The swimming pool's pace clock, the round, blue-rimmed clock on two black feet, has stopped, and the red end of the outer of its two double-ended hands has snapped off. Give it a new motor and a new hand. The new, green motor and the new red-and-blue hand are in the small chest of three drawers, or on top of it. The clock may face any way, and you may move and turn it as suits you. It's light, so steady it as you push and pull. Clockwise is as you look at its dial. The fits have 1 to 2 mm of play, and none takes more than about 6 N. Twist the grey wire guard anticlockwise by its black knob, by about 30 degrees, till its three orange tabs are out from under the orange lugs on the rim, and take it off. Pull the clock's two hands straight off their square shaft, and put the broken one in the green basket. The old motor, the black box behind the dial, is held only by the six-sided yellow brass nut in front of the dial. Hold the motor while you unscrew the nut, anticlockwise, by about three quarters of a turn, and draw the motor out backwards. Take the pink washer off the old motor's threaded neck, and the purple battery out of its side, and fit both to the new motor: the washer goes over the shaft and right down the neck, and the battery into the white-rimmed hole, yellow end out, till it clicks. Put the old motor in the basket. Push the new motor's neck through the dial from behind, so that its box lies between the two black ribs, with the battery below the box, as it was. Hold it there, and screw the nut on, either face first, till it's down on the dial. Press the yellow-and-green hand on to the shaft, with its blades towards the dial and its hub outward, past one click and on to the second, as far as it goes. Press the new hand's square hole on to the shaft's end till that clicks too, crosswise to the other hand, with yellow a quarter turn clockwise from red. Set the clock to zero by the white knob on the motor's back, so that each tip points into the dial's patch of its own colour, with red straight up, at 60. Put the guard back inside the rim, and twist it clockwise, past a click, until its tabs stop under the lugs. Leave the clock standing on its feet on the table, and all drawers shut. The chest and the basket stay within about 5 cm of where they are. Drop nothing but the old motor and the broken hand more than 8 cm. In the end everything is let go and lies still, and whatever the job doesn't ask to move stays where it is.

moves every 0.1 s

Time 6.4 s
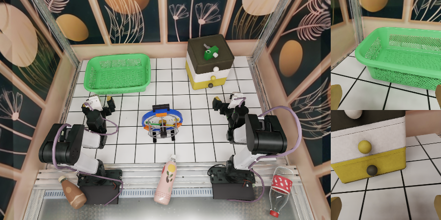C560 R575708387494523597599514503093 L412701382474514595596497527093

R497490508498498498500 L509495491497507502481
R494481515495495497500 L519491482494513504481
R491467524494493495500 L526486476492518506490
R488457529495490494500 L529490475490521507500
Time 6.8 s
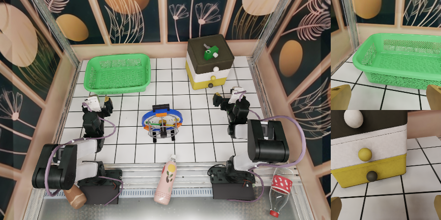C560 R575701392493526596599511504093 L415692377482511598598499518075

R487473520493491495500 L525509481487517507500
R485482516489490495500 L526519482484518507500
R483482516488489495500 L527518482484518507500
R483472519491488495500 L527508481487519506500
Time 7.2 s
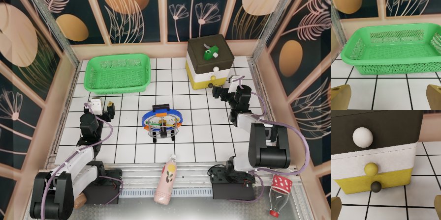C560 R572695400488534593599507510093 L421693371495521598600506504075

R482463522493487495500 L529498482490519505500
R481466522491487495500 L531495485491520505500
R480469523490486495500 L532491486492520505500
R480476525488485495500 L533489485493522505500
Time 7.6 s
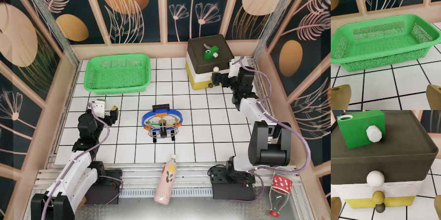C560 R569680409481538590598502519093 L428692367510529595599509487075

R479483524486485495500 L534487485493523505500
R480487520487486496500 L532487486494521504500
R479485520487485496500 L536485485495523504500
R478484522487484496500 L538484484495525503500
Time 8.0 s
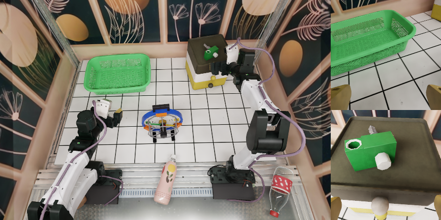C560 R565673419474548584595499530093 L436690363526537589594511468075

R481488517489486497500 L532484486497521503500
R480489516489486498500 L534481485497522502500
R479490515488485498500 L538481483496525502500
R479485520489484498500 L542478482496528502500
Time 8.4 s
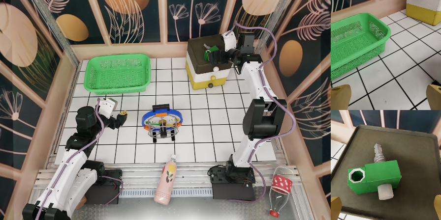C560 R562667429468555577592498540093 L445684360543540581586511450075

R479486518490485498500 L544477481497530502500
R482496505491488499500 L545481480496531501500
R486505495491491501500 L545482479496531500500
R489510490492494501500 L545480480497531499500
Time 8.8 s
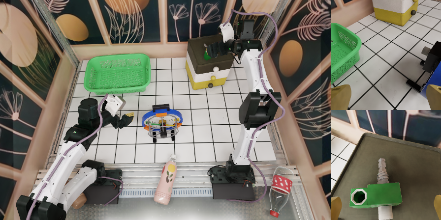C560 R559664433463560571588498547093 L457680356562545565569509428075

R491505493495495502500 L545478481497531498500
R491501497498496502500 L545477484498531497500
R491498499499496502500 L545477485498531497500
R493498500500497502500 L543477486499530496500
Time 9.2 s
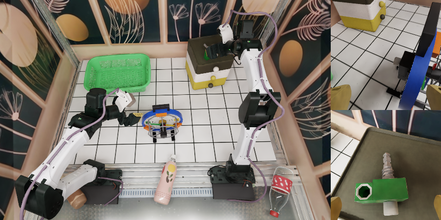C560 R558665432461562568587500549093 L470676354577547543547504412075

R494499500 L539477487499527495500
R497500499 L533480488499524495500
L522485488499517496500
L518486489500515496500
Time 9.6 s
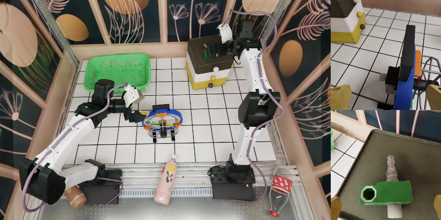C560 R557664431459561568586501551093 L479672354584546528530502405075

L517487489500514496500
L518486491499514496500
L517487491499512496500
L515488491499511496500
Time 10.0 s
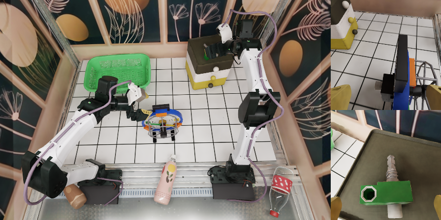C560 R557664431459561568586501551093 L482670354587545520523500403075

L514489490499511496500
L514488492499511496500
L513489492499511496500
L510489491500509497500
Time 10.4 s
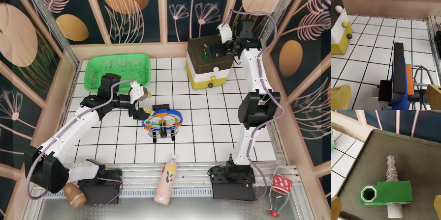C560 R557664431459561568586501551093 L485669354589543515517500401075

L508491491500507497500
L506492491500506498500
L505492492499506498500
L505492492499505498500
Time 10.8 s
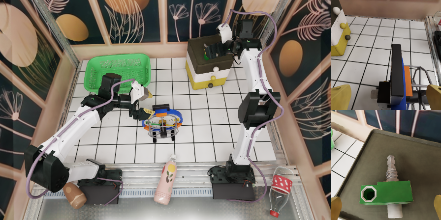C560 R557664431459561568586501551093 L486669354589543514515500401075

L505492492499505498500
L504494493500504498500
L502497495500503499500
L501498497
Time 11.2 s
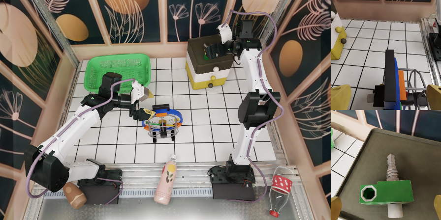C560 R557665431459562567586501551093 L487667352590542510512499401075

hold
hold
hold
hold
R499506502500499500500 L504505501
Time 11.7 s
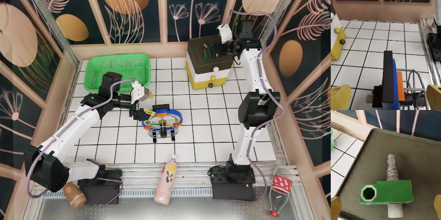C560 R557665431459562567586502551093 L487667351591541510511499401075

R498513502 L509508501
R497517504501498500500 L512512502500500500500
R496516505502497500500 L512514506
R495504506504497500500 L508515508
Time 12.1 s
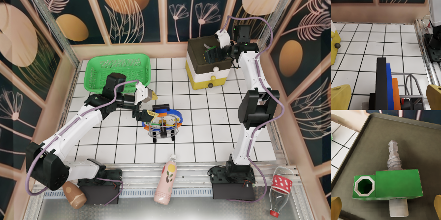C560 R557673431459565564586503551093 L491668350591540506507500400075

R494499509505497500500 L507515508499496501500
R493499510505498500500 L506514508499496501500
R492502510504498500500 L506514508499496501500
R494504509503498500500 L504514508499496501500
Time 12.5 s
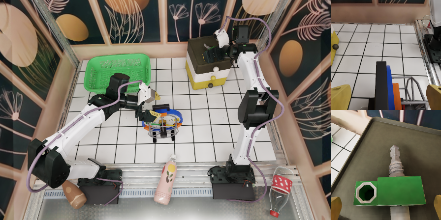C560 R555672432459563566585502552093 L493669350591540505506499400075

R495506509 L504514507499496501500
R496509511 L504513507500495501500
R495511512 L505514507500495501500
R495511511 L505513508500495502500
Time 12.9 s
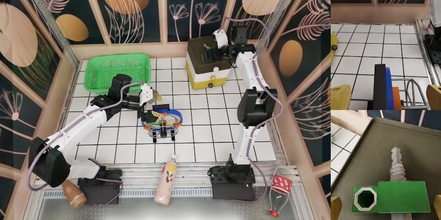C560 R554674433458563566585501553093 L495670350592540505506500400075

R496506510 L503512508499495502500
R498502508 L500511508499495502500
R499500507 L499509508500495501500
R499500507 L499508508500496501500
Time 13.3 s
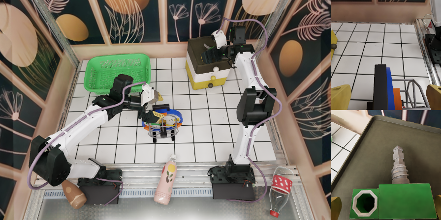C560 R554675434458563565585502553093 L496671351591541505506499400075

R499500507 L499508507500496501500
R499501506 L499508506500496501500
R499500504 L498507504499497501500
R500497503 L499503503
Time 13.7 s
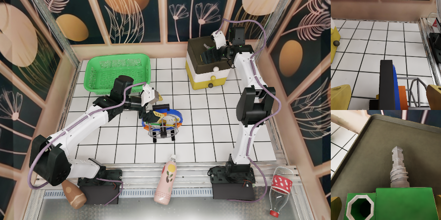C560 R554677435458563565585501553093 L496673352591542508509499400075

R500495502
R500495501
R500495501
R500496501
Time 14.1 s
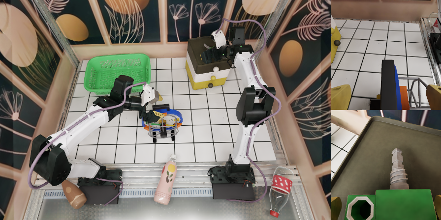C560 R554676435458562566585501553093 L496673352591542509510499401075

R500497501
hold
hold
hold
hold
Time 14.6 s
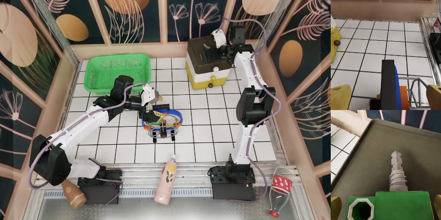C560 R554675436458562566585501553093 L496673352591542509510499401075

R500501499500500500460 L500499499500500500460
R501501499500500500460 L500499499500500500460
R501501499499500500460 L500499499501500500460
R501501499499500500460 L500499500500500500464
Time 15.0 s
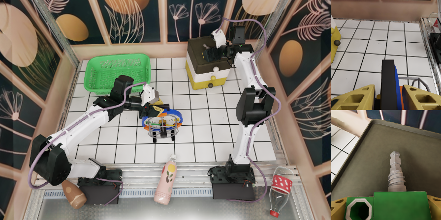C560 R554675436458562566585500553068 L496673352591542508510499401020

R501501499499500500460 L500500500500500500473
R500501499499500500460 L499499500501500500487
L500499500500500500487
L500500500500500500487
R506490490 L499496503500495500490
R512480481 L498493506500490500490
R513476478499499500490 L497492508500488500490
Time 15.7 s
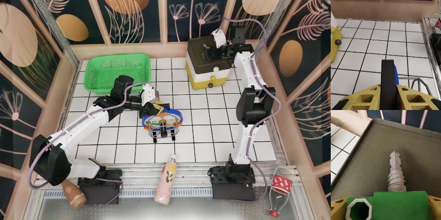C560 R554675435458562566584501554068 L496673353590542511512498401013

R519476466498498499490 L496492510501485500490
R525477455 L494493511501482499490
R528477447499498499490 L493493514502480499490
R519478456501497500490 L493493513502483499490
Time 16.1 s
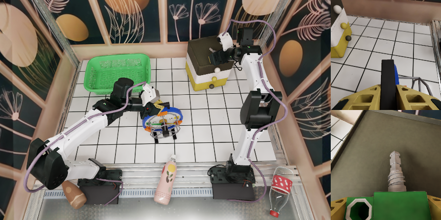C560 R561674427460566564585501553068 L496673354588542520523497403013

R516482456502496500490 L493493515502482499490
R516489453501496501490 L493493517503480500490
R519494448500496501490 L492493518503478500490
R515492460501497500490 L491494517504481500490
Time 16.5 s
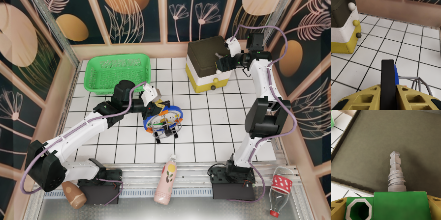C560 R568673416459566563584500554068 L497673355586543529534495406013

R514499461 L489494520504479500490
R513504460501497501490 L488494521505478500490
R516507454502498501490 L487494523505476501490
R513500464503498501490 L487495521505479501490
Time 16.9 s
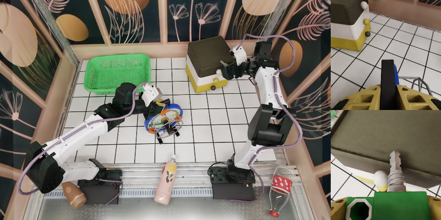C560 R573676407459567562584500554069 L497672357582543538545494411013

R514504464502499501490 L486495523505478501490
R514511463501500501490 L485495523506476501490
R517516456 L485495523506475501490
R512506467 L485495521506478501490
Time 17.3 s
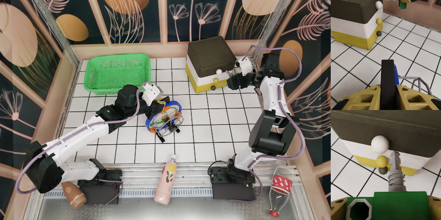C560 R580684397461570560585503552069 L497673359575544549556495418013

R510498470506500501490 L484495522505478501490
R509498468507500501490 L483495523505476502490
R513504461507501502490 L483495523505475502490
R510499471507500501490 L485495521505479501490
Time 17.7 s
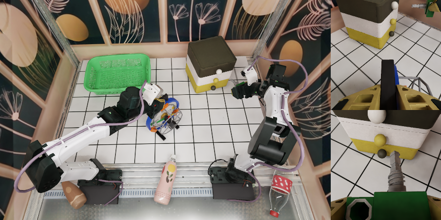C560 R586689387463570561588504548068 L495673362567544560568497426013

R510500474508500501490 L485495522505478501490
R509503473508500501490 L486494522504477501490
R512509466508502501490 L486494523504475501490
R508503474508502501490 L486494522504479501490
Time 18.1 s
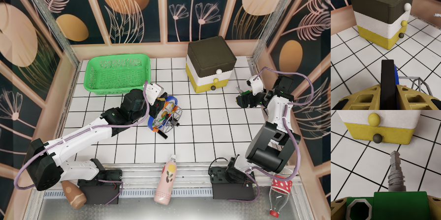C560 R591694378466570563590504544068 L495673364559544568577497436013

R507504476508502500490 L484494523504478502490
R507506477509502500490 L484494523504477502490
R511514470509504501490 L485494523504475502490
R507508477508502501490 L485494520504479502490
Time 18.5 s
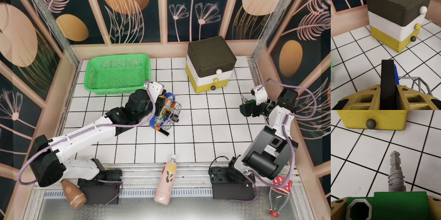C560 R596701370470569566593505538068 L494673367549544576585498447013

R506509480508502500490 L483494519504478502490
R506510481509503499490 L483494519503477502490
R509518474509505500490 L483494520503475502490
R505511480508503500490 L483494517503479502490
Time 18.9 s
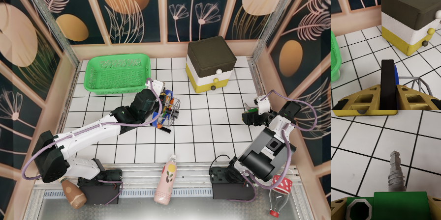C560 R601708363474568568595505531068 L494673370538543582591498459013

R506511483509503499490 L482494516503478502490
R506513483510504498490 L482494516503477503490
R508520477509506499490 L483494516503476503490
R505513483508504499490 L482494514503479503490
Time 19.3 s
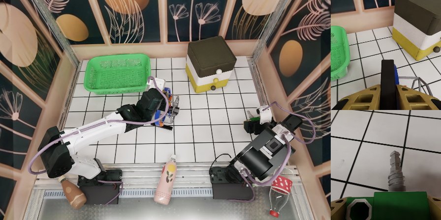C560 R605716356480567571597505522068 L494673373526544586596498472013

R503510490509502498490 L481497512503482503490
R501511494509501498490 L482499510503485503490
R499516492508501500490 L483501509503486503490
R498516492506501501490 L485502508503488504490
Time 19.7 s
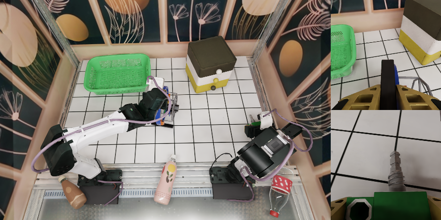C560 R607721353485566574598502519068 L492673374520543588598497480013

R497508496506500501490 L486503507502489504490
R495505499506499500490 L487503507502491504490
R493505500506498501490 L487503506502491505490
R491508499505498502490 L488503506502492505490
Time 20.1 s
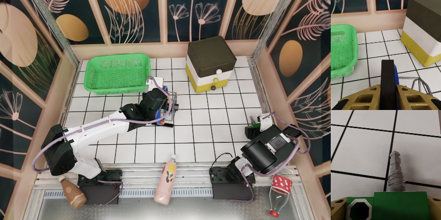C560 R609724353486565575598500518068 L492673375518542589598497482013

R490508498505499503490 L488503506502492505490
R491507498505499502490 L488503505501493505490
R491507498505499502490 L489503505501493505490
R492505499505499502490 L489503504501494505490
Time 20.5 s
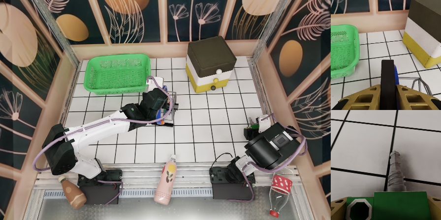C560 R608727353486564575598500518068 L491673375516542590599497484013

R491502498505499502490 L489503504501495505490
R491502496503499503490 L490503502501496504490
R490503496502499503490 L492503501500497504490
R490503495502500503490 L494502501500498504490
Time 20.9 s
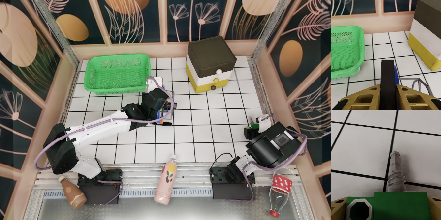C560 R609727354486563577598499519068 L490673376511541591599499488013

R490502495502500503490 L496502500
R491503495501500503490 L498501500
R492503495500500503490
R493503496499500503490
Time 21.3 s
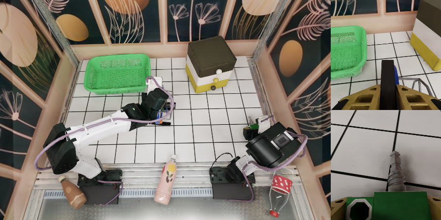C560 R608727353485560579598499519068 L489673376510541591599500489013

R494503496
R496503497
R497503497
R498503497
R498502497
R498502498
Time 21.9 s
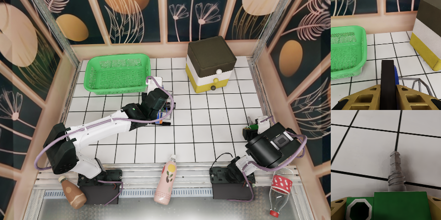C560 R607727353485560579598500519068 L489673376510541591599500489013

R499502498
R499502498
R500502498
R500502498
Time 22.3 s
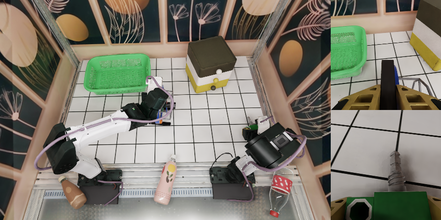C560 R607727353485560579598500519068 L489673376510541591599500489013

R500502499
R500502499
R500502499498500500524 L500500499500501500540
R500502499498500500524 L500500499500501500540
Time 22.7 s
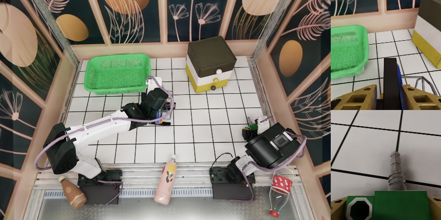C560 R606728352484561578598502519080 L487674377508543590599505489037

R500501499499500500521 L502499499500501497540
R503497503 L510494497502501493524
R504495505504499497500 L511494497502501492518
R504495505504499497500 L509493498502501492507
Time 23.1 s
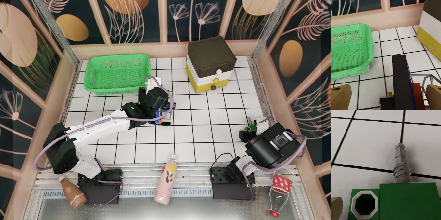C560 R605729351483563576598504518091 L486675377506544590599508489074

R504495505503499497500 L509494499502501492500
R504495505503499498500 L508494499502501493500
R504495505503499498500 L507494499501501494500
R505480498503499498500 L502481480500501496500
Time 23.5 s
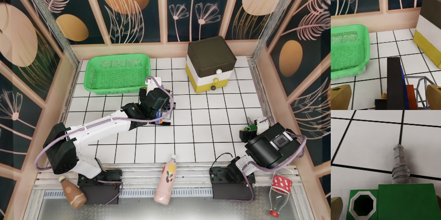C560 R606729351484563576598503518091 L488674376508542590599503489074

R505466492503499499500 L498469461500502499500
R505455488499500500500 L491470458496506506500
R500452486495499502500 L481476467493508513500
R492469487486498506500 L476492483490510519500
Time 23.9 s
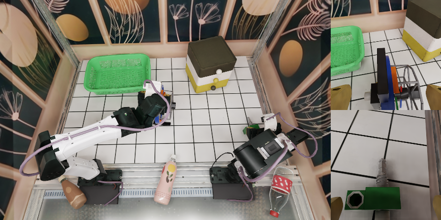C560 R611715350489562578598494518091 L488665364516543589598502481074

R487485486478499509500 L477508488486513524500
R486499487472501508500 L479517491484517525500
R487503488469501506500 L481516492484519524500
R490505488468503503500 L483513492484521522500
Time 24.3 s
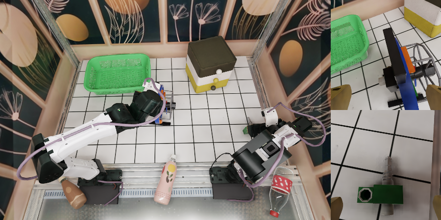C560 R609711350486576564597499522091 L483670363517558579593518467074

R495506487467504501500 L485510491484522521500
R497507486467505499500 L486509492483524519500
R498506485467506496500 L487511492482525518500
R499510486471506495500 L488514493481526516500
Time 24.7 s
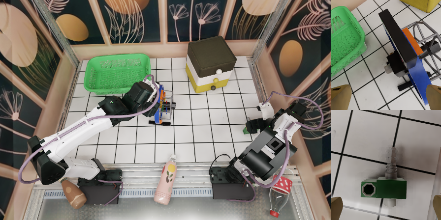C560 R608712351489590543597501524091 L478672363521571567582524449074

R500515487474506494500 L490518493481527515500
R501520488480506496500 L493522494480528513500
R502520491486506497500 L494524494479529511500
R504512492491506498500 L495522494479530508500
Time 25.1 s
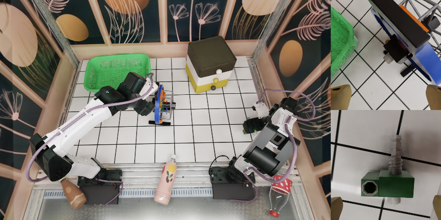C560 R607717350492595529597501522091 L475677364526583550567522429074

R503508493493505498500 L495520494480531504500
R502507493494504499500 L496519493481532500500
R501506493495503499500 L496519493482532496500
R500506494495503499500 L498518493483532492500
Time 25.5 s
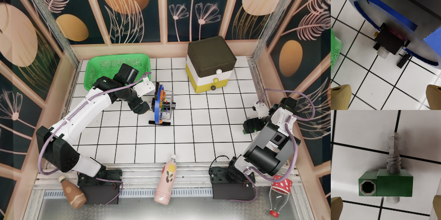C560 R608717349494596528598500521091 L472682366535589530548511413074

R500506494495503500500 L499516493485531488500
R500505494496502500500 L501514493487531484500
R500504495497501500500 L502512494489530480500
R499502496 L504511496492528477500
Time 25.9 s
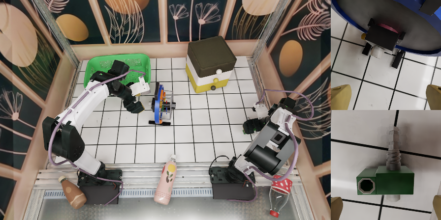C560 R608719348495597525598500519091 L469688368551585512528498404074

R499501498 L506511498494526475500
L508510500496524473500
L509510502497522471500
L509509504499519471500
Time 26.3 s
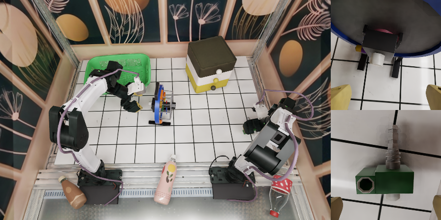C560 R608719348495597525598500519091 L469693372568573499508492401074

L509506504501515472500
L508503503501513475500
L507500499500509480500
L505501499499507482500
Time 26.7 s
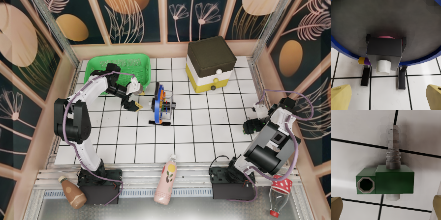C560 R608719348495597525598500519091 L471695375579561495496497400074

L504500500499506483500
L503503501498506483500
L502507501497505483500
L502505501497505483500
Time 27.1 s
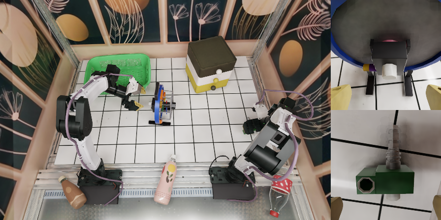C560 R608719348495597525598500519091 L472696377585552493491502400074

L501501499497503486500
L501499497495502489500
L501498496495501491500
L500499495494501492500
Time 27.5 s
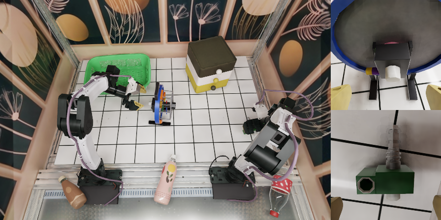C560 R608719348495597525598500519091 L472696378587548493490505401074

L499500495493501493500
L499501495493501494500
L499501494492501495500
L500498494494500496500
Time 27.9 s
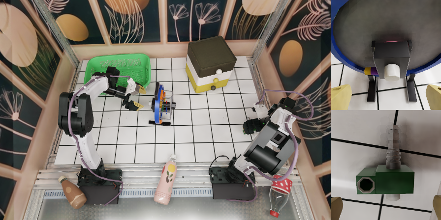C560 R608719348495597525598500519091 L472698377589544491489502401074

L500496495496500497500
L500495498
L500497499
hold
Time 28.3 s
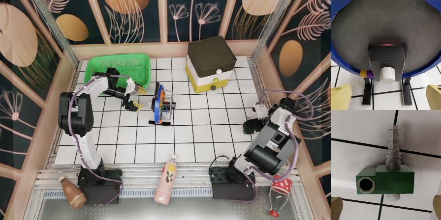C560 R608719348495597525598500519091 L472697376590542489489499401074

hold
hold
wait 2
R499507503 L507502500501500501505
R498514505500501500500 L514505499500500501505
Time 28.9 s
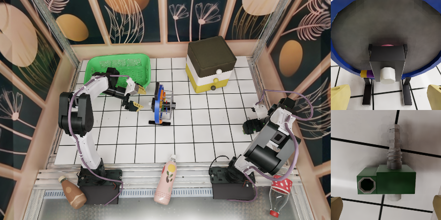C560 R607720348494597524598501519091 L472697376590542490489499401077

R497520506 L520508499
R500519509501503499500 L523511497
R505511510502504498500 L518509496
R507508511503504497500 L515507499
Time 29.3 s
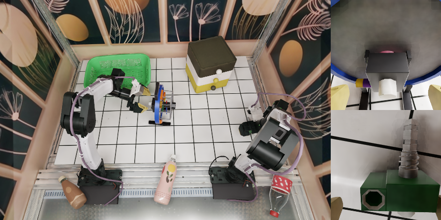C560 R605726348492597522598504520091 L478699376590541488489497401079

R507508510503503497500 L512505500503499501500
R506509508502503498500 L513505499503499501500
R506507507502503498500 L510504498503499501500
R506503506502503498500 L510503499504499501500
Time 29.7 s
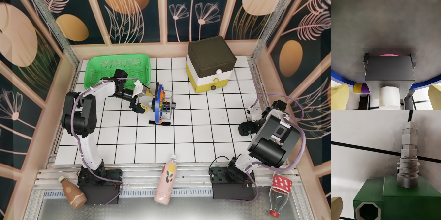C560 R605728349492597522598503519091 L480701375591541488489495401079

R506500505502502497500 L509502499504499502500
R505500505502502498500 L511502498505500502500
R505500504501502498500 L511502498505500502500
R505500503501502498500 L508501498505500502500
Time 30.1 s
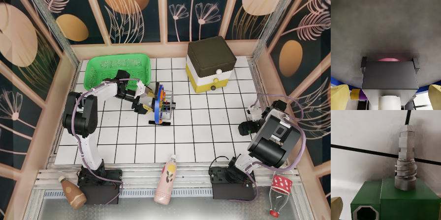C560 R605729350493597524598502519091 L483702375591541488489495401079

R504500503 L505500499504499502500
R504500502 L503500500504499502500
R503500500 L502500499504499502500
R502500500 L502500498504500502500
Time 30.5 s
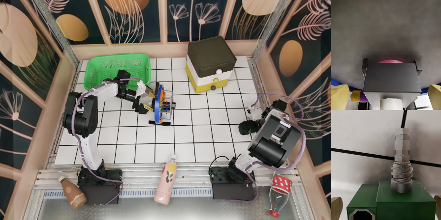C560 R606729351494597524598501518091 L483702375591541488490495401079

L502500498504500502500
L502498499504500502500
L502497500504500501500
L501497501
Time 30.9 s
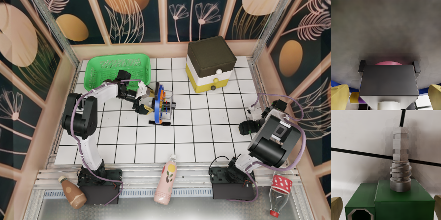C560 R606729351495597524598501517091 L484702375590542490489498401079

hold
hold
hold
hold
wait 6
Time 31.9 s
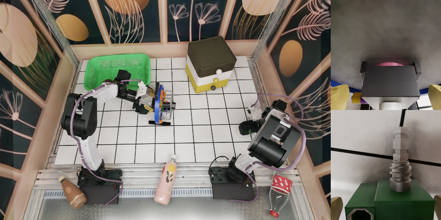C560 R606729351495597524598501517091 L484702375590543490490499401079

R500499500500500500460 L500501499499500500460
R500499500500500500460 L500501499499500500460
R500500500500500500460 L500501499499500500460
R500500500500500500460 L500501500500500500460
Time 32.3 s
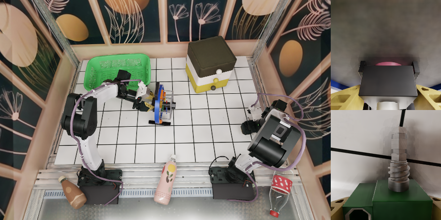C560 R606729351495597524598501517068 L484702375590543490490499401046

R500500500500500500460 L500501500500500500460
R500500500500500500460 L500501500500500500460
R500491501499494500490
R501483502499488499490
R502481504499480499490
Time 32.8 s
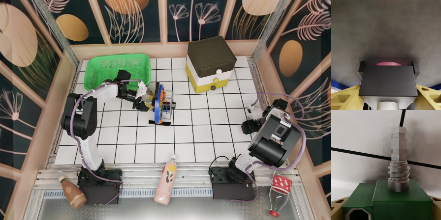C560 R607727352495597524598500522068 L484702375590543490490499401046

R501484504498475499490
R499490501497472500490
R496494499496471501490
R496493499497470502490
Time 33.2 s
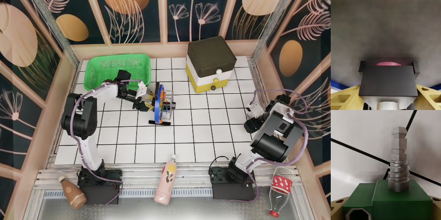C560 R609725354492598520589498545068 L484702375590543490490499401046

R496492500498470502490
R496491500499469503490
R495491500499469504490
R495491500499469505490
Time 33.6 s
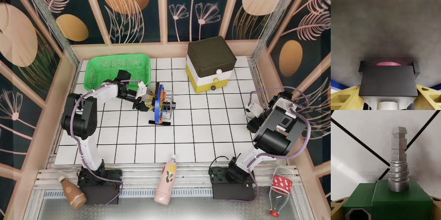C560 R610724355488598515573498568068 L484702375590543490490499401046

R493491500500470505490
R492491499500470506490
R491490499500470507490
R491497499501471508490
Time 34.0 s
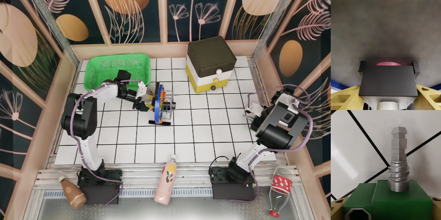C560 R611723357485598511552498586068 L484702375590543490490499401046

R491504498501473509490
R489504496500480509490
R489504496500487508490
R491502497501493507490
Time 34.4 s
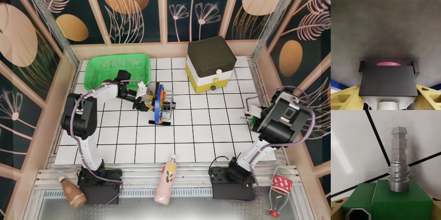C560 R611726357481598507535500594068 L484702375590543490490499401046

R491502497501496506490
R491505497501498506490
R491507497501498506490
R491509497501499506490
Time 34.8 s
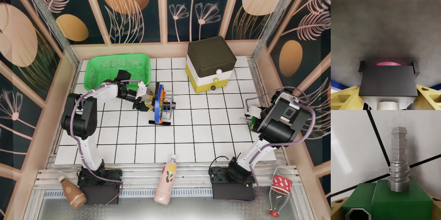C560 R611727357481598507533500594068 L484702375590543490490499401046

R491509496501499506490
R491506497501499506490
R491503497501499506490
R492502497501499506490
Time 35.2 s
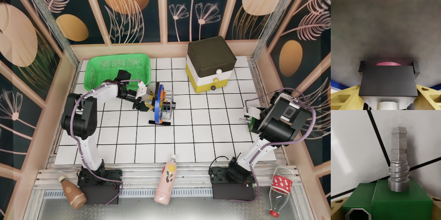C560 R611729357481598506533500594068 L484702375590543490490499401046

R491502497501499506490
R491502497501499506490
R492501496500500505490
R494501496500500504490
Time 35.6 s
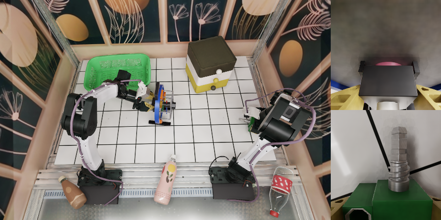C560 R610729357478597508532499595068 L484702375590543490490499401046

R495501496499500504490
R496501496
R496501496
R497501496
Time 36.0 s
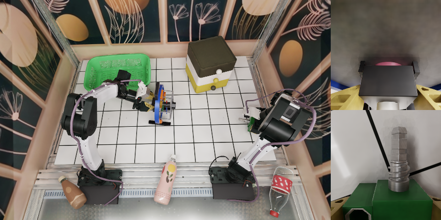C560 R609729357477597509532499595068 L484702375590543490490499401046

R497501496
R497501496
R497501496
R498501496
R498501497
R499501497
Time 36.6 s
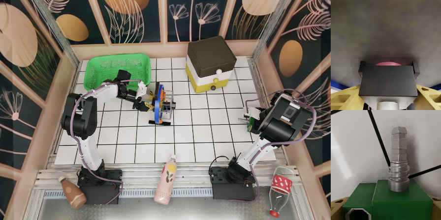C560 R609729357475597508532500595068 L484702375590543490490499401046

R500501498
R500501498
hold
R500501499499500499524
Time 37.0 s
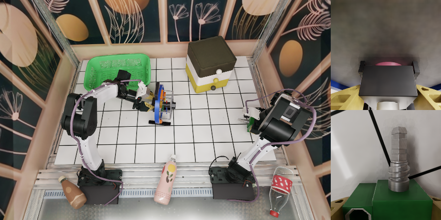C560 R609729357475597508532501595069 L484702375590543490490499401046

R500501499499500499524
R501501499499500499520
R503498502
R504496504502500497500
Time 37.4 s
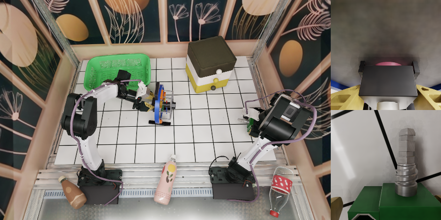C560 R608730355473596505532504595091 L484702375590543490490499401046

R504496504502500497500
R507474503502500497500
R509451502502500497500
R502439506505504494500
R494436509509508491500
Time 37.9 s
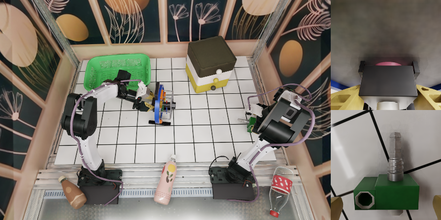C560 R609720357475597508534500594091 L484702375590543490490499401046

R479453508512514490500
R471470513513517491500
R468487519516520494500
R475493530520523494500
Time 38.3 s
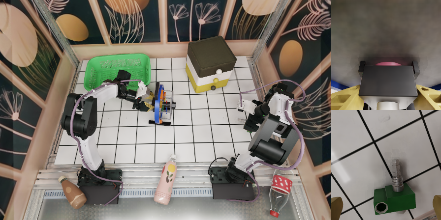C560 R596712357482597519544491589091 L484702375590543490490499401046

R482495542524524495500
R485493551527524496500
R488492557529525499500
R489490558531525502500
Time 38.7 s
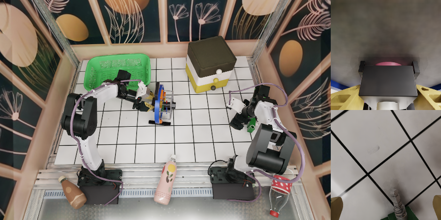C560 R586716364486593534559480578091 L484702375590543490490499401046

R490487559532524504500
R490483560533523506500
R489479562534522508500
R488478562534521510500
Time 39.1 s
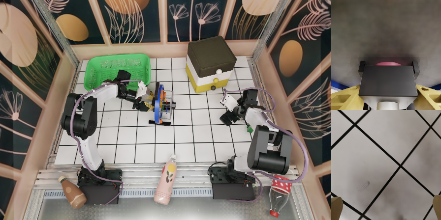C560 R579720373487585551574474562091 L484702375590543490490499401046

R488479562533520513500
R488481562532519515500
R488482562532518516500
R487480563532517517500
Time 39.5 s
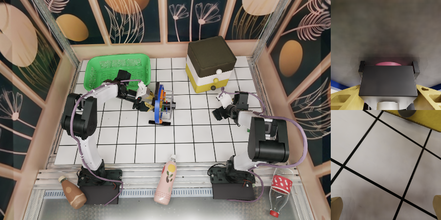C560 R573725384485574565586477546091 L484702375590543490490499401046

R487477566533516519500
R487475567534515520500
R487475567534514521500
R486472566534513521500
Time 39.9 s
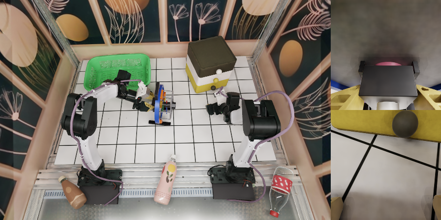C560 R567732396481561577594489533091 L484702375590543490490499401046

R491463556531510516500
R493466550526509514500
R495468545523508512500
R495469546522507510500
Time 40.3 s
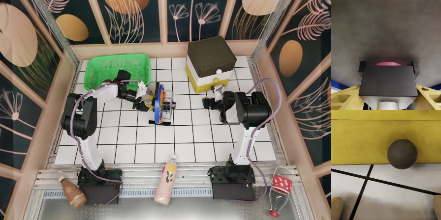C560 R564733406479549584597498525091 L484702375590543490490499401046

R495471541521506508500
R498470531518505506500
R499471528517504504500
R500472527515504503500
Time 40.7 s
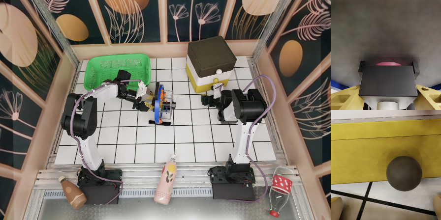C560 R562733411478544587597502523091 L484702375590543490490499401046

R500473528515504502500
R499475527514503501500
R499476525513503501500
R499476525513503501500
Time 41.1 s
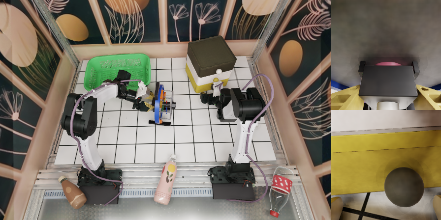C560 R562733415478542588597502523091 L484702375590543490490499401046

R499477524512503501500
R499478521512503501500
R500478518511503501500
R500478517511503501500
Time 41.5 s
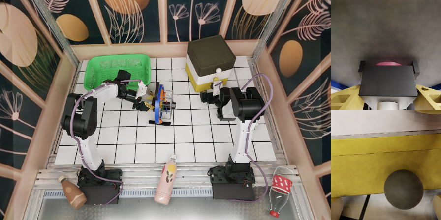C560 R562732416478541588597502523091 L484702375590543490490499401046

R500479516511503501500
R500479516511503501500
R500479515510503501500
R500480511509502500500
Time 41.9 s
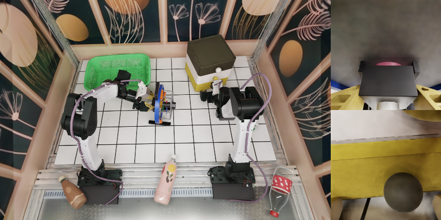C560 R562732418479540589598502522091 L484702375590543490490499401046

R501481510509501500500
R501481510509501500500
R501481509509501500500
R501482508508501500500
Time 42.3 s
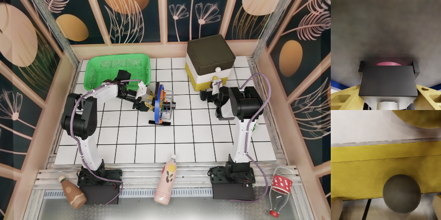C560 R561731419480538590598501521091 L484702375590543490490499401046

R501484507507501500500
R501488505505500500500
R501492503503500500500
R500496501
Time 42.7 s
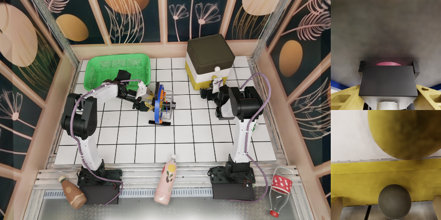C560 R562728420481533592598500520091 L484702375590543490490499401046

hold
hold
hold
R505493490499500500460
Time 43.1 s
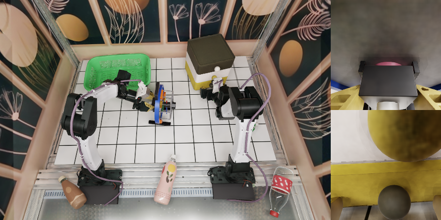C560 R562727421481533593598500520081 L484702375590543490490499401046

R510487481499500500460
R508489484499499500479
R505495488
R503503493
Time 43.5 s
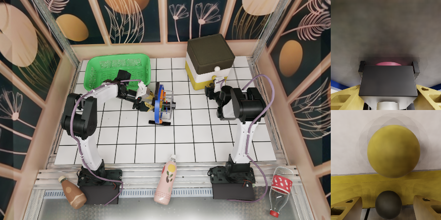C560 R563723419482530594598500519051 L484702375590543490490499401046

R501508491496498500500
R501507491496498500500
R501508491496498500500
R501508491495498500500
R501508491495498500500
R500508491495498500500
R499508492496498500500
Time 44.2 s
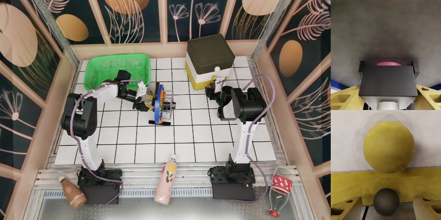C560 R564723419481530593598500520051 L484702375590543490490499401046

R498507496496499500500
R498506502497499500500
R498505504
R498504507
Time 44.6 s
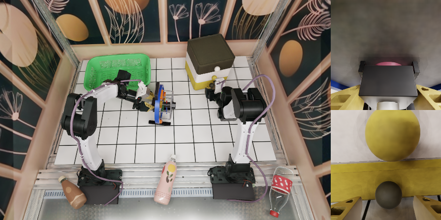C560 R563725418480533593598501520051 L484702375590543490490499401046

R497503510
R497503512
R497505510
R497508507
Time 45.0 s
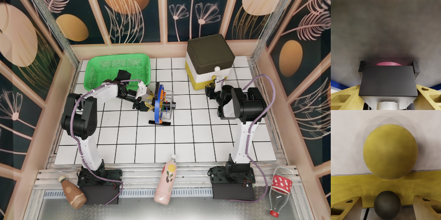C560 R563723420480531593598500520051 L484702375590543490490499401046

R497510504
R497511504
R497510504
R497510504
R498511503
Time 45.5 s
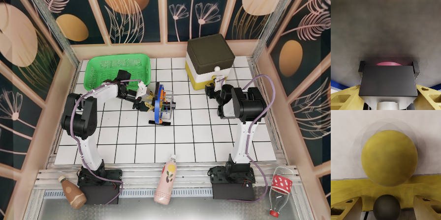C560 R563723421480531593598500520051 L484702375590543490490499401046

R499511501
R500509499
R500504500
hold
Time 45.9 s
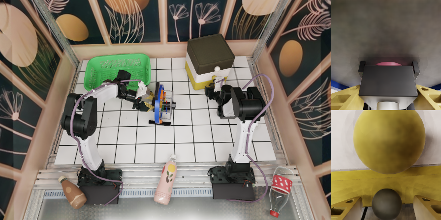C560 R563725421480533592598501520051 L484702375590543490490499401046

hold
hold
hold
hold
R500500500500500500471
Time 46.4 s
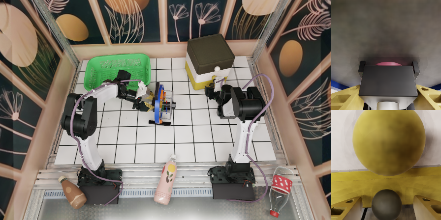C560 R563725421480533592598501520044 L484702375590543490490499401046

R500500500500500500471
R500500500500500500485
R500500500500500499494
R500500500500500500493
R500500500500500500493
R503500485
R506500471500500500504
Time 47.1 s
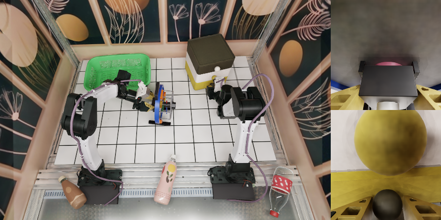C560 R563725420480533592598501520029 L484702375590543490490499401046

R506500470500500500490
R506500461
R507500457499499500504
R506500462
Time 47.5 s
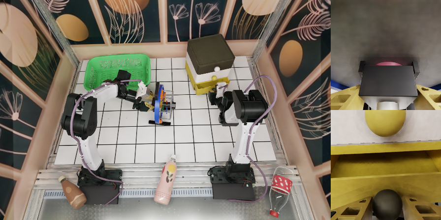C560 R565725410481532593598501519029 L484702375590543490490499401046

R506499461499499500490
R506499458
R505499462499498500504
R505499463
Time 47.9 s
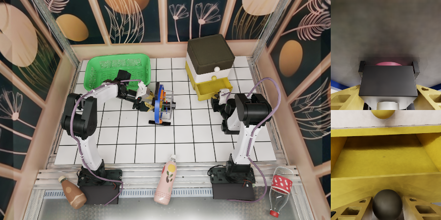C560 R568725400482532593598501519029 L484702375590543490490499401046

R505498465
R505498462499498500490
R503498472
R502498476499498500504
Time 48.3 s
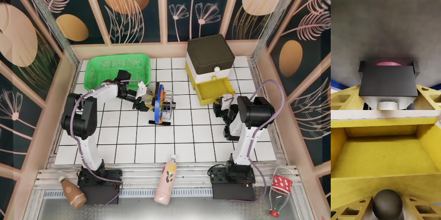C560 R570725393482532593598501519029 L484702375590543490490499401046

R501498478
R501498476499498500490
R501497478
R500497480500498500504
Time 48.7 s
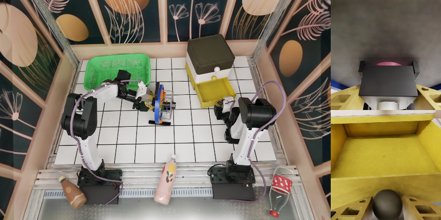C560 R571725389482533593598501519029 L484702375590543490490499401046

R500497480
R500497481
R500497481500498500490
R499497484
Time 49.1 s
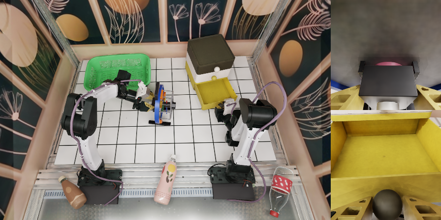C560 R571725386482532593598501519029 L484702375590543490490499401046

R499497486500498500504
R498497489
R498497490
R498497490500498500490
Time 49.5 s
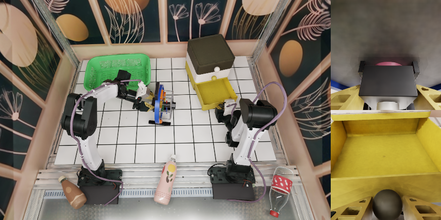C560 R571725385482532593598501519029 L484702375590543490490499401046

R498497490
R498497492500498500504
R497497496
R497497499
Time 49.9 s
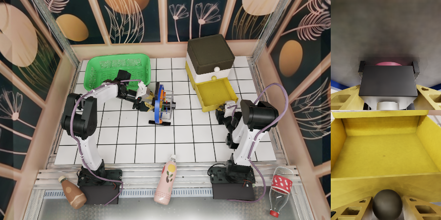C560 R572725382482533593598501518029 L484702375590543490490499401046

R497497500501498500490
R497497500
R497497501501498500504
R497497501
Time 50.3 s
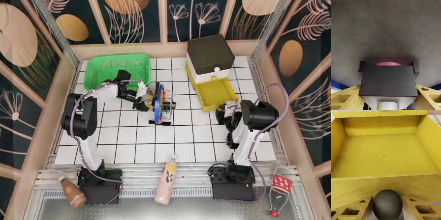C560 R572725382482534592598501518029 L484702375590543490490499401046

R497497501
R497497501501498500490
R497497501
R497497501501498500504
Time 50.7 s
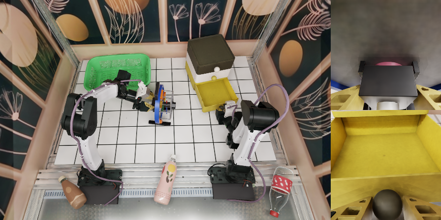C560 R572725382482534592598501519029 L484702375590543490490499401046

R497497501
R498498501502499500490
R498498501
R498497501502499500504
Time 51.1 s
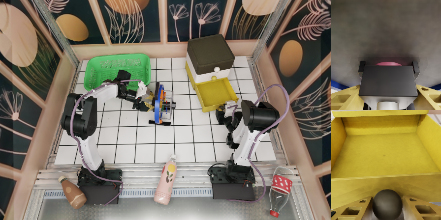C560 R572725382482534592598501519029 L484702375590543490490499401046

R499497501
R499498501
R499498501502499500490
R499498501
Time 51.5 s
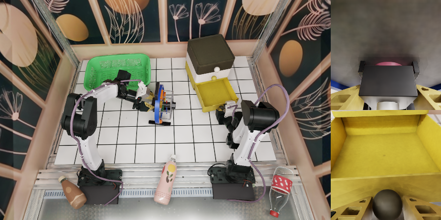C560 R572725382482534592598501519029 L484702375590543490490499401046

R499498501501499500504
R499498501
R499498501501499500490
R496498516
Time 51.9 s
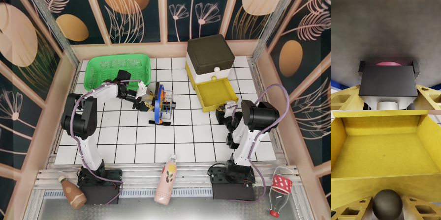C560 R572725382482534592598501519029 L484702375590543490490499401046

R493498531501499500504
R491498539
R490498545
R491499546500502500490
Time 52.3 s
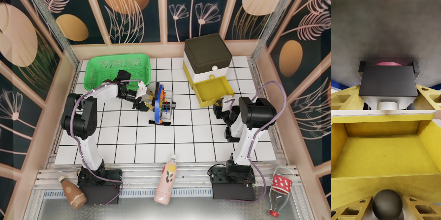C560 R568725392477532592597501524029 L484702375590543490490499401046

R495499543499504500490
R498499545499506500504
R501499545499507500500
R503500545499508500500
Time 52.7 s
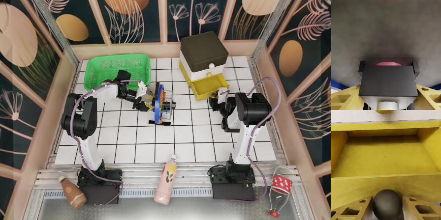C560 R564725404473532591596501528029 L484702375590543490490499401046

R506500533499509499490
R507500528498510499490
R508500526498510499504
R508500528498510499500
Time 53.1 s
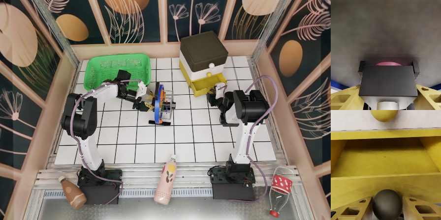C560 R562725411472532591596501529029 L484702375590543490490499401046

R509501526498511499500
R510501523498511499490
R511501519498511499490
R512501518498511499504
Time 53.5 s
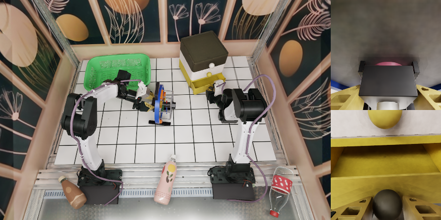C560 R561725415472531591596501529029 L484702375590543490490499401046

R512501518498511499500
R512501520498511499500
R512501520498511499490
R513501517498511499490
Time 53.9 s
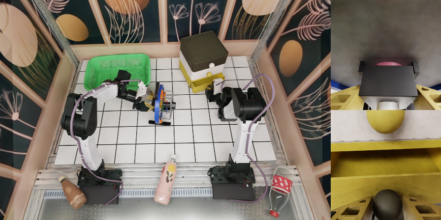C560 R560725417471531591595501530029 L484702375590543490490499401046

R514501514498512499504
R514501512498512499500
R514501512498512499500
R514501511498512499490
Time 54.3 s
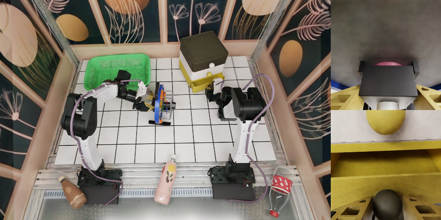C560 R560725418471531591595501530029 L484702375590543490490499401046

R514501511498512499490
R515501510498511499504
R516501507498511499500
R517502505498510500500
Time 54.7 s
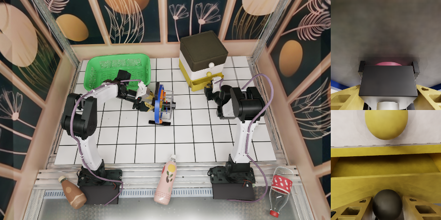C560 R559725419472532590596501529029 L484702375590543490490499401046

R517502503499510500490
R517502503499509500490
R515501503500508500504
R515501503500508500500
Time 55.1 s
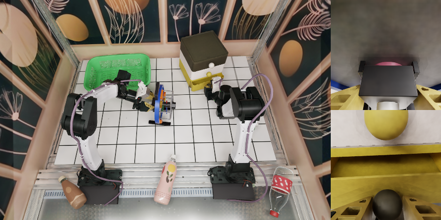C560 R559725420474533591596501528029 L484702375590543490490499401046

R514501502500508500500
R512501501500506499490
R509501501500504499490
R505501500500502499504
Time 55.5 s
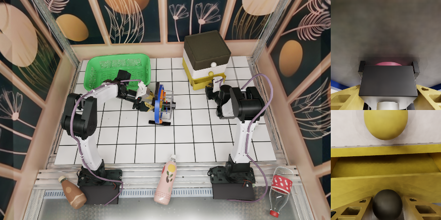C560 R561725420479533592598501522029 L484702375590543490490499401046

R503501499
R502501499
R502501499500500499490
R502501499
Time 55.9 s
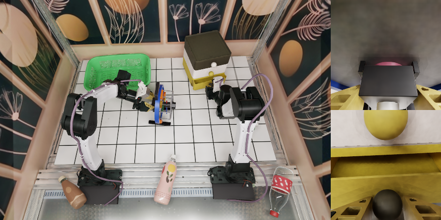C560 R562725420479533592598501521029 L484702375590543490490499401046

R501501499500499499504
hold
hold
R500501499500499499490
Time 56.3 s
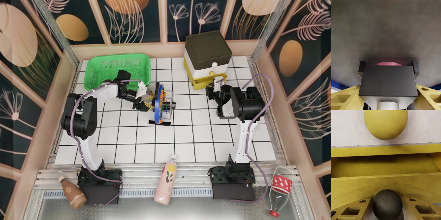C560 R563725421480533592598501521029 L484702375590543490490499401046

R498501499
R497501499500499499504
R497501499
R497501499500499499521
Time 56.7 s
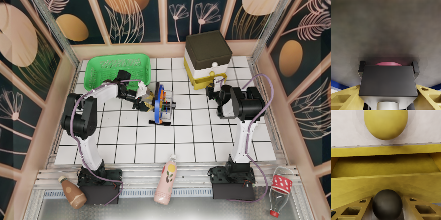C560 R563725421481533593598501520032 L484702375590543490490499401046

R498501499500499499521
R496501498499498500514
R489503497498495501500
R489503497498495501500
R489503497498495501500
R492497484498496501500
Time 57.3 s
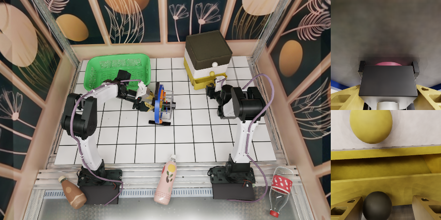C560 R565725421484532593599500517049 L484702375590543490490499401046

R496490471498496501500
R499483460499497501500
R498457469502497501500
R498439479504497501500
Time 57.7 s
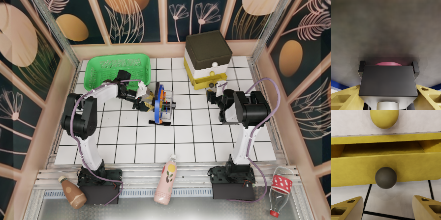C560 R565720411483533593598500518049 L484702375590543490490499401046

R496443503502497501500
R495462519498497501500
R495493522493498501500
R495508515492498501500
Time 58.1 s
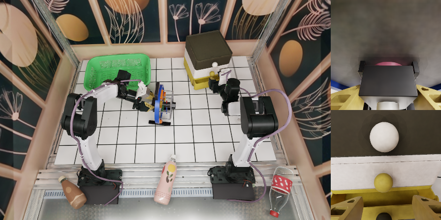C560 R565702418482525595598498519049 L484702375590543490490499401046

R494520506491498501500
R494523505491498501500
R495517507493498501500
R495510509496499501500
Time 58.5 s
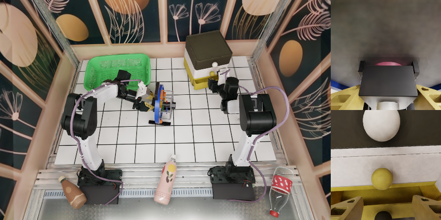C560 R565706419482530594598499519049 L484702375590543490490499401046

R495507507497499501500
R495508504496499501500
R495507502496498501500
R495506502497498501500
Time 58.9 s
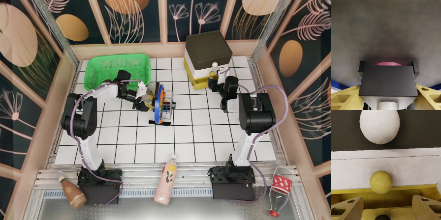C560 R565706421482530594598499519049 L484702375590543490490499401046

R495506501497498501500
R495507501496498501500
R495506500497499501500
R495504500
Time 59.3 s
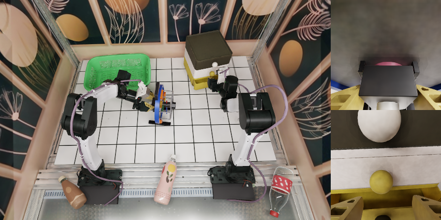C560 R564707421482532593598500519049 L484702375590543490490499401046

R496504499
R498502499
hold
hold
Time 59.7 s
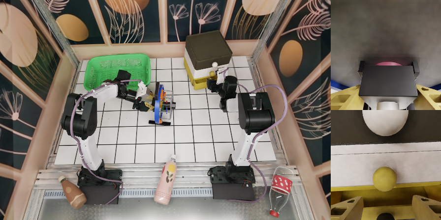C560 R563708421481533593598500520049 L484702375590543490490499401046

hold
R500499500500500500473
R500499500500500500473
R500499500500500500485
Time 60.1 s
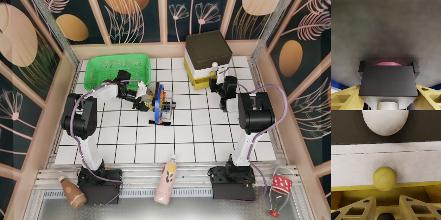C560 R563708421481533592598500520023 L484702375590543490490499401046

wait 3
R503498486
R506498471
R506499470
R508491465503500500500
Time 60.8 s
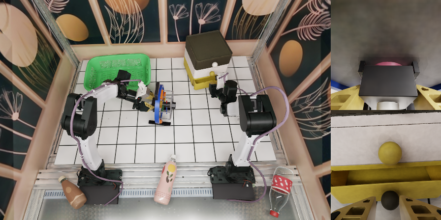C560 R563713414480538590598502521023 L484702375590543490490499401046

R511482465506500500500
R512482470507501500500
R513480469508501499500
R512481467508500499500
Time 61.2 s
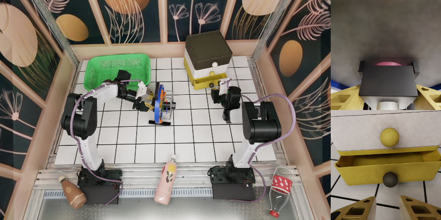C560 R565712403480539590598503521023 L484702375590543490490499401046

R511483471507500499500
R511482472507500498500
R510484473507500498500
R510487469507500498500
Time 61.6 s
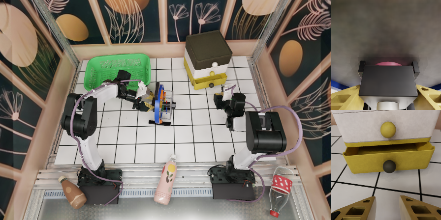C560 R567711394479537590598504521023 L484702375590543490490499401046

R508488478506500497500
R507489482506500497500
R507489484506500497500
R508492481505500497500
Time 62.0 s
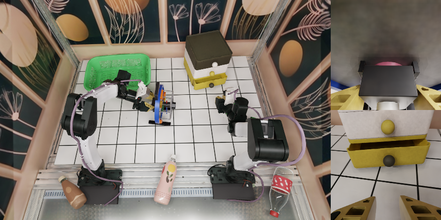C560 R568710389479536591598504521023 L484702375590543490490499401046

R507492483505500497500
R506492485505500497500
R505494486504500497500
R506495486504500497500
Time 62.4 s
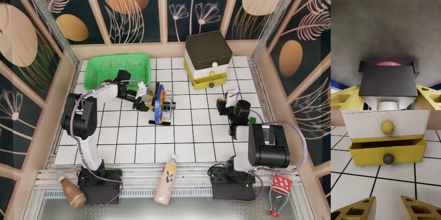C560 R569708386479535591598504521023 L484702375590543490490499401046

R506495485503500497500
R506496487503501497500
R505497490502501497500
R504501491
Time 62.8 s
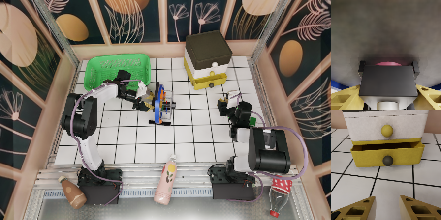C560 R570707385479533592598503521023 L484702375590543490490499401046

R504503492
R504502492
R504502492
R504501494
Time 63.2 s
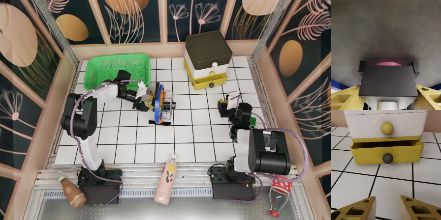C560 R570707383480533592598502521023 L484702375590543490490499401046

R503500497
R502501499
hold
hold
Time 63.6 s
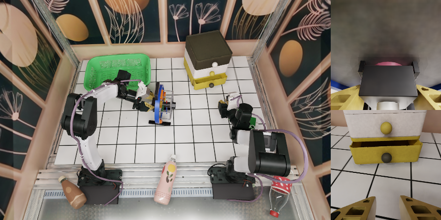C560 R571707383480533592598500521023 L484702375590543490490499401046

hold
hold
R498507513500500501527
R496514526500499501527
R495515534501499500515
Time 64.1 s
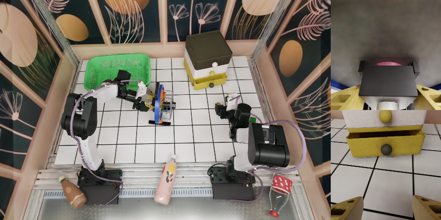C560 R571715384480539590598503521049 L484702375590543490490499401046

R494506544506499500500
R492495550510499499500
R492497552510499499500
R493501551509500500500
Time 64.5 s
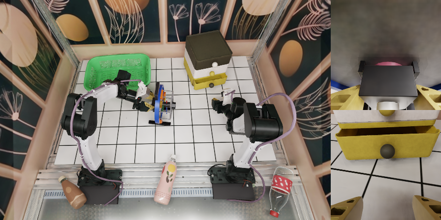C560 R568720396477539589597502524049 L484702375590543490490499401046

R493505550508501500500
R493508548507501500500
R492506547506501501500
R491504547506501501500
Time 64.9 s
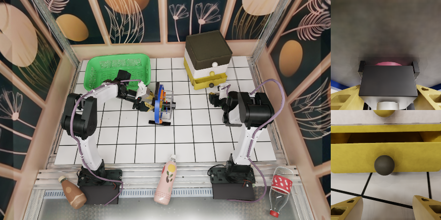C560 R567724409476536590597501525049 L484702375590543490490499401046

R493500535505501501500
R492500529504502501500
R492502526502502501500
R492504528
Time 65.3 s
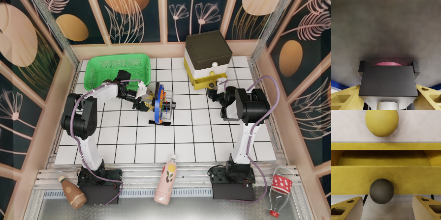C560 R565723418476532592597499526049 L484702375590543490490499401046

R492506526
R494510521498502502500
R494513518497502502500
R493515516496502502500
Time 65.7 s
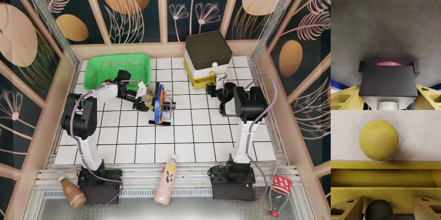C560 R564722423476530592597498526049 L484702375590543490490499401046

R493514515496502502500
R493513514497502502500
R493513514497502502500
R493513514497502502500
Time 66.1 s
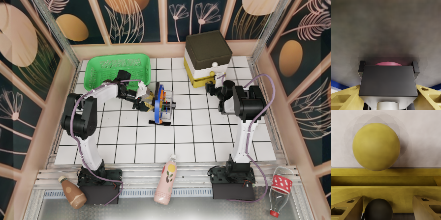C560 R564722426476531592597499525049 L484702375590543490490499401046

R493513514497502502500
R494513511497502501500
R494513509497502501500
R495513507497502501500
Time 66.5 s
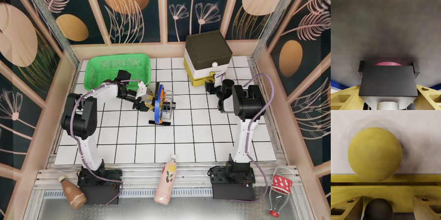C560 R563723428476531592597499525049 L484702375590543490490499401046

R495512506497502501500
R495512506497502502500
R495512506498501502500
R496510504
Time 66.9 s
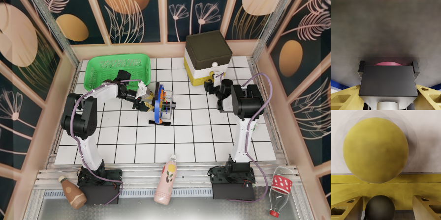C560 R562725429477532592597500525049 L484702375590543490490499401046

R498506502
hold
R500497502
R500498502
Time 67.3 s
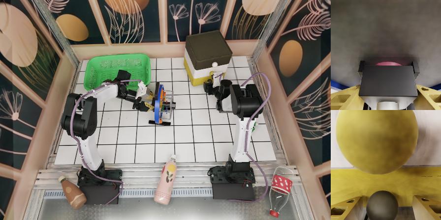C560 R562726429477533591597501524049 L484702375590543490490499401046

R500498502
R500498501
R501498501
R500498500
R500498501
R501498500
R501498501
hold
R500498501
hold
R500498500
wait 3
R503492487
R505486474
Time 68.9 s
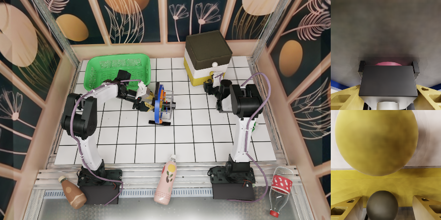C560 R562727428477534591597501524049 L484702375590543490490499401046

R508480461
R505476469
R504452479505499499500
R503440481505499499500
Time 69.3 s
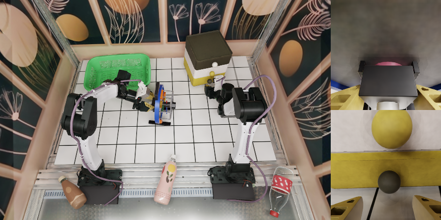C560 R562721420477533591597501524049 L484702375590543490490499401046

R501443496
R498456515
R497486519494499499500
R497506511491499499500
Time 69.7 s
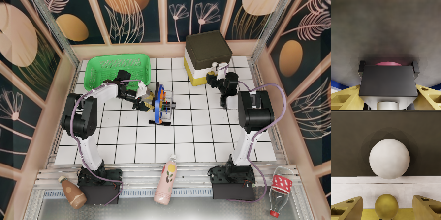C560 R562701426477524594597499524049 L484702375590543490490499401046

R499521502489499499500
R498526500489499499500
R497523502491499499500
R497518503493499499500
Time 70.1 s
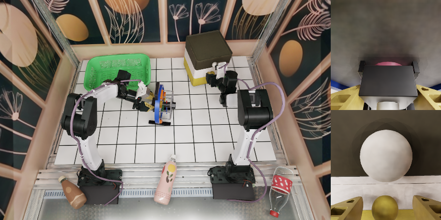C560 R562704428477528593597500524050 L484702375590543490490499401046

R496515503494499499500
R497513500495499499500
R497512498495499499500
R498512496494500500500
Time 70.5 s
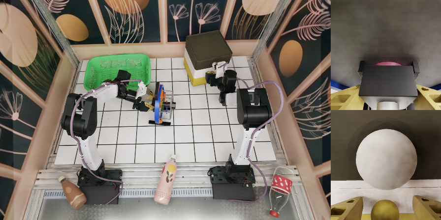C560 R562705429477528593597500524050 L484702375590543490490499401046

R498512496495500500500
R498512496495499499500
R498512496495499500500
R498511496495499500500
R498509497496499500500
R499506498497500500500
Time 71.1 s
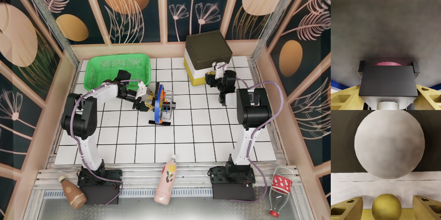C560 R561707429477532592597501524050 L484702375590543490490499401046

R499503499
hold
hold
hold
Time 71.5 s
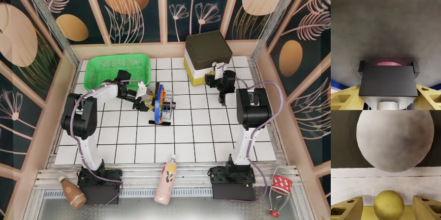C560 R561708428476533591597501525050 L484702375590543490490499401046

hold
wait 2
R501499500501500500472
R501499500501500500472
R500499500501500500485
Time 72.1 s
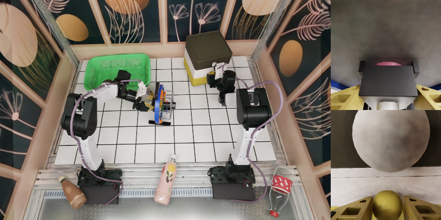C560 R561708428477533591597501524029 L484702375590543490490499401046

R500499500500499500494
R500499500500499500494
R500499500501499500493
R504499485
R508499471
R506499470500499500504
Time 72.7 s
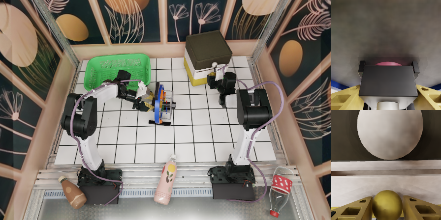C560 R562708425477532592597501524029 L484702375590543490490499401046

R507499462499499500490
R509499459
R508499463499498500504
R508498462
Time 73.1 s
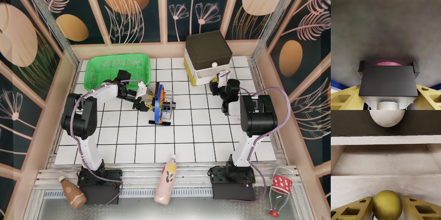C560 R564708415478532592597501523029 L484702375590543490490499401046

R509498459499498500490
R508498463
R508498464500498500504
R508497466
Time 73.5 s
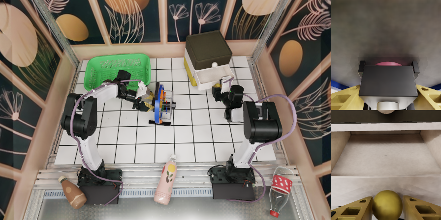C560 R566708406478533592597501523029 L484702375590543490490499401046

R508497464
R506497473500498500490
R505497478
R504497479500498500504
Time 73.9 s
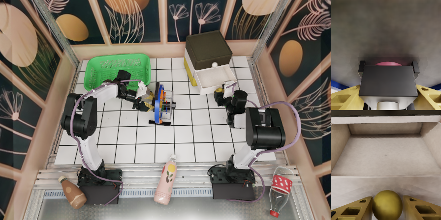C560 R568708399478533592597501524029 L484702375590543490490499401046

R504497478
R503497479
R503497482501499500490
R503496482
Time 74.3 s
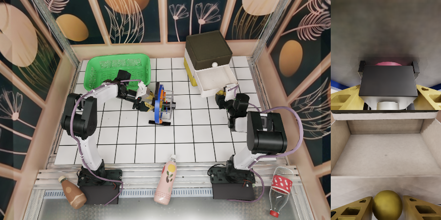C560 R569708395478533592597501524029 L484702375590543490490499401046

R503496483501499500504
R503496483
R502496485501499500490
R502496488
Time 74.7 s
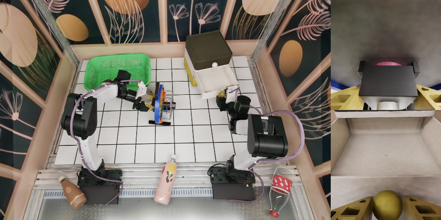C560 R570708392478533592597501523029 L484702375590543490490499401046

R501496490501499500504
R501496492
R501496492
R501496492501498500490
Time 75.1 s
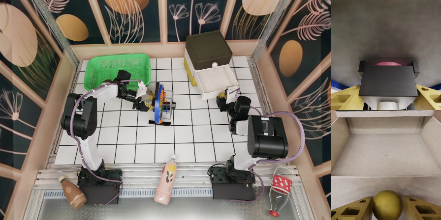C560 R570708391478533592597501524029 L484702375590543490490499401046

R500496494
R499496497501499500504
R498496499
R498496500
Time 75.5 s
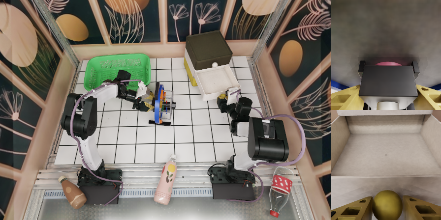C560 R571708390477534591597501524029 L484702375590543490490499401046

R498496501501499500490
R498497501
R498496501501499500504
R498497501
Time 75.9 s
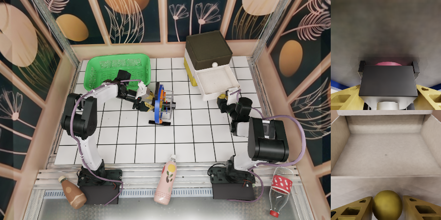C560 R571708390477534591597501524029 L484702375590543490490499401046

R498497501
R498497501501499500490
R498497501
R499497501501499500504
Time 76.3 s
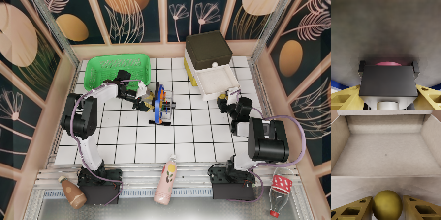C560 R571708390477534591597501524029 L484702375590543490490499401046

R499497501
R499497501
R499497502501499500490
R499497502
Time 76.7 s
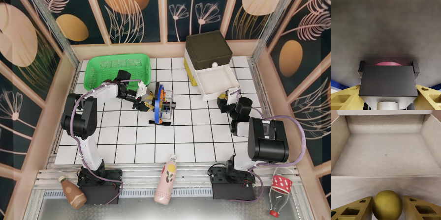C560 R571708390477534591597501524029 L484702375590543490490499401046

R499497502501499500504
R499497502
R499497502
R499497502501499500490
R499497502501499500521
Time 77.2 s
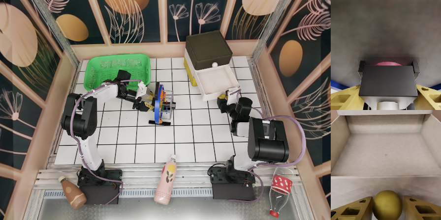C560 R570708390477534591597501524032 L484702375590543490490499401046

R499497502501499501522
R500498502501500500515
R504503500499503499500
R505505500499504499500
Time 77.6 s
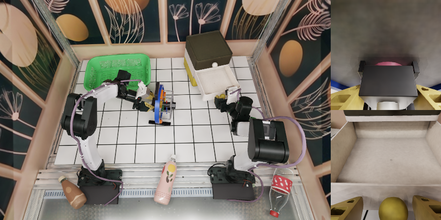C560 R569706390473532591596501528049 L484702375590543490490499401046

R505505500499504499500
R502505515499504499500
R499505529499504499500
R498505529499503500500
R496505533499503500500
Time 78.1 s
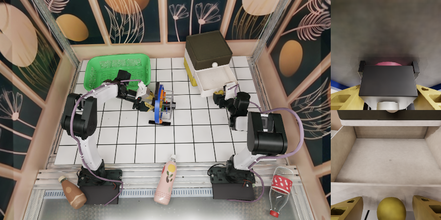C560 R568706397474532591596500528049 L484702375590543490490499401046

R496505536499504500500
R496506531498504500500
R496506533498504501500
R495508535497504501500
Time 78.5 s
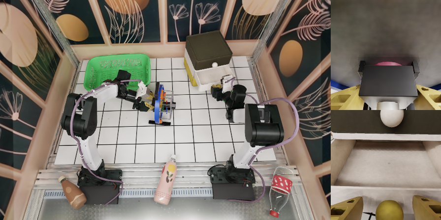C560 R566704407474530592596499527049 L484702375590543490490499401046

R496512530496503501500
R494514530495503501500
R495517528494503501500
R494519527493503501500
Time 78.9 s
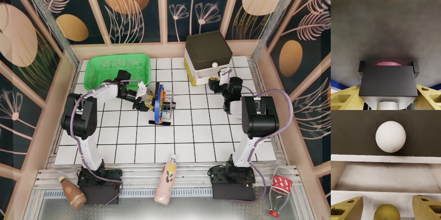C560 R563702418474527593596498527049 L484702375590543490490499401046

R495521524493503501500
R496522519492503501500
R496523517492503501500
R497524514492503501500
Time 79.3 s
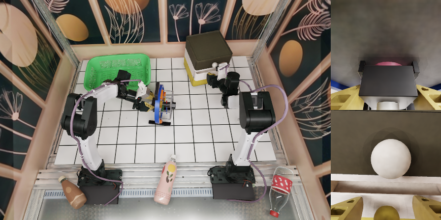C560 R562701425474526593596498527049 L484702375590543490490499401046

R498525510491503501500
R498527508491503501500
R498527507491503501500
R498527508491503501500
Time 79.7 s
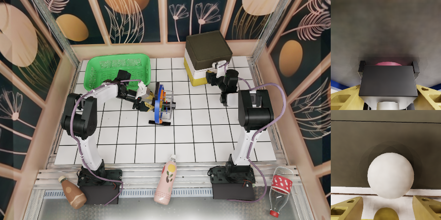C560 R561701428474525593596498527049 L484702375590543490490499401046

R498527508491503501500
R498528507490503501500
R498528504491503501500
R498528502491502501500
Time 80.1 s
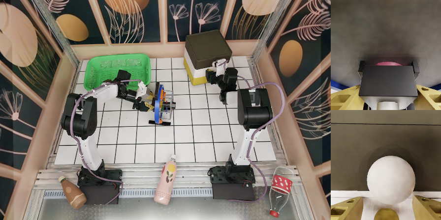C560 R561701430475525593596498526049 L484702375590543490490499401046

R498528500491502501500
R498528500491502501500
R498528500491502501500
R498528500491502501500
R499526499491502500500
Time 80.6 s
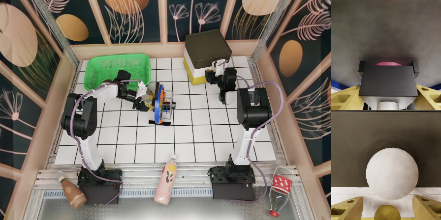C560 R560704431475528593597499526049 L484702375590543490490499401046

R500522498492502500500
R501513498495502500500
R502506499
R502503500
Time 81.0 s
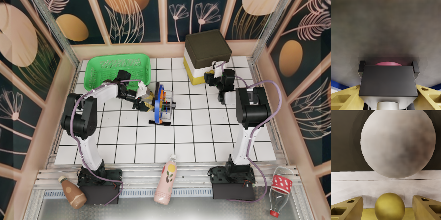C560 R560708430477533592597500525049 L484702375590543490490499401046

hold
hold
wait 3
R503493487
R506487473
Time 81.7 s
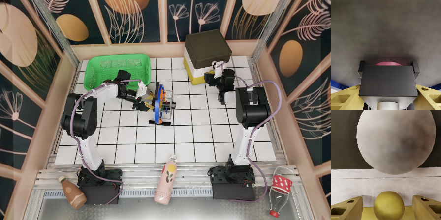C560 R561709429477534591597501524049 L484702375590543490490499401046

R508482460
R507459458
R508437464505499500500
R506437491505499500500
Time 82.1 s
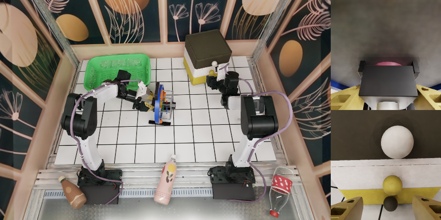C560 R562698420478533592597500524049 L484702375590543490490499401046

R503452512
R499480519
R498497513496498500500
R498513505494498500500
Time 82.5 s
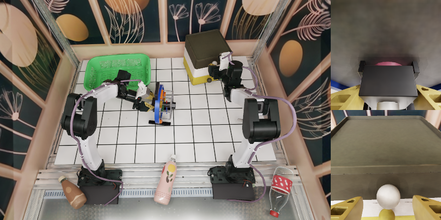C560 R562687426478530593597500523049 L484702375590543490490499401046

R497516503495498500500
R497508506
R498501507
R498497507
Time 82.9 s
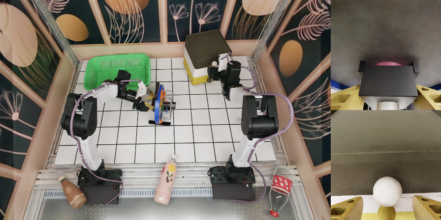C560 R562692428478534592597501523049 L484702375590543490490499401046

R498496504
R498497501
R498497500
R498497500
R498497500
R499497500
R498497500
R498498500
R499498500
R499498499
R499498499
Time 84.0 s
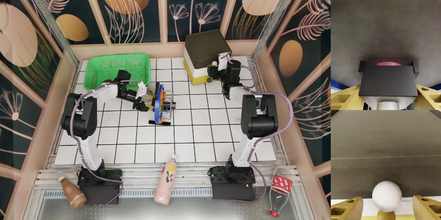C560 R562691428478533592597501523049 L484702375590543490490499401046

R499498499
hold
hold
hold
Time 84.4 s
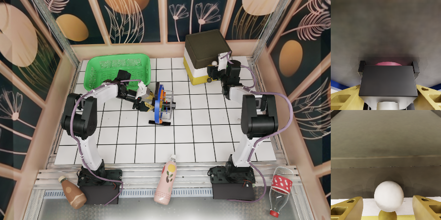C560 R561691428477533591597501524049 L484702375590543490490499401046

hold
hold
R500499500500500500473
R500499500500500500473
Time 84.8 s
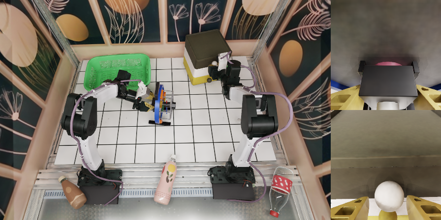C560 R561691428477533591597501524033 L484702375590543490490499401046

R500499500500500500485
R500499500500500500494
R500499500500500500494
R500499500500500500494
R504499485500500500504
R507499471
R506500470
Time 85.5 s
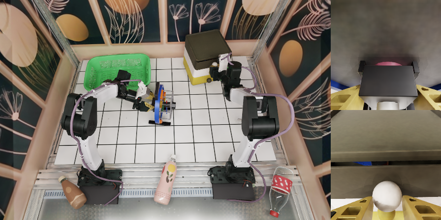C560 R562691425477533591597501524029 L484702375590543490490499401046

R507500463
R508499460
R507499465
R508498463
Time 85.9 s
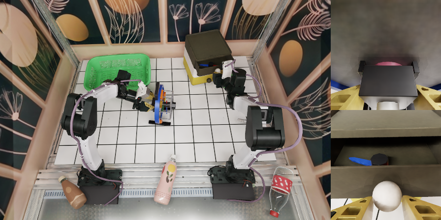C560 R565691415477534591597501524029 L484702375590543490490499401046

R508498461
R507498465
R507498466
R506497468
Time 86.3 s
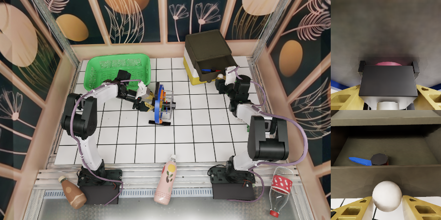C560 R567691405477534591597501524029 L484702375590543490490499401046

R507497466
R505497475
R504497479
R503497481
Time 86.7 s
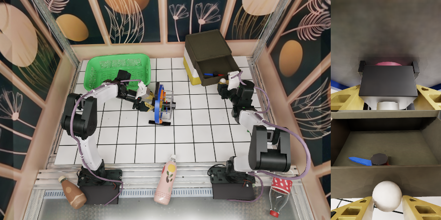C560 R569691398477535591597501524029 L484702375590543490490499401046

R503497480
R503496482
R502496484
R502497485
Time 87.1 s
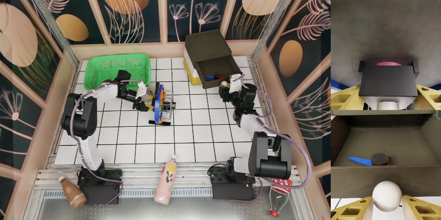C560 R570691394477535591597501524029 L484702375590543490490499401046

R502496485
R502496485
R501496487
R500496490
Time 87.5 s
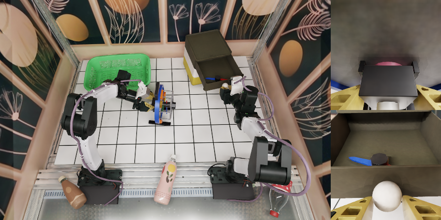C560 R571691392477535591597501524029 L484702375590543490490499401046

R500496493
R500496494
R500496494503499500500
R499496495
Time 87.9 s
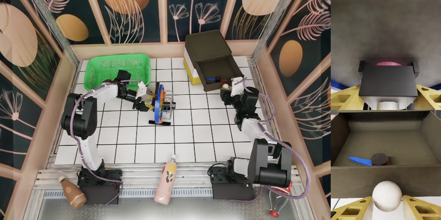C560 R571691390477535591597501524029 L484702375590543490490499401046

R499496498
R499496500
R498496501
R498496501
R499496501
R499496501
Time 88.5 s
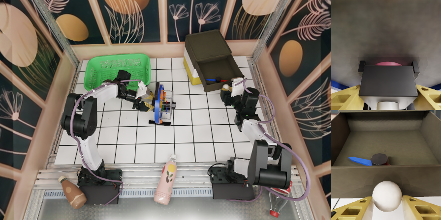C560 R571691390477534591597501524029 L484702375590543490490499401046

R498496501
R499496501
R499496501
R499497501
R499497501
R499497501
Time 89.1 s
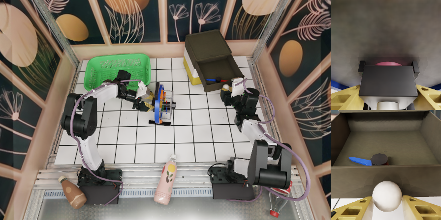C560 R571691390477534591597501524029 L484702375590543490490499401046

R499497501
R499497501
R499497501
R499497501
R499497501
R499497501
R499497501
R499497501
R500497501501500500522
R500497501501500500522
R502501501499502500514
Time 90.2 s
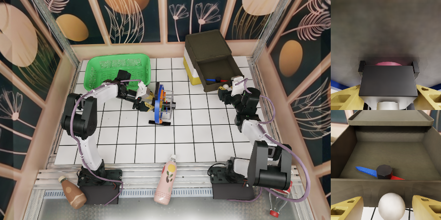C560 R569687390473527592596499528049 L484702375590543490490499401046

R505512499494504500500
R507517499492505500500
R507517499492505500500
R508501491490505501500
R509484484487505502500
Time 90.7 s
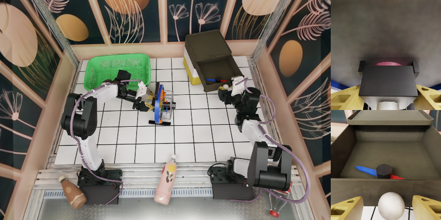C560 R569686390474530592596501527049 L484702375590543490490499401046

R505468489483505503500
R502462498479506504500
R500480504470508505500
R497502504463509507500
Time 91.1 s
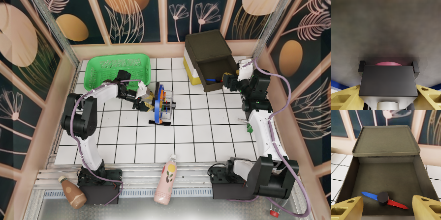C560 R570663393477535591597503524049 L484702375590543490490499401046

R495522503457510506500
R496529501456511505500
R497530500458512502500
R498528498459512500500
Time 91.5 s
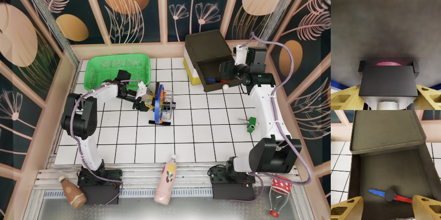C560 R567661399480560577598513515049 L484702375590543490490499401046

R498531498460513498500
R499532497461513496500
R499540495461512494500
R500545492462512492500
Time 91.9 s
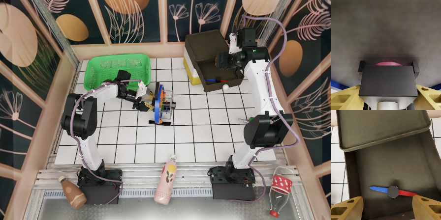C560 R564664405488579560599513503049 L484702375590543490490499401046

R502542487468510493500
R504540483473508493500
R505534483478507493500
R504529487481506494500
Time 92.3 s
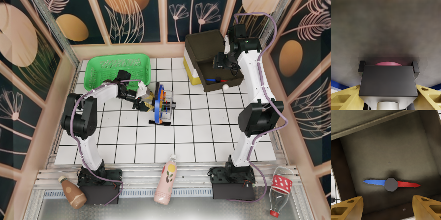C560 R564670405495589545600508495049 L484702375590543490490499401046

R502528490483505494500
R502529490484504495500
R503528490485504495500
R503526491485504495500
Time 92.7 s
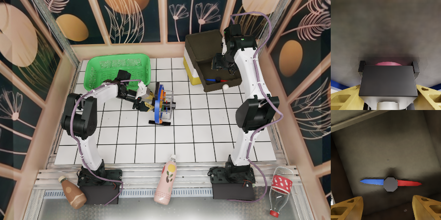C560 R564674406498592539600506493049 L484702375590543490490499401046

R502525492485504495500
R502523491487503495500
R502521488488503496500
R503518486489503496500
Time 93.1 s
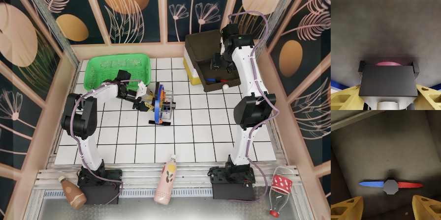C560 R563676407499593536600504491049 L484702375590543490490499401046

R503517487489503496500
R503517488490502497500
R503517488490502497500
R503516490491502497500
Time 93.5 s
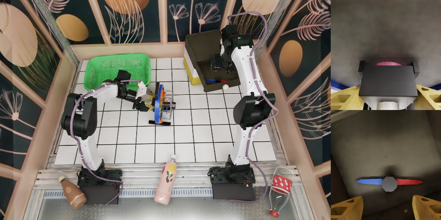C560 R564678405501595532599502490049 L484702375590543490490499401046

R502512492493501498500
R501507495496500499500
R501502497
hold
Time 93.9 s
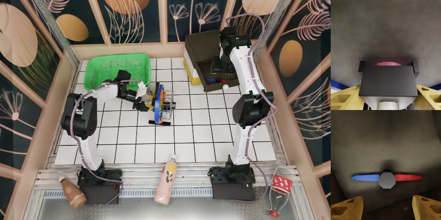C560 R564680404503596528599500489049 L484702375590543490490499401046

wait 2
R500507499
R500514499500501500500
R500518500
R500512506505501500500
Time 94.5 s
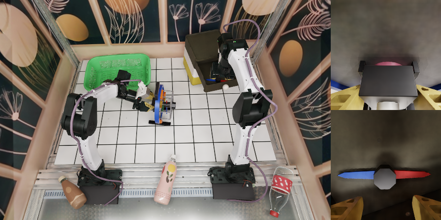C560 R564689401504598520599498489049 L484702375590543490490499401046

R499506510509501501500
R499504509508501501500
R499499505507501501500
R499499504505501501500
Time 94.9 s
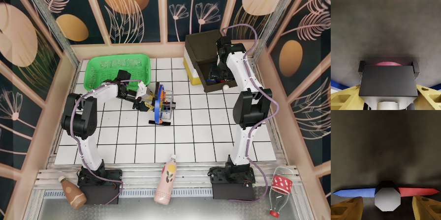C560 R564693404504597525599498488049 L484702375590543490490499401046

R500500502504500501500
R500501501503500501500
R500500499503500501500
R500499499
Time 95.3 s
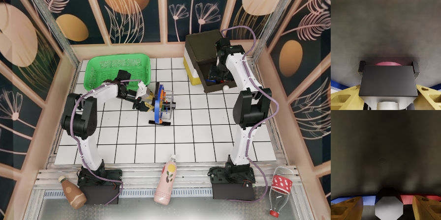C560 R564695405505597525599498488049 L484702375590543490490499401046

R500500499
R500500500
R500502500
R500502499
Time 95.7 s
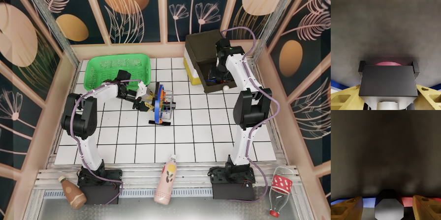C560 R564696406505596527599499488049 L484702375590543490490499401046

R501502499
R501502498
R500502498
R500502497
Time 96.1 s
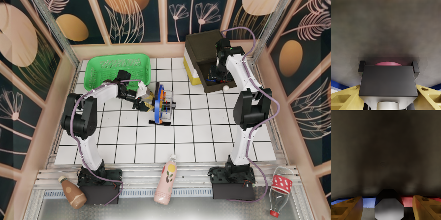C560 R564695406504596528599499488049 L484702375590543490490499401046

R501502497
R500502498
R500502498
R499502498
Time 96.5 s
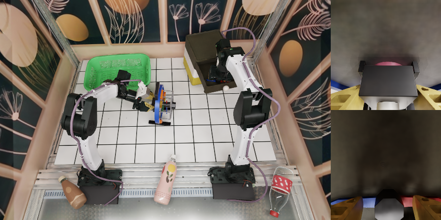C560 R564696406504596528599499488049 L484702375590543490490499401046

R500502498
R499488494
R499475490
R498462487
R498452483
R498461485
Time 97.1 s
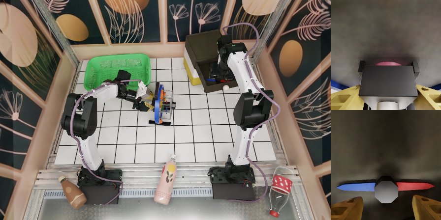C560 R564689404505596527599499488049 L484702375590543490490499401046

R498472489
R498482492
R498483495
R497482498504500502500
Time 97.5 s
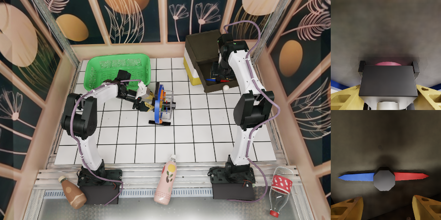C560 R565687402505597524599498488049 L484702375590543490490499401046

R497482500504500502500
R497485501504500502500
R497490501503500501500
R498497500
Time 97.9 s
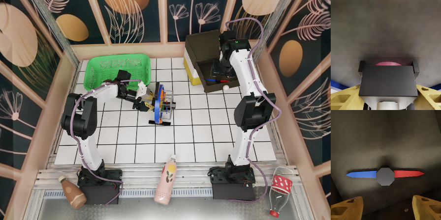C560 R564682402504596528599499488049 L484702375590543490490499401046

hold
R499502501
R500503501
R500502501
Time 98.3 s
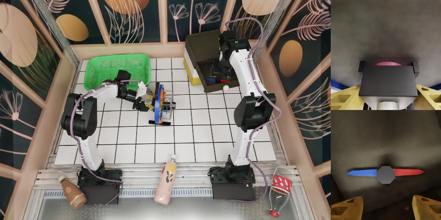C560 R564682401504596528599499488049 L484702375590543490490499401046

R500502501
R500502501
R500502501
R500502501
R500502501
R500502501
R500502501
R500502501
R500502501
hold
R500502501
R500502501
R500508503
R500514505
R499520507
R499525508
R499526510
R499524511
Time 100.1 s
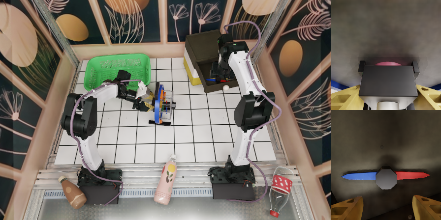C560 R564687402504596527599499488049 L484702375590543490490499401046

R499519510
R499519509
R500520509
R500521508
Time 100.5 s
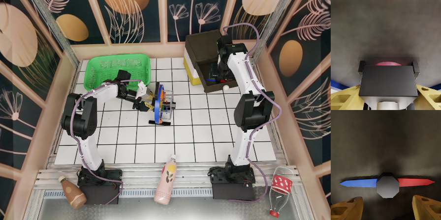C560 R564689403504596528599499488049 L484702375590543490490499401046

R500522508
R500522508
R501523508
R501521507
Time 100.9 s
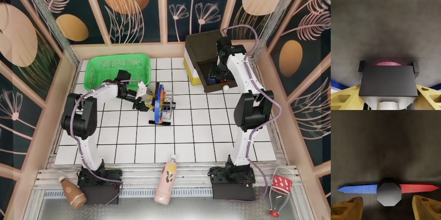C560 R564692404504596529599499488049 L484702375590543490490499401046

R501519505
R501517505
R501515504
R501515504
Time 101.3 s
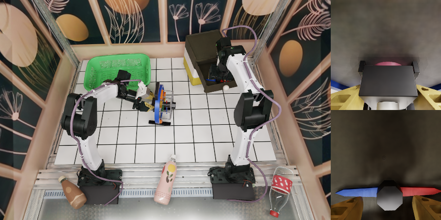C560 R564693405504596529599499488049 L484702375590543490490499401046

R501515503
R501513503
R501510500
R501507498
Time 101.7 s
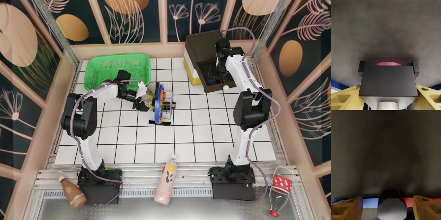C560 R563695406504595530599500488049 L484702375590543490490499401046

R500504496
R500504496
R500504496
R501503496
R501503496
R500503496
R500503496
R500503497
R500503497
R500502497
R500489494
R499476490
R499463486
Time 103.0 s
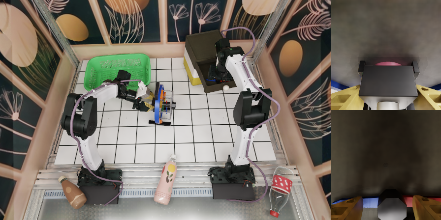C560 R564694405504596528599499488049 L484702375590543490490499401046

R499452483
R499457488
R499468493503501501500
R498478497503501501500
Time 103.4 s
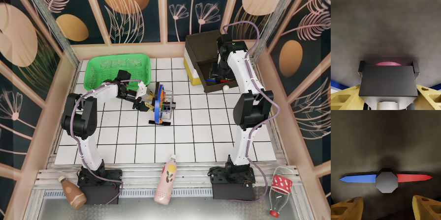C560 R564688401505597523599498488049 L484702375590543490490499401046

R498479500505500501500
R498478503506500501500
R497478505507501501500
R497480505507501501500
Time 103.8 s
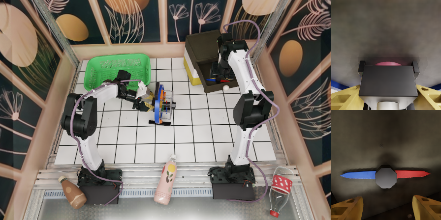C560 R564686401505597524599498488049 L484702375590543490490499401046

R498485503505500501500
R499489501504500501500
R500490501503500500500
R500491500
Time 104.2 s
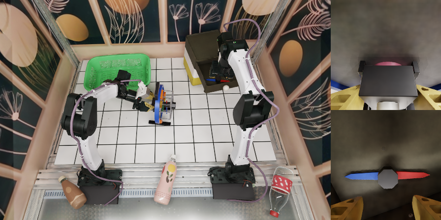C560 R563685402504597526599499488049 L484702375590543490490499401046

R500492500
R500494499
R500496498
R500497499
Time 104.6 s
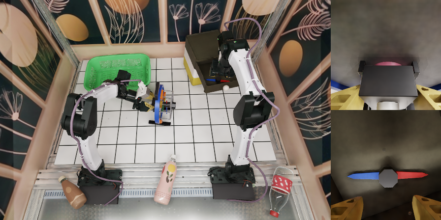C560 R563683402504596527599499488049 L484702375590543490490499401046

hold
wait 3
R501507501
R501513503
R501519503
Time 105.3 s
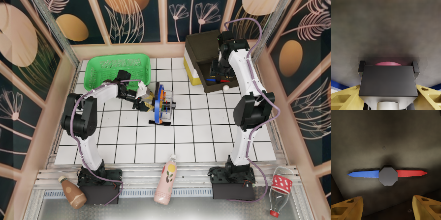C560 R563684401504596526599499488049 L484702375590543490490499401046

R501524505
R501524509
R501521511503500501500
R501515511504500501500
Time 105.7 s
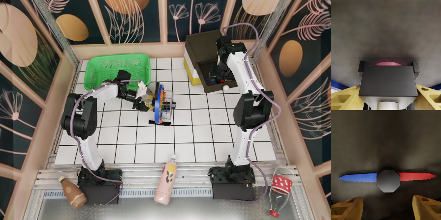C560 R563690401504597525599499488049 L484702375590543490490499401046

R502514510504500501500
R502514509
R502515508
R502516507
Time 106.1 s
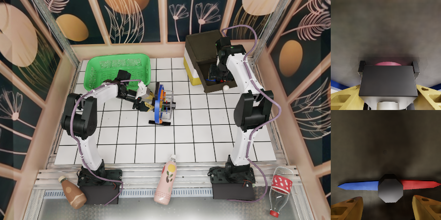C560 R563692403504596527599499488049 L484702375590543490490499401046

R502517506
R502518505
R502517504
R502516502
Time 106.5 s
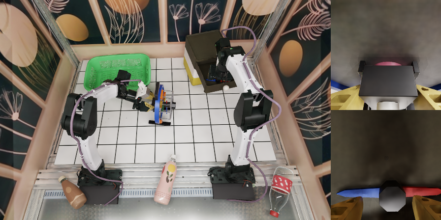C560 R563693405504596529599500488049 L484702375590543490490499401046

R502514501
R502514500
R502513500
R502514500
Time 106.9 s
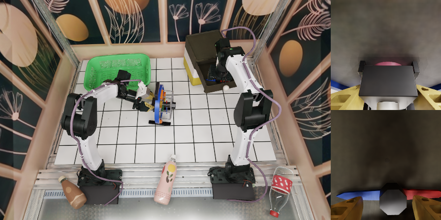C560 R563694405504595530599500488049 L484702375590543490490499401046

R502512499
R502510498497500500500
R502507497497500500500
R502506498
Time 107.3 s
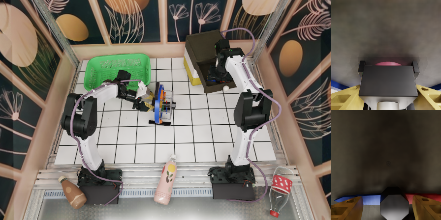C560 R563695405504595530599500488049 L484702375590543490490499401046

R502506498
R502506498
R502506498
R502506498
R502505499
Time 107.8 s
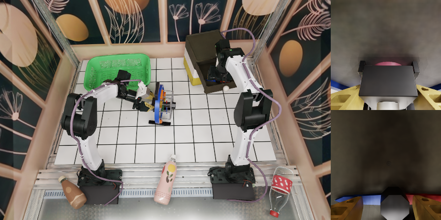C560 R563695405503595530599501489049 L484702375590543490490499401046

R502505499
R501504499
R501504499
R501504499
R501503499
R501503499
R501502499
R501502499
R500502499
R500502499
R500502499
R500489495
R499476491
R499463488
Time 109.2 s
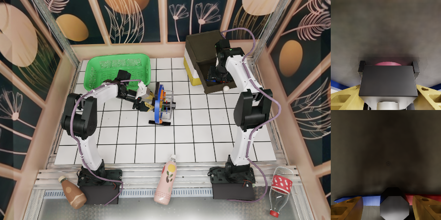C560 R563695405503596528599500489049 L484702375590543490490499401046

R498451484
R498457488
R497467495504500500500
R497478499505500500500
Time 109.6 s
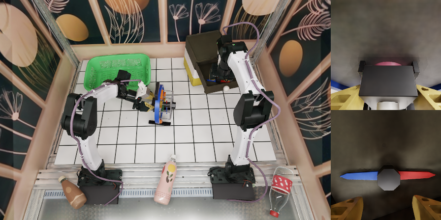C560 R564689400504597522599499489049 L484702375590543490490499401046

R497478503506500500500
R496477507508500501500
R496477507508500501500
R496480507508500501500
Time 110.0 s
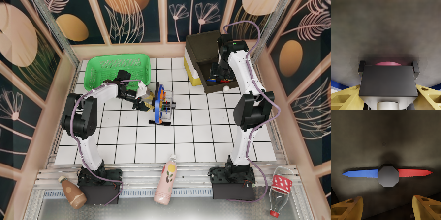C560 R564687400504597523599499488049 L484702375590543490490499401046

R497485504506500500500
R498488503505500500500
R499489502505500500500
R499490501504500500500
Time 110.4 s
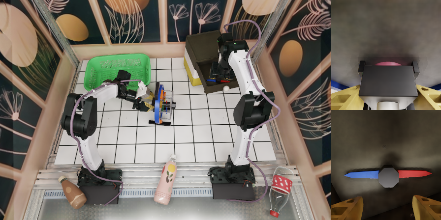C560 R564686401503597524599500488049 L484702375590543490490499401046

R499491501503500500500
R499492501503500500500
R499495502
R500498501
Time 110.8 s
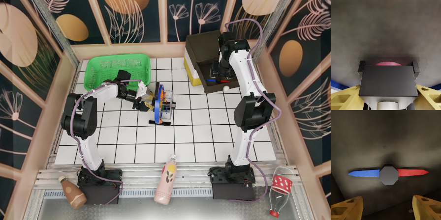C560 R563684401503596527599500488049 L484702375590543490490499401046

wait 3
R501507504
R502513507
R503519509
R504524508
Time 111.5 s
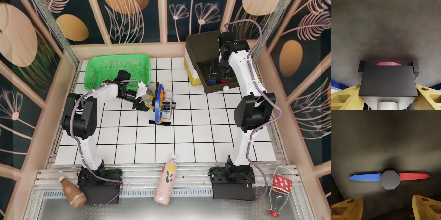C560 R563685402503596528599500488049 L484702375590543490490499401046

R504522507
R504521507
R503521506
R503522505
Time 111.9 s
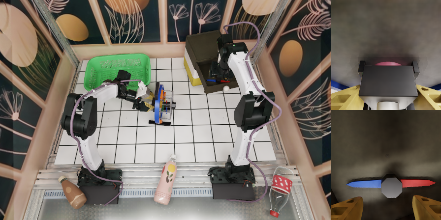C560 R563688403503596529599501488049 L484702375590543490490499401046

R503520504
R503519504
R504522504497499499500
R504524503497499499500
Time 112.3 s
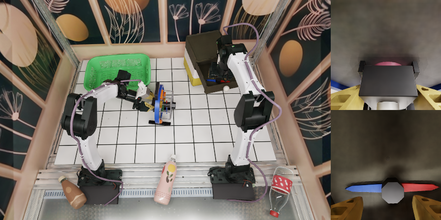C560 R563689404503595530599501488049 L484702375590543490490499401046

R504524503497499499500
R504521503497499499500
R504518503497499499500
R504516502497499499500
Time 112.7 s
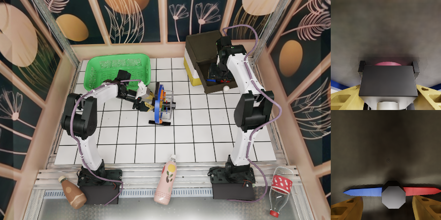C560 R563691405503595530599501488049 L484702375590543490490499401046

R504517501496499499500
R504517501496499499500
R504517501496499499500
R504516501496499499500
R504515501496499499500
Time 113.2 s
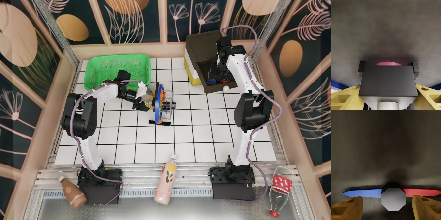C560 R563692405503595530599500489049 L484702375590543490490499401046

R503513500497500500500
R502510500
R501504500
hold
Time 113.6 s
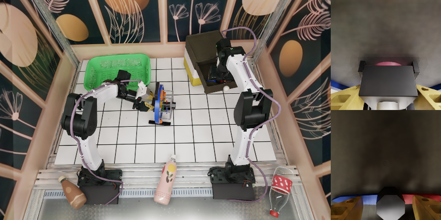C560 R564695405503596528599500489049 L484702375590543490490499401046

hold
hold
hold
R499499500500500500460
R499499500500500500460
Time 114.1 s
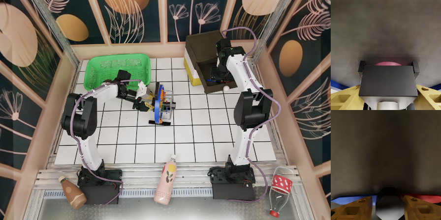C560 R564695405503596527599500489028 L484702375590543490490499401046

R499499500500500500469
R499499500500500500476
R499499500500500500476
R499499500500500500476
R499477500
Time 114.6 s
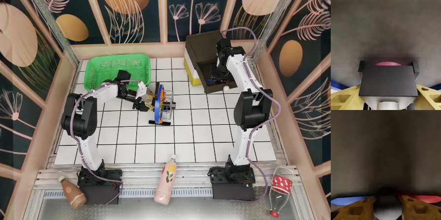C560 R564695405503596528599500489025 L484702375590543490490499401046

R499455500
R496442485500498500490
R494442464498496500490
R492461445493495499490
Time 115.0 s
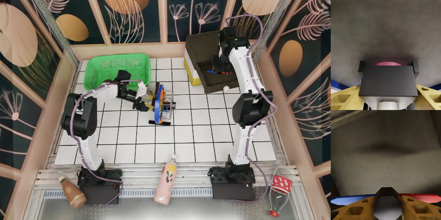C560 R564681406503595531599500489025 L484702375590543490490499401046

R491465438494494499490
R487462438498493500490
R485470436500492500490
R484480438499491500490
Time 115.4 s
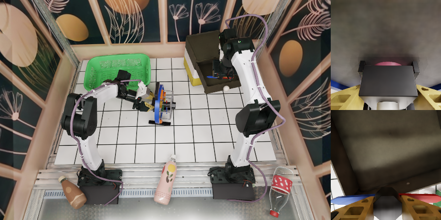C560 R561674391502596529600500494025 L484702375590543490490499401046

R483489441499491500490
R482498447500490500490
R481506450500490501490
R481508456503490501490
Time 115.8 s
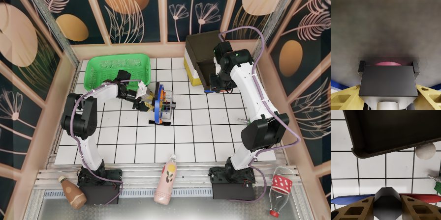C560 R556676374501597523600498504025 L484702375590543490490499401046

R480509463505489502490
R479511466506489503490
R479513468506489503490
R479516470506489503490
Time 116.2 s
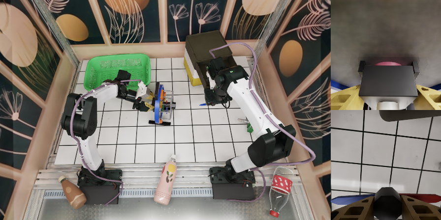C560 R550684362498598522599498515025 L484702375590543490490499401046

R478518472506488503490
R479520474506488504490
R479523478506489504490
R480525481506489504490
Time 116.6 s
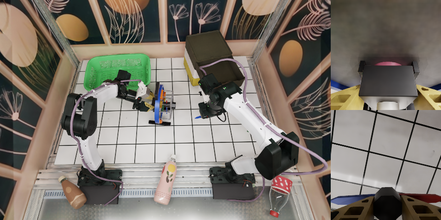C560 R545694353496598521596498528025 L484702375590543490490499401046

R479526483506489504490
R480529486506489505490
R480530490507490505490
R481531492507490505490
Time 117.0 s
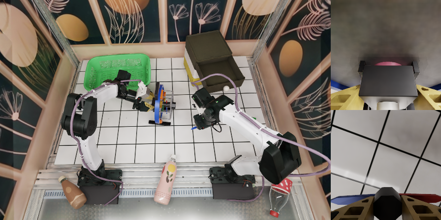C560 R540707347494598520592498538025 L484702375590543490490499401046

R479531494507490506490
R479531496507490506490
R479530498506491506490
R482519500506493506490
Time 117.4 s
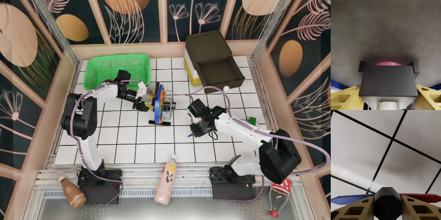C560 R537718344491597521589498546025 L484702375590543490490499401046

R484519501504494505490
R487519500504495504490
R489521498503495503490
R491520497502495503490
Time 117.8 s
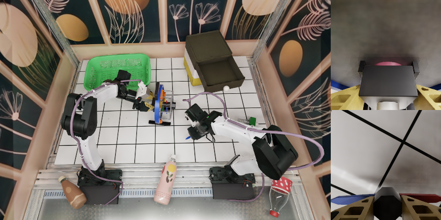C560 R534725343489597522587498549025 L484702375590543490490499401046

R492511499502497503490
R492508500502497503490
R493508499502498503490
R495510497501498503490
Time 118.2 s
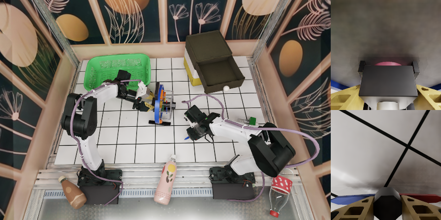C560 R533728344488596524587499549025 L484702375590543490490499401046

R497511496501498502490
R496510497501498502490
R496509497501498502490
R496508497501498502490
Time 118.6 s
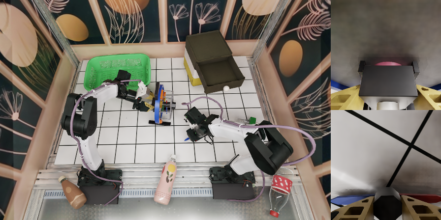C560 R533731344488596524587499549025 L484702375590543490490499401046

R496505496501498502490
R496502496501498502490
R497501496501498502490
R498501496
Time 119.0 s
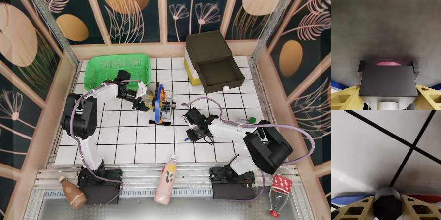C560 R533732344487596524587499550025 L484702375590543490490499401046

R498501495
R498500496
R497498498
R498498499
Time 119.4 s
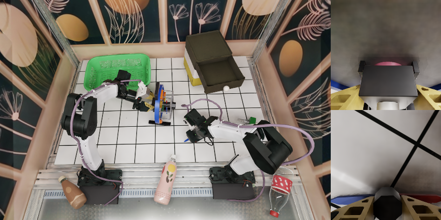C560 R533733343487596524586499551025 L484702375590543490490499401046

R499498500
R500498500
R500498500
R499498500
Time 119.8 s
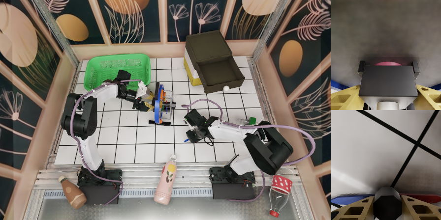C560 R533732343487596525586499551025 L484702375590543490490499401046

hold
hold
hold
R500500500499500500518
R500500500499500500518
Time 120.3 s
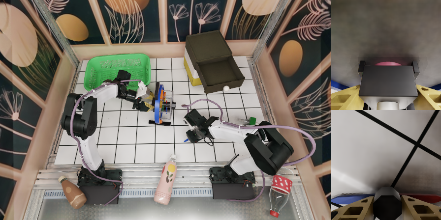C560 R533732343486596525586499551034 L484702375590543490490499401046

R500499500499500500515
hold
hold
hold
R506478503501502501500
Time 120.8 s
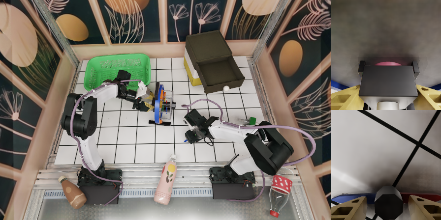C560 R533732343486596524586500551041 L484702375590543490490499401046

R512457506502504503500
R525447520506509508500
R537450532508513510500
R546462534509514509500
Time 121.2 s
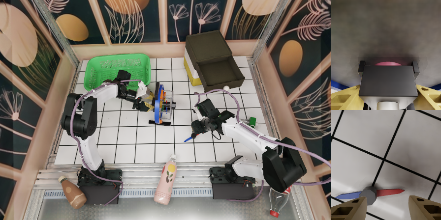C560 R541716352480591536592504540041 L484702375590543490490499401046

R545467533509512508500
R540463536513508508500
R538458541517506508500
R537456544520504506500
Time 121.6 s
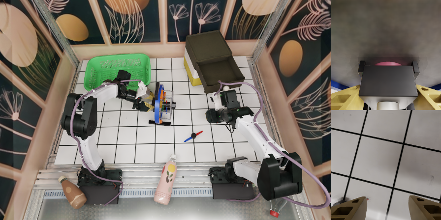C560 R557707362481586548596508525041 L484702375590543490490499401046

R536454547523502504500
R534451552526500501500
R535448556528499499500
R522458558524497499500
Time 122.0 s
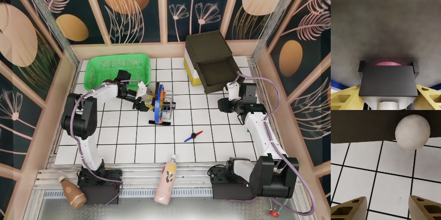C560 R570696374483575564598505521041 L484702375590543490490499401046

R511470558518496498500
R497481558515496500500
R492485558516497501500
R490486559520499502500
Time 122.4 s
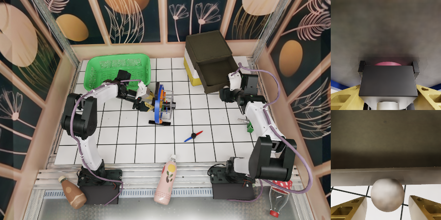C560 R571694388482569570597502524041 L484702375590543490490499401046

R487484561524499504500
R490482553523501504500
R490481554525501505500
R489481556527501506500
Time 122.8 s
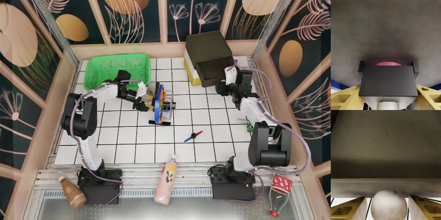C560 R568694401479558579597501525041 L484702375590543490490499401046

R490483550525501506500
R489484550524501506500
R490484548522501505500
R490484546520501505500
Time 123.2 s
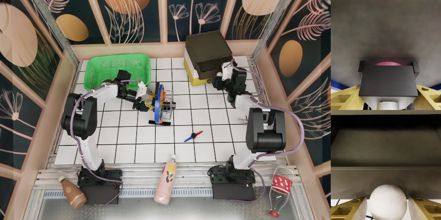C560 R565696413477546586597501526041 L484702375590543490490499401046

R491481543516502504500
R493475539515502503500
R494474535513502503500
R495477530512502502500
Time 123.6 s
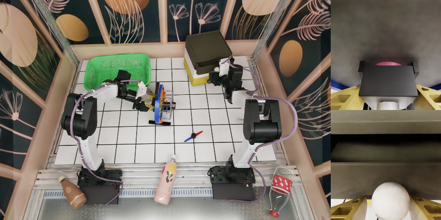C560 R562695421475541588596501527041 L484702375590543490490499401046

R497481526510503502500
R497484523509503502500
R498485523508503501500
R498485523508503501500
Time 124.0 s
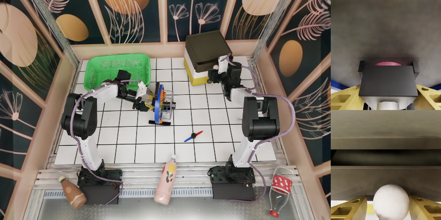C560 R561694424475539588596501527041 L484702375590543490490499401046

R498486523508503501500
R499488521507503501500
R499490517507503501500
R500490515507503501500
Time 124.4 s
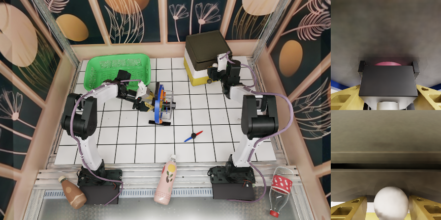C560 R561694427475538589596501527041 L484702375590543490490499401046

R500490513506503501500
R500490513506503501500
R500490513506503501500
R501490513506503501500
R501491511506503501500
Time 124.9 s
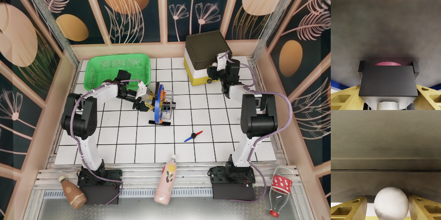C560 R560693428475537589597501526041 L484702375590543490490499401046

R501491508506502501500
R502491505505501501500
R502492504504501501500
R501493503503500500500
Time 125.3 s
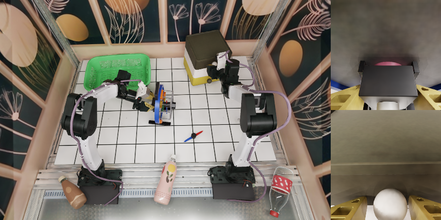C560 R560692430476535591597501525041 L484702375590543490490499401046

R501495502
R501496501
R501497501
hold
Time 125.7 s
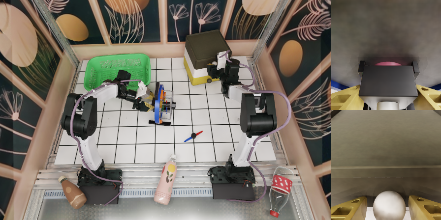C560 R560691430476533591597501525041 L484702375590543490490499401046

hold
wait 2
R499502499
R499502499
R500499484500498501508
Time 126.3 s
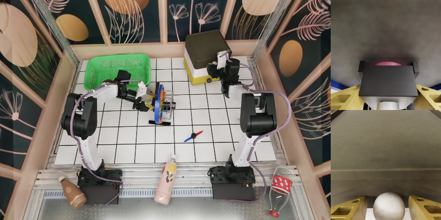C560 R560691430476533592597500525043 L484702375590543490490499401046

R501496469500497502508
R501495455501495502505
R493497448502489504500
R486498449504484506500
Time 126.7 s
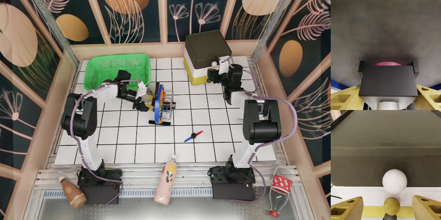C560 R560690421472530591596502528049 L484702375590543490490499401046

R482504456504483506500
R477510454503480507500
R475509452504479507500
R477504454504480507500
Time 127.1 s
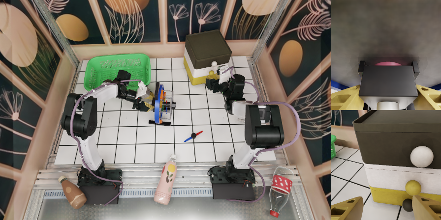C560 R555694410457525587590506543049 L484702375590543490490499401046

R476502454505479507500
R474501452506478507500
R477503456504480507500
R474506454504478507500
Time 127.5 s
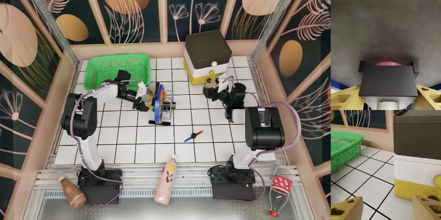C560 R549694399441517579581507559049 L484702375590543490490499401046

R472505454504475507500
R478508461502480505500
R477514461500478504500
R474520460499476504500
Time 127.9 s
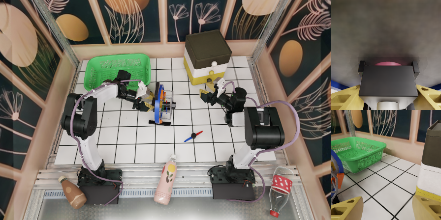C560 R542692392427507568568503573049 L484702375590543490490499401046

R470526456498473504500
R467527455498470504500
R467523456498469504500
R465520455499468503500
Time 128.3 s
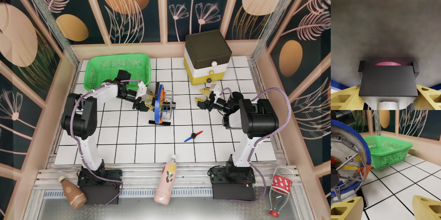C560 R535698384412503548548502588049 L484702375590543490490499401046

R466517457499468503500
R469514461500469502500
R478510469499476501500
R480509473497481500500
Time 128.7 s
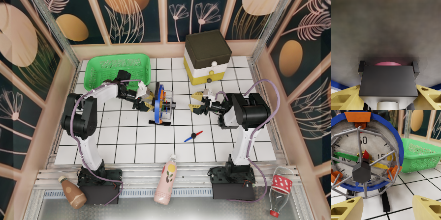C560 R526700377403499525525497597049 L484702375590543490490499401046

R482509477495485500500
R482513480493487500500
R485515482492489500500
R490514485491492499500
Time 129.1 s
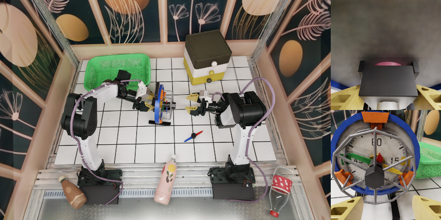C560 R521701374401499515515495599049 L484702375590543490490499401046

R491511487492494499500
R491509489492496499500
R489510490492496499500
R489511491491497499500
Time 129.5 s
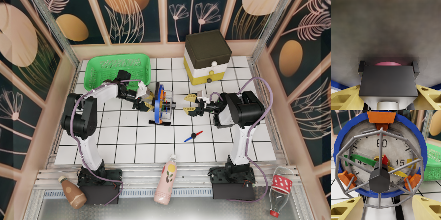C560 R518700373401498511512494599049 L484702375590543490490499401046

R491511493491498499500
R495512494490499499500
R498513495490500498500
R499513495490501498500
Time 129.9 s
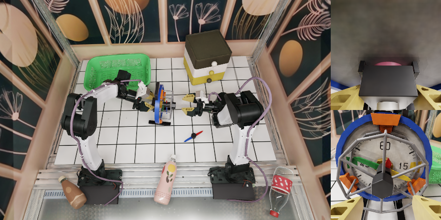C560 R517700372400498510510493599049 L484702375590543490490499401046

R499514495489501498500
R499514495489501498500
R499513495490501498500
R500512495491501499500
R501510496493500499500
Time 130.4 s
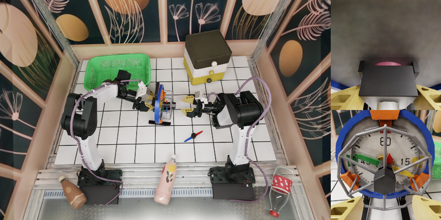C560 R517702371401499510510498599049 L484702375590543490490499401046

R501506498495500499500
R500505499496500499500
R500503499
hold
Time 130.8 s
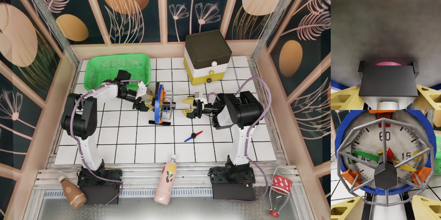C560 R517704371401501511511503599049 L484702375590543490490499401046

hold
R500498500
R500497500
R500497500
R500498499
R500498500
R500498500
R500498500
R500498500
R500498500
R500498500
R500498500
R500498500
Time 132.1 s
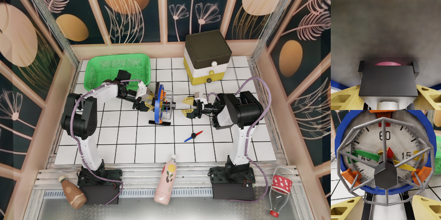C560 R517704371401501511511503599049 L484702375590543490490499401046

R494496500501500501511
R487495500501500501511
R482494500501500501506
R481493503
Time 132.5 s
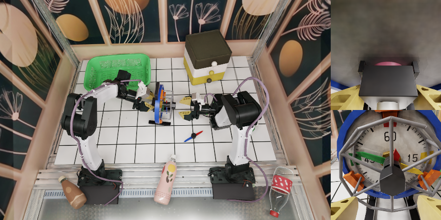C560 R513704369400501508508503600059 L484702375590543490490499401046

R488493506
R490492509
R491492510
R489493509
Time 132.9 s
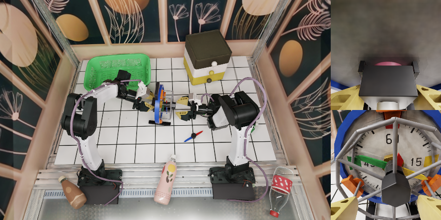C560 R509703369400501509509502600059 L484702375590543490490499401046

R492494508
R493495508
R492495509
R490495509
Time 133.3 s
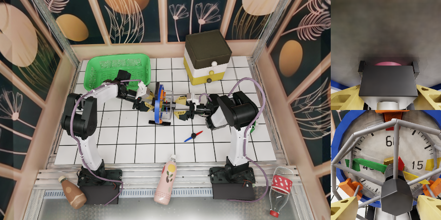C560 R507703369400501509509502600059 L484702375590543490490499401046

R491495508
R494496508
R497497508
R498497508
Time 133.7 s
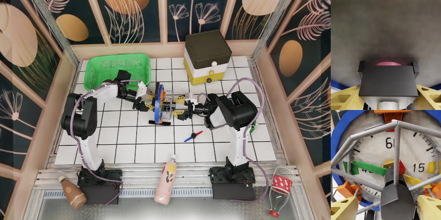C560 R506703370400501509509502600059 L484702375590543490490499401046

R498497507
R498497507
R499498505
R499499503
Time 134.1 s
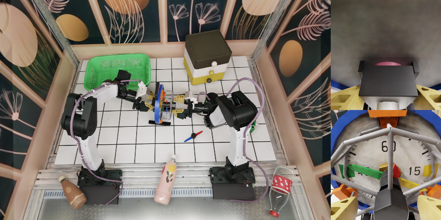C560 R505702371401500510510501599059 L484702375590543490490499401046

hold
hold
hold
hold
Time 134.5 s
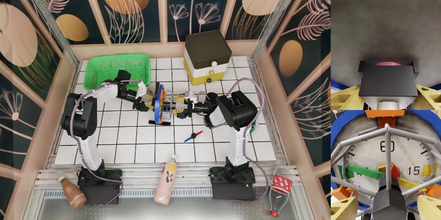C560 R505702371401500511511502599059 L484702375590543490490499401046

R500501500500500500460
R500501500500500500460
R500500500501500500460
R500500499501499500471
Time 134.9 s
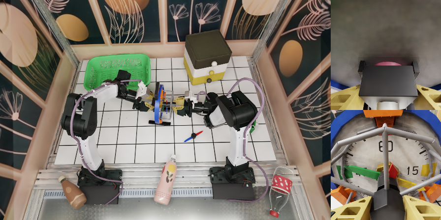C560 R505702372401500511511502599030 L484702375590543490490499401046

R500500499501499500471
R500500499501499500471
R500500499512499498490
R500500499523499497490
R500501499533499496490
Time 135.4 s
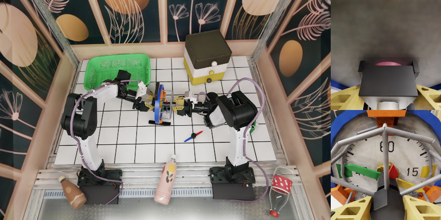C560 R505702372401500511511494599030 L484702375590543490490499401046

R500501499540499495490
R500501498543499495490
R501501499544500495490
R504501498533500496490
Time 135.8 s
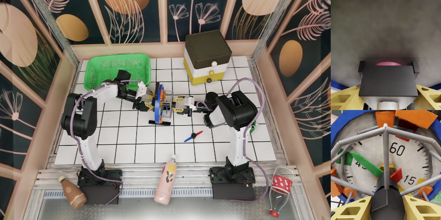C560 R505702372401500510509458590030 L484702375590543490490499401046

R507501498522500497490
R507501498511500499490
R508501497506500499490
R511501496503500499490
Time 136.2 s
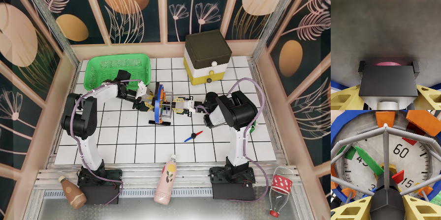C560 R505702372401501510508447584030 L484702375590543490490499401046

R511501496
R510501496
R508501496
R508501496
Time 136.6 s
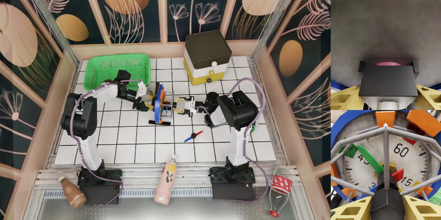C560 R506702372401501510508446584030 L484702375590543490490499401046

R506501497
R503501497
R500499497
R499498498
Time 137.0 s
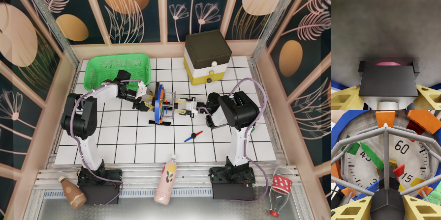C560 R508702371401501511509446584030 L484702375590543490490499401046

R499498499
hold
hold
hold
R500498500
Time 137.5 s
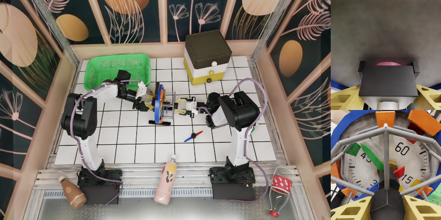C560 R508702371401501511508446584030 L484702375590543490490499401046

R500497500
R501497500
R502498500
R511500500
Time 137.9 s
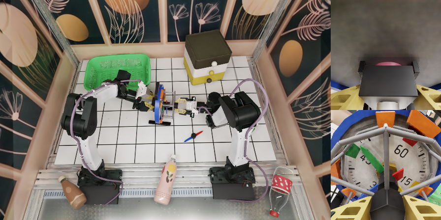C560 R508701371401501510508445583030 L484702375590543490490499401046

R520500499
R530500499498503500490
R535499499496505500490
R533498501492510499490
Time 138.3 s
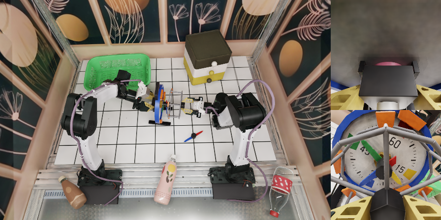C560 R518701372401502516512447584030 L484702375590543490490499401046

R530498504488514498490
R525499506484517497490
R524504510481520497490
R525509514479523496490
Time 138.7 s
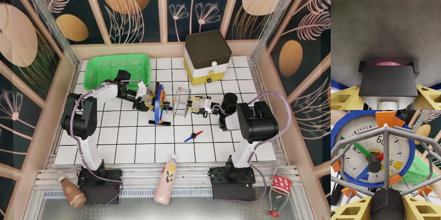C560 R525697371404505528523455587030 L484702375590543490490499401046

R528513516477525495490
R529513517476525494490
R530514516475525493490
R530516515474524492490
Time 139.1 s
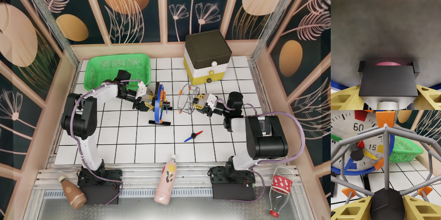C560 R533696374413517546540470587030 L484702375590543490490499401046

R531517515474523491490
R532514517476523490490
R533511518477522489490
R533511516477521489490
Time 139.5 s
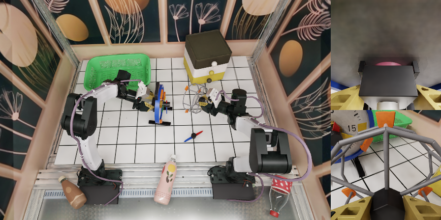C560 R541698378425535556555485582030 L484702375590543490490499401046

R534511514477520488490
R535511512477519487490
R535510511477518486490
R535510510478517486490
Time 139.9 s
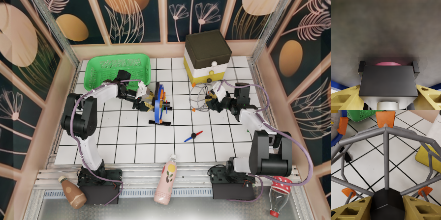C560 R550699381440554559567495574030 L484702375590543490490499401046

R535512509477516485490
R535517508475515485490
R536521508474514484490
R537522506473513484490
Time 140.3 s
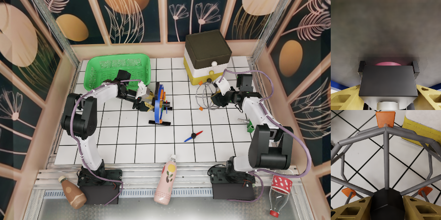C560 R559700384455572553576499565030 L484702375590543490490499401046

R537521505474512483490
R537521505474510483490
R537521503473509482490
R538521502473508482490
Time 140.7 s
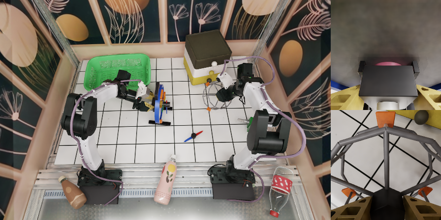C560 R568703388471588538582501558030 L484702375590543490490499401046

R538521500472507482490
R538521499472505481490
R538522498471504481490
R535526494473503483490
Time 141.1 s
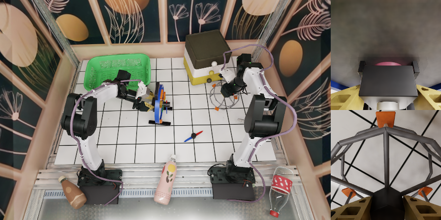C560 R577706392487597520585500553030 L484702375590543490490499401046

R530528491476502485490
R526528489479501487490
R520522491484501490490
R515520493489500493490
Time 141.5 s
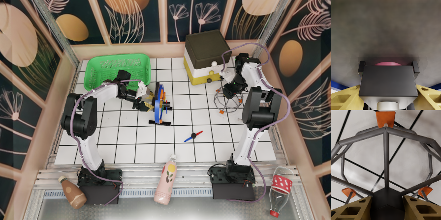C560 R582712391496600506585500552030 L484702375590543490490499401046

R511519494491500495490
R510520495493500496490
R509523495493500496490
R508525495493500496490
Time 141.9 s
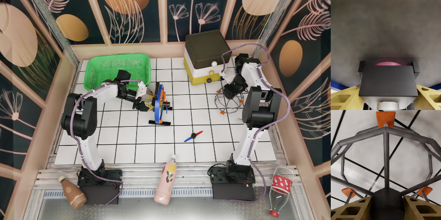C560 R582712391497600505585500552030 L484702375590543490490499401046

R508527495493501496490
R508527497494501496490
R508524498494501497490
R508522499495500497490
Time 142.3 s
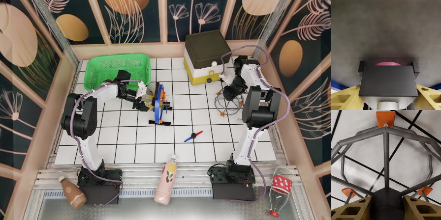C560 R583715390497600503585501552030 L484702375590543490490499401046

R507520499495500497490
R508519499495500497490
R507519498495500497490
R507519498495501497490
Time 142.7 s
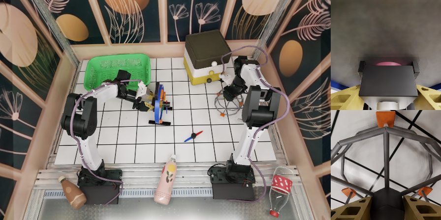C560 R583716390498600502585501552030 L484702375590543490490499401046

R507516498495501497490
R505510499497500498490
R503503500
hold
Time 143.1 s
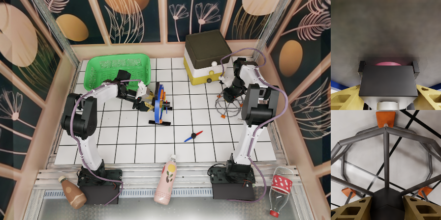C560 R584719390500600499585501552030 L484702375590543490490499401046

hold
R500500500500500499519
R501500500500500500519
R500500500500500500517
hold
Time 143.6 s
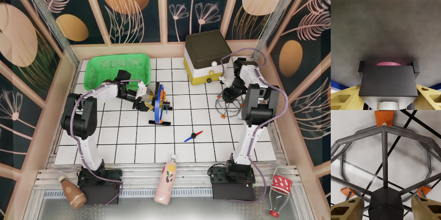C560 R585719390500600499585500552047 L484702375590543490490499401046

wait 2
R495482499503502502500
R490464498506503504500
R482462496512506509500
R473460494518509513500
R465462493522510517500
R462468498524510519500
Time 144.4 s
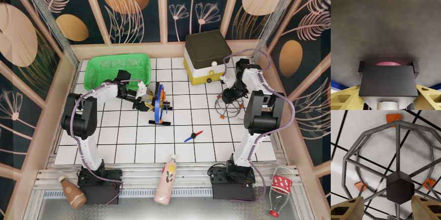C560 R580713385493599510589502546047 L484702375590543490490499401046

R460473504525509521500
R459475506526508523500
R456473508527506524500
R455469510528504525500
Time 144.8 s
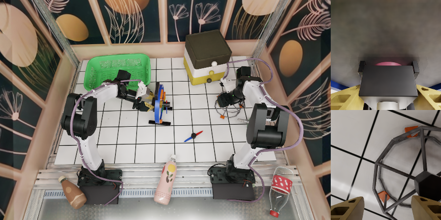C560 R572712381479594527592509538047 L484702375590543490490499401046

R454467511528502526500
R454466510528501526500
R453466509527499527500
R453466508527497528500
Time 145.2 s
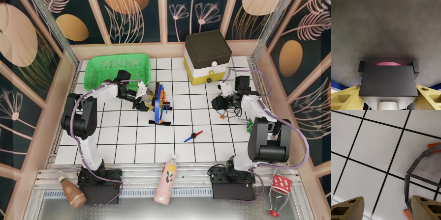C560 R562711380463582544590521538047 L484702375590543490490499401046

R453464508527494528500
R453463507527492528500
R452462506527489528500
R452460504527487528500
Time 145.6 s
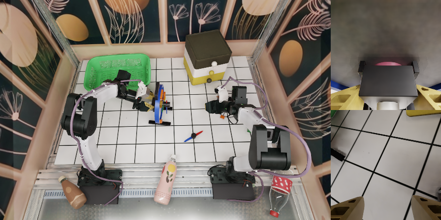C560 R551711378445564554583534544047 L484702375590543490490499401046

R453460502526485527500
R453459501526483527500
R454461499525480526500
R454466496522478524500
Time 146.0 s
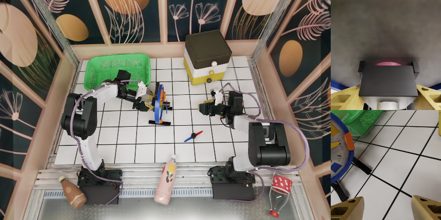C560 R540709378428542555569543558047 L484702375590543490490499401046

R455469493521476523500
R455468490521474522500
R457468488521473520500
R458468484520472518500
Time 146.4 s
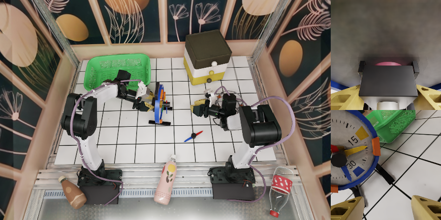C560 R529709377413523543549548573047 L484702375590543490490499401046

R460468483520470516500
R462469483519470515500
R471469488518476512500
R475471488516481509500
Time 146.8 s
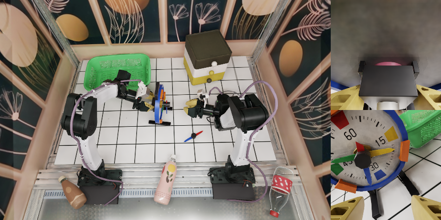C560 R520707374404508525526546585047 L484702375590543490490499401046

R477473489514484507500
R477478490512486505500
R479482492509488504500
R484485492507490503500
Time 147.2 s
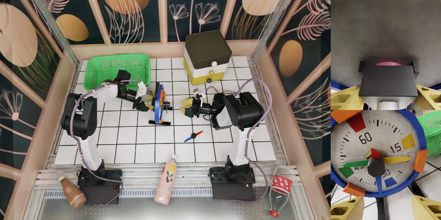C560 R515705373402504517517541589047 L484702375590543490490499401046

R486486494506492503500
R487487495506493503500
R486488495505494502500
R485488496505495502500
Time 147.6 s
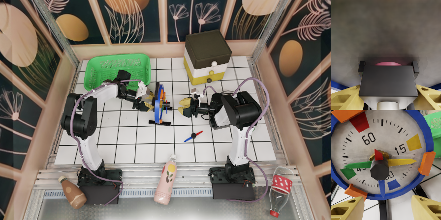C560 R512704372401503514514541590047 L484702375590543490490499401046

R486488497505496502500
R489488499505497502500
R493489500505497502500
R494489501504498502500
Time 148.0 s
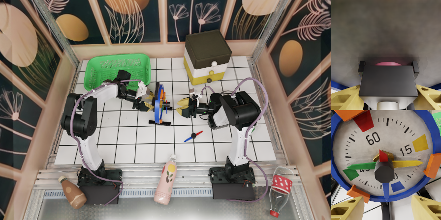C560 R511704371401502512512540591047 L484702375590543490490499401046

R494489500504498502500
R495490499504498502500
R497493499503498501500
R499495500
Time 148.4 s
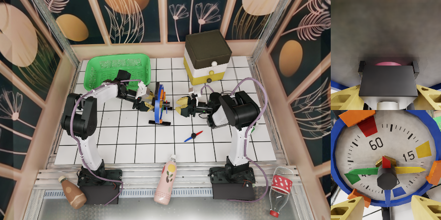C560 R509702372401501511510538592047 L484702375590543490490499401046

R500497499
R500498499
R500498499
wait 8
R494499500500499500513
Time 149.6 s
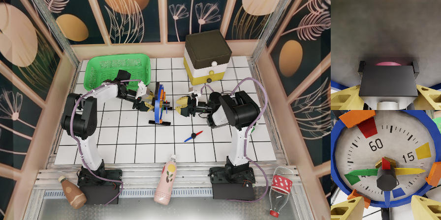C560 R509702372401501511510537592050 L484702375590543490490499401046

R488498500500499500513
R484498501500499500507
R483500502
R489502504
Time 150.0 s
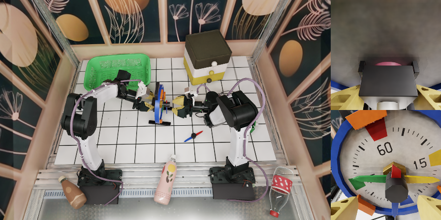C560 R504700370400500505505535593059 L484702375590543490490499401046

R491504507498503500500
R493504509498504499500
R492505509498504499500
R491507508497504499500
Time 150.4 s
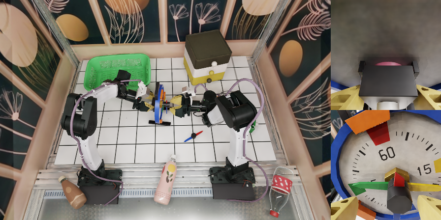C560 R502699370400499504504534594059 L484702375590543490490499401046

R491508508497505499500
R490508509497505499500
R494509509496505499500
R497510509496505499500
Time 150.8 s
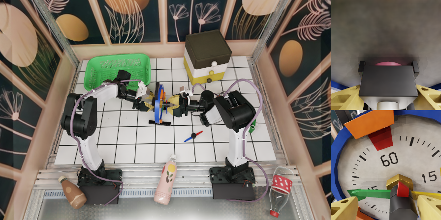C560 R499698370400499504504533594059 L484702375590543490490499401046

R499512509496505498500
R500512508496505498500
R500512508496505498500
R500511507496504499500
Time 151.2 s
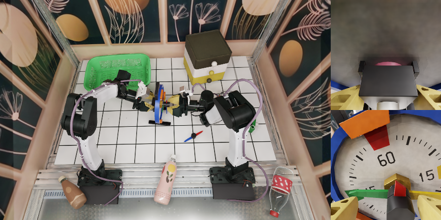C560 R499699371400499506505535594059 L484702375590543490490499401046

R500510506497503499500
R499509504497502499500
R500507503
R500504501
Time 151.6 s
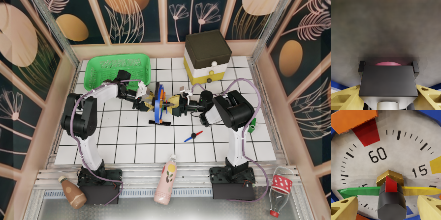C560 R499701372400500508508537593059 L484702375590543490490499401046

hold
hold
hold
hold
hold
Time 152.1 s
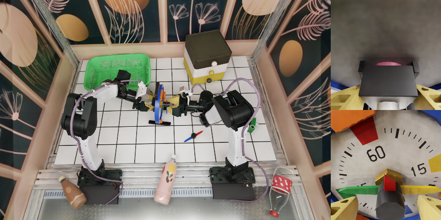C560 R499701372400501509508537592059 L484702375590543490490499401046

R500500499500500500460
R500500499500500500460
R500500499500500500460
R500499498501499500475
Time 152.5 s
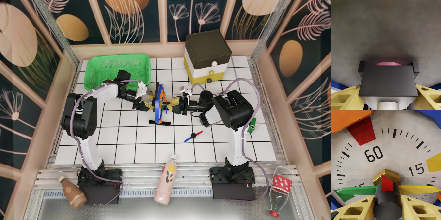C560 R499702373400501510509537592025 L484702375590543490490499401046

R500499498501499500475
R500499498501499500475
R508499497
R517499497
R525497502
R531494507
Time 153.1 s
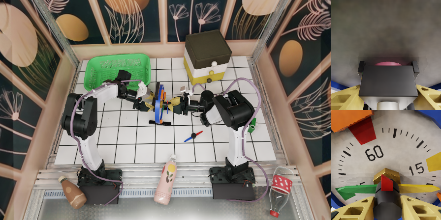C560 R501701373400501508507537592025 L484702375590543490489500401046

R530489521502501499490
R524484533503503499490
R516479539505501498490
R509482526504499498490
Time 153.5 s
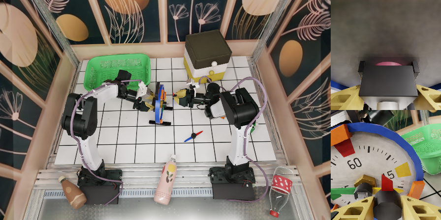C560 R508698384401501512511534593025 L484702375590543490489500401046

R507485526503500498490
R505487528502500497490
R505482537504501497490
R506488529503501498490
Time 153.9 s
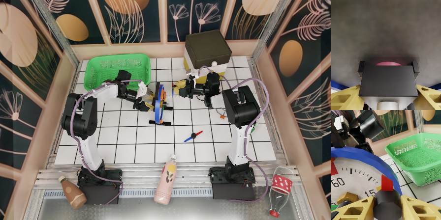C560 R507692394401502513513528595025 L484702375590543490489500401046

R501495528501502497490
R494501530500503496490
R488498538501504495490
R492499528500504496490
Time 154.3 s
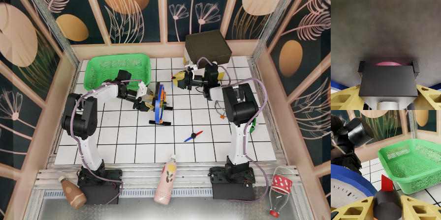C560 R506688404401503514515524596025 L484702375590543490489500401046

R486501527501505495490
R479504528501505494490
R473502535502506493490
R480503526501506494490
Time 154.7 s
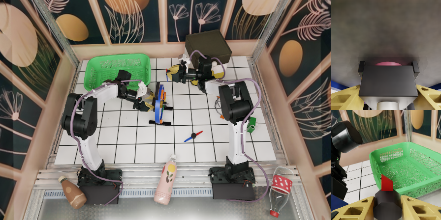C560 R498686412402506516517519597025 L484702375590543490489500401046

R479505523501507493490
R476507524502507493490
R468505529503508492490
R476506522502506493490
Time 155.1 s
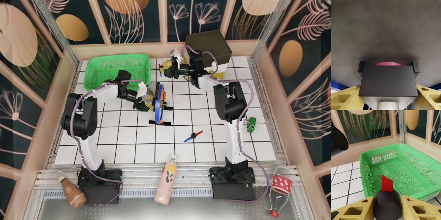C560 R489684418403511520522514597025 L484702375590543490489500401046

R475509516502506493490
R472511513502507493490
R464511514503507492490
R472509510502506494490
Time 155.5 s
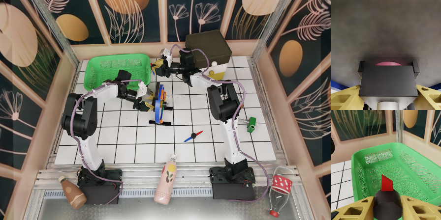C560 R478686421404515524526510596025 L484702375590543490489500401046

R470509507503506494490
R471510507503506494490
R465510508504507494490
R475509507503506495490
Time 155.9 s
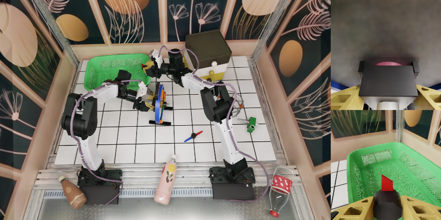C560 R467687420406519527528505596025 L484702375590543490489500401046

R478515508502505496490
R483518513502505496490
R484519517502505497490
R490518515501505497490
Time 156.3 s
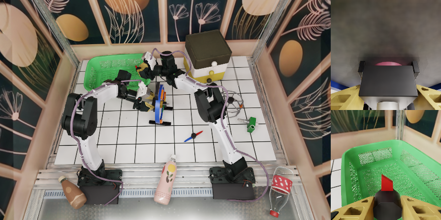C560 R460692422407521529530503595025 L484702375590543490489500401046

R493515513501503498490
R494512511502502499490
R495509511
R496510510
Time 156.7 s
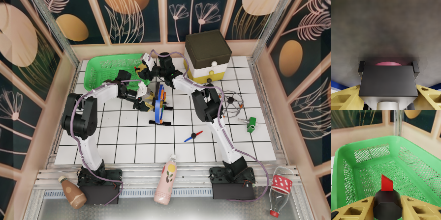C560 R458696424407522530531503595025 L484702375590543490489500401046

R496509509
R496508509
R496507508
R497507507
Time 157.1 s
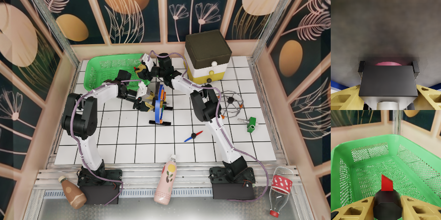C560 R457698426407522530532503595025 L484702375590543490489500401046

R498505506
R499504505
R499502505
R500502504
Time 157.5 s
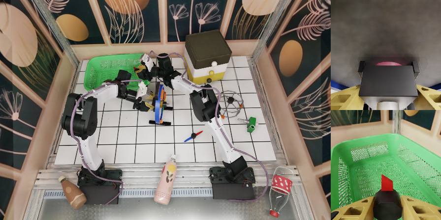C560 R456699426407522530532503595025 L484702375590543490489500401046

R500502504
R500503504
R500502503
R500501503
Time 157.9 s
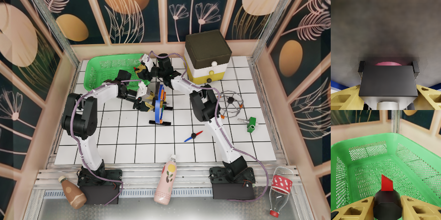C560 R456699427408522531532502595025 L484702375590543490489500401046

hold
R500498501
hold
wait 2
R500499500500500500520
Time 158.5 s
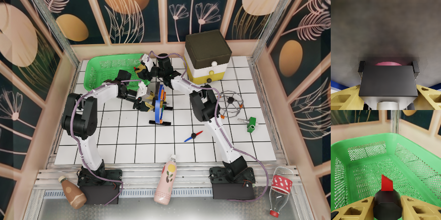C560 R456699427408522532533502595026 L484702375590543490489500401046

R500499500500500500520
R500499500500500500517
hold
hold
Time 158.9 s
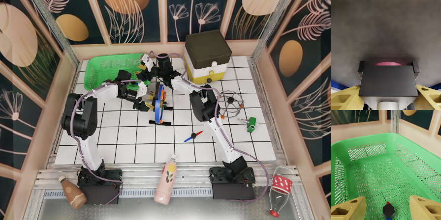C560 R456699427408522532533502595044 L484702375590543490489500401046

hold
R511483487
R523467475
R537450470506497500500
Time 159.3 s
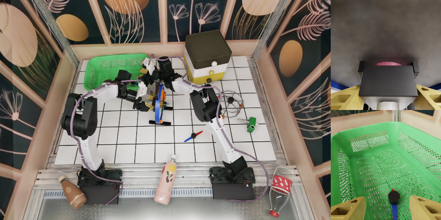C560 R459705422409529530533506594044 L484702375590543490489500401046

R529434481512497503500
R518431492514497506500
R527435490515495506500
R540444483518491503500
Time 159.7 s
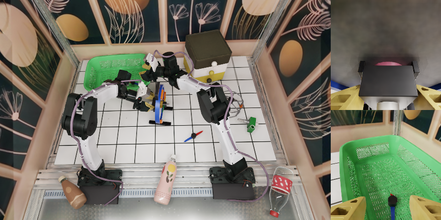C560 R465691419408525531531498595044 L484702375590543490489500401046

R552440478522488502500
R541440483521490504500
R537443479523489504500
R533455471524488503500
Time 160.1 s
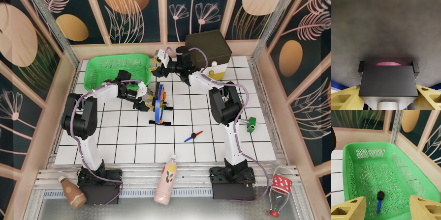C560 R478681418407520530526482595044 L484702375590543490489500401046

R528468470520488502500
R530471467523488503500
R536470467527488504500
R529472470523490504500
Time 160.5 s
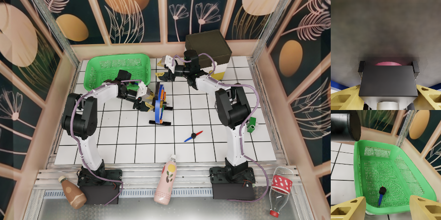C560 R487680410405518524518468593044 L484702375590543490489500401046

R529472468526490504500
R529475464529489504500
R525478467524490503500
R527480467526490503500
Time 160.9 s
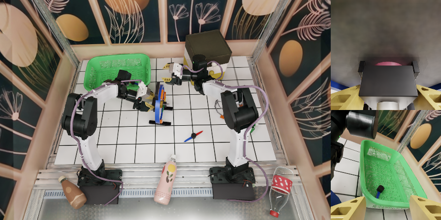C560 R494680404403513521512451587044 L484702375590543490489500401046

R529483464528490503500
R525486465524492503500
R524489464525492503500
R524493462527492503500
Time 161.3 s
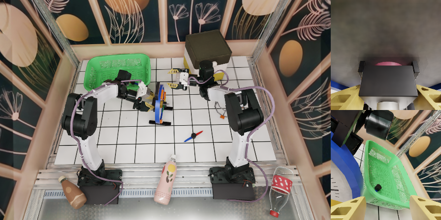C560 R500683397402509518508437577044 L484702375590543490489500401046

R522494464524492502500
R521499464524493502500
R518502463525493502500
R518508460525493502500
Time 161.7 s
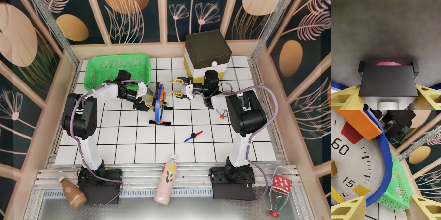C560 R505689388401507515505425566044 L484702375590543490489500401046

R516512461525494502500
R514514464524494502500
R512517466522495502500
R511517472517496501500
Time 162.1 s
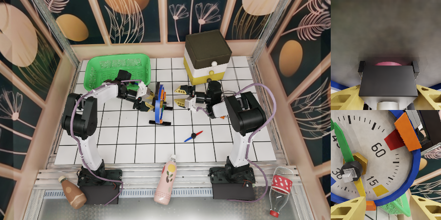C560 R508694380401503512503413550044 L484702375590543490489500401046

R507518476513496501500
R503515479511497501500
R501514481509497501500
R500513481507497500500
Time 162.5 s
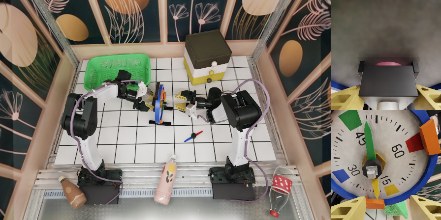C560 R509700377401501512504409540044 L484702375590543490489500401046

R500510483506497500500
R497506485504497500500
R494505487
R493504488
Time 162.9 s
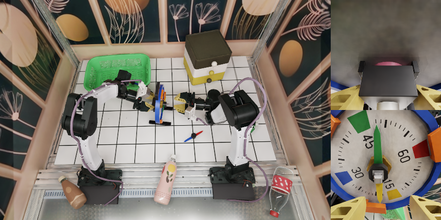C560 R507700375400501510503406535044 L484702375590543490489500401046

R493504490
R495504493
R498504495
R500503497
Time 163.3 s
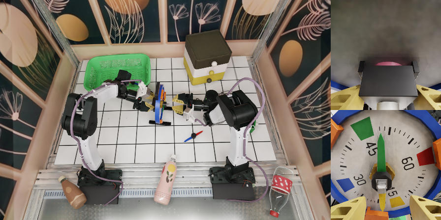C560 R505701373400501508502406535044 L484702375590543490489500401046

R501503497
R501503497
R501502497
R501502497
R501502496
R501502496
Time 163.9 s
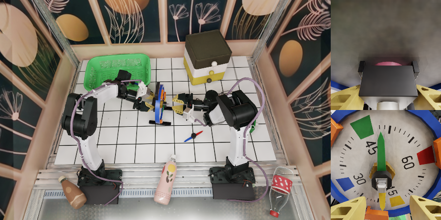C560 R505701373400501509502406535044 L484702375590543490489500401046

R501502496
R501501498
hold
hold
hold
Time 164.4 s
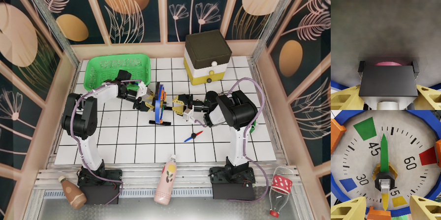C560 R505702373400501509502407536044 L484702375590543490489500401046

R493500499499501500516
R487500500499502500516
R487500500499502500509
R488501501
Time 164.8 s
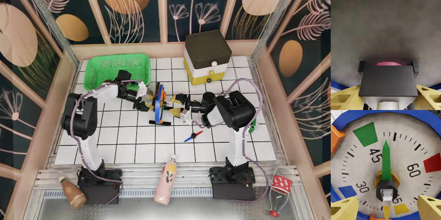C560 R501702372400501509502407536059 L484702375590543490489500401046

R490501504499503500500
R490501505499503500500
R492501505
R492501506
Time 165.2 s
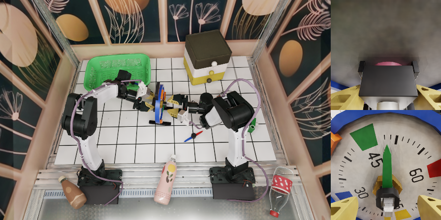C560 R499702371401501511503407536059 L484702375590543490489500401046

R492501506
R490501506
R490500507
R492499508
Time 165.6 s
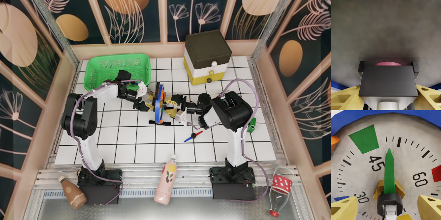C560 R497702371401501511503407536059 L484702375590543490489500401046

R495500508
R497500507
R497501507
R497501506
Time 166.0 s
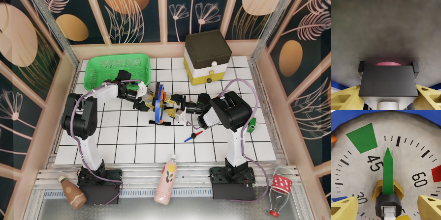C560 R496702372401501512503407536060 L484702375590543490489500401046

R497501506
R498501505
R499502502
R500502501
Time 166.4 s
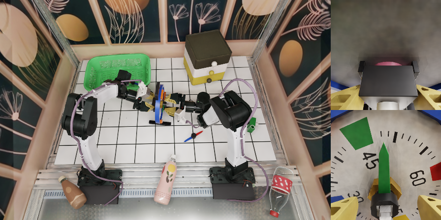C560 R496702373401501512504407535060 L484702375590543490489500401046

R500502500
hold
hold
hold
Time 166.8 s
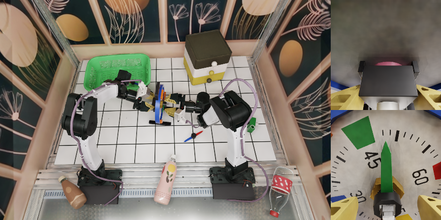C560 R496702373401501512503407537060 L484702375590543490489500401046

hold
hold
R500500500500500500460
R500500500500500500460
R500500500500500500460
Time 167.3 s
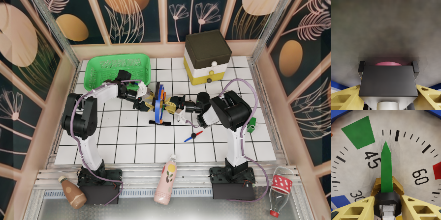C560 R496702373401501512503407537025 L484702375590543490489500401046

R500500500500500500475
R500500500500500500475
R500500500500500500475
R509499499
R518500498
R525500496
R532500495
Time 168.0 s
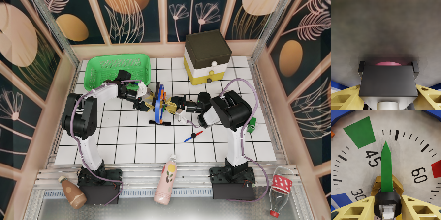C560 R497702373401501511503407537025 L484702375590543490489500401046

R537502496497504498490
R537505497493507496490
R532509502489513493490
R525509505487516491490
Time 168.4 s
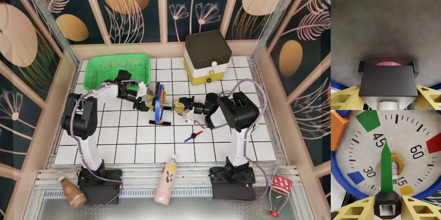C560 R507705373402507519503411545025 L484702375590543490489500401046

R519506506488517488490
R519508508488518486490
R520514508486518483490
R521519506485517481490
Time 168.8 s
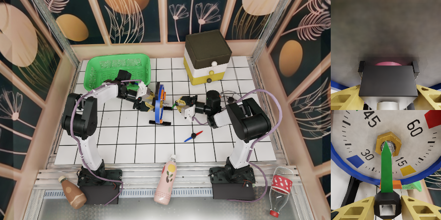C560 R511706377408522533501417556025 L484702375590543490489500401046

R522521505484515479490
R521518506485513478490
R520513508487511477490
R519512506488509476490
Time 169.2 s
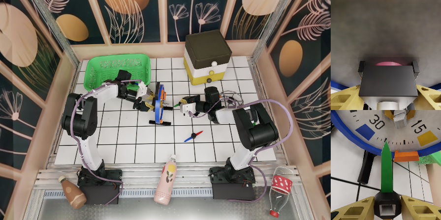C560 R517712380421546540494429570025 L484702375590543490489500401046

R520512504488507476490
R519512501487505475490
R518510499487503475490
R518510498487501474490
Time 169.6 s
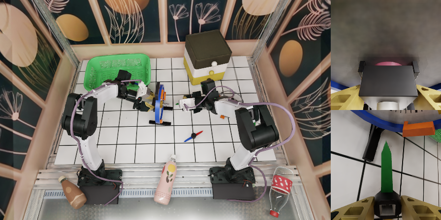C560 R521714384437568539484440579025 L484702375590543490489500401046

R519515496486500474490
R520521494484499473490
R521524492483497473490
R521521492483495473490
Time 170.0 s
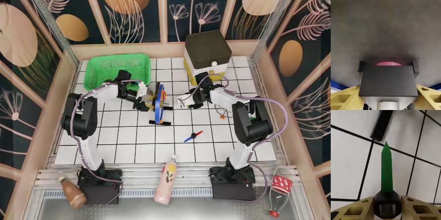C560 R525718387457585529472457586025 L484702375590543490489500401046

R520517493484494473490
R520515492484493473490
R521515490483492474490
R522516489482491474490
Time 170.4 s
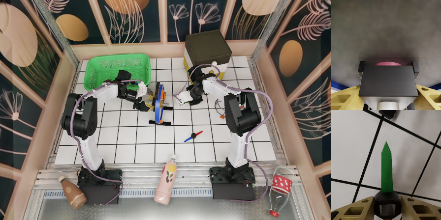C560 R529721390478596517461475589025 L484702375590543490489500401046

R522520488483490476490
R520522486484490478490
R518520484486491482490
R514517485489493488490
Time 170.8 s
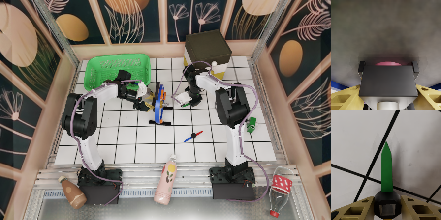C560 R532728390496600505453493588025 L484702375590543490489500401046

R510513487492495493490
R507510488494496496490
R505510490495496497490
R505512490495496498490
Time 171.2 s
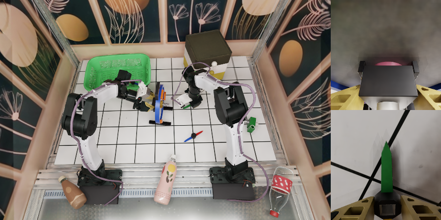C560 R534730390499600503452497588025 L484702375590543490489500401046

R504514490495496498490
R504514490495496498490
R503512491496496499490
R503510491496497499490
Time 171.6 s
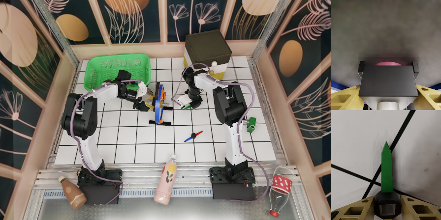C560 R534732389500600502451498587025 L484702375590543490489500401046

R503509491497497499490
R503509491497497499490
R503509491497497499490
R502508492497497499490
R502506493497497500490
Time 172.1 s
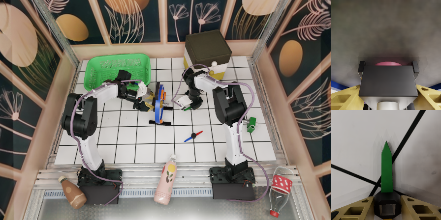C560 R534733388501600500450500587025 L484702375590543490489500401046

R501504496498498500490
R501503497
R501502499
R500502499
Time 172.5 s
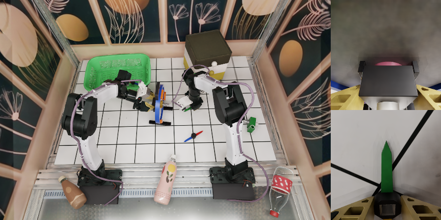C560 R535733388501600500449501586025 L484702375590543490489500401046

R500502499
R500502499
R501502499
R500502499
R500502498
R500502499
R500502499
R500502499
R500502499
hold
R500501499499500500518
R500501499499500500518
R500501499499500500515
R500497501
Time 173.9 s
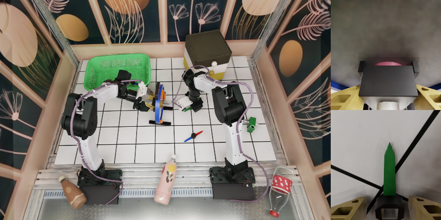C560 R535734387501600498449502586041 L484702375590543490489500401046

R499497501
R499498501
R498481500502504503500
R497464499503508505500
R495462498505514508500
R493459498507520512500
R491459497508523516500
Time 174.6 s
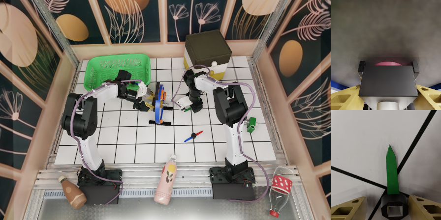C560 R535732384499600498458502591041 L484702375590543490489500401046

R488461501510525518500
R486464507512526520500
R486466510512528521500
R486466512512528522500
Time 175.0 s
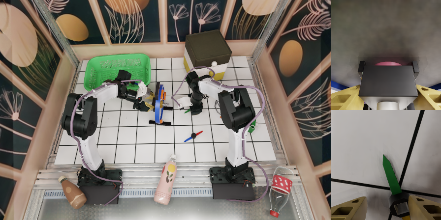C560 R533730380488599502480496598041 L484702375590543490489500401046

R485464514513528523500
R484463515513527524500
R483462515512526525500
R483461517511526526500
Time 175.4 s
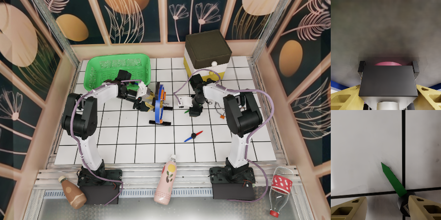C560 R531729378476597509505492600041 L484702375590543490489500401046

R483461517511525527500
R483460517510525527500
R483459516510524528500
R482458517510523528500
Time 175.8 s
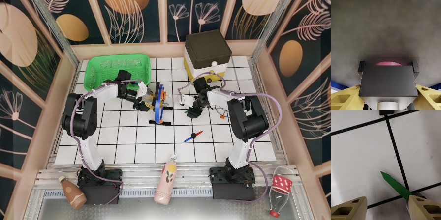C560 R529728377463592516529495596041 L484702375590543490489500401046

R482457517509523529500
R482456518508522530500
R482455518508521531500
R482454518508520531500
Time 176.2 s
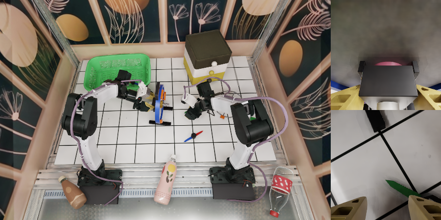C560 R526727376451584523549505587041 L484702375590543490489500401046

R482452517507519531500
R482450518507517532500
R482449518506517533500
R483449517506515533500
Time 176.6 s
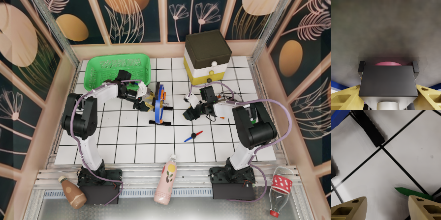C560 R523726375439574529562522575041 L484702375590543490489500401046

R482448515505514533500
R483446515505512534500
R483445515504511534500
R483444515504509534500
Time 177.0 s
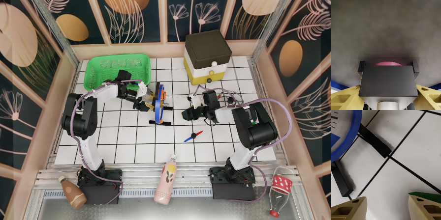C560 R520724374428561533565543563041 L484702375590543490489500401046

R483444514503508534500
R484446511502506533500
R485449509500504533500
R486453507498502532500
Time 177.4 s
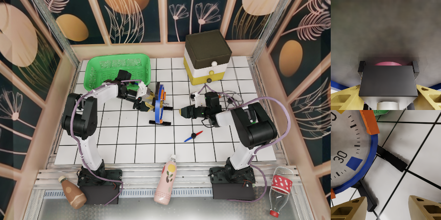C560 R516718374418545535557564552041 L484702375590543490489500401046

R487455505496500532500
R487454504496497531500
R487453503496496530500
R488453501495493528500
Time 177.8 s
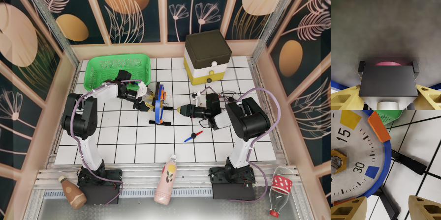C560 R513715373409529531540583539041 L484702375590543490489500401046

R489453498494492527500
R489454497494490526500
R489454496493488524500
R487455498496488520500
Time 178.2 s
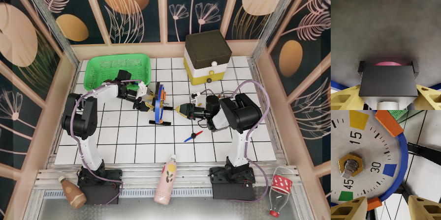C560 R510713371403515521520596522041 L484702375590543490489500401046

R485454501501489517500
R484456503505491514500
R487462501506493511500
R488466500508494508500
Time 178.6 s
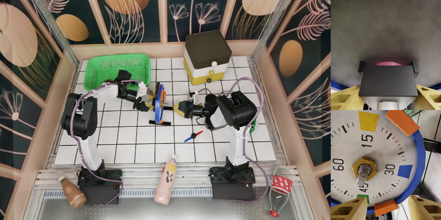C560 R507709371401507515509598514041 L484702375590543490489500401046

R488468502510496506500
R488470504511497506500
R487472505512497505500
R489473506511498505500
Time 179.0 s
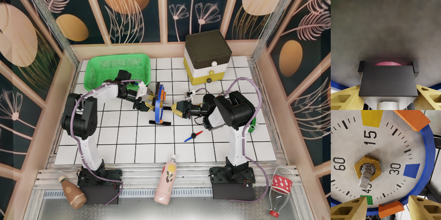C560 R504708370401506512508599514041 L484702375590543490489500401046

R492473507511499505500
R495474507511500505500
R497475507511501504500
R497474507511501504500
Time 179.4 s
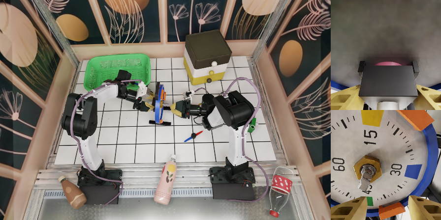C560 R503708370401506511507599514041 L484702375590543490489500401046

R497474507511501505500
R497475506511500504500
R498478504509500504500
R499484502507500503500
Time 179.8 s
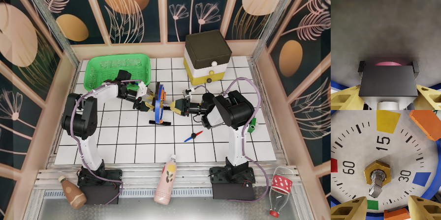C560 R502704372401502512505598520041 L484702375590543490489500401046

R500487500505500502500
R500490500503500501500
R500494500
hold
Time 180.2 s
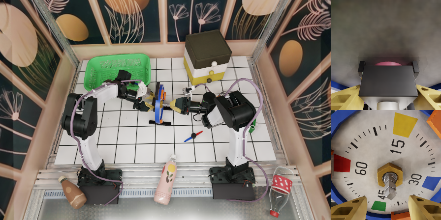C560 R502701372401500512503597525041 L484702375590543490489500401046

R500503500
R500503500
R500503500
R500503500
R500503500
R500503500
R500503500
R500503500
R500503500
R500503501
R500503500
R500503500
R500502500
R500502500499500500521
R500502500499500500521
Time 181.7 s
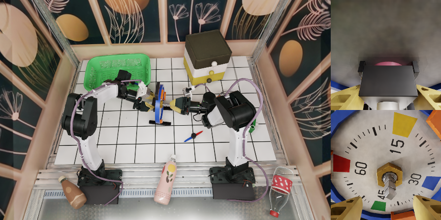C560 R502701372401500512503597524056 L484702375590543490489500401046

R500502500499500500511
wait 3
R494501502501500500500
R489501503502499499500
R484502505
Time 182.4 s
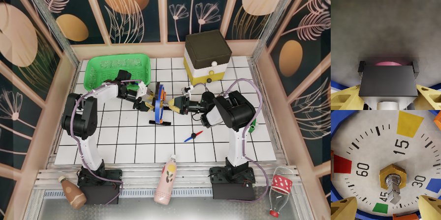C560 R500700372400500510502597525061 L484702375590543490489500401046

R484505506502499499500
R485508506
R488509506
R492508505
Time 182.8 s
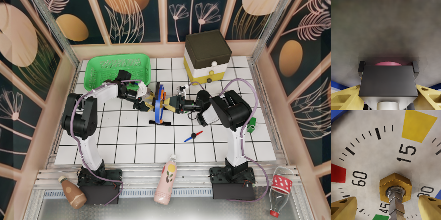C560 R495700372400500508502596526061 L484702375590543490489500401046

R496506504
R499506504
R500507504
R500506503
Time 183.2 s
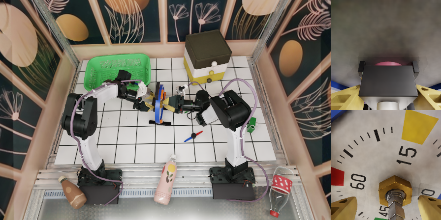C560 R494700373400500508502597526061 L484702375590543490489500401046

R497506503
R495505503
R492503502
R492502502
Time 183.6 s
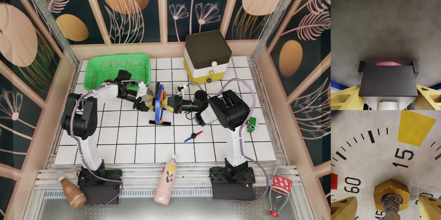C560 R492701373400500509503596527061 L484702375590543490489500401046

R493502502
R495503502
R497503502
R499502502
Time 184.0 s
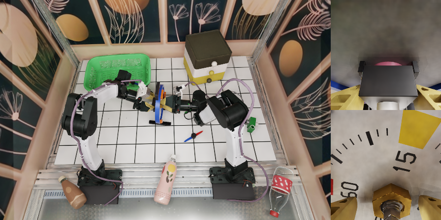C560 R491701373400500509503596526061 L484702375590543490489500401046

R499502502
R500502501
R500502501
hold
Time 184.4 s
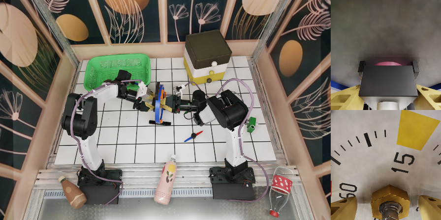C560 R491701374400501509503596526061 L484702375590543490489500401046

hold
hold
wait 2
R500500500501500500460
R500500500501500500460
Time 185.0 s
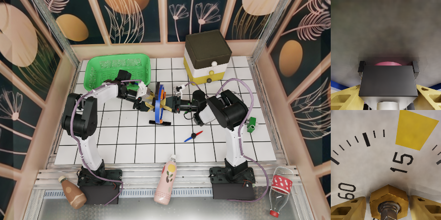C560 R491702374400501509503596527039 L484702375590543490489499401046

R500500500500500500460
R500499500501500500467
R500499500501500500467
R500499500501500500467
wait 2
R500499500506500500490
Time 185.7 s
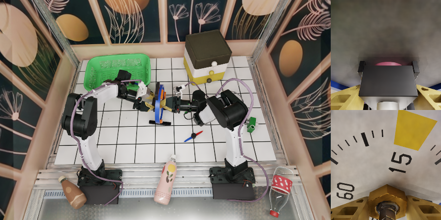C560 R491702374400501509504596528034 L484702375590543490489499401046

R500499500512500499490
R500499500533500497490
R501499500552500495490
R501499500567500494490
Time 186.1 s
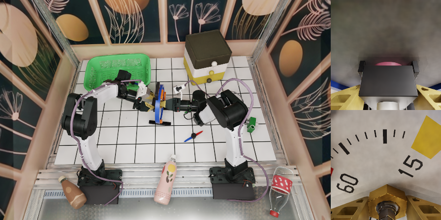C560 R491702374400501509506583556034 L484702375590543490489499401046

R501499500574500493490
R502499500577500493490
R502499500579500493490
R502499500580500493490
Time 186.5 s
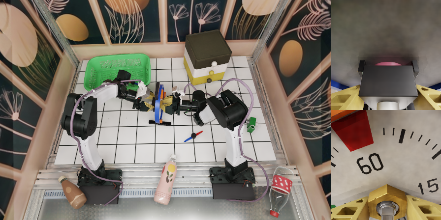C560 R491702374400501509509524597034 L484702375590543490489500401046

R503499500581500493490
R503499500582500493490
R503499500582500493490
R503499500582500493490
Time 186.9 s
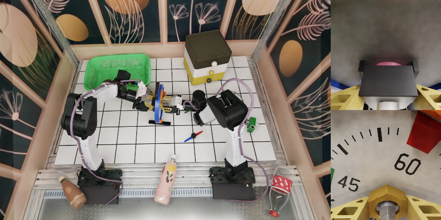C560 R491703374400501509507449586034 L484702375590543491490500401046

R503498500582500493490
R503498500581500493490
R504498500581500493490
R504498499581500493490
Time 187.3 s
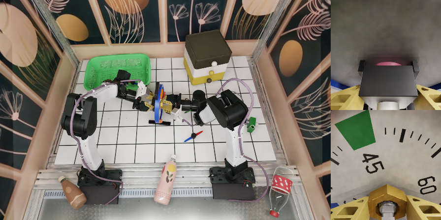C560 R491703375400502509501403524034 L484702375590543491490500401046

R504498499581500493490
R503498499558500495490
R503498499536500497490
R503498499518500499490
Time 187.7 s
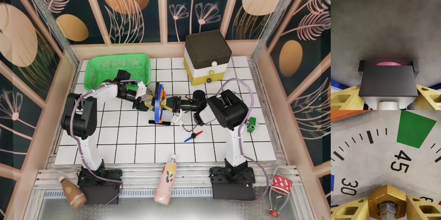C560 R491702375400502509496405470034 L483702375590543491490500401046

R503498499509500500490
R503498499504500500490
R503498499
R503498499
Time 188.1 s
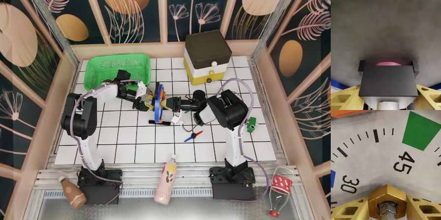C560 R491702375400502509495407464034 L483702375590543491490500401046

R503498499
R503498499
R502498499499500501519
R502498498499500501519
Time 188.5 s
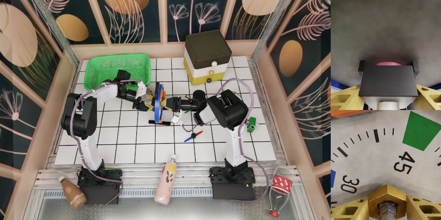C560 R491702375400502509495407464042 L484702375590543491490500401046

R501498498499500501517
R501499498
R501500498
R501500498
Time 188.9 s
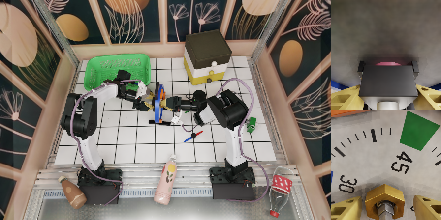C560 R491702374400501509496407464051 L484702375590543491490500401046

R500501499479500502500
R500500499460500504500
R499500500444500505500
R499500500435500506500
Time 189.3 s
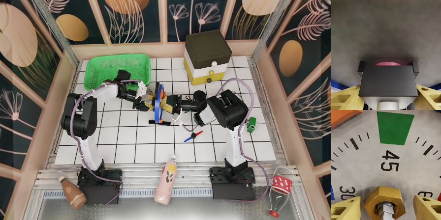C560 R491702374400501509499400499051 L484702375590543491490500401046

R499501500431500506500
R499501500429500506500
R499501501428500506500
R499501501427500506500
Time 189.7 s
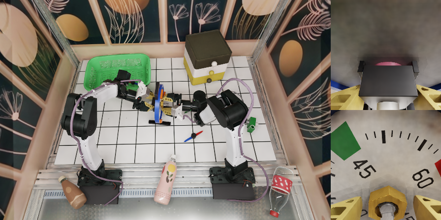C560 R491702374400501509505421561051 L484702375590543491490500401046

R499500501427500506500
R499501501427500506500
R499501501427500506500
R498501501427500506500
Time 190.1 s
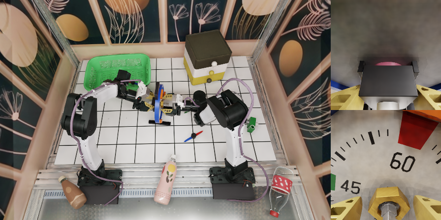C560 R491702374400501509508479597051 L484702375590543491490500401046

R498501501447500504500
R499501501467500503500
R499501502483501501500
R499501502491501500500
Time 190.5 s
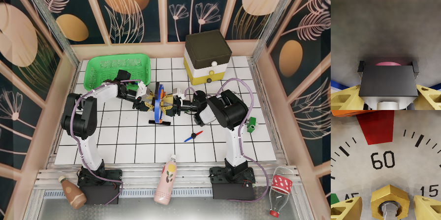C560 R491702373400500509509514599051 L484702375590543491490500401046

R499501502496501500500
R499501502
R499501502
R499501501
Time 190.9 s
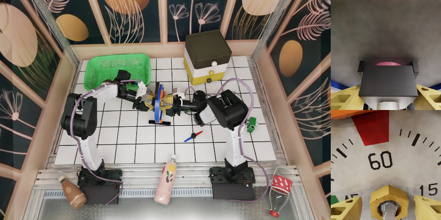C560 R491702374400500509509517598051 L484702375590543491490500401046

hold
hold
hold
hold
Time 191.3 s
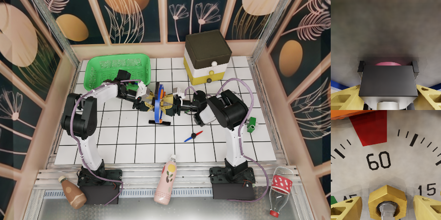C560 R491702374400500510510517598051 L484702375590543491490500401046

R499501500500499499460
R499501500500499499460
R499500500500499500467
R499500500501499500467
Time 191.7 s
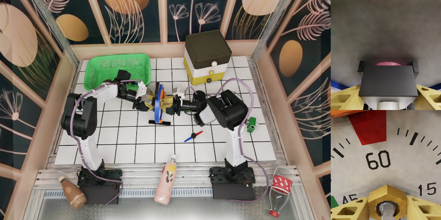C560 R491702374401501510510518598034 L484702375590543490490500401046

R500500500501499500467
hold
hold
R500500500506499499490
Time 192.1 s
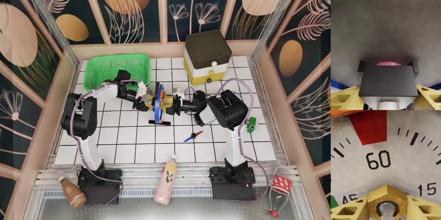C560 R491702374401501510510517598034 L484702375590543490490500401046

R500500500512500499490
R500500500532500497490
R500500500549500495490
R500500500563500494490
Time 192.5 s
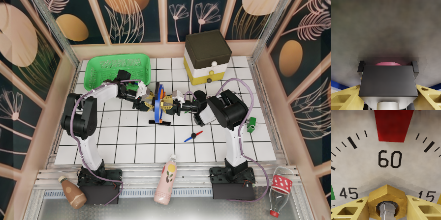C560 R491702374400501510509486599034 L484702375590543490490500401046

R501500500570500493490
R501500500574500493490
R501500500575500493490
R501499500576500493490
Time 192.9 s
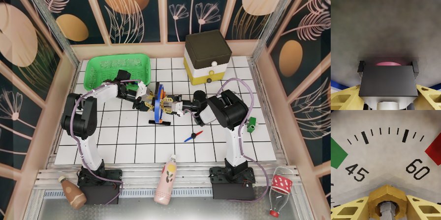C560 R492703374400501509505426567034 L484702375590543490490500401046

R501500499577500493490
R501500499577500493490
R501500499577500493490
R503499499556500495490
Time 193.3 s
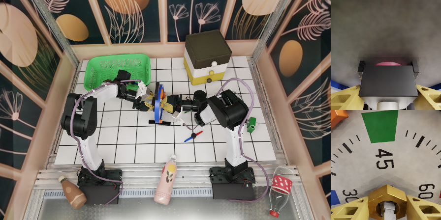C560 R492703374400501509499400501034 L484702375590543491490500401046

R506500499534500497490
R507500499517500499490
R506500499508501500490
R505500498504500500490
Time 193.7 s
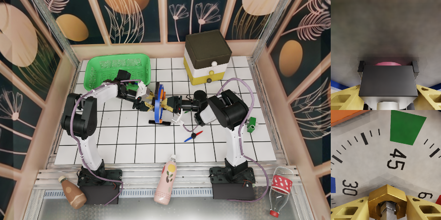C560 R492702375400501509497402480034 L484702375590543491490500401046

R505500498
R505500497
R505500498
R504500498
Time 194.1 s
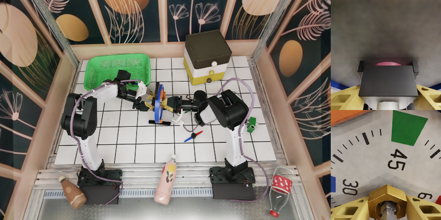C560 R492703374400501509497402478034 L484702375590543490490500401046

R504500498
R503500498
R502499498
R501500498
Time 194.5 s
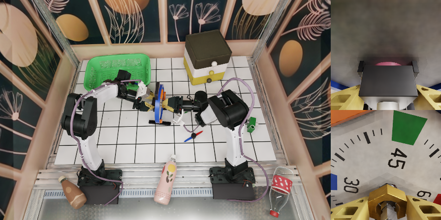C560 R493703374400501510497403478034 L484702375590543490490500401046

hold
R499499498
R499499498
R499499498
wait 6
R500499498
R501499498
R502499499
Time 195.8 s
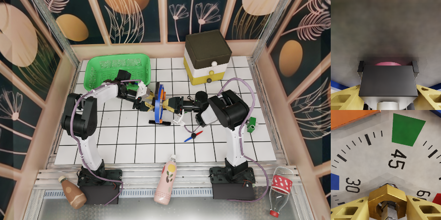C560 R494703374400501509497402479034 L484702375590543490489500401046

R502498500
R504498501
R507498500
R508498500
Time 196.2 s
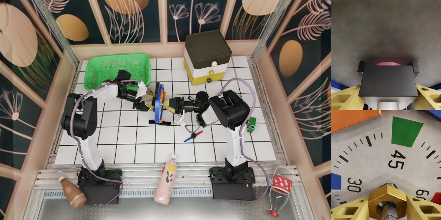C560 R495703373400502509497402479034 L484702375590543490489500401046

R509498500
R509497500
R508498500
R508497500
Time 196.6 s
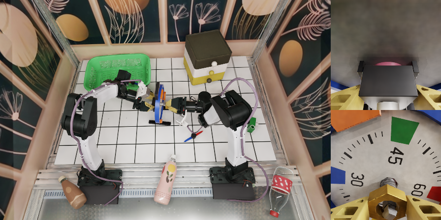C560 R497703373400502509496402480034 L484702375590543490489500401046

R509497500
R509497499
R509497499
R509497499
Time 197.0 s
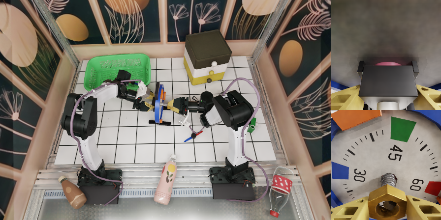C560 R500703373400502510496402480034 L484702375590543490489500401046

R508497499
R508497499
R508495500
R508494502504501501490
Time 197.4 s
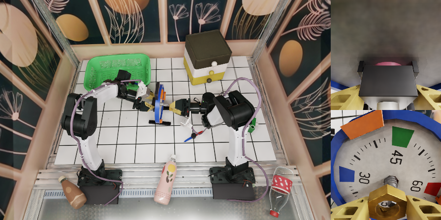C560 R502704371400503507496402482034 L484702375590543490489500401046

R507492506504503502490
R505491507505503502490
R503490508505503502490
R502490508506503502490
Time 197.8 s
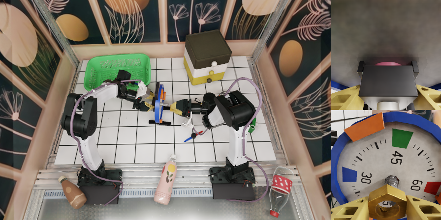C560 R503705370400503506496401484034 L484702375590543490489500401046

R502490509506503502490
R502490509506503502490
R502491509505503502490
R501492508504503501490
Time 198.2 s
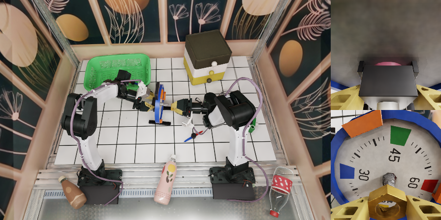C560 R504704371400502507497402481034 L484702375590543490489500401046

R500494506503502501490
R499496506502502501490
R499498505
R499499504
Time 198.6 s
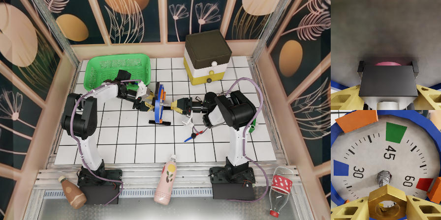C560 R504702371400500507498402478034 L484702375590543490489500401046

R500502503
R500503502
R500502502
R500502501
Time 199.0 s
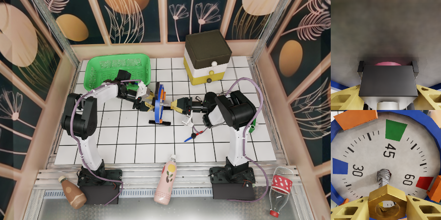C560 R504702372400500509498402478034 L484702375590543490489500401046

R500502501
R500502500
R500502500
R500502500
R500502500
R500502500
R500502500
R500502500
R500502500
R504504500492503498490 L500499500
R508507499485507497490 L499499501
R512509499479511496490 L498499501
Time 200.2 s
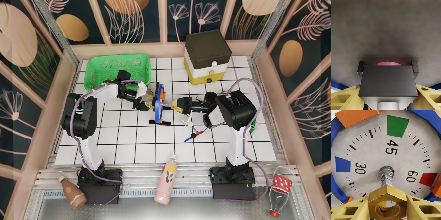C560 R505703373401502512496401484034 L484702375590543490489500401046

R514508496475513496490 L496499501
R515508496474513496490 L495499500
R515510496472513496490 L494499500
R516513496471514496490 L492499500
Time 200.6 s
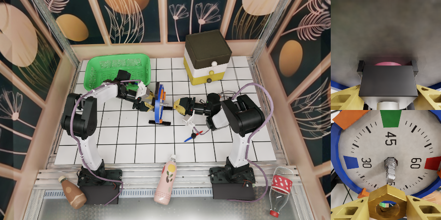C560 R509703373403509524493400506034 L484702375590542490489500401046

R516515495470514496490 L491499501
R516516494470514496490 L491499501
R517516494470514495490 L492499502
R517517493470514495490 L493499502
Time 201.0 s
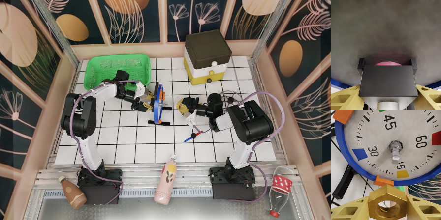C560 R513705374408519534492405531034 L482702375590542490489500401046

R517518492470514495490 L494499503
R518520490470514495490 L496499503
R518522489470515495490 L497498503
R518522488470515494490 L497499503
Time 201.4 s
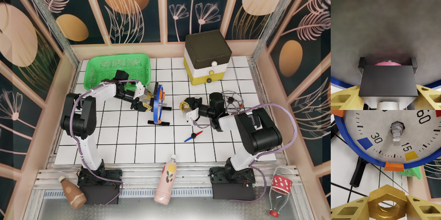C560 R517707374415531542495415553034 L481702375590543490489500401046

R518521487470515494490 L497499503
R518521487470515494490 L496499503
R518518488472515494490 L495499503
R517514490473515494490 L495499503
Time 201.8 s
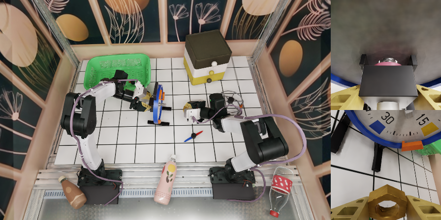C560 R522712371424548544501433574034 L480702375590543489489498401046

R516510492474515494490 L496499502
R516508493475515494490 L497499502
R517509491475515494490 L497498502
R517510489476515493490 L497498502
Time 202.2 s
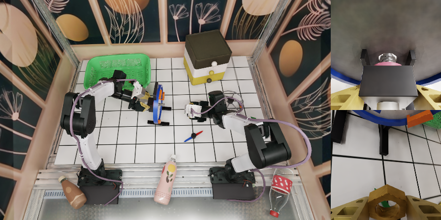C560 R527715372435562543510450586034 L478702375590543490490498401046

R518510489476516493490 L498498503
R518508489477516492490 L498497501
R517507489477516492490 L499496501
R517508488477516491490 L499495501
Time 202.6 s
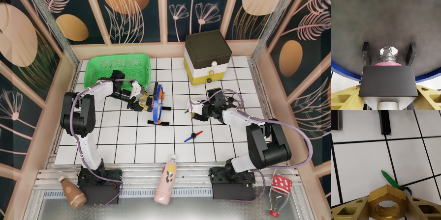C560 R532716371448575540522467592034 L476703376589544490490498401046

R518510486476516490490 L499495501
R518514484476516489490 L499495501
R519518483475516488490 L499495501
R519519482475515486490 L501495501
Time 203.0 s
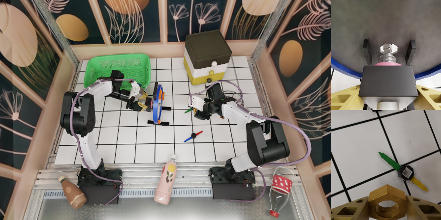C560 R538718372462586534536480591034 L475703376589544490489498401046

R519518482475515486490 L501495501
R519516481476515485490 L501495501
R519516479476515484490 L502495501
R519516478477515483490 L502495501
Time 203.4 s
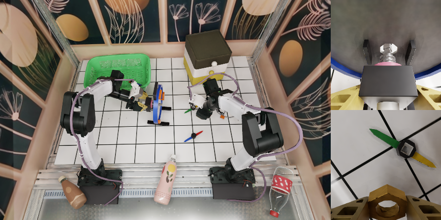C560 R543721372479595522549490586034 L475703376589544490489499401046

R520515478477514482490 L502495501
R519519477479513483490 L502495501
R517521478481510484490 L502495501
R515522477484508486490 L502496500
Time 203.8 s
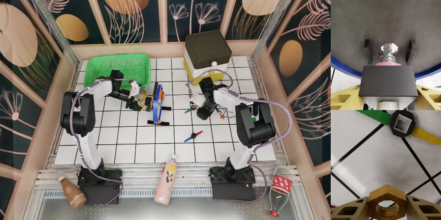C560 R548726371495599511560495580034 L475703376589544490489499401046

R510519479487504490490 L502496500
R506515482491502493490 L502496499
R503513484492500496490 L502497500
R501514484493499497490 L502497500
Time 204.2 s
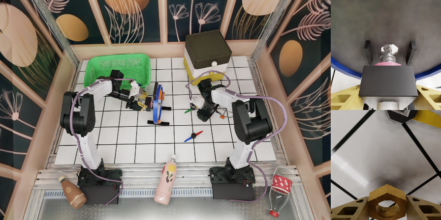C560 R550729370500600507563495577034 L475702376589543490489499401046

R501516484493498497490 L502497500
R500517485493498498490 L502498500
R501517484493497498490
R500515484494497498490
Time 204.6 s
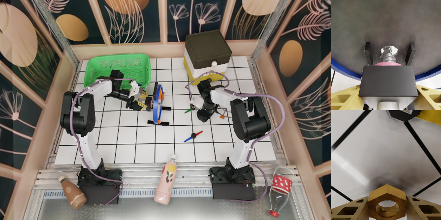C560 R550731370501600506564495577034 L475702376590543490489499401046

R501512483494497498490
R501511483494497498490
R501510483494497498490
R501510483494497498490
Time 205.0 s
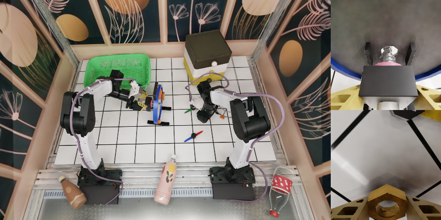C560 R550732369501600505563495577034 L475702376590543490489499401046

R500508486494498498490
R500505490496498499490
R501503494497499499490
R502501495
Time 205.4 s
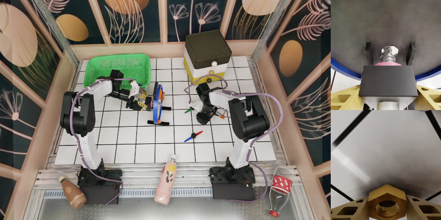C560 R550734367502600503563497578034 L475702376590543490489499401046

R501500496
R501500497
R501500496
R501500497
R501500497
R501500498
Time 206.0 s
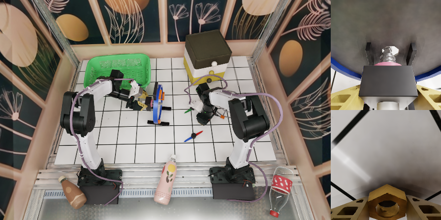C560 R550734366502600502562497578034 L475702376590543490489499401046

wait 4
L499499499
L500499498
L500498497
L500498497
L500498497
L500498497
L499498497
L499498497
L499498497
L500498497
L500498497
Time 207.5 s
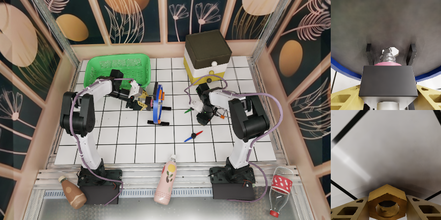C560 R550734366502600501562498578034 L475701376590543490489500401046

L499500497
L500501498
L500502499
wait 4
L499501499
hold
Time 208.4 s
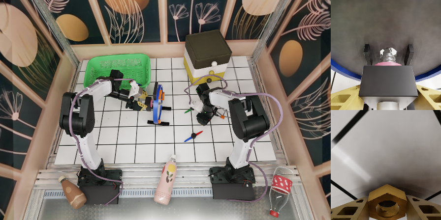C560 R550734366502600501562498578034 L475701376590543490489500401046

L498500500
L497500500
L496500500
L496501500
L496501500
L495501500
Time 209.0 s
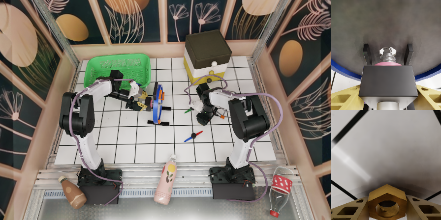C560 R550734366502600501562498578034 L475701376590543490489500401046

L494500500
L493500500
L495500500
L496499500
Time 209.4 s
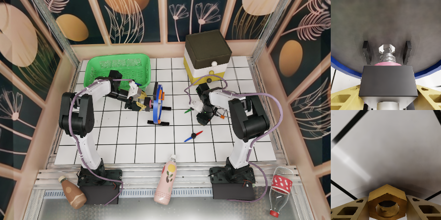C560 R550734366502600501562498578034 L474701375590543490489500401046

L497499500
L497499501
L498499501
L498499501
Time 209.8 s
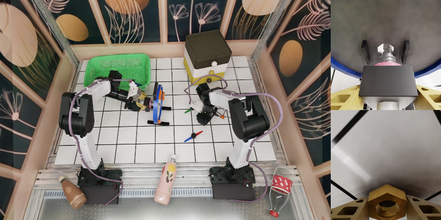C560 R550734366502600501562498578034 L474701375590543490489500401046

L498499502
L499499503
L499500503
L500502501
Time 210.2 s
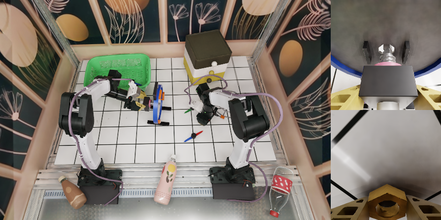C560 R550734366502600501562498578034 L473701375590543490489500401046

L500502501
L500502501
L501502501
L501502500
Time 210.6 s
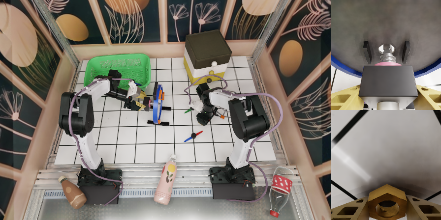C560 R550734366502600501562498578034 L473701375590543490489500401046

L500502500
L500502500
L500502500
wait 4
L500501501
L500502501
L499501502
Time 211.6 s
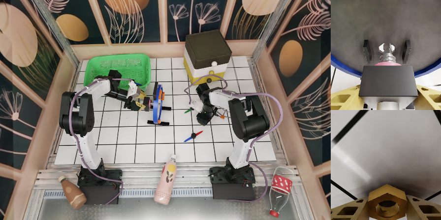C560 R550734366502600501562498578034 L473701375590543490489499401046

L498501502
L497500502
L496500501
L496499501
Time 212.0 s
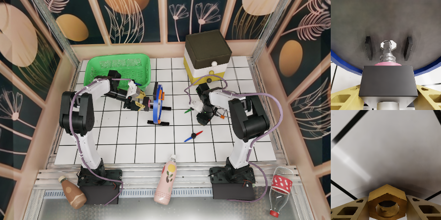C560 R550734366502600501562498578034 L472702376590543490489499401046

L496499500
L496498499
L496498498
L497498498
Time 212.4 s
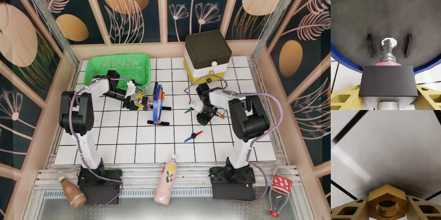C560 R550734366502600501562498578034 L471702377590543491490500401046

L499498498
L500498498
L500499498
L500498498
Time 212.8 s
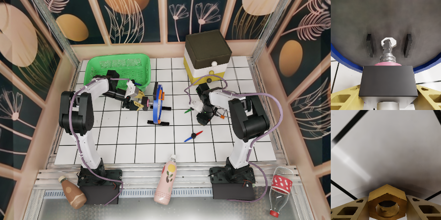C560 R550734366502600501562498578034 L471702376590543490489500401046

hold
hold
hold
hold
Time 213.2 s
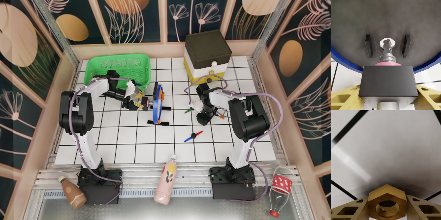C560 R550734366502600501562498578034 L471701376590543490489499401046

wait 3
L499500500
L498500500
L497500500
L496501501
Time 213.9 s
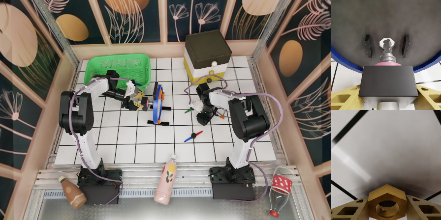C560 R550734366502600501562498578034 L470701376590543490489500401046

L496501501
L496502501
L496501500
L496501500
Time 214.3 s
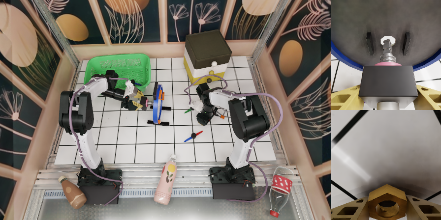C560 R550734366502600501562498578034 L469701376590543490489500401046

L496500499
L497500499
L498500499
hold
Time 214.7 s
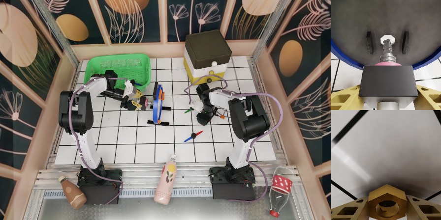C560 R550734366502600501562498578034 L469701376590543490489500401046

hold
hold
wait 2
R499500500500500500517
R500500500500500500517
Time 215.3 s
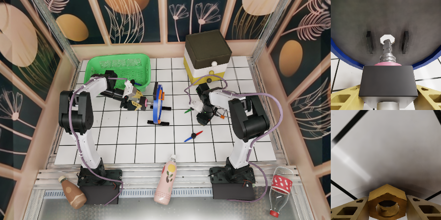C560 R550734366502600501562498578042 L469701376590543490489500401046

R500500500500500500515
hold
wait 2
R497485498502499502500 L491499499
R495470496503498504500 L481498497
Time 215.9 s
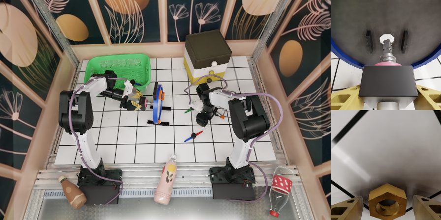C560 R550734365502600501562498578049 L467701376590543490489500401046

R493460495504497506500 L475497496500499500490
R488457492507495510500 L476492483500498501490
R483461491509494513500 L480487470500498502490
R479469487509493515500 L482482459500498503490
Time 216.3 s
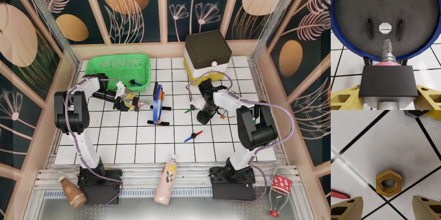C560 R548723365496600509560496580049 L459700374591542493493498400046

R483481486505494512500 L488480465501499503490
R482485487506493513500 L493477465503498503490
R480483489509492515500 L499480460501498503490
R478479488511491517500 L501479452500497502490
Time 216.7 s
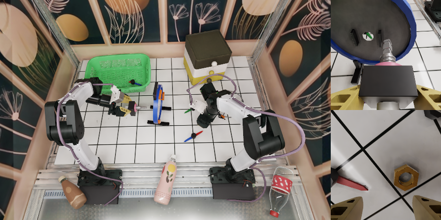C560 R546721359487599510556499583049 L457694364591542496496501400046

R474474492514490518500 L505476454501496502490
R473474496515489519500 L509476455500496500490
R473476494515489519500 L513478456499496499490
R478481498512491515500 L511486471498497499490
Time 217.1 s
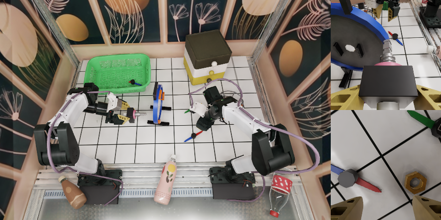C560 R542716355474595518550497587049 L459686350591542501500502400046

R477479498512491515500 L516486473499497498490
R476478498513490516500 L520486472499497497490
R475476494515489517500 L524483465500497496490
R478478497513491515500 L519484476501498496490
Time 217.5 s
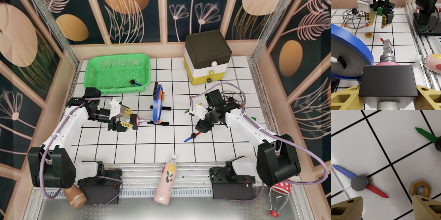C560 R538713352464591522544496589049 L464681340591541501501501400046

R476476498514490515500 L521484482501498495490
R475475497515488517500 L526488484499498495490
R475475494515488517500 L529489481500498495490
R474472493516487518500 L532483483502498494490
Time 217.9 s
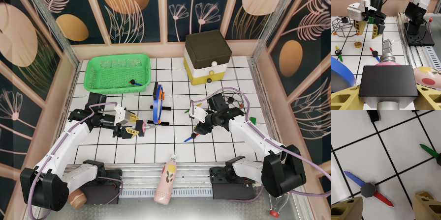C560 R535710349454585526538492592049 L472677331593536497498497400046

R472470494517486518500 L533482489503496494490
R474471494517486517500 L532485493503495495490
R472469492518484519500 L521488503504493496490
R470466490520482520500 L511489512506491496490
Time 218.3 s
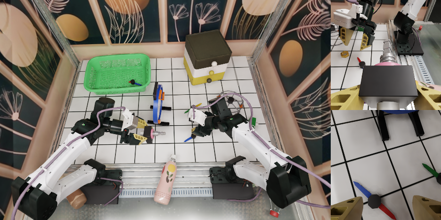C560 R530706346442576529530486595049 L481675324594533492495492400046

R469464487522480522500 L505492516508491497490
R468461486523479522500 L503494514509493498490
R468459486523478522500 L502494512509494498490
R468458486524478522500 L502494510510495498490
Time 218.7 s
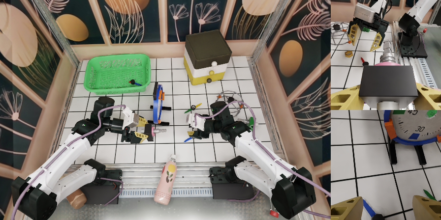C560 R523700342427562529517476596049 L481675326594533496499491400046

R469458485524477522500 L502494509510496498490
R470458483525477521500 L502493507509497498490
R471457483525477521500 L502493506507499498490
R472457482525477521500 L502495504505500498490
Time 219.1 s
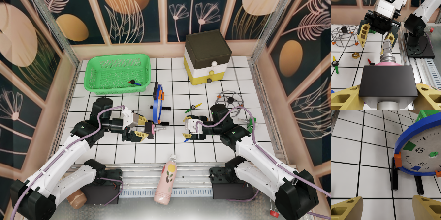C560 R516694337414547522504462593049 L481674328595532501502497400046

R474457481525477521500 L502497502503500499490
R475457480526476521500 L501498501
R476456479526476521500
R476458478526476521500
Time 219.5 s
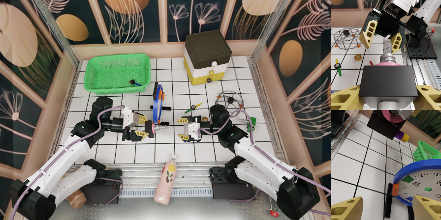C560 R509687333406531512493447585049 L481673328595531502502500400046

R478460481522480517500
R481463484518484514500
R485464488515488512500
R488466491512491511500
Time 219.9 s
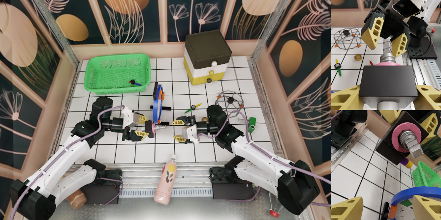C560 R505683330403523502487439578049 L481673328595531502502500400046

R489464494511494510500
R490464495510495509500
R490464497509496508500
R491467499508497508500
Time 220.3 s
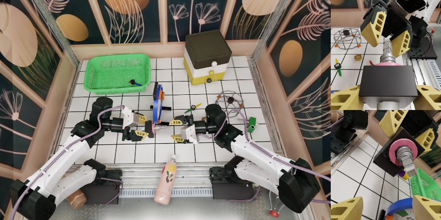C560 R502680328402521499486436576049 L481673328595531502502500400046

R491469499507498507500
R492472500506499506500
R494473501506499507500
R496476502506500506500
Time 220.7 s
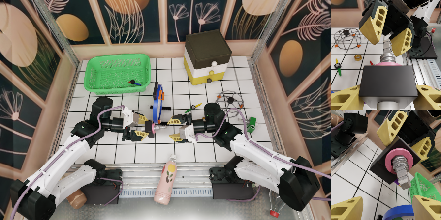C560 R501677328402520498485435575049 L481673328595531502502500400046

R497479501505500506500
R497478501505500506500
R497478501505500506500
R498479501505500506500
R499484501505500505500
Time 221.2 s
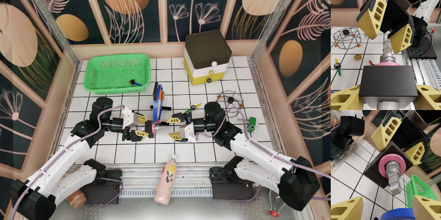C560 R500674328402517498487433573049 L481673328595532502502499400046

R500490500503501503500
R500494499
R500496499
hold
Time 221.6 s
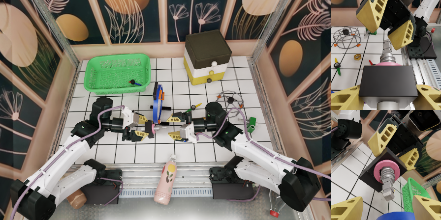C560 R500672328401515498488431572049 L481673328595532502502499400046

hold
hold
R494501500500500500512
R487501498500499501512
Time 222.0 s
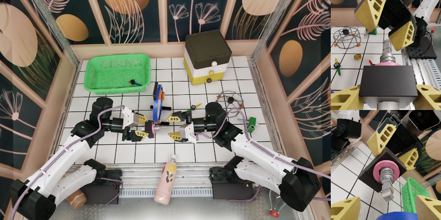C560 R499672328401514498489431571058 L481673328595532502502499400046

R482502498500499501507
R479504501
R480505504
R482503504
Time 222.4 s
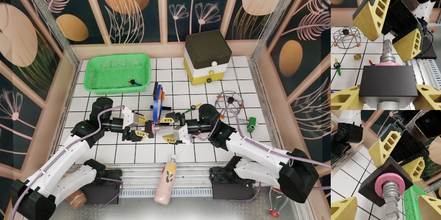C560 R493672326401514496487431571061 L481673328595532502502499400046

R487503505
R489503505
R490504505
R489505504
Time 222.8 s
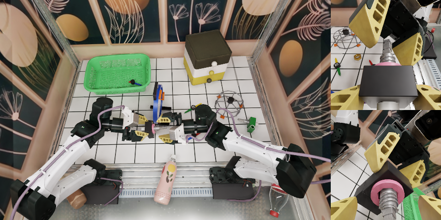C560 R490672326401513497488430571061 L481673328595532502502499400046

R491505503
R494505503
R496504503
R497505503
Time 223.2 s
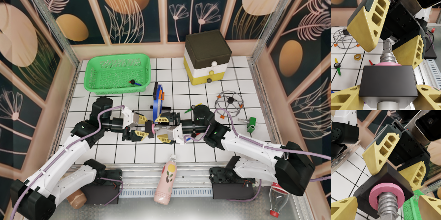C560 R489672327401513498489430571061 L481673328595532502502499400046

R497505503
R496506502
R495505502
R495503501
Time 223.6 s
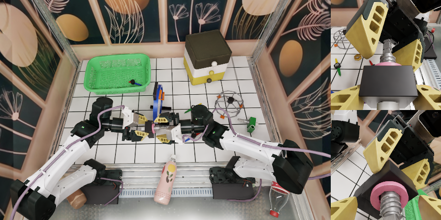C560 R487673327401514498488431571061 L481673328595532502502499400046

R495501501
R496500500
R496500500
R498500500
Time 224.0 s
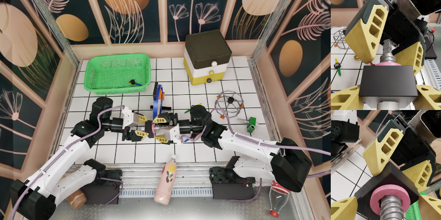C560 R486674327401514498488431571061 L481673328595532502502499400046

hold
hold
hold
R499500501499500500460
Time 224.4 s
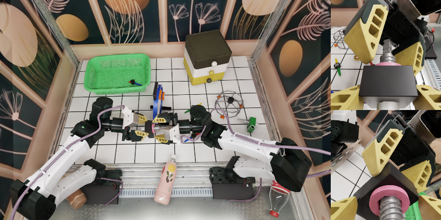C560 R486674327401514498489431571052 L481673328595532502502499400046

R499500501499500500460
R500500500499500500460
R500503499499499500462
R500503499499499500462
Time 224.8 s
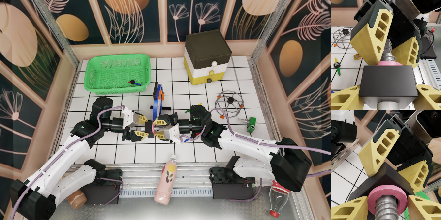C560 R486673328401514499490431572039 L481673328595532502502499400046

R500503499499499500462
R504502499
R508501499
R512501499
R515501497
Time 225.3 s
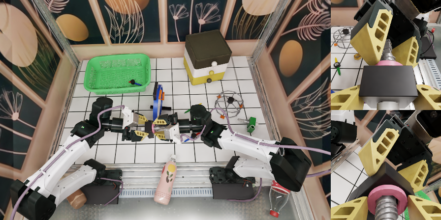C560 R486673328401513498490431572039 L481673328595532502503499400046

R518500497
R519502496
R522504496 L500503499
R524504496 L499504498
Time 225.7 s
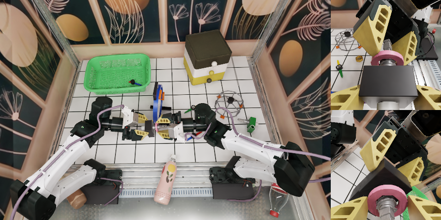C560 R490671328401512498491431572039 L482672329595531503503501400046

R529504495 L499504498
R531504495 L499504498
R534507495500499497490 L499504498
R535510495499499496490 L499505498
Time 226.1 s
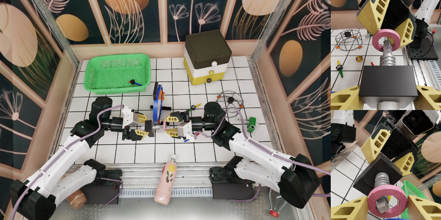C560 R498669329401511500492431572039 L482672329595531503503501400046

R535520498497505492490 L499504498
R534530500494511487490 L500504498
R533544498490513482490 L500502499
R533553503488516478490
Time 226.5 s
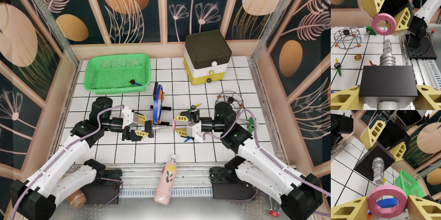C560 R507669330402516510496431572039 L481673328595532502503499400046

R535558508486519476490
R536558509486519474490
R537555508487518474490
R538550507488517474490
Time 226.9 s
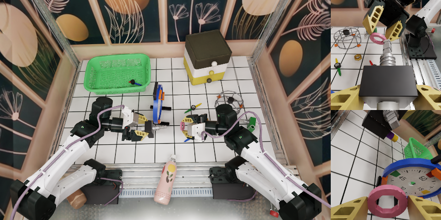C560 R516683334411538524496441581039 L481673328595532502503499400046

R538544506490516474490
R539540505491514474490
R539540505490512473490
R540540504489511472490
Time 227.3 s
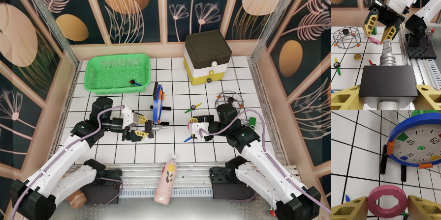C560 R526692338426558534497447585039 L481673328595532502503499400046

R540542503487510472490
R541542501487508472490
R541540500487507472490
R541537499486505472490
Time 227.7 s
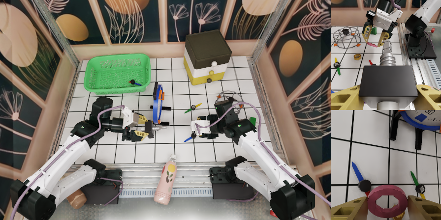C560 R535703342447578532494459591039 L481673328595532502502499400046

R541535498486503472490
R542534498485502472490
R541534496484500473490
R541532495483499473490
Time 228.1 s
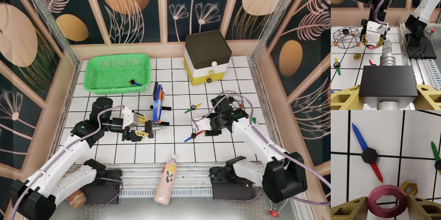C560 R545713346469592523490473596039 L481673328595532502502499400046

R542532494482497474490
R542530493482496474490
R533520489485496481490
R527519486487496485490
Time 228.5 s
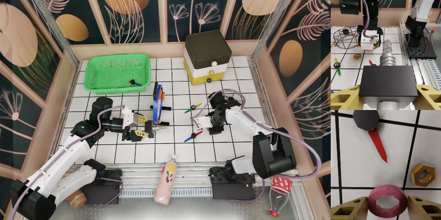C560 R553722350488599512486486598039 L481673328595532502502499400046

R523519484488496488490
R522521484487496488490
R520519486488496490490
R515516487491497493490
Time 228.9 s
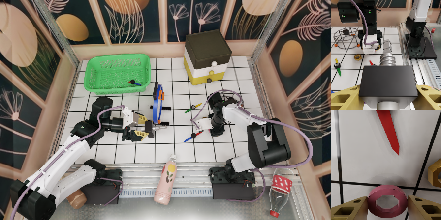C560 R557727349497600504483496598039 L481673328595532502502499400046

R512513489494498495490
R510512489495498496490
R509513486494498497490
R510515483493498497490
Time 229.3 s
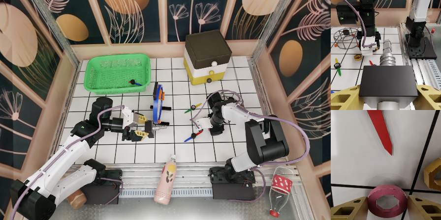C560 R557729351497600506483494598039 L481673328595532502502499400046

R510517480492498497490
R511516478492498497490
R510513478492498497490
R510510479492498497490
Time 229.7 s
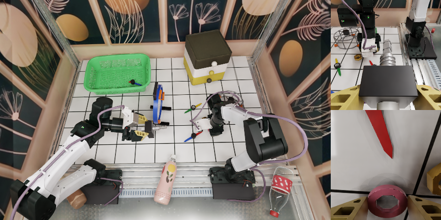C560 R557731351497600507483493598039 L481673328595532502502499400046

R510509479492498497490
R511509478491498496490
R511509477491498496490
R510507479492499497490
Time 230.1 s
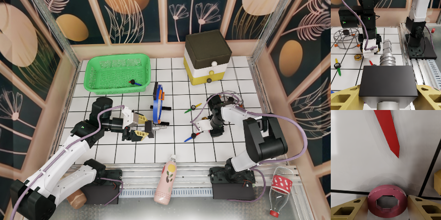C560 R558733350498600505482495598039 L481673328595532502502499400046

R507504483493499498490
R505501488495499498490
R502500492496499499490
R501500495
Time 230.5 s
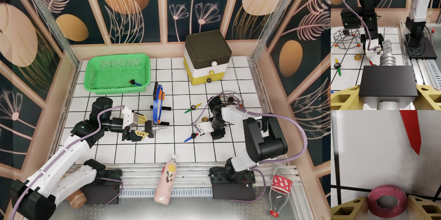C560 R560733347500600500481500598039 L481673328595532502502499400046

R500500497
hold
hold
hold
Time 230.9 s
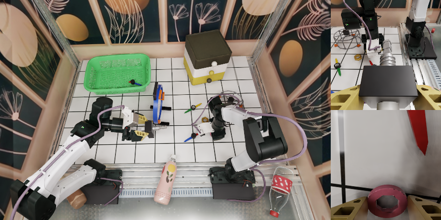C560 R560734346500600499481501598039 L481673328595532502502499400046

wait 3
R500499502501501500516
R500499502501501500516
R500499502501500500514
hold
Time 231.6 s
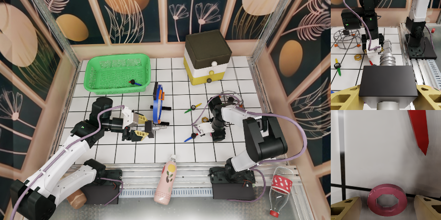C560 R560734346500600499481501598053 L481673328595532502502499400046

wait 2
R497484501501502501500 L501501500504500503490
R494470500501504502500 L502502499508499507490
R492456501502506503500 L503502500512498510490
R483451500504512507500 L502502502516496514490
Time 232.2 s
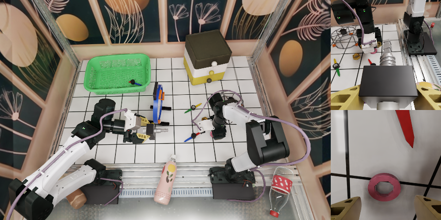C560 R559726347500600500484500599053 L483675326593536501500505400046

R476453494502517510500 L502499506519495517490
R477468489500515509500 L500496508517495514490
R473469488498517512500 L498498509518495515490
R469467489498520514500 L497501510519495517490
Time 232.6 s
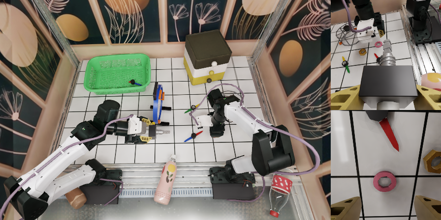C560 R554717346495600502498498600053 L485675325588546508498520402046

R472469493499517513500 L497500508516496514490
R469465494499518515500 L498498510517497514490
R468463491498520516500 L498499512519497516490
R471469492498516514500 L498498510516497514490
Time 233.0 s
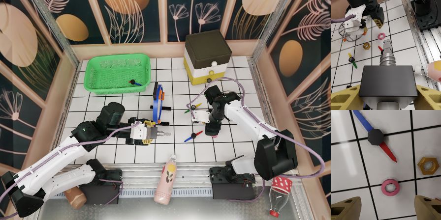C560 R547709345486599503515499599053 L486675324582555513492534406046

R469465492498518515500 L499498511518498514490
R467463492496520516500 L498499512520498516490
R471467493497516515500 L498498512517498513490
R469463493496517516500 L498497512519498514490
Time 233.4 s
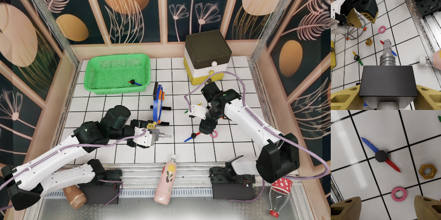C560 R541701344478597504531503595053 L487676323576562519484546413046

R467461491494519517500 L498497514521498514490
R470466492495515515500 L499495512518498512490
R468463492494516516500 L498495514520498513490
R468461490492517517500 L498494515522498514490
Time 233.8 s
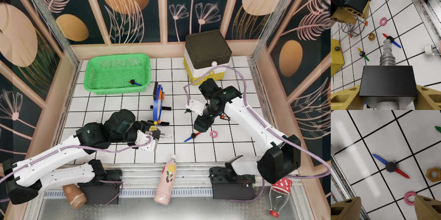C560 R534693342470595503545511589053 L487677323570566526475557421046

R471465492493514515500 L498493513519499512490
R469463491492515516500 L498493514520499512490
R467462490489516516500 L498493515523498513490
R471467491491513514500 L499492513520498511490
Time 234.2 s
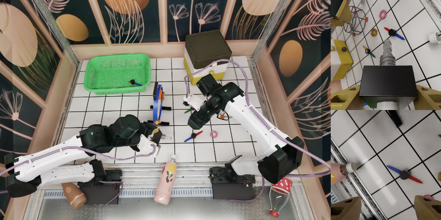C560 R527684341460592503556521580053 L488678322565569533465565433046

R468465492489514515500 L499491514521498512490
R467466491485515515500 L498490516523498512490
R471471492488512514500 L498489515520497510490
R469467492487512515500 L499490515522497511490
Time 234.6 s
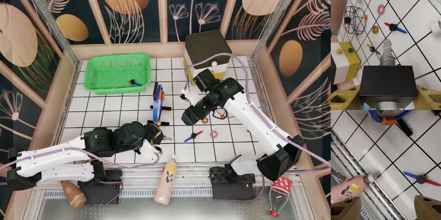C560 R521676340453588500564534569053 L489679321560569540456571445046

R467463490485513515500 L499489516525497512490
R470467492488510513500 L499489515521497510490
R469466492486510513500 L499487516522497509490
R471469491485510512500 L499486518522496508490
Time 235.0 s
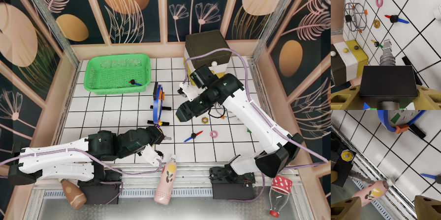C560 R514668338446584497568546556053 L490679321556567548447574459046

R471468492485510512500 L500487515522496508490
R471473491487508512500 L501488515522496508490
R473479491488506511500 L501488516522495507490
R474483491490505510500 L501488516521495507490
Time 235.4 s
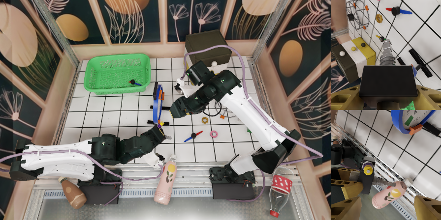C560 R509664337441580493571556544053 L491679321553564556440575472046

R475484494492504509500 L500489516519494506490
R478484497496502509500 L498491515516494505490
R479486500498501509500 L498491514516494504490
R480489500500500509500 L498492513517494505490
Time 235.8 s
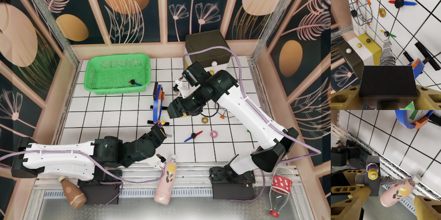C560 R506663335441580490572559536053 L492677322551560562437575480046

R478491501501499509500 L499494513518494506490
R478493501502498509500 L499496513518494507490
R479495502502498509500 L497495514517493507490
R482496502502498508500 L496494513514493505490
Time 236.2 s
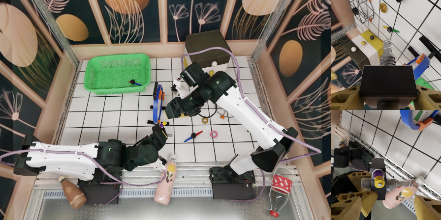C560 R504663335439579490572560536053 L493678322549556567433573488046

R484496502502498508500 L496494513511493503490
R485494502502498508500 L495494512509493502490
R485494501502498508500 L495495512509494502490
R485493501502498508500 L495496511508494502490
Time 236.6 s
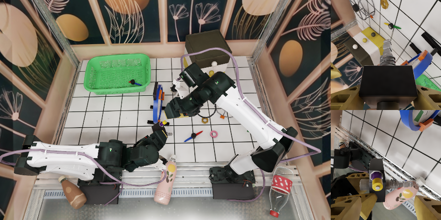C560 R504664335439579490571560536053 L492677322548554570433573489046

R486493501502498507500 L496496510507494502490
R488492501502498507500 L496496508506495501490
R491493501502498506500 L497496506504496501490
R494495501501499504500 L498495504503498500490
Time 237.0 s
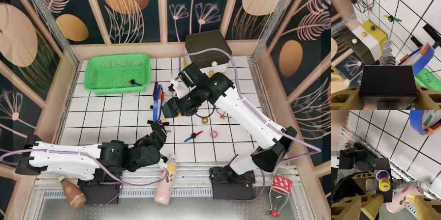C560 R501663335435576490568563538053 L492677324544551574432573490046

R497497501 L499497502
hold
hold
hold
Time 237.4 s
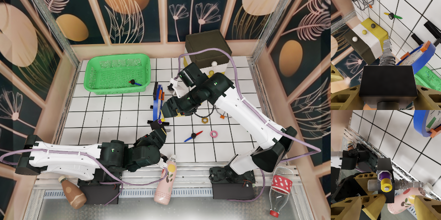C560 R500662335434575490567564538053 L491676325543550575432573491046

hold
R496505498499501502485
R491510497498501505485
R491509497498501505491
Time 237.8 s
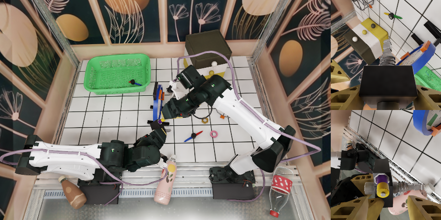C560 R499666335434574488567565536039 L491676325543550575432573491046

R491503498499501506500
R490496499501501507500
R491498497501501507500
R493497497501500505500
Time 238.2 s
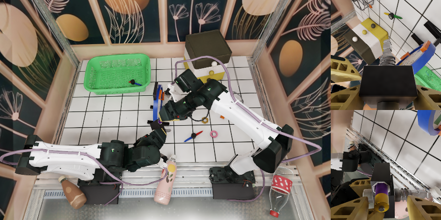C560 R496669334432572487565568534039 L491676325543550575432573491046

R494496498502500505500
R494496499503500504500
R494499498502500503500
R495500498
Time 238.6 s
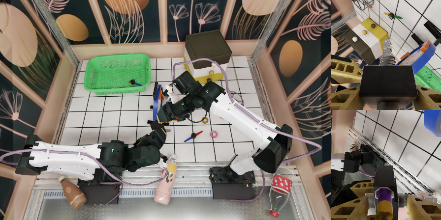C560 R494670334430570486563570534039 L491676325543550575432573491046

R497498499502501502500
R499497500
R500496500
R501496501
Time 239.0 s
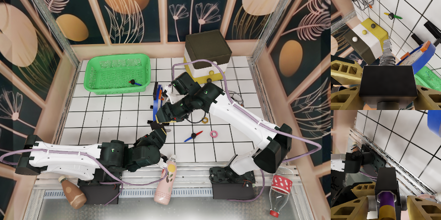C560 R493670334429570486563570534039 L491676325543550575432573491046

R501496500
R502496500
R502497500
R502497500
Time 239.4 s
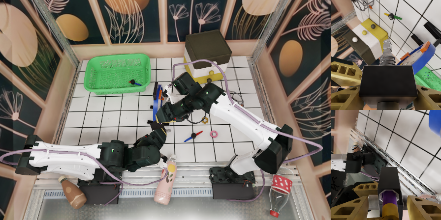C560 R493669333429569487562571535039 L492676325544550575432573491046

R501499501
R501501502
R500502502
R500502502
R501501502
hold
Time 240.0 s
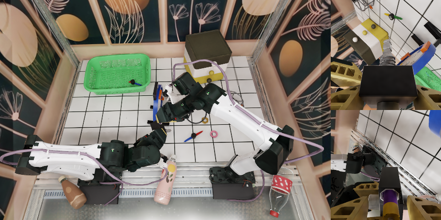C560 R493669333428569488562570535039 L492676325544550575432573491046

hold
hold
R500501500500500500461
R500501500500500500461
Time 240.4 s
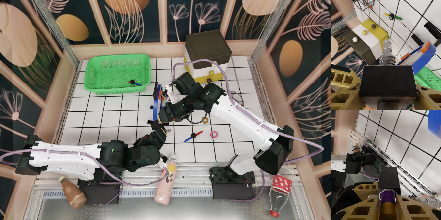C560 R493669334429569488562570535015 L492676325544550575432573491046

R500501500500500500484
R500500500500500500487
R500500500500500500487
R500500500500500500487
R505495501
R511489502
R516484502
R521479501
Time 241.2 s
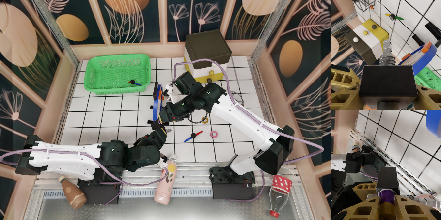C560 R494668334429569488562570535014 L492675325545550575433573491046

R528478503499502499490
R534480504499505498490 L496504500
R541492505496511494490 L496505500
R547504506494517490490 L496505500
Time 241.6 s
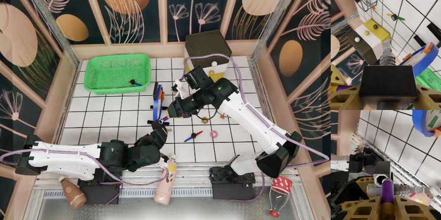C560 R503663336428569492564570530013 L493675325545549574433574491046

R549513504491520488490 L496504501
R549520500489522487490 L497504500
R543521499488521488490 L484508507497498501490
R537519499488520489490 L472512514495496501490
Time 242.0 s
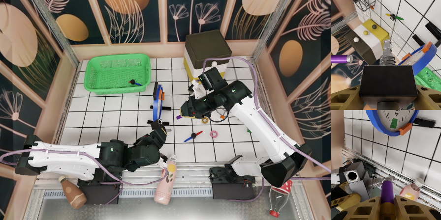C560 R515667339434575503575565512013 L491676325544550574433573490046

R533516499489518491490 L462516518492495500490
R526512498491513493490 L470516513493497502490
R526512497491513493490 L473519511493498502490
R526512497491514493490 L473522512492498502490
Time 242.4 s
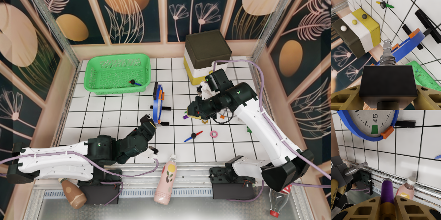C560 R522670340438578508578562499013 L479678332539554575436574480046

R530514497490516493490 L466525516491496502490
R525511496491513494490 L475519511492497501490
R525511495491514494490 L479517512492497500490
R525512495491514494490 L479519516491496499490
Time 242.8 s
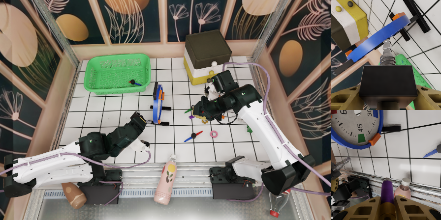C560 R528673342442581512580559486013 L469681338532558575439573469046

R529514496490517493490 L473521522490493498490
R524511495491513494490 L483516515493496498490
R524511495490514494490 L490513516493498496490
R525512495490514494490 L492513521493498495490
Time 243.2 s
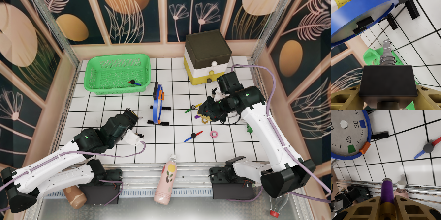C560 R534675343447583516579555473013 L459685345524563574444571457046

R529514495489517494490 L486513531493494493490
R523512493491513495490 L494510525495497494490
R523511492491513495490 L500508527496501492490
R524511493490514495490 L502507532497503491490
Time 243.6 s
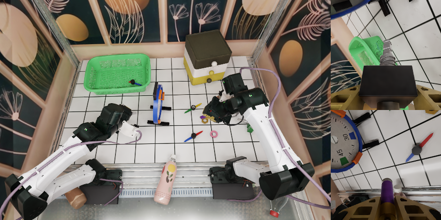C560 R540678344452586520576552461013 L452689354517568571452569446046

R528513494489517494490 L498504540498501489490
R522512493490514495490 L503500533501503491490
R522512491490514495490 L507495534503506490490
R523511491490515495490 L506491539505507488490
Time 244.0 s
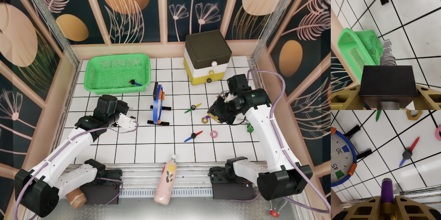C560 R546680345457588522571548449013 L446693363516571568458567439046

R527512492490517495490 L501490547505506487490
R522511492490514496490 L504487540506506489490
R522511491490514496490 L508484541508509489490
R523512491489514496490 L507483544510511488490
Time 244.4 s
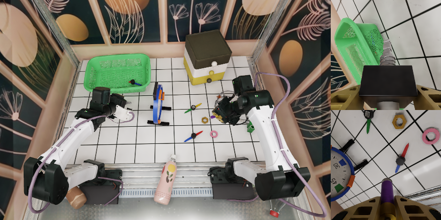C560 R552682347463589524565544438013 L442695373520571567463569438046

R526513492489517496490 L502486551510511487490
R521511491490513496490 L503486542509509490490
R521512490489514497490 L508484542511511490490
R522512491489515497490 L509481545512513490490
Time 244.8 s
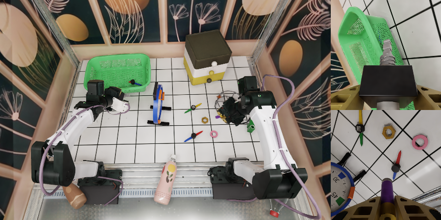C560 R558685348468591526557540428013 L439696384527568568466573440046

R526515491488517496490 L507483553512513489490
R520513491489513497490 L505484543511511491490
R520513491488514497490 L509483542511512491490
R522514492488515497490 L512482544512513491490
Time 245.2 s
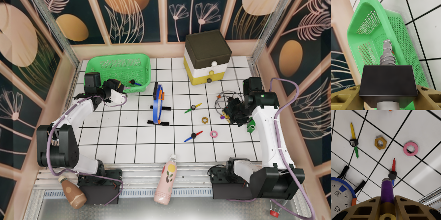C560 R564687348473593527547537420013 L438695396534564569468577445046

R526516493487517497490 L510482552512513490490
R521515493488514498490 L509485541510511492490
R520515493488514498490 L511485539510511492490
R521515494488515498490 L514483541510512492490
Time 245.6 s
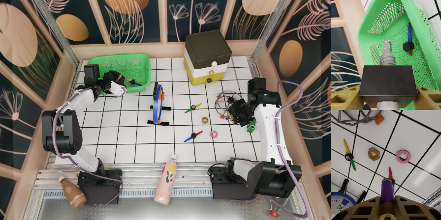C560 R570689348478594525536531412013 L438694408541559570469581450046

R526516495488517497490 L515484550510512492490
R521514495489514498490 L512487539509511493490
R522513496490514497490 L512489537508511493490
R523514498490515497490 L513489538508511493490
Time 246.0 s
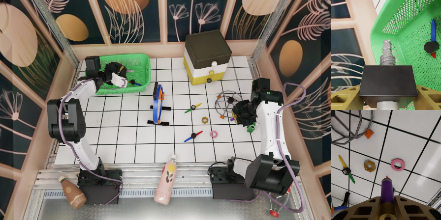C560 R576692348483596522525525406013 L440691421547553571470585456046

R527516498489517497490 L514488547508511492490
R522513497490514498490 L512493534506510493490
R526515498490516498490 L511503531505509494490
R531516498489519497490 L512511532504509494490
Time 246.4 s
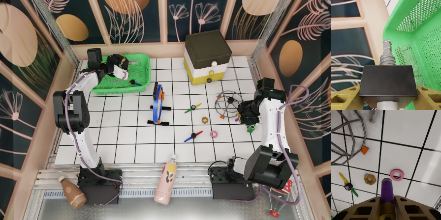C560 R582695350487597518511520403013 L442690433551549571471587461046

R529515498489517497490 L511512530504508494490
R533517499488519496490 L510520527503507495490
R538517500488521496490 L511523524503507495490
R532513499490518497490 L511514520505506495490
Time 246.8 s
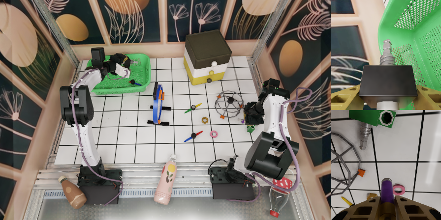C560 R592701350492599511494511401013 L442698441553549569471587460046

R534511501490518496490 L510507513505506496490
R534508502491517495490 L509499506505506496490
R534508502491517496490 L508494505505506496490
R530511500491515496490 L508495505505506496490
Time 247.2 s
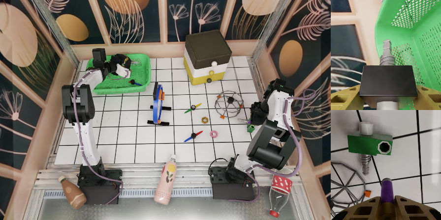C560 R600705352496600506479505402013 L442699442553548569471587461046

R523511499493512497490 L509495505504506496490
R519511498493510497490 L508497504504505496490
R517510498494508498490 L506500502502504497490
R515509496494507498490 L503502500
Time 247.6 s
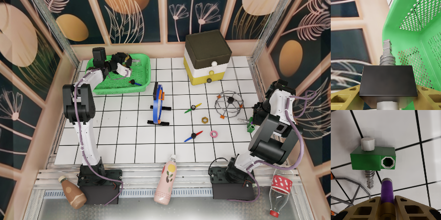C560 R605709353499600505472504404013 L444698443558544569472590466046

R511509495494505499490 L502502499
R508510494494504499490
R505512493494503500490
R504514491493503500490
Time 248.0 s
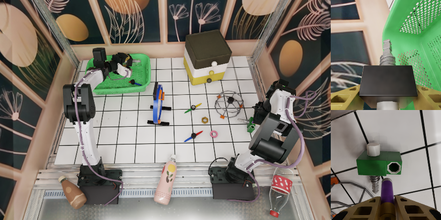C560 R606710354501600506470506405013 L445698443559544568473590466046

R503515489492503501490
R503513489492503501490
R503510489492503501490
R502509489492503501490
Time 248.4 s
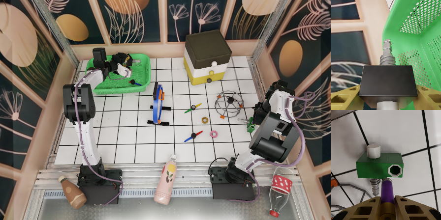C560 R607711355501600506470506405013 L445698443559544568473590466046

R502508488492503501490
R502508488492503501490
R501508488492503501490
R501507488493502502490
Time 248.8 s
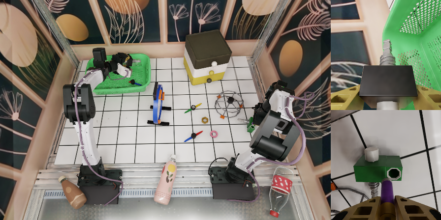C560 R607712354501600504469504405013 L445698443559544568473590466046

R500504490495501502490
R498501491496501501490
R496500493497500501490
R496500495497500502490
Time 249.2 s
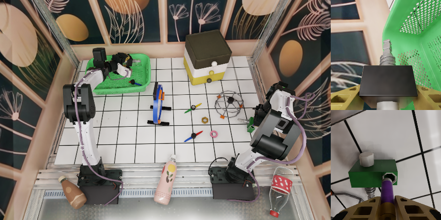C560 R608713352501600501467501406013 L445698443559544568473590466046

R496500497
R497500498
hold
hold
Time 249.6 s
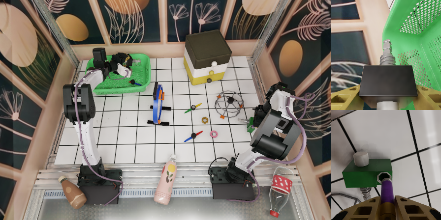C560 R607713351500600499467499406013 L445698443559544568473590466046

R500499502
R500499502
R500499502
R500499502
R500499502
R500499502
R500499502
R500499502
R500499502
R500499502
R500499502 L500500500500500500529
L500500500500500500529
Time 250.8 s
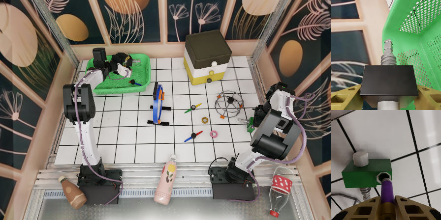C560 R607713351500600499467499406013 L445698443558544568473590466060

L500500500500500500526
hold
hold
hold
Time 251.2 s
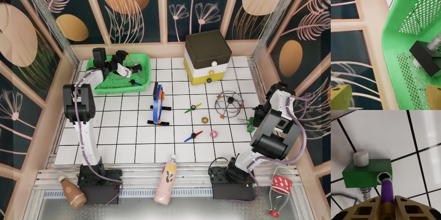C560 R607713351500600499467499406013 L445698443558544568473590466074

hold
L499490489
R500501501 L497480477499499500500
R500501502 L497471466
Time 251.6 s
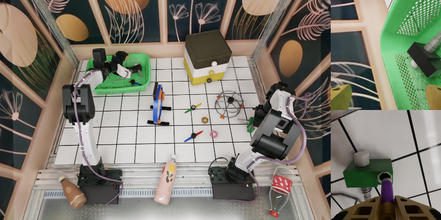C560 R607713351500600499467499406013 L445698440558545568473589465074

L497469471
R500502501 L500471468498496501500
R501504501 L503483462494494502500
R501505501 L506494452488491502500
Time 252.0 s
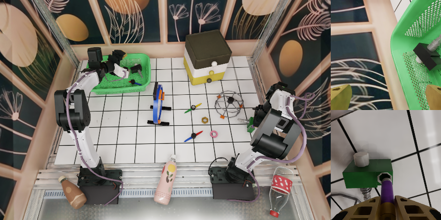C560 R607714351499600498467498406013 L444688432555545570473589464074

R501505501 L506497463490493502500
R500505501 L511497462490493503500
R501505501 L511500459489491503500
R501504501 L512504450486489504500
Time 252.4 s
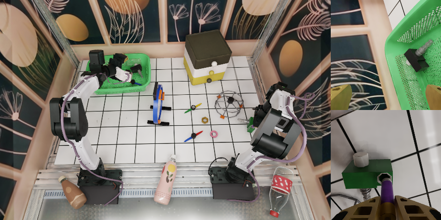C560 R607714351499600498467498406013 L448685421550551570474586456074

R501504501 L509502460489491503500
R500504501 L507500461490491504500
R500504501 L505504459489490505500
R500504501 L508507451487490506500
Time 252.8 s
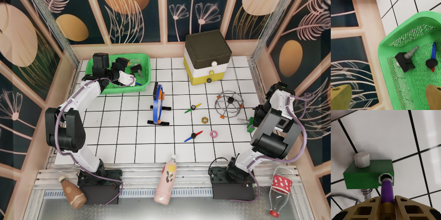C560 R608714352500600499467499406013 L452682410543558570475582448074

R500504500 L506506459490492505500
R500502500 L504504459491492506500
L503506457490492507500
L506507450489492508500
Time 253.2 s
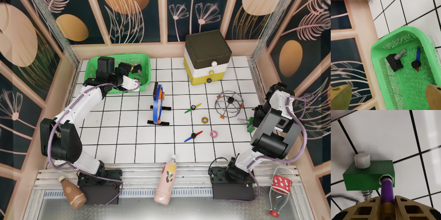C560 R608715352500600499467499406013 L456680400536563568474577442074

L504506459491493507500
L501506458492493507500
L500508457492493509500
L504509449492494510500
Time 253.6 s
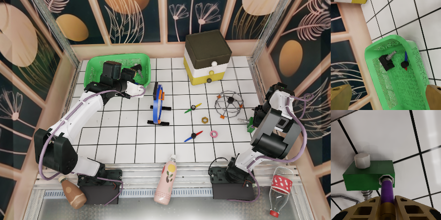C560 R608715352500600499467499406013 L460677388530568567472573438074

L501507459493495508500
L498507460495495509500
L498508458495495510500
L502507451495497511500
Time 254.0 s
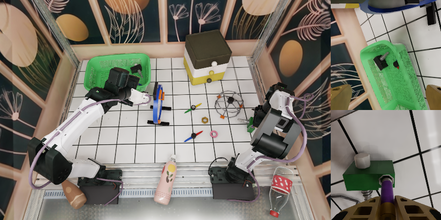C560 R608715352500600499467499406013 L465676377526571565468570436074

L499506460496497509500
L495506462498497510500
L495507460498498512500
L500506453499500513500
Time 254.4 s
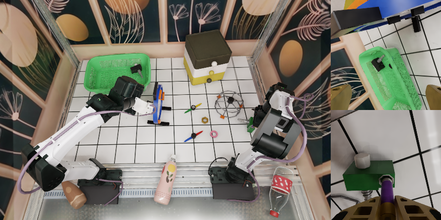C560 R608715352500600499467499406013 L469674365523573565462568437074

L496506463499499510500
L493505465501499510500
L493505463503500511500
L498504456504503512500
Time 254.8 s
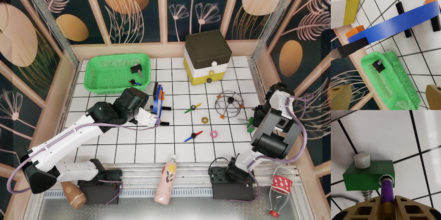C560 R608715352500600499467499406013 L473672353523572565455567442074

L494504466503502511500
L491504470505502510500
L492503468507503511500
L497501460509506510500
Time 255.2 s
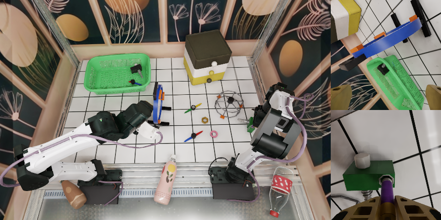C560 R608715352500600499467499406013 L477671341525570567446568450074

L493502471507504509500
L490503474508503508500
L491502473510505508500
L495501468512508508500
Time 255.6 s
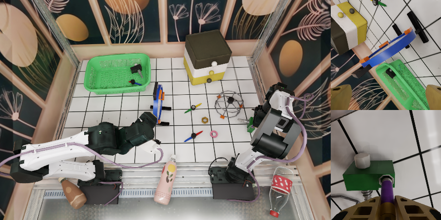C560 R608715352500600499467499406013 L481669330531566568439569461074

L496499467513509506500
L495499472514507505500
L494499476514506504500
L491500487512502504500
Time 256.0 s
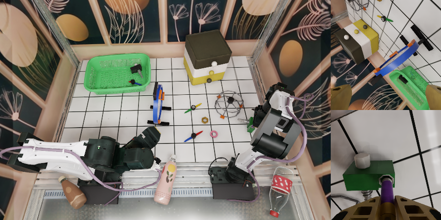C560 R608715352500600499467499406013 L484667317541560569434572477074

L492502494512501503500
L495503496512502503500
L497505495511503503500
L500502496510503501500
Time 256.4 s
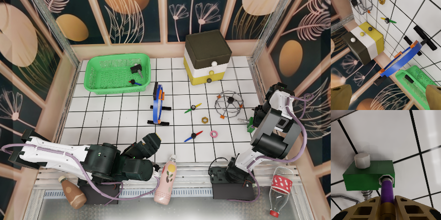C560 R608715352500600499467499406013 L485668314544556570433572484074

L499501500509502501500
L499502505507500501500
L499504508507500502500
L499505510506500502500
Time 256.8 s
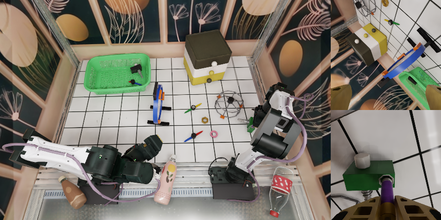C560 R608715352500600499467499406013 L487669313546554571433573487074

L499506512506500502500
L498504512505499502500
L497503509504499501500
L497503505504500502500
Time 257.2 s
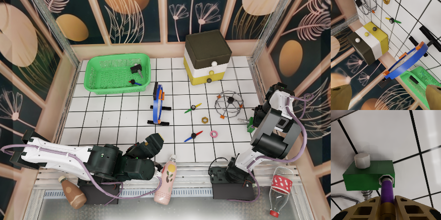C560 R608715352500600499467499406013 L488669315546552572434574488074

L496504504504500502500
L495504504504500503500
L494504505503500503500
L494502504503499502500
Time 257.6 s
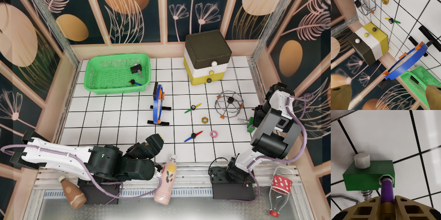C560 R608715352500600499467499406013 L487670315546552572433573490074

L496500504
L498499502
L499500502
hold
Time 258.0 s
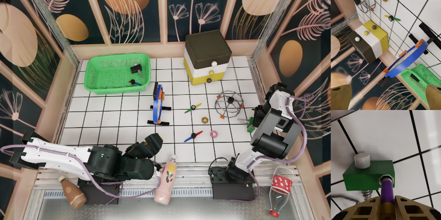C560 R608715352500600499467499406013 L487670316545551573432573490074

hold
hold
hold
R499500500
R498500500
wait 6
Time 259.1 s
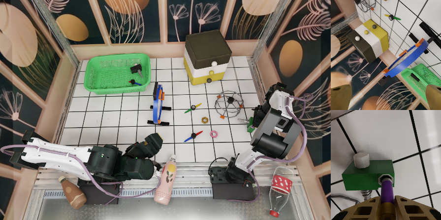C560 R607715352500600499467499406013 L486670316545551574432573490074

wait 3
R500500501
hold
R500501501
R500502500
R500503500
R501503501
R501503501
R501502501
R501502501
R501502501
R501502501
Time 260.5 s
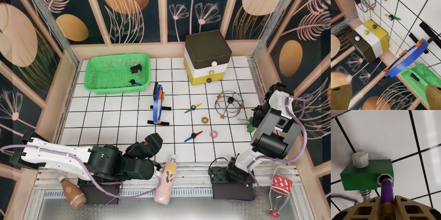C560 R607715352500600499467499406013 L486670316545551574432573490074

R501502501
R501504501
R501504502
R502505503
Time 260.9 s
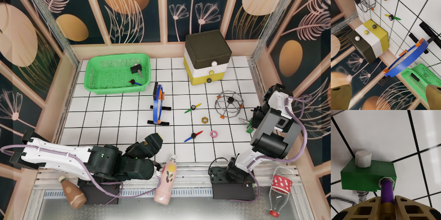C560 R607716351499600498467498406013 L486670316545551574432573490074

R502506504
R502506504
R502507504
R502507504
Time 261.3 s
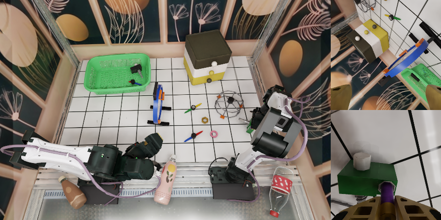C560 R606719351499600498467498406013 L486670316545551574432573490074

R502507505
R503507505
R503507505
R503506505
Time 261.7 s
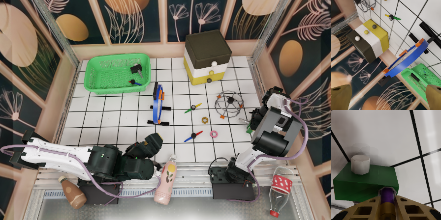C560 R606721351499600498467497406013 L486670316545551574432573490074

R503507505
R503508505
R503508505
R502508505
R502507504
R500500500500500500490
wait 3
R501500501501500500540
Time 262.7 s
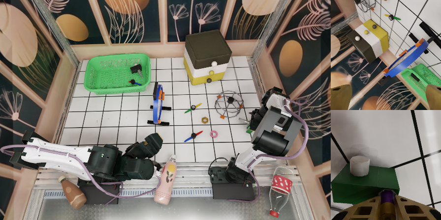C560 R606722351499600498467497406018 L486670316545551574432573490074

R501499501501500500540
R501497502501500499540
R502495504501500499540
R502493503501500499536
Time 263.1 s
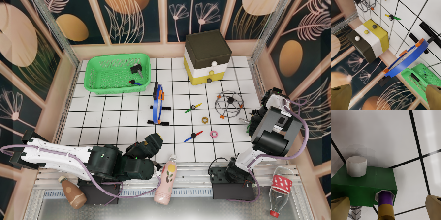C560 R606722350499600497467497406083 L486670316545551574432573490074

R502491504501500499517
R501490507497502494500
R500489511493504489500
R501489513490506484500
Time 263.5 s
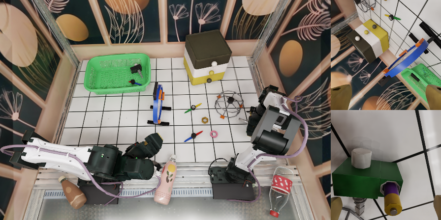C560 R604722353502600496467497406092 L486670316545551574432573490074

R505490510488509480500
R509491502490509484500
R511490500492509483500
R511489500493509482500
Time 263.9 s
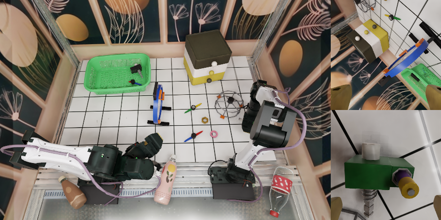C560 R603722356514598488460495408092 L486670316545551574432573490074

R510489501493508482500
R508489503494506481500
R510488503494507480500
R511488503495507480500
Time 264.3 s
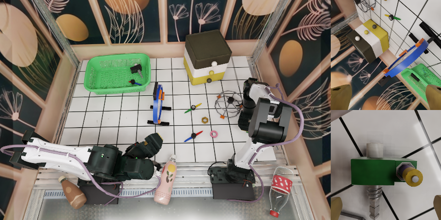C560 R602721358527595484455497411092 L486670316545551574432573490074

R511488501496505484500
R511488498497504488500
R511488496497502492500
R510489497497501493500
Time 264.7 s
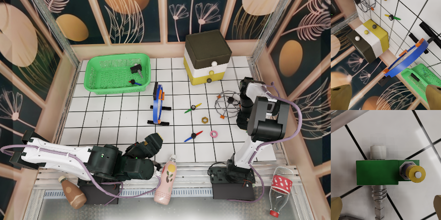C560 R603721359533593483452500412092 L486670316545551574432573490074

R509489497496500494500
R508489497496500494500
R507491497497500496500
R504495497497500497500
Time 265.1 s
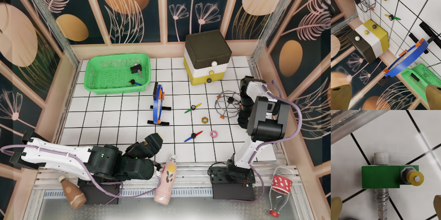C560 R605719359537591481452501412092 L486670316545551574432573490074

R502498497
hold
hold
hold
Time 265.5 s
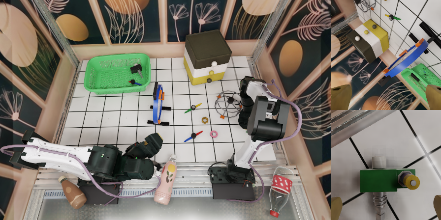C560 R605718358538590479452500412092 L486670316545551574432573490074

R499501502
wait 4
R502505500
R504511498
R506516496501500501500
R508520495
R507518495
R506513498
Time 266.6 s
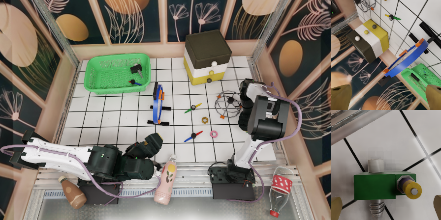C560 R606722357537590478451499413092 L486670316545551574432573490074

R505509500
R504508500
R503508498
R503506498
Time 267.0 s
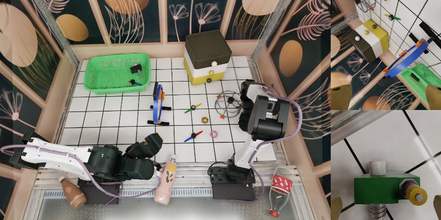C560 R607723357538590479452500412092 L486670316545551574432573490074

R501504500
R502505500
R502507499
R502509498
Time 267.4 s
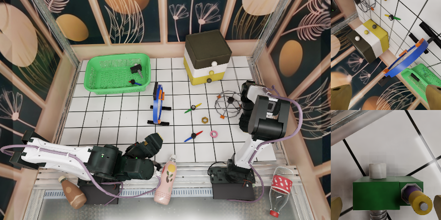C560 R608725356538590480452500412092 L486670316545551574432573490074

R503509498
R503509499
R503509499
R502507499
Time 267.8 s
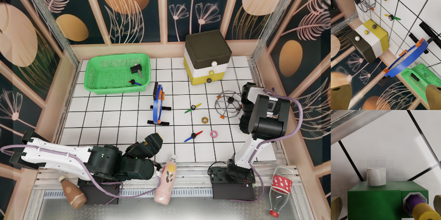C560 R609727356537591480452500412092 L486670316545551574432573490074

R501504500
hold
hold
hold
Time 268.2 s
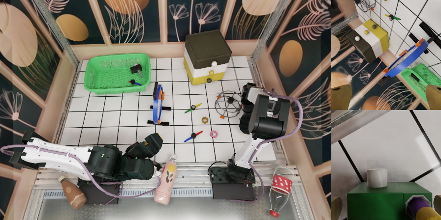C560 R609728356537591480453500412092 L486670316545551574432573490074

hold
hold
R499500499500500501460
R499500499500500501460
R499500499500500501460
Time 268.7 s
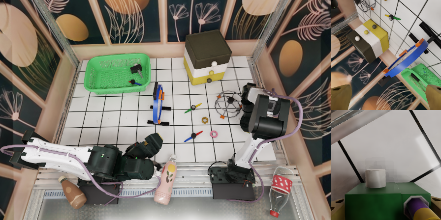C560 R609728356537591480452500412068 L486670316545551574432573490074

R499500499500500500460
R499500499500500500460
R499500499500500501460
R497477499500498502490
R494455498500496503490
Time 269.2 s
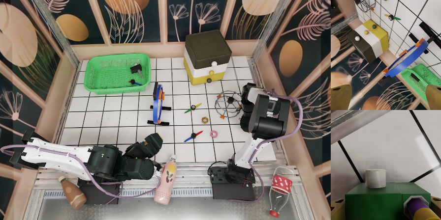C560 R609728356537591479453499412069 L486670316545551574432573490074

R485450497501489507490
R479449497503482509490
R472461495503477511490
R468472493501475512490
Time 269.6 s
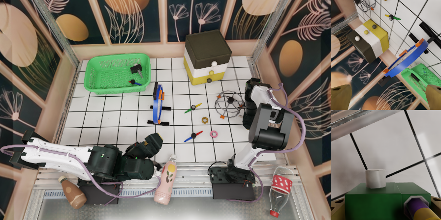C560 R605716356532594488466499406069 L486670316545551574432573490074

R465481492500473513490
R465484490500472513490
R466484490501472512490
R466483492502472512490
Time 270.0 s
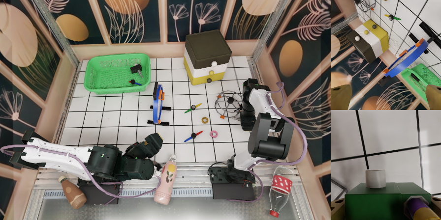C560 R596713354523597495491497400069 L486670316545551574432573490074

R466483493503471511490
R466484493504471511490
R466485493504471511490
R466484493505471511490
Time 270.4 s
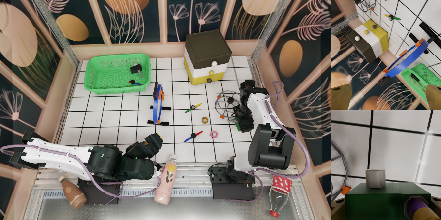C560 R588711352514599502518500402069 L486670316545551574432573490074

R467484494505471510490
R466484494506471510490
R467485494507471510490
R467485494507471510490
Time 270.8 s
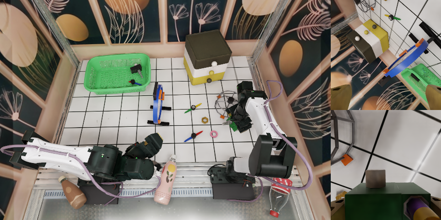C560 R580708350505599509543506410069 L486670316545551574432573490074

R467485494507471510490
R466484495508471510490
R466484494509471510490
R466484494509471510490
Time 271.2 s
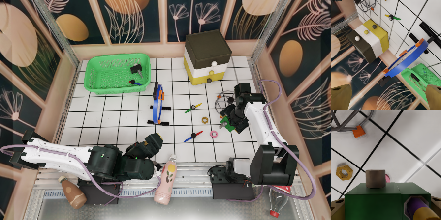C560 R572706349495599514564514425069 L486670316545551574432573490074

R466484494510471509490
R466484495510471509490
R467484495511471510490
R467483496511471510490
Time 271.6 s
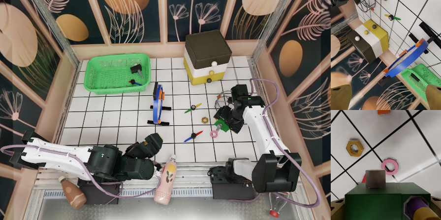C560 R565704347485597517580522445069 L486670316545551574432573490074

R474485497510478508490
R474486498510479508490
R476486498510481508490
R475485499510481508490
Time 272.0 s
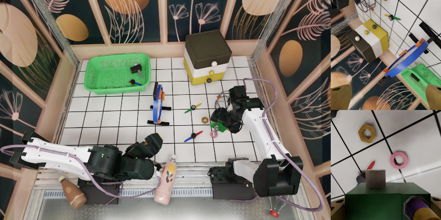C560 R560703345478596517588527461069 L486670316545551574432573490074

R479485500509485507490
R481486500508487507490
R481486500509488507490
R480485500509487508490
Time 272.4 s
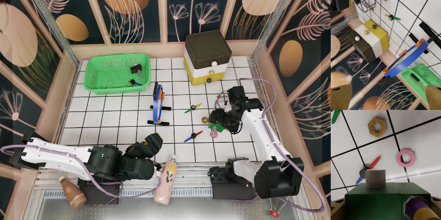C560 R557702344474595517591530471069 L486670316545551574432573490074

R479485500510486508490
R479484501510486508490
R482485502509489507490
R484486503508492507490
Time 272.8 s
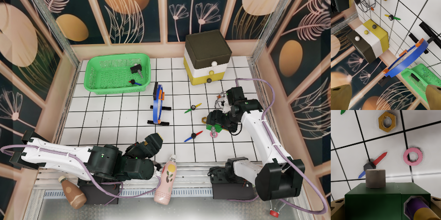C560 R555702343471594517592532480069 L486670316545551574432573490074

R487486504507494506490
R488487504507495506490
R488487504507496506490
R488487504507496506490
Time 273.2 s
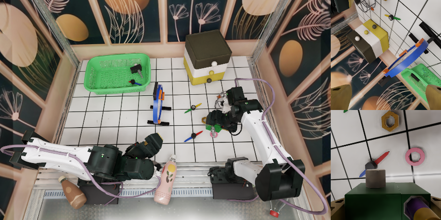C560 R554701343469593517592534483069 L486670316545551574432573490074

R490488504506497505490
R493491505505498504490
R496494506504499502490
R497495506504500501490
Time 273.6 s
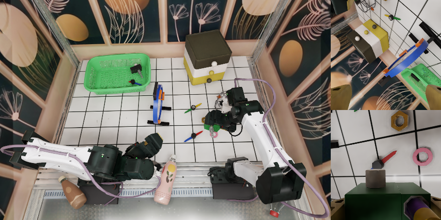C560 R552699343465592519591538486069 L486670316545551574432573490074

R499496505503500500490
R500496504
R501498503
R501498503
R501498503
R501498502
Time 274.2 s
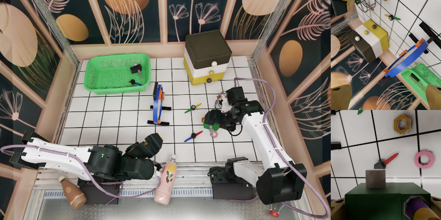C560 R551699344464591521591538487069 L486670316545551574432573490074

R501498502
hold
hold
hold
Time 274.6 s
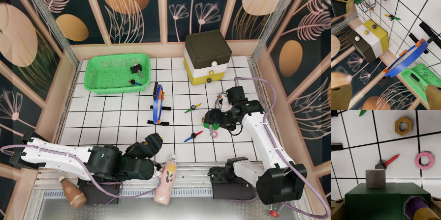C560 R551698344464591521591539488069 L486670316545551574432573490074

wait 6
R493499498502493501490
R486497496506485503490
R479495495509479504490
R475493495511475506490
R473491494512473508490
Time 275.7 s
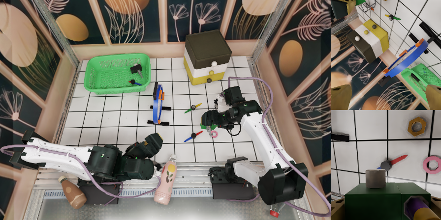C560 R547697344460589520591540505069 L486670316545551574432573490074

R472491493513473509490
R471490492514472509490
R471491492514472509490
R471492491514472509490
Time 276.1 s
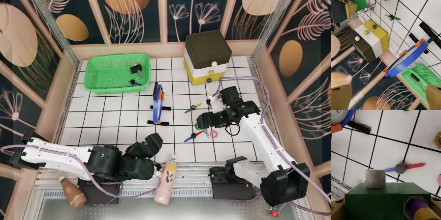C560 R540694343450584518584543532069 L486670316545551574432573490074

R472493491514472509490
R471493491514472510490
R472493490514472510490
R472494490514472510490
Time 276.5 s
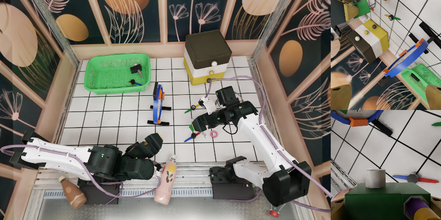C560 R533691341441579515571542557069 L486670316545551574432573490074

R471495490514473510490
R471495490514473511490
R471496490514473511490
R472498490514473511490
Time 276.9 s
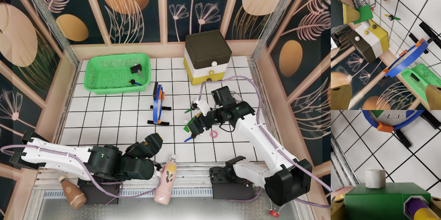C560 R525688340432572511552536578069 L486670316545551574432573490074

R472499489514473511490
R472498489514473512490
R472497489514473512490
R472496488514473513490
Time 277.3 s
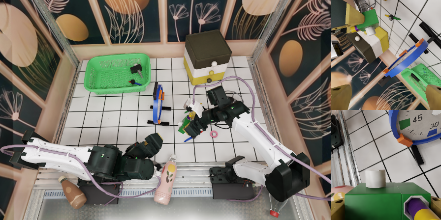C560 R518687338425566504529528591069 L486670316545551574432573490074

R472495488515474513490
R472494488515474514490
R472493488515474514490
R473493488515474515490
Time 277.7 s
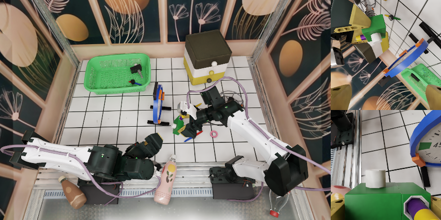C560 R511686337420560495506516599069 L486670316545551574432573490074

R473492488516475515490
R473489489517475516490
R472487489517475517490
R471485489517475518490
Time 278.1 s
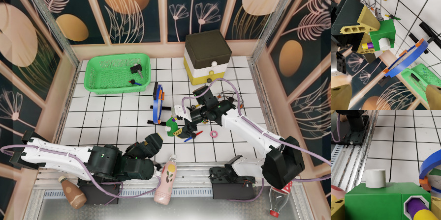C560 R504686335417553486484502599069 L486670316545551574432573490074

R471482488517476518490
R477481490514481516490
R475474487510485514490
R471469483507488511490
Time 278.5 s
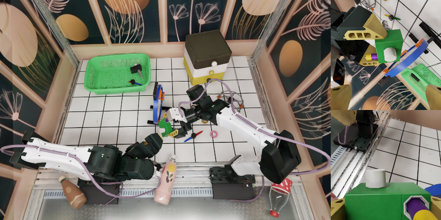C560 R497682332415547479469487594069 L486670316545551574432573490074

R475474484505491509490
R485483490502494507490
R494493497499498504490
R497496499499499503490
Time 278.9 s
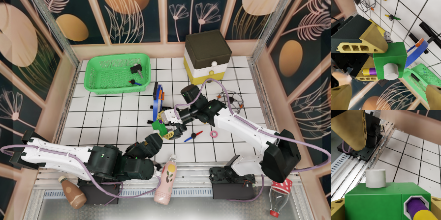C560 R492678329414544475464482592069 L486670316545551574432573490074

R498496499499499503490
R498496499499499503490
R498497498499498503490
R499498497499498502490
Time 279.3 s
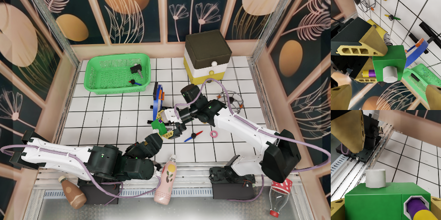C560 R492677329413543475465481592069 L486670316545551574432573490074

R500499497
R500501498
R500501498
R500502499
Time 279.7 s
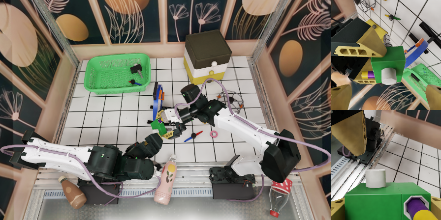C560 R492676329413542474464481591069 L486670316545551574432573490074

R501502499
R501502500
R500502500
R501502500
R501502500
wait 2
L502503505
L505506510500500499500
L507510514501500498500
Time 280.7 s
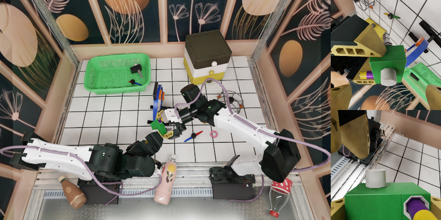C560 R492676329413542474464482591069 L487672319543551574432573489074

L509511514500500497500
L511507512500501496500
L512503511500502494500
L511501506500502495500
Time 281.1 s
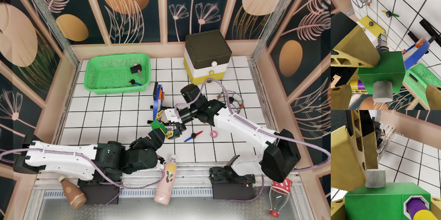C560 R492676329413542474464482591069 L488675323542551575432573489074

L510502505500503496500
L510500505500502496500
L509502506500502497500
L508503506500502497500
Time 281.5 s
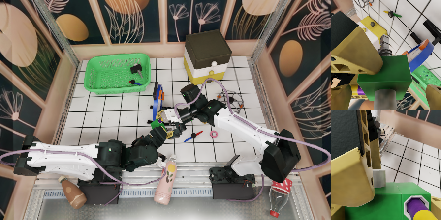C560 R492676329413542474464482591069 L490676325543550575434574489074

L509504505
L509505506
L509504504
L508503502
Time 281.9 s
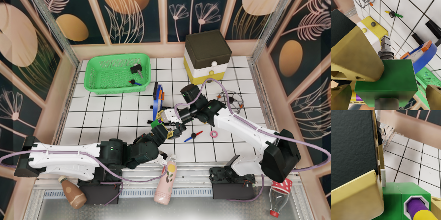C560 R492676329413542474464482591069 L491677327544549575434575490074

L506502500
L505502499
L504502500
L503502500
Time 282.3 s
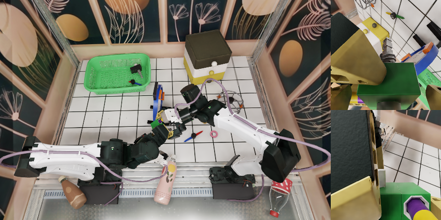C560 R492676329413542474464482591069 L492677327545549575435575490074

L502502500
L502501499
hold
hold
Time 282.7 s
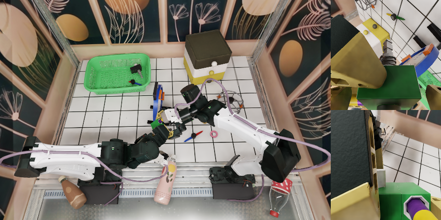C560 R492677329413542474464482591069 L492678327546549574435575490074

hold
hold
L500500500500500501460
L500500500500500501460
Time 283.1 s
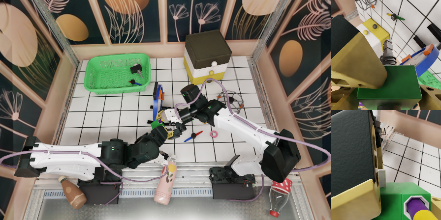C560 R492677329413542474464482591069 L492678327546549574435575490051

L500500500500500501460
L500499500500500500460
L500499500500500500460
L500499500500500500460
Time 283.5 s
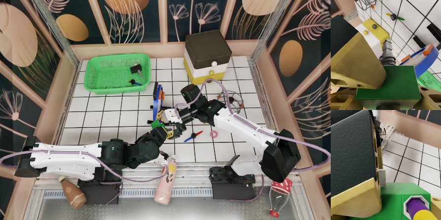C560 R492677329413542474464482591069 L492678327545549574435575490046

hold
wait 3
R499500500500500500517
R499500500500500500517
R499500500500500500516
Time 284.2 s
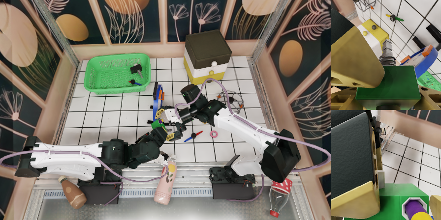C560 R492677329413542474464482591084 L493678327545550574434575490046

L499497500
L499496501
L499496501
R512494504 L499496501
R525488507 L499496501
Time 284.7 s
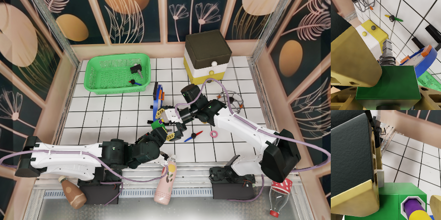C560 R493677330413542474464483592084 L493679327545550574434574490046

R538486510499502498500 L499496501
R544483509499503497500 L499496501
R532485500 L500497500
R528496495497504493500 L498499500493499495490
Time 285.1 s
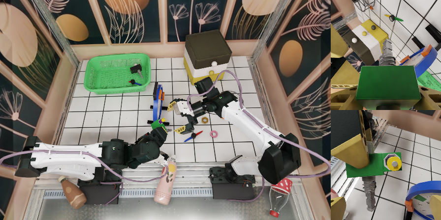C560 R504675336413545479470484594084 L492679327545550574434574490046

R526507493495508488500 L497501501486499491490
R530514497494513484500 L496502500480499486490
R534521503494517480500 L497502498476499483490
R536528504492519478500 L499504494474499482490
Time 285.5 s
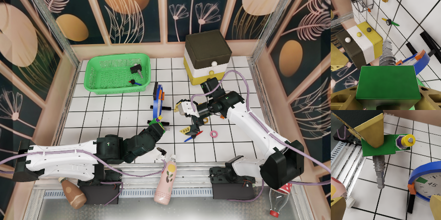C560 R511677336416553487478489597084 L490679329548556567442578476046

R537534503490520476500 L501507492473500482490
R539536503489521475500 L501508491473500482490
R539534503489521475500 L502508491473499482490
R541534504489521475500 L501509490472499482490
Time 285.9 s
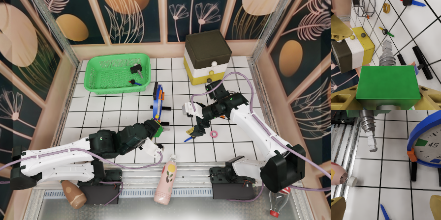C560 R520685339427568496494500600084 L488679330555561557457579457046

R541534503489521475500 L501512489472499482490
R542534503489521474500 L501512489472499482490
R543535502489520474500 L502511488472500482490
R544535503490520474500 L503508488472500481490
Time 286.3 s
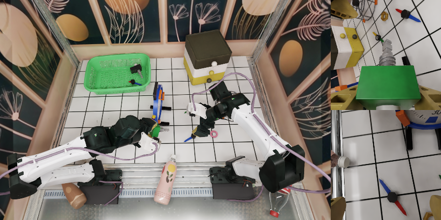C560 R530693342441581503513506599084 L486681331561564546471572437046

R546537503489520473500 L504505487472500480490
R546538503489520472500 L504503487472500479490
R547539502488520472500 L506499487472501478490
R548539501489519472500 L506496487473501478490
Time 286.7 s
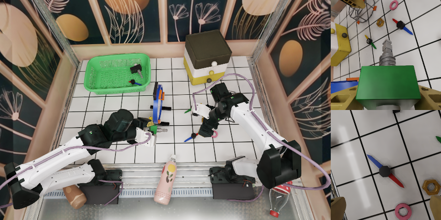C560 R540702345461592505531508595084 L484683331569564535486558420046

R549537501489519471500 L508493487474502477490
R550536502490518471500 L508490487474503476490
R548534502492517472500 L508489488476503476490
R539526500494514477500 L509489488481504480490
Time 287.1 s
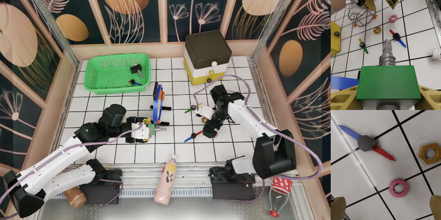C560 R551712346482598501547508588084 L482682331577558526500541409046

R532523501496511481500 L510488487483506481490
R526521503498509484500 L509487488484506481490
R524523503498507486500 L507488490485505482490
R521519502499506488500 L507490489488506485490
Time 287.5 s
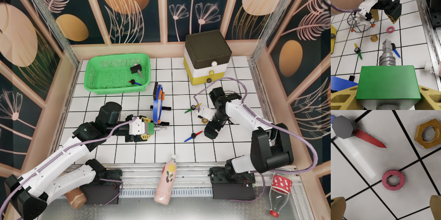C560 R556718346493600499553505585084 L482680330583552520505528404046

R517516502499505490500 L507489489488507485490
R514514501500504492500 L506489490487507485490
R512514500499503493500 L504490491487506485490
R512514499499503493500 L505491490487507485490
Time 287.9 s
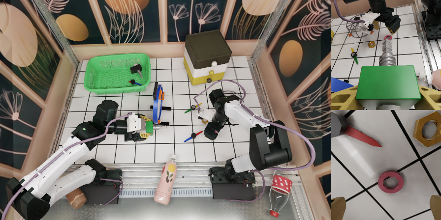C560 R557721347495600499554504584084 L482678330588545515508518402046

R511511500499503494500 L505493489490507488490
R511508499500503494500 L504491489488508486490
R511506499499502494500 L503489490485509484490
R511505498499502494500 L502490490485509484490
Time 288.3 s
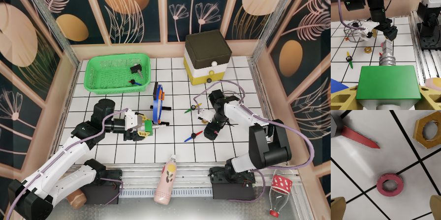C560 R557723347495600499554503584084 L481676331592538511509508401046

R511504498499502494500 L504493489488509487490
R511504498499502494500 L505496488492509491490
R510504498499502495500 L505498489494508493490
R507503498499502496500 L504499491495507495490
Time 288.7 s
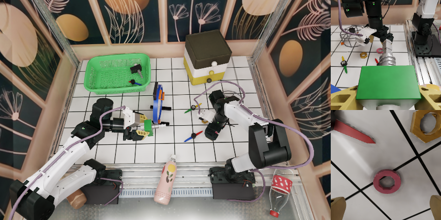C560 R559723347498600499555501583084 L482674330594533507506503400046

R504501499 L504500492495507495490
L503501493496506496490
L502500494498504497490
L501498495499503498490
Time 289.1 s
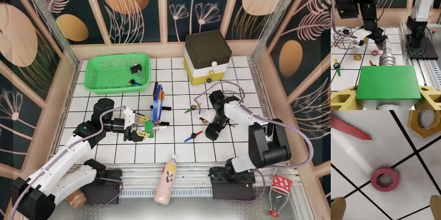C560 R560724347500600499556500583084 L483675328595530502502499400046

L501498497
L500499498
hold
hold
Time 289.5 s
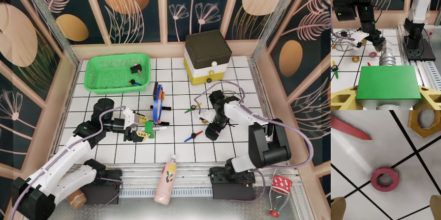C560 R560724347500600499556500583084 L483674328596529500501498400046

hold
R499506498499499500482
R500512498499499500482
R500517497500499500490
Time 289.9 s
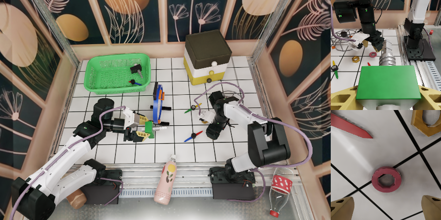C560 R560726346501600497556502583067 L483674328596529500501498400046

R499518499
R498513503
R497510506503499501500
R497509506503499501500
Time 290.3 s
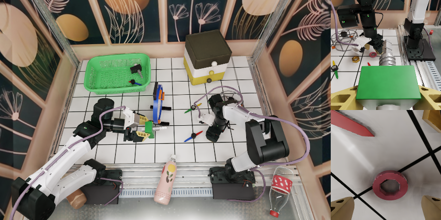C560 R560730345501600497556502583067 L483674328596529500501498400046

R498510505
R498508503
R498504504
R498502504
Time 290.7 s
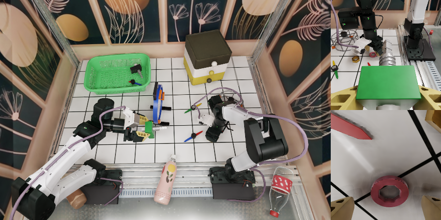C560 R560732345501600497556502583067 L483674328596529500501498400046

R498501503
R498501503
R498503502
R498504502
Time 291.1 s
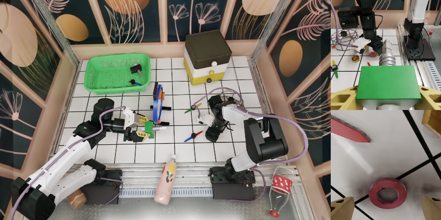C560 R560732345501600498556501583067 L483674328596529500501498400046

R499505501
R499505501
R499505501
R499504501
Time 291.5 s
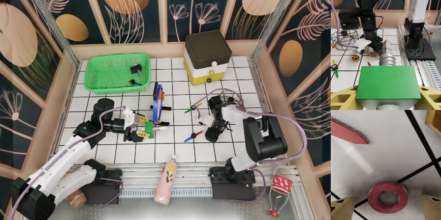C560 R560733345501600498556501583067 L483674328596530501501498400046

R499503501
R499502501
hold
hold
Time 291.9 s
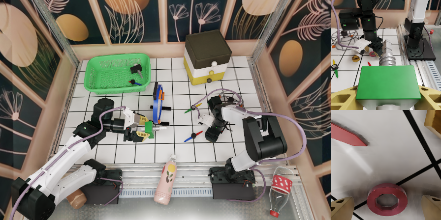C560 R560734346501600499556501583067 L483674328595530501501498400046

hold
R499501499500500501460
R500500500500500500460
R500500500500500500460
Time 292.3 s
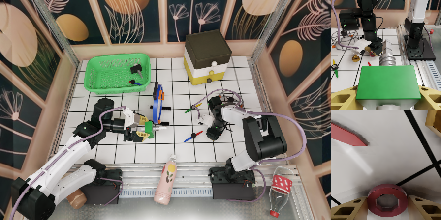C560 R560734346501600499556501583039 L483674328595530501501498400046

R500500500500500500462
R500500500500500500462
R500500500500500500462
R496480499502499503490
R491461497505497507490
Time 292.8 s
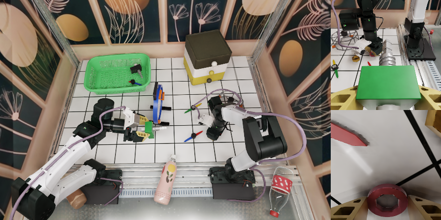C560 R560733346500600499556500583039 L483674328595530501501498400046

R484453495509495512490
R476451493513493518490
R470458490513490521490
R468464486511488522490
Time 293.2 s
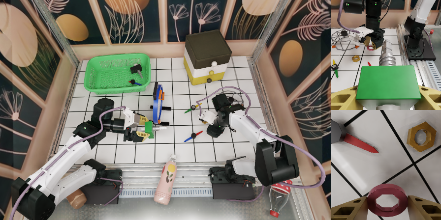C560 R555720347486598516553493585039 L483674328595530501501498400046

R467469481510487522490
R467471481510486522490
R466470482511485522490
R466468484513484522490
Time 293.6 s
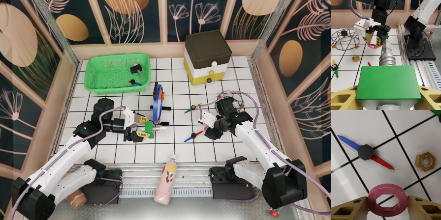C560 R548712343467591525545491589039 L483674328595530501501498400046

R466468485513483521490
R466467487515482521490
R466466489516481521490
R465464491518481522490
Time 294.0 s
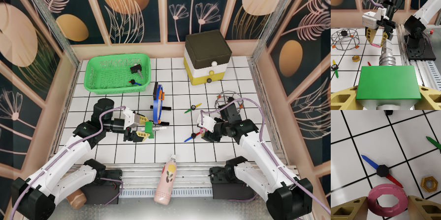C560 R540705338450581530534487593039 L483674328595530501501498400046

R465461493519480522490
R465460493520480522490
R465459493521479521490
R465458492521479521490
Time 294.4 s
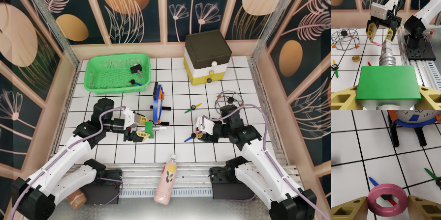C560 R533698336433568531522479595039 L483674328595530501501498400046

R466457492522478521490
R468456492522478521490
R469456491523477520490
R469454489524477520490
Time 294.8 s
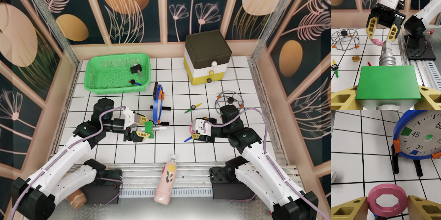C560 R525691334419553527510467594039 L483674328595530501501498400046

R469454488524476520490
R470453488524476520490
R472453488524476520490
R473454487524476519490
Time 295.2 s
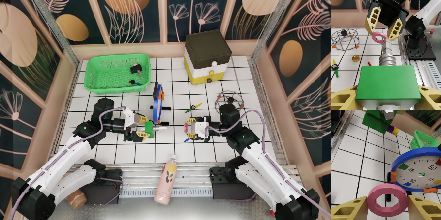C560 R518682332409536519499452588039 L483674328595530501501498400046

R473457486524475518490
R473458485523475518490
R474464486520480515490
R477469488517485513490
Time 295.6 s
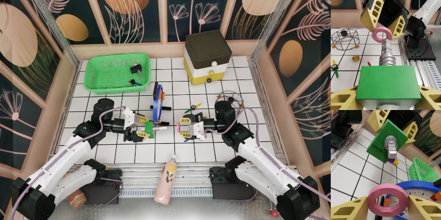C560 R510677330403524505489440580039 L483674328595530501501498400046

R480474490514489511490
R485478493511492509490
R488481494509495507490
R489484496506496506490
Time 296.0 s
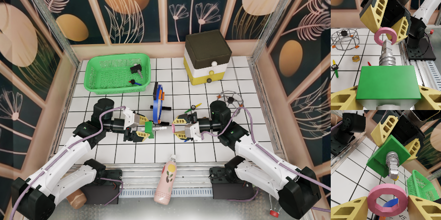C560 R505674328402520499486435575039 L483674328595530501501498400046

R489486497505498505490
R489487500504499505490
R491486501505500505490
R494486502505501505490
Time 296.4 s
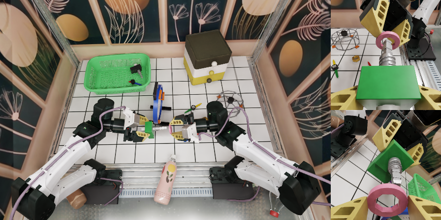C560 R502675328402520497485434574039 L483674328595530501501498400046

R497486501504501505490
R498486501504501504490
R498487500504500504490
R499487500504500504490
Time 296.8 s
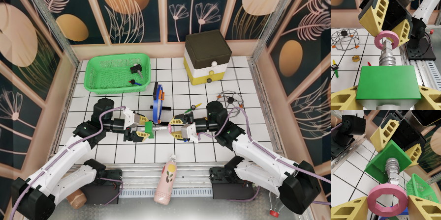C560 R502674328402519498486433573039 L483674328595530501501498400046

R499488499503500504490
R499490499502500503490
R500492499502500502490
R500494499
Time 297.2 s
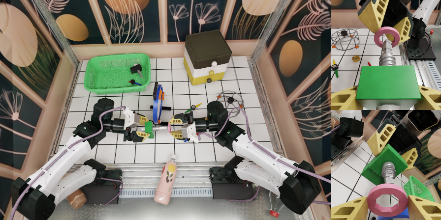C560 R502672328401517498487432572039 L483674328595530501501498400046

R501495500
R500497500
R500498500
hold
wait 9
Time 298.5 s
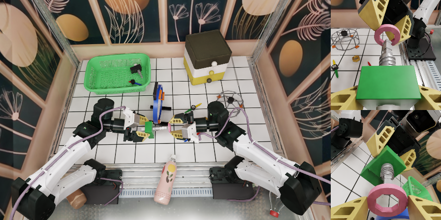C560 R502672328401516499488431572039 L483674328595530501501498400046

R499500500
R498501500
R497501500
R497501501
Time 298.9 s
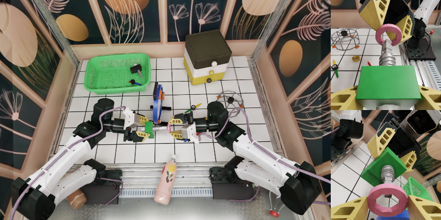C560 R501671327401516498487431572039 L483674328595530501501498400046

R496501502
R496501502
R495502502
R496502503
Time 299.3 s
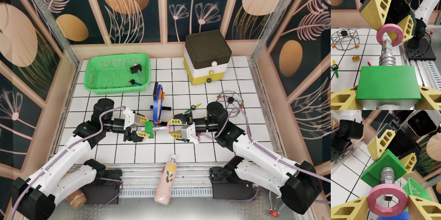C560 R501671327401516498487431571039 L483674328595530501501498400046

R496503503
R497503503
R498502503
R497503503
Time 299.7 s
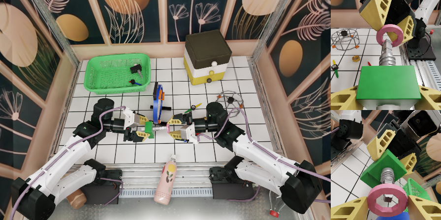C560 R500671327401516498488430571039 L483674328595530501501498400046

R496503503
R496503503
R496502502
R497501502
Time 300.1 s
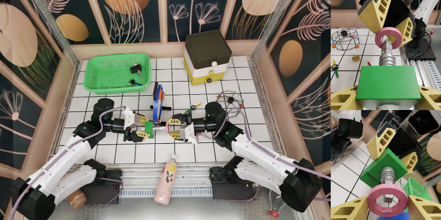C560 R500672327401516498487431571039 L483674328595530501501498400046

R498501502
R498501502
R498501502
R499501501
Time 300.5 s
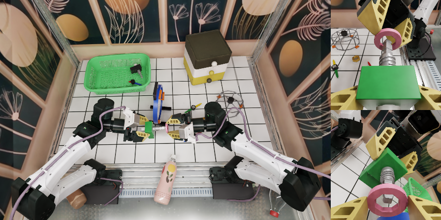C560 R499672328401516498488431571039 L483674328595530501501498400046

hold
R498500500
R497500500
R495501500
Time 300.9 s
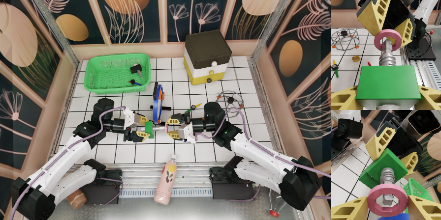C560 R498672328401516498487431572039 L483674328595530501501498400046

R493501500
R494501500
R493501501
R493500502
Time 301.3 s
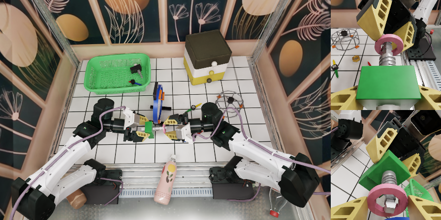C560 R496673327401516497487432572039 L483674328595530501501498400046

R493500502
R493500501
R493500501
R494500501
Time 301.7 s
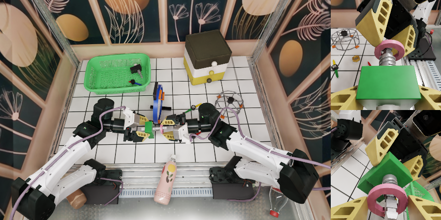C560 R494673327401516497487432572039 L483674328595530501501498400046

R496500502
R498499502
hold
hold
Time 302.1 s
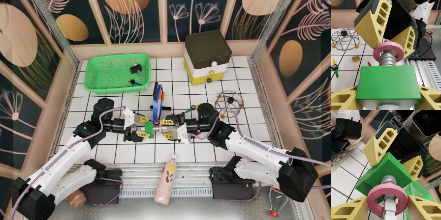C560 R493673327401516498487431572039 L483674328595530501501498400046

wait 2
R499500501
R497500501
R497500501
R497500500
R497500500
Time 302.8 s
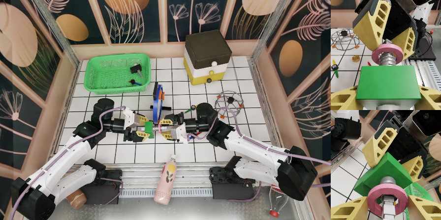C560 R492673328401516498487431572039 L483674328595530501501498400046

R497500500
hold
hold
hold
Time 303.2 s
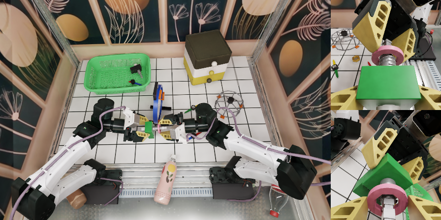C560 R491673328401516498487431571039 L483674328595530501501498400046

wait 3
R499500500
R498500500
R495501500
R493501500
R494501501
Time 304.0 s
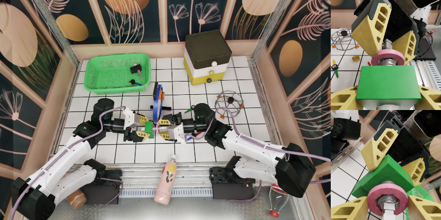C560 R490673328401516498487431571039 L483674328595530501501498400046

R494500501
R494501500
R495500500
R494501501
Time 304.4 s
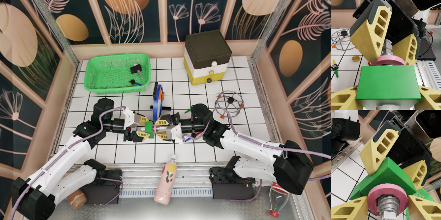C560 R488674327401516498487431571039 L483674328595530501501498400046

R493501501
R494501501
R494501500
R494501500
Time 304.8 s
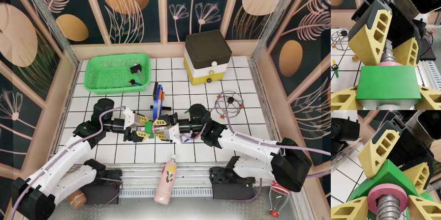C560 R486674328401516498487431571039 L483674328595530501501498400046

R495501501
R496501500
R497501499
R497500499
R497500499
R497500499
R500500500
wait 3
R500500500500500500516
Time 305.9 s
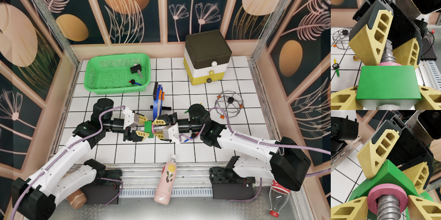C560 R486674328401516499488431572039 L482675328595530502502498400046

R500500500500500500516
R500500500500500500514
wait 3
R513498500
R525497500
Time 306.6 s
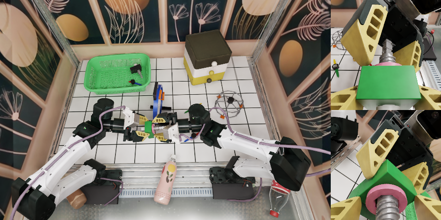C560 R486673329401516499489431571053 L482675328595530501502498400046

R537495499
R544499495
R545513493496499494500
R544522495495501491500 L500502499
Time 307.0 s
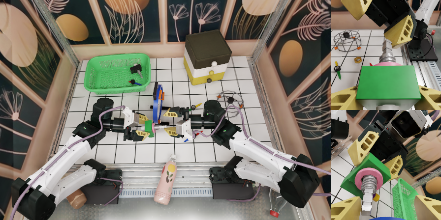C560 R498666332401511505495428569053 L483674329596529502502500400046

R538535501492506485500 L499503499
R534545505490510481500 L499503499
R530551508487512478500 L487509506500499507490
R531550513488515476500 L475515513501498512490
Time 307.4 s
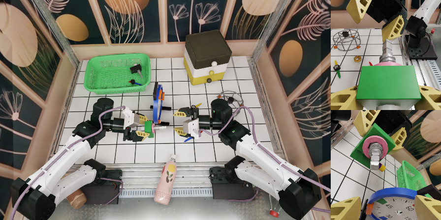C560 R507674335404525514493433574053 L481674329595531503502501400046

R524537509491512481500 L477513513501498511490
R524531509493511482500 L473518511500501511490
R525530510494511482500 L470522507499503511490
R525529511494511482500 L469521509498503510490
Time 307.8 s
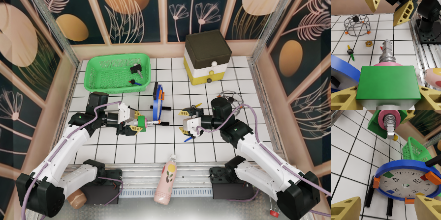C560 R513680340412540524493438578053 L472678337590543508507505400046

R524530511493510482500 L469521509497505507490
R524531510493508481500 L470521508496507504490
R526531510492508480500 L469521511495507501490
R521526505494506484500 L479514503496506499490
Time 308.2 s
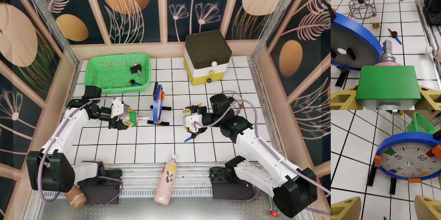C560 R518686345421553530492442581053 L462685346586550507505505400046

R521525504493505484500 L487511505496507496490
R523527504493505483500 L491510511496508493490
R525527507492506482500 L490514523494507492490
R522523503493504485500 L491512515494504493490
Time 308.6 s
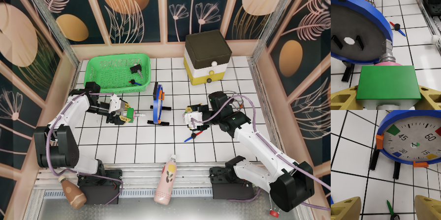C560 R522691349431564532489446584053 L458691354587550502498506400046

R522524502492503484500 L499509514494504493490
R523524502492503483500 L506506517494504492490
R526526504491503481500 L509510528492504492490
R523523500492502485500 L508509518491503493490
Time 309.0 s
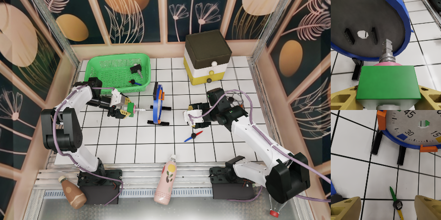C560 R526695353441574532486452586053 L457695364587549498494507400046

R524523500491502484500 L511509518492503493490
R524524499490501483500 L513508521493504494490
R526525502489501481500 L515511530492504493490
R523522498490501485500 L512511520491503494490
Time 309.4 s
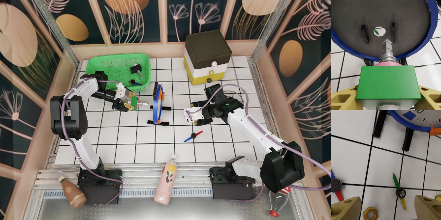C560 R530700357452583530482458589053 L460698374588548495490508401046

R528525499488500482500 L516513513490502494490
R532528501486499478500 L522514510490502494490
R536532505484498474500 L519510507491501494490
R539535503482497472500 L512508502490500495490
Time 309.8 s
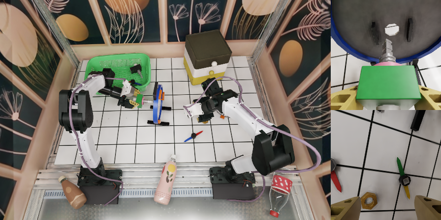C560 R536706364468592523476468592053 L465702379588547491485509401046

R541534500480495472500 L504503496490498495490
R540531497480495473500 L502501496490498495490
R534524491482495479500 L502502494490498495490
R530521485484495483500 L502502494489498496490
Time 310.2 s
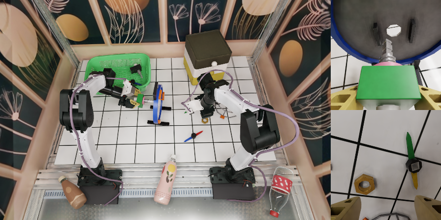C560 R542714370487598514469483594053 L466702380589546491486508401046

R526519482485496486500 L501502494490498496490
R524520482485496488500 L500501494492499498490
R522519482486497489500 L500500494494499499490
R520515481487497491500 L500499495496500500490
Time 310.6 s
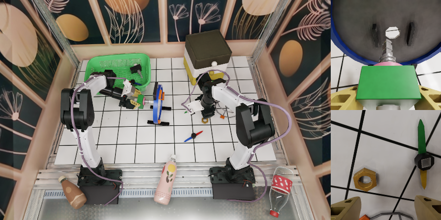C560 R545719371495599509466490594053 L466703379590543489487502401046

R517512480488498493500 L499500497
R515512479489498494500 L499500498
R514513479489499495500
R514515479489499495500
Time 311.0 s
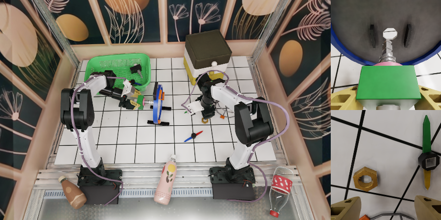C560 R546720371497600508465492593053 L466702378590542488487500401046

R513516479490499496500
R513515479490499496500
R513513479490499496500
R513513478490499496500
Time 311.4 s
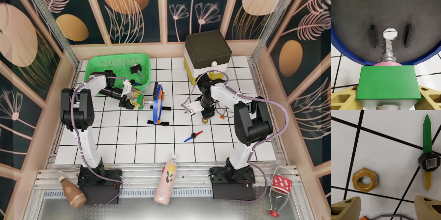C560 R546721372497600508465492593053 L466702378590542488487500401046

R514513478490499496500
R514513478490499496500
R514513478490499496500
R512511480491499496500
R508507484492499497500
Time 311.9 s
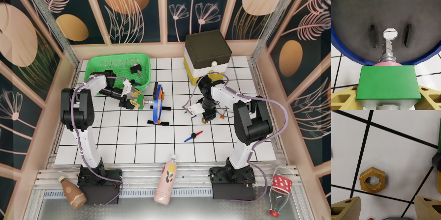C560 R548723369499600503465496594053 L466702378590542488487500401046

R505503487494499498500
R503501490496499499500
R502500494
R501499496
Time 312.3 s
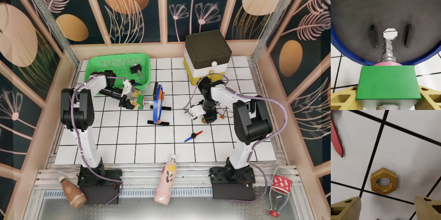C560 R549724366501600499464501593053 L466702378590542488487500401046

hold
hold
hold
hold
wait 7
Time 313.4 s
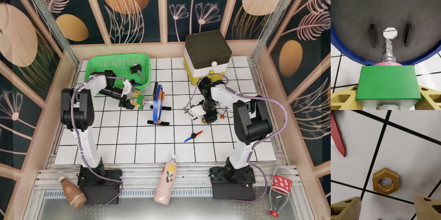C560 R550724366501600498464502593053 L466702378590543488487500401046

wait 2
R501506501501501500509 L500501497
R501513500501501500509 L500501494
R501518500501501500505 L503501494
R500520505 L505501494
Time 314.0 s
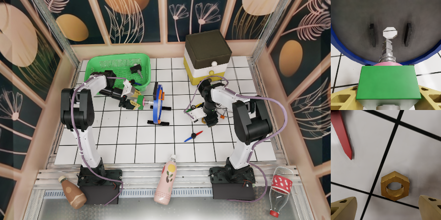C560 R551727363502600496464504593062 L466703378590543488487500401046

R498515509504501501500 L504500495
R498511510503501501500 L506499495
R497509509 L508498494
R498508508 L510498493
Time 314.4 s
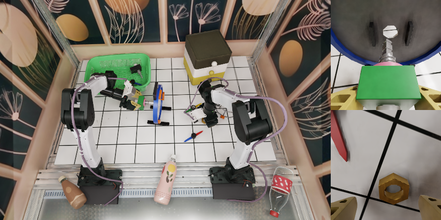C560 R551728364501600498464502593062 L467704378590543488487500401046

R498508507 L511496493
R498511507 L508495495
R498512505 L506493496
R499512504 L503492496
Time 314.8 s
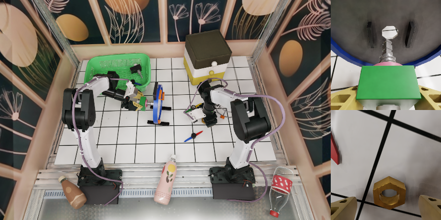C560 R550731365501600498464502593062 L469705378589543487487499401046

R499511502 L503491496
R499510502 L503491495
R500510501 L503491495
R500508501 L502491496
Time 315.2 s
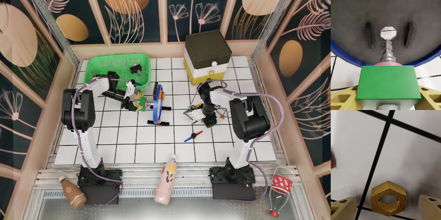C560 R550733365501600499464501593062 L469704377589543488487499401046

R499506501 L502492498
R499504501 L501496500
R500504501
R500504500
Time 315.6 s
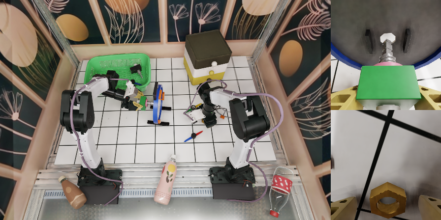C560 R550733366501600499464501593062 L470703377589543489487501401046

R500504500
R500503500
hold
hold
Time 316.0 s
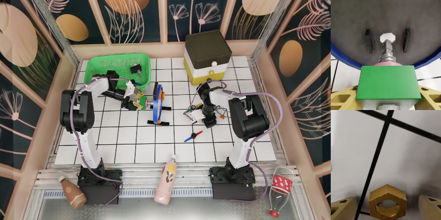C560 R550734366501600499464501593062 L470703377589543489487501401046

hold
hold
R500500500500500500460
R500500500500500500460
R500500500500500500460
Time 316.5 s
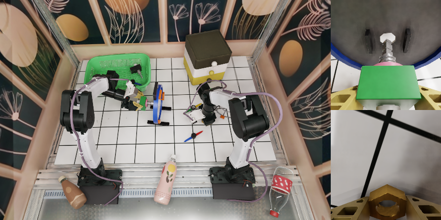C560 R550734366501600499465501594034 L470703377589543489487501401046

R500500500500500500467
R500500500500500500467
R500500500500500500467
R497485500503503504490 L501500499
R495470500505505507490
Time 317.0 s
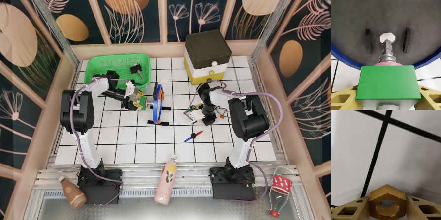C560 R550734366500600499466501594034 L470703376589543489487501401046

R495469501505505507490
R489468501508508512490 L502499499
R484473499509511517490 L502499500
R480477498510513521490 L504498499
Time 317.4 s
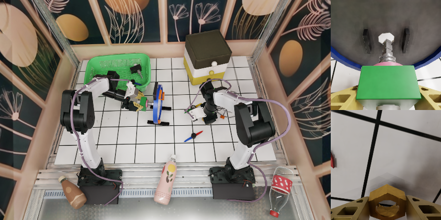C560 R550729365494600505474493596034 L470703376589543488487500401046

R476477503513513525490 L504497500
R473475510515513527490 L505496500
R471474514517512529490 L505496501
R469472516518511530490 L504495501
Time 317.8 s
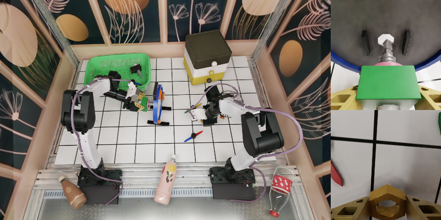C560 R546727363478596516491482598034 L472704376589543488486499401046

R468471517518510531490 L504495501
R467468518518509532490 L502495501
R466466520519508533490 L501494500
R466463520519506534490 L500494500
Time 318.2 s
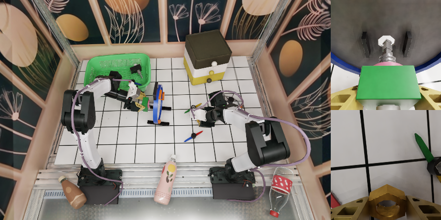C560 R541726363459587528508473596034 L472704376590543488487499401046

R466461520519504534490 L500494501
R465458521520502535490 L500494501
R465455520521500536490 L500495501
R464452520521497536490 L502497500
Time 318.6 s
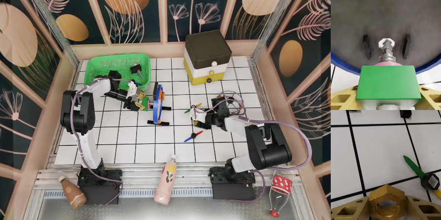C560 R535725364442572538523470592034 L473702376590543488487500401046

R465449520522495536490 L503499500
R464447519522491536490 L504501500
R465451516520489535490 L504501500
R466451512519486533490 L504501500
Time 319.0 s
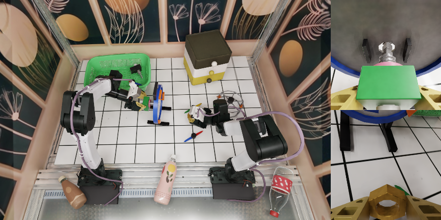C560 R527720367424549543531470590034 L474702376590543488487500401046

R466448510521484532490 L504501500
R467446508521480531490 L504501500
R468446505521478529490 L504501500
R468446502522475527490 L502501501
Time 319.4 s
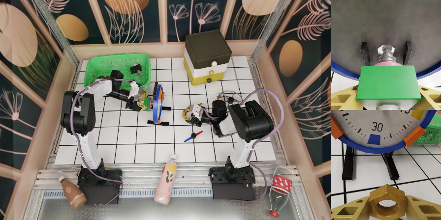C560 R520717369410526536529474592034 L475702375590543488487500401046

R469443504523474524490
R474447502522478519490
R477455497519483513490
R479465494516486509490
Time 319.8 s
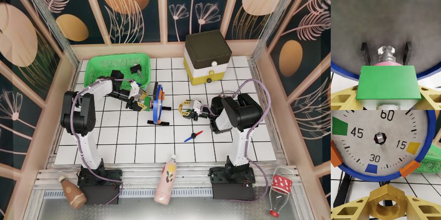C560 R514709372404508525522468592034 L475702375590543488487500401046

R479473494513489506490
R481478497511491505490
R485480497510493504490
R489481498510494504490 L501501500
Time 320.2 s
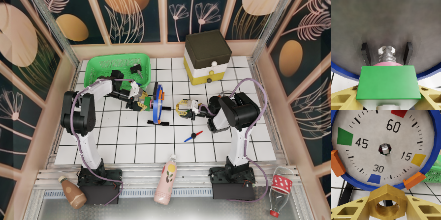C560 R511707371402505521518467593034 L475702376590543488487500401046

R491482498510494503490 L503501500
R492482499510495503490 L504501499
R492483498510495503490 L505501499
R492483498509495503490 L505501499
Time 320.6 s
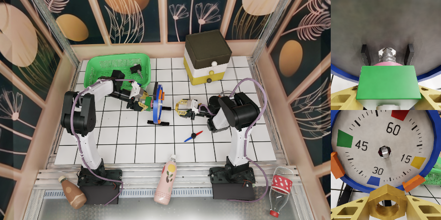C560 R510706372402504520518465592034 L477702376590542488487500401046

R493485498508495503490 L505502499
R496490498506497502490 L503502499
R499495498503498501490 L502502499
R500498499
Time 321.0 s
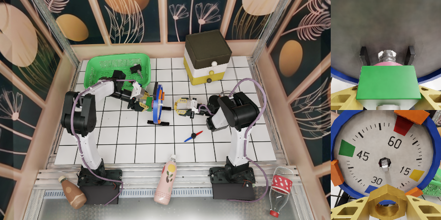C560 R509703371401501517515459590034 L478703375590542488487500401046

hold
hold
hold
hold
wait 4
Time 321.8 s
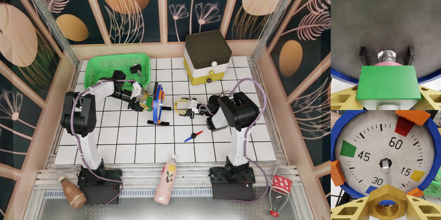C560 R509703371401500516514459590034 L478703375590543489487500401046

L500500500
L501500500
L502500499
L503500499
L503500500
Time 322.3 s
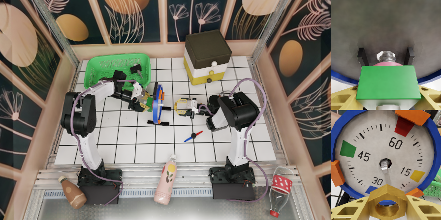C560 R508702371401500516514459590034 L478703375590543488487500401046

L503499501
L503499501
L503500500
L503500500
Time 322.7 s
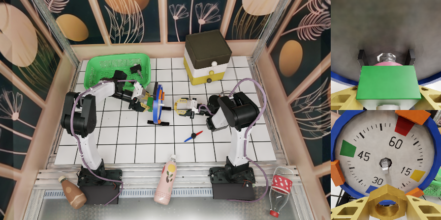C560 R508703371401501516514460590034 L479703375590543489487500401046

L503500500
L503500500
L502500500
hold
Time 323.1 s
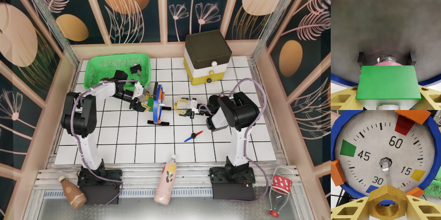C560 R508703371401501516514460591034 L480703375590543489487500401046

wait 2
L501500500
hold
L502500500
L503500500
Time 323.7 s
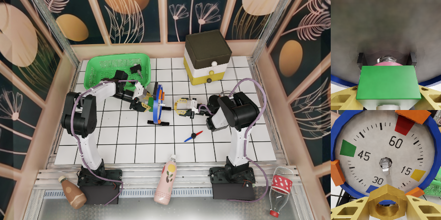C560 R508703371401501516514460591034 L480703375589543488487500401046

L503500500
L503500500
L503500500
L503500500
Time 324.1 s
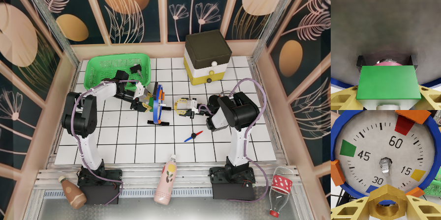C560 R508703371401501516514460591034 L481703375590543488487500401046

L504500500
L504500500
L504500500
L504500500
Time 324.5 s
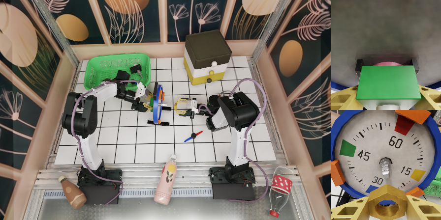C560 R508703371401501516514460591034 L482703374590543488487500401046

L504500500
L504500500
L503500500
hold
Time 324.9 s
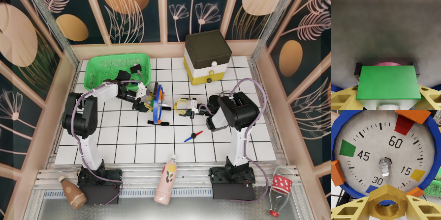C560 R508703371401501516514460591034 L483703374590543488487500401046

hold
hold
R499498500
R499496501
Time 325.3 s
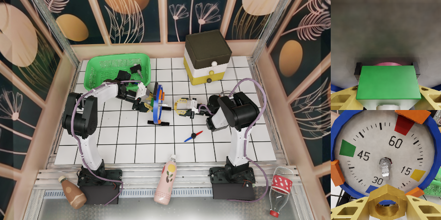C560 R508703371401501516514460591034 L483703374590543488487499401046

R496497501
R493497501
R491499501
R489500501
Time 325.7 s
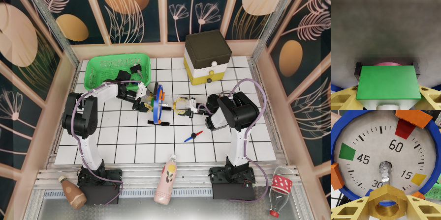C560 R507702371401500515513459590034 L483703374590543488487500401046

R490500502
R490501503
R490502503
R490502504
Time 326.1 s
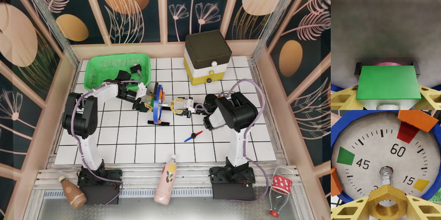C560 R504701371401500514513459590034 L483703374590543488487500401046

R490503504
R490504504
R493505504
R496506503498502499490
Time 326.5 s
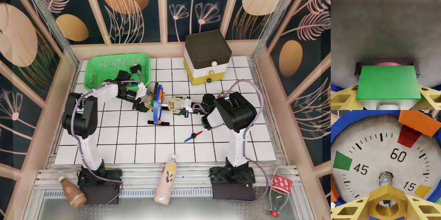C560 R501700371401500514513458590034 L483703374590543488487500401046

R498506503498502499490
R499507503
R499506502
R498506502
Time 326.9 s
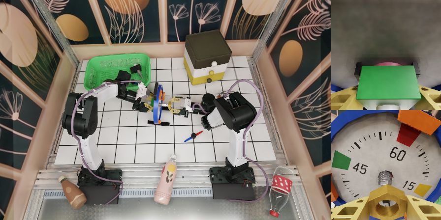C560 R501701371401500515513459590034 L483703374590543488487500401046

R499505502
R499505501
R499505501
R499505500
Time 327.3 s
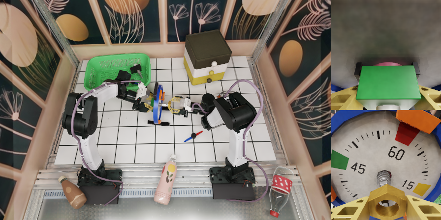C560 R501701372401500516514459590034 L483703374589543488487500401046

R500504500
R500504500
R500503500
hold
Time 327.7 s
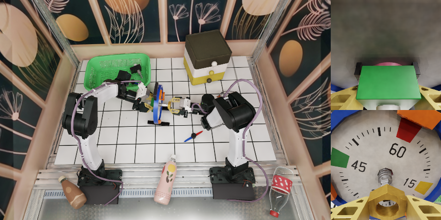C560 R501702372401501516514460591034 L483703374589543488487500401046

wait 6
R499499500
hold
R498499500
R498500500
hold
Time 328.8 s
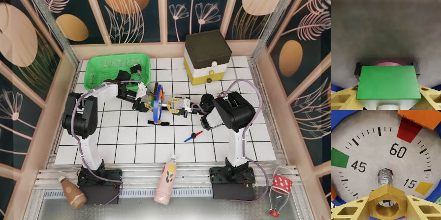C560 R500702372401501516514460590034 L483703374589543488487500401046

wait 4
R499500500
R497500500
R496500500
R495500501
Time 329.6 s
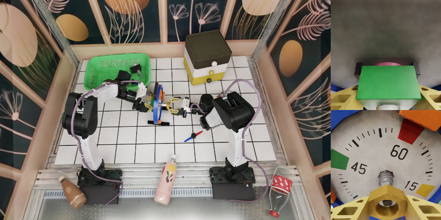C560 R499702372401501515514459590034 L483703374589543488487500401046

R495501501
R495501502
R495501501
R495501501
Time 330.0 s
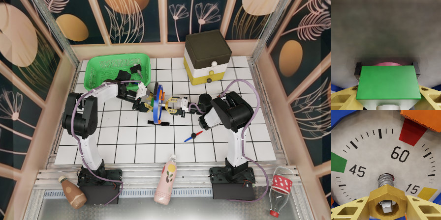C560 R497702372401501515514459590034 L483703374589543488487500401046

R495501501
R495501502
R495501502
R495501502
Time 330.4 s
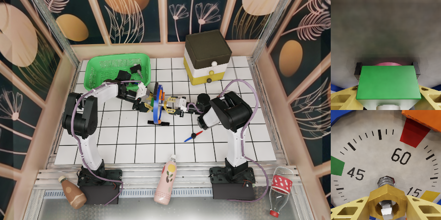C560 R496702372401501515514459590034 L483703374589543488487500401046

R494501501
R494501501
R496501501
hold
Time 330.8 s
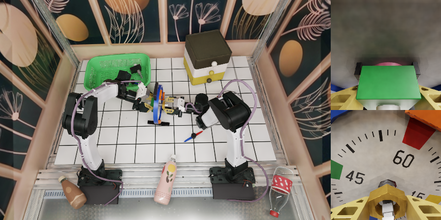C560 R494702372401501515514460590034 L483703374589543488487500401046

hold
hold
hold
R501500501508501499490
R501499500515501498490
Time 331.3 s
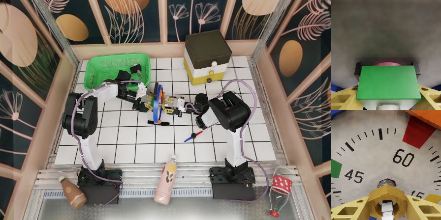C560 R494702373401501516514457589034 L483703374589543488487500401046

R500499500521500497490
R499499500524500496490
R498499500526500496490
R497499500527500496490
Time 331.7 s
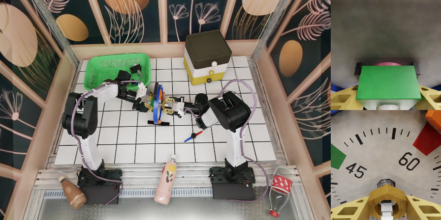C560 R494702373401501516512438577034 L483703374589543488487500401046

R498499499527500496490
R499499499527500496490
R500499500528500496490
R500499500528500496490
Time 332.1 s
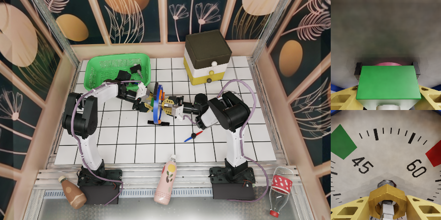C560 R493702373401501516509420559034 L483703374589543488487500401046

R500499499528500496490
R500498499528500496490
R499498499528500496490
R497498500528500496490
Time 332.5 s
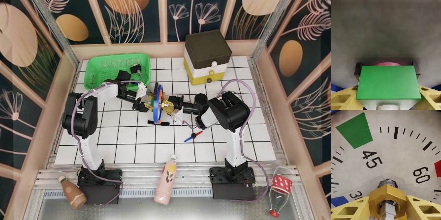C560 R493703373401501517505407536034 L483703374589543488487500401046

R497498500528499496490
R497498500528499496490
R497498500528500496490
R497498500528500496490
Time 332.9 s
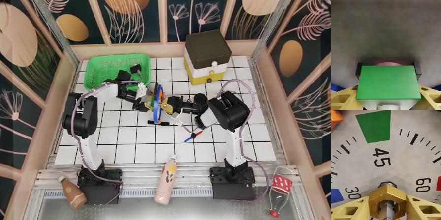C560 R492702373401501516500401511034 L483703375589543489487501401046

R497498500527500496490
R498499500527500496490
R497499500527500496490
R497498500528499496490
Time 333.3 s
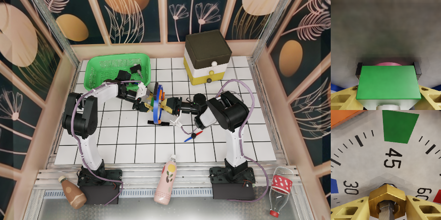C560 R492702373401501516496401485034 L483703375589543489487501401046

R498498500520500497490
R499498499513500498490
R499498499506500499490
R499498499503500500490
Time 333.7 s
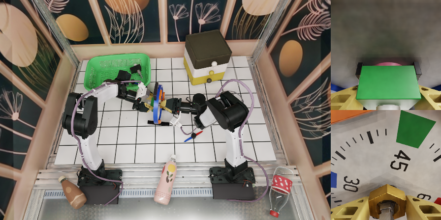C560 R491703374401501516494404472034 L483703375589543489487501401046

R499498499
R500498499
R500498499
R500498499
R500498499
hold
R500498500
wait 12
R500499500479499504490
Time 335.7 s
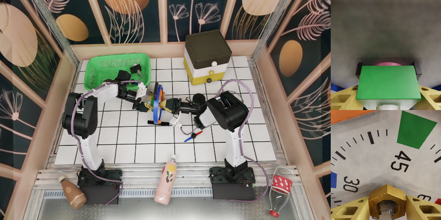C560 R491703374401502517494404473034 L483703375589543489487501401046

R500499500457499507490
R499498500439500510490
R499498500430500512490
R499498500425500513490
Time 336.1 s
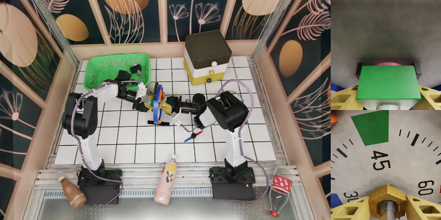C560 R491703373401501516503403526034 L483703375589543489487500401046

R499499500423500513490
R498499500422500513490
R498499500421500513490
R499499500421500513490
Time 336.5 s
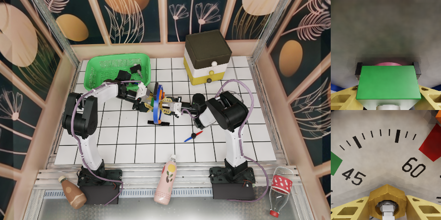C560 R491702373401501516513447583034 L483703374589543488487500401046

R499500500420500513490
R499500501419500513490
R499500503417501512490 L500500502
R499501503417501512490 L500500503
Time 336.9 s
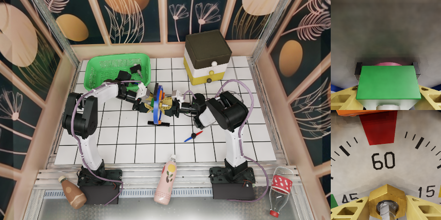C560 R490702372401500515515518597034 L484703373589543487487498401046

R499501503417501512490 L500500503
R499501503418501512490 L500500503
R498501503418501512490 L500500504
R498501503418501512490 L499500504
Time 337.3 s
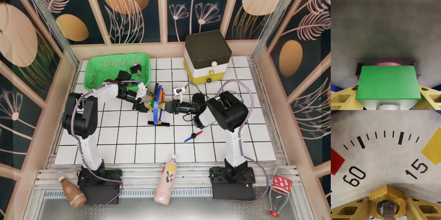C560 R490701373401500516509583556034 L484703374590542488487499401046

R498502502419501512490 L499501503
R498502502420500512490 L499501502
R498502501421500512490 L499501502
R498501501443500508490 L499501502
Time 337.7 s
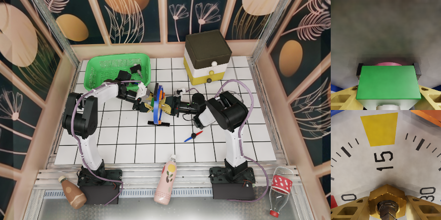C560 R490701373401501517498599484034 L484703374590542488487499401046

R498501501464500505490 L499501502
R498501501482500502490 L499501502
R499501501491500501490 L499501502
R499501501495500500490 L499501502
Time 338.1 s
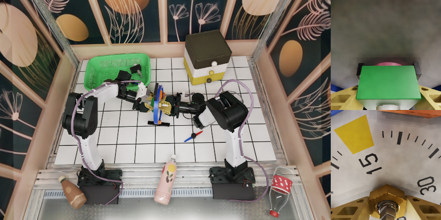C560 R490701373401501517495593463034 L484703374590542488487499401046

L499501502
hold
hold
hold
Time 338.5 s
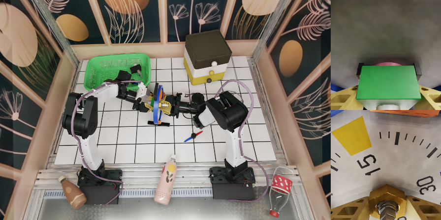C560 R490702374401501517495592461034 L484703374590543488487500401046

R499500500501500500519
R499500500501500500519
R499500500501500500517
hold
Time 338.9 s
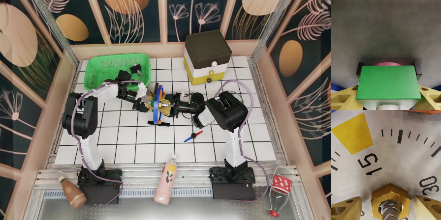C560 R489701373401501516494592461051 L484703374589543488487500401046

R502502500
R502502500
R502502500520500496500
R502502501539500493500
R502502501555500490500
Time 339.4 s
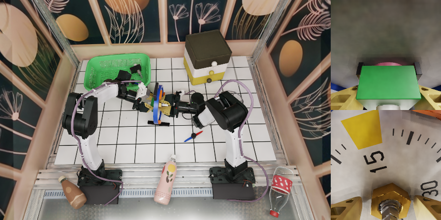C560 R489701373401501516498598480051 L484703374589543488487500401046

R501502501564500489500
R501501501568500489500
R501500501571500489500
R501500501572501488500
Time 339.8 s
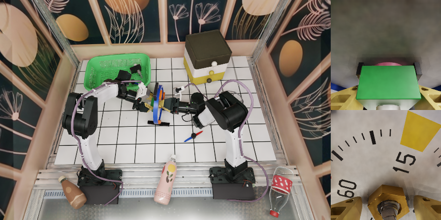C560 R489702373401501516508591542051 L484703374589543489487500401046

R501500501573501488500
R501500501573500488500
R501500501573500488500
R501499501573500488500
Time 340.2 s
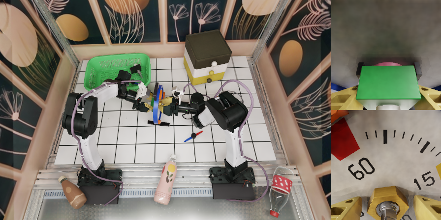C560 R489702373401501516515542589051 L484703374589544489487500401046

R501499501573500488500
R501499501553500492500
R501499500533500495500
R501499500517500498500
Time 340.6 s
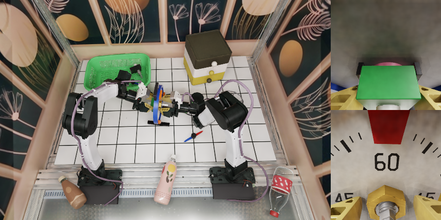C560 R489702374401502516516494599051 L484703374589544489487500401046

R501499500509500499500
R501499500505500500500
R501499500504500500500
hold
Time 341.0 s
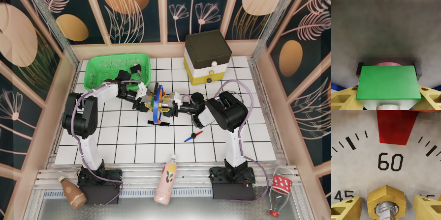C560 R489702374401502516516489598051 L484703374589544489487500401046

R501499500501500500460
R501499500500500500460
R500499499500500500467
R500499500500500500467
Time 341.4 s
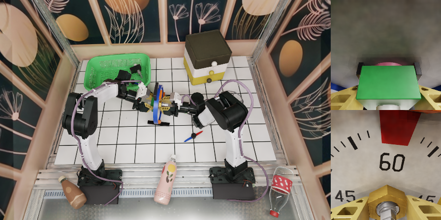C560 R489702373401502516516488598034 L484703375589544489487500401046

R500499500500500500467
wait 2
R500500500494500501490
R500499500488500502490
R500499500480500504490
R500500500474500505490
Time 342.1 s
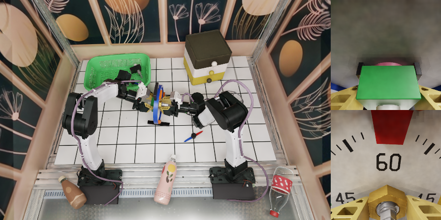C560 R489702373401501516516497599034 L484703375589543489487500401046

R500500500470500505490
R500500500468500505490
R500500500468500506490
R500500500467500506490
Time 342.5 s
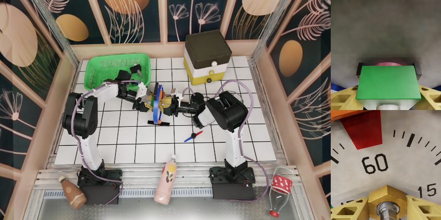C560 R489702373401501516516525595034 L484703374589543488487500401046

R500500500467500506490
R500500500467500506490
R500500500465500506490
R500500501464501506490
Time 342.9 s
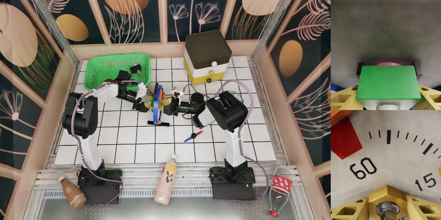C560 R489702373401501515514550585034 L484703374589543488487499401046

R500500501464501506490
R500500502463501506490
R501500502463501506490
R500500503463502506490
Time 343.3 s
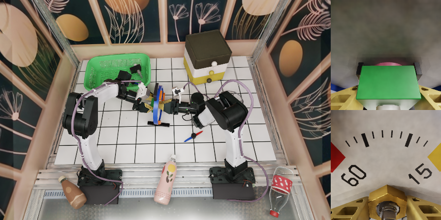C560 R489702372401501514511572568034 L484703374590543487487498401046

R500500503462502506490 L500500502
R500500500500500500490 L500500502
R500500500500500500490 L500501503503499500490
L500501503503500500490
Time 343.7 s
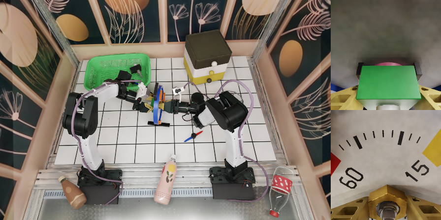C560 R489701373401501514510577563034 L484703374590542487487498401046

L500501502
hold
hold
R500500500499500500515
R500500500499500500515
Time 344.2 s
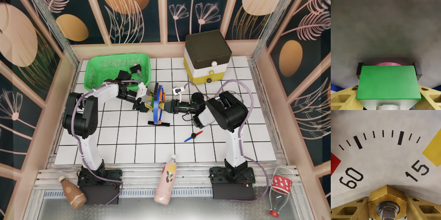C560 R489701373401501514510577563041 L484703374590542488487499401046

R500500499499500500513
L499500498
L499500497
L500500497
R511500498 L500500497
R522500496 L500500497
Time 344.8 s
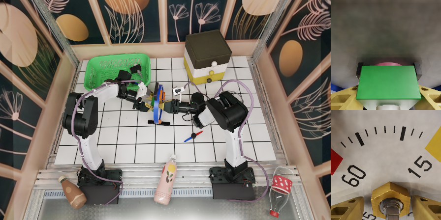C560 R490702373401501515510578562047 L484703375590543489487500401046

R531500493 L499500497
R538496493 L499500497
R533490495497501500500 L499500497
R526488495491503499500 L500500497
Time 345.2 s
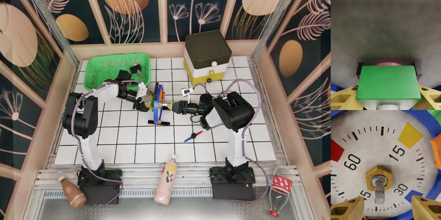C560 R500702373402503520514580558047 L484703375590543489487500401046

R518488497485506497500 L500500497
R515496499479508495500 L500500497
R515505503474511493500 L498500498
R516513506471514492500 L497500498
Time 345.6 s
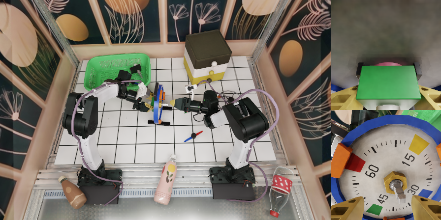C560 R504695373403507525519586547047 L484703375590543488487500401046

R518517508470516491500 L496500498
R519519508470516490500 L495500498
R519519508470516489500 L495501499
R519518509471516489500 L494501500
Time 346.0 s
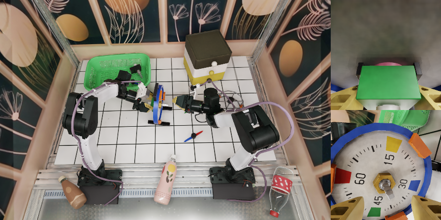C560 R507698374409522534531593521047 L484702374590542488486502401046

R518514511472516489500 L494501500
R519512511474517489500 L494501501
R519512510474517488500 L494501502498498501490
R520514509474516487500 L495501502498498501490
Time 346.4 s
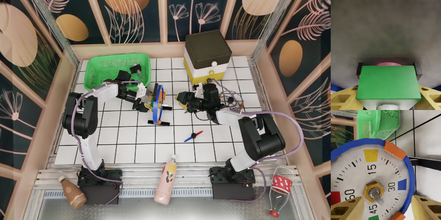C560 R511699378417540540541591495047 L484702374590542488485502401046

R520514508474516487500 L495501502498498501490
R521514506475516487500 L495501501498498502490
R521514504475515486500 L495501501498498502490
R521514503476515485500 L497501501
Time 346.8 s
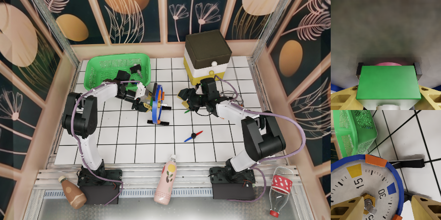C560 R515701381429557541549582470047 L483702374590542488486502401046

R521514503476515484500
R522518501475515484500
R522524499473514482500
R522529497472514481500
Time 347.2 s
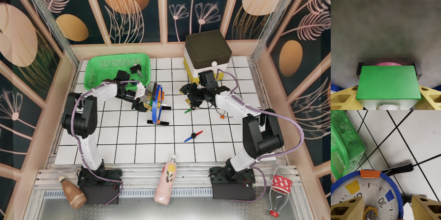C560 R519700385442572539552569451047 L483702374590542488486502401046

R523530496472514480500
R524529495473513480500
R523529493473513479500
R523530492474512478500
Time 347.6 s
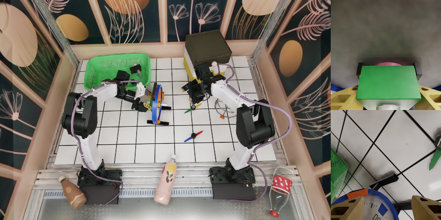C560 R524705388459586530554550432047 L482702375590542488487501401046

R523531491474511477500
R524532489474511476500
R525532488475510475500
R526531487475510475500
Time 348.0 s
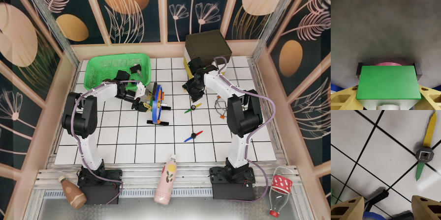C560 R527710392478596519553528420047 L482703375590542489487501401046

R524531485478508477500
R522530483481506481500
R520528480483504484500
R516524482485503487500
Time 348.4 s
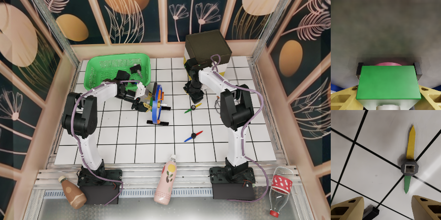C560 R531717392492599509551512415047 L482703375590543489487500401046

R512521485488502489500
R510520485490501491500
R509520485490501493500
R509521485491500494500
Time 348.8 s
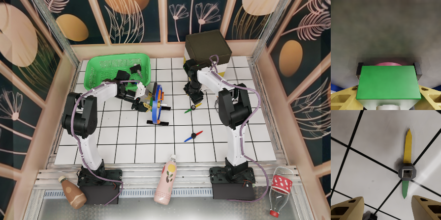C560 R532718392495600507550509414047 L482703375590543489487500401046

R509522485491500494500
R509521485491500494500
R509520486491500494500
R508520486491500494500
R508520486491500494500
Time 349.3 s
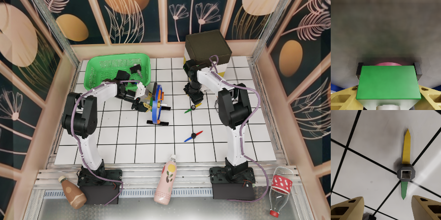C560 R532719391495600506550508414047 L482703375590543489487500401046

R508519486491500494500
R507516487492500495500
R506509488494500496500
R505503490495500497500
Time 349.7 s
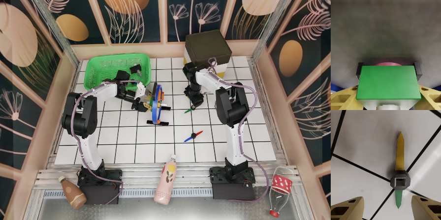C560 R533724389499600502551502414047 L482703375590543489487500401046

R503500492497500498500
R502500495
R501500498
hold
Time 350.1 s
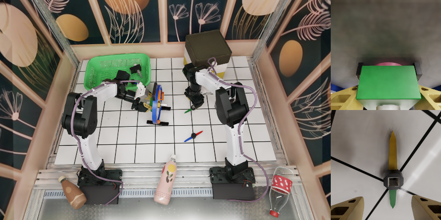C560 R534724388501600499551499414047 L482703374590543489487500401046

hold
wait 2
R502507499500500501507
R503513497500500501507
R503512499
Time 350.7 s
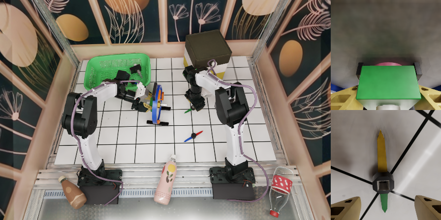C560 R535727384502600495551494414054 L482703374590543489487500401046

R500510506504500503500
R497507512506500504500
R497508512506499504500
R496505513506499504500
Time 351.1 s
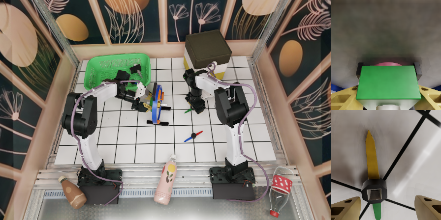C560 R536730383503600494551494414054 L482703374590543489487500401046

R496505513506499503500
R496506513506499503500
R496508512505499503500
R497509512505499503500
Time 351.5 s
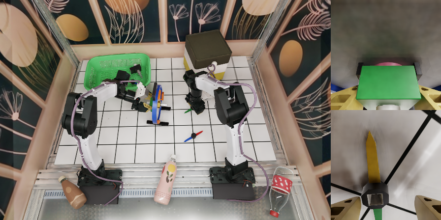C560 R536732383502600495551495414054 L482703374590543489487500401046

R496507512505499503500
R496505511505499503500
R496503512504499503500
R497501512504499503500
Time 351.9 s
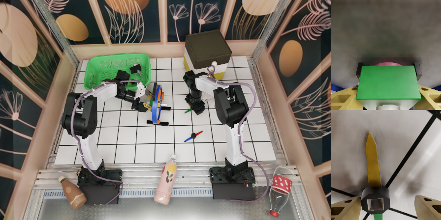C560 R536733383502600496551495414054 L482703374590543489487500401046

R497501511504499503500
R496500511504499503500
R497500510504499503500
R498500508503499502500
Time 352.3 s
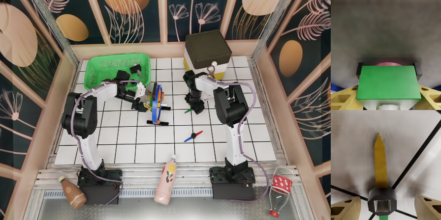C560 R535733385501600499551498414054 L482703374590543489487500401046

R499500505
R500500503
hold
hold
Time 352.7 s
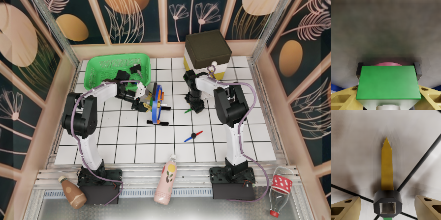C560 R535734386500600500552500414054 L482703374590543489487500401046

hold
hold
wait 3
R499499499500501500460
R499499500500501500460
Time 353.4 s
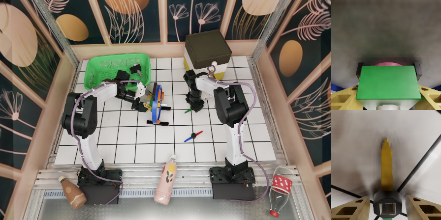C560 R535734386500600500552500414030 L482703374590543489487500401046

R499499500500500500465
R499499500500500500476
R499499500500500500476
R499499500500500500476
R497483498502500504490
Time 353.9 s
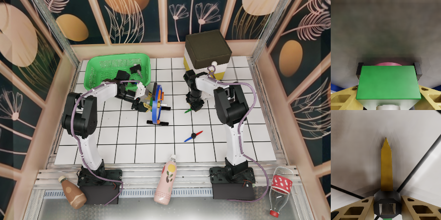C560 R535734386500600500552500414025 L482703374590543489487500401046

R494466497505499508490
R490463496510497515490
R488462494514496520490
R486467495518494523490
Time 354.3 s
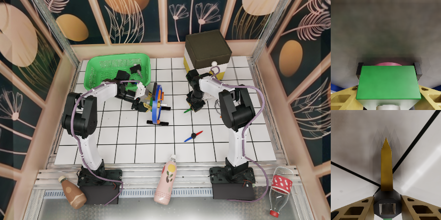C560 R534728383489599504552509415025 L482703374590543489487500401046

R483472501520493525490
R479475504522492525490
R477473507524491525490
R476470509526490525490
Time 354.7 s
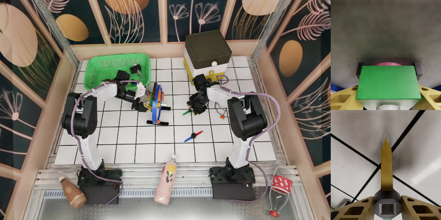C560 R530726379469594514553530420025 L482703374590543489487500401046

R476467511528489525490
R477466511529488525490
R477465511530487524490
R477464510531486523490
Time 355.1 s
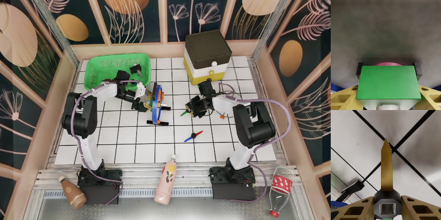C560 R526724377450582526551552432025 L482703374590543489487500401046

R477461510532486523490
R477460509533485522490
R478458509534485522490
R478456508535484521490
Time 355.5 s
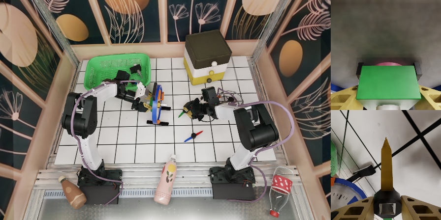C560 R522722376433567533546572448025 L482703374590543489487500401046

R478455507536484520490
R479454506537483520490
R480455504537483519490
R481459502536482517490
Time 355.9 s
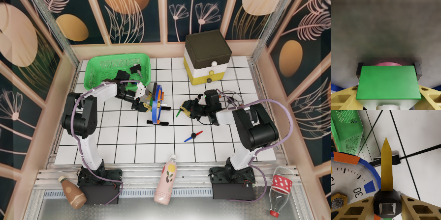C560 R517716376420546537539588473025 L482703374590543489487500401046

R482464499535482516490
R484466496534481515490
R485465494535481514490
R486464493536481513490
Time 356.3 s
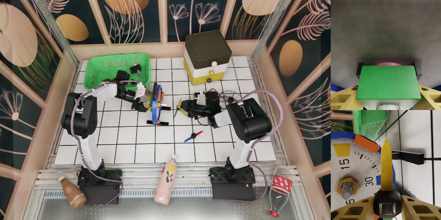C560 R512712375410529532530595498025 L482703374590543489487500401046

R486464491537482513490
R487467490536481512490
R487467488536481511490
R486467489535482510490
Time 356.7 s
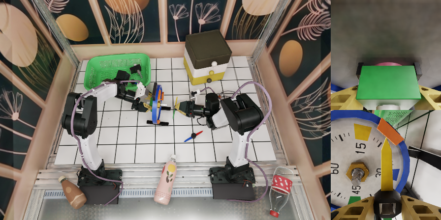C560 R509710373404514522519596522025 L482703374590543489487500401046

R484465492534484510490
R484467493532486509490
R486472493525490507490
R486476493520492505490
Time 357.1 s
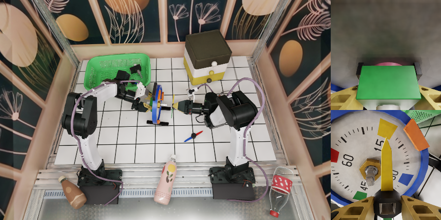C560 R506706373401505515511591540025 L482703374590543489487500401046

R486480494516494504490
R487482496514496503490
R488485497512497503490
R491486497511498503490
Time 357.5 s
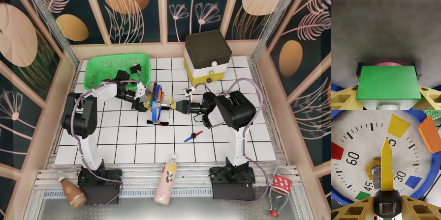C560 R503705372401504512509589544025 L482703374590543489487500401046

R493486499510499503490
R495486500510499503490
R496486500510499503490
R496486500510499503490
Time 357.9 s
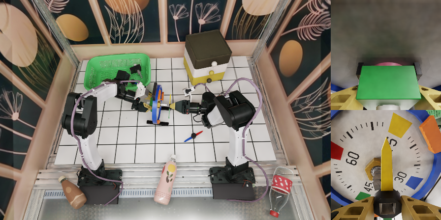C560 R502704372401504511508589544025 L482703374590543489487500401046

R496486500510499503490
R497488500509499502490
R498490500507500502490
R499494500505500501490
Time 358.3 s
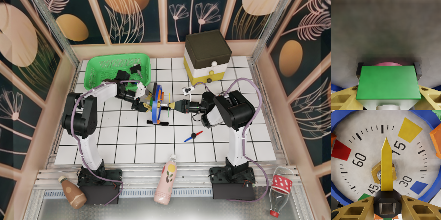C560 R501702372401501510506586550025 L482703374590543489487500401046

R500495500
R500497500
hold
hold
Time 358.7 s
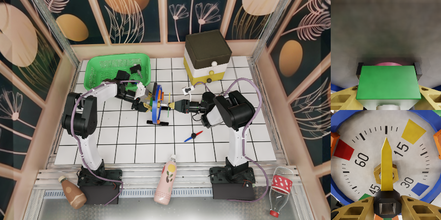C560 R501702372401501510506585552025 L482703374590543489487500401046

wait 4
R500499499
R499499499
R498499499
R497499499
R496499500
R496499501
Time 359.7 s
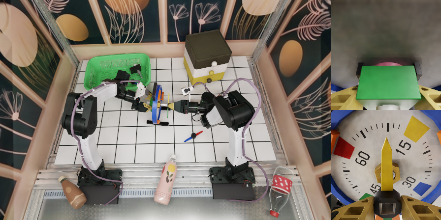C560 R500702371400501509505585552025 L482703374590543489487500401046

R497499502
R499499504
R500500504
R500500504
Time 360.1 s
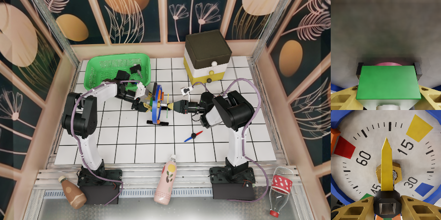C560 R500701371400501509505585552025 L482703374590543489487500401046

R499500504
R498500503
R498501502
R497502501
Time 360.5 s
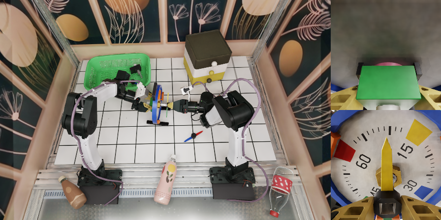C560 R499701372400500510505585553025 L482703374590543489487500401046

R498502500
R498502500
R498502500
R498502500
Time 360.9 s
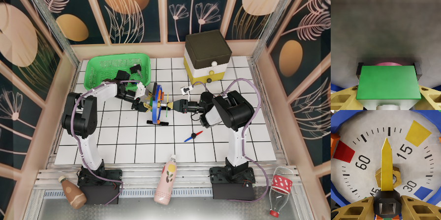C560 R499701372401500510506585553025 L482703374590543489487500401046

R499502500
R499502499
R498502499
R497501499
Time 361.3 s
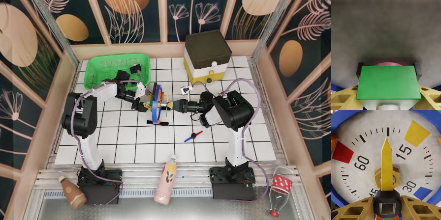C560 R499701372401501511506585552025 L482703374590543489487500401046

R494501500
R492501500
R493500500
R492499500
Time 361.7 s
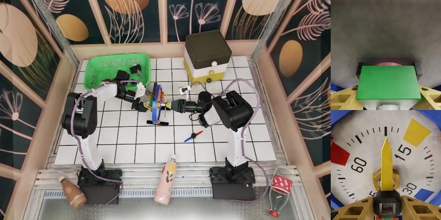C560 R497702372401502511507586551025 L482703374590543489487500401046

R492499500
R493499500
R492499500
R492499501
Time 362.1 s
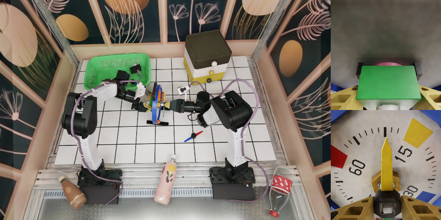C560 R496702373401502511508586550026 L482703375590543489487500401046

R492499500
R490499500
R489499500502499502490
R489499499502498502490
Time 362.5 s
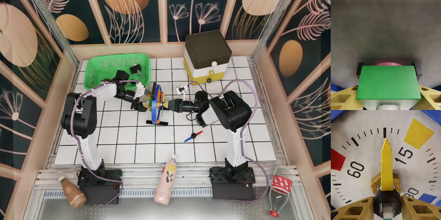C560 R493702373401502512508586550026 L481703375590543489488500401046

R490499499502498502490
R491499500
R492499499
R491499499
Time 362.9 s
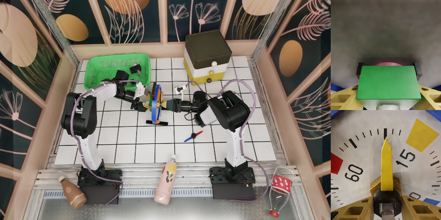C560 R492702373401502512508586550026 L481703375590543489488500401046

R489499499
R488499499
R486499499 L502500499
R484499499 L503500498
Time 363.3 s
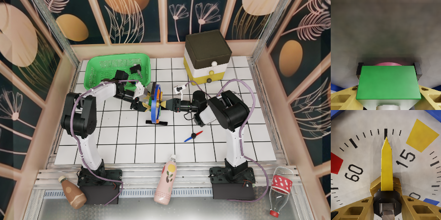C560 R491702374401502512508586550026 L481703375590543490489499401046

R485499498 L504500498
R486499498 L505500497
R500500500500500500490 L506500496
L506500496
L506500496
L506500496
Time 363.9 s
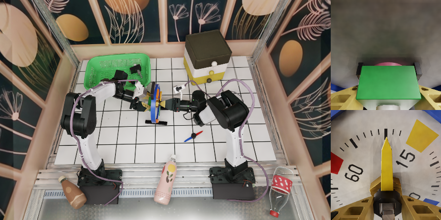C560 R490702374401502512508586551026 L480703376590543490490499401046

R501500499500500500531 L506500496
R503500499500500500531 L506500496
R505500498500500500526 L506500497
R508500499 L502500498
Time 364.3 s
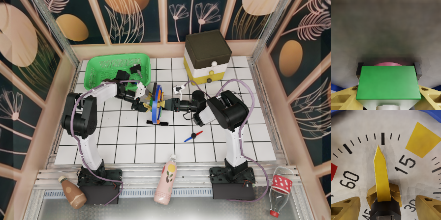C560 R490702374401502512508586550055 L482703374589543489487500401046

R521500497
R533500495 L498500501
R543500492498501500500 L498500501
R546498489497501500500 L498500501
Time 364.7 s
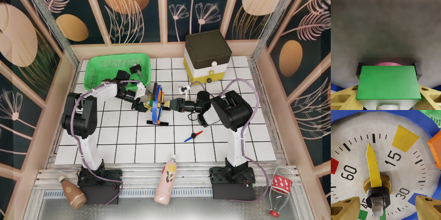C560 R498703375401504516511587547055 L482703374589543489487500401046

R534497484491502499500 L498500501
R523498481486504498500 L498500501
R516502481479506497500 L498500501
R515509484474509495500 L498500501
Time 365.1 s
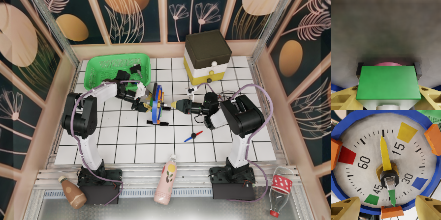C560 R505700370402506520514591540055 L482703374589543489487500401046

R516516486470512494500
R516520488468514492500
R517522488467515491500
R516523487467515491500
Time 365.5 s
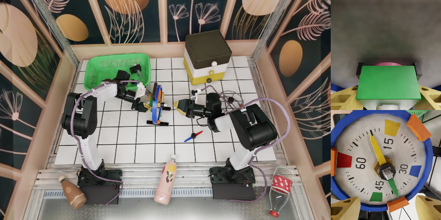C560 R508699368406517529523596517055 L482703374589543489487500401046

R516525485467515490500
R517528483466515489500
R518529482466515488500
R519530482466515488500
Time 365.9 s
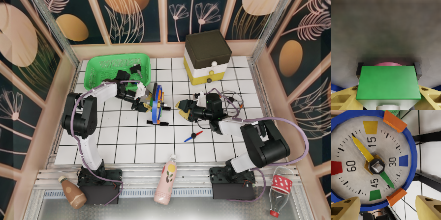C560 R511701365412533535532594491055 L482703374589543489487500401046

R519530482467515487500
R518526483468515487500
R517521485470515486500
R517517485472515485500
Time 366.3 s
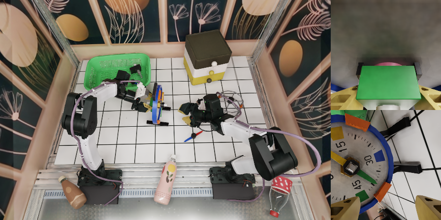C560 R515706361422552534540584464055 L482703374589543489487500401046

R519517484472515484500
R520519482472515483500
R521519481473515482500
R521519480474515481500
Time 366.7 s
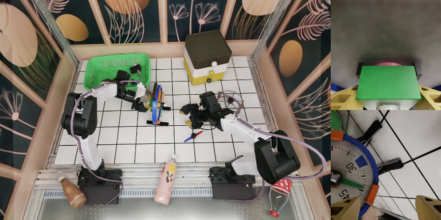C560 R518708358435570530547568443055 L482703374589543489487500401046

R522518479475514480500
R523518479475514479500
R525520478476514477500
R526524477475514475500
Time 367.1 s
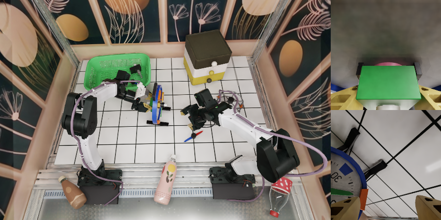C560 R521708354451584523551549429055 L482703374589543489487500401046

R527525475476513473500
R528523475478513471500
R529522475480512470500
R530520475481511469500
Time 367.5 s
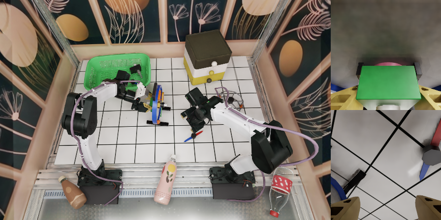C560 R524712350472595513554527420055 L482703374589543489487500401046

R530523477484510472500
R529524479486508475500
R527523481488507479500
R522518485490507483500
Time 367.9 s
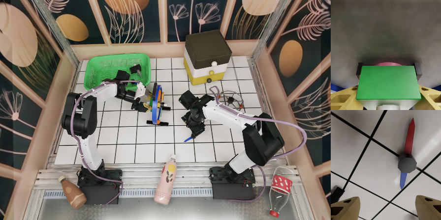C560 R528716347491599506555510417055 L482703374589543489487500401046

R518515488493506488500
R516515490494505491500
R515517490494505492500
R514519490493505492500
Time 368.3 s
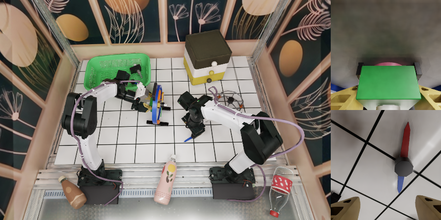C560 R528717347494600505554508416055 L482703374589543489487500401046

R514521490493504492500
R514520490494504493500
R513517490494504494500
R513516490494504494500
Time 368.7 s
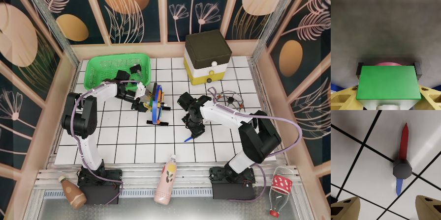C560 R529719346495600504554506416055 L482703374589543489487500401046

R513515491495504494500
R513515490495504494500
R513515490495504494500
R511513492495504495500
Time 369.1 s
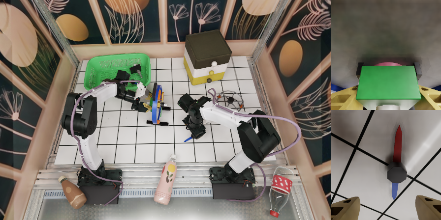C560 R530721345498600502553503415055 L482703374589543489487500401046

R507508495497503496500
R505503497498502498500
R504501498
R503500498
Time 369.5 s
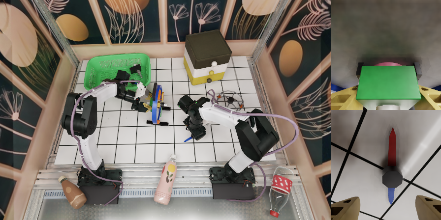C560 R531723344499600501551501414055 L482703374589543489487500401046

R502500498
R502500498
R502500498
R501499498
R501499499
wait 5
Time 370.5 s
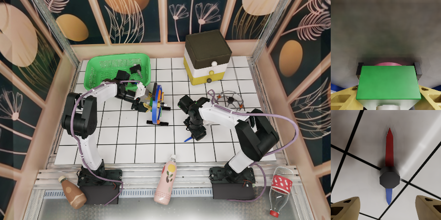C560 R532723344500600500551500414055 L482703374589543489487500401046

hold
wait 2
R501505501
R502511500
R503516500500501500500
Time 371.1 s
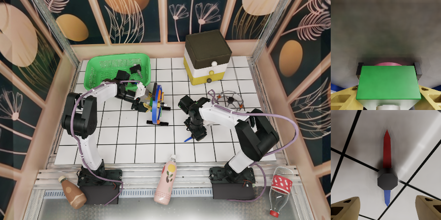C560 R533724343501600499551498414055 L482703374589543489487500401046

R503520500
R499516504
R497513506503501502500
R495512507504500503500
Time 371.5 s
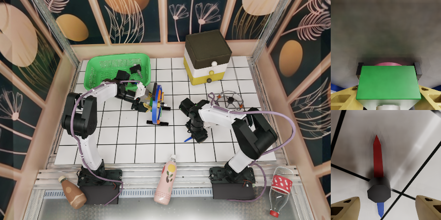C560 R534728342503600497550496414055 L482703374589543489487500401046

R496513506503500503500
R496514506503501502500
R496513506503500502500
R495513506503500502500
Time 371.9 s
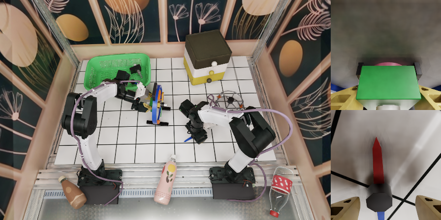C560 R534731342503600497550496414055 L482703374589543489487500401046

R496511506503500502500
R496508506503500502500
R496505506503500503500
R496504505503500502500
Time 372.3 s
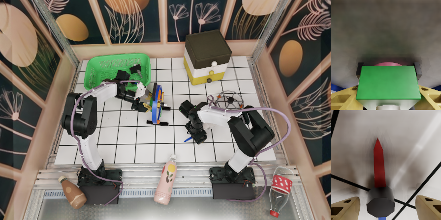C560 R534732342502600497550496414055 L482703374589543489487500401046

R497504504503500502500
R497504504503500502500
R497503504
R497501504
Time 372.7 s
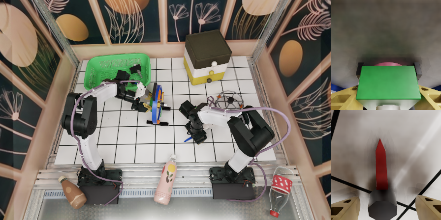C560 R534733343501600499550498413055 L482703374589543489487500401046

R498501503
hold
hold
hold
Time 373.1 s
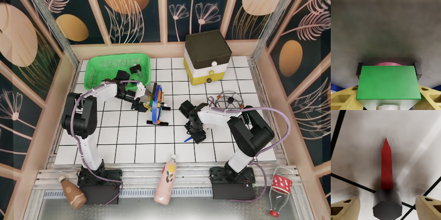C560 R533733343500600500550500413055 L482703374589543489487500401046

hold
R501500499499500500460
R501500499499500500460
R501500499499500500463
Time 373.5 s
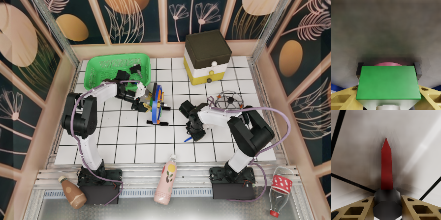C560 R533733343500600500550500413025 L482703374589543489487500401046

R500500499499500500475
R500500499500500500476
R500500499500500500476
R499483501501497503490
R497467503502494507490
R493465506504489512490
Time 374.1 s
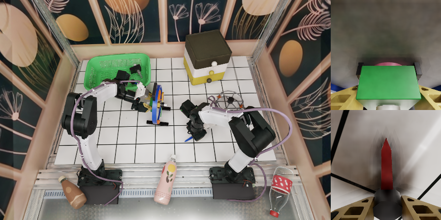C560 R534731344499600501552501414025 L482703374589543489487500401046

R488466509507485517490
R483474509509482520490
R482480508510480520490
R480483509512478521490
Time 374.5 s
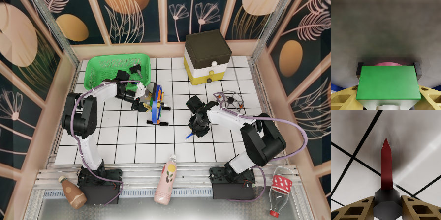C560 R534725346486599506562513422025 L482703374589543489487500401046

R478482512514477522490
R476481515517477522490
R475479516519477522490
R474478516521476521490
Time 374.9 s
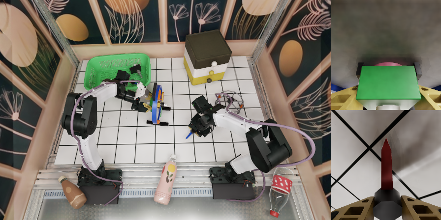C560 R531724347471595511571529436025 L482703374589543489487500401046

R474477517522476521490
R474476518524477520490
R474475518525477520490
R474473519527477519490
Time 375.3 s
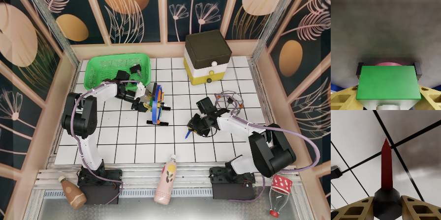C560 R529724350457589517577546455025 L482703374589543489487500401046

R474471520528477518490
R475470520529477518490
R475469520530477517490
R476468519531477517490
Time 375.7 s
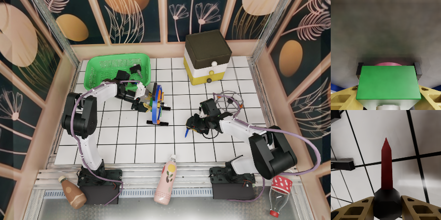C560 R526723352445580523578559478025 L482703374589543489487500401046

R475467519532477516490
R476465519533478516490
R476464519534478515490
R477465518534478514490
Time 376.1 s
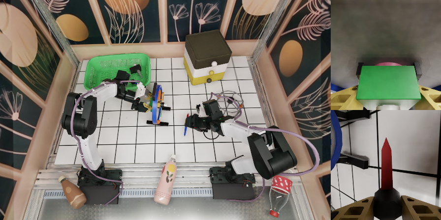C560 R523720355435570529574567504025 L482703374589543489487500401046

R477465517535478514490
R478467517535478513490
R479469515534479512490
R479469514535479511490
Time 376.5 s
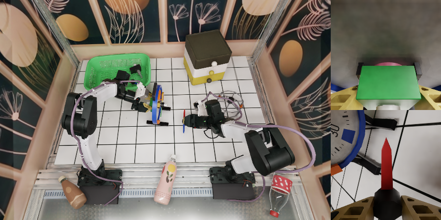C560 R520718358426559533567567530025 L482703374589543489487500401046

R480468514536479511490
R480467513536479510490
R481467513537480510490
R481466511537480509490
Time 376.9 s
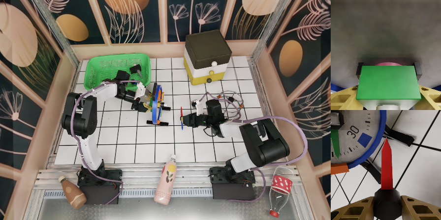C560 R518716361419548534559560554025 L482703374589543489487500401046

R482467510537480509490
R483466510538481509490
R484467509538481509490
R484467507538481508490
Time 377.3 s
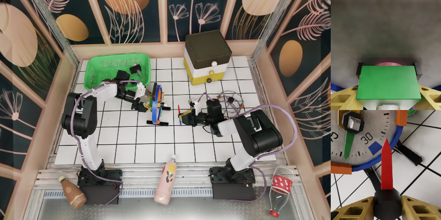C560 R515715364414537534549546574025 L482703374589543489487500401046

R485466506539481508490
R485465506539482507490
R485465507540482507490
R485464508540482507490
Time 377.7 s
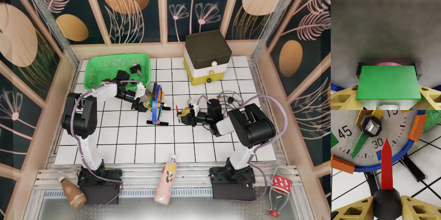C560 R513714365409528530538527588025 L482703374589543489487500401046

R485463509541482507490
R486462510542483508490
R486463508542483507490
R487465506541483507490
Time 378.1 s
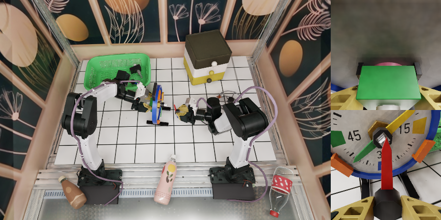C560 R511711368405519526527504596025 L482703374589543489487500401046

R487465506541484506490
R488467505541484506490
R489469504540484506490
R487471503538485505490
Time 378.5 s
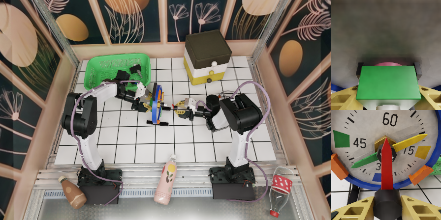C560 R508708371403510520517477596025 L482703374589543489487500401046

R486473502536486505490
R486475500531488505490
R486479497524490504490
R486482496518492503490
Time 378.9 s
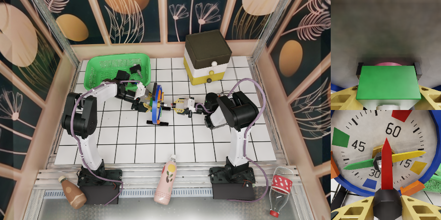C560 R506706373402505517513459590025 L482703374589543489487500401046

R484482495514492503490
R482483496512493503490
R484485496511493503490
R487487497509495503490
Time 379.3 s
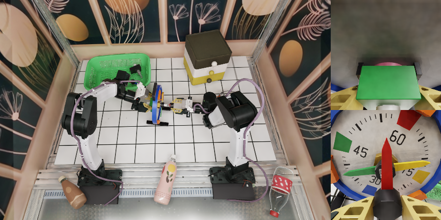C560 R504705373401504514510456589025 L482703374589543489487500401046

R491488498509496503490
R492487498509496503490
R492486499509496503490
R492486499509496503490
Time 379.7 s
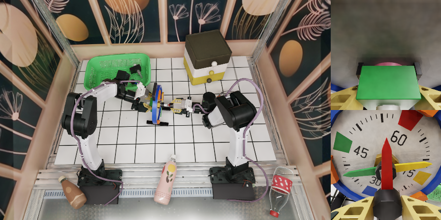C560 R503704373401504513510454588025 L482703374589543489487500401046

R493487498508496503490
R496492497505497502490
R498496497503498501490
R499498498
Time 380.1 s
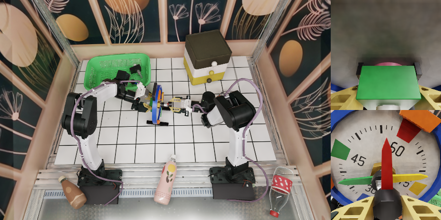C560 R501701373401501511510449586025 L482703374589543489487500401046

hold
hold
hold
hold
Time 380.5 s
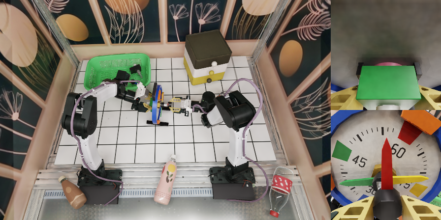C560 R501701372401501510509449586025 L482703374589543489487500401046

hold
R500502498
R499503495
R498503496
R498503497
R500504498
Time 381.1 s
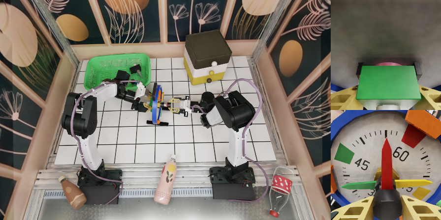C560 R500701371400500509508448585025 L482703374589543489487500401046

R501504499
R501504500
R502504500
R501504500
R501504500
R501503499
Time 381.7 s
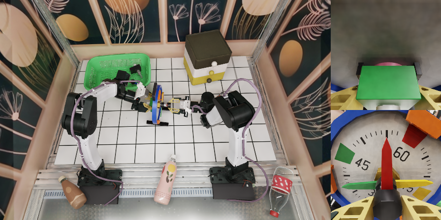C560 R500701371400500509508448585025 L482703374589543489487500401046

R501503499
R501502500
hold
hold
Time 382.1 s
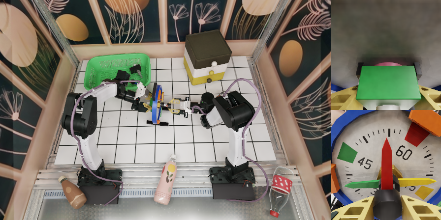C560 R500702371400501509508449586025 L482703374589543489487500401046

hold
hold
hold
hold
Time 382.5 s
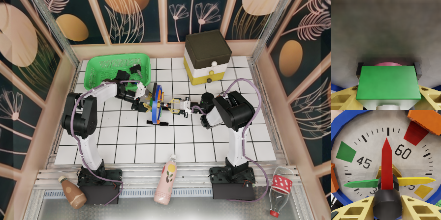C560 R500702371401501510508449586025 L482703374589543489487500401046

hold
R500500501
R501500502
R500500502
R498500502
R498500502
R497500502
R497500502
R498500502
R498500503
R498500503
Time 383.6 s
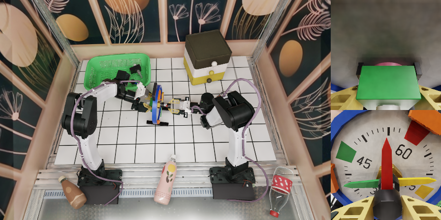C560 R500702371401501510508449586025 L482703374589543489487500401046

R498499503
R498498502
R497498502
R497499502
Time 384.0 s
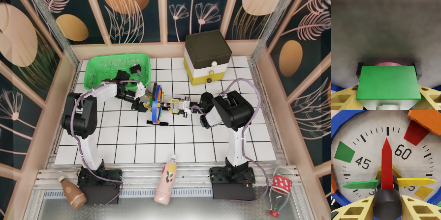C560 R499702371401501510508449586025 L482703374589543489487500401046

R495500502
R493501501
R493501501
R493500501
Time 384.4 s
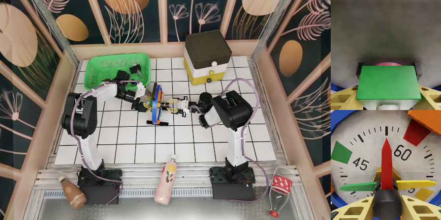C560 R498702372401500510509449585025 L482703374589543489487500401046

R491500501
R492500501
R491500500
R490500499
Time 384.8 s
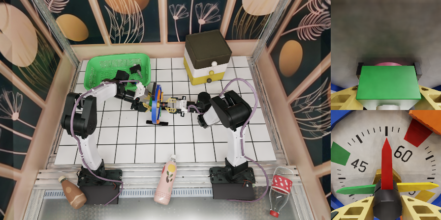C560 R496702373401501511509449585025 L481703375589543489488500401046

R492500499
R491500499
R489500499
R489500499
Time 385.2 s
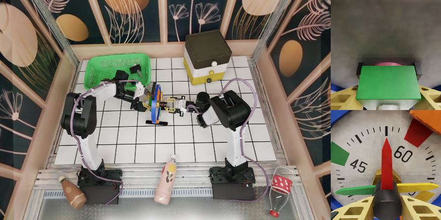C560 R495702373401501511510449585025 L481703375590543490489499401046

R487500499 L503500499
R485500499 L504500498
R486500498 L504500498
R500500500500500500490 L505500497
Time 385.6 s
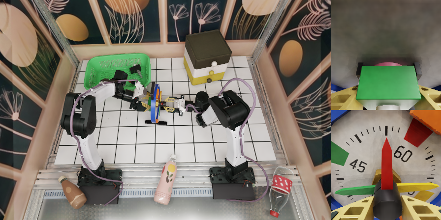C560 R494702374401500512510449585025 L480703376590543491490499400046

R500500500 L506500496
L507500496
L507500496
R501500499500500500531 L507500496
R503500499500500500531 L507500496
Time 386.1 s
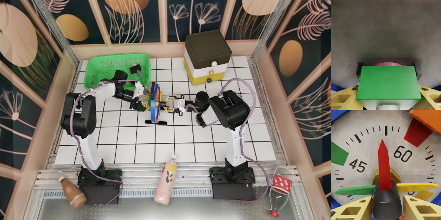C560 R494702374401500512510449585042 L481703375590543490489499401046

R505500498500500500526 L506500496
R508500498
R520500496 L497500503
R532500493 L496500504
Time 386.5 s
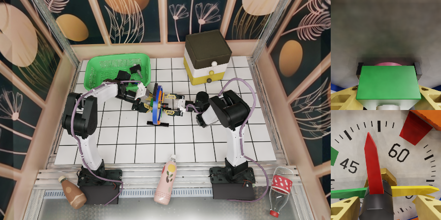C560 R496703374401501513511449586055 L483703374589543488487499401046

R542500495496504499500 L497500503
R545495495494508498500 L497500503
R539488495491511497500 L497500503
R535486497489513496500 L498500502
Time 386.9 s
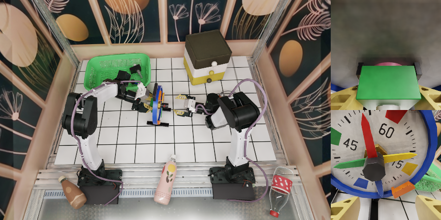C560 R509703375403505523518455587055 L483703374589543488487499401046

R534492502485516494500 L498500502
R536501505481519492500
R538507505478521491500
R538510504477522491500
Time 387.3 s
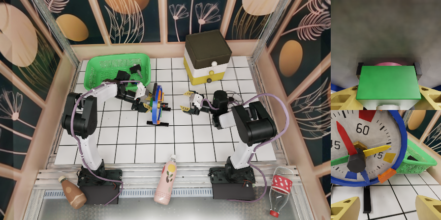C560 R518699377409514539532464588055 L482703374589543488487499401046

R539513503476522490500
R540515502475521489500
R541515501475521489500
R540512502476520489500
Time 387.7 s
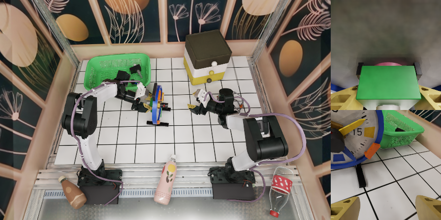C560 R529701380421532552548479585055 L482703374589543488487499401046

R540507504478519489500
R540504504478519488500
R541504502478518488500
R541504499478517487500
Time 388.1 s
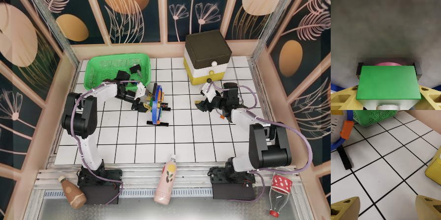C560 R540702384437552558561488578055 L482703374589543488487499401046

R541504497477516487500
R541503495477516487500
R541502495477515487500
R542507494475514487500
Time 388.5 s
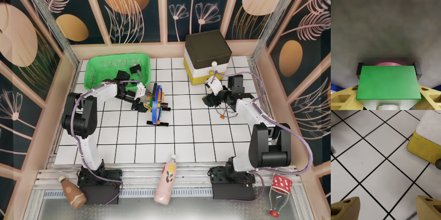C560 R551700387454569556572492569055 L482703374589543488487499401046

R542511493473513486500
R542513491472512486500
R542511489472511486500
R542509487472511486500
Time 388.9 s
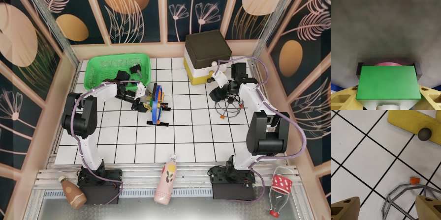C560 R563702391471585543579496561055 L482703374589543488487499401046

R543508486471510486500
R542507485470509486500
R542506484470507486500
R539505481471506487500
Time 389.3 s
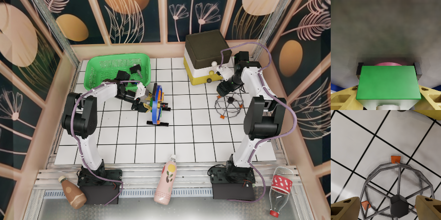C560 R574702395488596525584496555055 L482703374589543488487499401046

R531504477475504490500
R525507475478503493500
R521509476480503494500
R519510480483503495500
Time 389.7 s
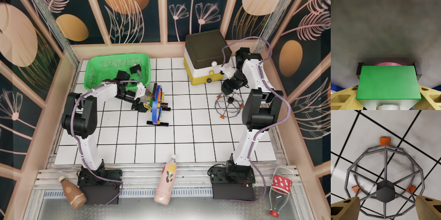C560 R581704394497599511585497553055 L482703374589543488487499401046

R517509482485502496500
R512508482488502498500
R509507483491502499500
R506508484493502500500
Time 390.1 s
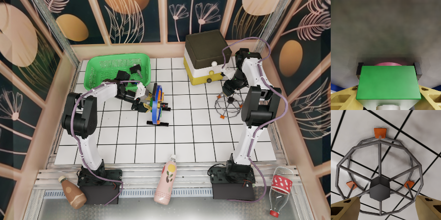C560 R583707393500600505585497553055 L482703374589543488487499401046

R505509485493501501500
R504511485493501501500
R504511485493501501500
R504511485493502501500
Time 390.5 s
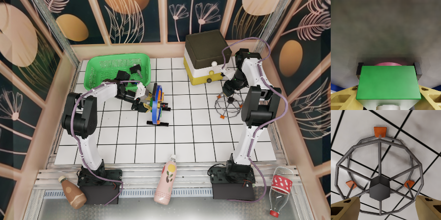C560 R584707393500600504585497553055 L482703374589543488487499401046

R504510486494502501500
R504509486494502501500
R504509486494502501500
R504508487495502501500
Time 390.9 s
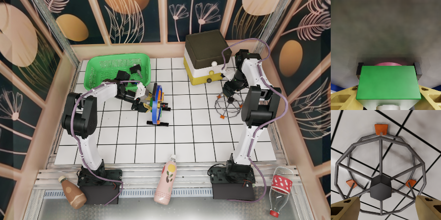C560 R584708392500600502585498552055 L482703374589543488487499401046

R504506489495501501500
R502503493497501501500
R500500495
R499500496
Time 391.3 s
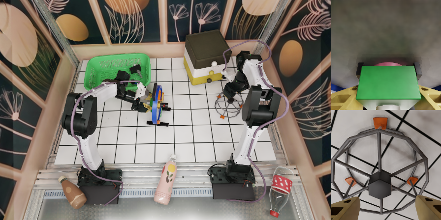C560 R585709391500600501586499551055 L482703374589543488487499401046

R499501496
R499501496
R499500496
R499500497
R500500498
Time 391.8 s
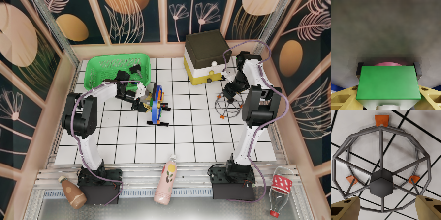C560 R585709390500600499586500551055 L482703374589543488487499401046

hold
hold
hold
hold
R500500500500500500505 L500500500500500500524
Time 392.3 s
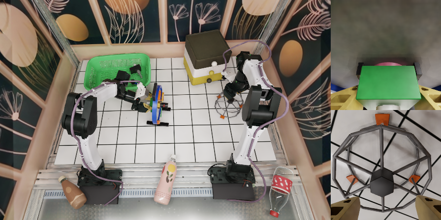C560 R585709389500600499586500551056 L482703374590543488487500401047

R500500500500500500505 L500500500500500500524
L500500500500500500522
L499504496494499502500
L498505494493499503500
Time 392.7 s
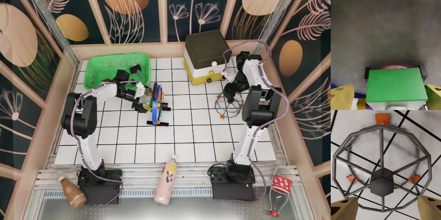C560 R585709389500600499586500551060 L483702376591541490486507401069

L498505494492499503500
L499505494493499503500
R498507498 L488503496493499503500
R496513496500501500500 L480502499494498502500
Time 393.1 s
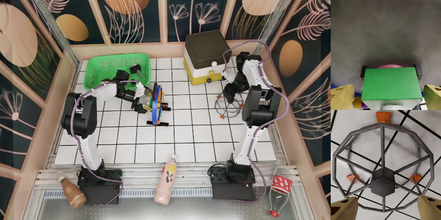C560 R585711388500600497586502551060 L481701375590541489487503401069

R496513498 L480503501496498502500
R497511506504502500500 L483505499503500501500
R497509512507502499500 L490506496508501500500
R497507513507502499500 L493506495509502500500
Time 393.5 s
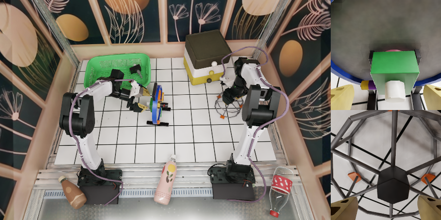C560 R584716384499600492586505551060 L476701376590542492489505401069

R497507513507502499500 L495506495512501499500
R497506514508502499500 L497501498515501499500
R498507513507502499500 L498499499517501498500
R498505513507502499500 L499497501516501498500
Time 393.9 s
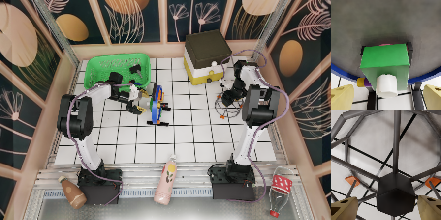C560 R584719384499600493586504550060 L475702375591541495488513402069

R498501515507502499500 L499499502520500498500
R497500514507501499500 L499500501523500498500
R497500513506501499500 L499499501527500497500
R498500513506501499500 L500497505530500497500
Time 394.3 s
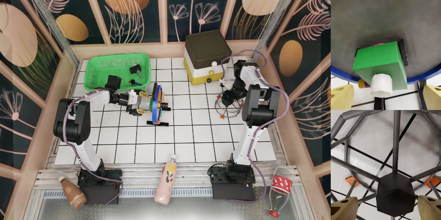C560 R584719384499600493586504550060 L475703373592539501489530405069

R498500513506502499500 L503497506526500498500
R498500513506502499500 L506496507521500499500
R499500513506501499500 L508496506517499500500
R499500512506500500500 L506498504512499500500
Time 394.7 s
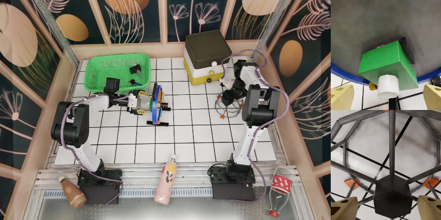C560 R584719385500600494587503549060 L476702375593536508490546412069

R498500510505500500500 L505499501508499501500
R498500507504500500500 L503500502505499501500
R498500506503500500500 L502501500504499502500
R498500505 L502502500503499502500
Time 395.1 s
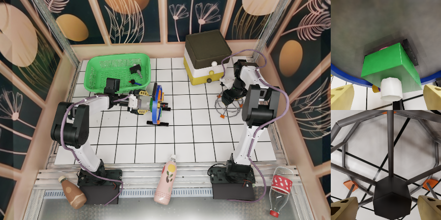C560 R585719386500600496588502548060 L476702375593535509490549413069

R498500505 L502502499503499502500
R498500504 L502501499
R498500504
R497500504
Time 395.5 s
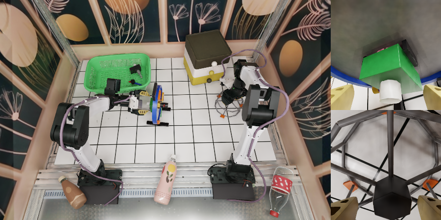C560 R585719386500600496588502548060 L477702375593536510489551415069

R497500504
R498500503
R498500503
R497499503
R497499503
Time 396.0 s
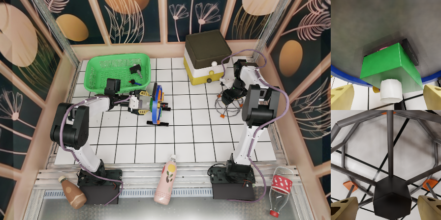C560 R585719386500600497588502548060 L477702375592537511490551415069

R498499503 L500500499500500500460
R497500503 L500501500500500500460
R497500503 L500500500500500500460
R498499503 L500500500500500500470
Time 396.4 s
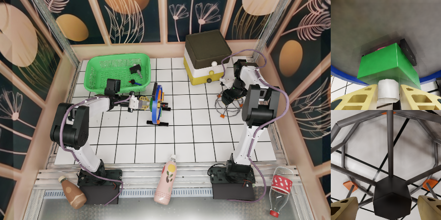C560 R585719386500600497588502548060 L477702375592537511490551414021

R498500503 L500499501500500499478
R497500503 L500499501500500499479
R497500503 L500499500500500499479
R497496504 L500499500494500500490
R497493505 L500499500488500501490
R497493504 L500499500488500501490
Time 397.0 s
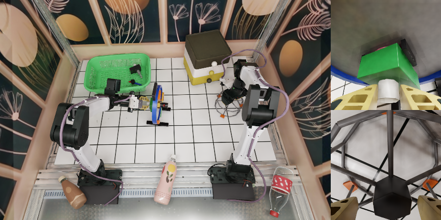C560 R585719386500600497588502548060 L477702375592538510490547413021

R497493507 L500499501485500501490
R497492510 L501500502484501501490
R497492512502498501500 L501500502484501500490
R497493512 L501500502482501500490
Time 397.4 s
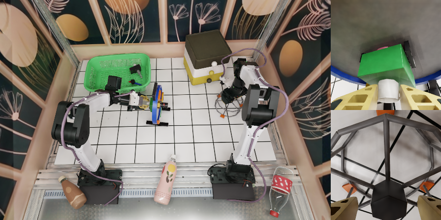C560 R585719388500600498587500548060 L477702375591541505489536407021

R498495507 L501500501480501500490
R497497505 L501500501477501501490
R497497505 L500500500475501501490
R497499505 L500500499475500501490
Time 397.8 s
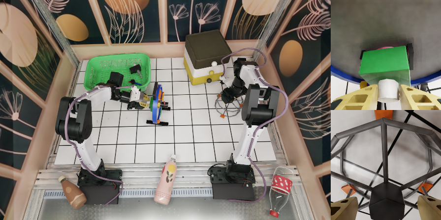C560 R585719389500600499587500548060 L477702376590544498488519402021

R497500504 L499501498474500501490
R497500504 L499501497480500500490
R497499503 L499500498485500499490
R497499502 L499500497490500498490
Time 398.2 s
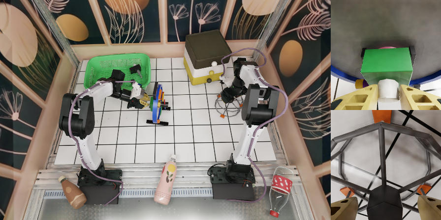C560 R585719390501600500587500548060 L477702376589545492488507401021

R497499501 L499500497491500498490
R497498501 L499500497492500498490
R497498501 L499501497492500498490
R497497501 L500501497493500498490
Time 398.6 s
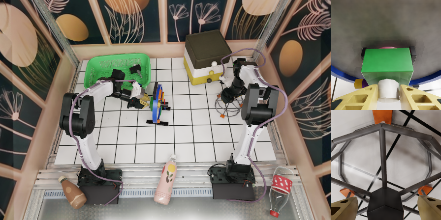C560 R584720390500600499587500549060 L477702376589545491488504401021

R498496501 L501500497494501497490
R498497500 L501500497496501498490
R498499498 L500499498
R498500496 L501499498
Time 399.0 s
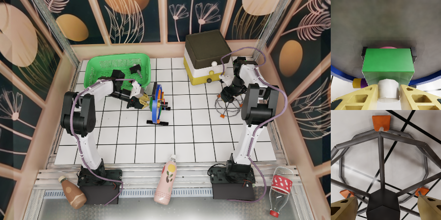C560 R584719391500600501587500549060 L477702376589544489489499401021

R499500495 L501499498
R499500496 L501499498
R500500497 L501499498
hold
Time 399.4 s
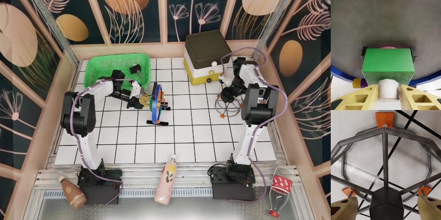C560 R584719390500600499587501550060 L477702376589544489488499401021

hold
hold
hold
R500500500500500499460
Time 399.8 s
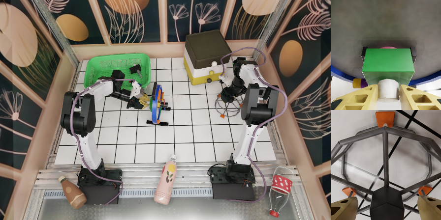C560 R584719390499600499587501550051 L477702375589544489488499401021

R500500500500500499460
R500500500500501499460
R501500500500501499471
R501500500500500499471
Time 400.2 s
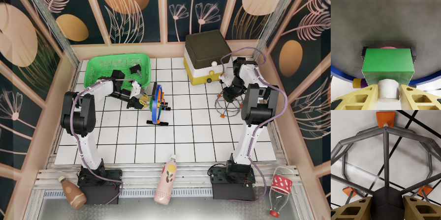C560 R584719390499600499587501550030 L477702375589544489488499401021

R501500500500500499471
R496484499504500502490
R491468497508501505490
R483465495514500509490
R475464493520500513490
R471468493525499516490
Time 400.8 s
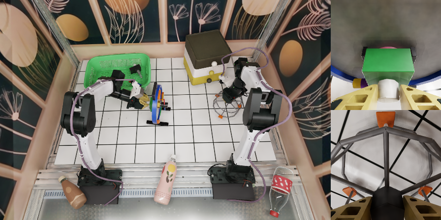C560 R579714385492600505586504550030 L477702375589543489488499401021

R469474502529499517490
R469477509531498518490
R469476513533497518490
R468474515534496518490
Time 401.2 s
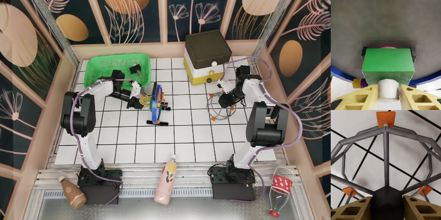C560 R571712380477595522585508553030 L477702375589543489488499401021

R468471515535495518490
R467469516535493518490
R467468516535492518490
R467468515535490518490
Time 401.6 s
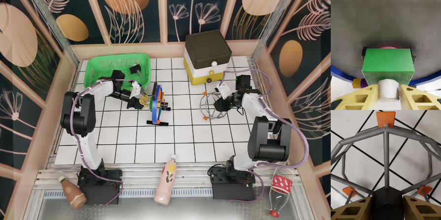C560 R562711378462583540580509559030 L477702375590543489488499401021

R468467514535489518490
R468466513536488517490
R467464512536486517490
R467464510536485516490
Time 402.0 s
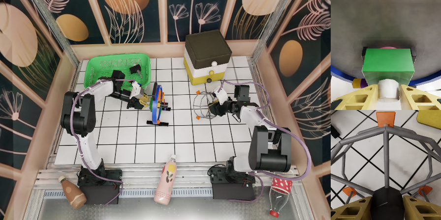C560 R554710376446567551573507568030 L477702375590543489488499401021

R467464508536484516490
R468464506536483515490
R468463504536482514490
R469463503536480513490
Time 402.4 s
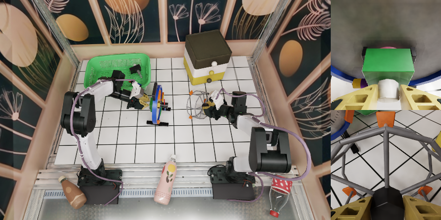C560 R545709375431548555562500578030 L477702375590543489488499401021

R469466502535479513490
R470470499533479512490
R471471496533478511490
R471470494534478511490
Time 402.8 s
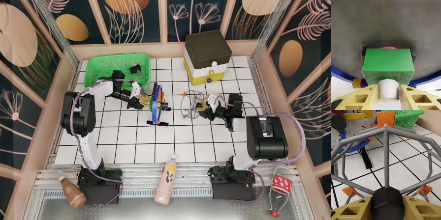C560 R537708375418530549548490587030 L477702375590543489488499401021

R472470492534477510490
R473471489533476509490
R474471488533476509490
R475472487532476508490
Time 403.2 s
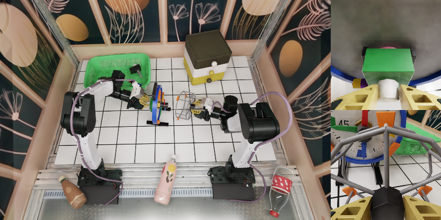C560 R529708372407515535531477592030 L477702375590543489488499401021

R476472487532475507490
R477470491530479506490
R479473493527483505490
R483478493521488504490
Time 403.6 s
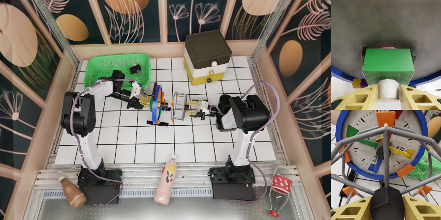C560 R521706370402505518515462591030 L477702375590543489488499401021

R486482494517491503490
R493483497514494503490
R494485499512496502490
R494487500510498502490
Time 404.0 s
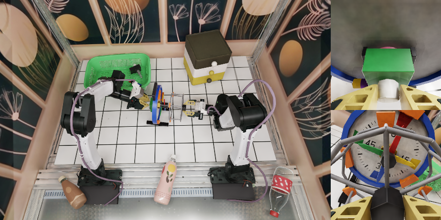C560 R518704369401503513510457589030 L477702375590543489488499401021

R492488500509498502490
R491488501509499502490
R493488503508500502490
R496488504508501502490
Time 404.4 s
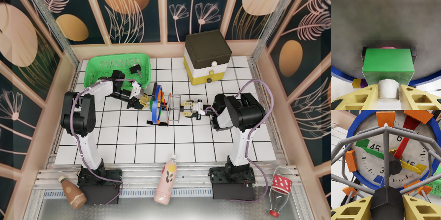C560 R515704368400503509507456589030 L477702375590543489488499401021

R499488505508502502490
R500488506508502502490
R500489506508502502490
R500489506508502502490
R501489505507502502490
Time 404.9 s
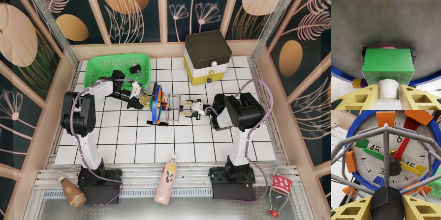C560 R515704368400503509507454589030 L477702375590543489488499401021

R501489504507502502490
R501491504505502501490
R501493503504502501490
R501496502
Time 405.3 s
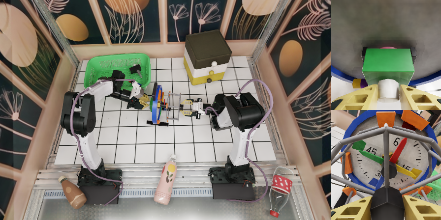C560 R515702369401501511509451587030 L477702375590543489488499401021

R501497501
R500498501
hold
hold
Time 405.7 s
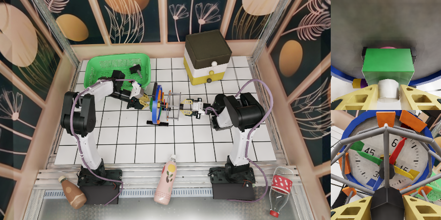C560 R515701369401501511509450586030 L477702375590543489488499401021

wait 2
L500500501500500500540
L500500501500500500540
L499501501500499501540
L497504501500499503517
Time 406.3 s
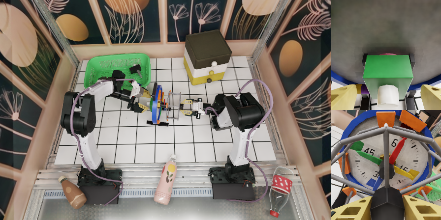C560 R515701369401501511509450586030 L478701375591539488487500401067

L496505501500499504511
L496506501500499504500
L496505501500499504500
L496505501500499504500
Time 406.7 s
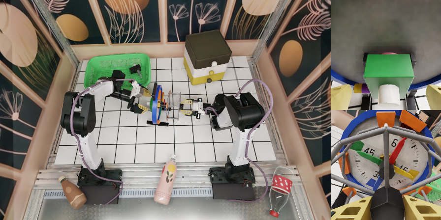C560 R515701369401501511509450586030 L477701375591540488487500401074

L497504501500499503500
L503503499
R500501500 L509501497
R498501500 L514500496
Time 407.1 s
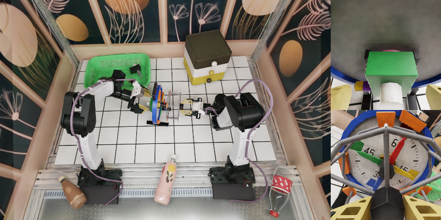C560 R515701369401501511510450586030 L478702375590543489488500401074

R497501501 L517500494
R493501501 L512501496
R489501501 L506502498
R487502502 L502502499
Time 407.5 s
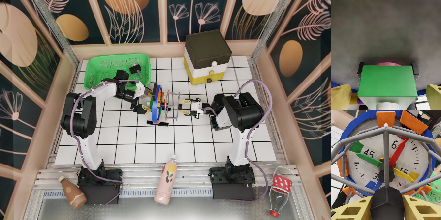C560 R513701369401500511509449586030 L482702374590543489488499401074

R488503502 L501501498
R491504503 L501501497
R492505503 L501501497
R491505503 L501501498
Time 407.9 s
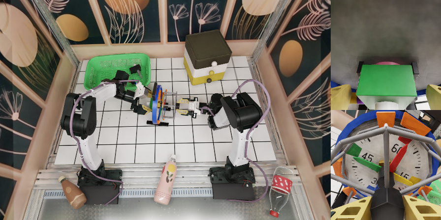C560 R510700370401500511509449585030 L481702374590543489489499401074

R490506503
R493506502
R496507502
R499508502
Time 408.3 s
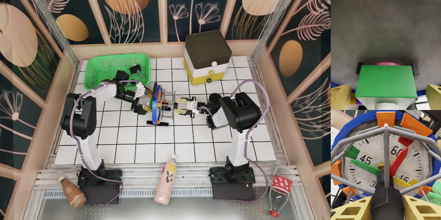C560 R508700370401500511510448585030 L482702374590543489488499401074

R499508501
R499508501
R499508501
R499507501
R499507500
R499505500
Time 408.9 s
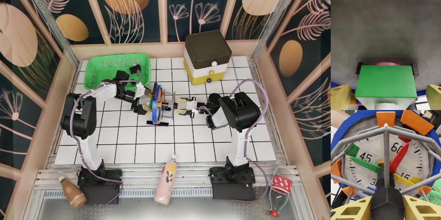C560 R508701370401501511510450586030 L482702374590543489488499401074

R499503500
hold
hold
hold
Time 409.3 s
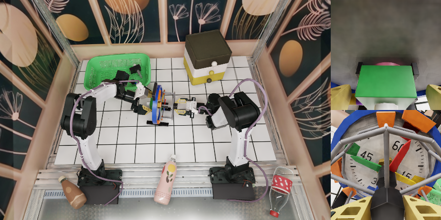C560 R508702370401501511509450586030 L482702374590543489488499401074

L500500500500501500460
L500500500500501500460
L501499500500501500460
L501499500500501499460
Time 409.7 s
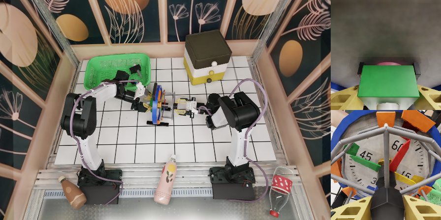C560 R508702370401501511509450586030 L482702374590543489488499401046

L501499500500501499460
L501499500500501499460
R500499499
R499499499
R499499500
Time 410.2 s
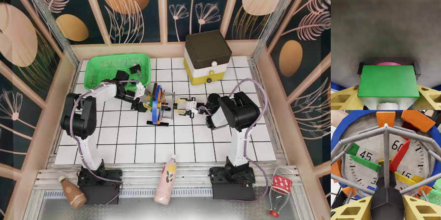C560 R507702370401501511509450586030 L482702374590543489488500401046

R498499500
R497499501
R497499501
R497499501
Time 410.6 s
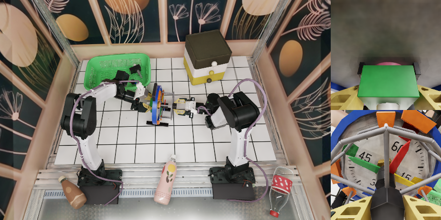C560 R507701370401501511509450586030 L482702374590543489488499401046

R498500501
hold
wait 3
R500500499
R499500498
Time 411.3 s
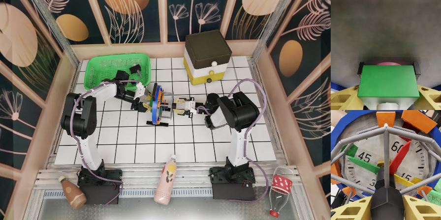C560 R506701370401501511509450586030 L482702374590543488488499401046

R499500498
hold
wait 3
R499500499
R498500499
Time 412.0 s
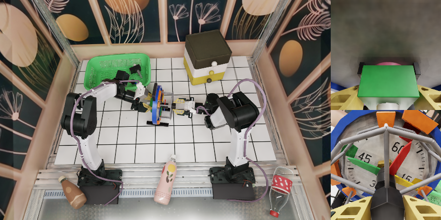C560 R506701370401501511509450586030 L482702374590543488488499401046

R497500499
R497500499
R497500500
hold
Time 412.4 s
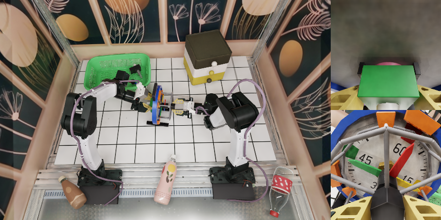C560 R505701370401501511509450586030 L482702374590543488488499401046

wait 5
R499500501
R498500501
R496500501
R495499501
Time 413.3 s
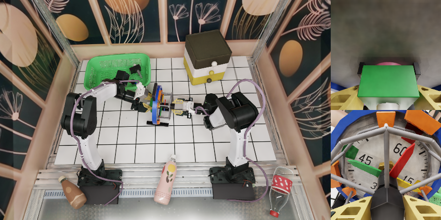C560 R504702370401501511509450586030 L482702374590543488488499401046

R495499502
R495500502
R496500502
R495500502
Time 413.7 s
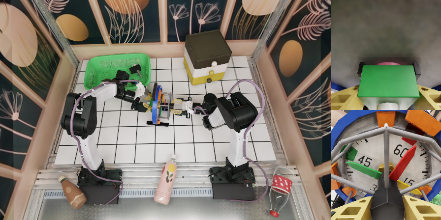C560 R503701370401501512510450586030 L482702374590543488488499401046

R496500501
R496500501
R496500501
R496500501
R496500501
R496500501
R496500501
R497500500
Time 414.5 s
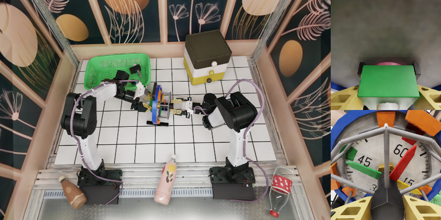C560 R503701370401501512510450586030 L482702374590542489488499401046

R497500500
R497500500
R497500500494500501490
R497500500488500501490
R497500501482500502490
R497500501477500503490
R497500501474500503490
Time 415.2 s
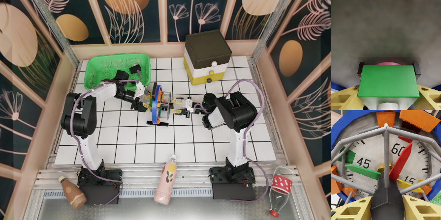C560 R503701371401501512511460591030 L482702374590542489488499401046

R498500500473499503490
R498500500473499503490
R498500500472499503490
R498500500472499503490
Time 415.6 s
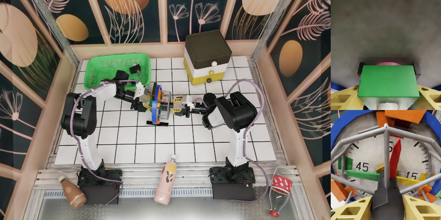C560 R503701371401501512511480597030 L481702374590542489488499401046

R498500500472500504490
R498500500471499504490
R498500500471499504490
R498500499478499503490
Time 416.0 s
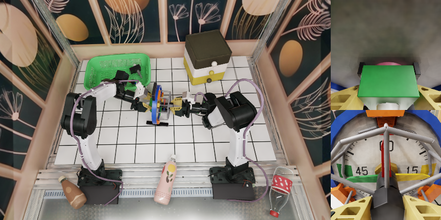C560 R502701371401501512512501599030 L481702374590542489488499401046

R498499499485500502490
R498500499488500501490
R498500499488499501490
R498500499488499501490
R498500499488500501490
R498500499488500501490
R498500499488499501490
R498500499488499501521 L501500499500500501529
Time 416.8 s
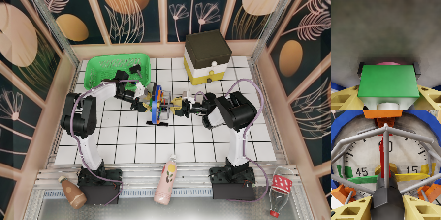C560 R502701371401501512512503599030 L481702374590542489488499401047

R498500499488499501521 L501500499500500501529
R498500499489500501519 L501501499500500501526
R501500500493500501500 L494507504501498505500
R502499500497501501500 L491509507501496506500
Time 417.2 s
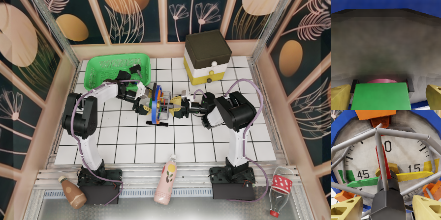C560 R501702371401501511511513599050 L484700372592537485484499401074

R502499500 L491509506501496506500
R502499500 L492509505501497506500
R512498499 L493508504500497506500
R521498498 L494507503500498505500
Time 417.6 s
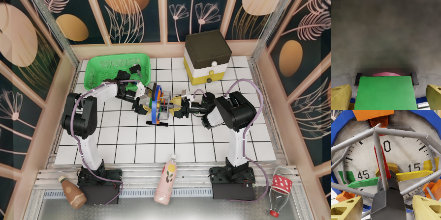C560 R502702371401501511511515598050 L483701373591540487486500401074

R534495494 L488500502500499503500
R541491492503499500500 L483495502
R539486487504496501500 L479490502
R531481485507494501500 L482490499
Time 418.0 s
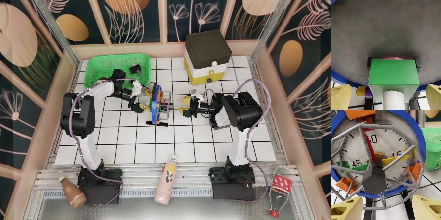C560 R514702373402502517517518597050 L478700376590542491489501401074

R519484483506493501500 L489494495
R510487484506493501500 L491495493497503500500
R504490485505493501500 L490495494497502500500
R503490487505494501500 L488495496497502500500
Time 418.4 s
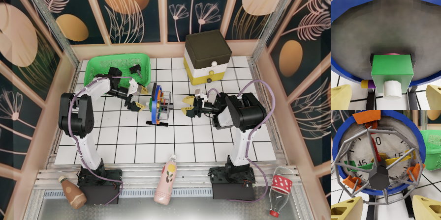C560 R517701372401501515515518597050 L474697376590543491489502401074

R503491488505495500500 L489497495496502499500
R503491489505496500500 L491498495496502499500
R503492492505497500500 L493500494496502499500
R502495495504498500500 L493501495495502499500
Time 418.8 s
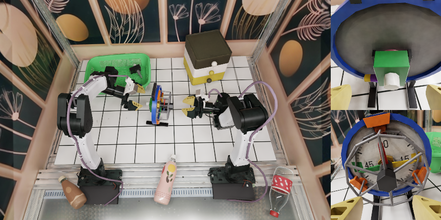C560 R517699369401500512511516598050 L471695376590543491489503401074

R501499498 L493501496495502499500
L495502496495502499500
L498503495495502499500
L500504494494502499500
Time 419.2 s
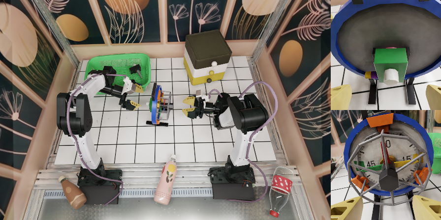C560 R517699369401500510510514598050 L469694377590543491488504401074

L501505495495501499500
L501505496495501499500
L501505496495501499500
L501504496495501499500
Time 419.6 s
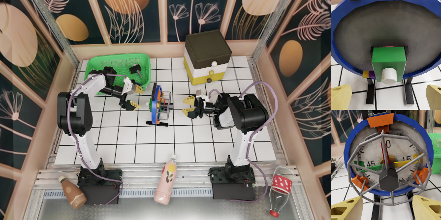C560 R517699369401500510510514599050 L469695376590543489487501401074

L501502497497501499500
L501498499
L501497500
L501497500
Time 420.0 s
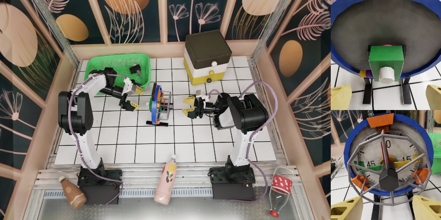C560 R517699369401500510510514599050 L469696375589543488487499401074

hold
hold
hold
hold
hold
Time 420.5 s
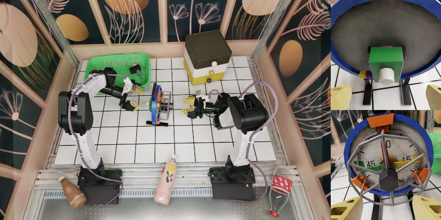C560 R517699369401500510510514599050 L469695375590542488487499401074

hold
hold
hold
hold
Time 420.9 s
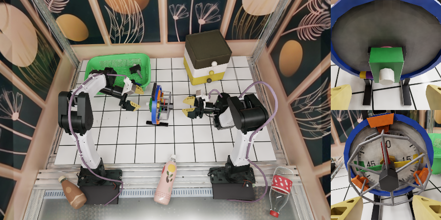C560 R517699369401500510510513599050 L469695375590542488487499401074

hold
hold
hold
hold
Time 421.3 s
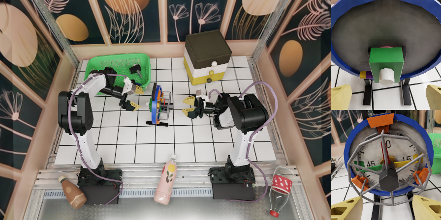C560 R517699369401500510510513599050 L469695375590542488487499401074

done
